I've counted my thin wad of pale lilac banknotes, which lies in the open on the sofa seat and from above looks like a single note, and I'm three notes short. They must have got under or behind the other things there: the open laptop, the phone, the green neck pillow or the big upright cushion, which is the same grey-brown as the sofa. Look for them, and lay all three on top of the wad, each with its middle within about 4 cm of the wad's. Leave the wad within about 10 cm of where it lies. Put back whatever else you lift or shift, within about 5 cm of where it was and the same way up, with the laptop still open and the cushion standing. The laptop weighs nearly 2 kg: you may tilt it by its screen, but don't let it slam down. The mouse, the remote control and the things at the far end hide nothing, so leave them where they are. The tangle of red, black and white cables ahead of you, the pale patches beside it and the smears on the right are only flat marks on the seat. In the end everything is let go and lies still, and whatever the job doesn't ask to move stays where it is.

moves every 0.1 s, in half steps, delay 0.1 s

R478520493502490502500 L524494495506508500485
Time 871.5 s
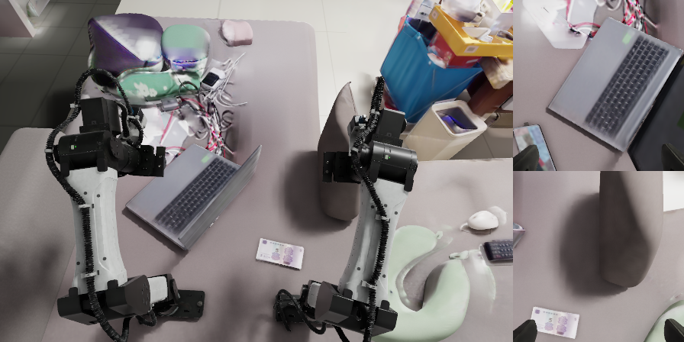C559 R561656342501587548600501495094 L438656347500588547600502496094

R457540486506482502500 L546486490512516501485
R441552479510474504500 L563480485516522501492
R429540481518468503500 L569470485524524501485
R429530489524466505500 L565468485526522501485
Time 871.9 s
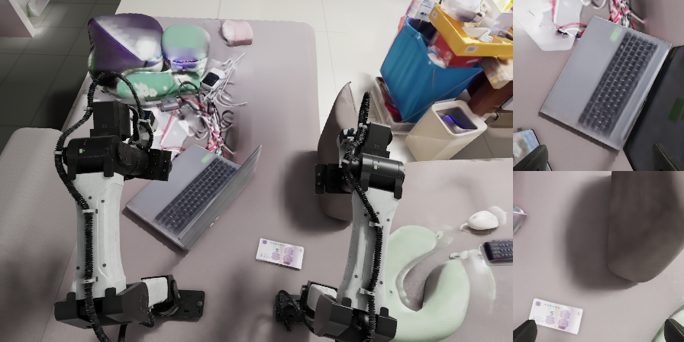C559 R556666338497589545600503501094 L445656345505588548599502487076

R430532493524466505500 L564472489526520501492
R430536495522466507495 L564476493526518501485
R428536496522466507495 L564478495526518499485
R428534496522466507500 L560478495528516499492
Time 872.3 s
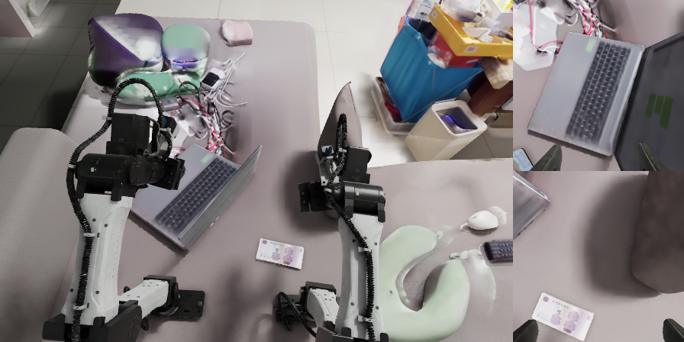C559 R546675334488586549598505517091 L457654342513583554596504472055

R428536494522466507500 L558480495528516499500
R428536494522466507500 L560482497530516499500
R428536494522466507500 L560482499530516499500
R428534494522466509500 L560484501530514499500
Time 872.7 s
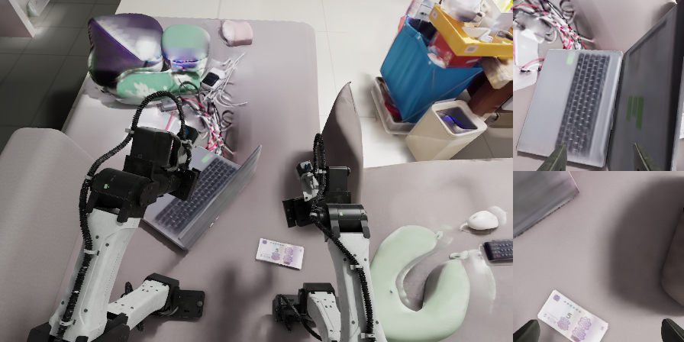C559 R535685331478584550594506533090 L468655338521578559591507459051

R426534494524468509500 L560484501532514496500
R428534494523468511500 L558486501532514494500
R426534494523470511495 L560486501532514494500
R428534496523472511495 L562486503532514492500
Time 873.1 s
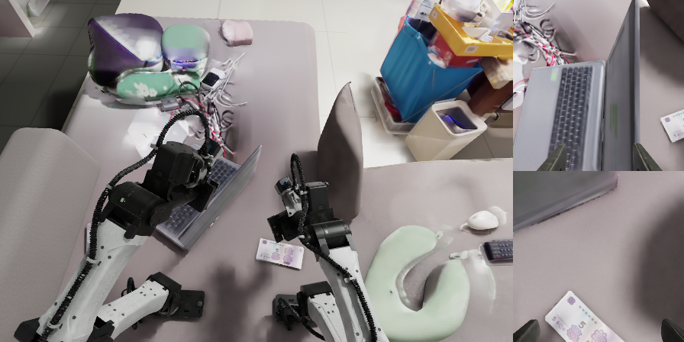C559 R525695327467580549587505549089 L479658335528573562584512447051

R428532496521472513500 L564486505532514492500
R430532497521474513500 L539480510528506491500
R430530499521476515500 L519470515522498491500
R430526497521476515500 L503464516517494489500
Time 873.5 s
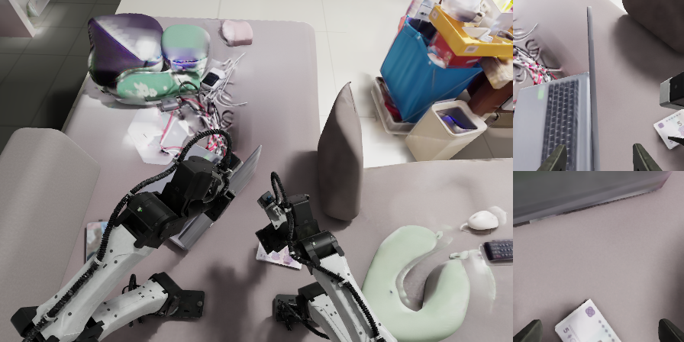C559 R515705323457578546577504564086 L488661334534569564578517440051

R448508505519484513500 L501466512516494491500
R454500508519488513500 L500470510514494491500
R458500510517490513500 L500470508512496491500
R462510504512490509500 L500476506510496492500
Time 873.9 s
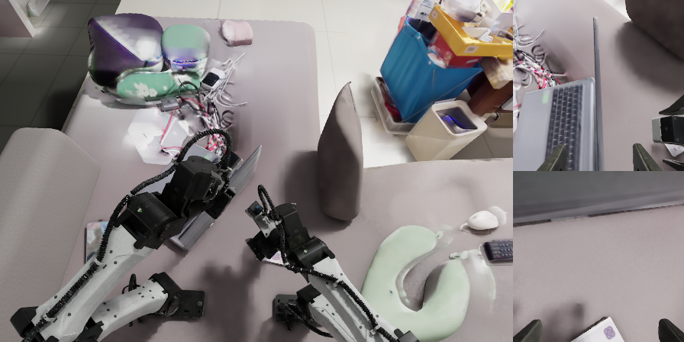C559 R507710321449573545569503572086 L488659335534566567579519441051

R468508504510492509500 L500484504506498494500
R470502507510494509500 L500492502
R474500507510496508500
R476498505510496508500
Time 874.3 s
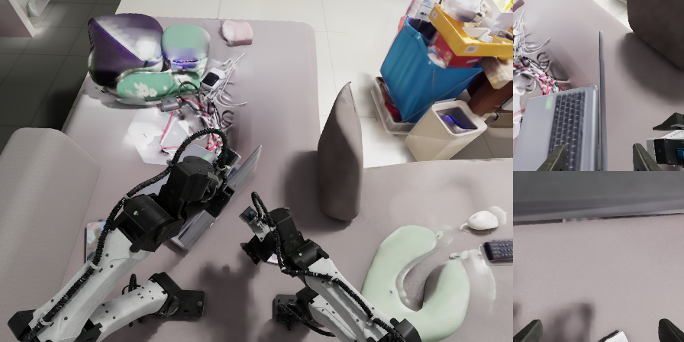C559 R503714320446572544565503576086 L488656336535562570580518443051

R478498505508496508500
R480502505506496506500
R482502505506496506500
R484498505506498506500
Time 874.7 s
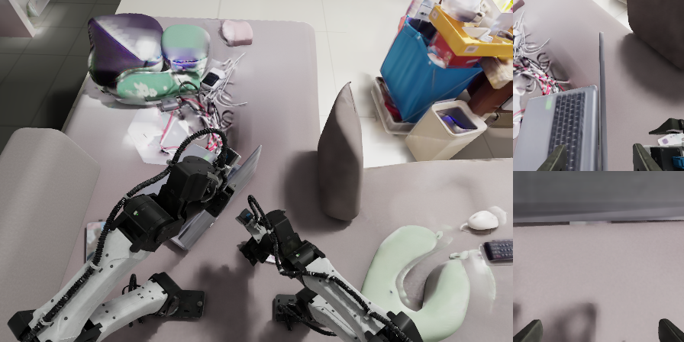C559 R501715320443570543562502578086 L488656336535562570580518443051

R488494505506500506500
R492492504506500506500
R494492504504502504500
R494494504
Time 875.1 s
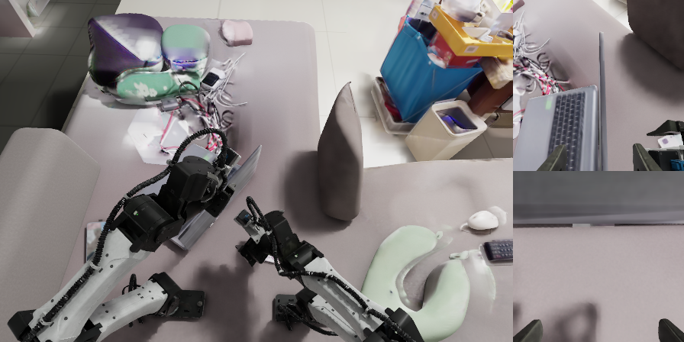C559 R500716320442570543561502579086 L488656336535562570580518443051

R494492504
R496492504
R498496504
R500498502
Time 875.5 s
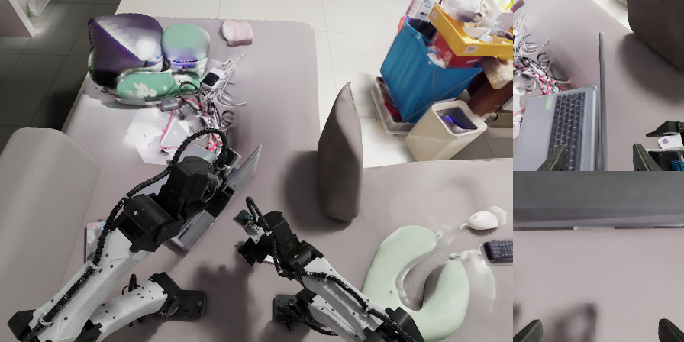C559 R499715320442569544561502579086 L488656336535562570580518443051

hold
hold
hold
hold
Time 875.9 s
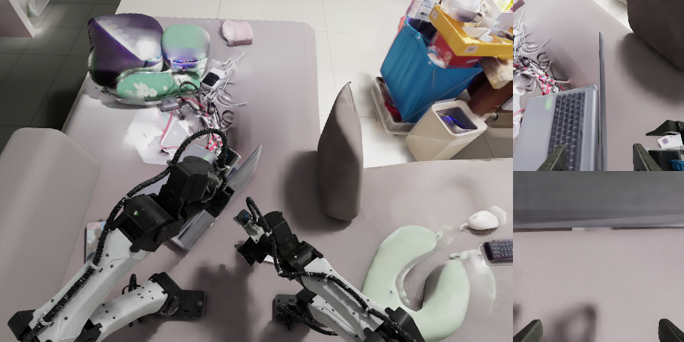C559 R499715321442568544562502579086 L488656336535562570580518443051

hold
hold
hold
L506518510
L511534517
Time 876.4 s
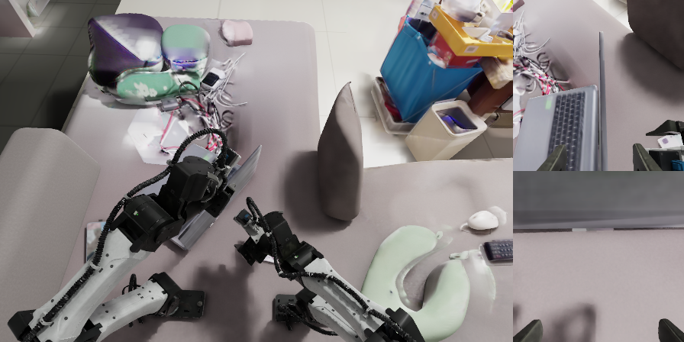C559 R499715321442568545562501579086 L488657336535562570580518443051

L513536521
L515524523504502500500
L515512525506502498500
L515512525506502498500
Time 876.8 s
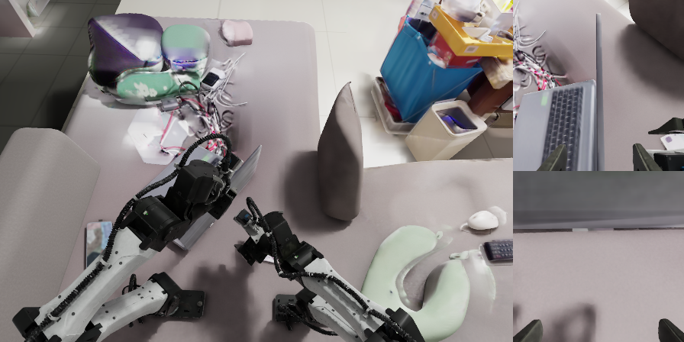C559 R499715321442568545562501579086 L489663337534564569580518443051

L513514523
L513508519
L513506519
L513508519
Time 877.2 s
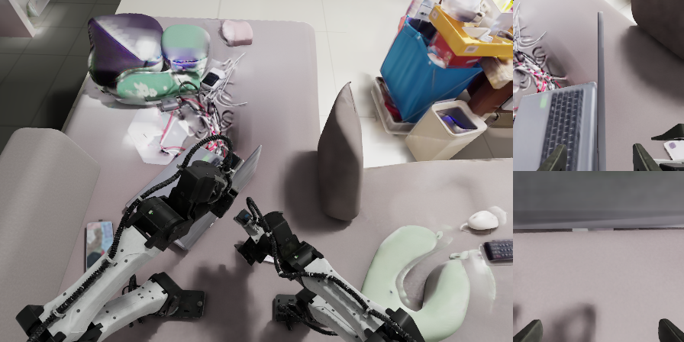C559 R499715321442568545562501579086 L489666339534563570581518444051

L513514519
L513516517
L513510515
L511504511
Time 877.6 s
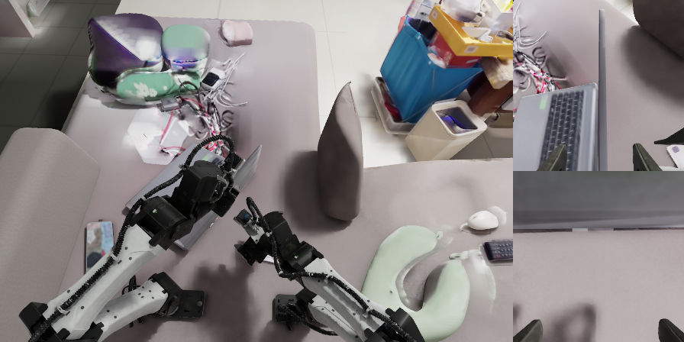C559 R499715321442568545562501579086 L490668340533563570581519445051

L510500509
L510500508
L510502508
L510502508
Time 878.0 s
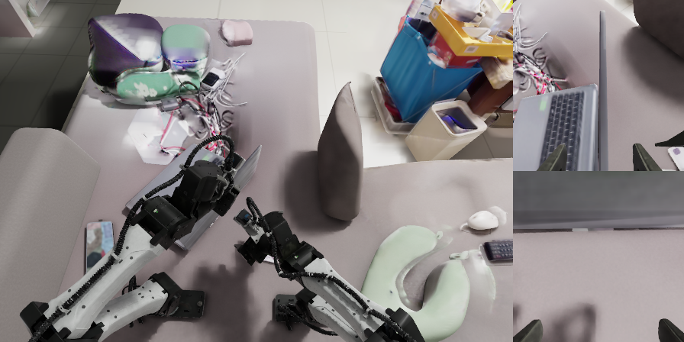C559 R499715321442568545562501579086 L490668341534562571581519445051

L508502506
L506500504
L502500502500502500460
L500500500500500500460
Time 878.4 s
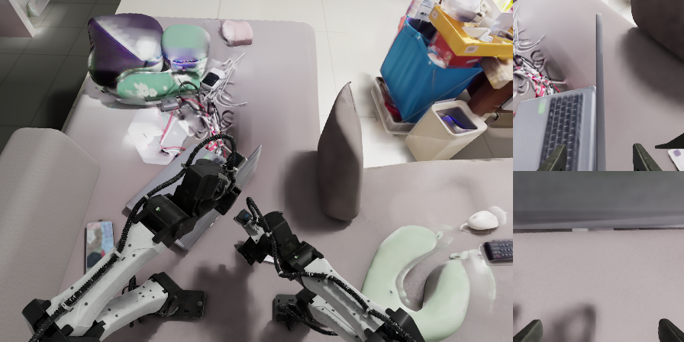C559 R499715321442568545562501579086 L491668342535562570580519443041

L500498500500500500469
L500500500500500500489
L500500500500500500495
L500500500500498500495
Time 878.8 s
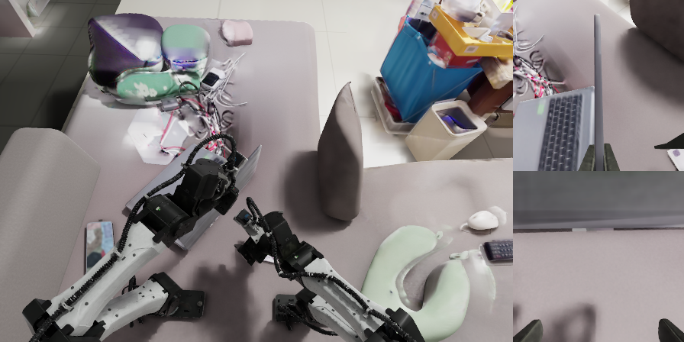C559 R499715321442568545562501579086 L491668342535562570580519443006

L500500500500498500495
L498500500
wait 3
L494492504
L488486507
L484478509500500498496
L479472513
L475464513498502494495
L471454515498502492496
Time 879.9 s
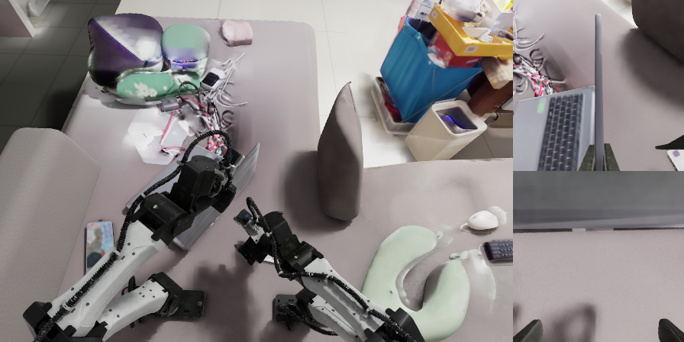C559 R499715321442568545562501579086 L489667343536563569581516444006

L467446516500504490496
L467438516502504490496
L467432518503504488496
L469426520505504486496
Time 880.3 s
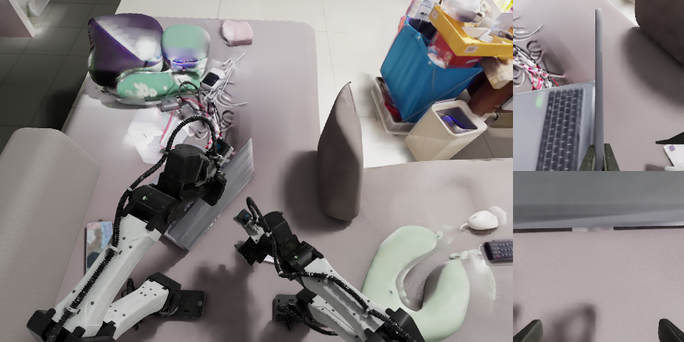C559 R499715321442568545562501579086 L484666345538566564582507444006

L469420524507506486496
L471414525511506483496
L471406525513504483496
L471398525517504483496
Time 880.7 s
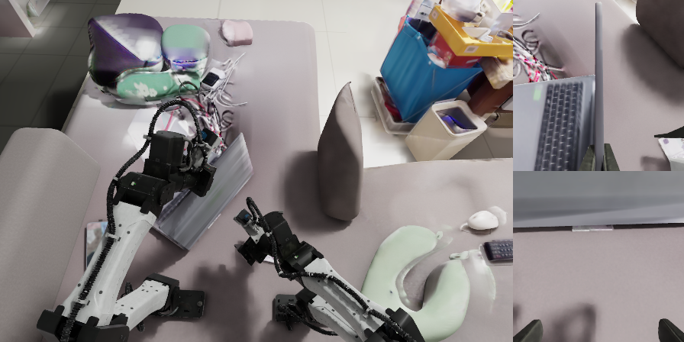C559 R499715321442568545562501579086 L479664348542569558583497444006

L469396526517504483496
L467396528517502483496
L467398530517502483496
L467400530517502485496
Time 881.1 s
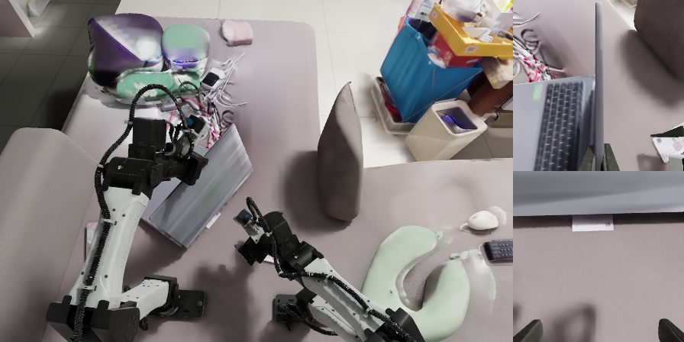C559 R499715321442568545562501579086 L474659352547569554582488444006

L465402530517502485496
L466404532519502485496
L466404532519500485496
L464406534519500485496
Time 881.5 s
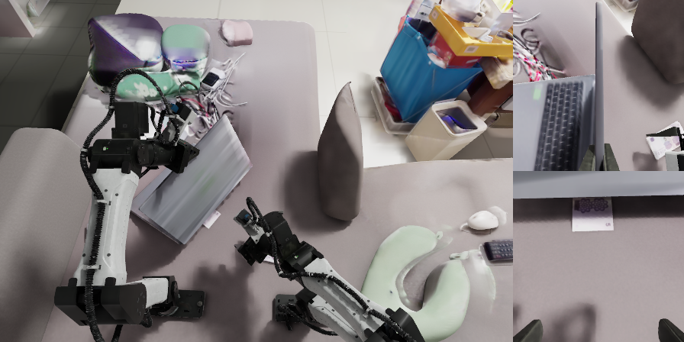C559 R499715321442568545562501579086 L469655356552569551581479445006

R481506513504500506500 L464406534519500485496
R461512524508500510500 L462408536519500485496
R444516537511500515500 L464410534519500485496
R436510549515504519500 L463412530519502485496
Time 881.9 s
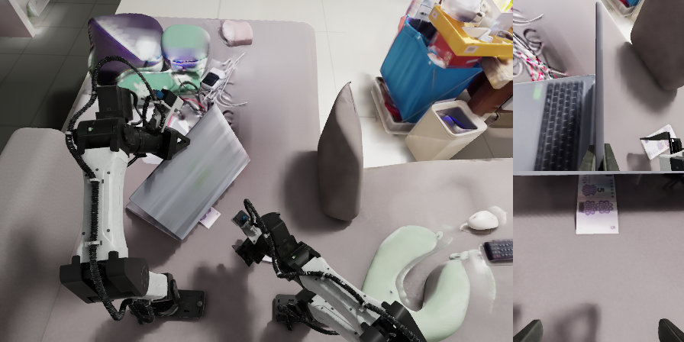C559 R496717321440567543560502580086 L463651361556567548580471448006

R437494557519506523500 L465414524519504487496
R437478557523506527500 L471416519521504489496
R445474555523508525500 L477420513524504491496
R460472542519508521500 L486426507526504493496
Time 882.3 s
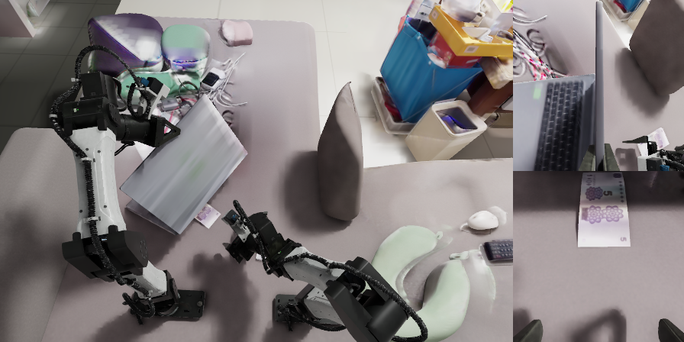C559 R489723325437564544559502581086 L457648365559566546579463451006

R468474538515506519500 L494430502528504495496
R472478533513506515500 L498432500528504497496
R475488529509506514500 L498432500528504497496
R475488527509506512500 L498432500528504497496
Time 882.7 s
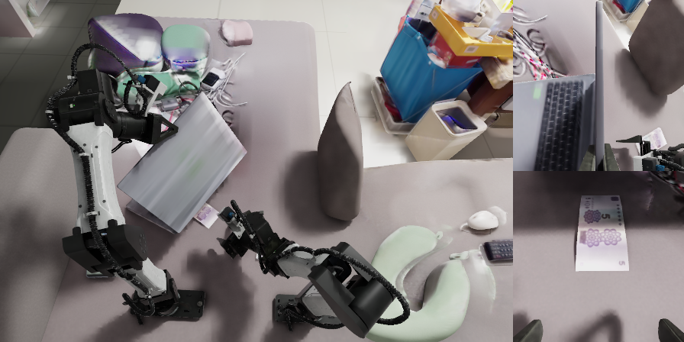C559 R485722328434558548560501580086 L456647366560566545579462451006

R475484527509506514500 L498432500530504497496
R473484527509504512500 L502434498528504497496
R473484529509504512500 L508440498526506497496
R477482527509504512500 L516448497524508497496
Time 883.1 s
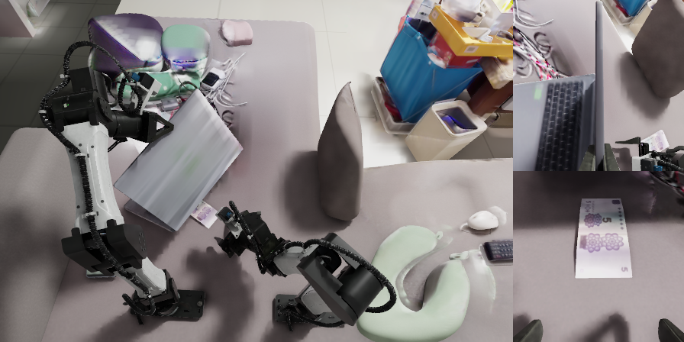C559 R483724329433556549560501580086 L453645367558565548580463453006

R479478525509506512500 L520458497522510497496
R481474525509506512500 L520464499520510495496
R485476523506504510500 L520464499520510495496
R487482521506504508500 L518466499518510497496
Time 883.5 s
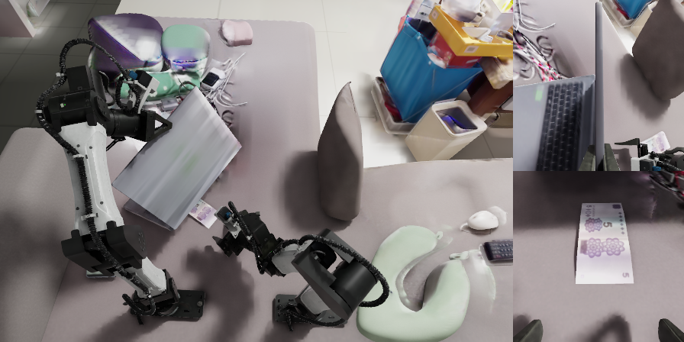C559 R481724330432554550560501580086 L453644366558565549580464452006

R489482521504504506500 L516468499518508497496
R489484519504504506500 L514472501516506497496
R493484516504504506500 L510480502512504497496
R496492508 L506488506508504498496
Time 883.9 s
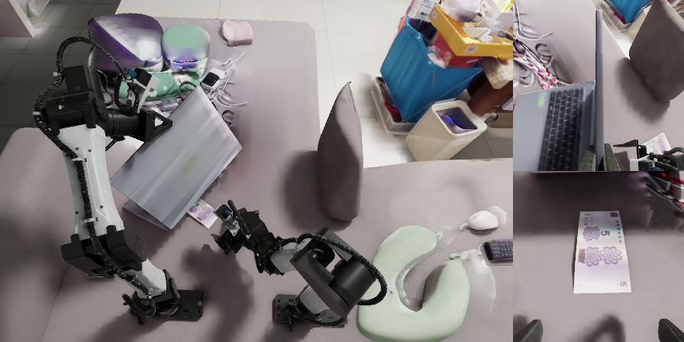C559 R480722332432552551561501580086 L454640365559562552579467449006

L504498510
L502502510
L502504510
L502504508
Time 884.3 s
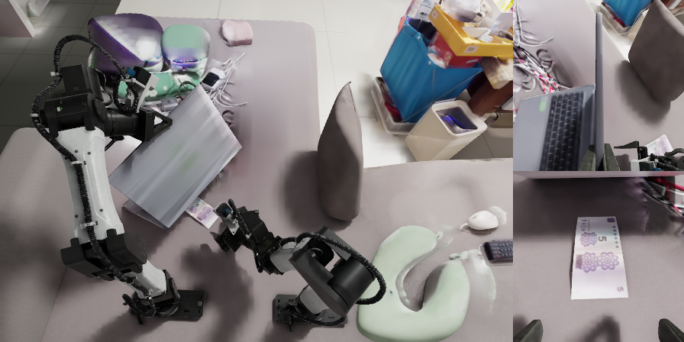C559 R480721333432551552562501579086 L455639365559561553579469447006

L502504508
L502504508
L502504508
L502504506
R486508509 L502504506
R473516519500496500500 L502504506
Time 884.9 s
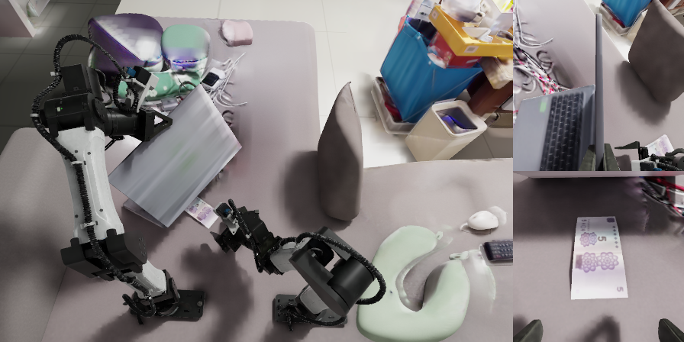C559 R480721333432551553562501579086 L455639365560560553579469447006

R463522526502494502500 L502504506
R463516524504494504500 L502504506
R467506518506494506500 L502504506
R471498513506492506500 L502504506
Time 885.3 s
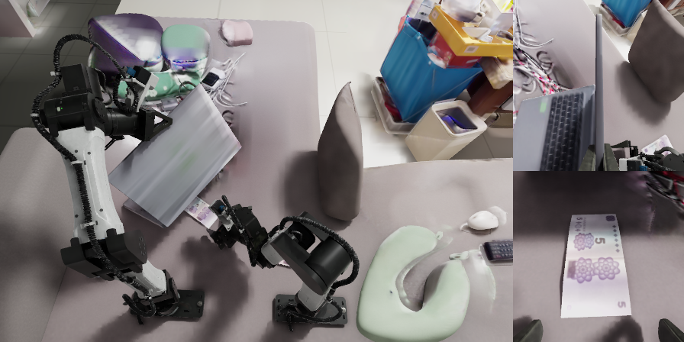C559 R476726337432552552562501579086 L455639366560560553579469447006

R472498509504492506500 L502506504
R476502505504492504500 L502506502
R480506501502494502500 L502506500
R482508499502494502500 L502506498
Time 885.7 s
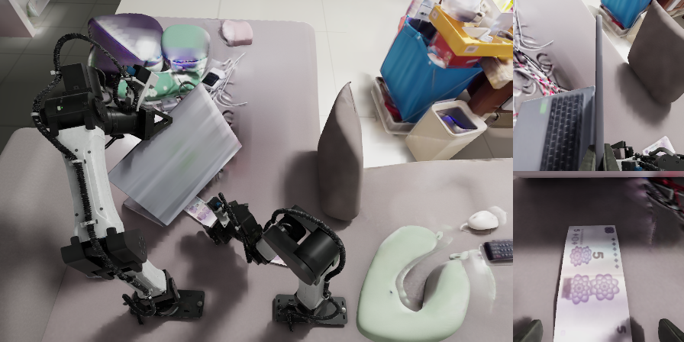C559 R472727340431550553561501579086 L455638366560559554578469446006

R482508499502494502500 L502506498
R482508501500494502500 L502506498
R486506499500494500500 L502506498
R490502496 L502506498
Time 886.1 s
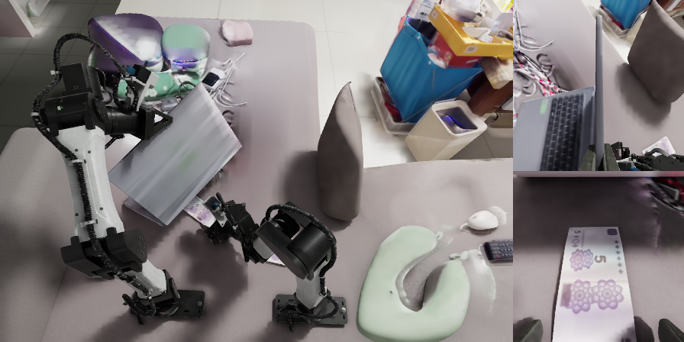C559 R470728341431549553561501579086 L455638366560559554578469446006

R494502492 L502506498
R496506490 L502506498
R496506490 L502506498
R496506490 L500506498
R498506492 L500506498
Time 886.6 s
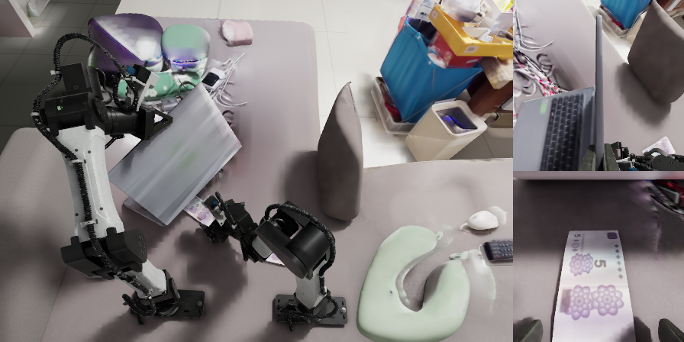C559 R470728342430549553561501579086 L455638366560559554578469446006

R498504492 L502506498
R498502494 L502506498
R498502494500496500470 L502506498
R500502496500498500470 L502506498
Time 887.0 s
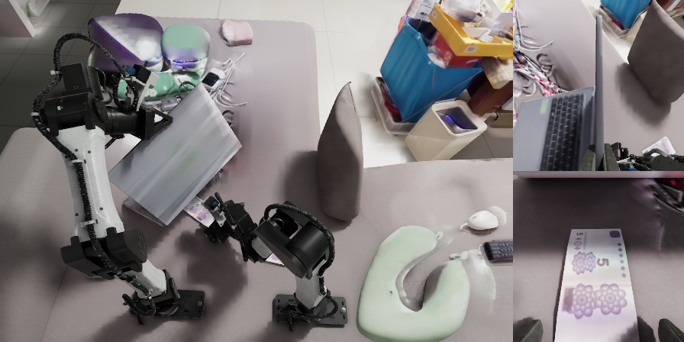C559 R469728341430549552560501580078 L455638366560559554578469446006

R500502498500498500485 L500506498
L500506498
L502506498
L502506498
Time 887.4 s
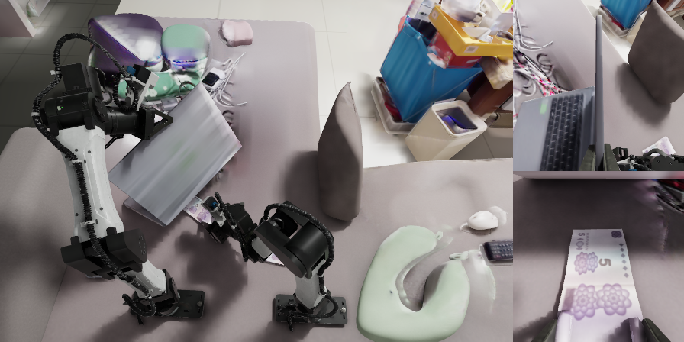C559 R469728341429549551559501581061 L455638366560559554578469446006

R502502500500500500506 L500506498
L500506498
L502506498
R504502500 L502506498
R504502500 L500506498
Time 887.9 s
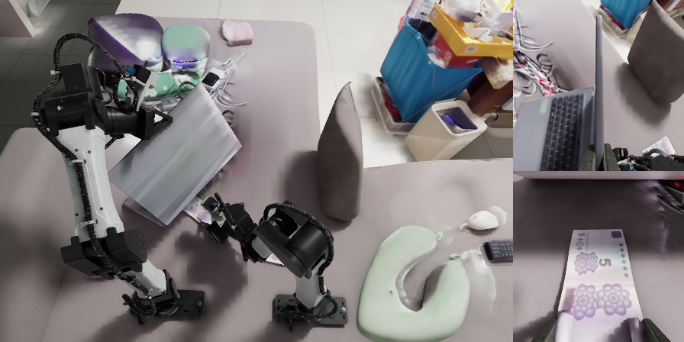C559 R469728341429549551559501581061 L455638366560559554578469446006

R504502500 L500506498
R504502500 L502506498
L502506498
L500506498
R502502498 L500506498
L500506498
L500506498
L500506498
L500506498
R517490487498500496500 L500506498
R535478476496500494500 L502506498
R546464466494500492500 L502506498
R550454465494500490500 L500506498
R556450461489494483500 L500506498
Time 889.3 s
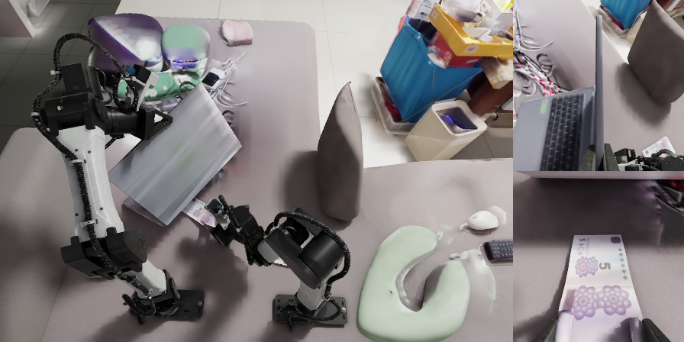C559 R473724337429549551558501581061 L455638366560559554578469446006

R564456453483488475500 L500506498
R571460444476482467500 L502506498
R573464438470478461500 L500506498
R575468438470474461500 L500506498
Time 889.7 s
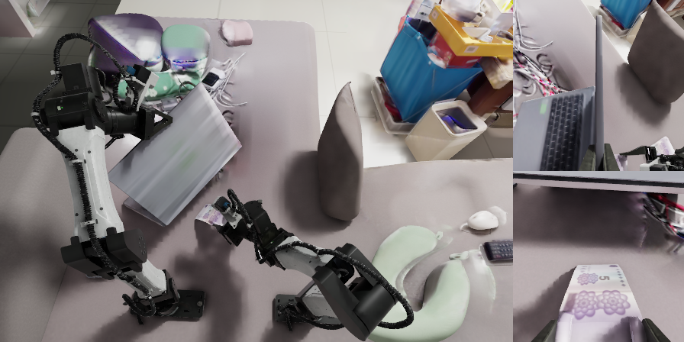C559 R481712333430554547555498583061 L455638366560559554578469446006

R579474434472472463500 L500506498
R569492435474476469500 L502506498
R573498432475474473500 L500506498
R577490434479472477500 L500506498
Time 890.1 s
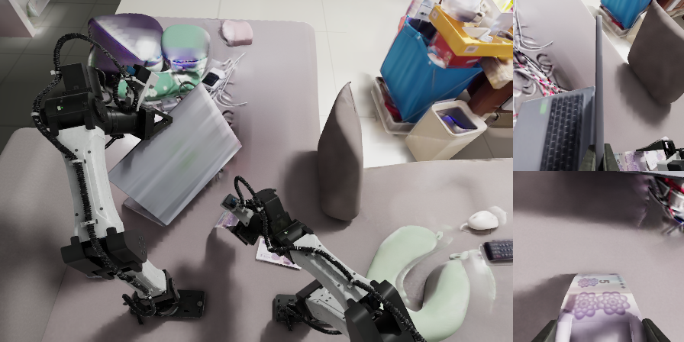C559 R492706328435567536547498588061 L455638366560559554578469446006

R571482442485476483500 L500506498
R569474439487472485500 L502506498
R565476437487470487500 L500506498
R565476441487472487500 L500506498
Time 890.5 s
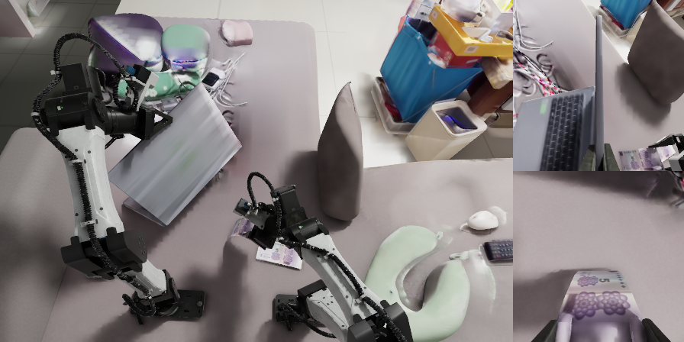C559 R503705324439574527539498592061 L455638366560559554578469446006

R541480446490476492500 L500506498
R531480444490478494500 L500506498
R528478449490480496500 L500506498
R530474456492484496500 L502506498
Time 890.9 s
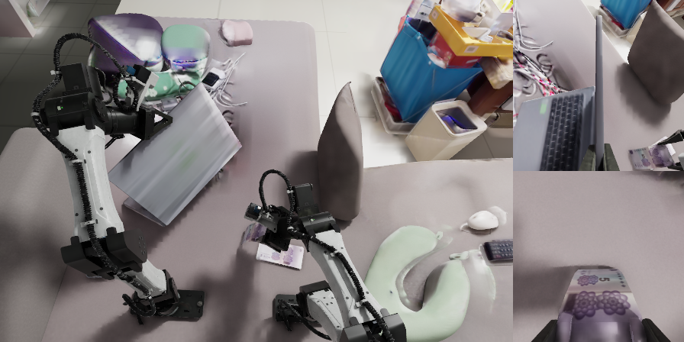C559 R511705320441579520531499595061 L455638366560559554578469446006

R524472459494486498500 L502506498
R520476459492486498500 L500506498
R516478461490488498500 L500506498
R514476463490490500500 L500506498
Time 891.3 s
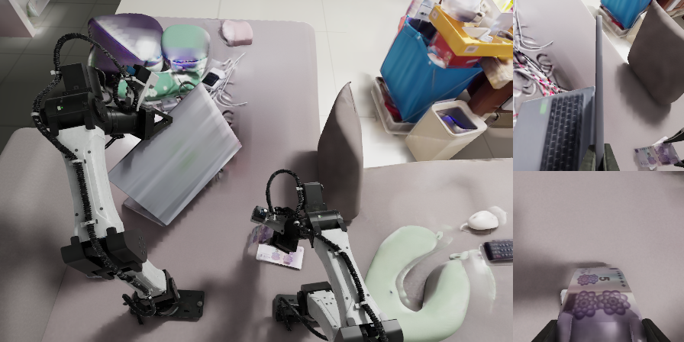C559 R516704318443580518527497596061 L455638366560559554578469446006

R512478465490492500500 L500506498
R514480463488492501500 L500506498
R508480466488494503500 L502506498
R503480470488494503500 L500506498
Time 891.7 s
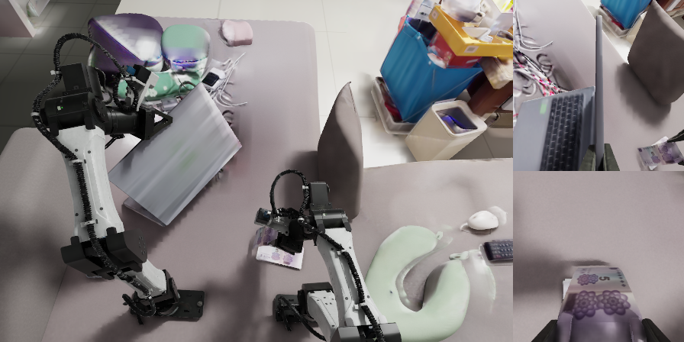C559 R519703317444581517524496597061 L455638366560559554578469446006

R497482470488496505500 L500506498
R495480474488498505500 L500506498
R495480474490498504500 L500506498
R495480474490500504500 L500506498
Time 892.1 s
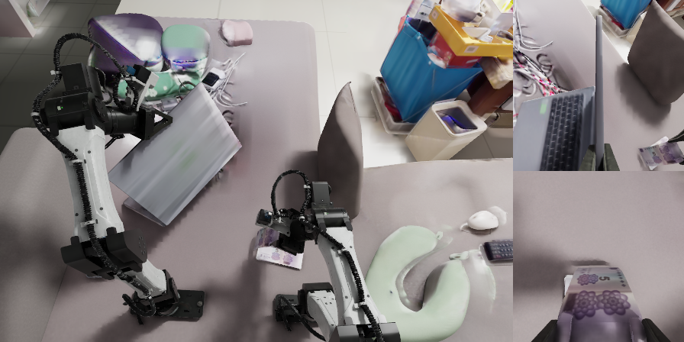C559 R519703317444581515522497597061 L455638366560559554578469446006

R497486476490500504500 L502506498
R497492476490500502500 L500506498
R499496480492500502500 L500506498
R499496486 L500506498
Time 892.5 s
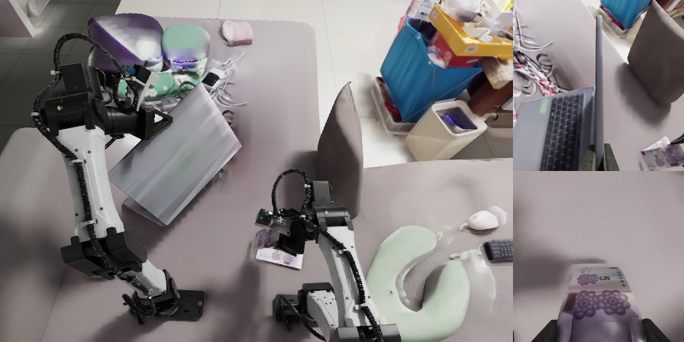C559 R519701315443581513522500598061 L455638366560559554578469446006

R500498494 L500506498
L500506498
L502506498
L502506498
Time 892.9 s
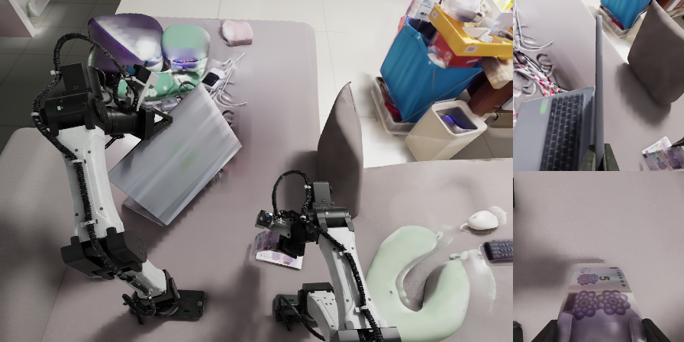C559 R519701313442581511522502598061 L455638366560559554578469446006

L500506498
R514520499 L500506498
R526540499 L500506498
R540554492500496498500 L500506498
R543566484498490498500 L502506498
R545568482498488500500 L502506498
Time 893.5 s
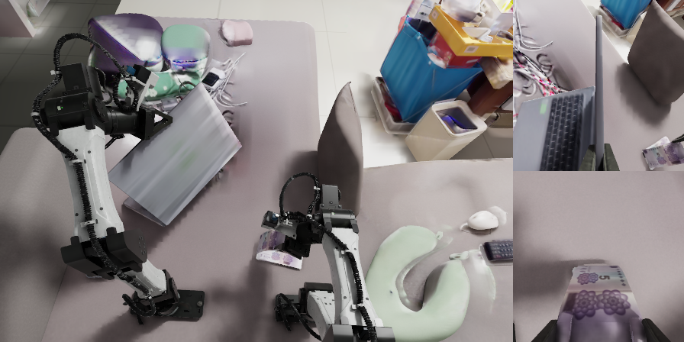C559 R524704314443581514525500597061 L455638366560559554578469446006

R545566480498486500500 L500506498
R541568476498484500500 L500506498
R533564478498482502500 L500506498
R519554479498484502500 L502506498
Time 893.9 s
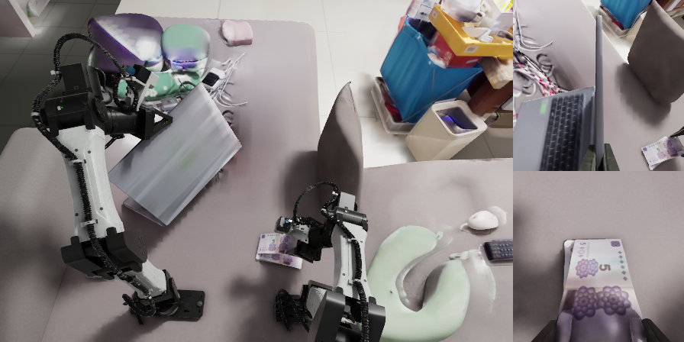C559 R532712313443581513523502597061 L455638366560559554578469446006

R513550483500486500500 L500506498
R511546485502488498500 L500506498
R511548485500492498500 L500506498
R509544488498494498500 L500506498
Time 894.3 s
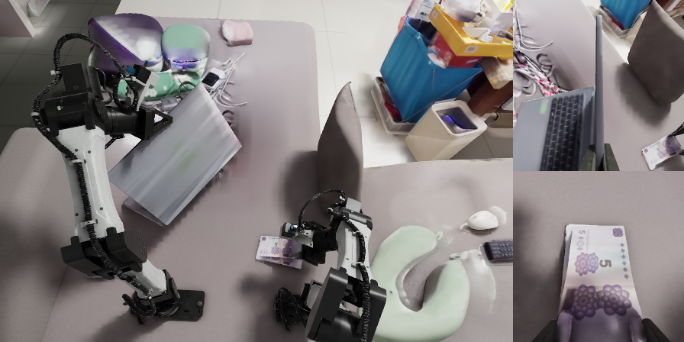C559 R535717312441580511519501598061 L455638366560559554578469446006

R507542486498494498500 L500506498
R505540486496496498500 L500506498
R503542484494496498500 L500506498
R503542484494498498500 L502506498
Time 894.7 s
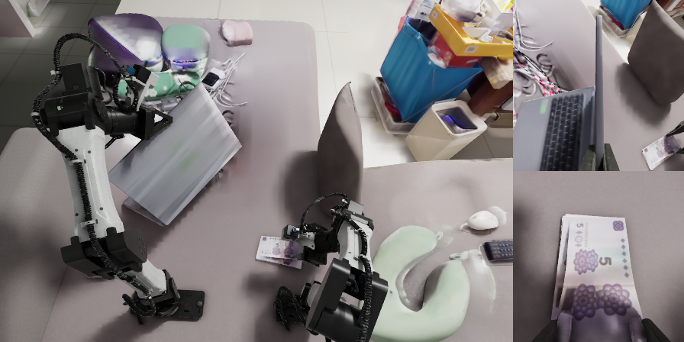C559 R536720312441580511518499598061 L455638366560559554578469446006

R503540484494498498500 L500506498
R503532482494498498500 L500506498
R499528482494498498500 L500506498
R497524480494498498500 L500506498
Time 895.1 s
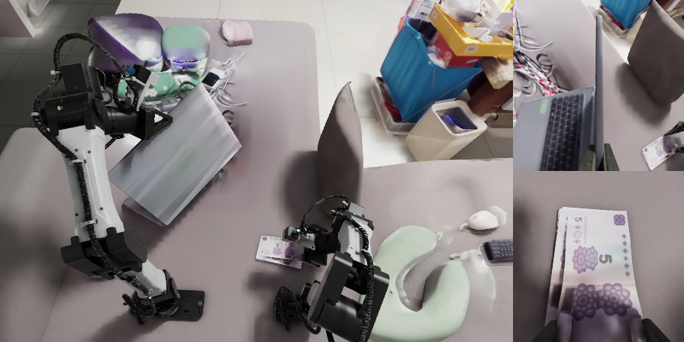C559 R537722313441580512518499598061 L455638366560559554578469446006

R497524480492498498500 L500506498
R497522480492498498500 L500506498
R497522480492498498500 L500506498
R497518482492498498500 L500506498
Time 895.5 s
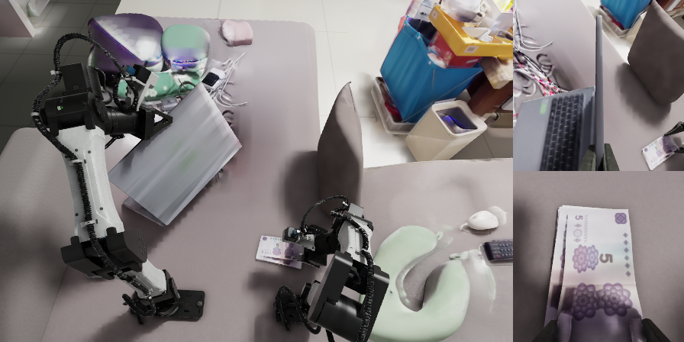C559 R537723312441580511517499598061 L455638366560559554578469446006

R499512488494498496500 L500506498
R502508494 L500506498
R502504496 L502506498
L500506498
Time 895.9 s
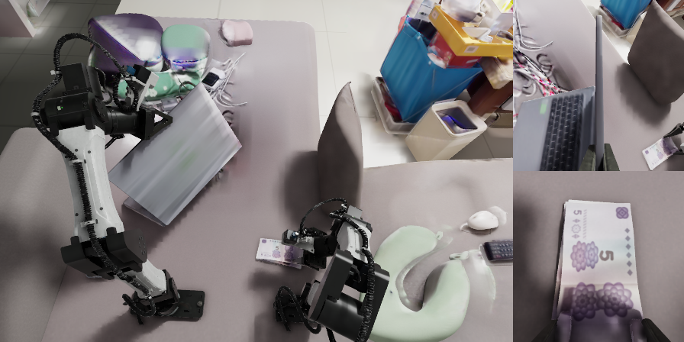C559 R537725310441581509517501599061 L455638366560559554578469446006

L500506498
L500506498
L502506498
L502506498
R498500500500500502518 L500506498
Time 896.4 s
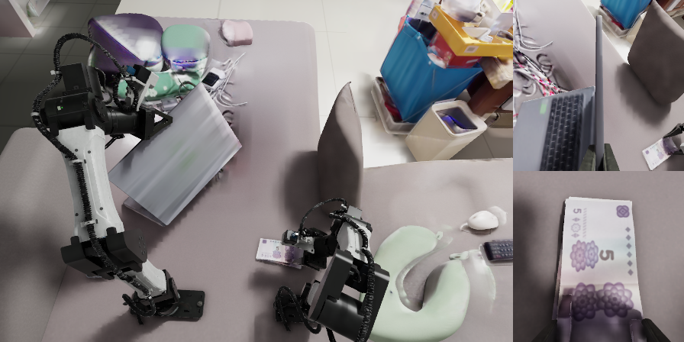C559 R537725310442581509517501599061 L455638366560559554578469446006

R498500500500500502518 L500506498
R498500500500500502511 L500506498
L500506498
L500506498
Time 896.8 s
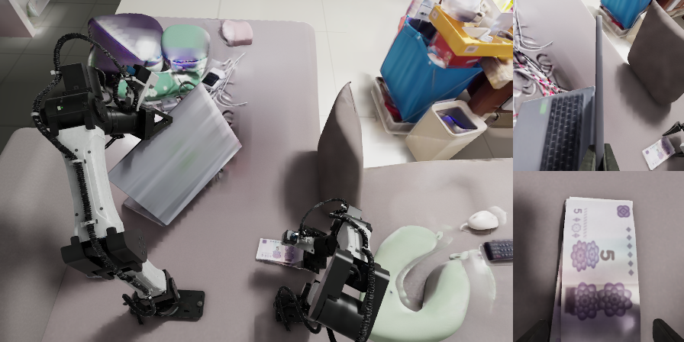C559 R537725310442581509517502599077 L455638366560559554578469446006

L500506498
L500506498
L500506498
L502506498
L500506498
L500506498
L500506498
L500506498
L502506498
R498484500 L511512487498500502496
R498468500 L525518479502498504496
R500446500 L534522468504498508496
R500426502 L538518460507496512496
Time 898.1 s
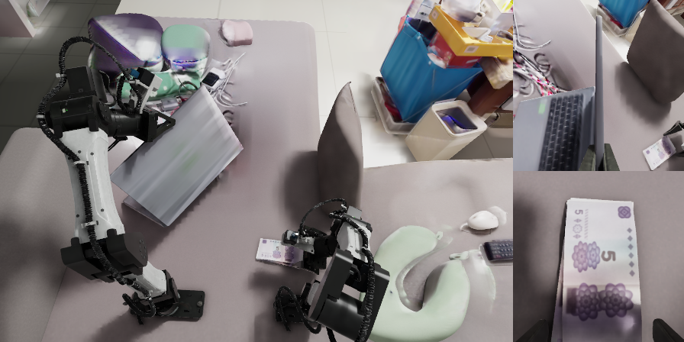C559 R537725310442581508517502599077 L457641366561559553578470444006

R508406504500504500500 L534510460507494512496
R512398497496506500500 L534510460507492512496
R508422490494506502500 L523504469504492508496
R515444485490518500500 L522504467504492508496
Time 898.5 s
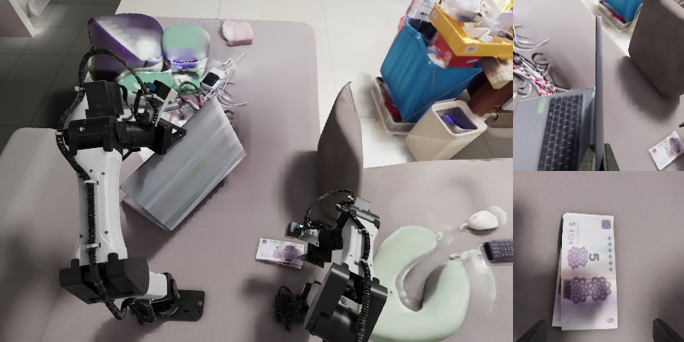C559 R539713313443581512519498598077 L463645362557561555578479442006

R523462483488532501500 L524506465506492508496
R542466492488542497505 L532512458509492512496
R554468499488548495505 L534514458509492512496
R558472501486550493506 L532514460509490512496
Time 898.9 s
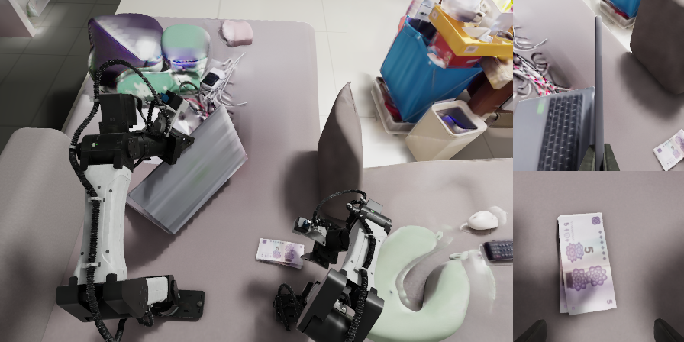C559 R544709312445581518533502594080 L468649358554562557579485441006

R560476501486552493500 L528512463508488510496
R560478499484552491500 L526512463510488509495
R564478499486552491500 L522510465510488509495
R566478499485552489505 L520510467513486511495
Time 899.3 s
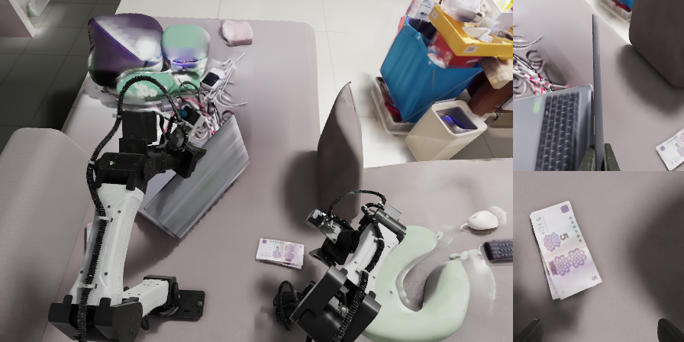C559 R552707313451583528556506583084 L474654353551563559579493439006

R568478499485554487505 L518508467515486511495
R568478497485554487505 L516512467514486509495
R572478496487554485500 L515512469514486509495
R576478494489556483500 L511510473512486507495
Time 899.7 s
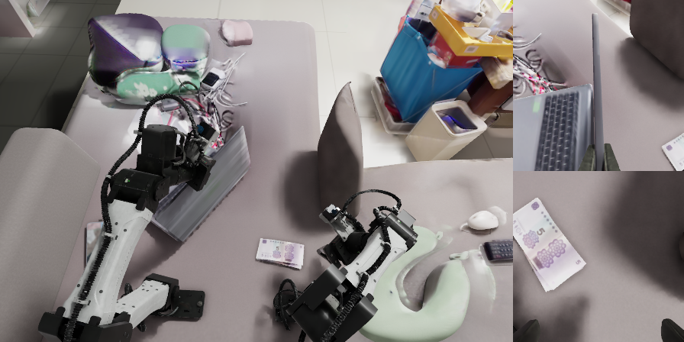C559 R560706313459585533575511565090 L480660349546564562579502439006

R578478492489556481500 L509508476512486505495
R580476490491556480500 L505504480512486503495
R580476488491556480500 L501502482512486503495
R581476486491556480500 L499500484510488502495
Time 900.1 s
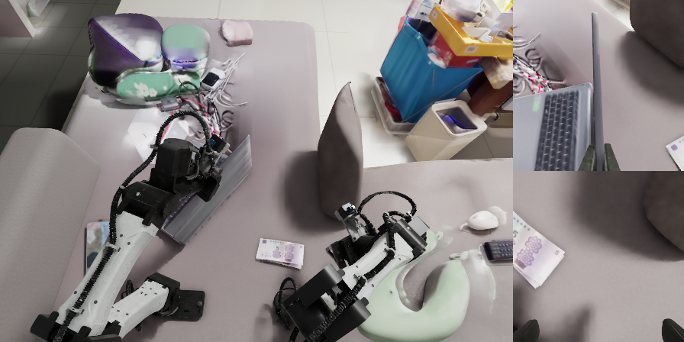C559 R567705311470588537589513543091 L484664346543564564579508439006

R579474482489556479500 L497498486510488502495
R581472478489556479500 L497500486510488502495
R581472474489556477500 L499502486510488502495
R581472470489558477500 L499502488510488502495
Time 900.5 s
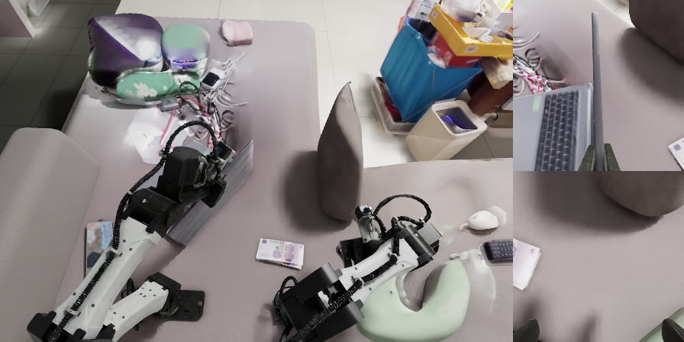C559 R575704308481591538598512518091 L486667344541564566579512439006

R580472466489558477500 L497502488510488502495
R582470464489558477500 L498502490510488502495
R584468462489558477500 L498508490510486502495
R580468464489554477500 L494508492506486502495
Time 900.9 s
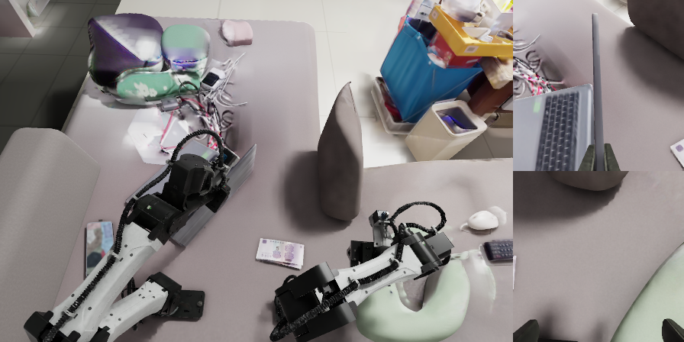C559 R582703303493593536599510492091 L488669343540562568578516439006

R574468466489550477500 L490506496504486500495
R569468471491544476500 L486506499502486498495
R557470479493532478500 L486506499500486498495
R555470481493528478500 L486506499500486498495
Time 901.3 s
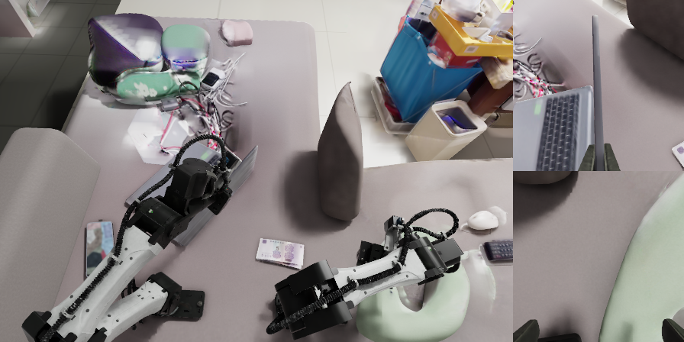C559 R588702298502595532596508472091 L488669342540561569578518440006

R553470481493526478500 L486506499500486500495
R555470479493526478500 L486506499500486500495
R555470479493526478500 L486506499500486500495
R555470481493526478500 L486506499500486500495
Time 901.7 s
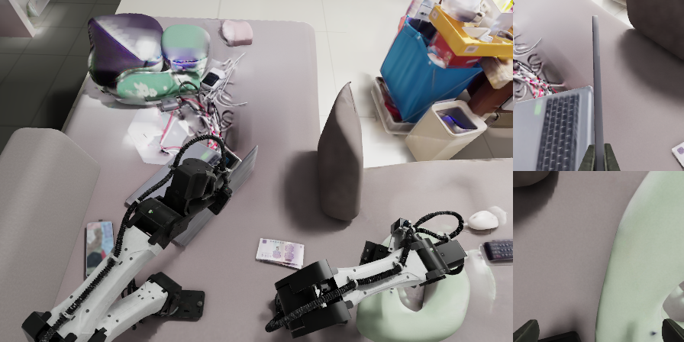C559 R590702297506595529593506463091 L488669342540560569578518440006

R555470481493526478500 L486506499500486500495
R549472484495520480500 L486506499500486500495
R545472486495516480500 L486506499500486500495
R542474490495512482500 L486506499500486500495
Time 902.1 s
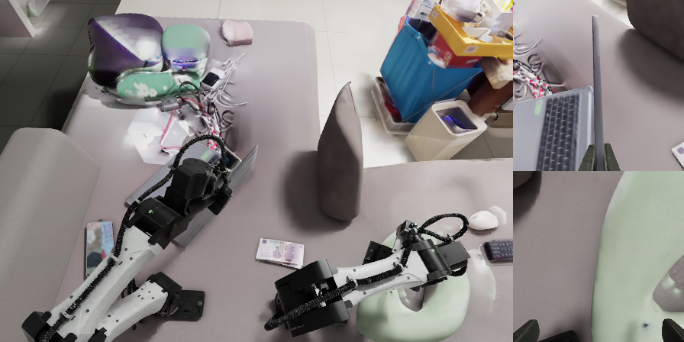C559 R592701295509596527590504456091 L488669342540560569578518440006

R540474492497510482500 L486506499500486500495
R540474492497510482500 L486506499500486500495
R540474492497510482500 L486506499500486500495
R534478494497508484500 L486506499500486500495
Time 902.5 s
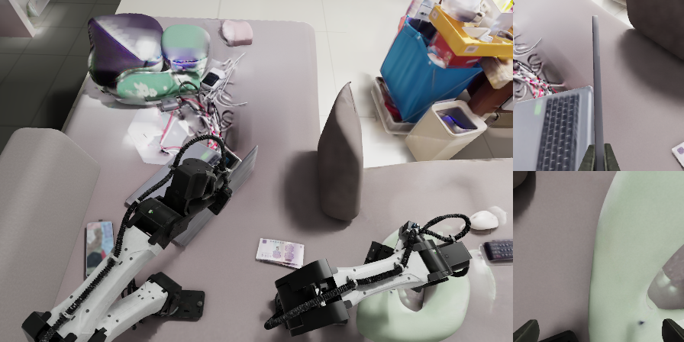C559 R594700295512596527589502454091 L488669342540560569578518440006

R522486495497504488500 L486506499500486500495
R510494496498502494500 L486506499500486500495
R504498498 L486506499500486500495
L486506499500486500495
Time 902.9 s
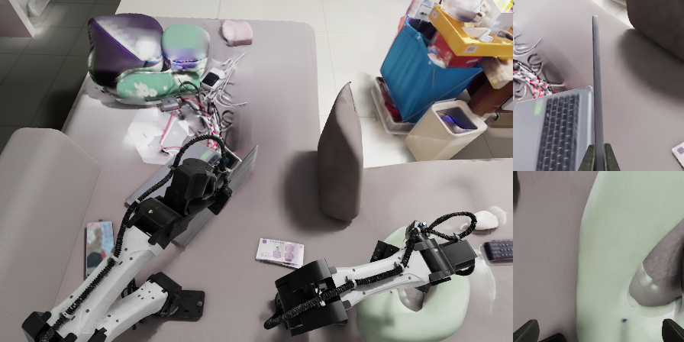C559 R597699294517595525588497452091 L488669342540560569578518440006

L486506499500486500495
L486506499500486500495
L486506499500486500495
L486506499500486500495
L486506499500486500495
L486506499500486500495
L486506499500486500495
L486506499500486500540
L486506499500486500540
L474514501498482504527
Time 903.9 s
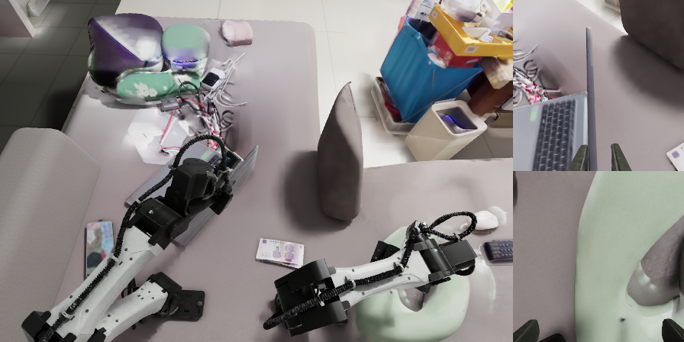C559 R597698294518595525588496452091 L492666341547556568576515436031

L442540509491470518500
L437554513487468525500
L440558511487470527500
L442554511489472527500
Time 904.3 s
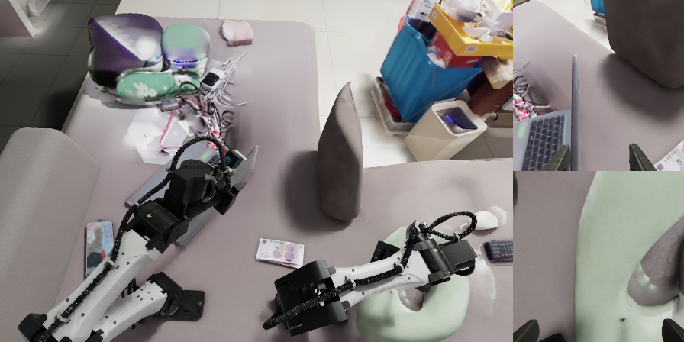C559 R597698294518595525588496452091 L495663340552551568575511435045

L444548511489474527500
L450538508493478524500
L460528508495482520500
L470520507497486516500
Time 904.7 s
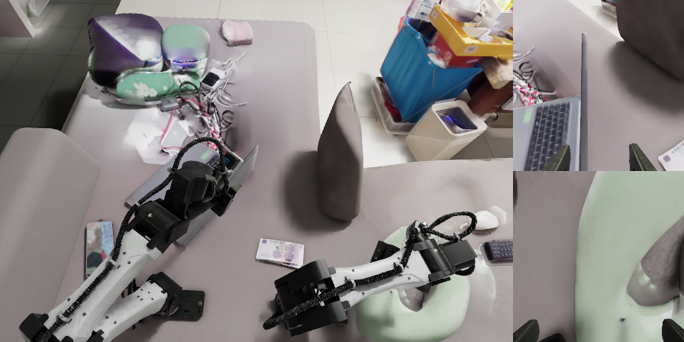C559 R597698294518595525588496452091 L491667341545557569578513439045

L478512507499490512500
L486506507502492508500
L492498504504496504500
L498494504
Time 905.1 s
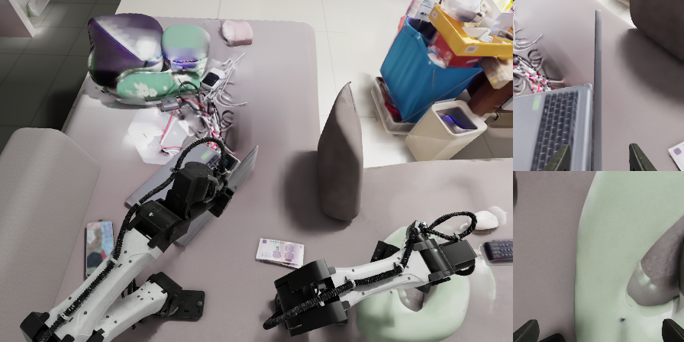C559 R597698294518595525588496452091 L488670341538561570580516443045

L502494500
L504494500
L504496500
L504496500
L504496500
L504496500
L504496500
L502494500
L502494500
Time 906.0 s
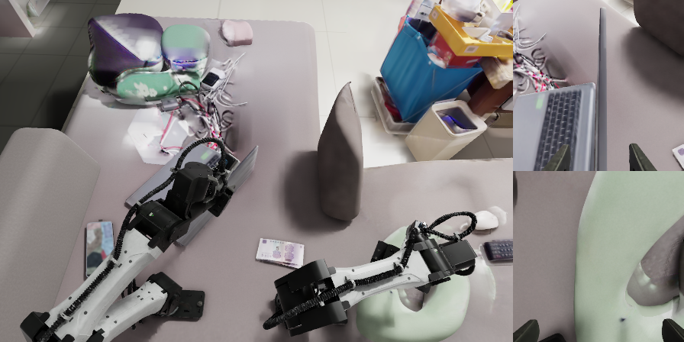C559 R597698294518595525588496452091 L487670342536561571581517444045

L502494500
L504494500
L504496502
L504496502
L502496502
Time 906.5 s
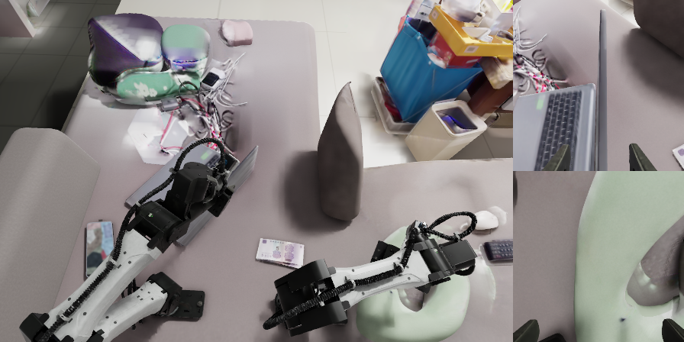C559 R597698294518595525588496452091 L487670341537560571581517444045

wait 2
L498476494
L493452488
L481430485
L471420481498498500500
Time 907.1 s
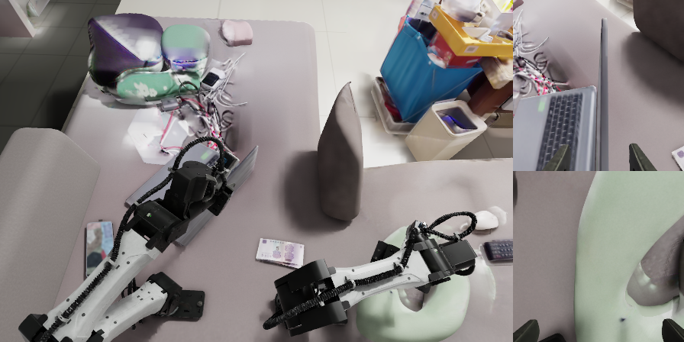C559 R597698294518595525588496452091 L487666342537558572581518444045

L443448483490490502506
L421480486484482503506
L413500486480478503500
L413506482482480499507
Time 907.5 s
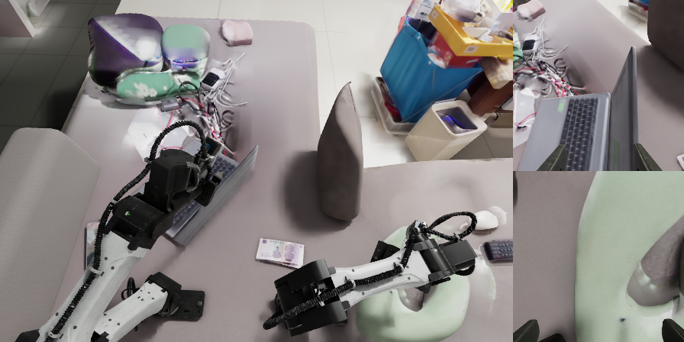C559 R597698294518595525588496452091 L478655343531556576586517452051

L417504480484480497507
L421504480486482495500
L427512476488484495507
L429520473488486495507
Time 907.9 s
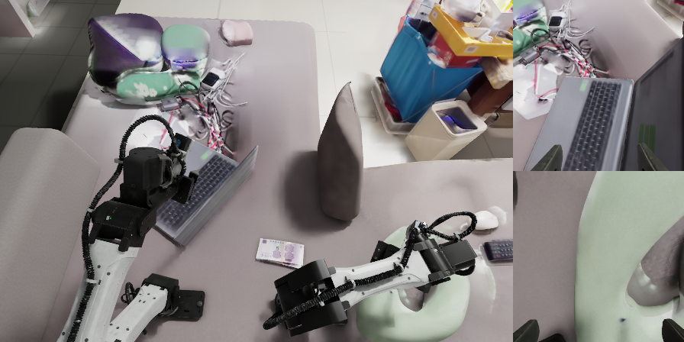C559 R597698294518595525588496452091 L462656343519559578593514467059

L430528469488488495500
L461532472486496495500
L470552469484498495507
L468562468484498493507
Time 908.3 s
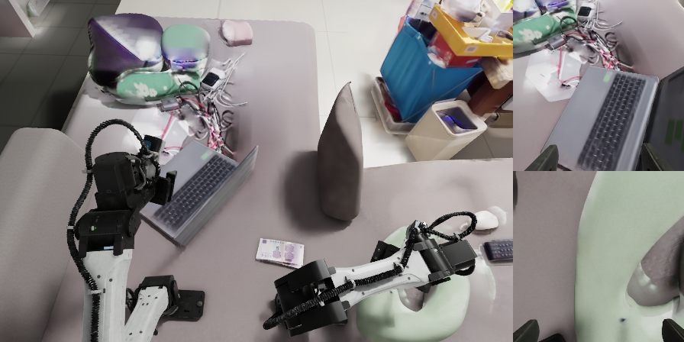C559 R597698294518595525588496452091 L449657342510559580597513479065

L450570462484492493500
L466550470488496493500
L475550471488500493507
L470556469490498491507
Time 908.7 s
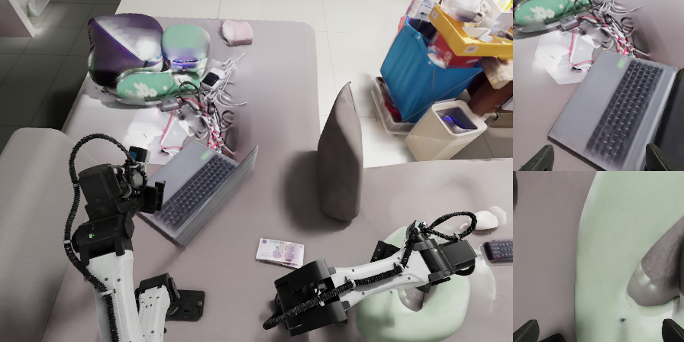C559 R597698294518595525588496452091 L440664339504562578598511487072

L454566464488492491500
L475552471490496491500
L479546475494500490506
L475550475494498490506
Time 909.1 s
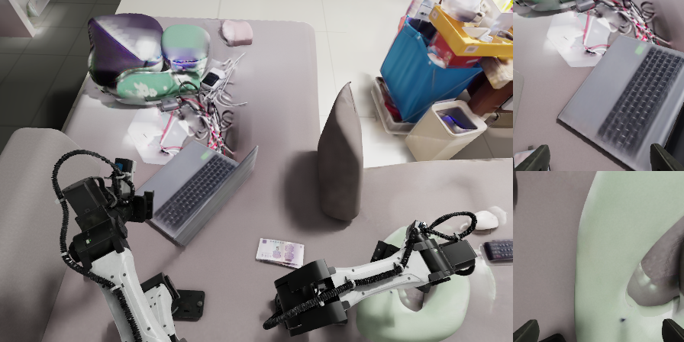C559 R597698294518595525588496452091 L430672335497565576599510495078

L457560472493492488500
L475544481496498490500
L475540485498500492507
L467542486500498492507
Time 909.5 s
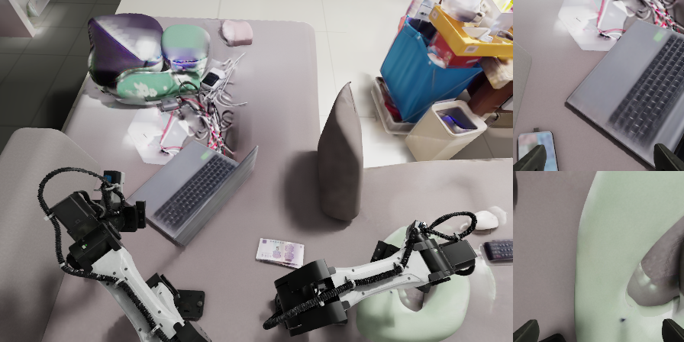C559 R597698294518595525588496452091 L423679330492567574600508503084

L451554482498492490500
L465544488498496490500
L469540489500498492505
L465542484502494492505
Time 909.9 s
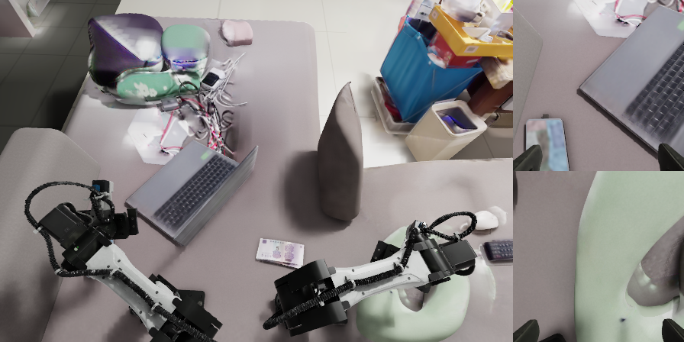C559 R597698294518595525588496452091 L414687327488569571599506510090

L455552476502490490500
L455558472500490490500
L457558474502490492500
L465552478502494492500
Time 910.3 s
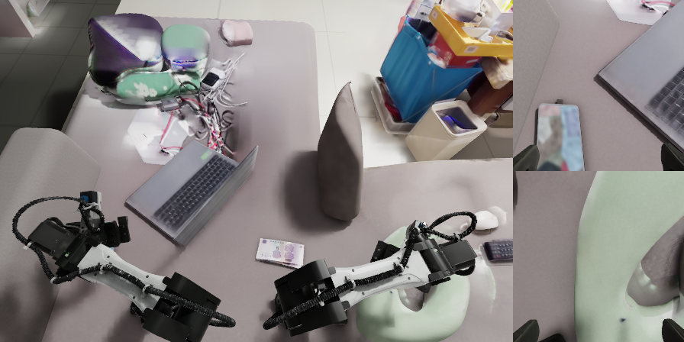C559 R597698294518595525588496452091 L405695322483571568598505520094

L467550476504492494500
L463548474504492494500
L469548474504492492500
L475548481504496492500
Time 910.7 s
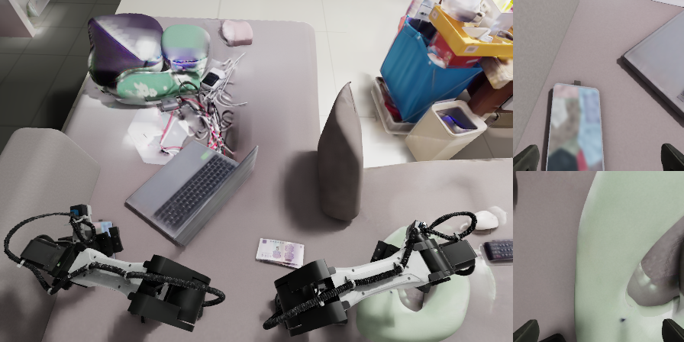C559 R597698294518595525588496452091 L397704317478573565596504528094

L481544489504498494500
L488542493506500494500
L494534494506500494500
L498528498506502494500
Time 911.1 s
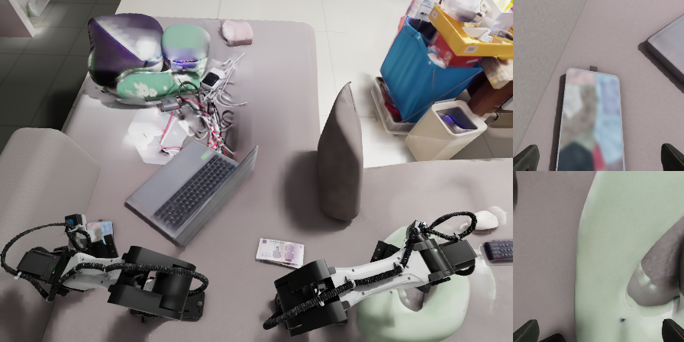C559 R597698294518595525588496452091 L391711313475573563595504532094

L502524502506504492500
L506524504508504492500
L510524504508504490500
L512524503508504490500
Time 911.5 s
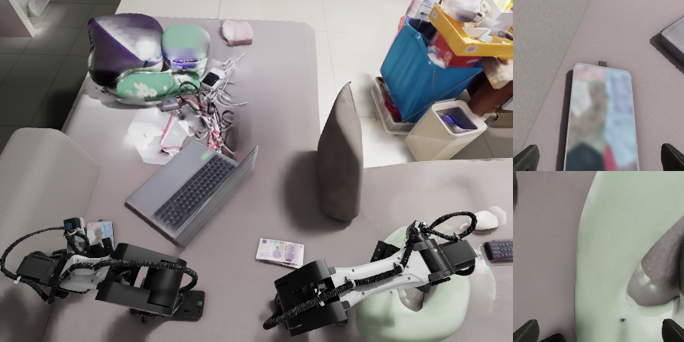C559 R597698294518595525588496452091 L389714313474573563594506532094

L512522503508504490500
L512524503508504490500
L514518505507502488500
L516512505505502488500
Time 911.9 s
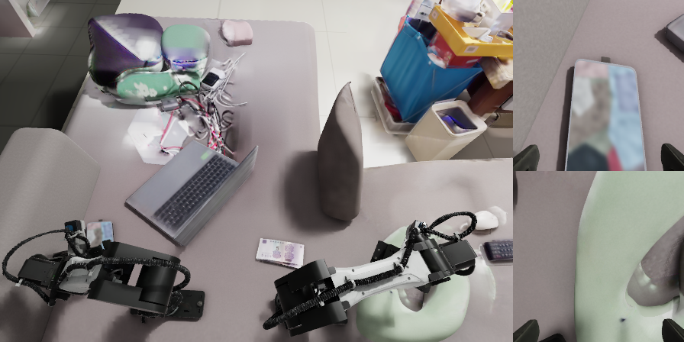C559 R597698294518595525588496452091 L388717312474573563595506532094

L518506505505502488500
L520506505505502488500
L520508505505502488500
L520508505505502488500
L520508505505502488500
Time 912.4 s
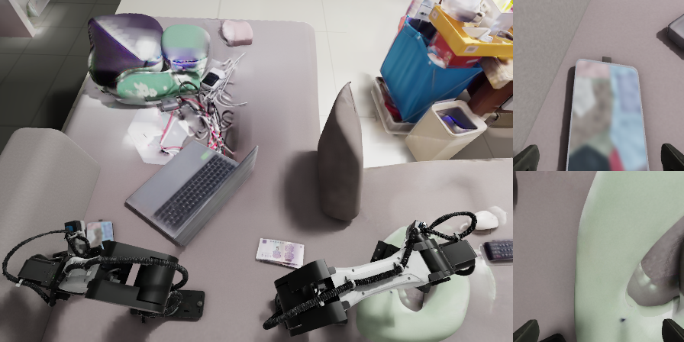C559 R597698294518595525588496452091 L388717312474572564595506532094

L518508503505502488500
L516506501504502490500
L512506499502500492500
L510504500
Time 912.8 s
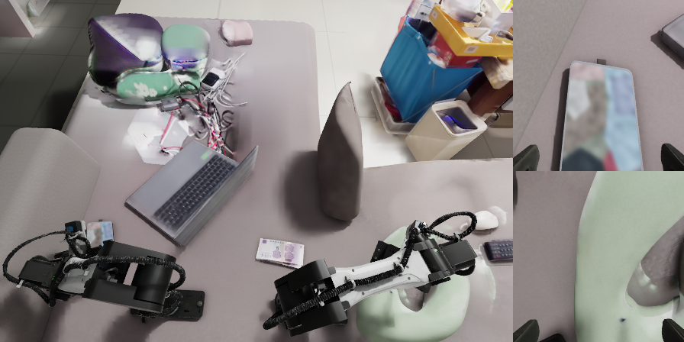C559 R597698294518595525588496452091 L389718313476571566595503531094

L508504500
L504502500
hold
hold
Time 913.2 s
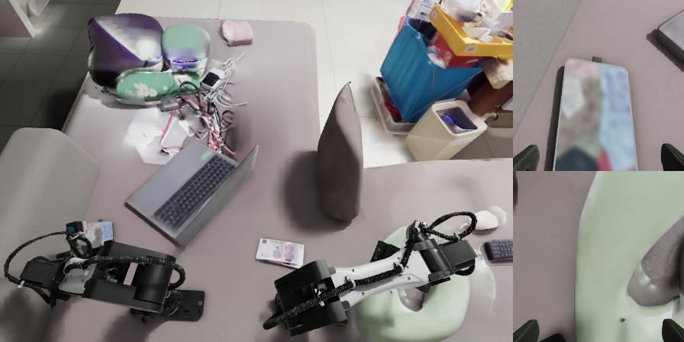C559 R597698294518595525588496452091 L390718313478572566595501531094

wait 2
L496502498500500508500
L494506498501500516500
L492510496501500524500
L478502497504500534500
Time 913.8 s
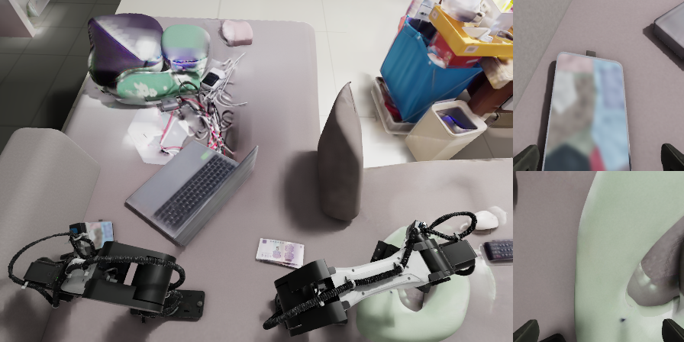C559 R597698294518595525588496452091 L392721313479572566595499531094

L466498500504500532500
L462500500501500524500
L466506502501502514500
L472514501500502506500
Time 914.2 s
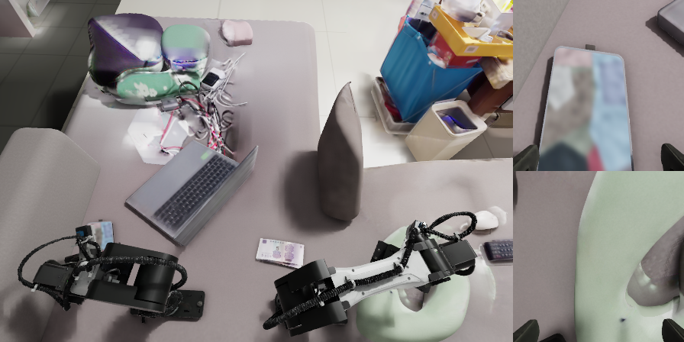C559 R597698294518595525588496452091 L392724312475571566595504531094

L476512501500500504500
L476502499500500506500
L480508497496498500500
L484514495496498496500
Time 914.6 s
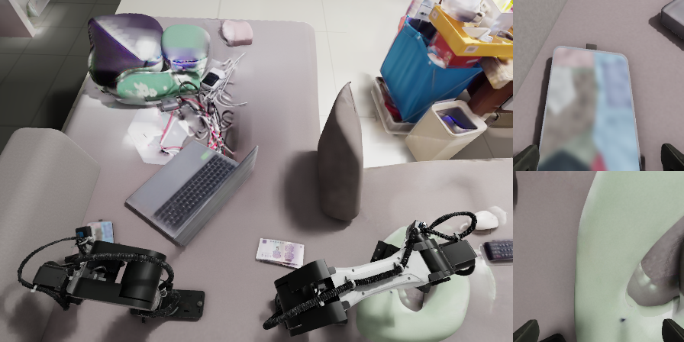C559 R597698294518595525588496452091 L391725313476569568595504530094

L486520495494496494500
L488520493494496492500
L484510495494496498500
L484504495
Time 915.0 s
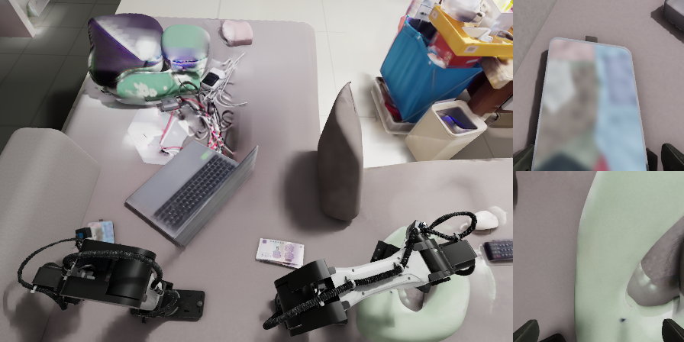C559 R597698294518595525588496452091 L391728313480571568596499530094

L480498495496498504500
L482498495496498504500
L482498495496498504500
L482498495496496504500
L482498495496496504500
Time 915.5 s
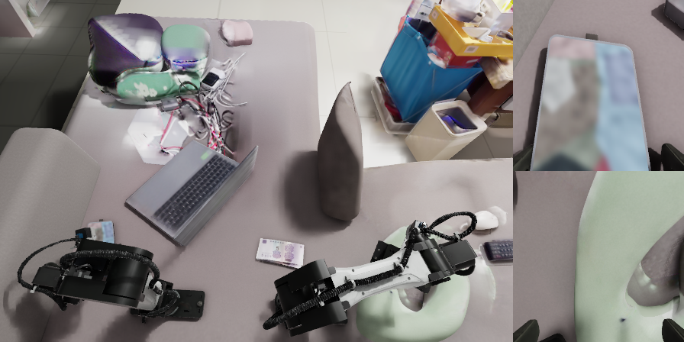C559 R597698294518595525588496452091 L391729313480571568595498530094

L486498495496498502500
L488498497496498502471
L492498496498498502471
L500500498498498500485
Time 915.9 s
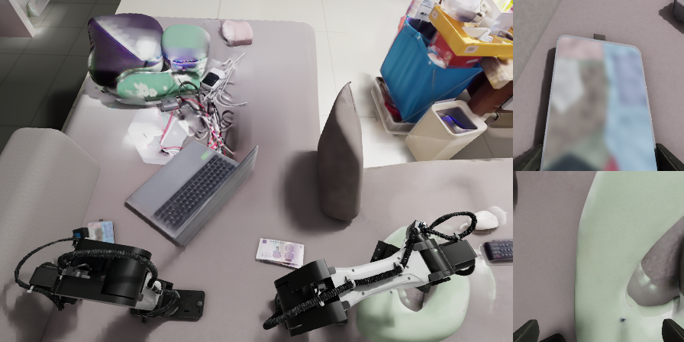C559 R597698294518595525588496452091 L389729313479572566595500530081

L500500498498500500486
L500500498498500500486
L500500498498500500486
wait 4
L496478500501500514490
L496456500501500526490
L498438510504500536490
L509430528510504538490
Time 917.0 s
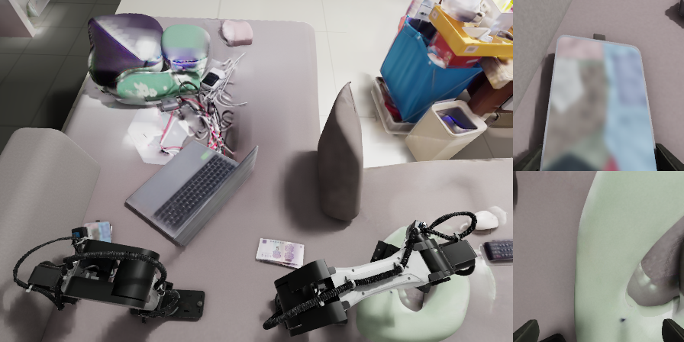C559 R597698294518595525588496452091 L388725311472572564594508532080

L521448557511508519490
L524462581510510506490
L521470595510510498490
L503472570510504502490
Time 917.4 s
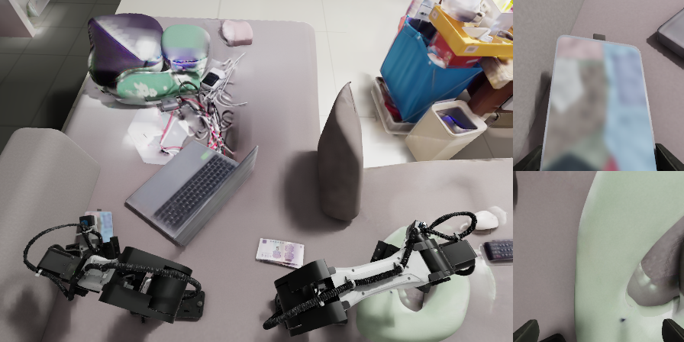C559 R597698294518595525588496452091 L392719319470570565595516527080

L488460573512500505490
L482452583514502507490
L485446603516504507490
L484450585516504509490
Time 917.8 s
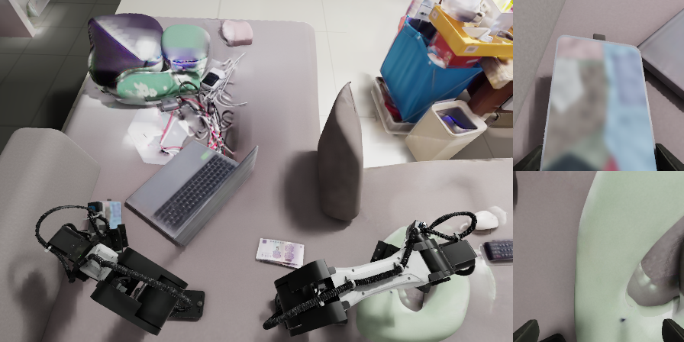C559 R597698294518595525588496452091 L395718328475572564596512524080

L482454585516502509490
L483456593516502507490
L487454611518506507490
L487452593520504509490
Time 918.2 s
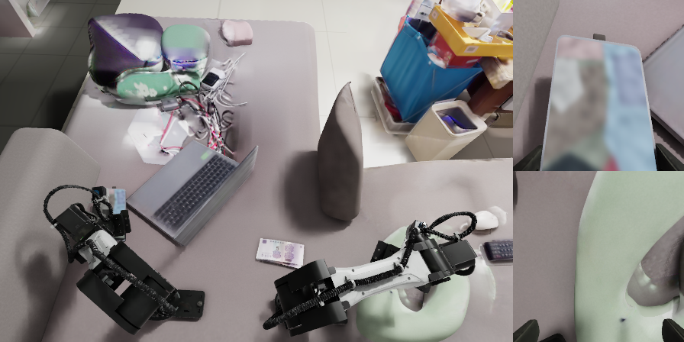C559 R597698294518595525588496452091 L397717338478574564597510521080

L483454593520504509490
L485460599520504507490
L488462617520508505490
L489460597520506507490
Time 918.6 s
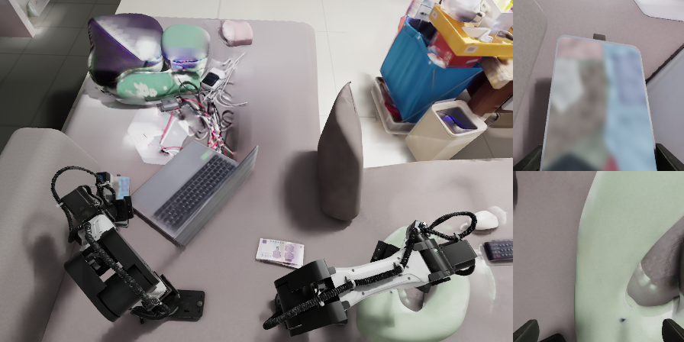C559 R597698294518595525588496452091 L397716349481574564598509518080

L487462599522506507490
L487466605522506507490
L490472621520508505490
L491470599522506505490
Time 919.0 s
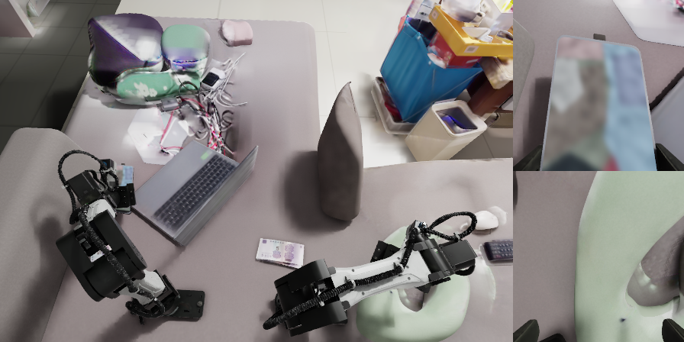C559 R597698294518595525588496452091 L397717360485575565599507515080

L489470599522506505490
L489474605522506505490
L492480623522510505490
L495476600522508505490
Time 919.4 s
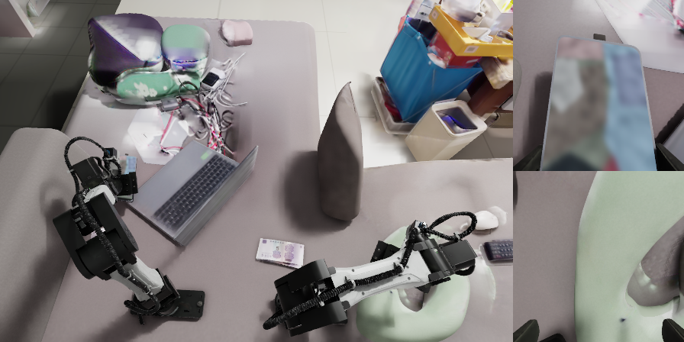C559 R597698294518595525588496452091 L396719372487575565599506513080

L495476598522508503490
L493478604522508503490
L496484620522510503490
L503484598520510501490
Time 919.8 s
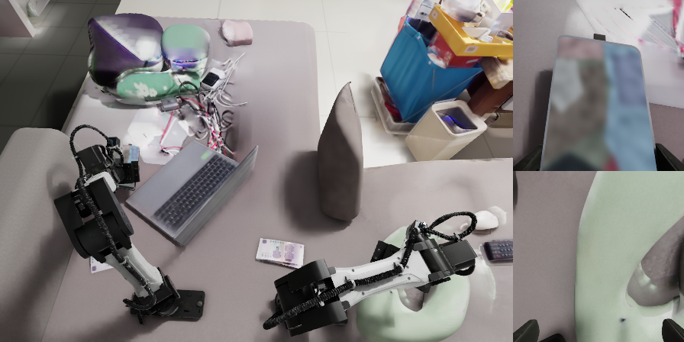C559 R597698294518595525588496452091 L395720383490574567599505510080

L504494580516508499490
L501500568516506499490
L501502564514506499490
L509510552512506497490
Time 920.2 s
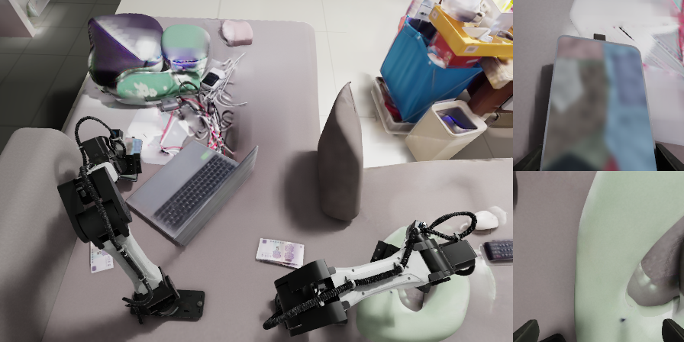C559 R597698294518595525588496452091 L395723392492574567600503508080

L510508544512506497490
L508504538512506499490
L506494536514506499490
L506492536514506499490
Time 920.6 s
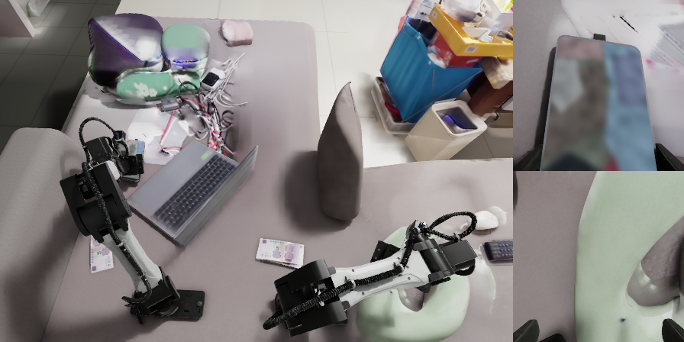C559 R597698294518595525588496452091 L395728393494576565600502508080

L506492536514506499490
L506496536512506499490
L508502532512506499490
L509506530510506500490
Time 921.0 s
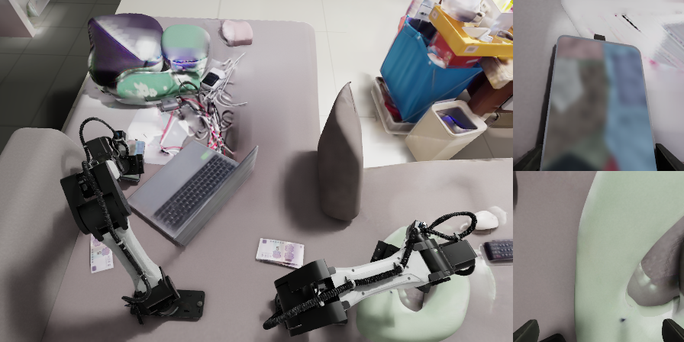C559 R597698294518595525588496452091 L395729394494576565600502508080

L511506527510506498490
L511504525510506498490
L513504523510506498490
L513504523510506498490
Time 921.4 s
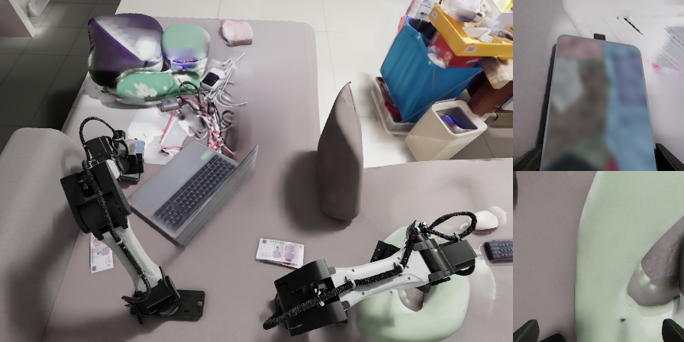C559 R597698294518595525588496452091 L394729395493576565600502508080

L513504523510506498490
L513504523510506498490
L513502519508506498490
L513502515506504500490
L510502508
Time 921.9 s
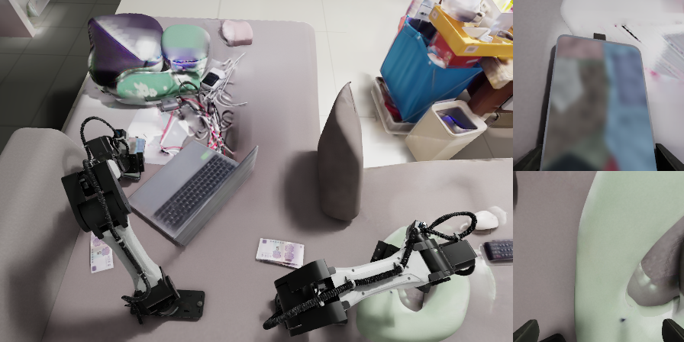C559 R597698294518595525588496452091 L395729397494574567600501507080

L506502504
L504504498
L502504496
L502504496
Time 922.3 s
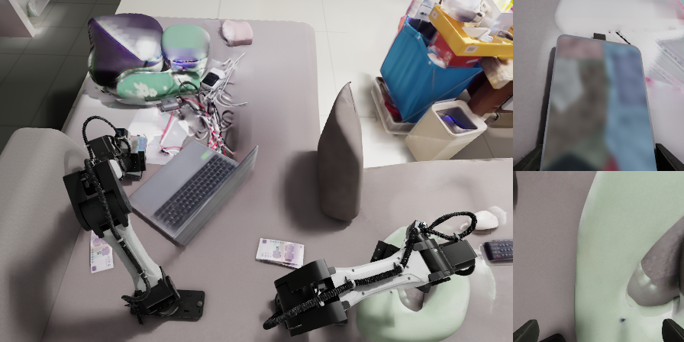C559 R597698294518595525588496452091 L396729398495573569600501506080

L502504496
L502504496
L502504496
L502504496
L502504496
L502504496
L500504496
L500502496
L500504496
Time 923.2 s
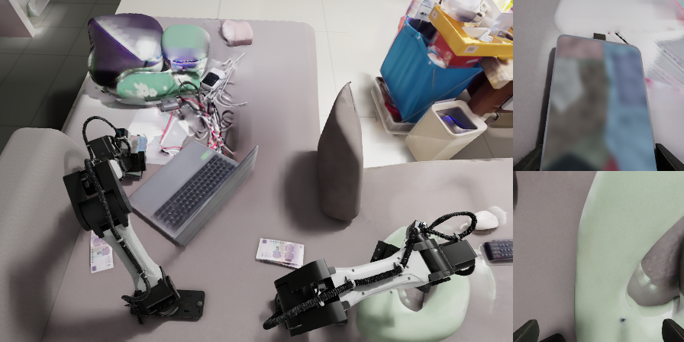C559 R597698294518595525588496452091 L396729398495572569600501506080

L500502496
L500502496
L500502496
L500504496498500498515
L500504496498500498515
L500502496498500498512
L500504496
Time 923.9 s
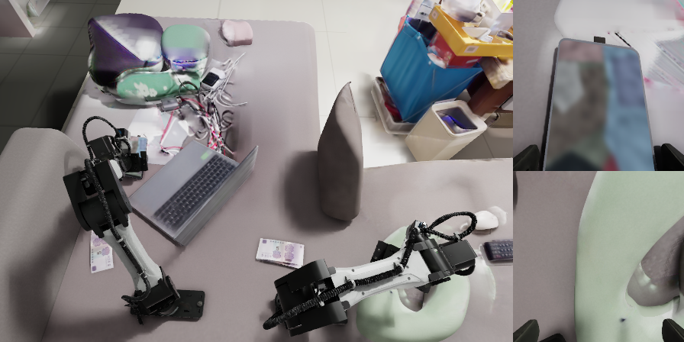C559 R597698294518595525588496452091 L396729398495572569600501506093

L500502496
L502502496
L502502498
L502502498
hold
L502502498
L502502498
L502502498
L502502498
L502502498
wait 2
L500486500502500502500
L500470500504500504500
L500454500508500506500
L500436500510500506500
L497420482514498507500
L494400468519496511500
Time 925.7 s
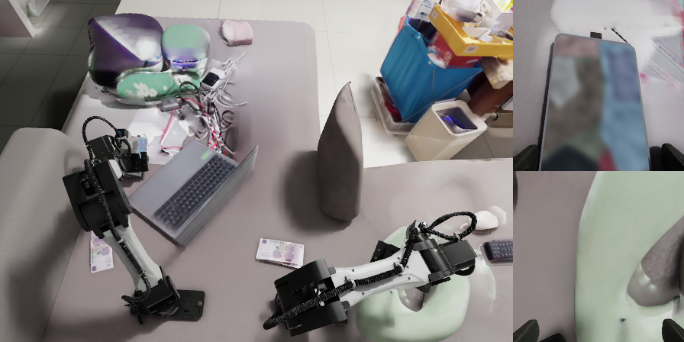C559 R597698294518595525588496452091 L397729397496574567600500506094

L491402448521494511500
L483410439519492511500
L479426431516492509500
L478438429512492509500
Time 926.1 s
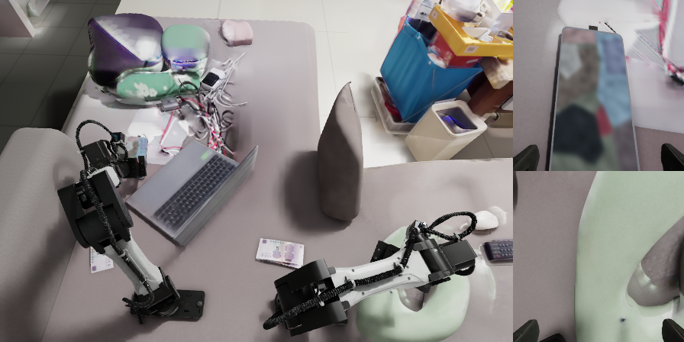C559 R597698294518595525588496452091 L398721386495573568600499508094

L484444427512494509500
L486442429513494511500
L486444427513496511500
L484446425513496511500
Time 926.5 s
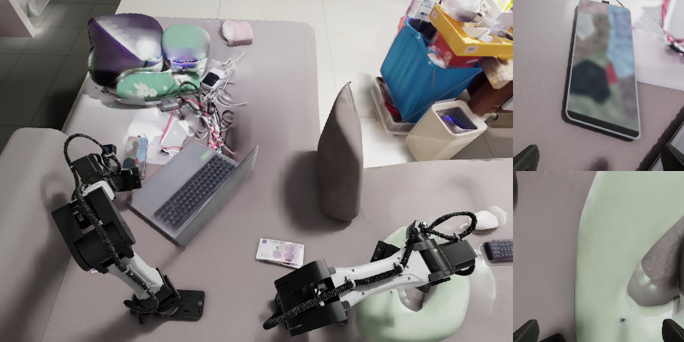C559 R597698294518595525588496452091 L397718372493573567599497514094

L484452425511496511500
L486460423509496514500
L486466423509498516500
L486470423509498516500
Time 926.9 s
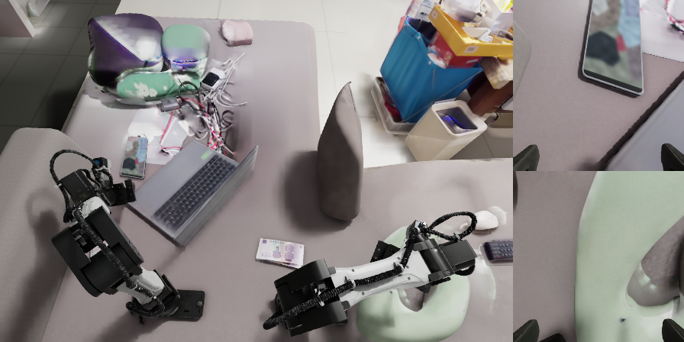C559 R597698294518595525588496452091 L396715358490573567598496519094

L484474421509496520500
L484478423509496524500
L484480423509496526500
L480484425509498528494
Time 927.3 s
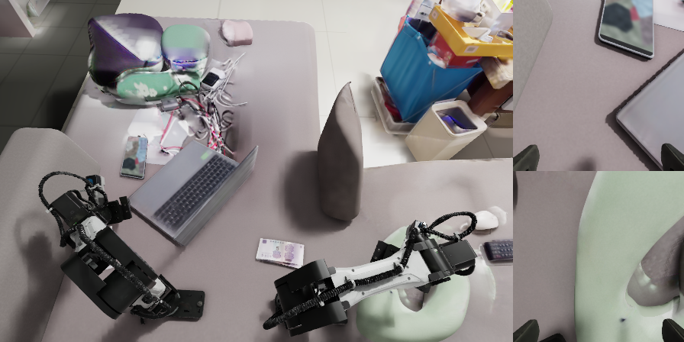C559 R597698294518595525588496452091 L395715344485573566597498524094

L476486425509498528494
L478490425507498528500
L480490429507500530500
L483490439505502530500
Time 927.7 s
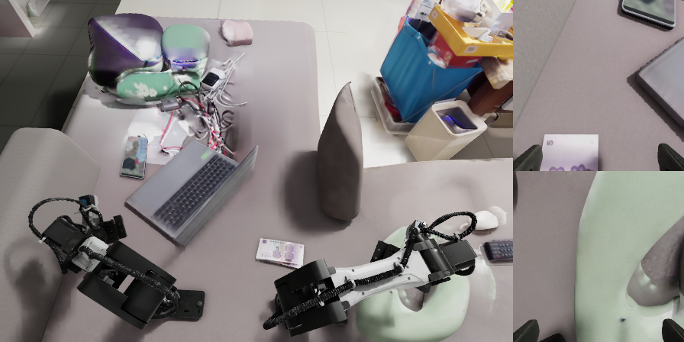C559 R597698294518595525588496452091 L392717329477572566595503530089

L483490449505502528500
L484490461505504526500
L486490469505504524500
L487490479503506522500
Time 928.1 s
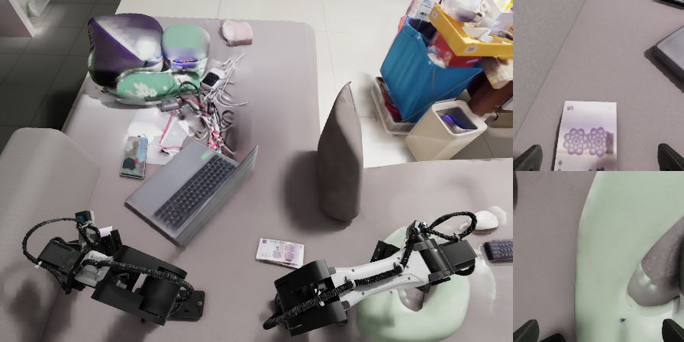C559 R597698294518595525588496452091 L391719320471570565594507534089

L487492485503506520500
L487492489503506518500
L487496487503506516500
L487500489503506516500
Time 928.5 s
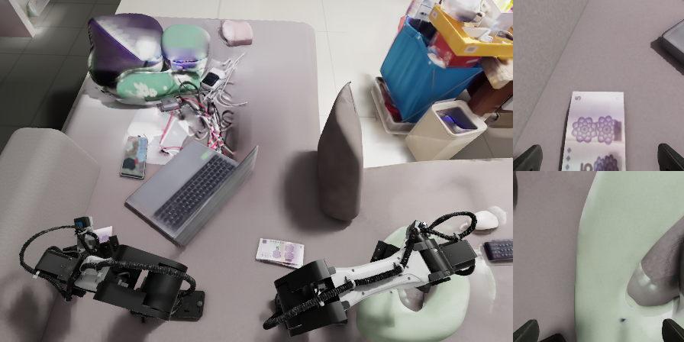C559 R597698294518595525588496452091 L390719317469569566594510533089

L489502489503506514500
L490502491503504514500
L488496495503504516500
L490492498503504516500
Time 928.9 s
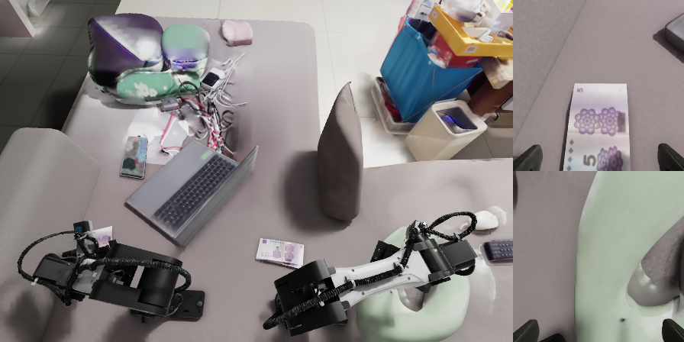C559 R597698294518595525588496452091 L390721314470569566594509533089

L488490501503504516500
L486488501503504516500
L486488501501502516500
L486488501501502516500
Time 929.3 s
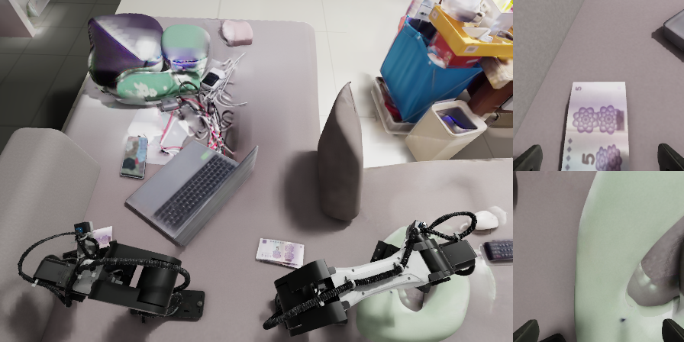C559 R597698294518595525588496452091 L390721314471568567594509532089

L486488501501502516500
L486488501501502514500
L486486501503500512500
L490488502502500508500
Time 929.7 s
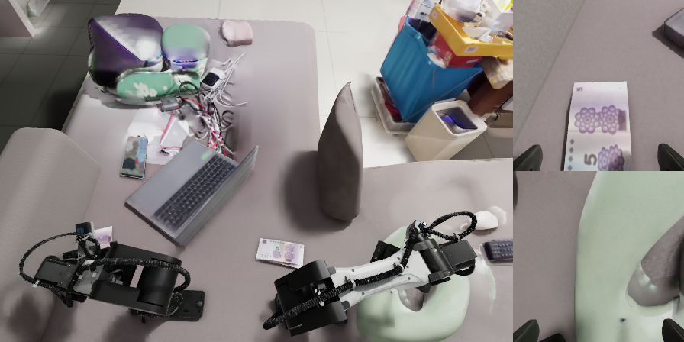C559 R597698294518595525588496452091 L390721314469567567594513531089

L494494502
hold
hold
hold
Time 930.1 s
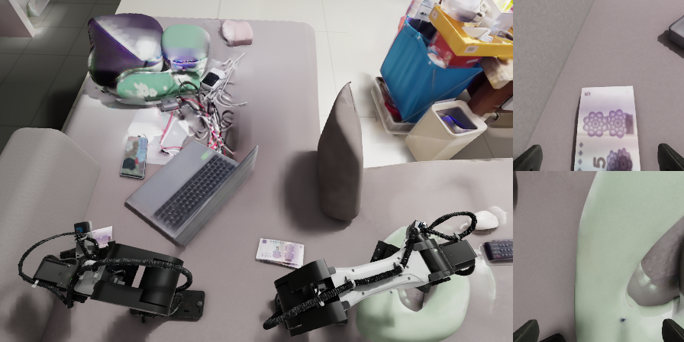C559 R597698294518595525588496452091 L388720314466566568594516531089

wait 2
L500516502498502490500
L498528504497502484500
L496530504497502482500
L490520504497504486500
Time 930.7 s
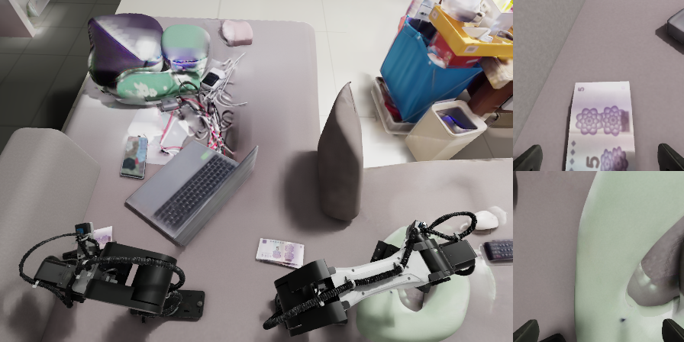C559 R597698294518595525588496452091 L390724314471568567595510531089

L482508505498504494500
L482506507498504494500
L490506504498502494500
L490506504500502494500
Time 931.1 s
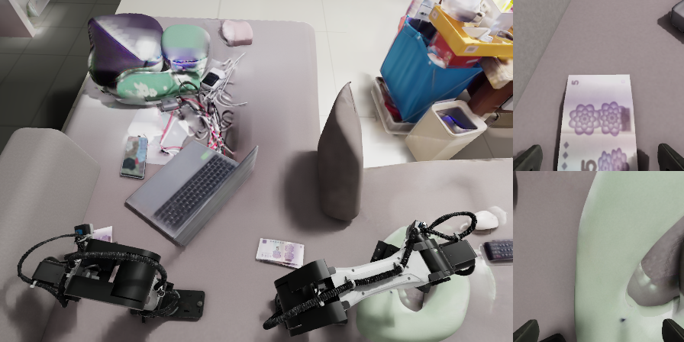C559 R597698294518595525588496452091 L389727314476571567595504530089

L490508502500502494500
L490512502498502492500
L488506505498502494500
L486498505
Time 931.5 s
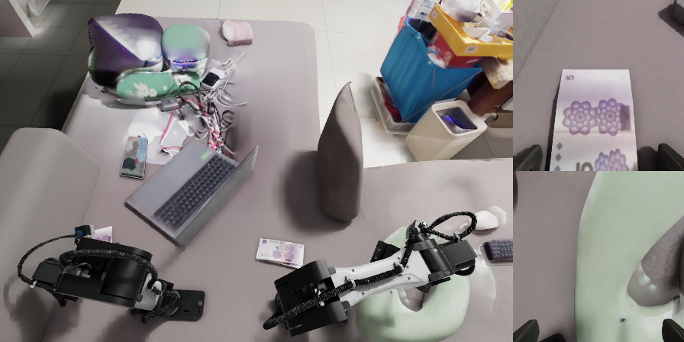C559 R597698294518595525588496452091 L389729315479572566595501530089

L490498502
L492498502
L492498502
L492498502
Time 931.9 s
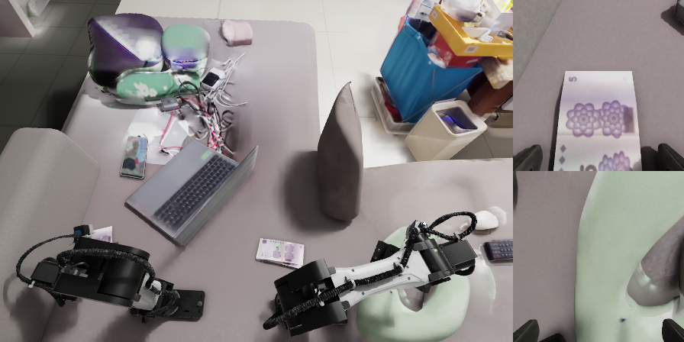C559 R597698294518595525588496452091 L389729315479572566595501530089

L494500500
hold
L506506498
L506504498498500496468
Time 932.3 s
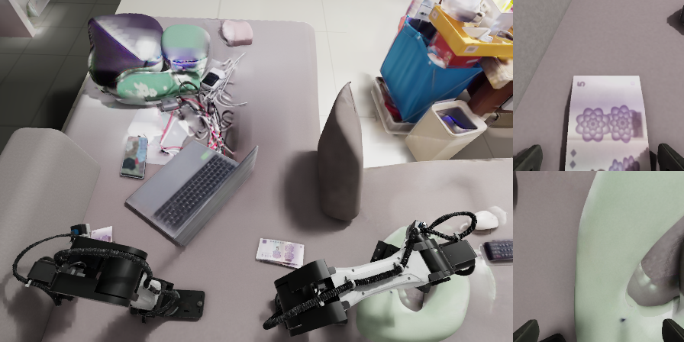C559 R597698294518595525588496452091 L387728315478571566595501530089

L504502498500500498468
L504502498500500500484
hold
hold
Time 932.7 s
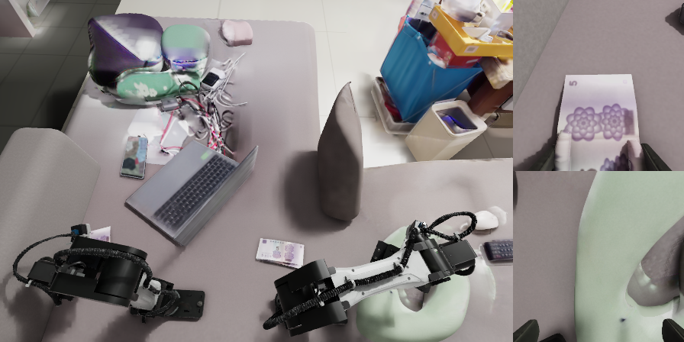C559 R597698294518595525588496452091 L387728315479572566595501530061

hold
L502502500500500500506
hold
hold
hold
L504502500
L504502500
L504502500
L504502498
L504502500
L504502500
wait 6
L508478502500502498500
L514456503498504500500
L533426510498510502500
L543402518498516506500
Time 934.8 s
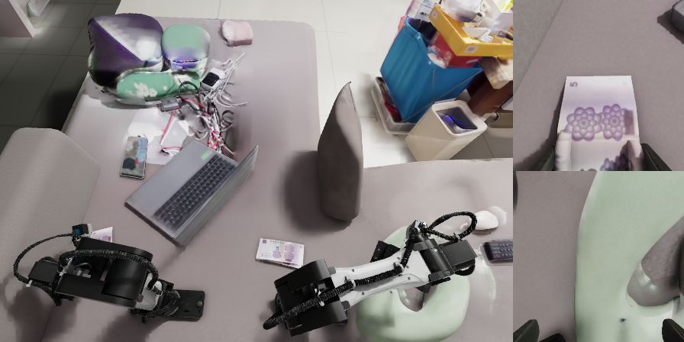C559 R597698294518595525588496452091 L390726315480572566596499529061

L563390527496526506500
L580386532494530504500
L598392531492534502500
L605396527492534500500
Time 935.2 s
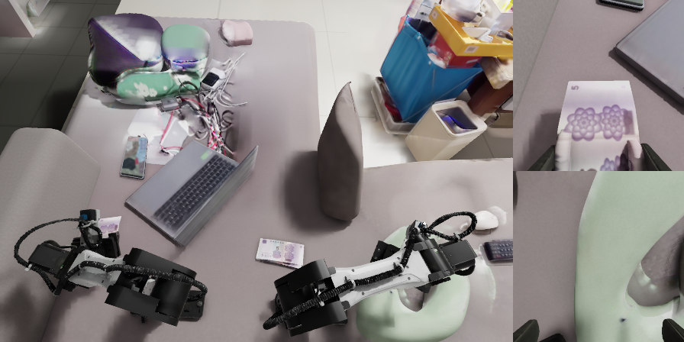C559 R597698294518595525588496452091 L400710320486571569599505515061

L605398521492532498500
L605398519492532498500
L601392515492528496500
L597388513494526494500
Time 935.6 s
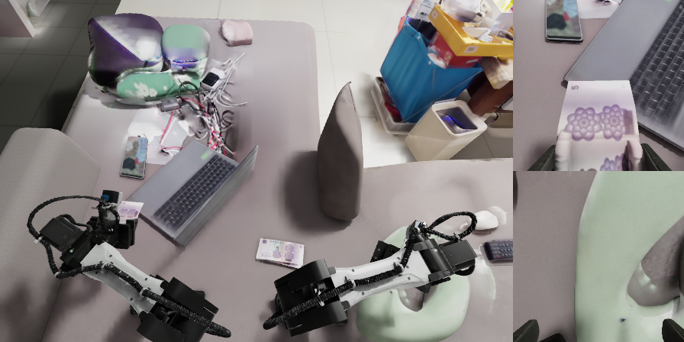C559 R597698294518595525588496452091 L418694326501572570600506492061

L592384507494522494500
L590384506496520492500
L590382502496520492500
L588382498498518490500
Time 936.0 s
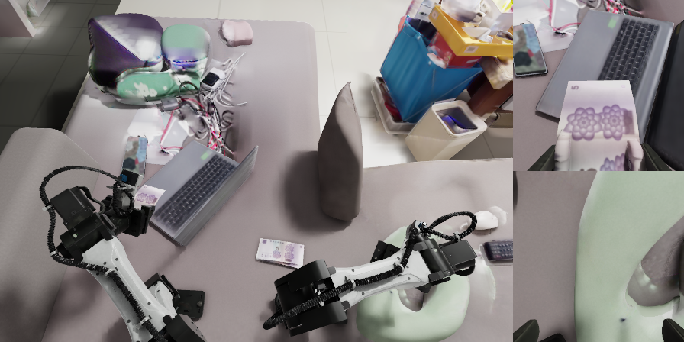C559 R597698294518595525588496452091 L435677329516572568596504473061

L590384494497518488500
L592390491495518486500
L597400487495522484500
L601406485495522484500
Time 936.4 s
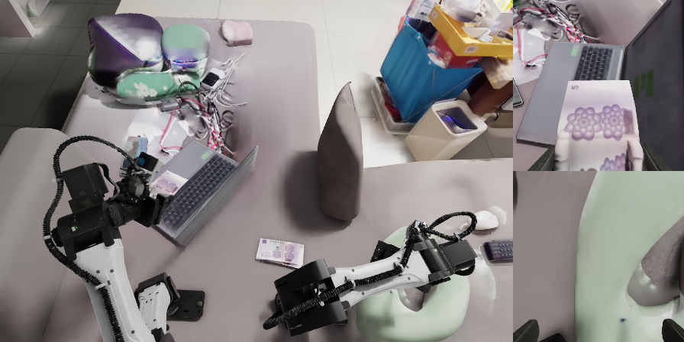C559 R597698294518595525588496452091 L452658328532569564589500455061

L591430480495520484500
L579446480497516486500
L569460485497512488500
L546464494502506492500
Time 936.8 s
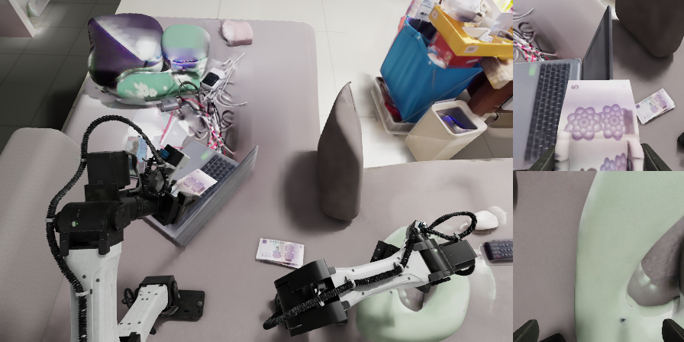C559 R597698294518595525588496452091 L469650324550568553579490439061

L548468498506506494500
L556472499508508492500
L574474496512516491500
L553474509514508491500
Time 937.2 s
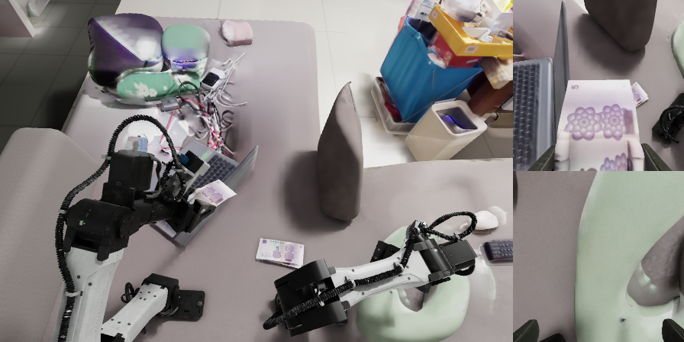C559 R597698294518595525588496452091 L480650318558570542570484430061

L551484516514506491500
L559490515513508489500
L576498506513516489500
L561488513515510489500
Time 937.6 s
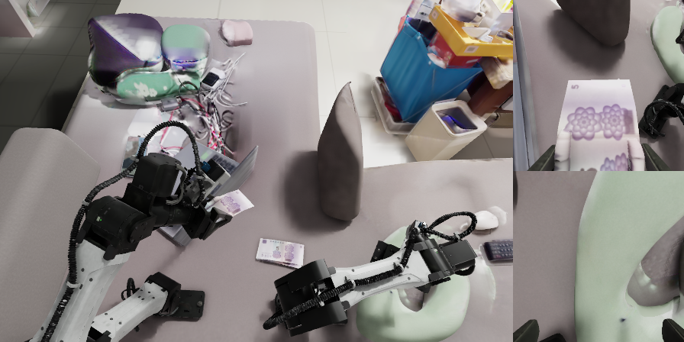C559 R597698294518595525588496452091 L489654314564570532560480423061

L559488517517508489500
L565498519517510489500
L577512510516516491500
L563500517516510491500
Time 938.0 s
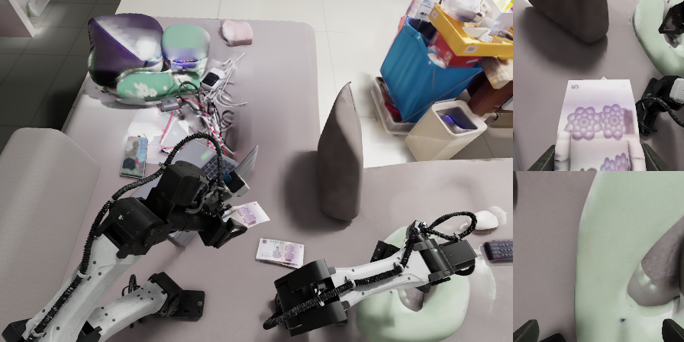C559 R597698294518595525588496452091 L498659310567571523550479416061

L561502523516510491500
L563512525516510495500
L571528519516516497500
L559514519518512495500
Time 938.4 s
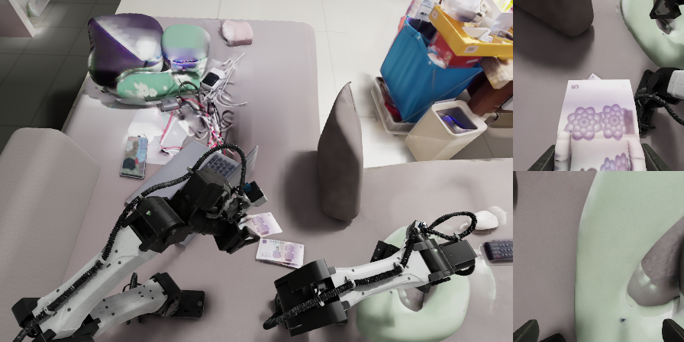C559 R597698294518595525588496452091 L506667308566573514542478412061

L555516525520512497500
L555522527522516501500
L561540525522520505500
L551530526522516503500
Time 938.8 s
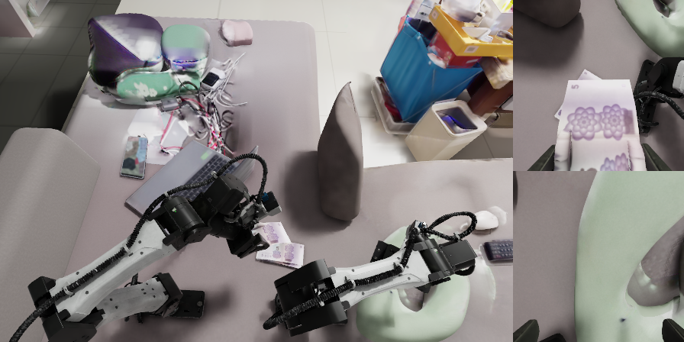C559 R597698294518595525588496452091 L512676307563577507535480409061

L545534528524516503500
L548534532526518503500
L552552532526520507500
L546540532524516505500
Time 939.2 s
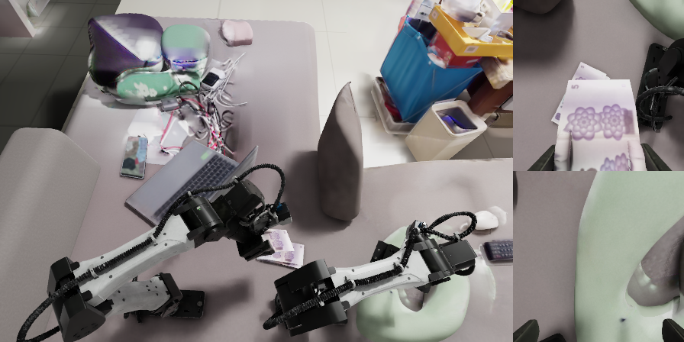C559 R597698294518595525588496452091 L516687306557582502527484405061

L544540534526518501500
L546540536528522495500
L548558536530526497500
L544542532526522495500
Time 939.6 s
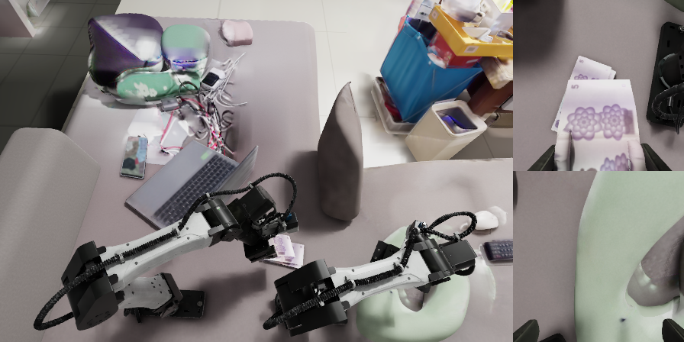C559 R597698294518595525588496452091 L519698307551586500519489402061

L546540532525522487500
L550542534525524477500
L548552532523526473500
L548546530519522473500
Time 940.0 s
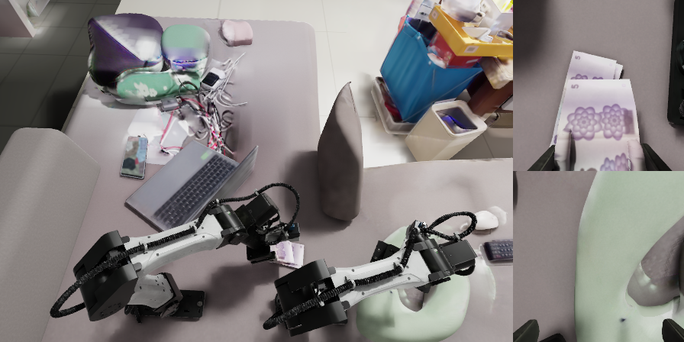C559 R597698294518595525588496452091 L520710307550587498508493401061

L550526532517518471500
L550510532517514471500
L545504528515510473500
L539494524513508477500
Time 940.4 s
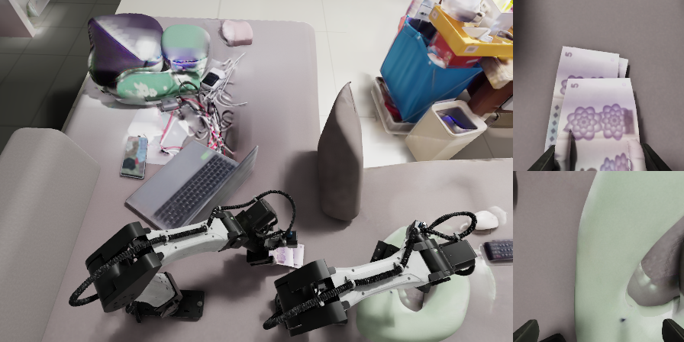C559 R597698294518595525588496452091 L521720308553585496500495400061

L537494524511506481500
L535492524511504481500
L529498523509502486500
L525502521507502486500
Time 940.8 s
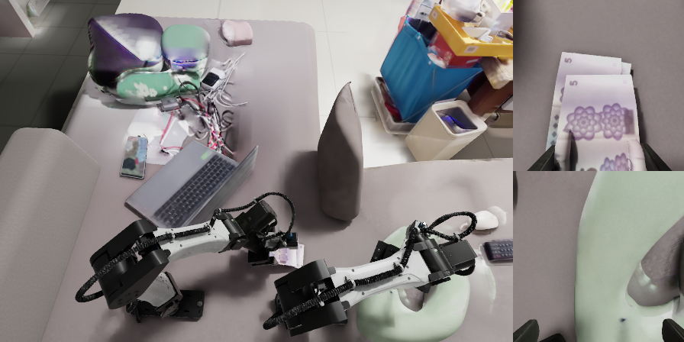C559 R597698294518595525588496452091 L523722308556583496498497400061

L527500523507502486500
L527502521507502486500
L529496521509502486500
L527492521509502488500
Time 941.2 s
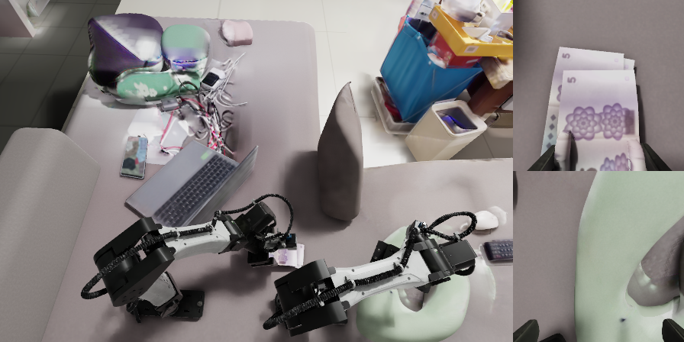C559 R597698294518595525588496452091 L523724309557582496498497400061

L525492519508502490500
L523492519508502490500
L523490517508502490500
L523490517508502492500
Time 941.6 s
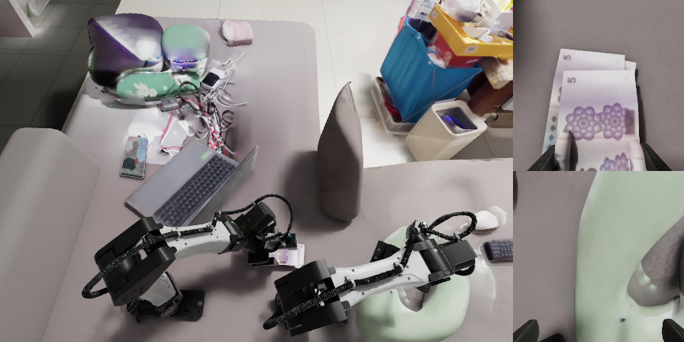C559 R597698294518595525588496452091 L524724309558581497497498400061

L519490515506502492500
L515490513504500494500
L513490511504500496500
L508490510
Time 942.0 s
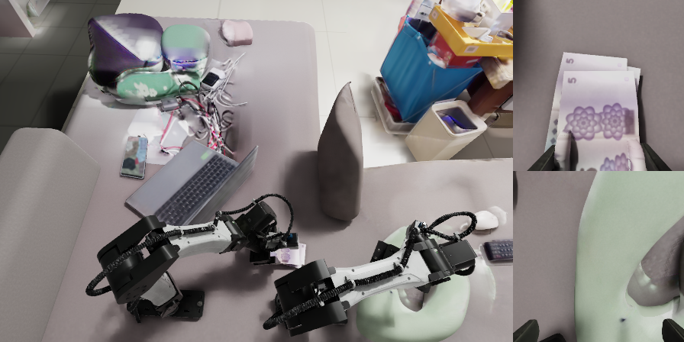C559 R597698294518595525588496452091 L525724310560580497496499400061

L508490508
L506490506
L504492506
L502494504
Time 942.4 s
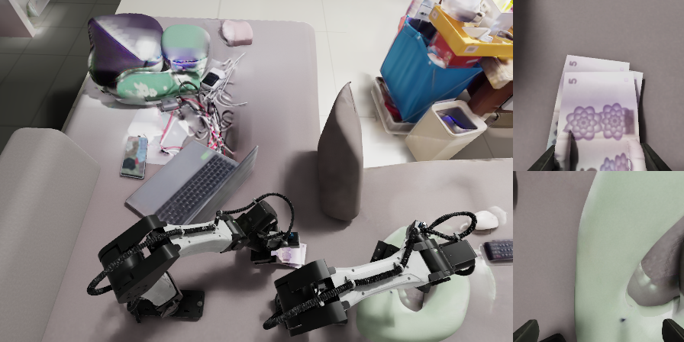C559 R597698294518595525588496452091 L526724311560580498496500400061

L500496502
hold
hold
hold
L498500500500500500518
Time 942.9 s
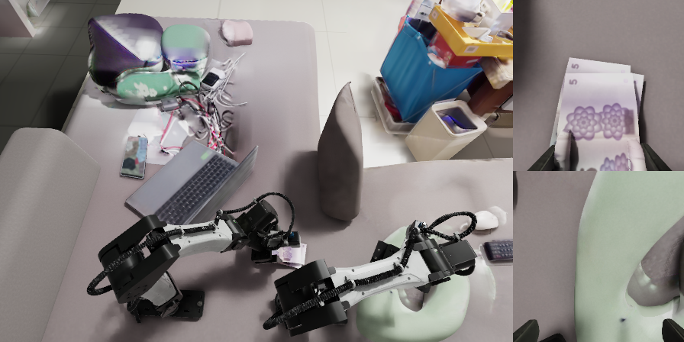C559 R597698294518595525588496452091 L526723311561579498496501400061

L498500500500500500518
L498500500500500500511
hold
hold
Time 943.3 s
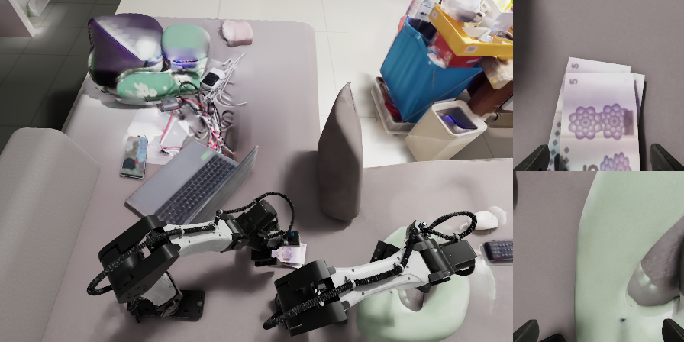C559 R597698294518595525588496452091 L526723311561579498496501400077

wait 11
L500488498
L500476498
L500456498
L498442498
L496422494500498502500
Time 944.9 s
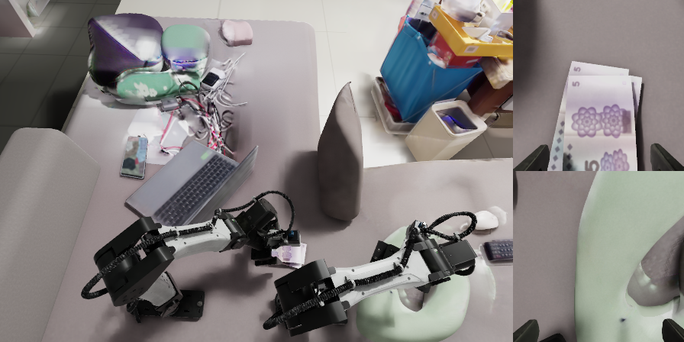C559 R597698294518595525588496452091 L527719311562579499496502400077

L489414489
L479396481498492506500
L471386477496488508500
L457380476492482508500
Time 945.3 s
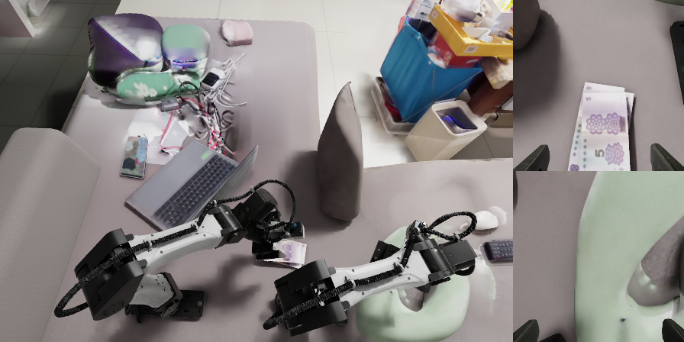C559 R597698294518595525588496452091 L527702312565576502497505400077

L449380474488478507500
L437386479482470503500
L429392487478464501500
L420398502476458497500
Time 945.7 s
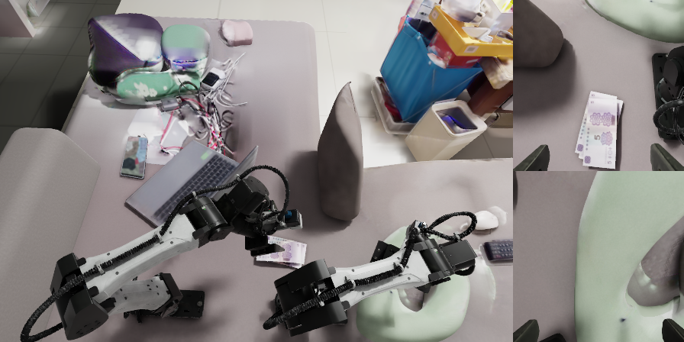C559 R597698294518595525588496452091 L522679310569572508506505400077

L413400514476454493500
L403412525480452491505
L399418527481454489505
L407442527486460491505
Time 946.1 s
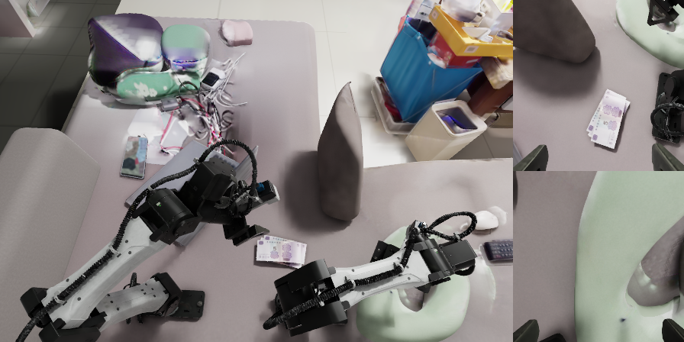C559 R597698294518595525588496452091 L508660316571567523530500405081

L419460524488468495500
L429474524490472496500
L455484512492484498500
L455488516496486500500
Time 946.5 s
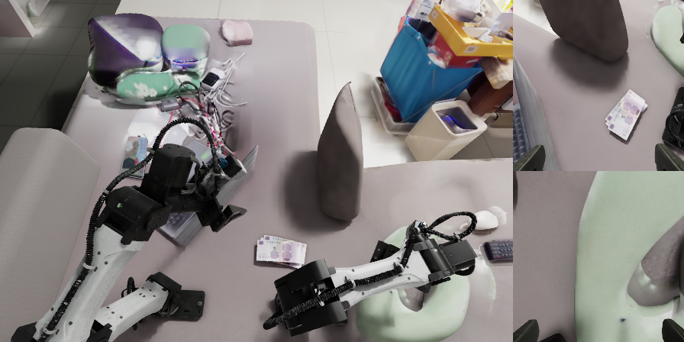C559 R597698294518595525588496452091 L494652323567564538552497414084

L449490521500486500500
L436486533502478502500
L455488522502486502500
L457492522502488502505
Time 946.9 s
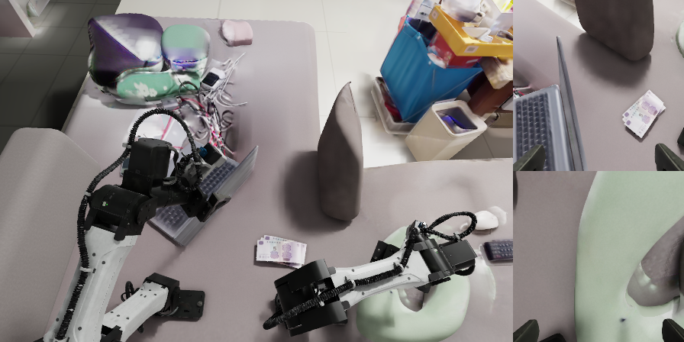C559 R597698294518595525588496452091 L484651329560564548563499422084

L451500530500486502505
L438506545498480504500
L460506534498488502500
L462512534496488502500
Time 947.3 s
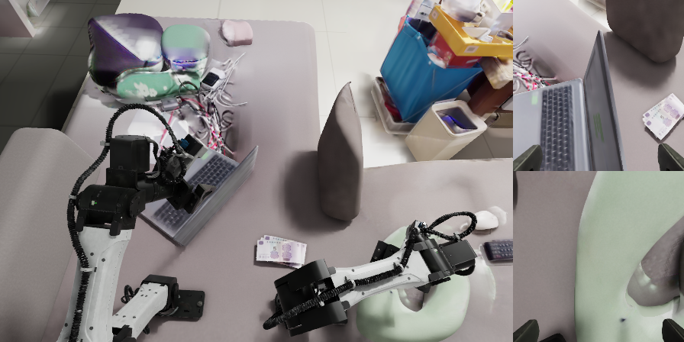C559 R597698294518595525588496452091 L474650335552564556572502431089

L456518538496486502500
L442522549496480504500
L460520540496486502500
L460526546496486502505
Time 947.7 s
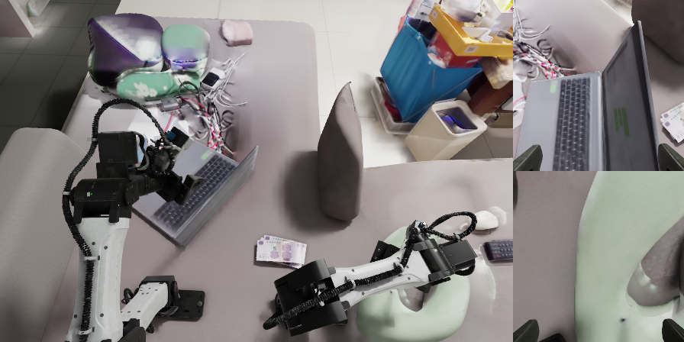C559 R597698294518595525588496452091 L465652340544566560580502439089

L453532552496482504505
L439542563494476504500
L453540554494480504500
L449542555494480506500
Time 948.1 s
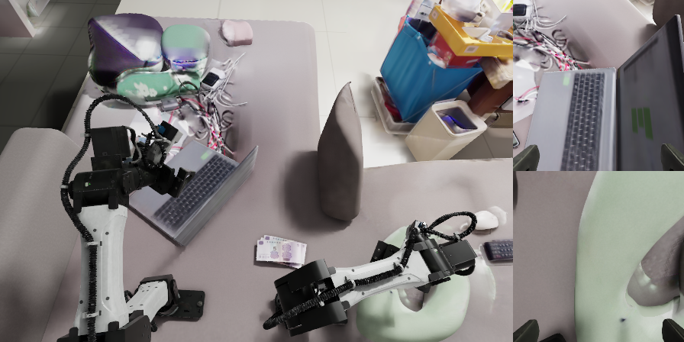C559 R597698294518595525588496452091 L458656346538568562585501447093

L445544557494476506500
L433554565492472504500
L445548555492476504500
L445548555494476502500
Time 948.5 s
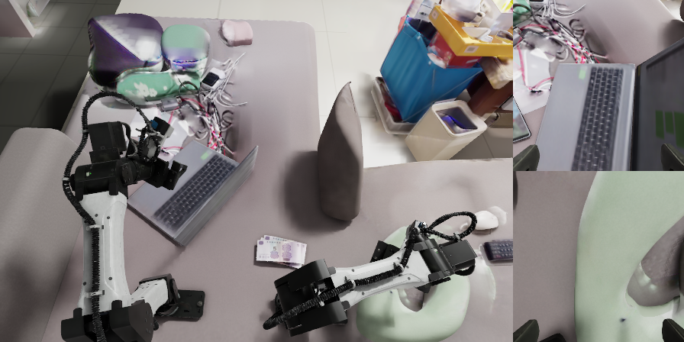C559 R597698294518595525588496452091 L451662353530571564589502455093

L443550557494474502500
L433558563492470502500
L445552553492474502500
L445552553494474500500
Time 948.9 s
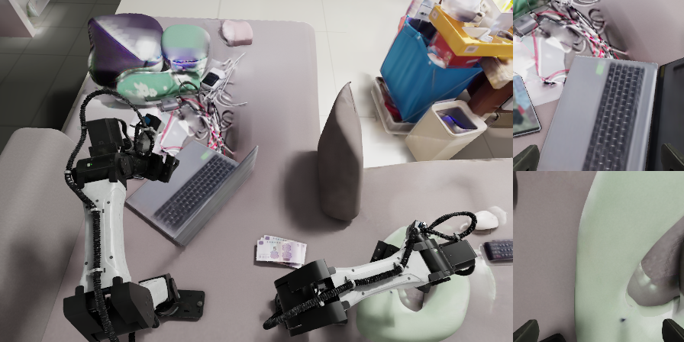C559 R597698294518595525588496452091 L443668359523573564593502464093

L443552553496474500500
L433562561494472500500
L446556551494476500500
L444556551496476500500
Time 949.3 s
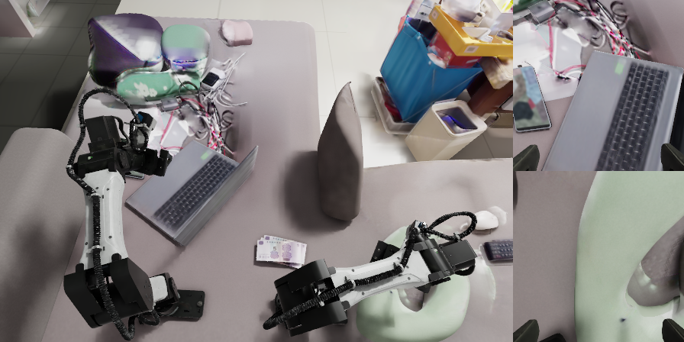C559 R597698294518595525588496452091 L435674366517575564597501474093

L442556551498476500500
L433564559496474500500
L446558547496478500500
L446558547498480500500
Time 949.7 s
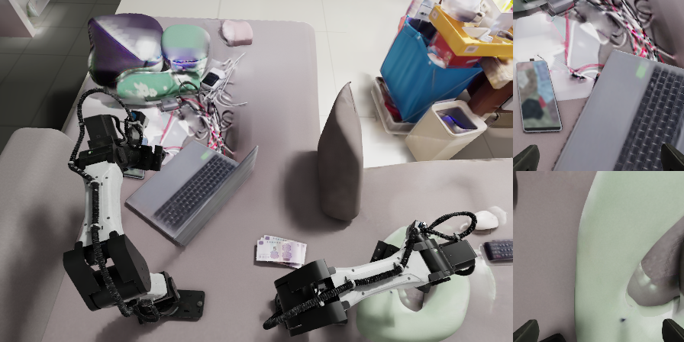C559 R597698294518595525588496452091 L428681372511576564598500482093

L442556549502480502500
L433564557502478502500
L446560547500480500500
L446560547502482500500
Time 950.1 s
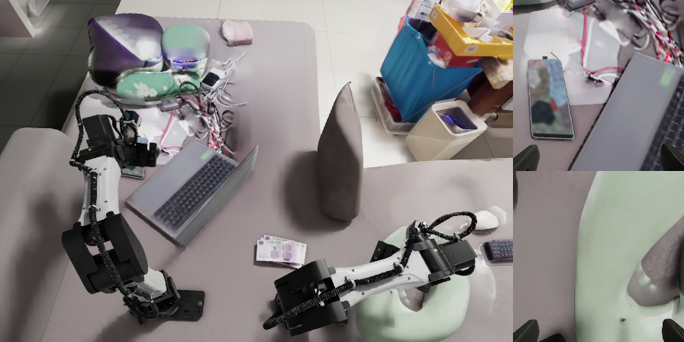C559 R597698294518595525588496452091 L420688378507576565599500489093

L442560549504482502500
L435568555506482502500
L446562543504484502500
L448560543506484502500
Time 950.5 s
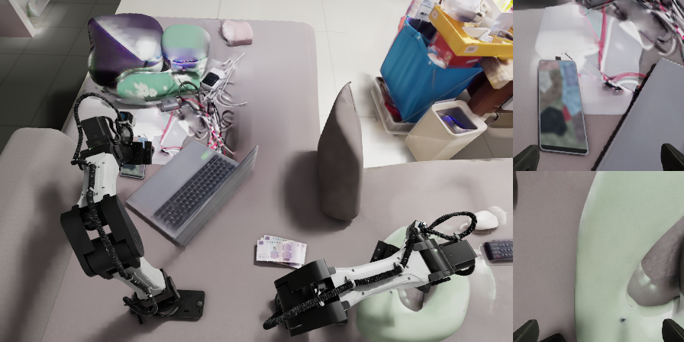C559 R597698294518595525588496452091 L413696385503575566600501495093

L446560547508486504500
L439574553510486504500
L450568541506486502500
L456564538508488502500
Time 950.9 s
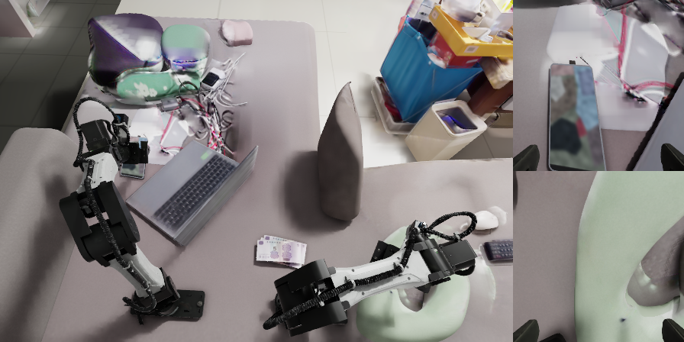C559 R597698294518595525588496452091 L406704390499573568600502499093

L462556536508490502500
L462562534508490502500
L465564528504490500500
L475546521504492500500
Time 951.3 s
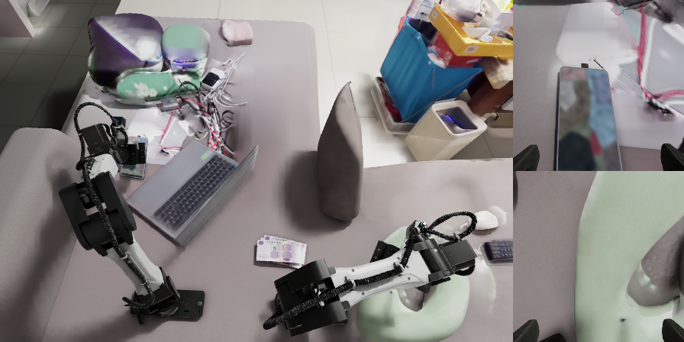C559 R597698294518595525588496452091 L401710395497571571600503502093

L483540517504494500500
L485538517504494500500
L487544515502494500500
L489550511500494498500
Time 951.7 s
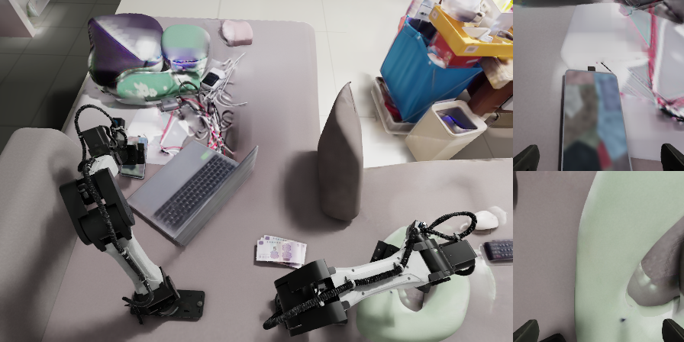C559 R597698294518595525588496452091 L399713397495569572600504503093

L488548509500494498500
L488546507500494498500
L488548507498494496500
L490548504498494496500
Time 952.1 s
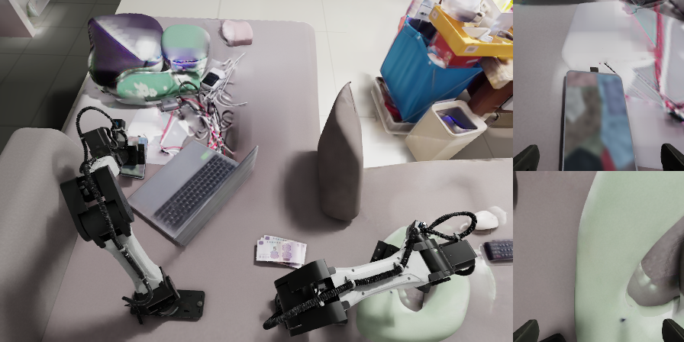C559 R597698294518595525588496452091 L398716398495568573600505503093

L494542502498496496500
L494534502
L496528502
L496530502
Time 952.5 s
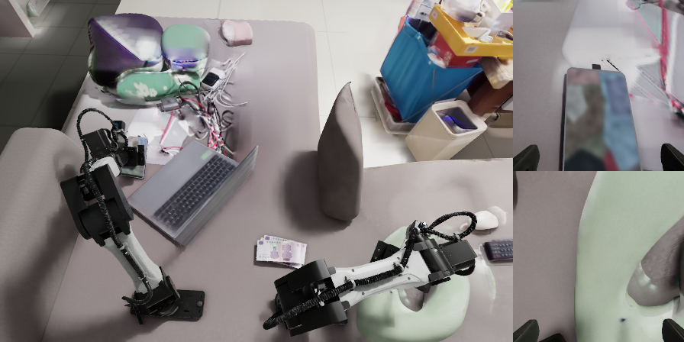C559 R597698294518595525588496452091 L397717398494568573600504503093

L498530500
L498530502
L500528500498496496500
L500520498
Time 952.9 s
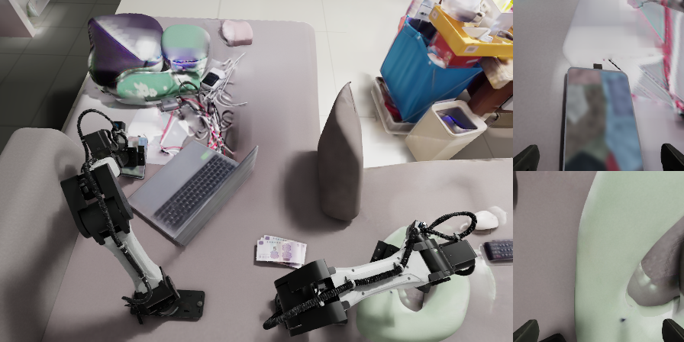C559 R597698294518595525588496452091 L396719399494568573600504504093

L500510498
hold
hold
hold
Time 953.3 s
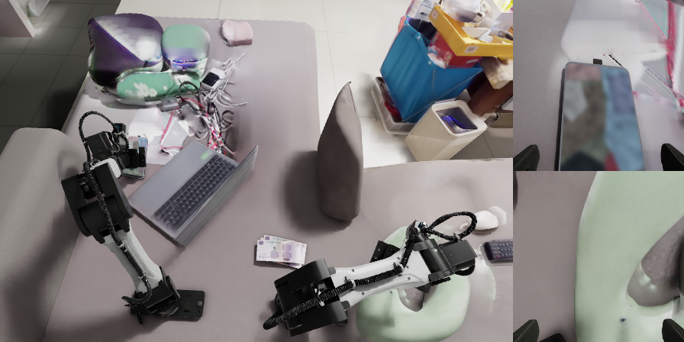C559 R597698294518595525588496452091 L397721399494569573600503505093

hold
hold
L500510498496494500500
L498516500496488498500
L500526500494490498500
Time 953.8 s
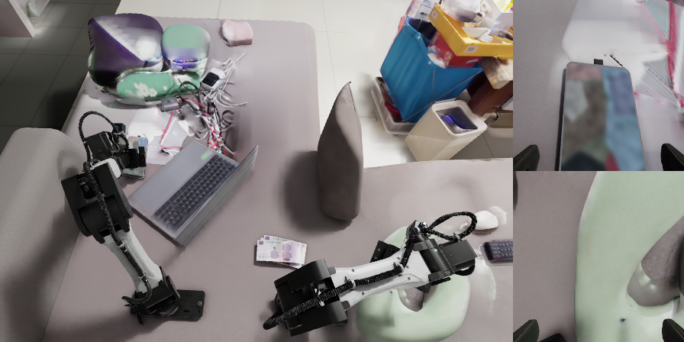C559 R597698294518595525588496452091 L396721399494569572600503506093

L498530500494492498500
L500526500494496498500
L504518502
L504514504
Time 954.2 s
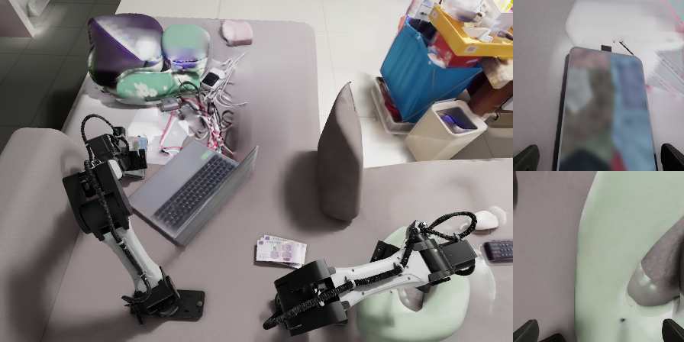C559 R597698294518595525588496452091 L395726398492571570599501511093

L502512506498500500500
L504516504
L504516504496500500500
L502508506
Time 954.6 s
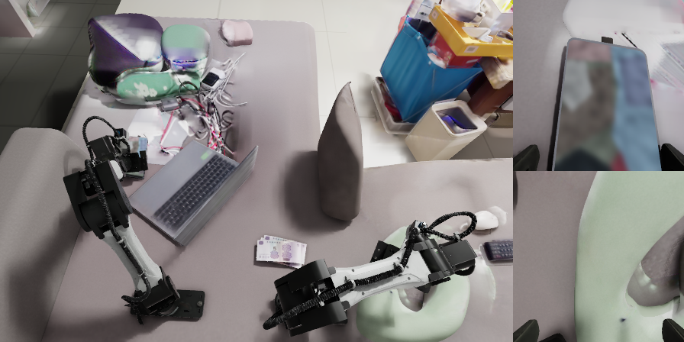C559 R597698294518595525588496452091 L395729398492572569599500511093

L504504504
L504504504
L504504504
L504504504
L504504504
L506504504
L506502504
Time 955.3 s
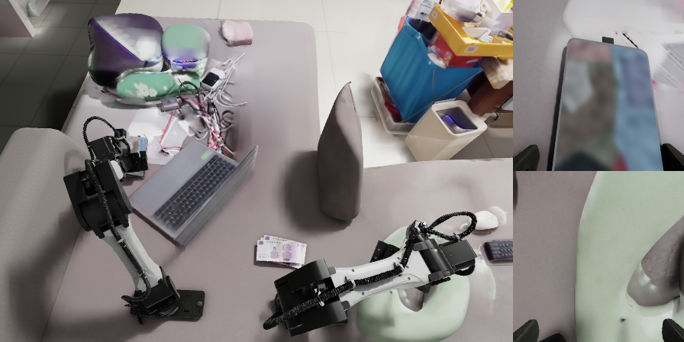C559 R597698294518595525588496452091 L395729398492572569599501511093

L504502502498502500472
L502502500498502498472
L502502498498500498485
L502502496498500498486
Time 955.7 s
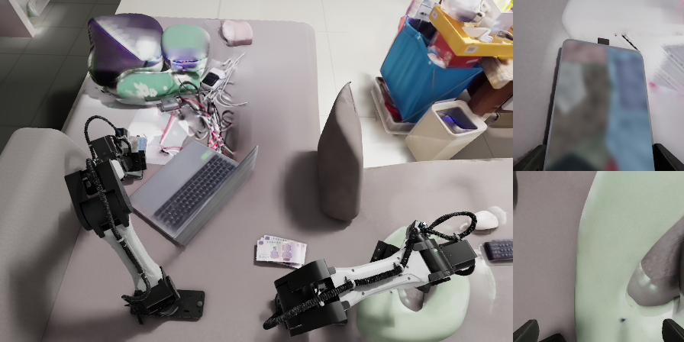C559 R597698294518595525588496452091 L395729399491572569599501511080

L502502496498500498486
L502502496498500498486
L502502496
L502502496
L502502496
L502502496
L502502496
L502502496
L502502496
L502502496
L502502496
hold
L502480498502500502490
L502458500506500504490
L501436488510500506490
L501416476514500509490
L502414452517498511490
L497408442519496513490
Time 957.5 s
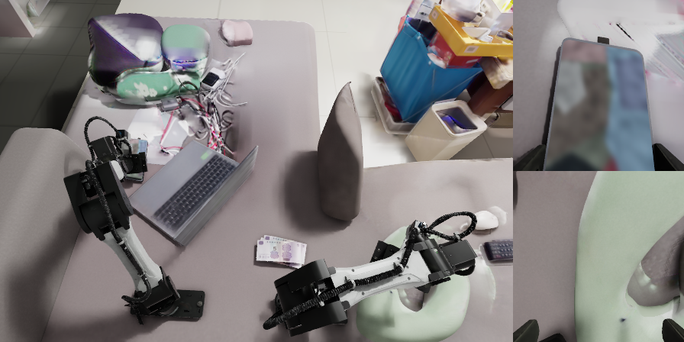C559 R597698294518595525588496452091 L398728394493575566599500511080

L487404439523496517490
L486414459521498517490
L486420461521498517490
L486420461523500521490
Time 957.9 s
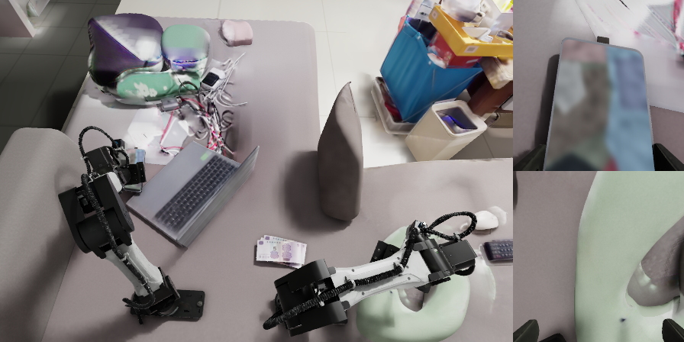C559 R597698294518595525588496452091 L399724381490576565599500515080

L487416443523498523490
L482416465525500523490
L478416467525500523490
L480422461525500523490
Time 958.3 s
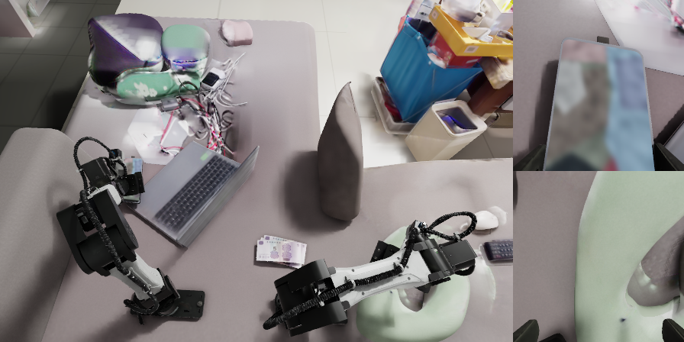C559 R597698294518595525588496452091 L400721370487576564598501518080

L483428441523500523490
L486430461523502523490
L484432465523504523490
L484438459521506523490
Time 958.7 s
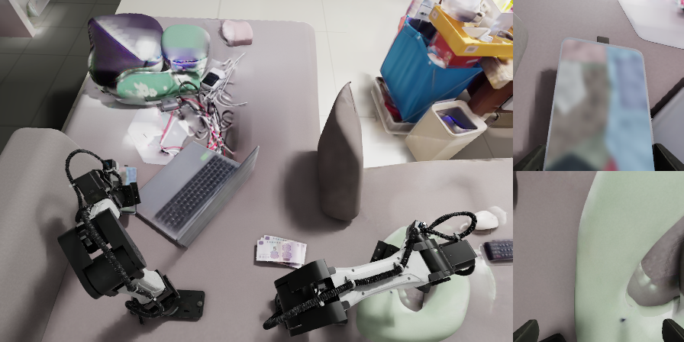C559 R597698294518595525588496452091 L399718359482575564597504522080

L485444439521504521490
L486444459521504521490
L486450463521506521490
L484456459519508523490
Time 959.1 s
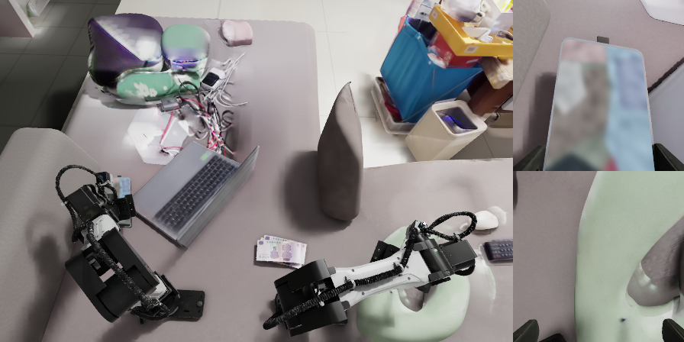C559 R597698294518595525588496452091 L398717347478574563596506526080

L481462439519504523490
L484460459517506523490
L484464465517508523490
L480468461517510525490
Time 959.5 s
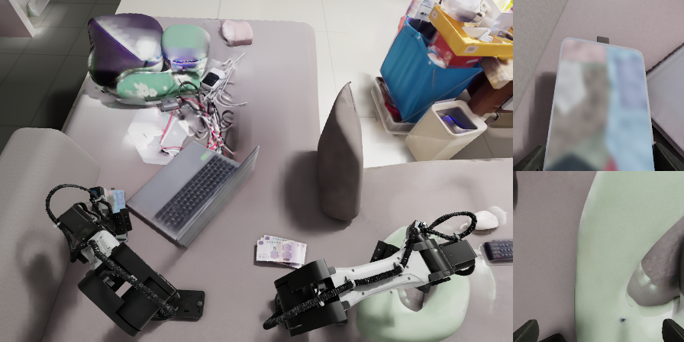C559 R597698294518595525588496452091 L396717336475574563595508530080

L477476443517508525490
L482472461515508525490
L484472465515512527490
L480474461515512527490
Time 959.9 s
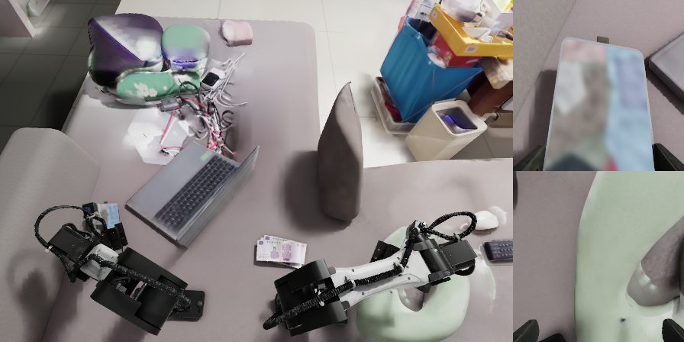C559 R597698294518595525588496452091 L394719325471573562594509534080

L475480445515510527490
L480478463513512527490
L487486479511516521490
L491496488511516515490
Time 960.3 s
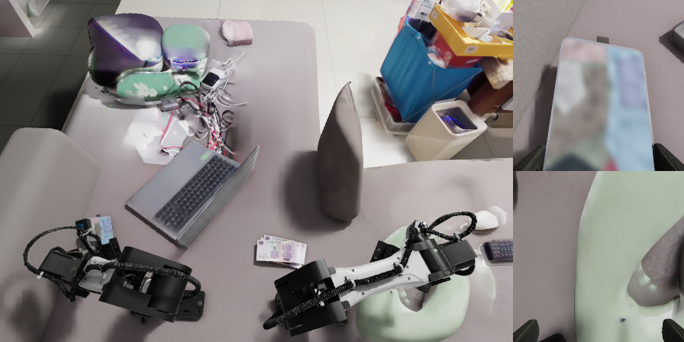C559 R597698294518595525588496452091 L391721314467572562592510537080

L492500492511514511490
L490506498508512506490
L492502508508514504490
L491500512510512504490
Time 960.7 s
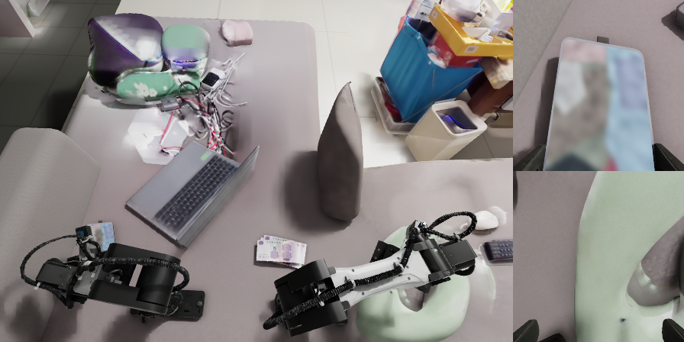C559 R597698294518595525588496452091 L392726311472574562593506536080

L483484515510510509490
L473476515513510513490
L473480513511508513490
L475486513508508510490
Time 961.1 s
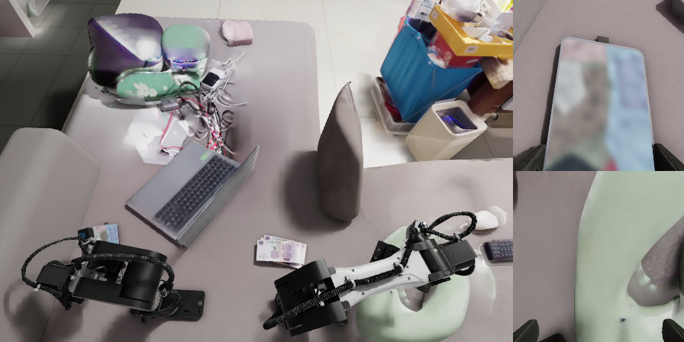C559 R597698294518595525588496452091 L393729311478575563594500534080

L479492511506506508490
L480496509506504508490
L484496507504504508490
L488496505504504508490
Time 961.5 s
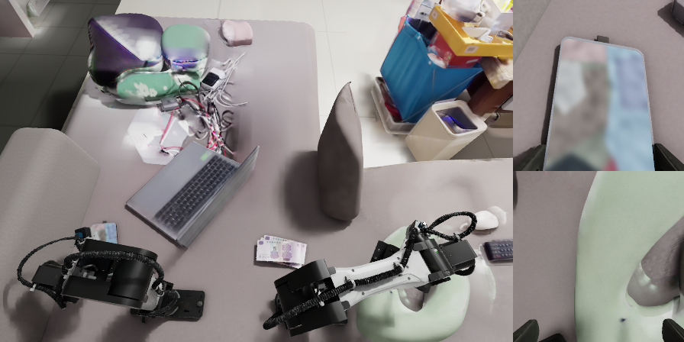C559 R597698294518595525588496452091 L391729312480574564595498532080

L490494504504502508490
L490494502502502508490
L492494502502502508490
L492494502502502508490
L492496502502502506490
L494496502502502506490
L494496502502502506490
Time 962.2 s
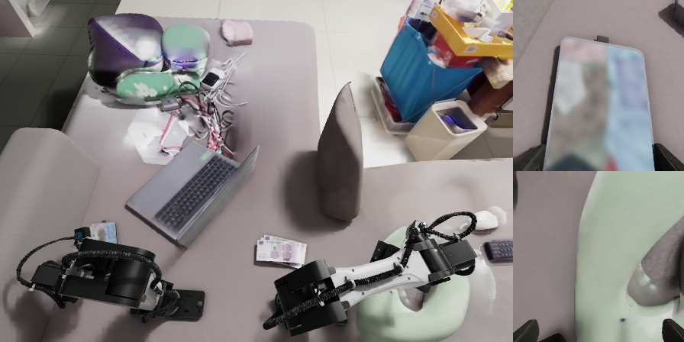C559 R597698294518595525588496452091 L391729313480573565595499531080

L494496502
L494496502
L496496502
L496496502
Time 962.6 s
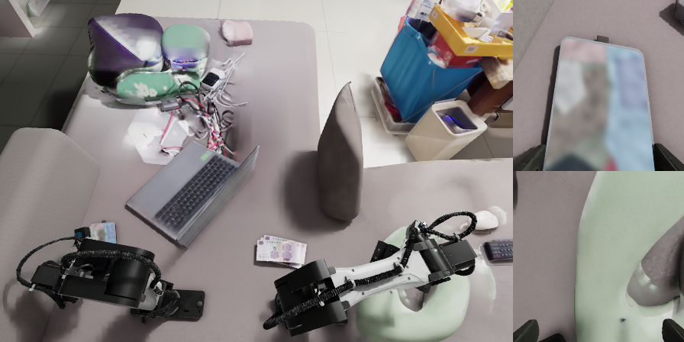C559 R597698294518595525588496452091 L390729312479573565595499531080

L498496502
L498496502
L498496502
L498496502
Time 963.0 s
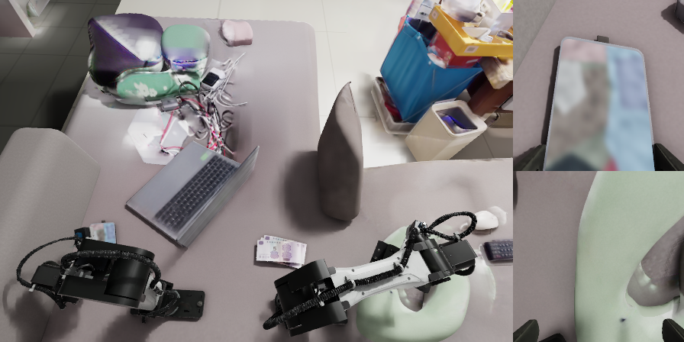C559 R597698294518595525588496452091 L390729312479573565595500531080

L500496504
L500496504
L500496502
L500496502
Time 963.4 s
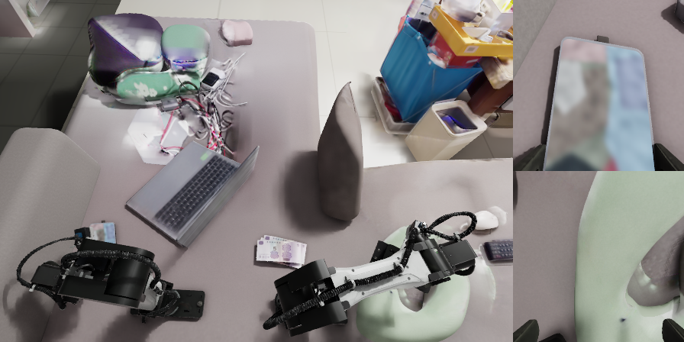C559 R597698294518595525588496452091 L390729312479573565595500531080

hold
hold
hold
L498498500500500500515
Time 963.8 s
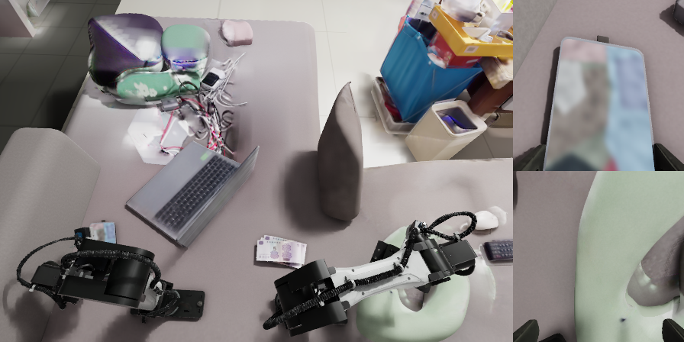C559 R597698294518595525588496452091 L390729313479573565595500531080

L498498500500500500515
L500498500500500500512
hold
hold
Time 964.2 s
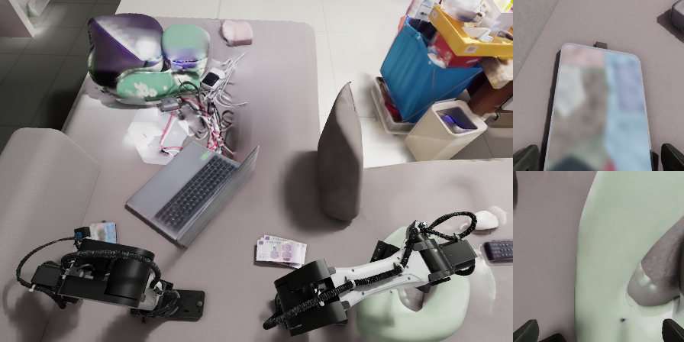C559 R597698294518595525588496452091 L390728313479572567595500530094

hold
L498502496
L500502496
L500502498
L500502498
L500502498
L500502498
L500504498
L500504498
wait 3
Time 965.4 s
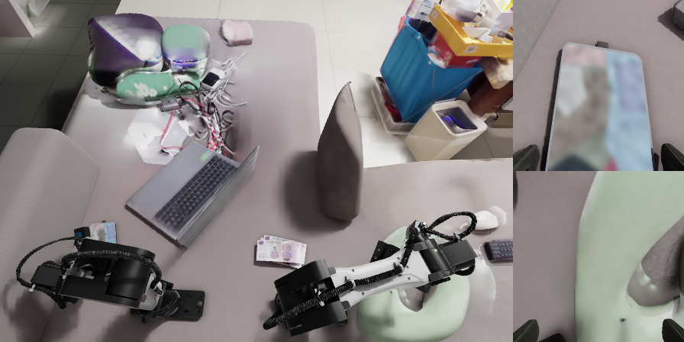C559 R597698294518595525588496452091 L390728313478572566595500531094

hold
hold
R504510498500500498500 L500488500502498506500
R510522498502498496500 L500474500503498514500
R512548497 L500464500503500520500
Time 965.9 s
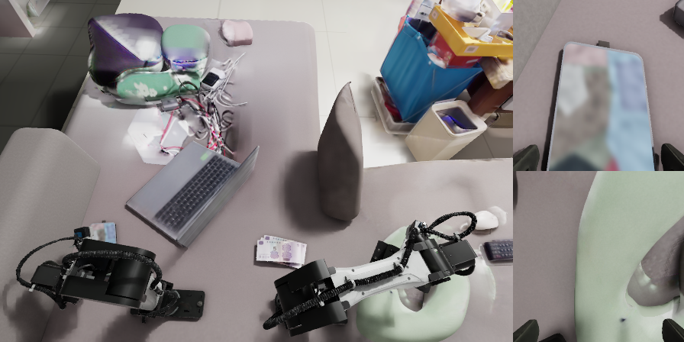C559 R597699294518595525588496452091 L389727313477572566595502531094

R514570497500498498500 L506464500503500520500
R514578501 L522456499500500508500
R518578503 L534446500498500498500
R520556505502498494500 L534456500498498492500
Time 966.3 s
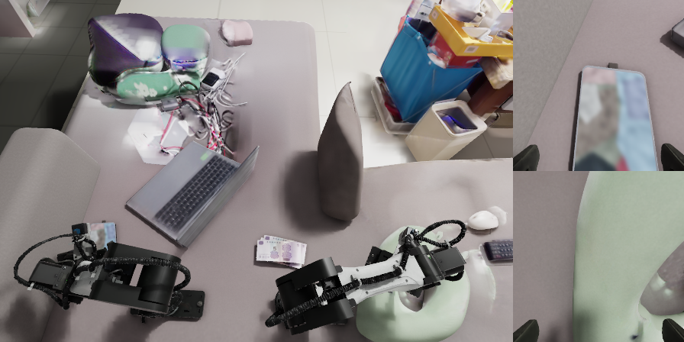C559 R596709293515596524588498452091 L388718313468567567594515531094

R522546505502498494500 L532452502495498488500
R522538505502498496500 L532454500495498484500
R516542503500498500500 L532452500495498486500
R510532502 L526468501495498488500
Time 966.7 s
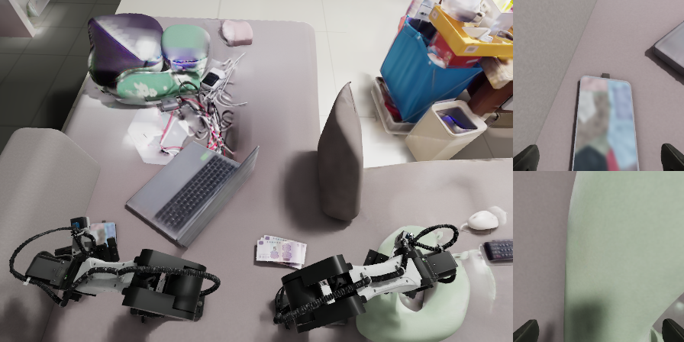C559 R597717293515596524588498453091 L391709313467568566594516531094

R510522502500498500500 L526478501495498486500
R508518502498498500500 L524484499495498486500
R506518500498498502500 L518476499498498490500
R504518500498498504500 L516474501500498494500
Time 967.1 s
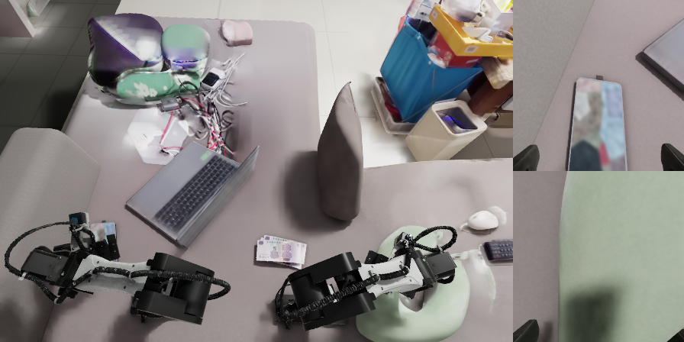C559 R598720293513596523588499453091 L394704313469570564594513530094

R504516500 L514478501
R504514500498498502500 L514482501500498494500
R504512500498498502500 L510482502
R504512500 L510480504
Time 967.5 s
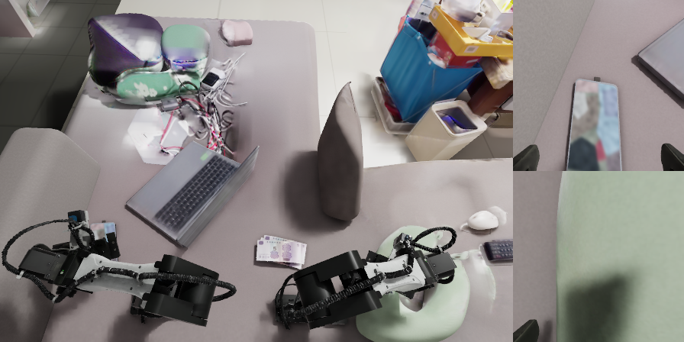C559 R598721293511597523588501453091 L396701313470571564594512531094

R506512500498498502500 L508480504
R506508500 L506486504
R506506500 L504492502
R506504500 L504496502
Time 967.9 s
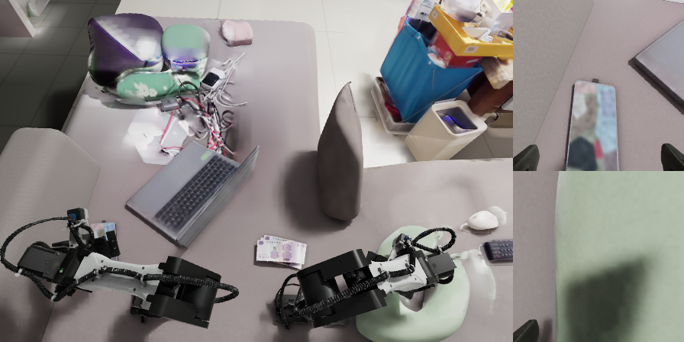C559 R597722293509597522588503453091 L397699313470571564594512531094

R508504500 L502494502
R506502500 L502494502
R506502500 L500494502
R504500500498500498460 L500496502
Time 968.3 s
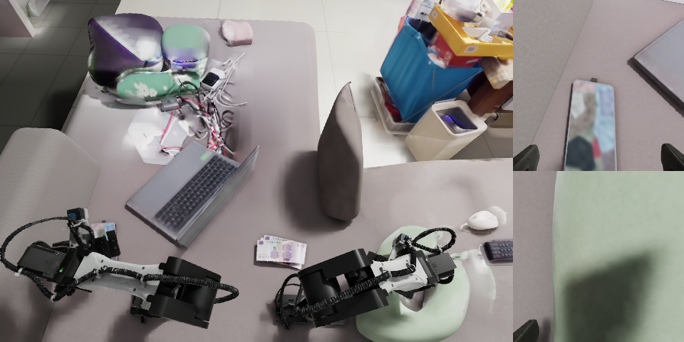C559 R598723293509597522588503453091 L397699313471571564594511531094

R504500500498500498460
R500500498498502500460
R500500496498502500460
R500500496498502500460
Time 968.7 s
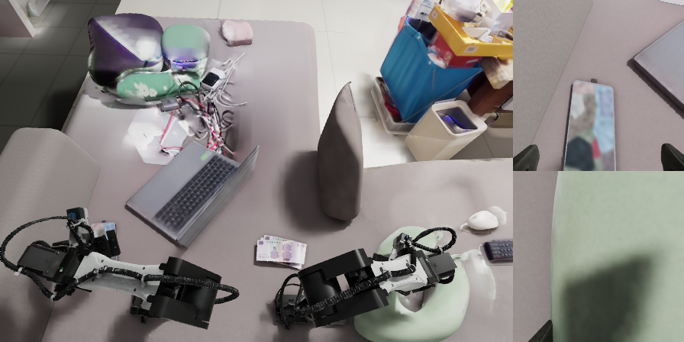C559 R598723294510597523589502454064 L397699313471571564594510532094

R500500496498502500460
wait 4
R500476498
R500452498
R502430498
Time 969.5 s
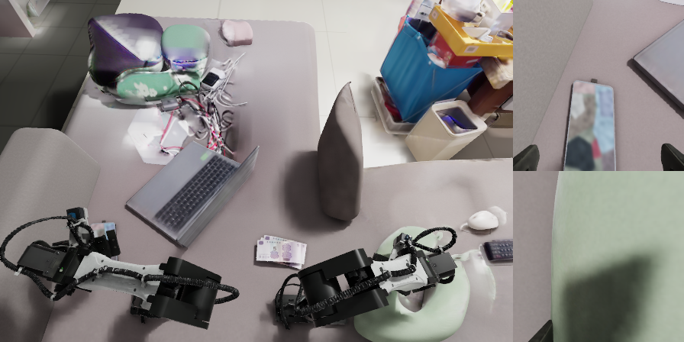C559 R598722294509597522589502454063 L397699313471571564594510532094

R502412502502500498460
R505410516502496496460
R505414526502492496460
R511442552502480496490
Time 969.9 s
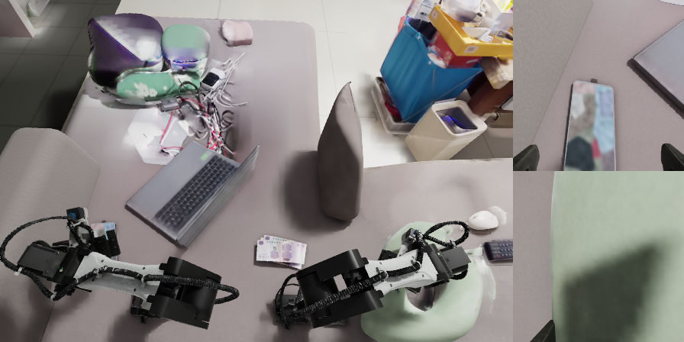C559 R601712294510597521589500454062 L397699313471571564594510532094

R518464571500470496490
R517484565500472498490
R525492569500470496490
R534488572502468490490
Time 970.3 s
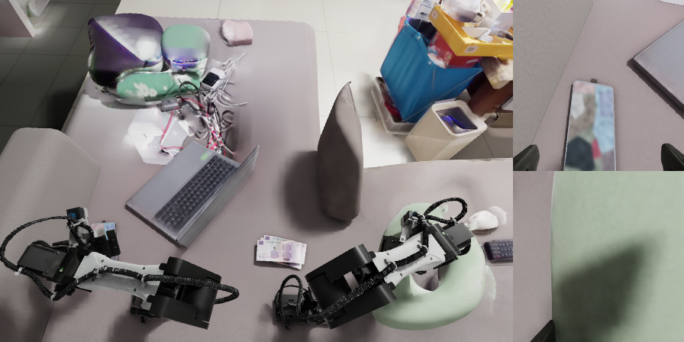C559 R602708303507598521594500466062 L397699313471571564594510532094

R538486572503468488490
R542486580505464484490
R550484586505462482490
R550484584505464482490
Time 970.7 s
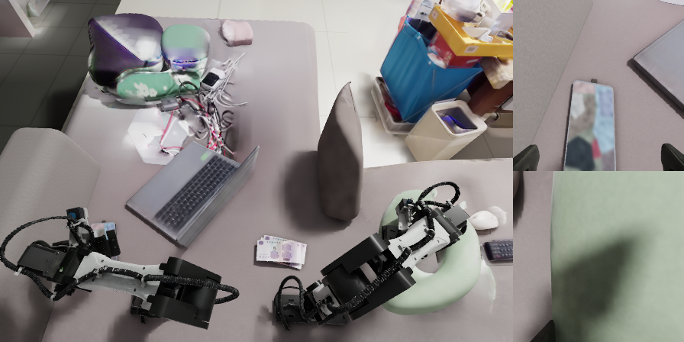C559 R605710312504598519598500481062 L397699313471571564594510532094

R552486590507462482490
R552488590507460482490
R546488578507464484490
R539502568509470484490
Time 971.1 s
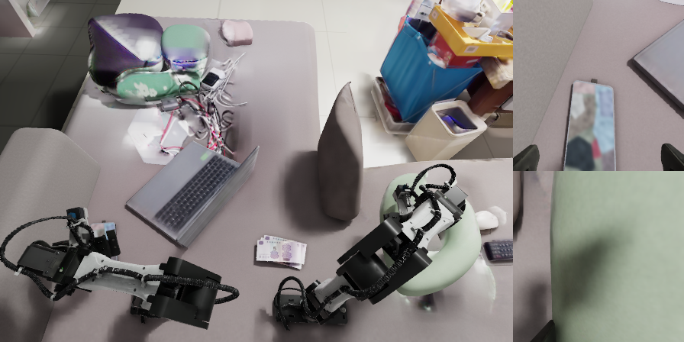C559 R611711323504598519600496498062 L397699313471571564594510532094

R533512554509476486490
R528510543507482488490
R524514537507486488490
R522514531509490488490
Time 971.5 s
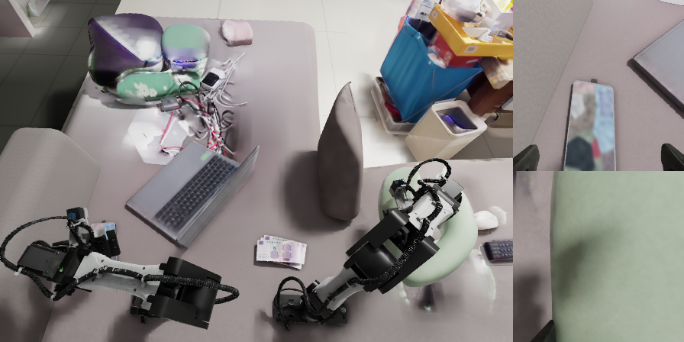C559 R613715328504598519600495507062 L397699313471571564594510532094

R519516527509492490490
R511516521508492492490
R505520518506492496490
R505518516506494496490
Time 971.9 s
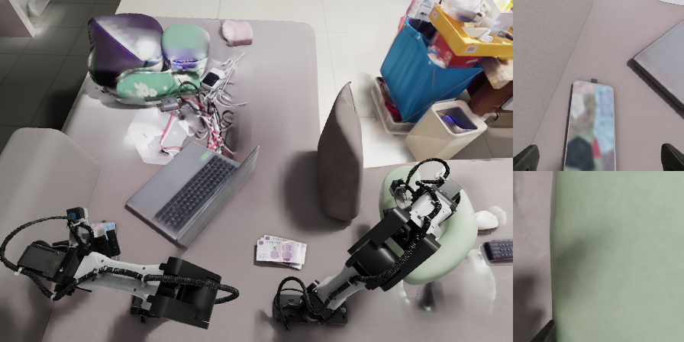C559 R615717330506598520599492508061 L397699313471571564594510532094

R505518518506494496490
R505520516506494496490
R505520516506494496490
R505520516506494494490
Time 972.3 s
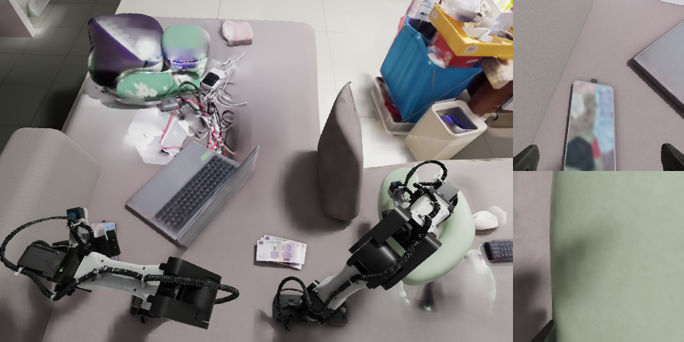C559 R615720330506598520599492508061 L397699313471571564594510532094

R505514516506494494490
R505508516506494496490
R505506516506494496490
R505506516506494496490
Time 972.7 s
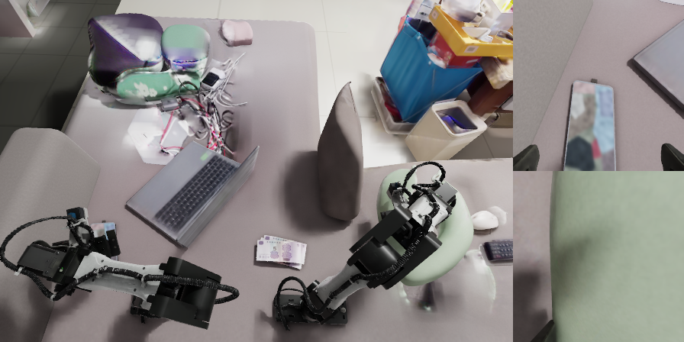C559 R615721330507598520599492508061 L397699313471571564594510532094

R505506516506494496490
R505506516506494496490
R505506516506494496490
R503506514506494496490
R502506510504496498490
R502506508
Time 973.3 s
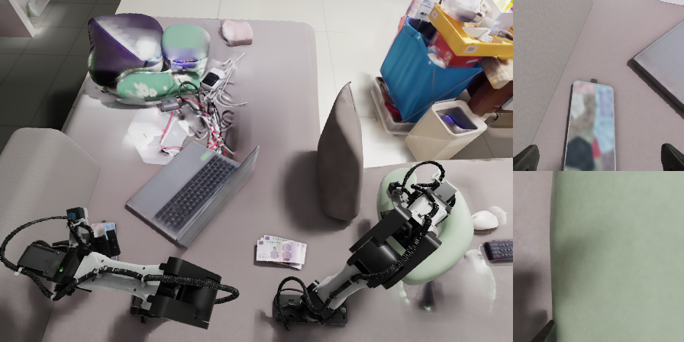C559 R616721331508598521599490509061 L397699313471571564594510532094

R502504508
R502506508
R502488508
R502472508
R502456510
R505440512
R507436528504496498490
R510434542502494500490
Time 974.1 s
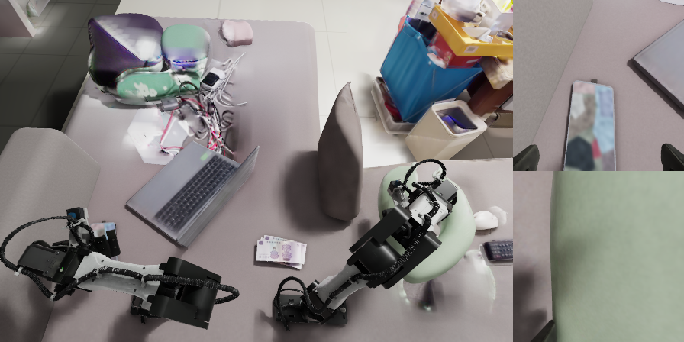C559 R617719332509597522599489510061 L397699313471571564594510532094

R509452552500494502490
R506470550498494506490
R502484538496498508490
R497484518496500508490
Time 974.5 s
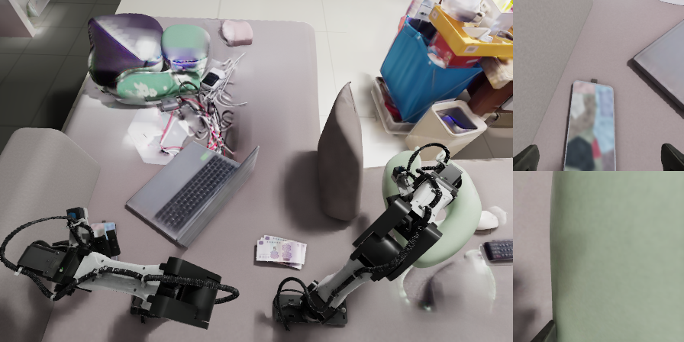C559 R620714342510596525598486515061 L397699313471571564594510532094

R497478514496502506490
R499474516
R501474520
R501476518
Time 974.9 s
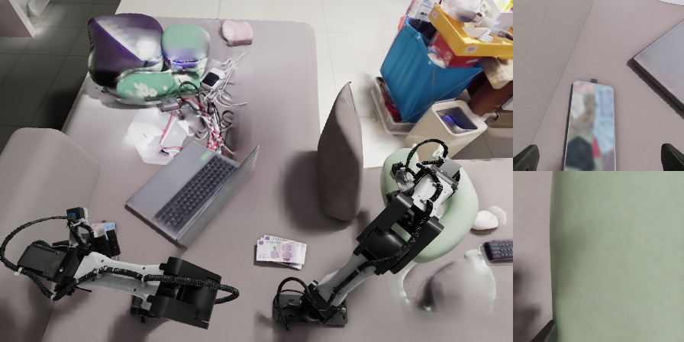C559 R621715345508597523598488517061 L397699313471571564594510532094

R499478512498504504490
R501478512498504504490
R501478512
R500476510
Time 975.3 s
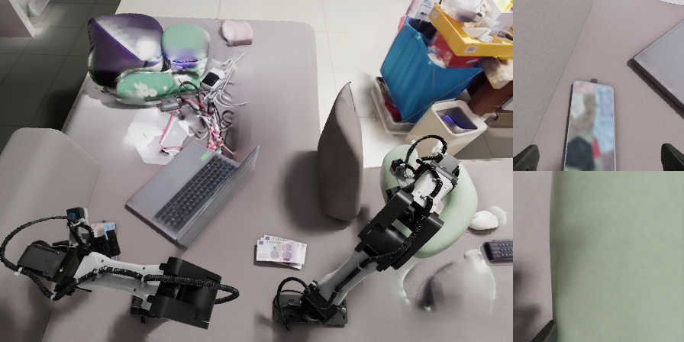C559 R622715348508597523598488518061 L397699313471571564594510532094

R498476504498506504490
R496476498498506504490
R496476496498506504490
R496478496498506504490
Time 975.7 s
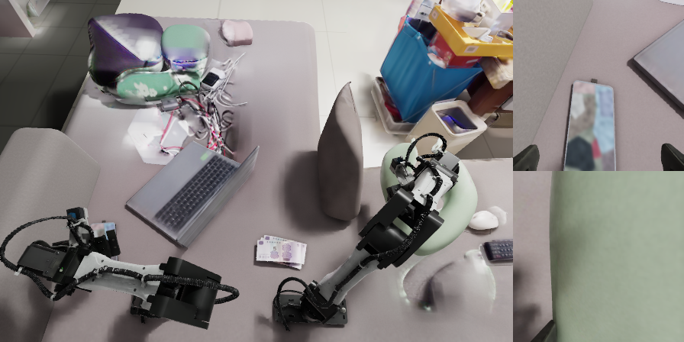C559 R622715349508597524598488518061 L397699313471571564594510532094

R496478496498506504490
R496480496
R494488494
R494494494
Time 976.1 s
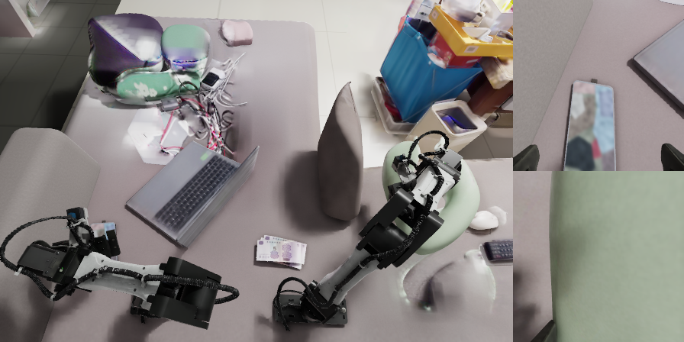C559 R622713350508597523598488516061 L397699313471571564594510532094

R496496496
R500496500
R502494502
R504494504
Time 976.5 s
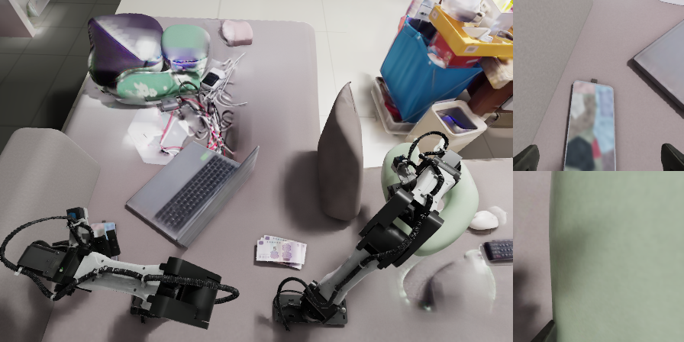C559 R621713349506597522598490516061 L397699313471571564594510532094

R504496504
R502496502
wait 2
R495494470502504500490
R487490443502508500490
R485488431502510502490
R486480421504514500490
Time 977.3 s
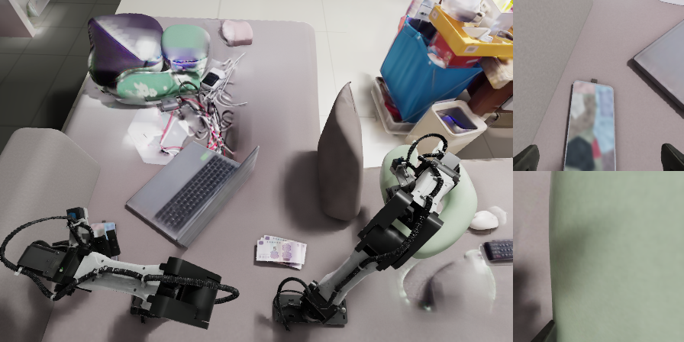C559 R619713345505598521599492515061 L397699313471571564594510532094

R488476418506516498490
R482484425504514500490
R478490425506520500490
R474494423506526502490
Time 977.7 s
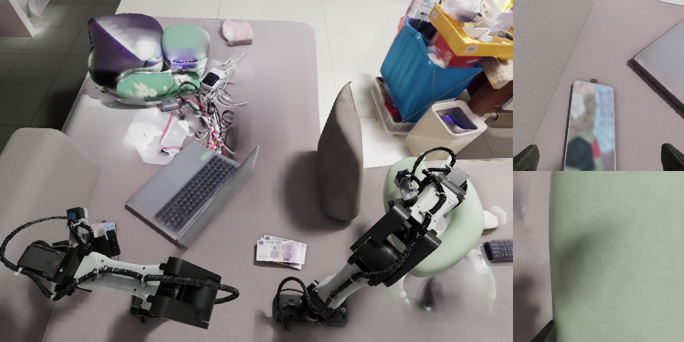C559 R617710333507598520599492507061 L397699313471571564594510532094

R470498425506528504490
R470496425508532504490
R468500425508534506490
R465504432508532506490
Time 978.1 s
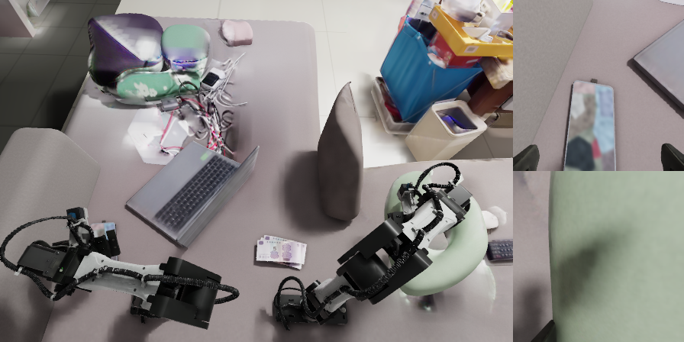C559 R612709320508598519600493493061 L397699313471571564594510532094

R463504432508534506490
R459506430510534508490
R459506434510532508490
R457510430508534510490
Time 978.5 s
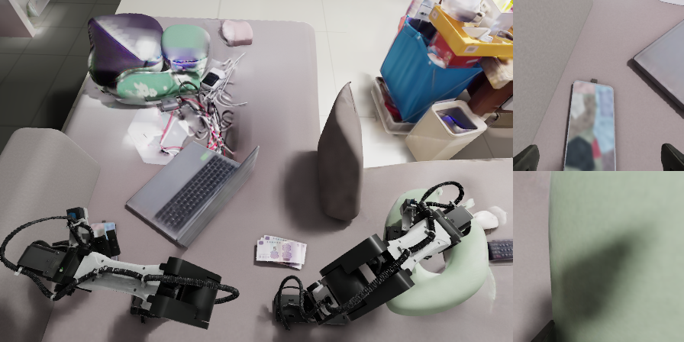C559 R608708309510598520597495476061 L397699313471571564594510532094

R450514428509534512490
R449516434507532514490
R453530446507526512490
R458542464507518512490
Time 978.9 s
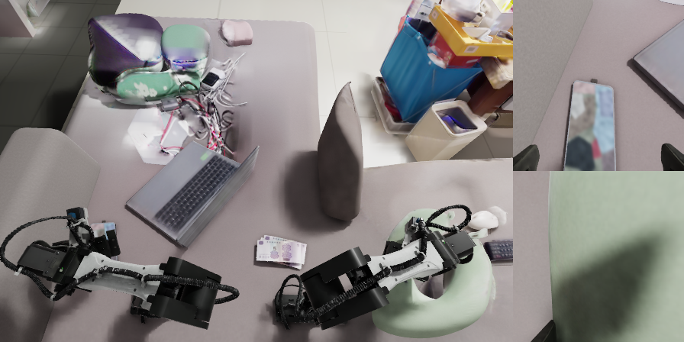C559 R603708297513597520591496459061 L397699313471571564594510532094

R467542478507510512490
R482540491506506506490
R494536502508502500490
R496540504508502500490
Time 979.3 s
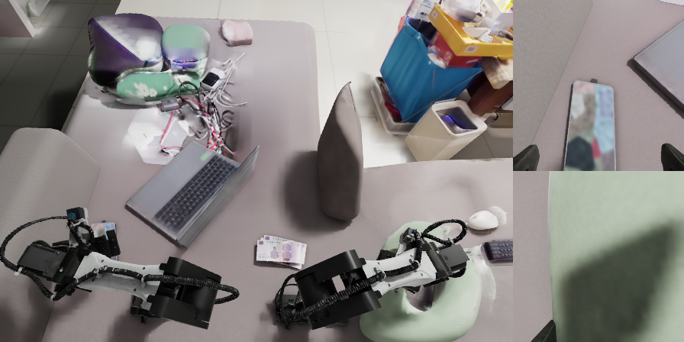C559 R599713293509598518589500454061 L397699313471571564594510532094

R498532504508502500490
R500528504508502500490
R500530504506502500490
R496534504506502502490
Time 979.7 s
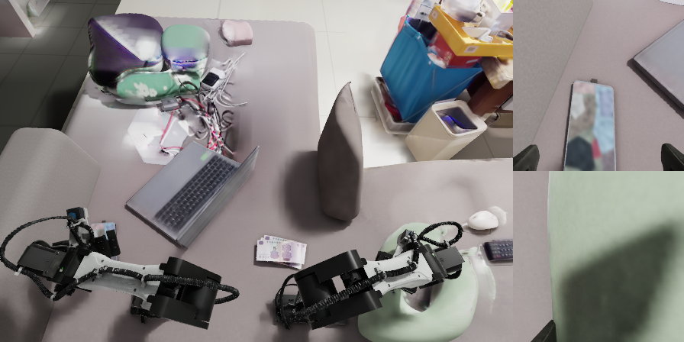C559 R599716293510598519589500454061 L397699313471571564594510532094

R494536502506502502490
R496538502506502504490
R496534504506502504490
R496530504506502504490
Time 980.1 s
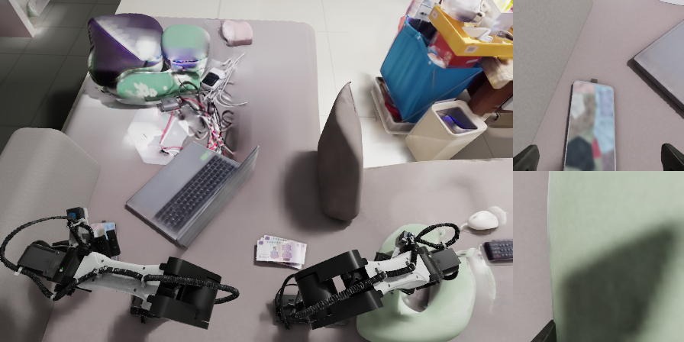C559 R599719293511598519589499454061 L397699313471571564594510532094

R494524502506502502490
R494522502504502504490
R492520502504502504490
R492518502504502504490
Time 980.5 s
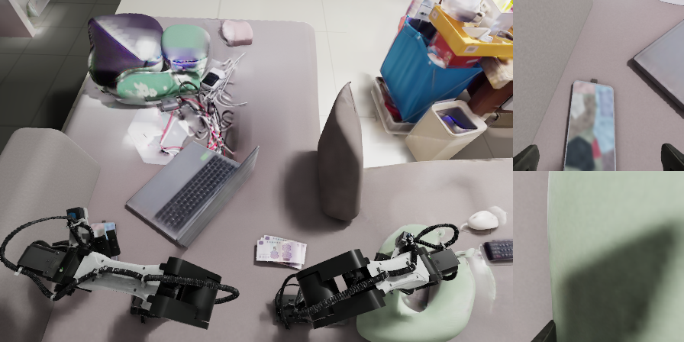C559 R599720293511597519589499454061 L397699313471571564594510532094

R492518502504502504490
R494514502504500504490
R496508502
R496504504
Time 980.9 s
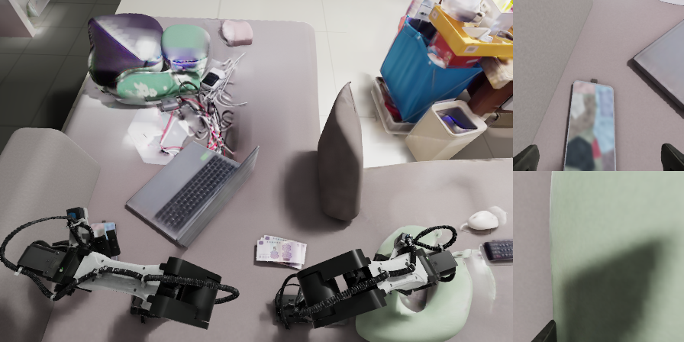C559 R599721293511597520588500453061 L397699313471571564594510532094

R496504504
R496504504
R496504504
R496504502
R496504502502498502534
R496504502502500502534
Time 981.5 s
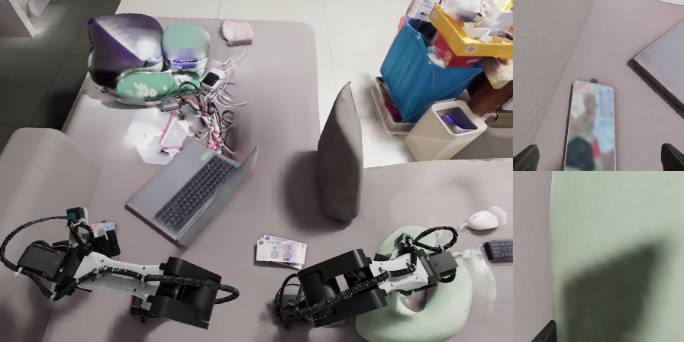C559 R599721293511597521588501453063 L397699313471571564594510532094

R494502502500498502528
R496498496
R498496496
R498496496
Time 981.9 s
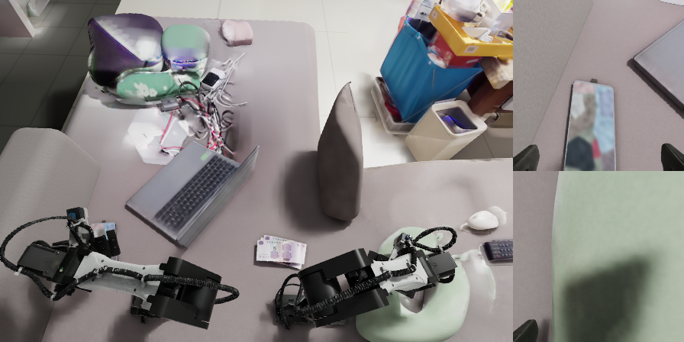C559 R599722294510597523588502453093 L397699313471571564594510532094

R498496496
R498496496
R500496496
R502496496
R502496494
R500496494
R500496496
R500496498
R502496498
R502494500
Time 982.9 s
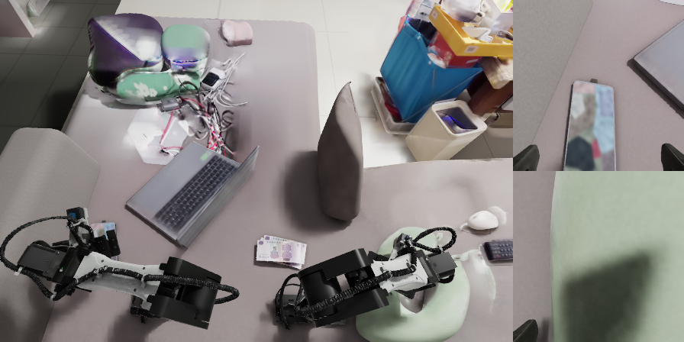C559 R598722293510597522588502453093 L397699314471571564594511532094

R502494500
R502496502
hold
hold
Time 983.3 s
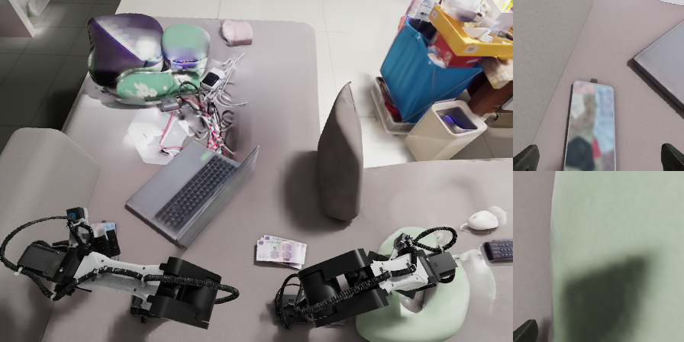C559 R598722293510597521588501453093 L397699314471571564594511532094

hold
R502466500502500496500
R502432500504500492500
R502406500506500490500
R494402500506500492500
R482412503504500498500
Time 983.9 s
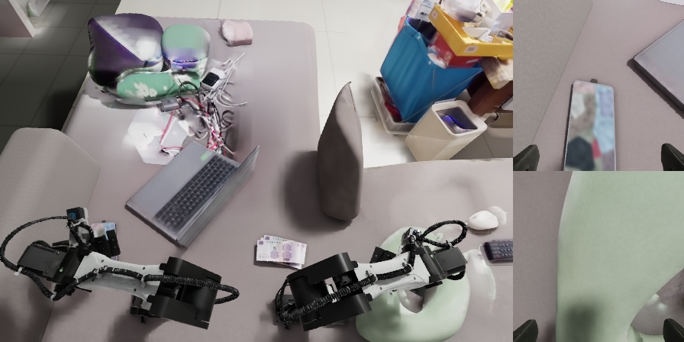C559 R601710294518596524588495453093 L397699314471571564594511532094

R474418507504500500500
R463420528514492501500
R456422546524486501500
R443428571534480504500
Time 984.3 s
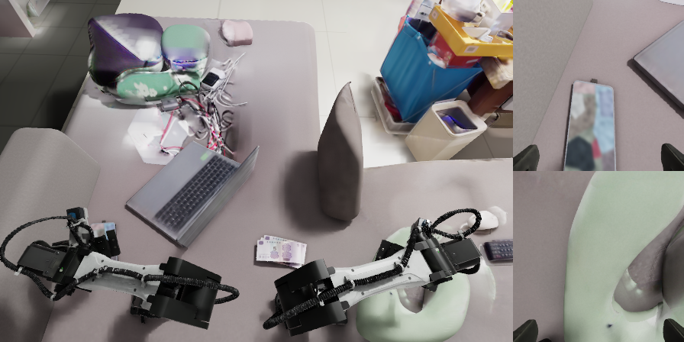C559 R600694295524593527589490455093 L397699314471571564594511532094

R438430587542476504500
R437434601546474506500
R439436607548474506500
R445444605546478506500
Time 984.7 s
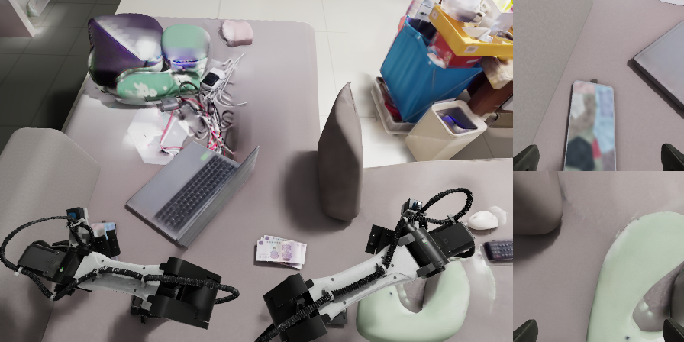C559 R592683306521587544594494467093 L397699314471571564594511532094

R453450600544482504500
R472458581538490502500
R480462585538492500500
R481468593538494498500
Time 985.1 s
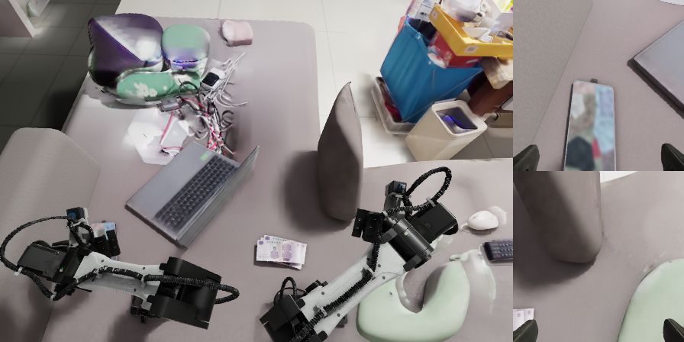C559 R583677318514580558597499477093 L397699314471571564594511532094

R484474583534494498500
R486480581532496500500
R492482578532498500500
R490486581530496501500
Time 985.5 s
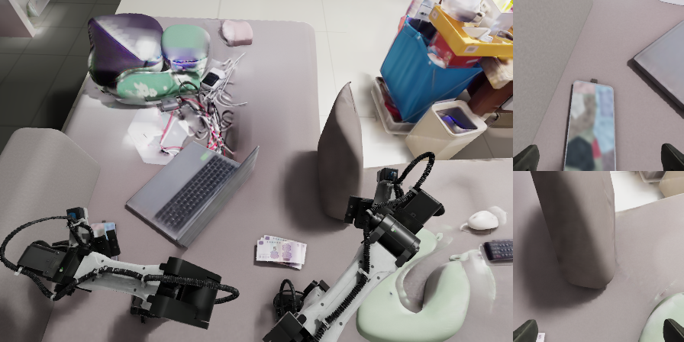C559 R578674328512572568598501483093 L397699314471571564594511532094

R497488562524498499500
R505486554524502497500
R504488550522502497500
R502492548520500497500
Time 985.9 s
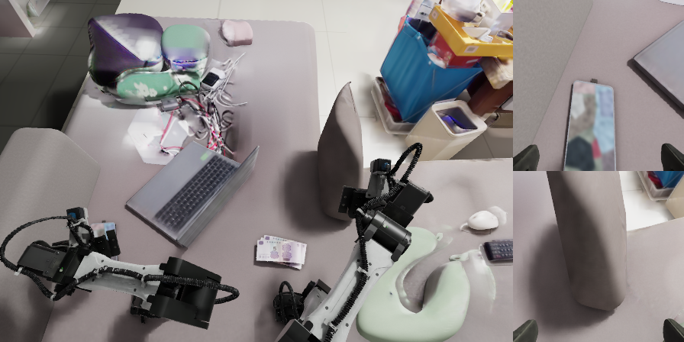C559 R575672335509566574599502487093 L397699314471571564594511532094

R502490546518500497500
R506492542518502497500
R504494540516502497500
R506498538514502497500
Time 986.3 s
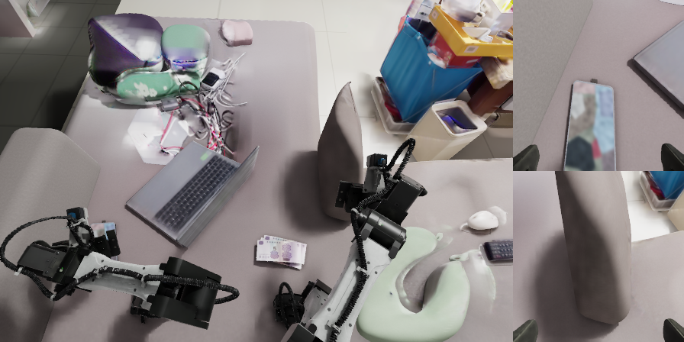C559 R574671339508563578599502489093 L397699314471571564594511532094

R504496538514500497500
R506496536514502499500
R507500530512502499500
R509502526510502500500
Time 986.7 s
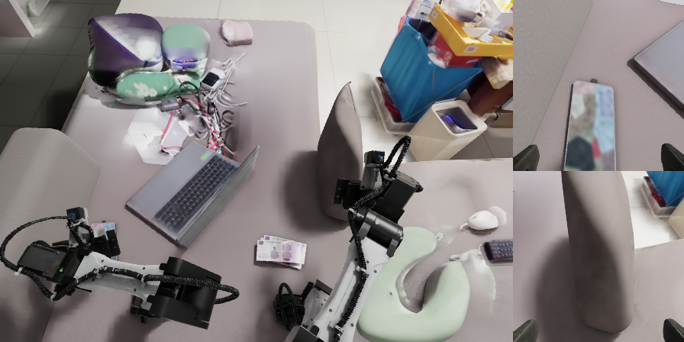C559 R572670341507560580599501490093 L397699314471571564594511532094

R511504523508502500500
R509506522508502500500
R509506522508502500500
R509506522508502500500
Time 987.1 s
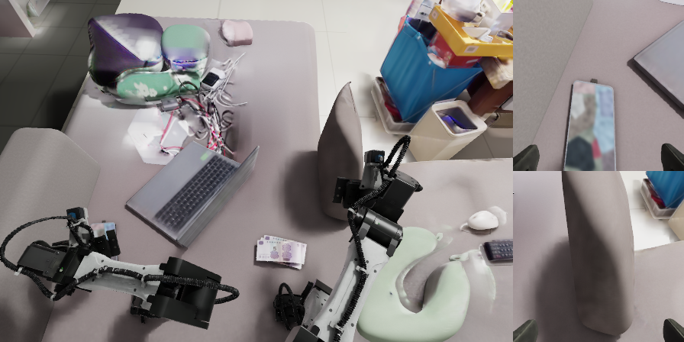C559 R572670342507559580599501490093 L397699314471571564594511532094

R509500520508502500500
R509494518508502500500
R507492514506502498500
R504494508
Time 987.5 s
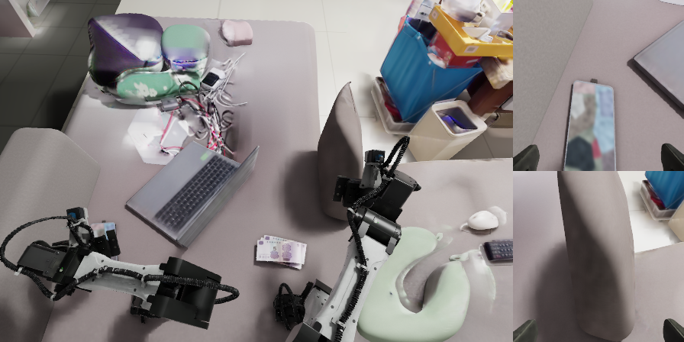C559 R573671344508558581599502489093 L397699314471571564594511532094

hold
hold
hold
R500504498
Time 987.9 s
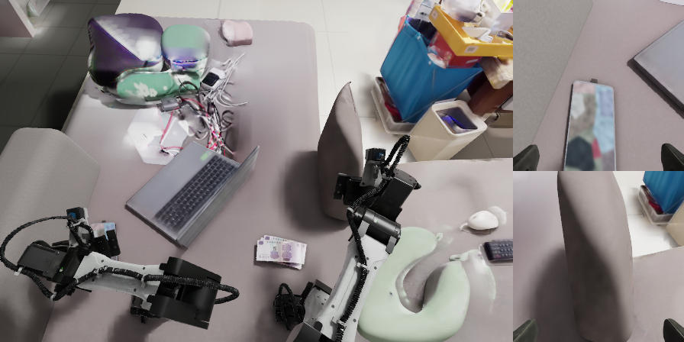C559 R574670345509556582599501489093 L397699314471571564594511532094

R500504498
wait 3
R503514520510496500500
R506526540520494499500
R509530558530492499500
R510516572540488496500
R506492578542486494500
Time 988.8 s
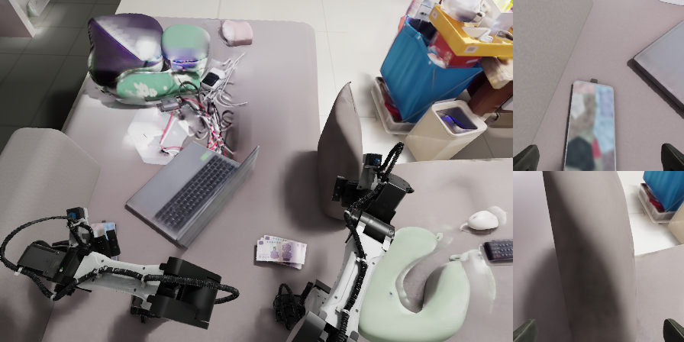C559 R576680348509554584599503488093 L397699314471571564594511532094

R502476574540486494500
R497464560534488494500
R494466550528490495500
R492474540522492497500
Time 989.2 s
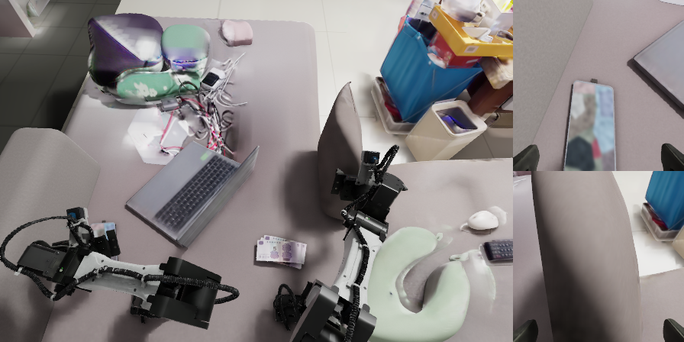C559 R577683357507544590600502491093 L397699314471571564594511532094

R492482536516492497500
R493488528512492499500
R493486520510494500500
R493486518510494500500
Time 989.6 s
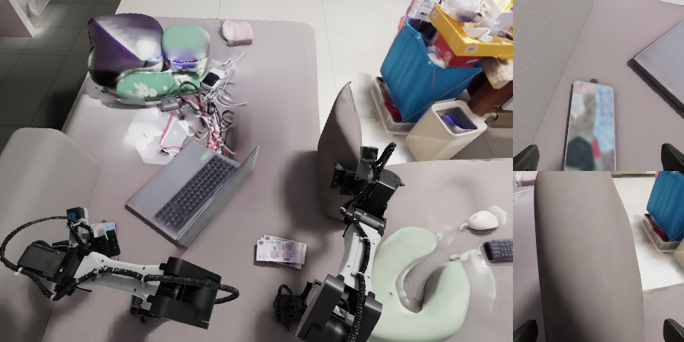C559 R577683362506539592600502493093 L397699314471571564594511532094

R491488520508494500500
R493494522506496500500
R493494522506496500500
R497488516506498500500
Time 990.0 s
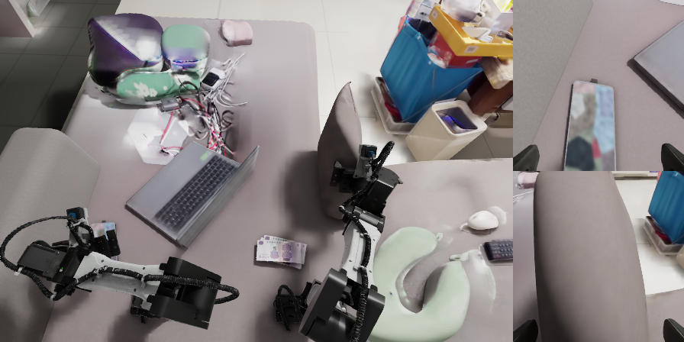C559 R577683364504538592600502494093 L397699314471571564594511532094

R499484512506498498500
R498482508506498498500
R498484508506498498500
R498484508506498498500
R498484508506498498500
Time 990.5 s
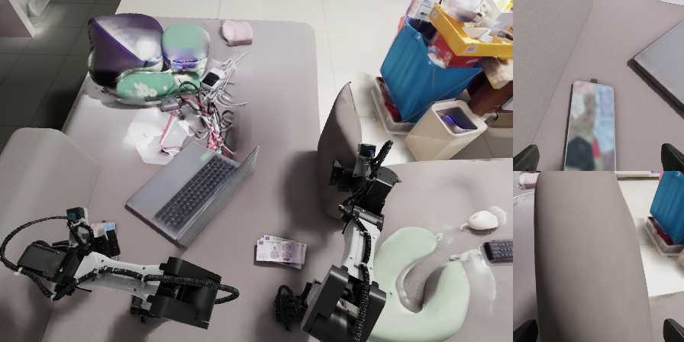C559 R576683365504537593600502495093 L397699314471571564594511532094

R498486506
R498488506
R500490504502500500460
R500492502502500500460
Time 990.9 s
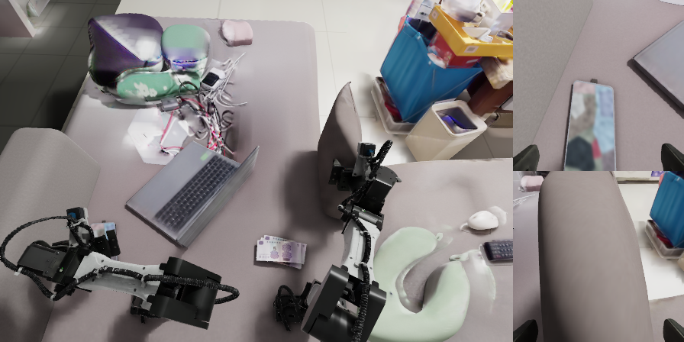C559 R576683366504536593600501495085 L397699314471571564594511532094

R502492502502500500460
R502494502500500500460
R502494502500500500460
R502494502500500500460
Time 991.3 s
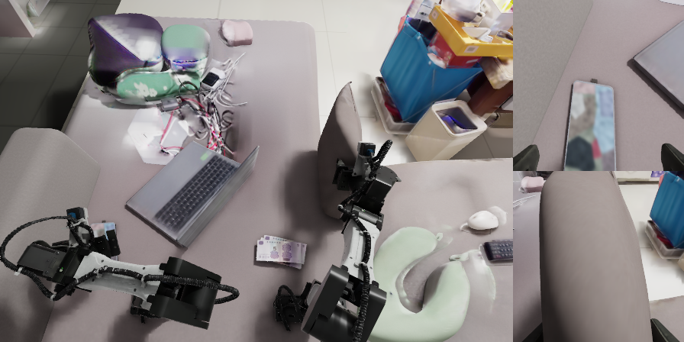C559 R576682366504536593600502495070 L397699314471571564594511532094

hold
R502502500500500500460
R502504498498500500460
R502504498498500500460
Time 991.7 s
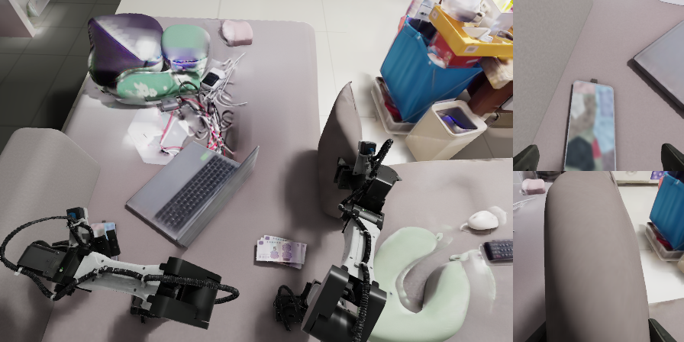C559 R576681366504535594600501496067 L397699314471571564594511532094

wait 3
R498504498
R498504498
R498504498
hold
R500504498
R500504498
R498504498
R498504500
R498504498
R500504498
R500504498
hold
hold
R498504500
R498504500
R498504498
hold
hold
R484504499500500492490
R470502499499500482490
R458502500499500476490
R452504498499502470490
R452506494499502472490
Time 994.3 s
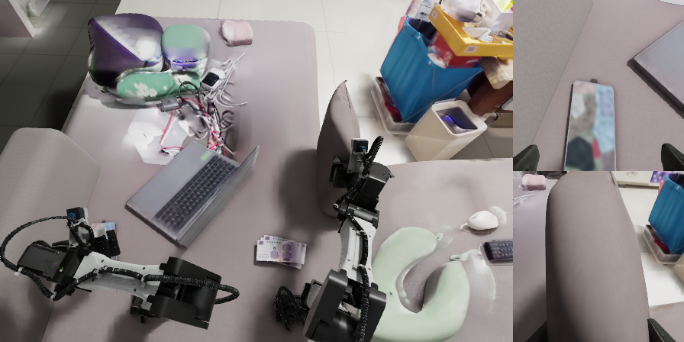C559 R572681367505535593600494497066 L397699314471571564594511532094

R454504494501504472460
R450502494501504482460
R446504495502504490460
R440506495502504498460
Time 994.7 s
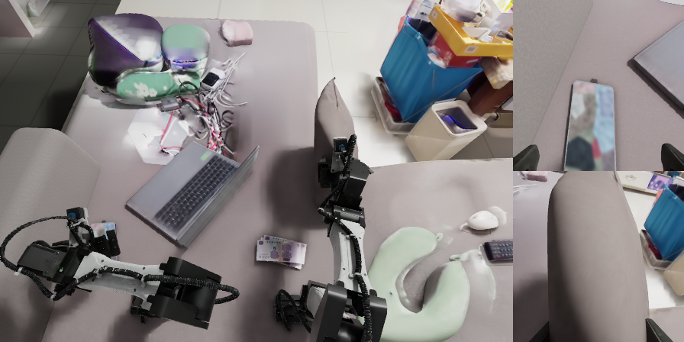C559 R564680368509536593598482497063 L397699314471571564594511532094

R436510493
R432512493502502510490
R430516493501502514460
R436518493501502522460
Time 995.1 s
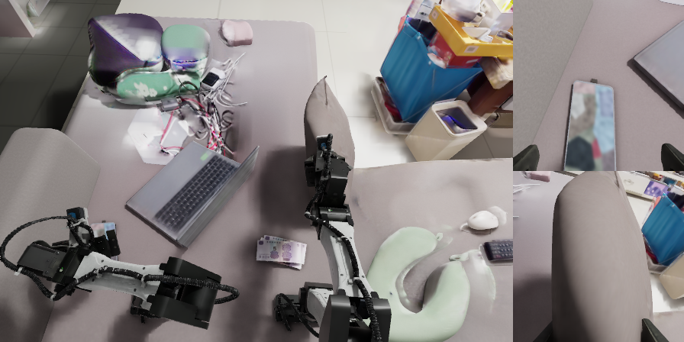C559 R555679368512534593597476496058 L397699314471571564594511532094

R442522493499500528460
R446524493500500534460
R442528493498498536460
R438530493496496538460
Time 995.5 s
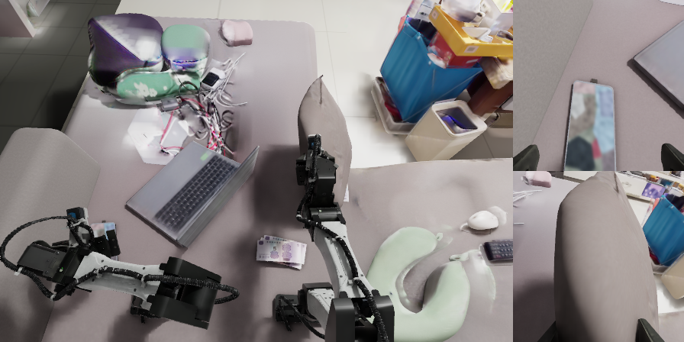C559 R549678369514532594597479493053 L397699314471571564594511532094

R440532493496494536460
R446536493494494536460
R452538492492492532460
R452540492492492532460
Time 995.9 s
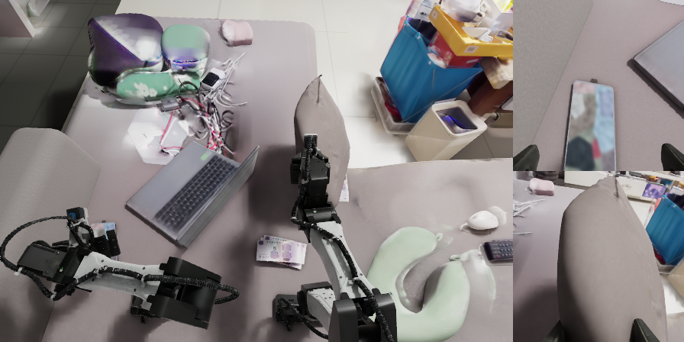C559 R545677369513530594598484491049 L397699314471571564594511532094

R448542493490490533460
R444542493490490535490
R442544495490488535490
R444544495490488535490
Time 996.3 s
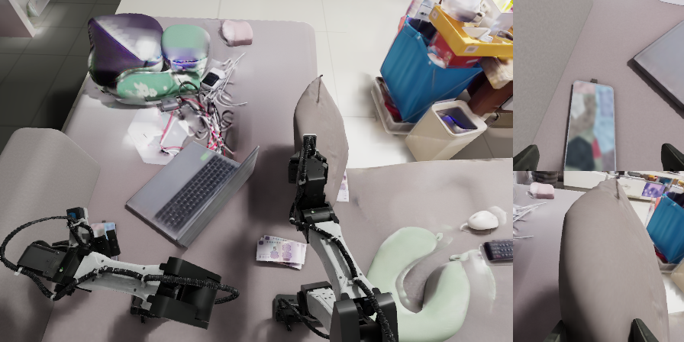C559 R544676369514529595599488490048 L397699314471571564594511532094

R448546495489488531490
R450546494487486529490
R452546494487486529490
R452546494487486529490
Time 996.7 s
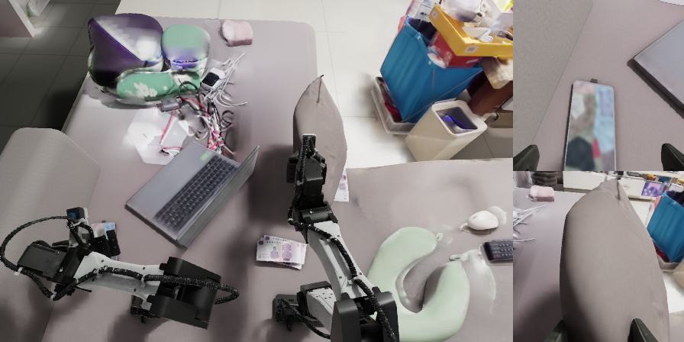C559 R543676369514529595599490489047 L397699314471571564594511532094

R452546494487484527490
R452546494487484527490
R452546494487484527490
R452546494487484527490
R448544501487492527490
R446542505487500529490
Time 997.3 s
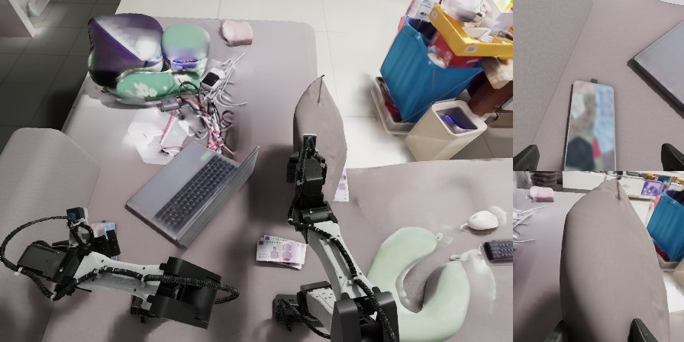C559 R543676369514529595599491488047 L397699314471571564594511532094

R448540509489506529490
R464542506487512527460
R496548504485522519488
R514518503495530514500
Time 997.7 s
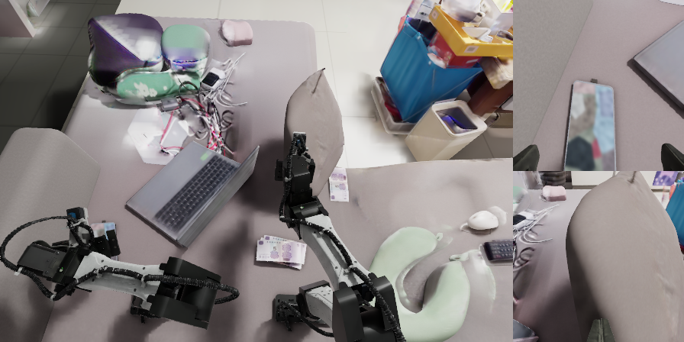C559 R534679371509533594600500490000 L397699314471571564594511532094

R522498505501532512500
R524496505502534510500
R528492507504534510500
R528490507506534508500
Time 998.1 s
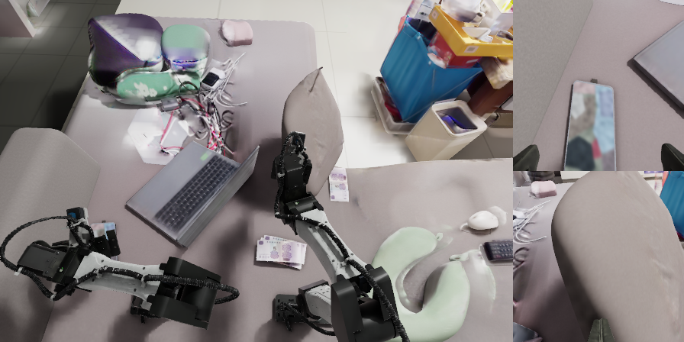C559 R534680371516536592598504482000 L397699314471571564594511532094

R530490507506534508500
R528488505508534508500
R528486505508532510500
R528486503510532509500
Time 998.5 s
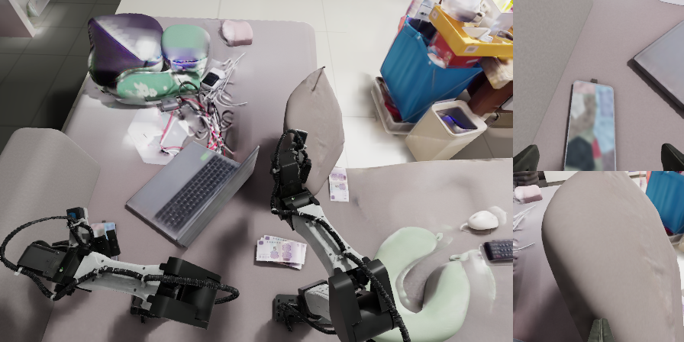C559 R535680372524537590596506472000 L397699314471571564594511532094

R526484503510532509500
R524482503512530509500
R524482503512530509500
R524480503514530509500
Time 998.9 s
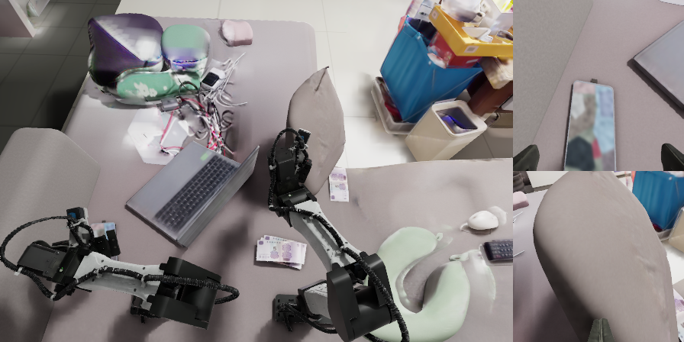C559 R537679373532536588592509463000 L397699314471571564594511532094

R524480503514528509500
R522478501517528511500
R520478501517528511500
R518476501519526511500
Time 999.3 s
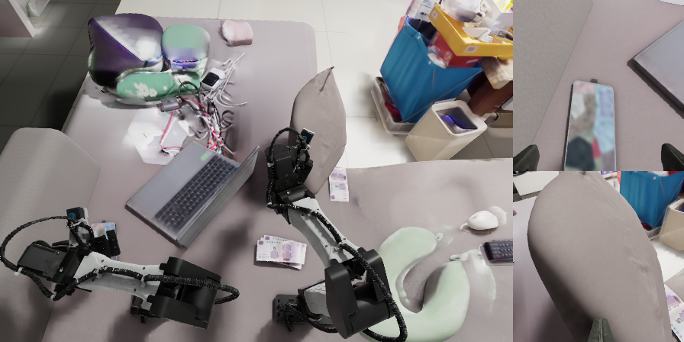C559 R539679373539535585588512454000 L397699314471571564594511532094

R514478501516522509500
R510480502514516507500
R506480502512512505500
R504480504512510505500
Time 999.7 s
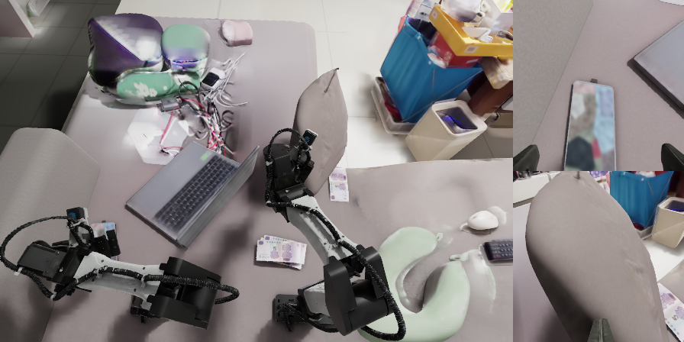C559 R541678373544534583585514449000 L397699314471571564594511532094

R502482504512508505500
R500484504510506506500
R500486504508504504500
R500486504508502504500
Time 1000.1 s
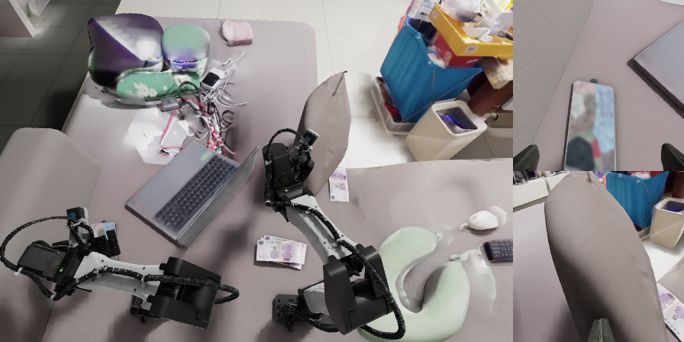C559 R541677373546533582583516447000 L397699314471571564594511532094

R500488502506502502500
R500492502
R500494500
hold
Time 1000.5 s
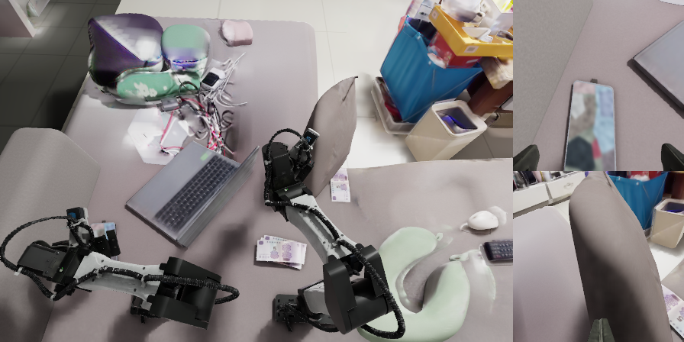C559 R541676373547531583582518446000 L397699314471571564594511532094

hold
hold
R507502482488490501514
R516506465476480503506
R524510449464470504500
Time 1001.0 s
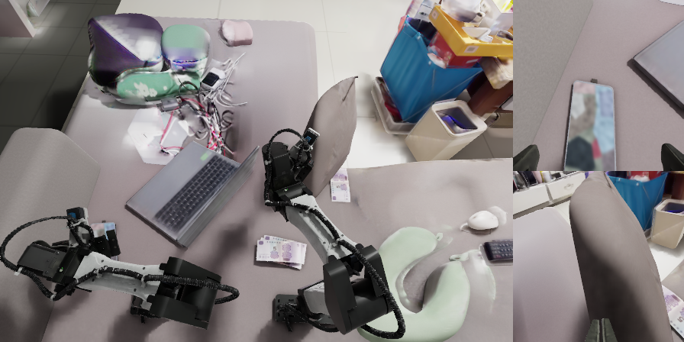C559 R541676373546532583583519447005 L397699314471571564594511532094

R527516439456462504500
R523532439448458503505
R517546441444452501505
R525560439446452499512
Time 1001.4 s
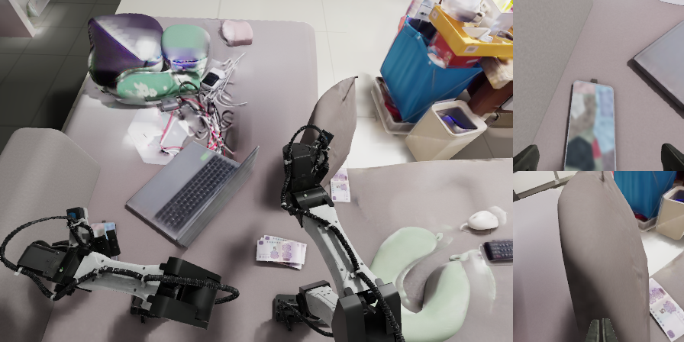C559 R548673366536543583587516454004 L397699314471571564594511532094

R535568436452454496510
R523560445462460498506
R526568451466460498513
R530584454466460498513
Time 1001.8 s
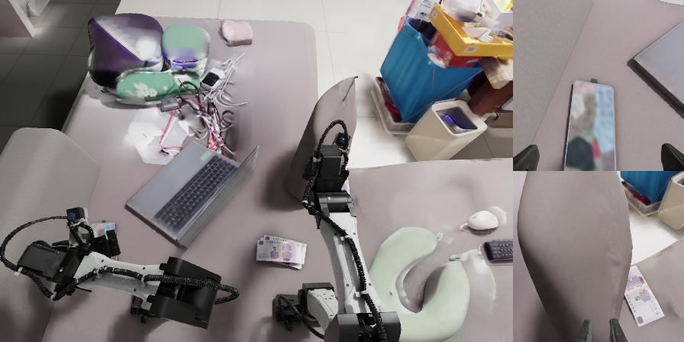C559 R557676360526555579592509463017 L397699314471571564594511532094

R534586456468464498506
R534582458470462499512
R530578462472458501512
R528576465474462501507
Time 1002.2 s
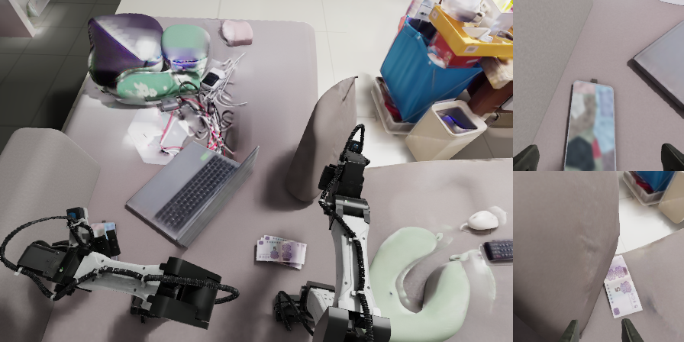C559 R568683356522563575595503470034 L397699314471571564594511532094

R520594467474462503517
R515604469476462505517
R509596474480466507509
R507594482488470507519
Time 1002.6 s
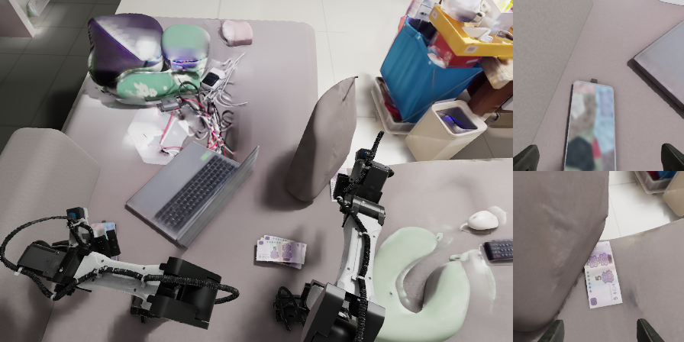C559 R577693352516570569598499478054 L397699314471571564594511532094

R502586494496472504519
R498576496500476504510
R494570502502478504509
R490558508504480504509
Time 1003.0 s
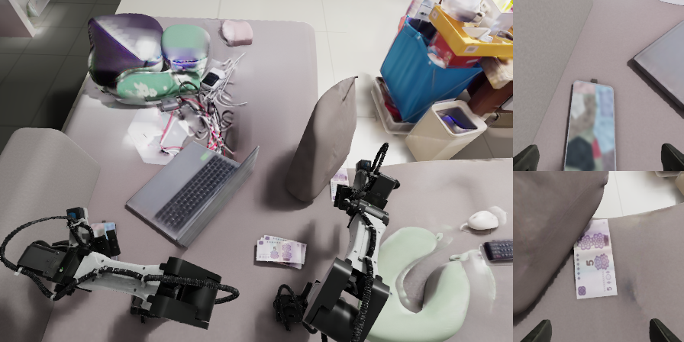C559 R581705351510574566599499485074 L397699314471571564594511532094

R490556508504484504505
R488548505504486506500
R486542503504488506500
R486536503504490506500
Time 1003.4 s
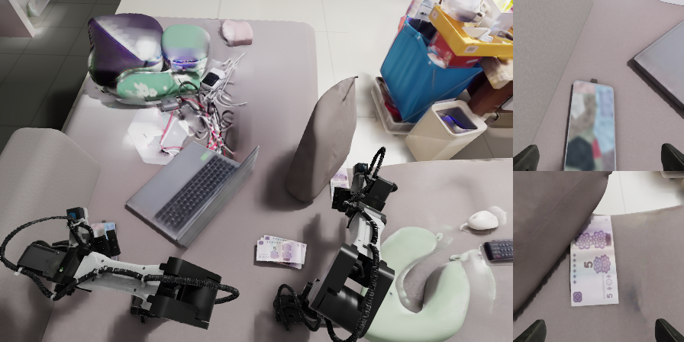C559 R582711353509573567599499488081 L397699314471571564594511532094

R482538501502490506500
R480538499500490508500
R480538497500490508500
R480538497498490508500
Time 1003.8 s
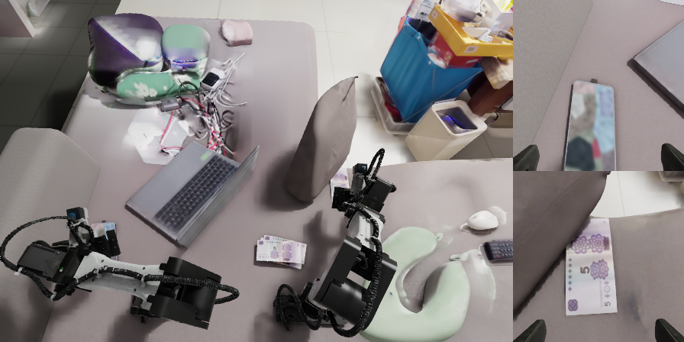C559 R583714355509572569599498489081 L397699314471571564594511532094

R478538495498490508500
R476532493498490508500
R473528489498490508500
R473524487498490508500
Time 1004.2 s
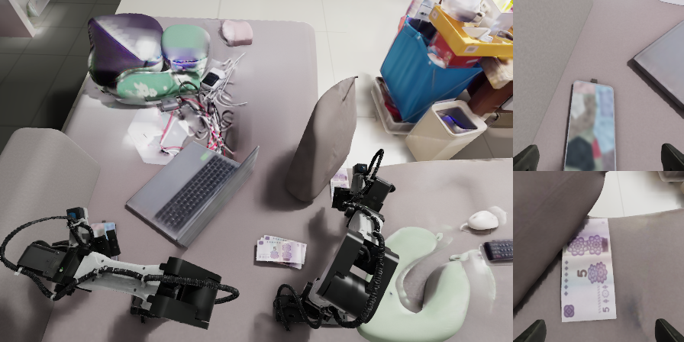C559 R583716356510572569599498489081 L397699314471571564594511532094

R473526485496490510500
R473526485496490510500
R473526485496490510500
R475522487496492508500
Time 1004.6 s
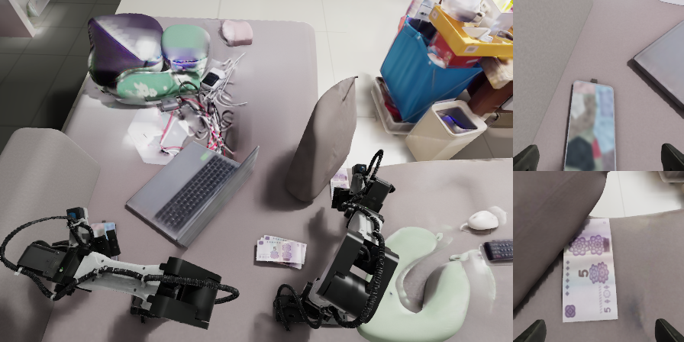C559 R582716356508572569599499489081 L397699314471571564594511532094

R484514493498494506500
R492506498
R496502500
hold
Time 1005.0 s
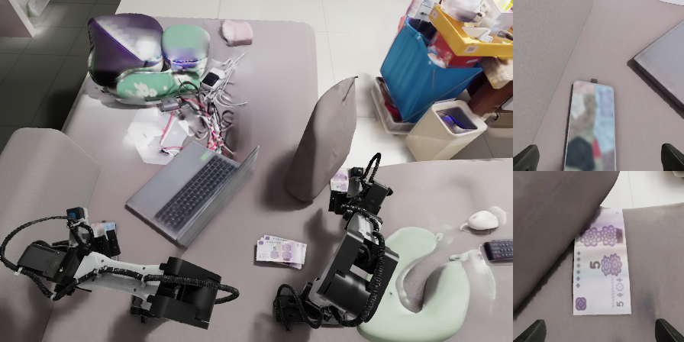C559 R580719355504573568600502492081 L397699314471571564594511532094

hold
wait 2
R505510516
R506520532496500500500
R506528544
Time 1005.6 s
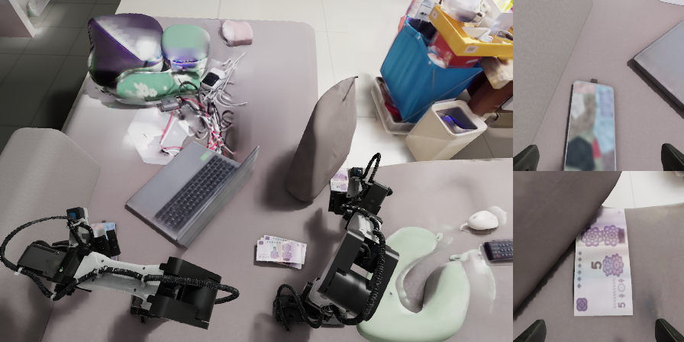C559 R580720355503574568600503493081 L397699314471571564594511532094

R511514552500500496500
R521492551506502492500
R524486549508504492500
R524490543506506492500
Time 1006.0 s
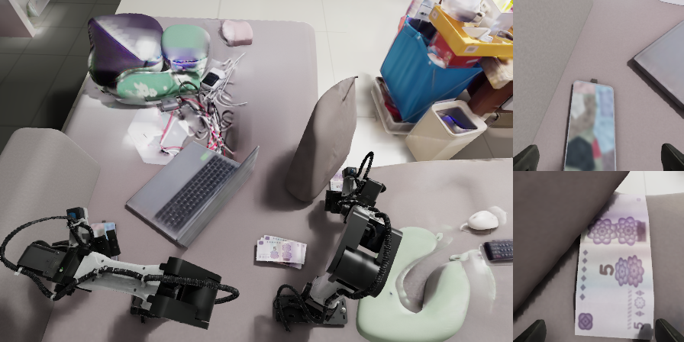C559 R578727359499576565600505497081 L397699314471571564594511532094

R522496537504506494500
R520496533504506494500
R519490529504508494500
R519488529504508494500
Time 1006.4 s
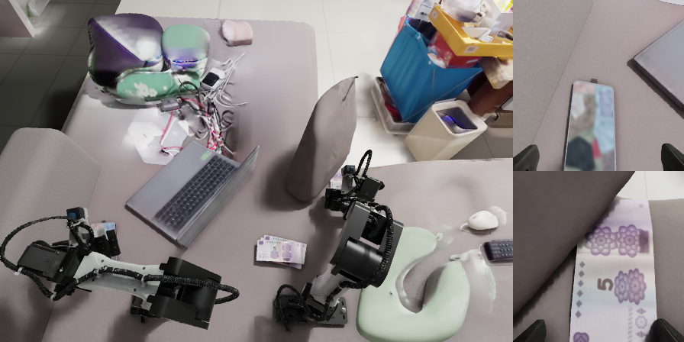C559 R578729361498577564600504497081 L397699314471571564594511532094

R520490531504508494500
R520494533506508494500
R517494529504508496500
R513494521502508498500
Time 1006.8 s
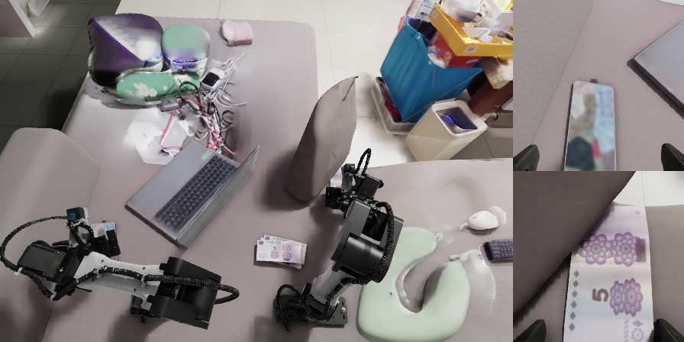C559 R580730363500576565600502497081 L397699314471571564594511532094

R511494517502508498500
R509494514500506500500
R509494514500506500500
R509494514500506500500
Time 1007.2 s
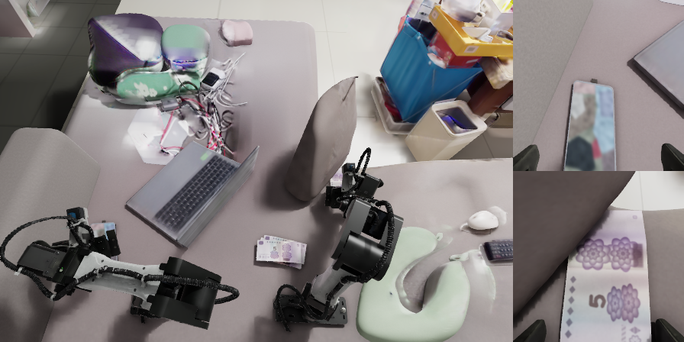C559 R580730364501575566600502497081 L397699314471571564594511532094

R507494512500506500500
R504494508
R502494504
R502494504
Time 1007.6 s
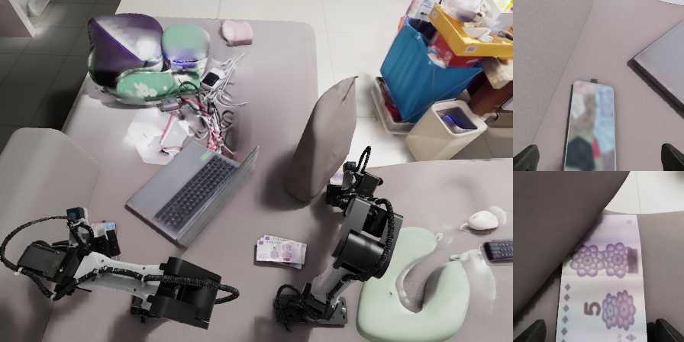C559 R581730366503575566600501494081 L397699314471571564594511532094

hold
hold
R498500498500500500475
R498500498500500500475
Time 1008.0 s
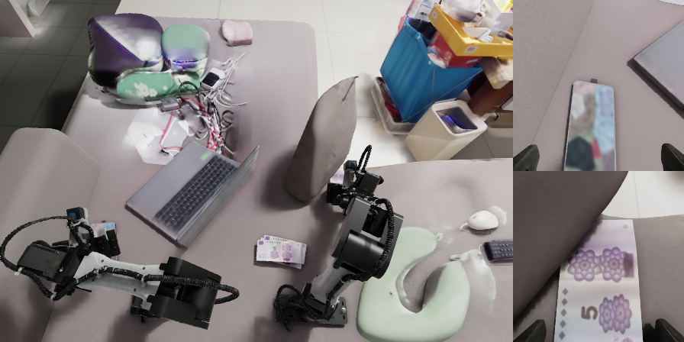C559 R581729366503575566600501494075 L397699314471571564594511532094

R498500496500500500486
hold
R500502496
R500502496
R500502496500500500506
hold
R500502496
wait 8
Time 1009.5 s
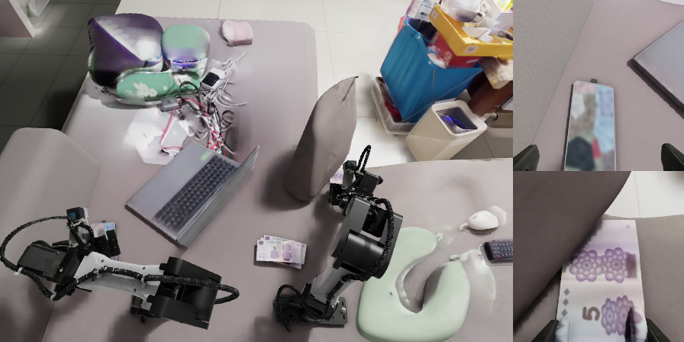C559 R581729366503575566600501494061 L397699314471571564594511532094

R499496476
R498492456
R497488440
R503484434498496500500
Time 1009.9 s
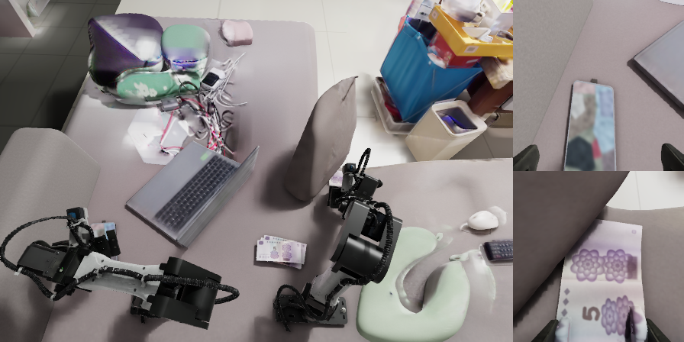C559 R580729363503575567600502494061 L397699314471571564594511532094

R501480430496490498500
R494480424492486500500
R482472419490474500500
R472462417490464502500
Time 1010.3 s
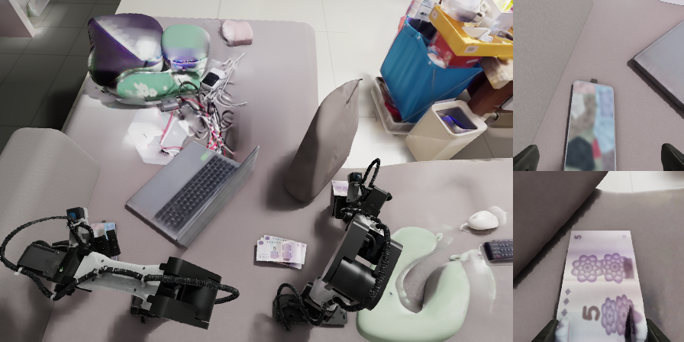C559 R582724352504574567600500494061 L397699314471571564594511532094

R462458414488458503500
R454458412484454505500
R442458419484450505500
R438454427486446505500
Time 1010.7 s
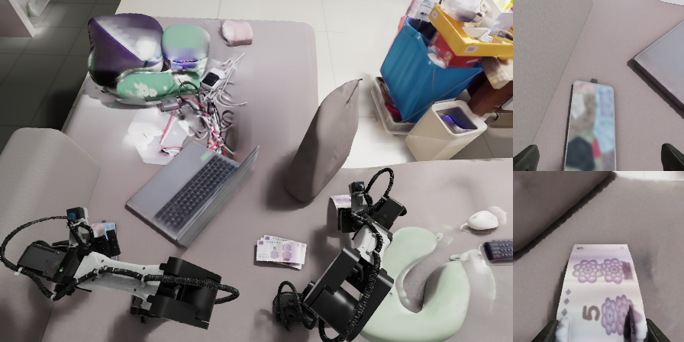C559 R580718340496577563600499508061 L397699314471571564594511532094

R431456437490442504500
R427460442490438504500
R421464448492436504500
R420464452492436502500
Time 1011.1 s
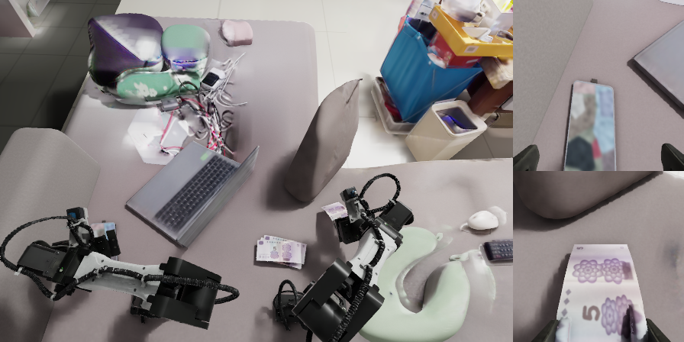C559 R573713331482581556595498533061 L397699314471571564594511532094

R418464454494438502500
R416464454494438502500
R410464456494438504500
R410466458494438504500
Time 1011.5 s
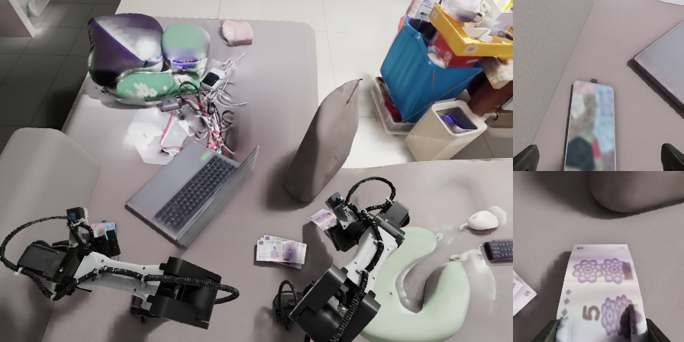C559 R564710325470583546582498557061 L397699314471571564594511532094

R410470458494438506500
R412472456494440508500
R412474456496442508500
R410476456498442510500
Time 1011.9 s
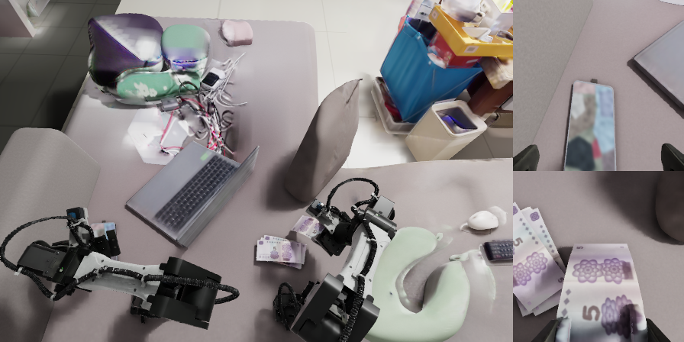C559 R552709320458584533561499579061 L397699314471571564594511532094

R408478458499444512500
R408484456497444514500
R410492456495446514500
R414498454495446516500
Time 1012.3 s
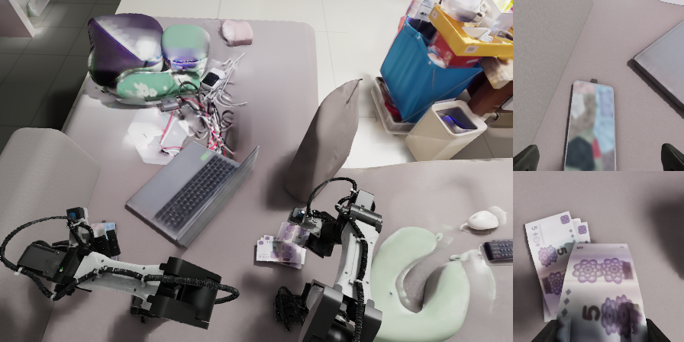C559 R540708317450584522536497593061 L397699314471571564594511532094

R438520457493462514500
R460536462491476512500
R479534473492488510500
R487530489496492510500
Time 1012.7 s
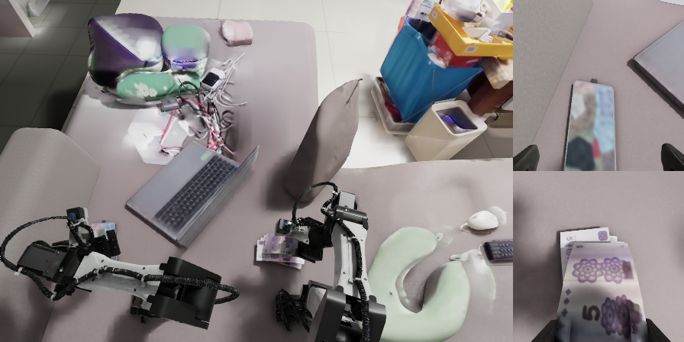C559 R532712312445583510519500598061 L397699314471571564594511532094

R492526496500494508500
R494526496498496508500
R494520496498496508500
R494516498498496508500
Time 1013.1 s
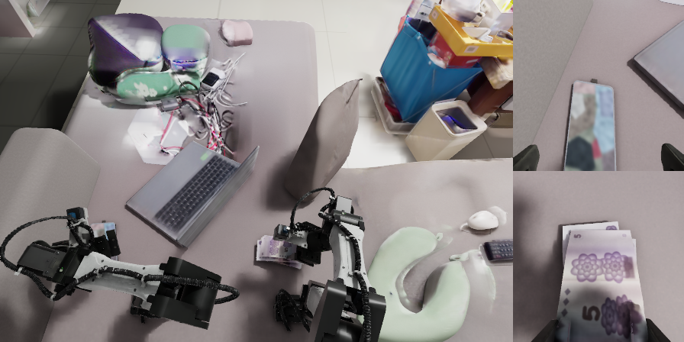C559 R532717311445583509516500599061 L397699314471571564594511532094

R494514496498498508500
R494514494498498508500
R494514494496498508500
R494514494496498508500
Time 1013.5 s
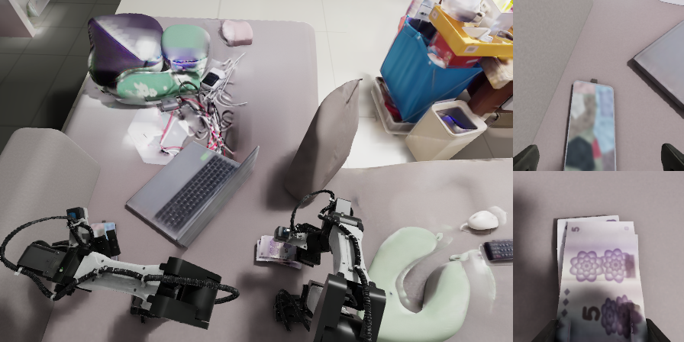C559 R532721312445583509516499599061 L397699314471571564594511532094

R494508494496498508500
R494502492496498508500
R492498492496498508500
R492498490494498508500
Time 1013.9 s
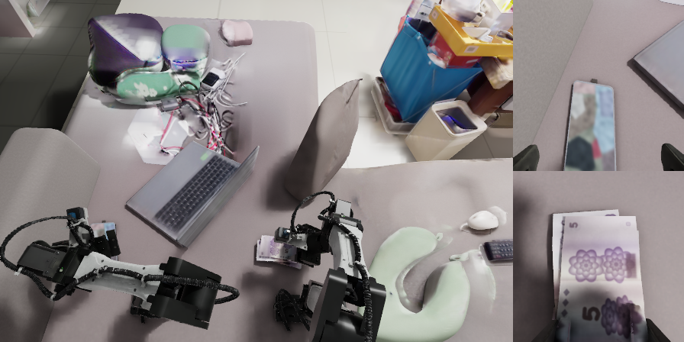C559 R533722312445583510516499599061 L397699314471571564594511532094

R490498491494498510500
R489496489494498510500
R490496491494498508500
R492494490494498506500
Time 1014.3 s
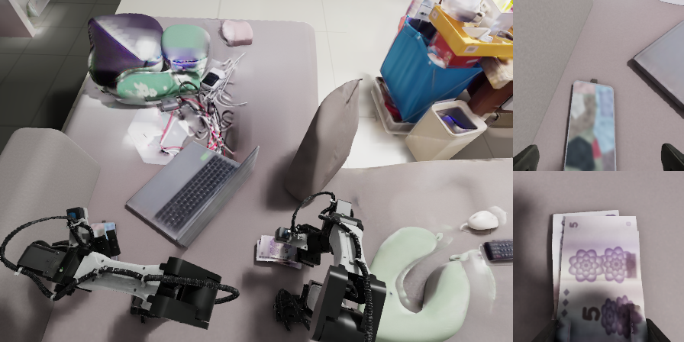C559 R533723312444582510515499599061 L397699314471571564594511532094

R494496490494500504500
R496496490494500504500
R498496492
R498498494
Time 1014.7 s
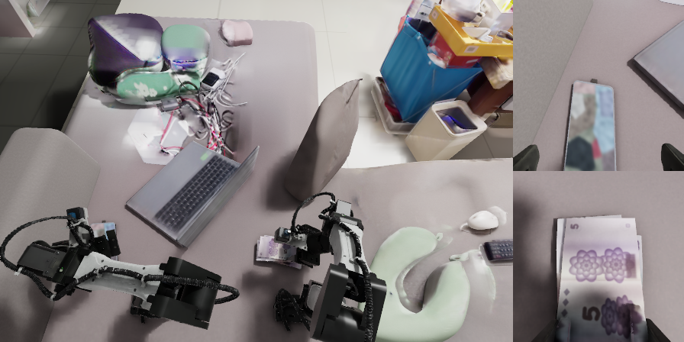C559 R532722311442581508515500599061 L397699314471571564594511532094

hold
hold
hold
hold
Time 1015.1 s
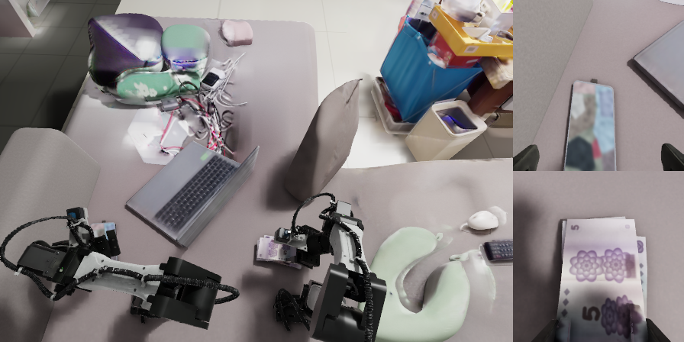C559 R532722311441580507515502599061 L397699314471571564594511532094

hold
R502500502500500498518
R502500502500500498518
R502500502500500498511
hold
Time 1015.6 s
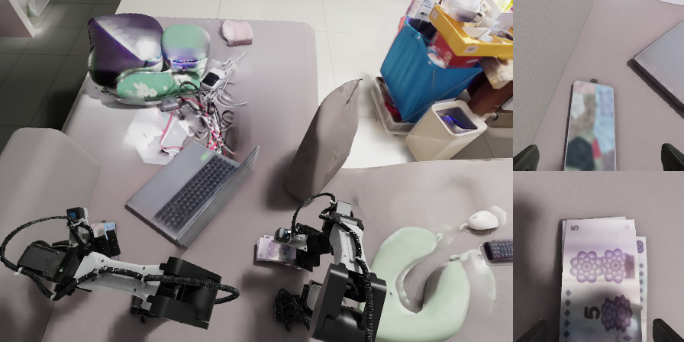C559 R532722311441580507515502599077 L397699314471571564594511532094

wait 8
R502478502
R502456502500502498500
R502440504500504496500
R502434500498504496500
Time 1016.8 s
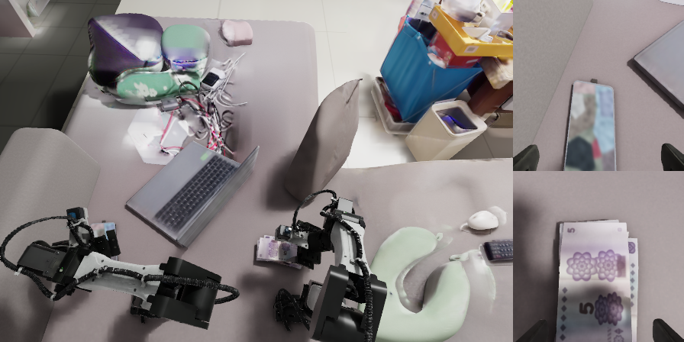C559 R532718312442581509515500599077 L397699314471571564594511532094

R506438506494520494500
R509444514490532494500
R515448527490544492500
R520450537490550492500
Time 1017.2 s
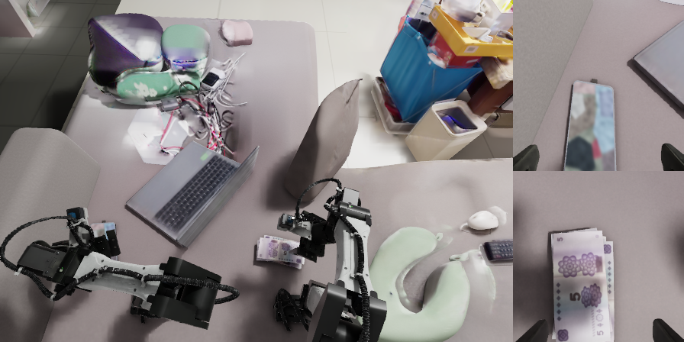C559 R534708316445582514524499597077 L397699314471571564594511532094

R522452545490554492505
R524452547492556490505
R523452551494558490500
R525452555496558490500
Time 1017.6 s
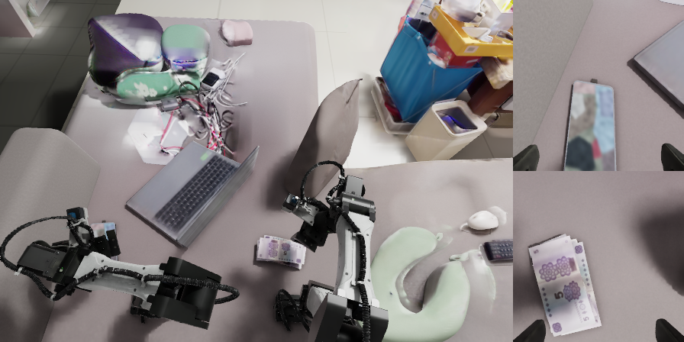C559 R537700323453585522547503588081 L397699314471571564594511532094

R523454555502560494500
R523458557508560496500
R521462559512560499505
R521456565518560499505
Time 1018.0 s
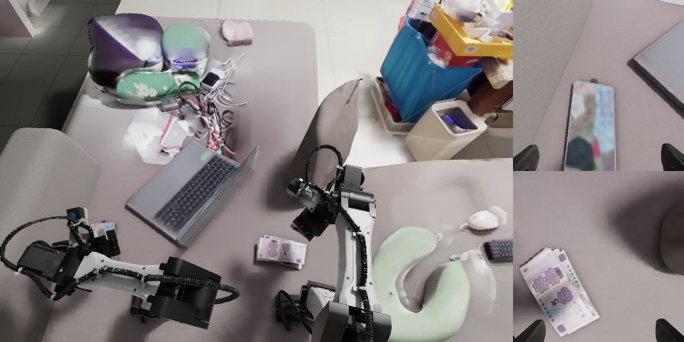C559 R539695327462588528569507572082 L397699314471571564594511532094

R522448573524562499505
R522444575526562497500
R522442577528562497500
R524442579530562499500
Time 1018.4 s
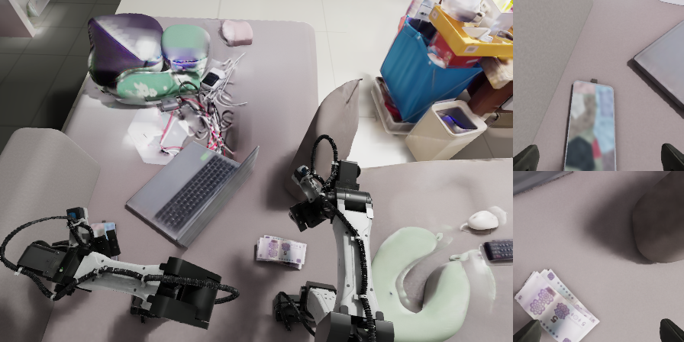C559 R540692333471588538586506551088 L397699314471571564594511532094

R524440581530562499500
R524438583532564498500
R522434585532564498506
R522438587532564498506
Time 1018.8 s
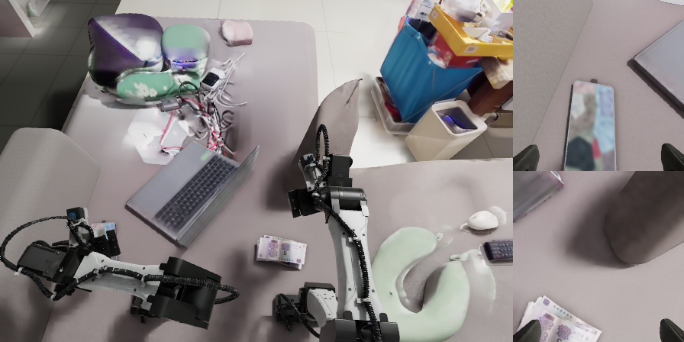C559 R541687339483587547596504527089 L397699314471571564594511532094

R524446585538562496500
R524448581544560494500
R522448579550560494500
R524448577552560493500
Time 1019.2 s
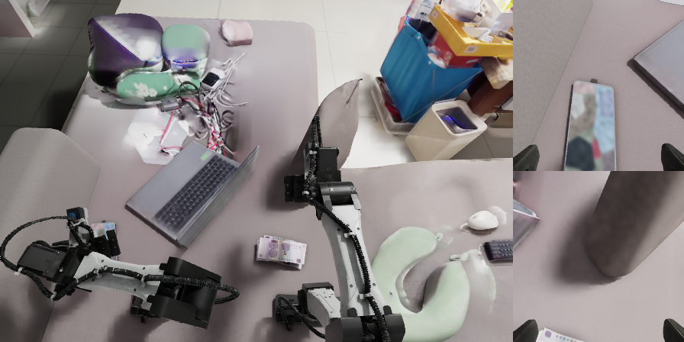C559 R541683346498583556600501502093 L397699314471571564594511532094

R524454575552560493500
R524460573552560493500
R523464569550556494500
R523464563548552494500
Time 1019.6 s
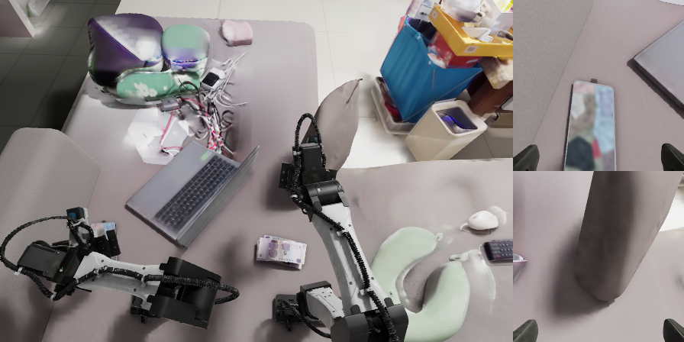C559 R542680353515573566598498480093 L397699314471571564594511532094

R523460555546546496500
R520464543538536496500
R518468539536532496500
R514470537534530496500
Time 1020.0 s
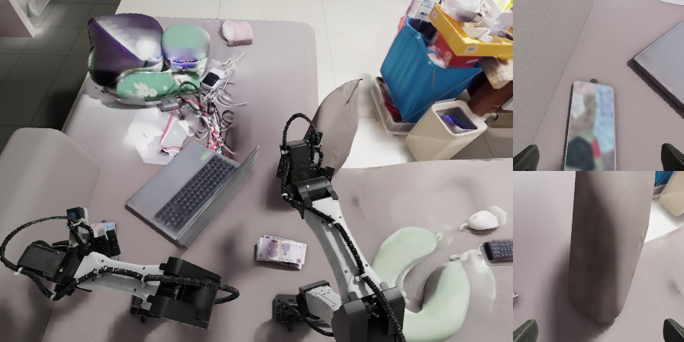C559 R543678358529565570593498464093 L397699314471571564594511532094

R510468540536530496500
R510468538536530496500
R510466534534526498500
R509466528530520499500
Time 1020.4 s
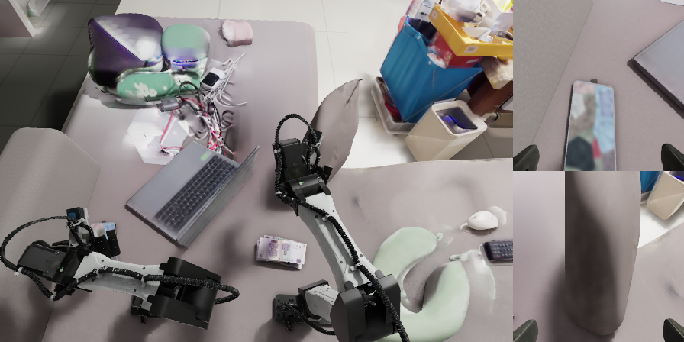C559 R544678361537560571589498455093 L397699314471571564594511532094

R509466524528516501500
R507468522526512501500
R503470522524510501500
R503472520522508499500
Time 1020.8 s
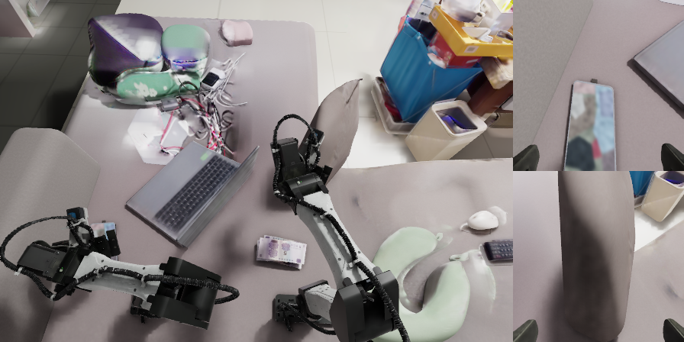C559 R544677362541557571587500451093 L397699314471571564594511532094

R501476518518506499500
R501482514514504501500
R500490510510502502500
R498496506506500502500
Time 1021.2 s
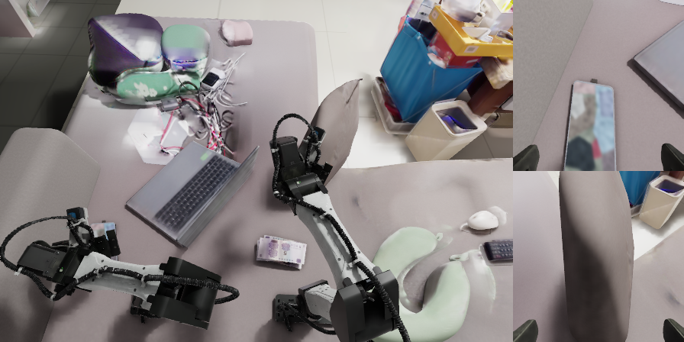C559 R545674364543552574585502448093 L397699314471571564594511532094

hold
hold
hold
hold
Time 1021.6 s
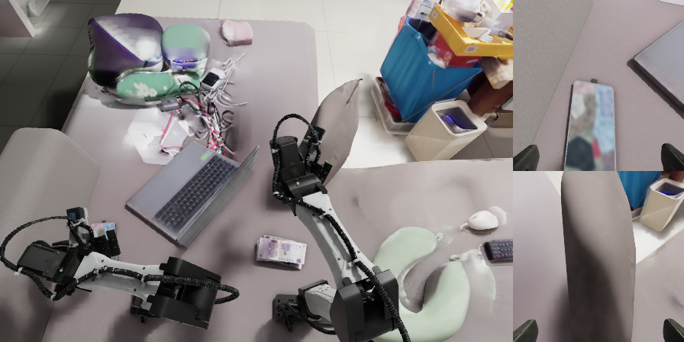C559 R545673365543550575585504448093 L397699314471571564594511532094

hold
R511514513504500496500
R519524529512500491500
R530532543515498489500
R535526552519498487500
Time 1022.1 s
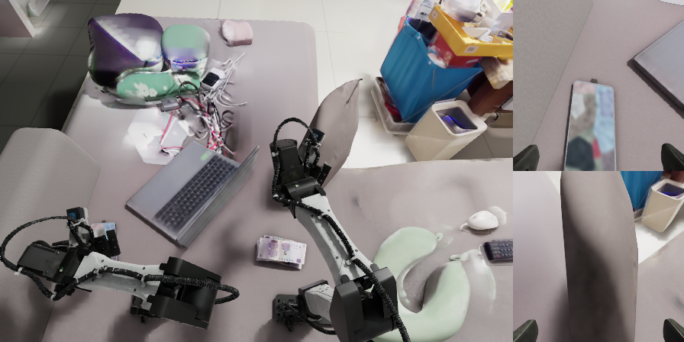C559 R545678366544549576585504448093 L397699314471571564594511532094

R524504545517498489500
R514496547518494493500
R512494545516494495500
R516502539512494495500
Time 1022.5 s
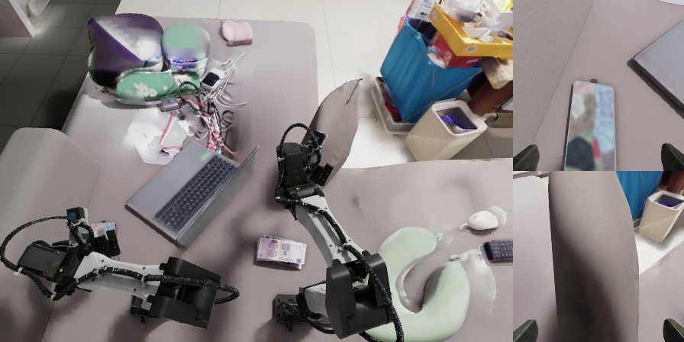C559 R550682371547541578585504447093 L397699314471571564594511532094

R512508535506494496500
R508504532506492498500
R505502530504492498500
R505504526502492498500
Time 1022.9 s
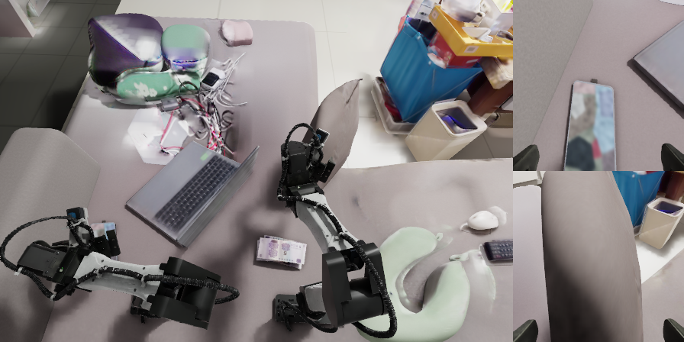C559 R552683375548538579585504447093 L397699314471571564594511532094

R505504526500492498500
R505506526500492500500
R507506526500492500500
R503502524500492500500
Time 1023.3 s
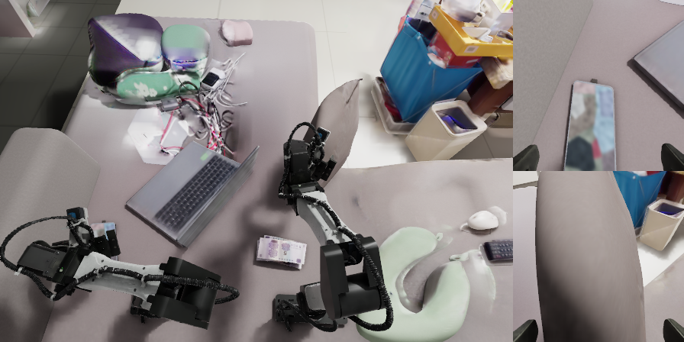C559 R554685377548537580585504447093 L397699314471571564594511532094

R501498518500492500500
R497494516500492500500
R499492514502494500500
R499492514502494500500
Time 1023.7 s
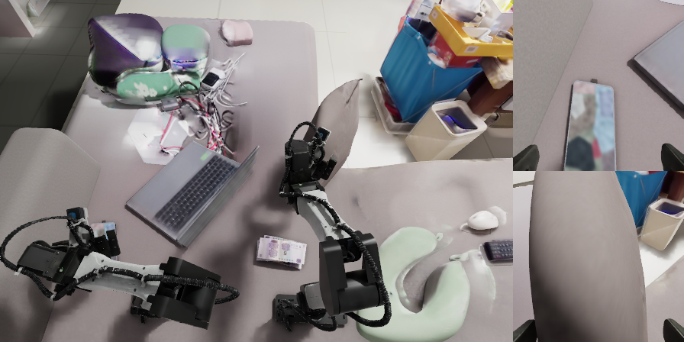C559 R554686378547537580585504448093 L397699314471571564594511532094

R499492514502494500500
R499494512
R498492510
R498490506
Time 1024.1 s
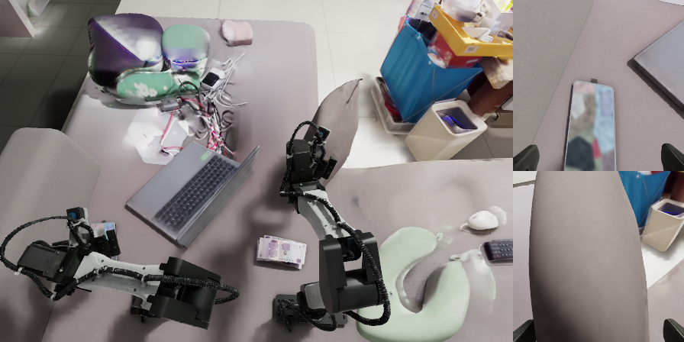C559 R554686379546537581586504449093 L397699314471571564594511531094

R498490506502498500467
R498490504502500500467
R502490502502502500482
R502492502502502500492
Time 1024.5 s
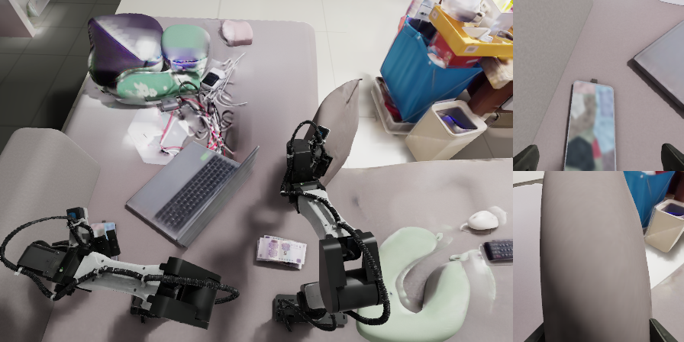C559 R554686380544538581587504451068 L397699314471571564594511532094

R502492502502502500493
R502494500502502500493
R502496500500502500504
hold
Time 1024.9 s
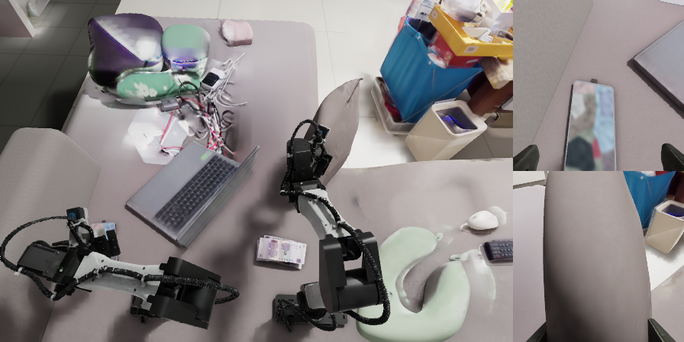C559 R554685380544537582587504451066 L397699314471571564594511531094

hold
R502500498
R504504496
R502504496
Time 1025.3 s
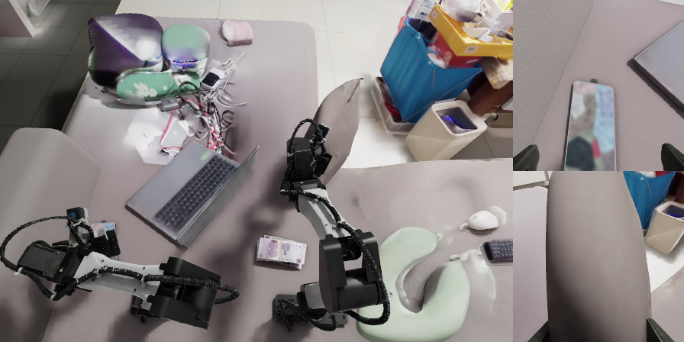C559 R554685380544537582587504451065 L397699314471571564594511531094

R502504496
R504504496
R504504496
R502504496
R502504496
R502502496
R502502496
R502502496
R502502496
R502502496
R502502498
R502502498
R502502498
R504502498
R504502498
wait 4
R502502498500502500490
hold
R502502498500502500491
R502502498500502500491
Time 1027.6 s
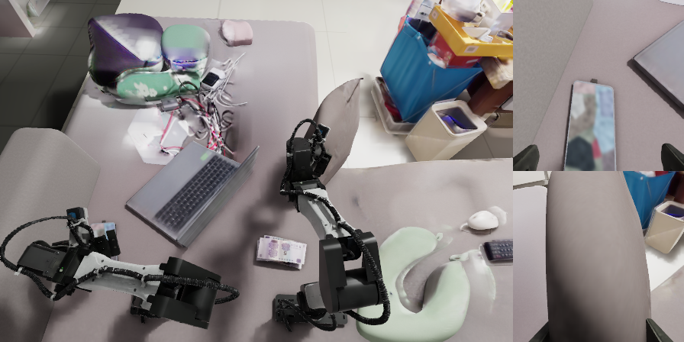C559 R554685380545537581587504451063 L397699314471571564594511531094

R502502498500502500491
R509500488500494500490
R517500477500488500490
R525500471500482500490
R527502471498476498490
R521506477498472498494
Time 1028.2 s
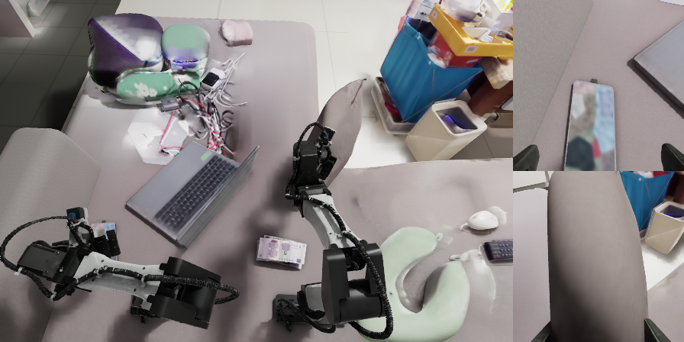C559 R557683377543536583587506452060 L397699314471571564594511531094

R515508479496468496495
R511510481496466496495
R511510483496464496495
R507512484498464496506
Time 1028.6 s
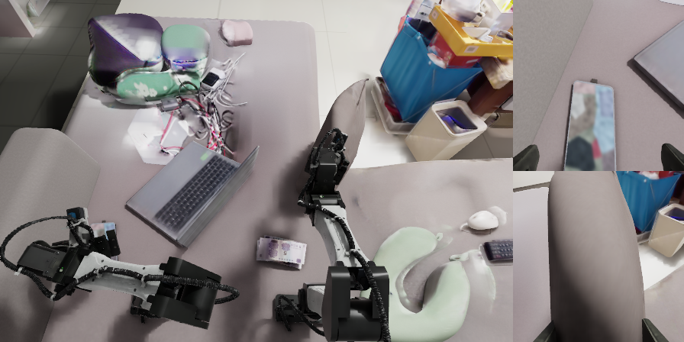C559 R564682373537536586591506459058 L397699314471571564594511531094

R503512484498462496500
R499514484498462496500
R497514486498462496500
R497516486498462496500
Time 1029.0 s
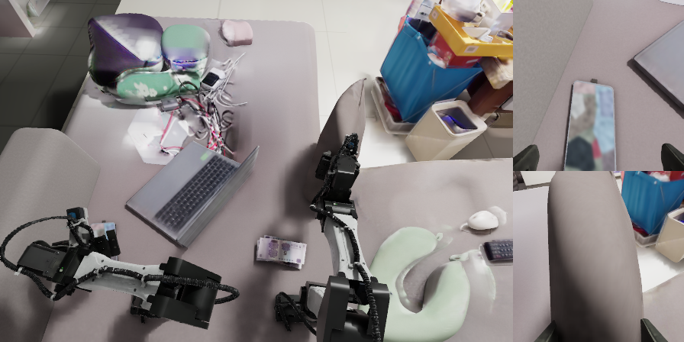C559 R569682370528536589595506468057 L397699314471571564594511531094

R497516486496460496500
R497516486496460496500
R495516484496460498500
R491518484496462498500
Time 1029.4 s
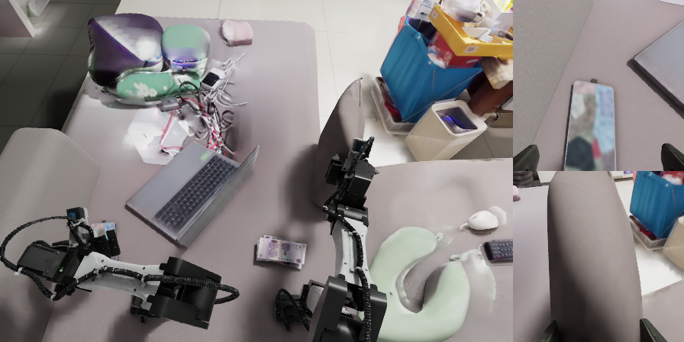C559 R573681367519536591597505478057 L397699314471571564594511531094

R489518487498464498500
R485516489498466498500
R486516491498468498500
R486516491496468500500
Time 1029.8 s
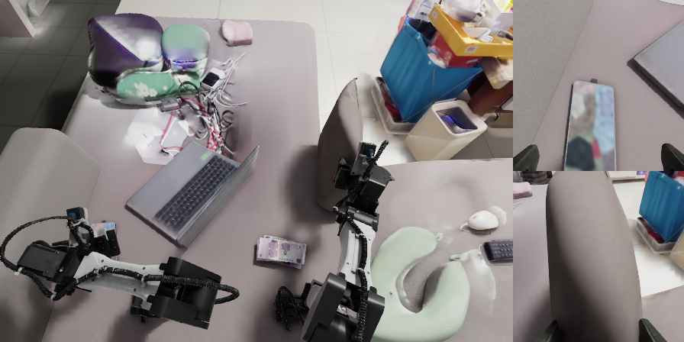C559 R576682365511536593599504487056 L397699314471571564594511531094

R488516493496468500500
R486514497498472500500
R484512501498476500500
R480512503498480500500
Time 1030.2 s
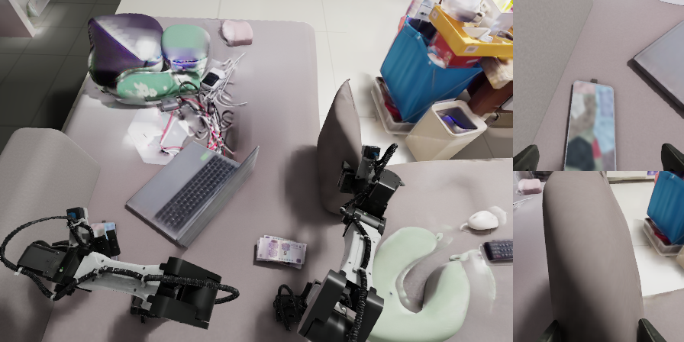C559 R578682363505536593600504493056 L397699314471571564594511531094

R480512505498482500500
R480512505498482500500
R480512505498482500500
R480512505498484500500
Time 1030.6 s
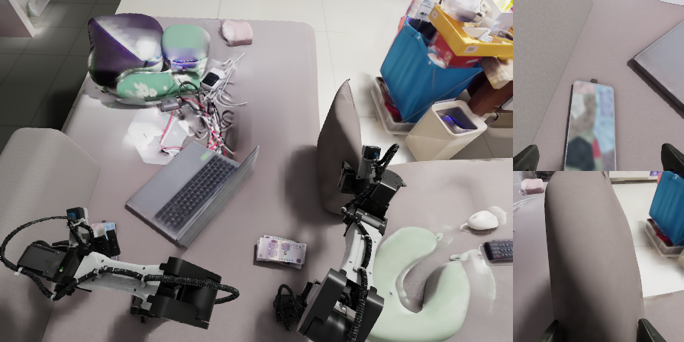C559 R578682363503535593600504495056 L397699314471571564594511531094

R480510503498486502500
R482510501496488502500
R482510501496490504500
R482510501496490504500
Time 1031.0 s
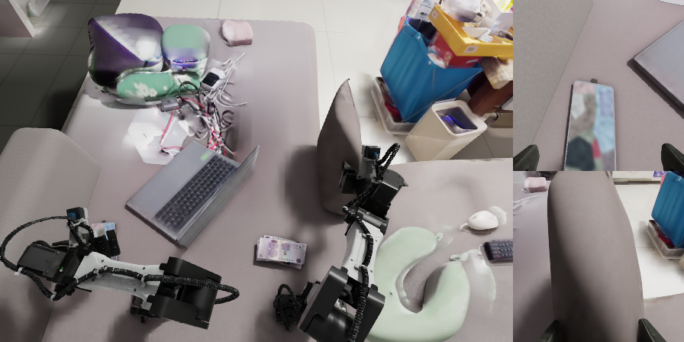C559 R578682364502536593600503497056 L397699314471571564594511531094

R482510501498492504500
R482510501498492504500
R492504500500498502516
R504498498500504502516
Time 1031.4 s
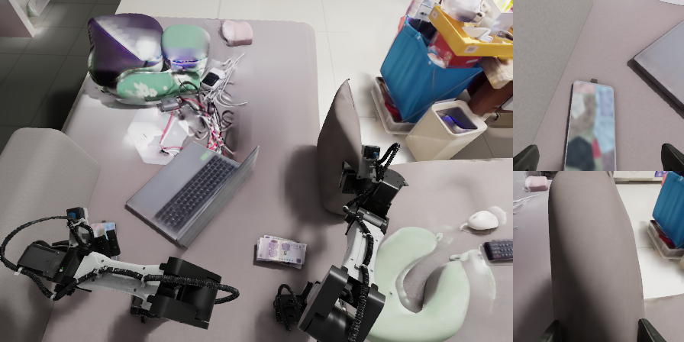C559 R578683364501536593600503498059 L397699314471571564594511531094

R504494496502504500527
R504478496508504498519
R503466482506504496512
R502458468504504494500
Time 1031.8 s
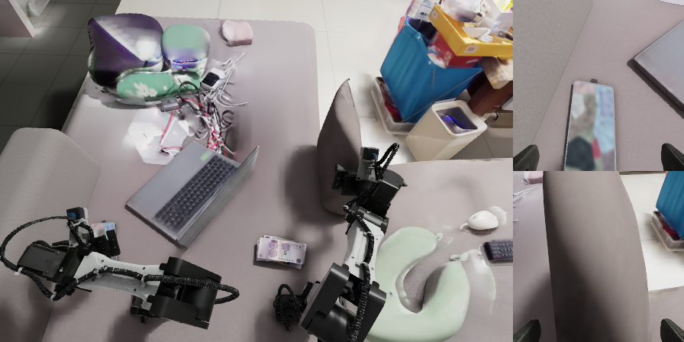C559 R577686363500540591600505498089 L397699314471571564594511531094

R502444454500504492500
R502432452502504490500
R499424448494504492500
R497422440486506493500
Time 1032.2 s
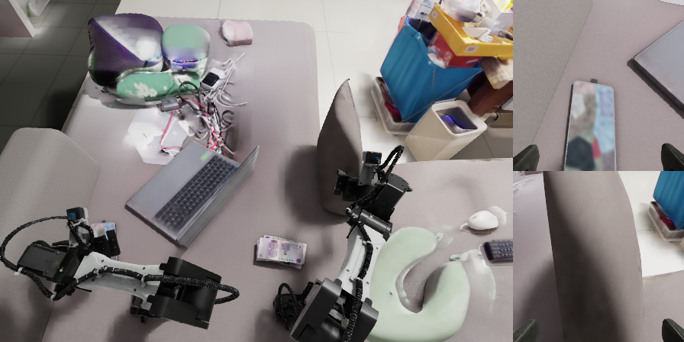C559 R578683356502546589600505495091 L397699314471571564594511531094

R495424434478506495500
R494432428474508495500
R497458442480508497500
R498480460488508497500
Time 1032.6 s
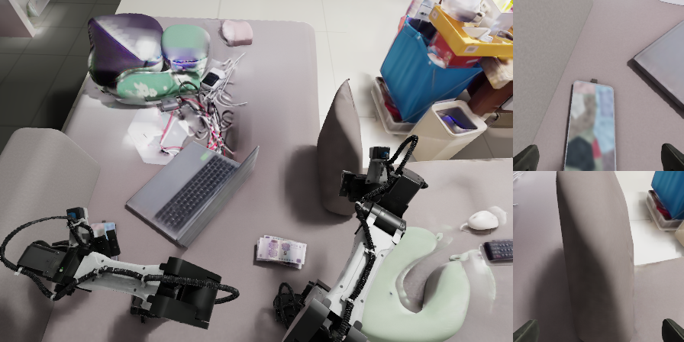C559 R577673349503555583600504494091 L397699314471571564594511531094

R499490476494506496500
R503480488502506492500
R508470494508506490500
R510464498511506487500
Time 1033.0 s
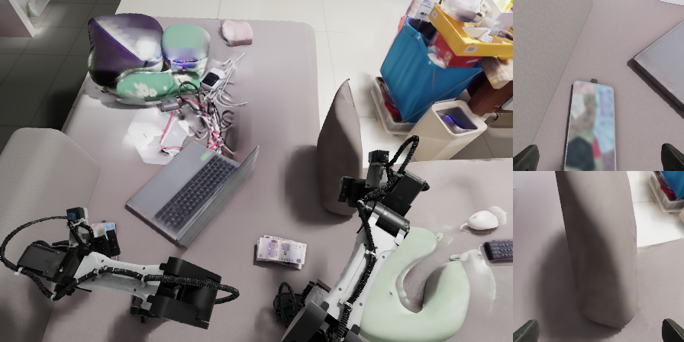C559 R576675344502562578599507492091 L397699314471571564594511531094

R508466500511504489500
R508472504510502492500
R508480506508502494500
R508488508506502496500
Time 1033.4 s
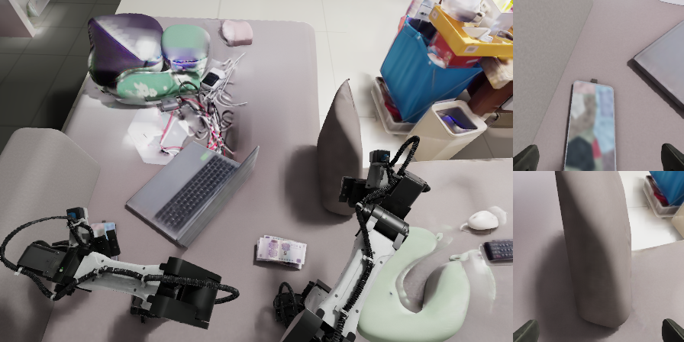C559 R576672344505560580600503491091 L397699314471571564594511531094

R506490506
R504492506
R502494504
R500496502
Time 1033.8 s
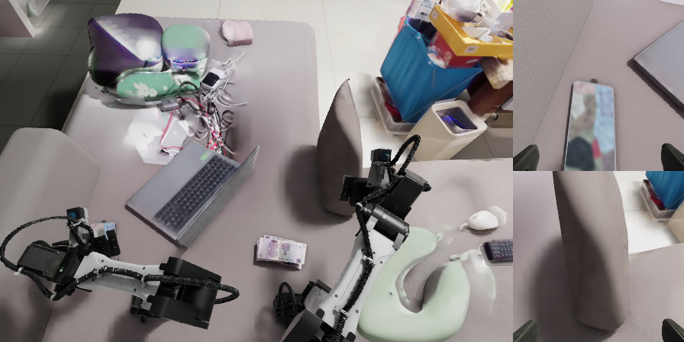C559 R577671344507559581600502491091 L397699314471571564594511531094

hold
hold
hold
hold
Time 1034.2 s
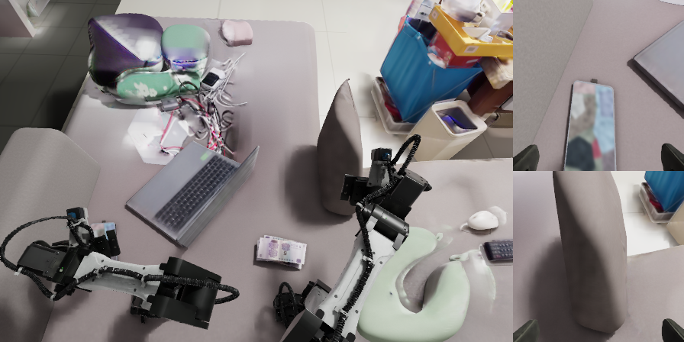C559 R577671344507558581600501491091 L397699314471571564594511531094

hold
hold
hold
hold
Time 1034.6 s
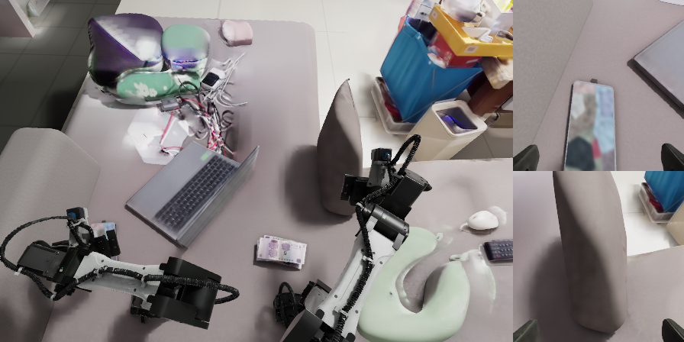C559 R577671344507558581600501491091 L397699314471571564594511531094

hold
hold
hold
hold
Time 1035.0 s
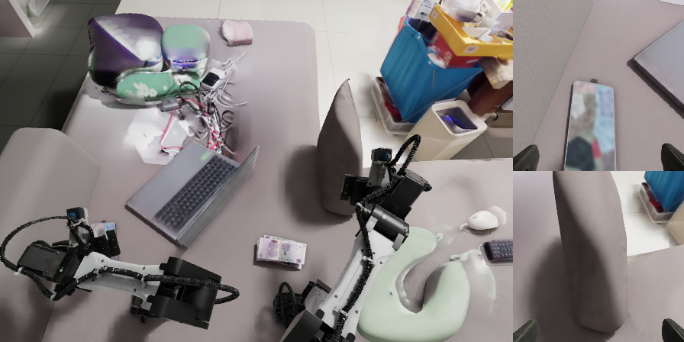C559 R577671344507558581600501490091 L397699314471571564594511531094

hold
hold
hold
hold
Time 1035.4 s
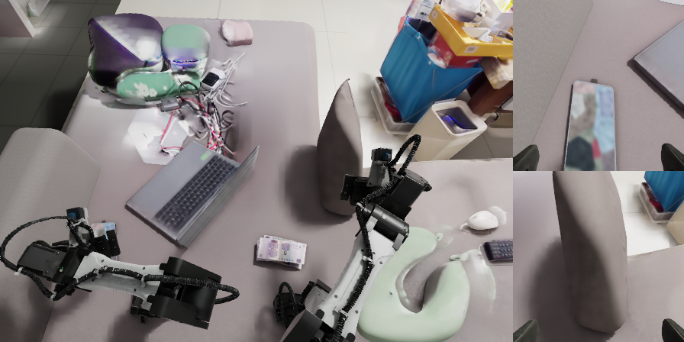C559 R577671344507558581600501490091 L397699314471571564594511531094

done
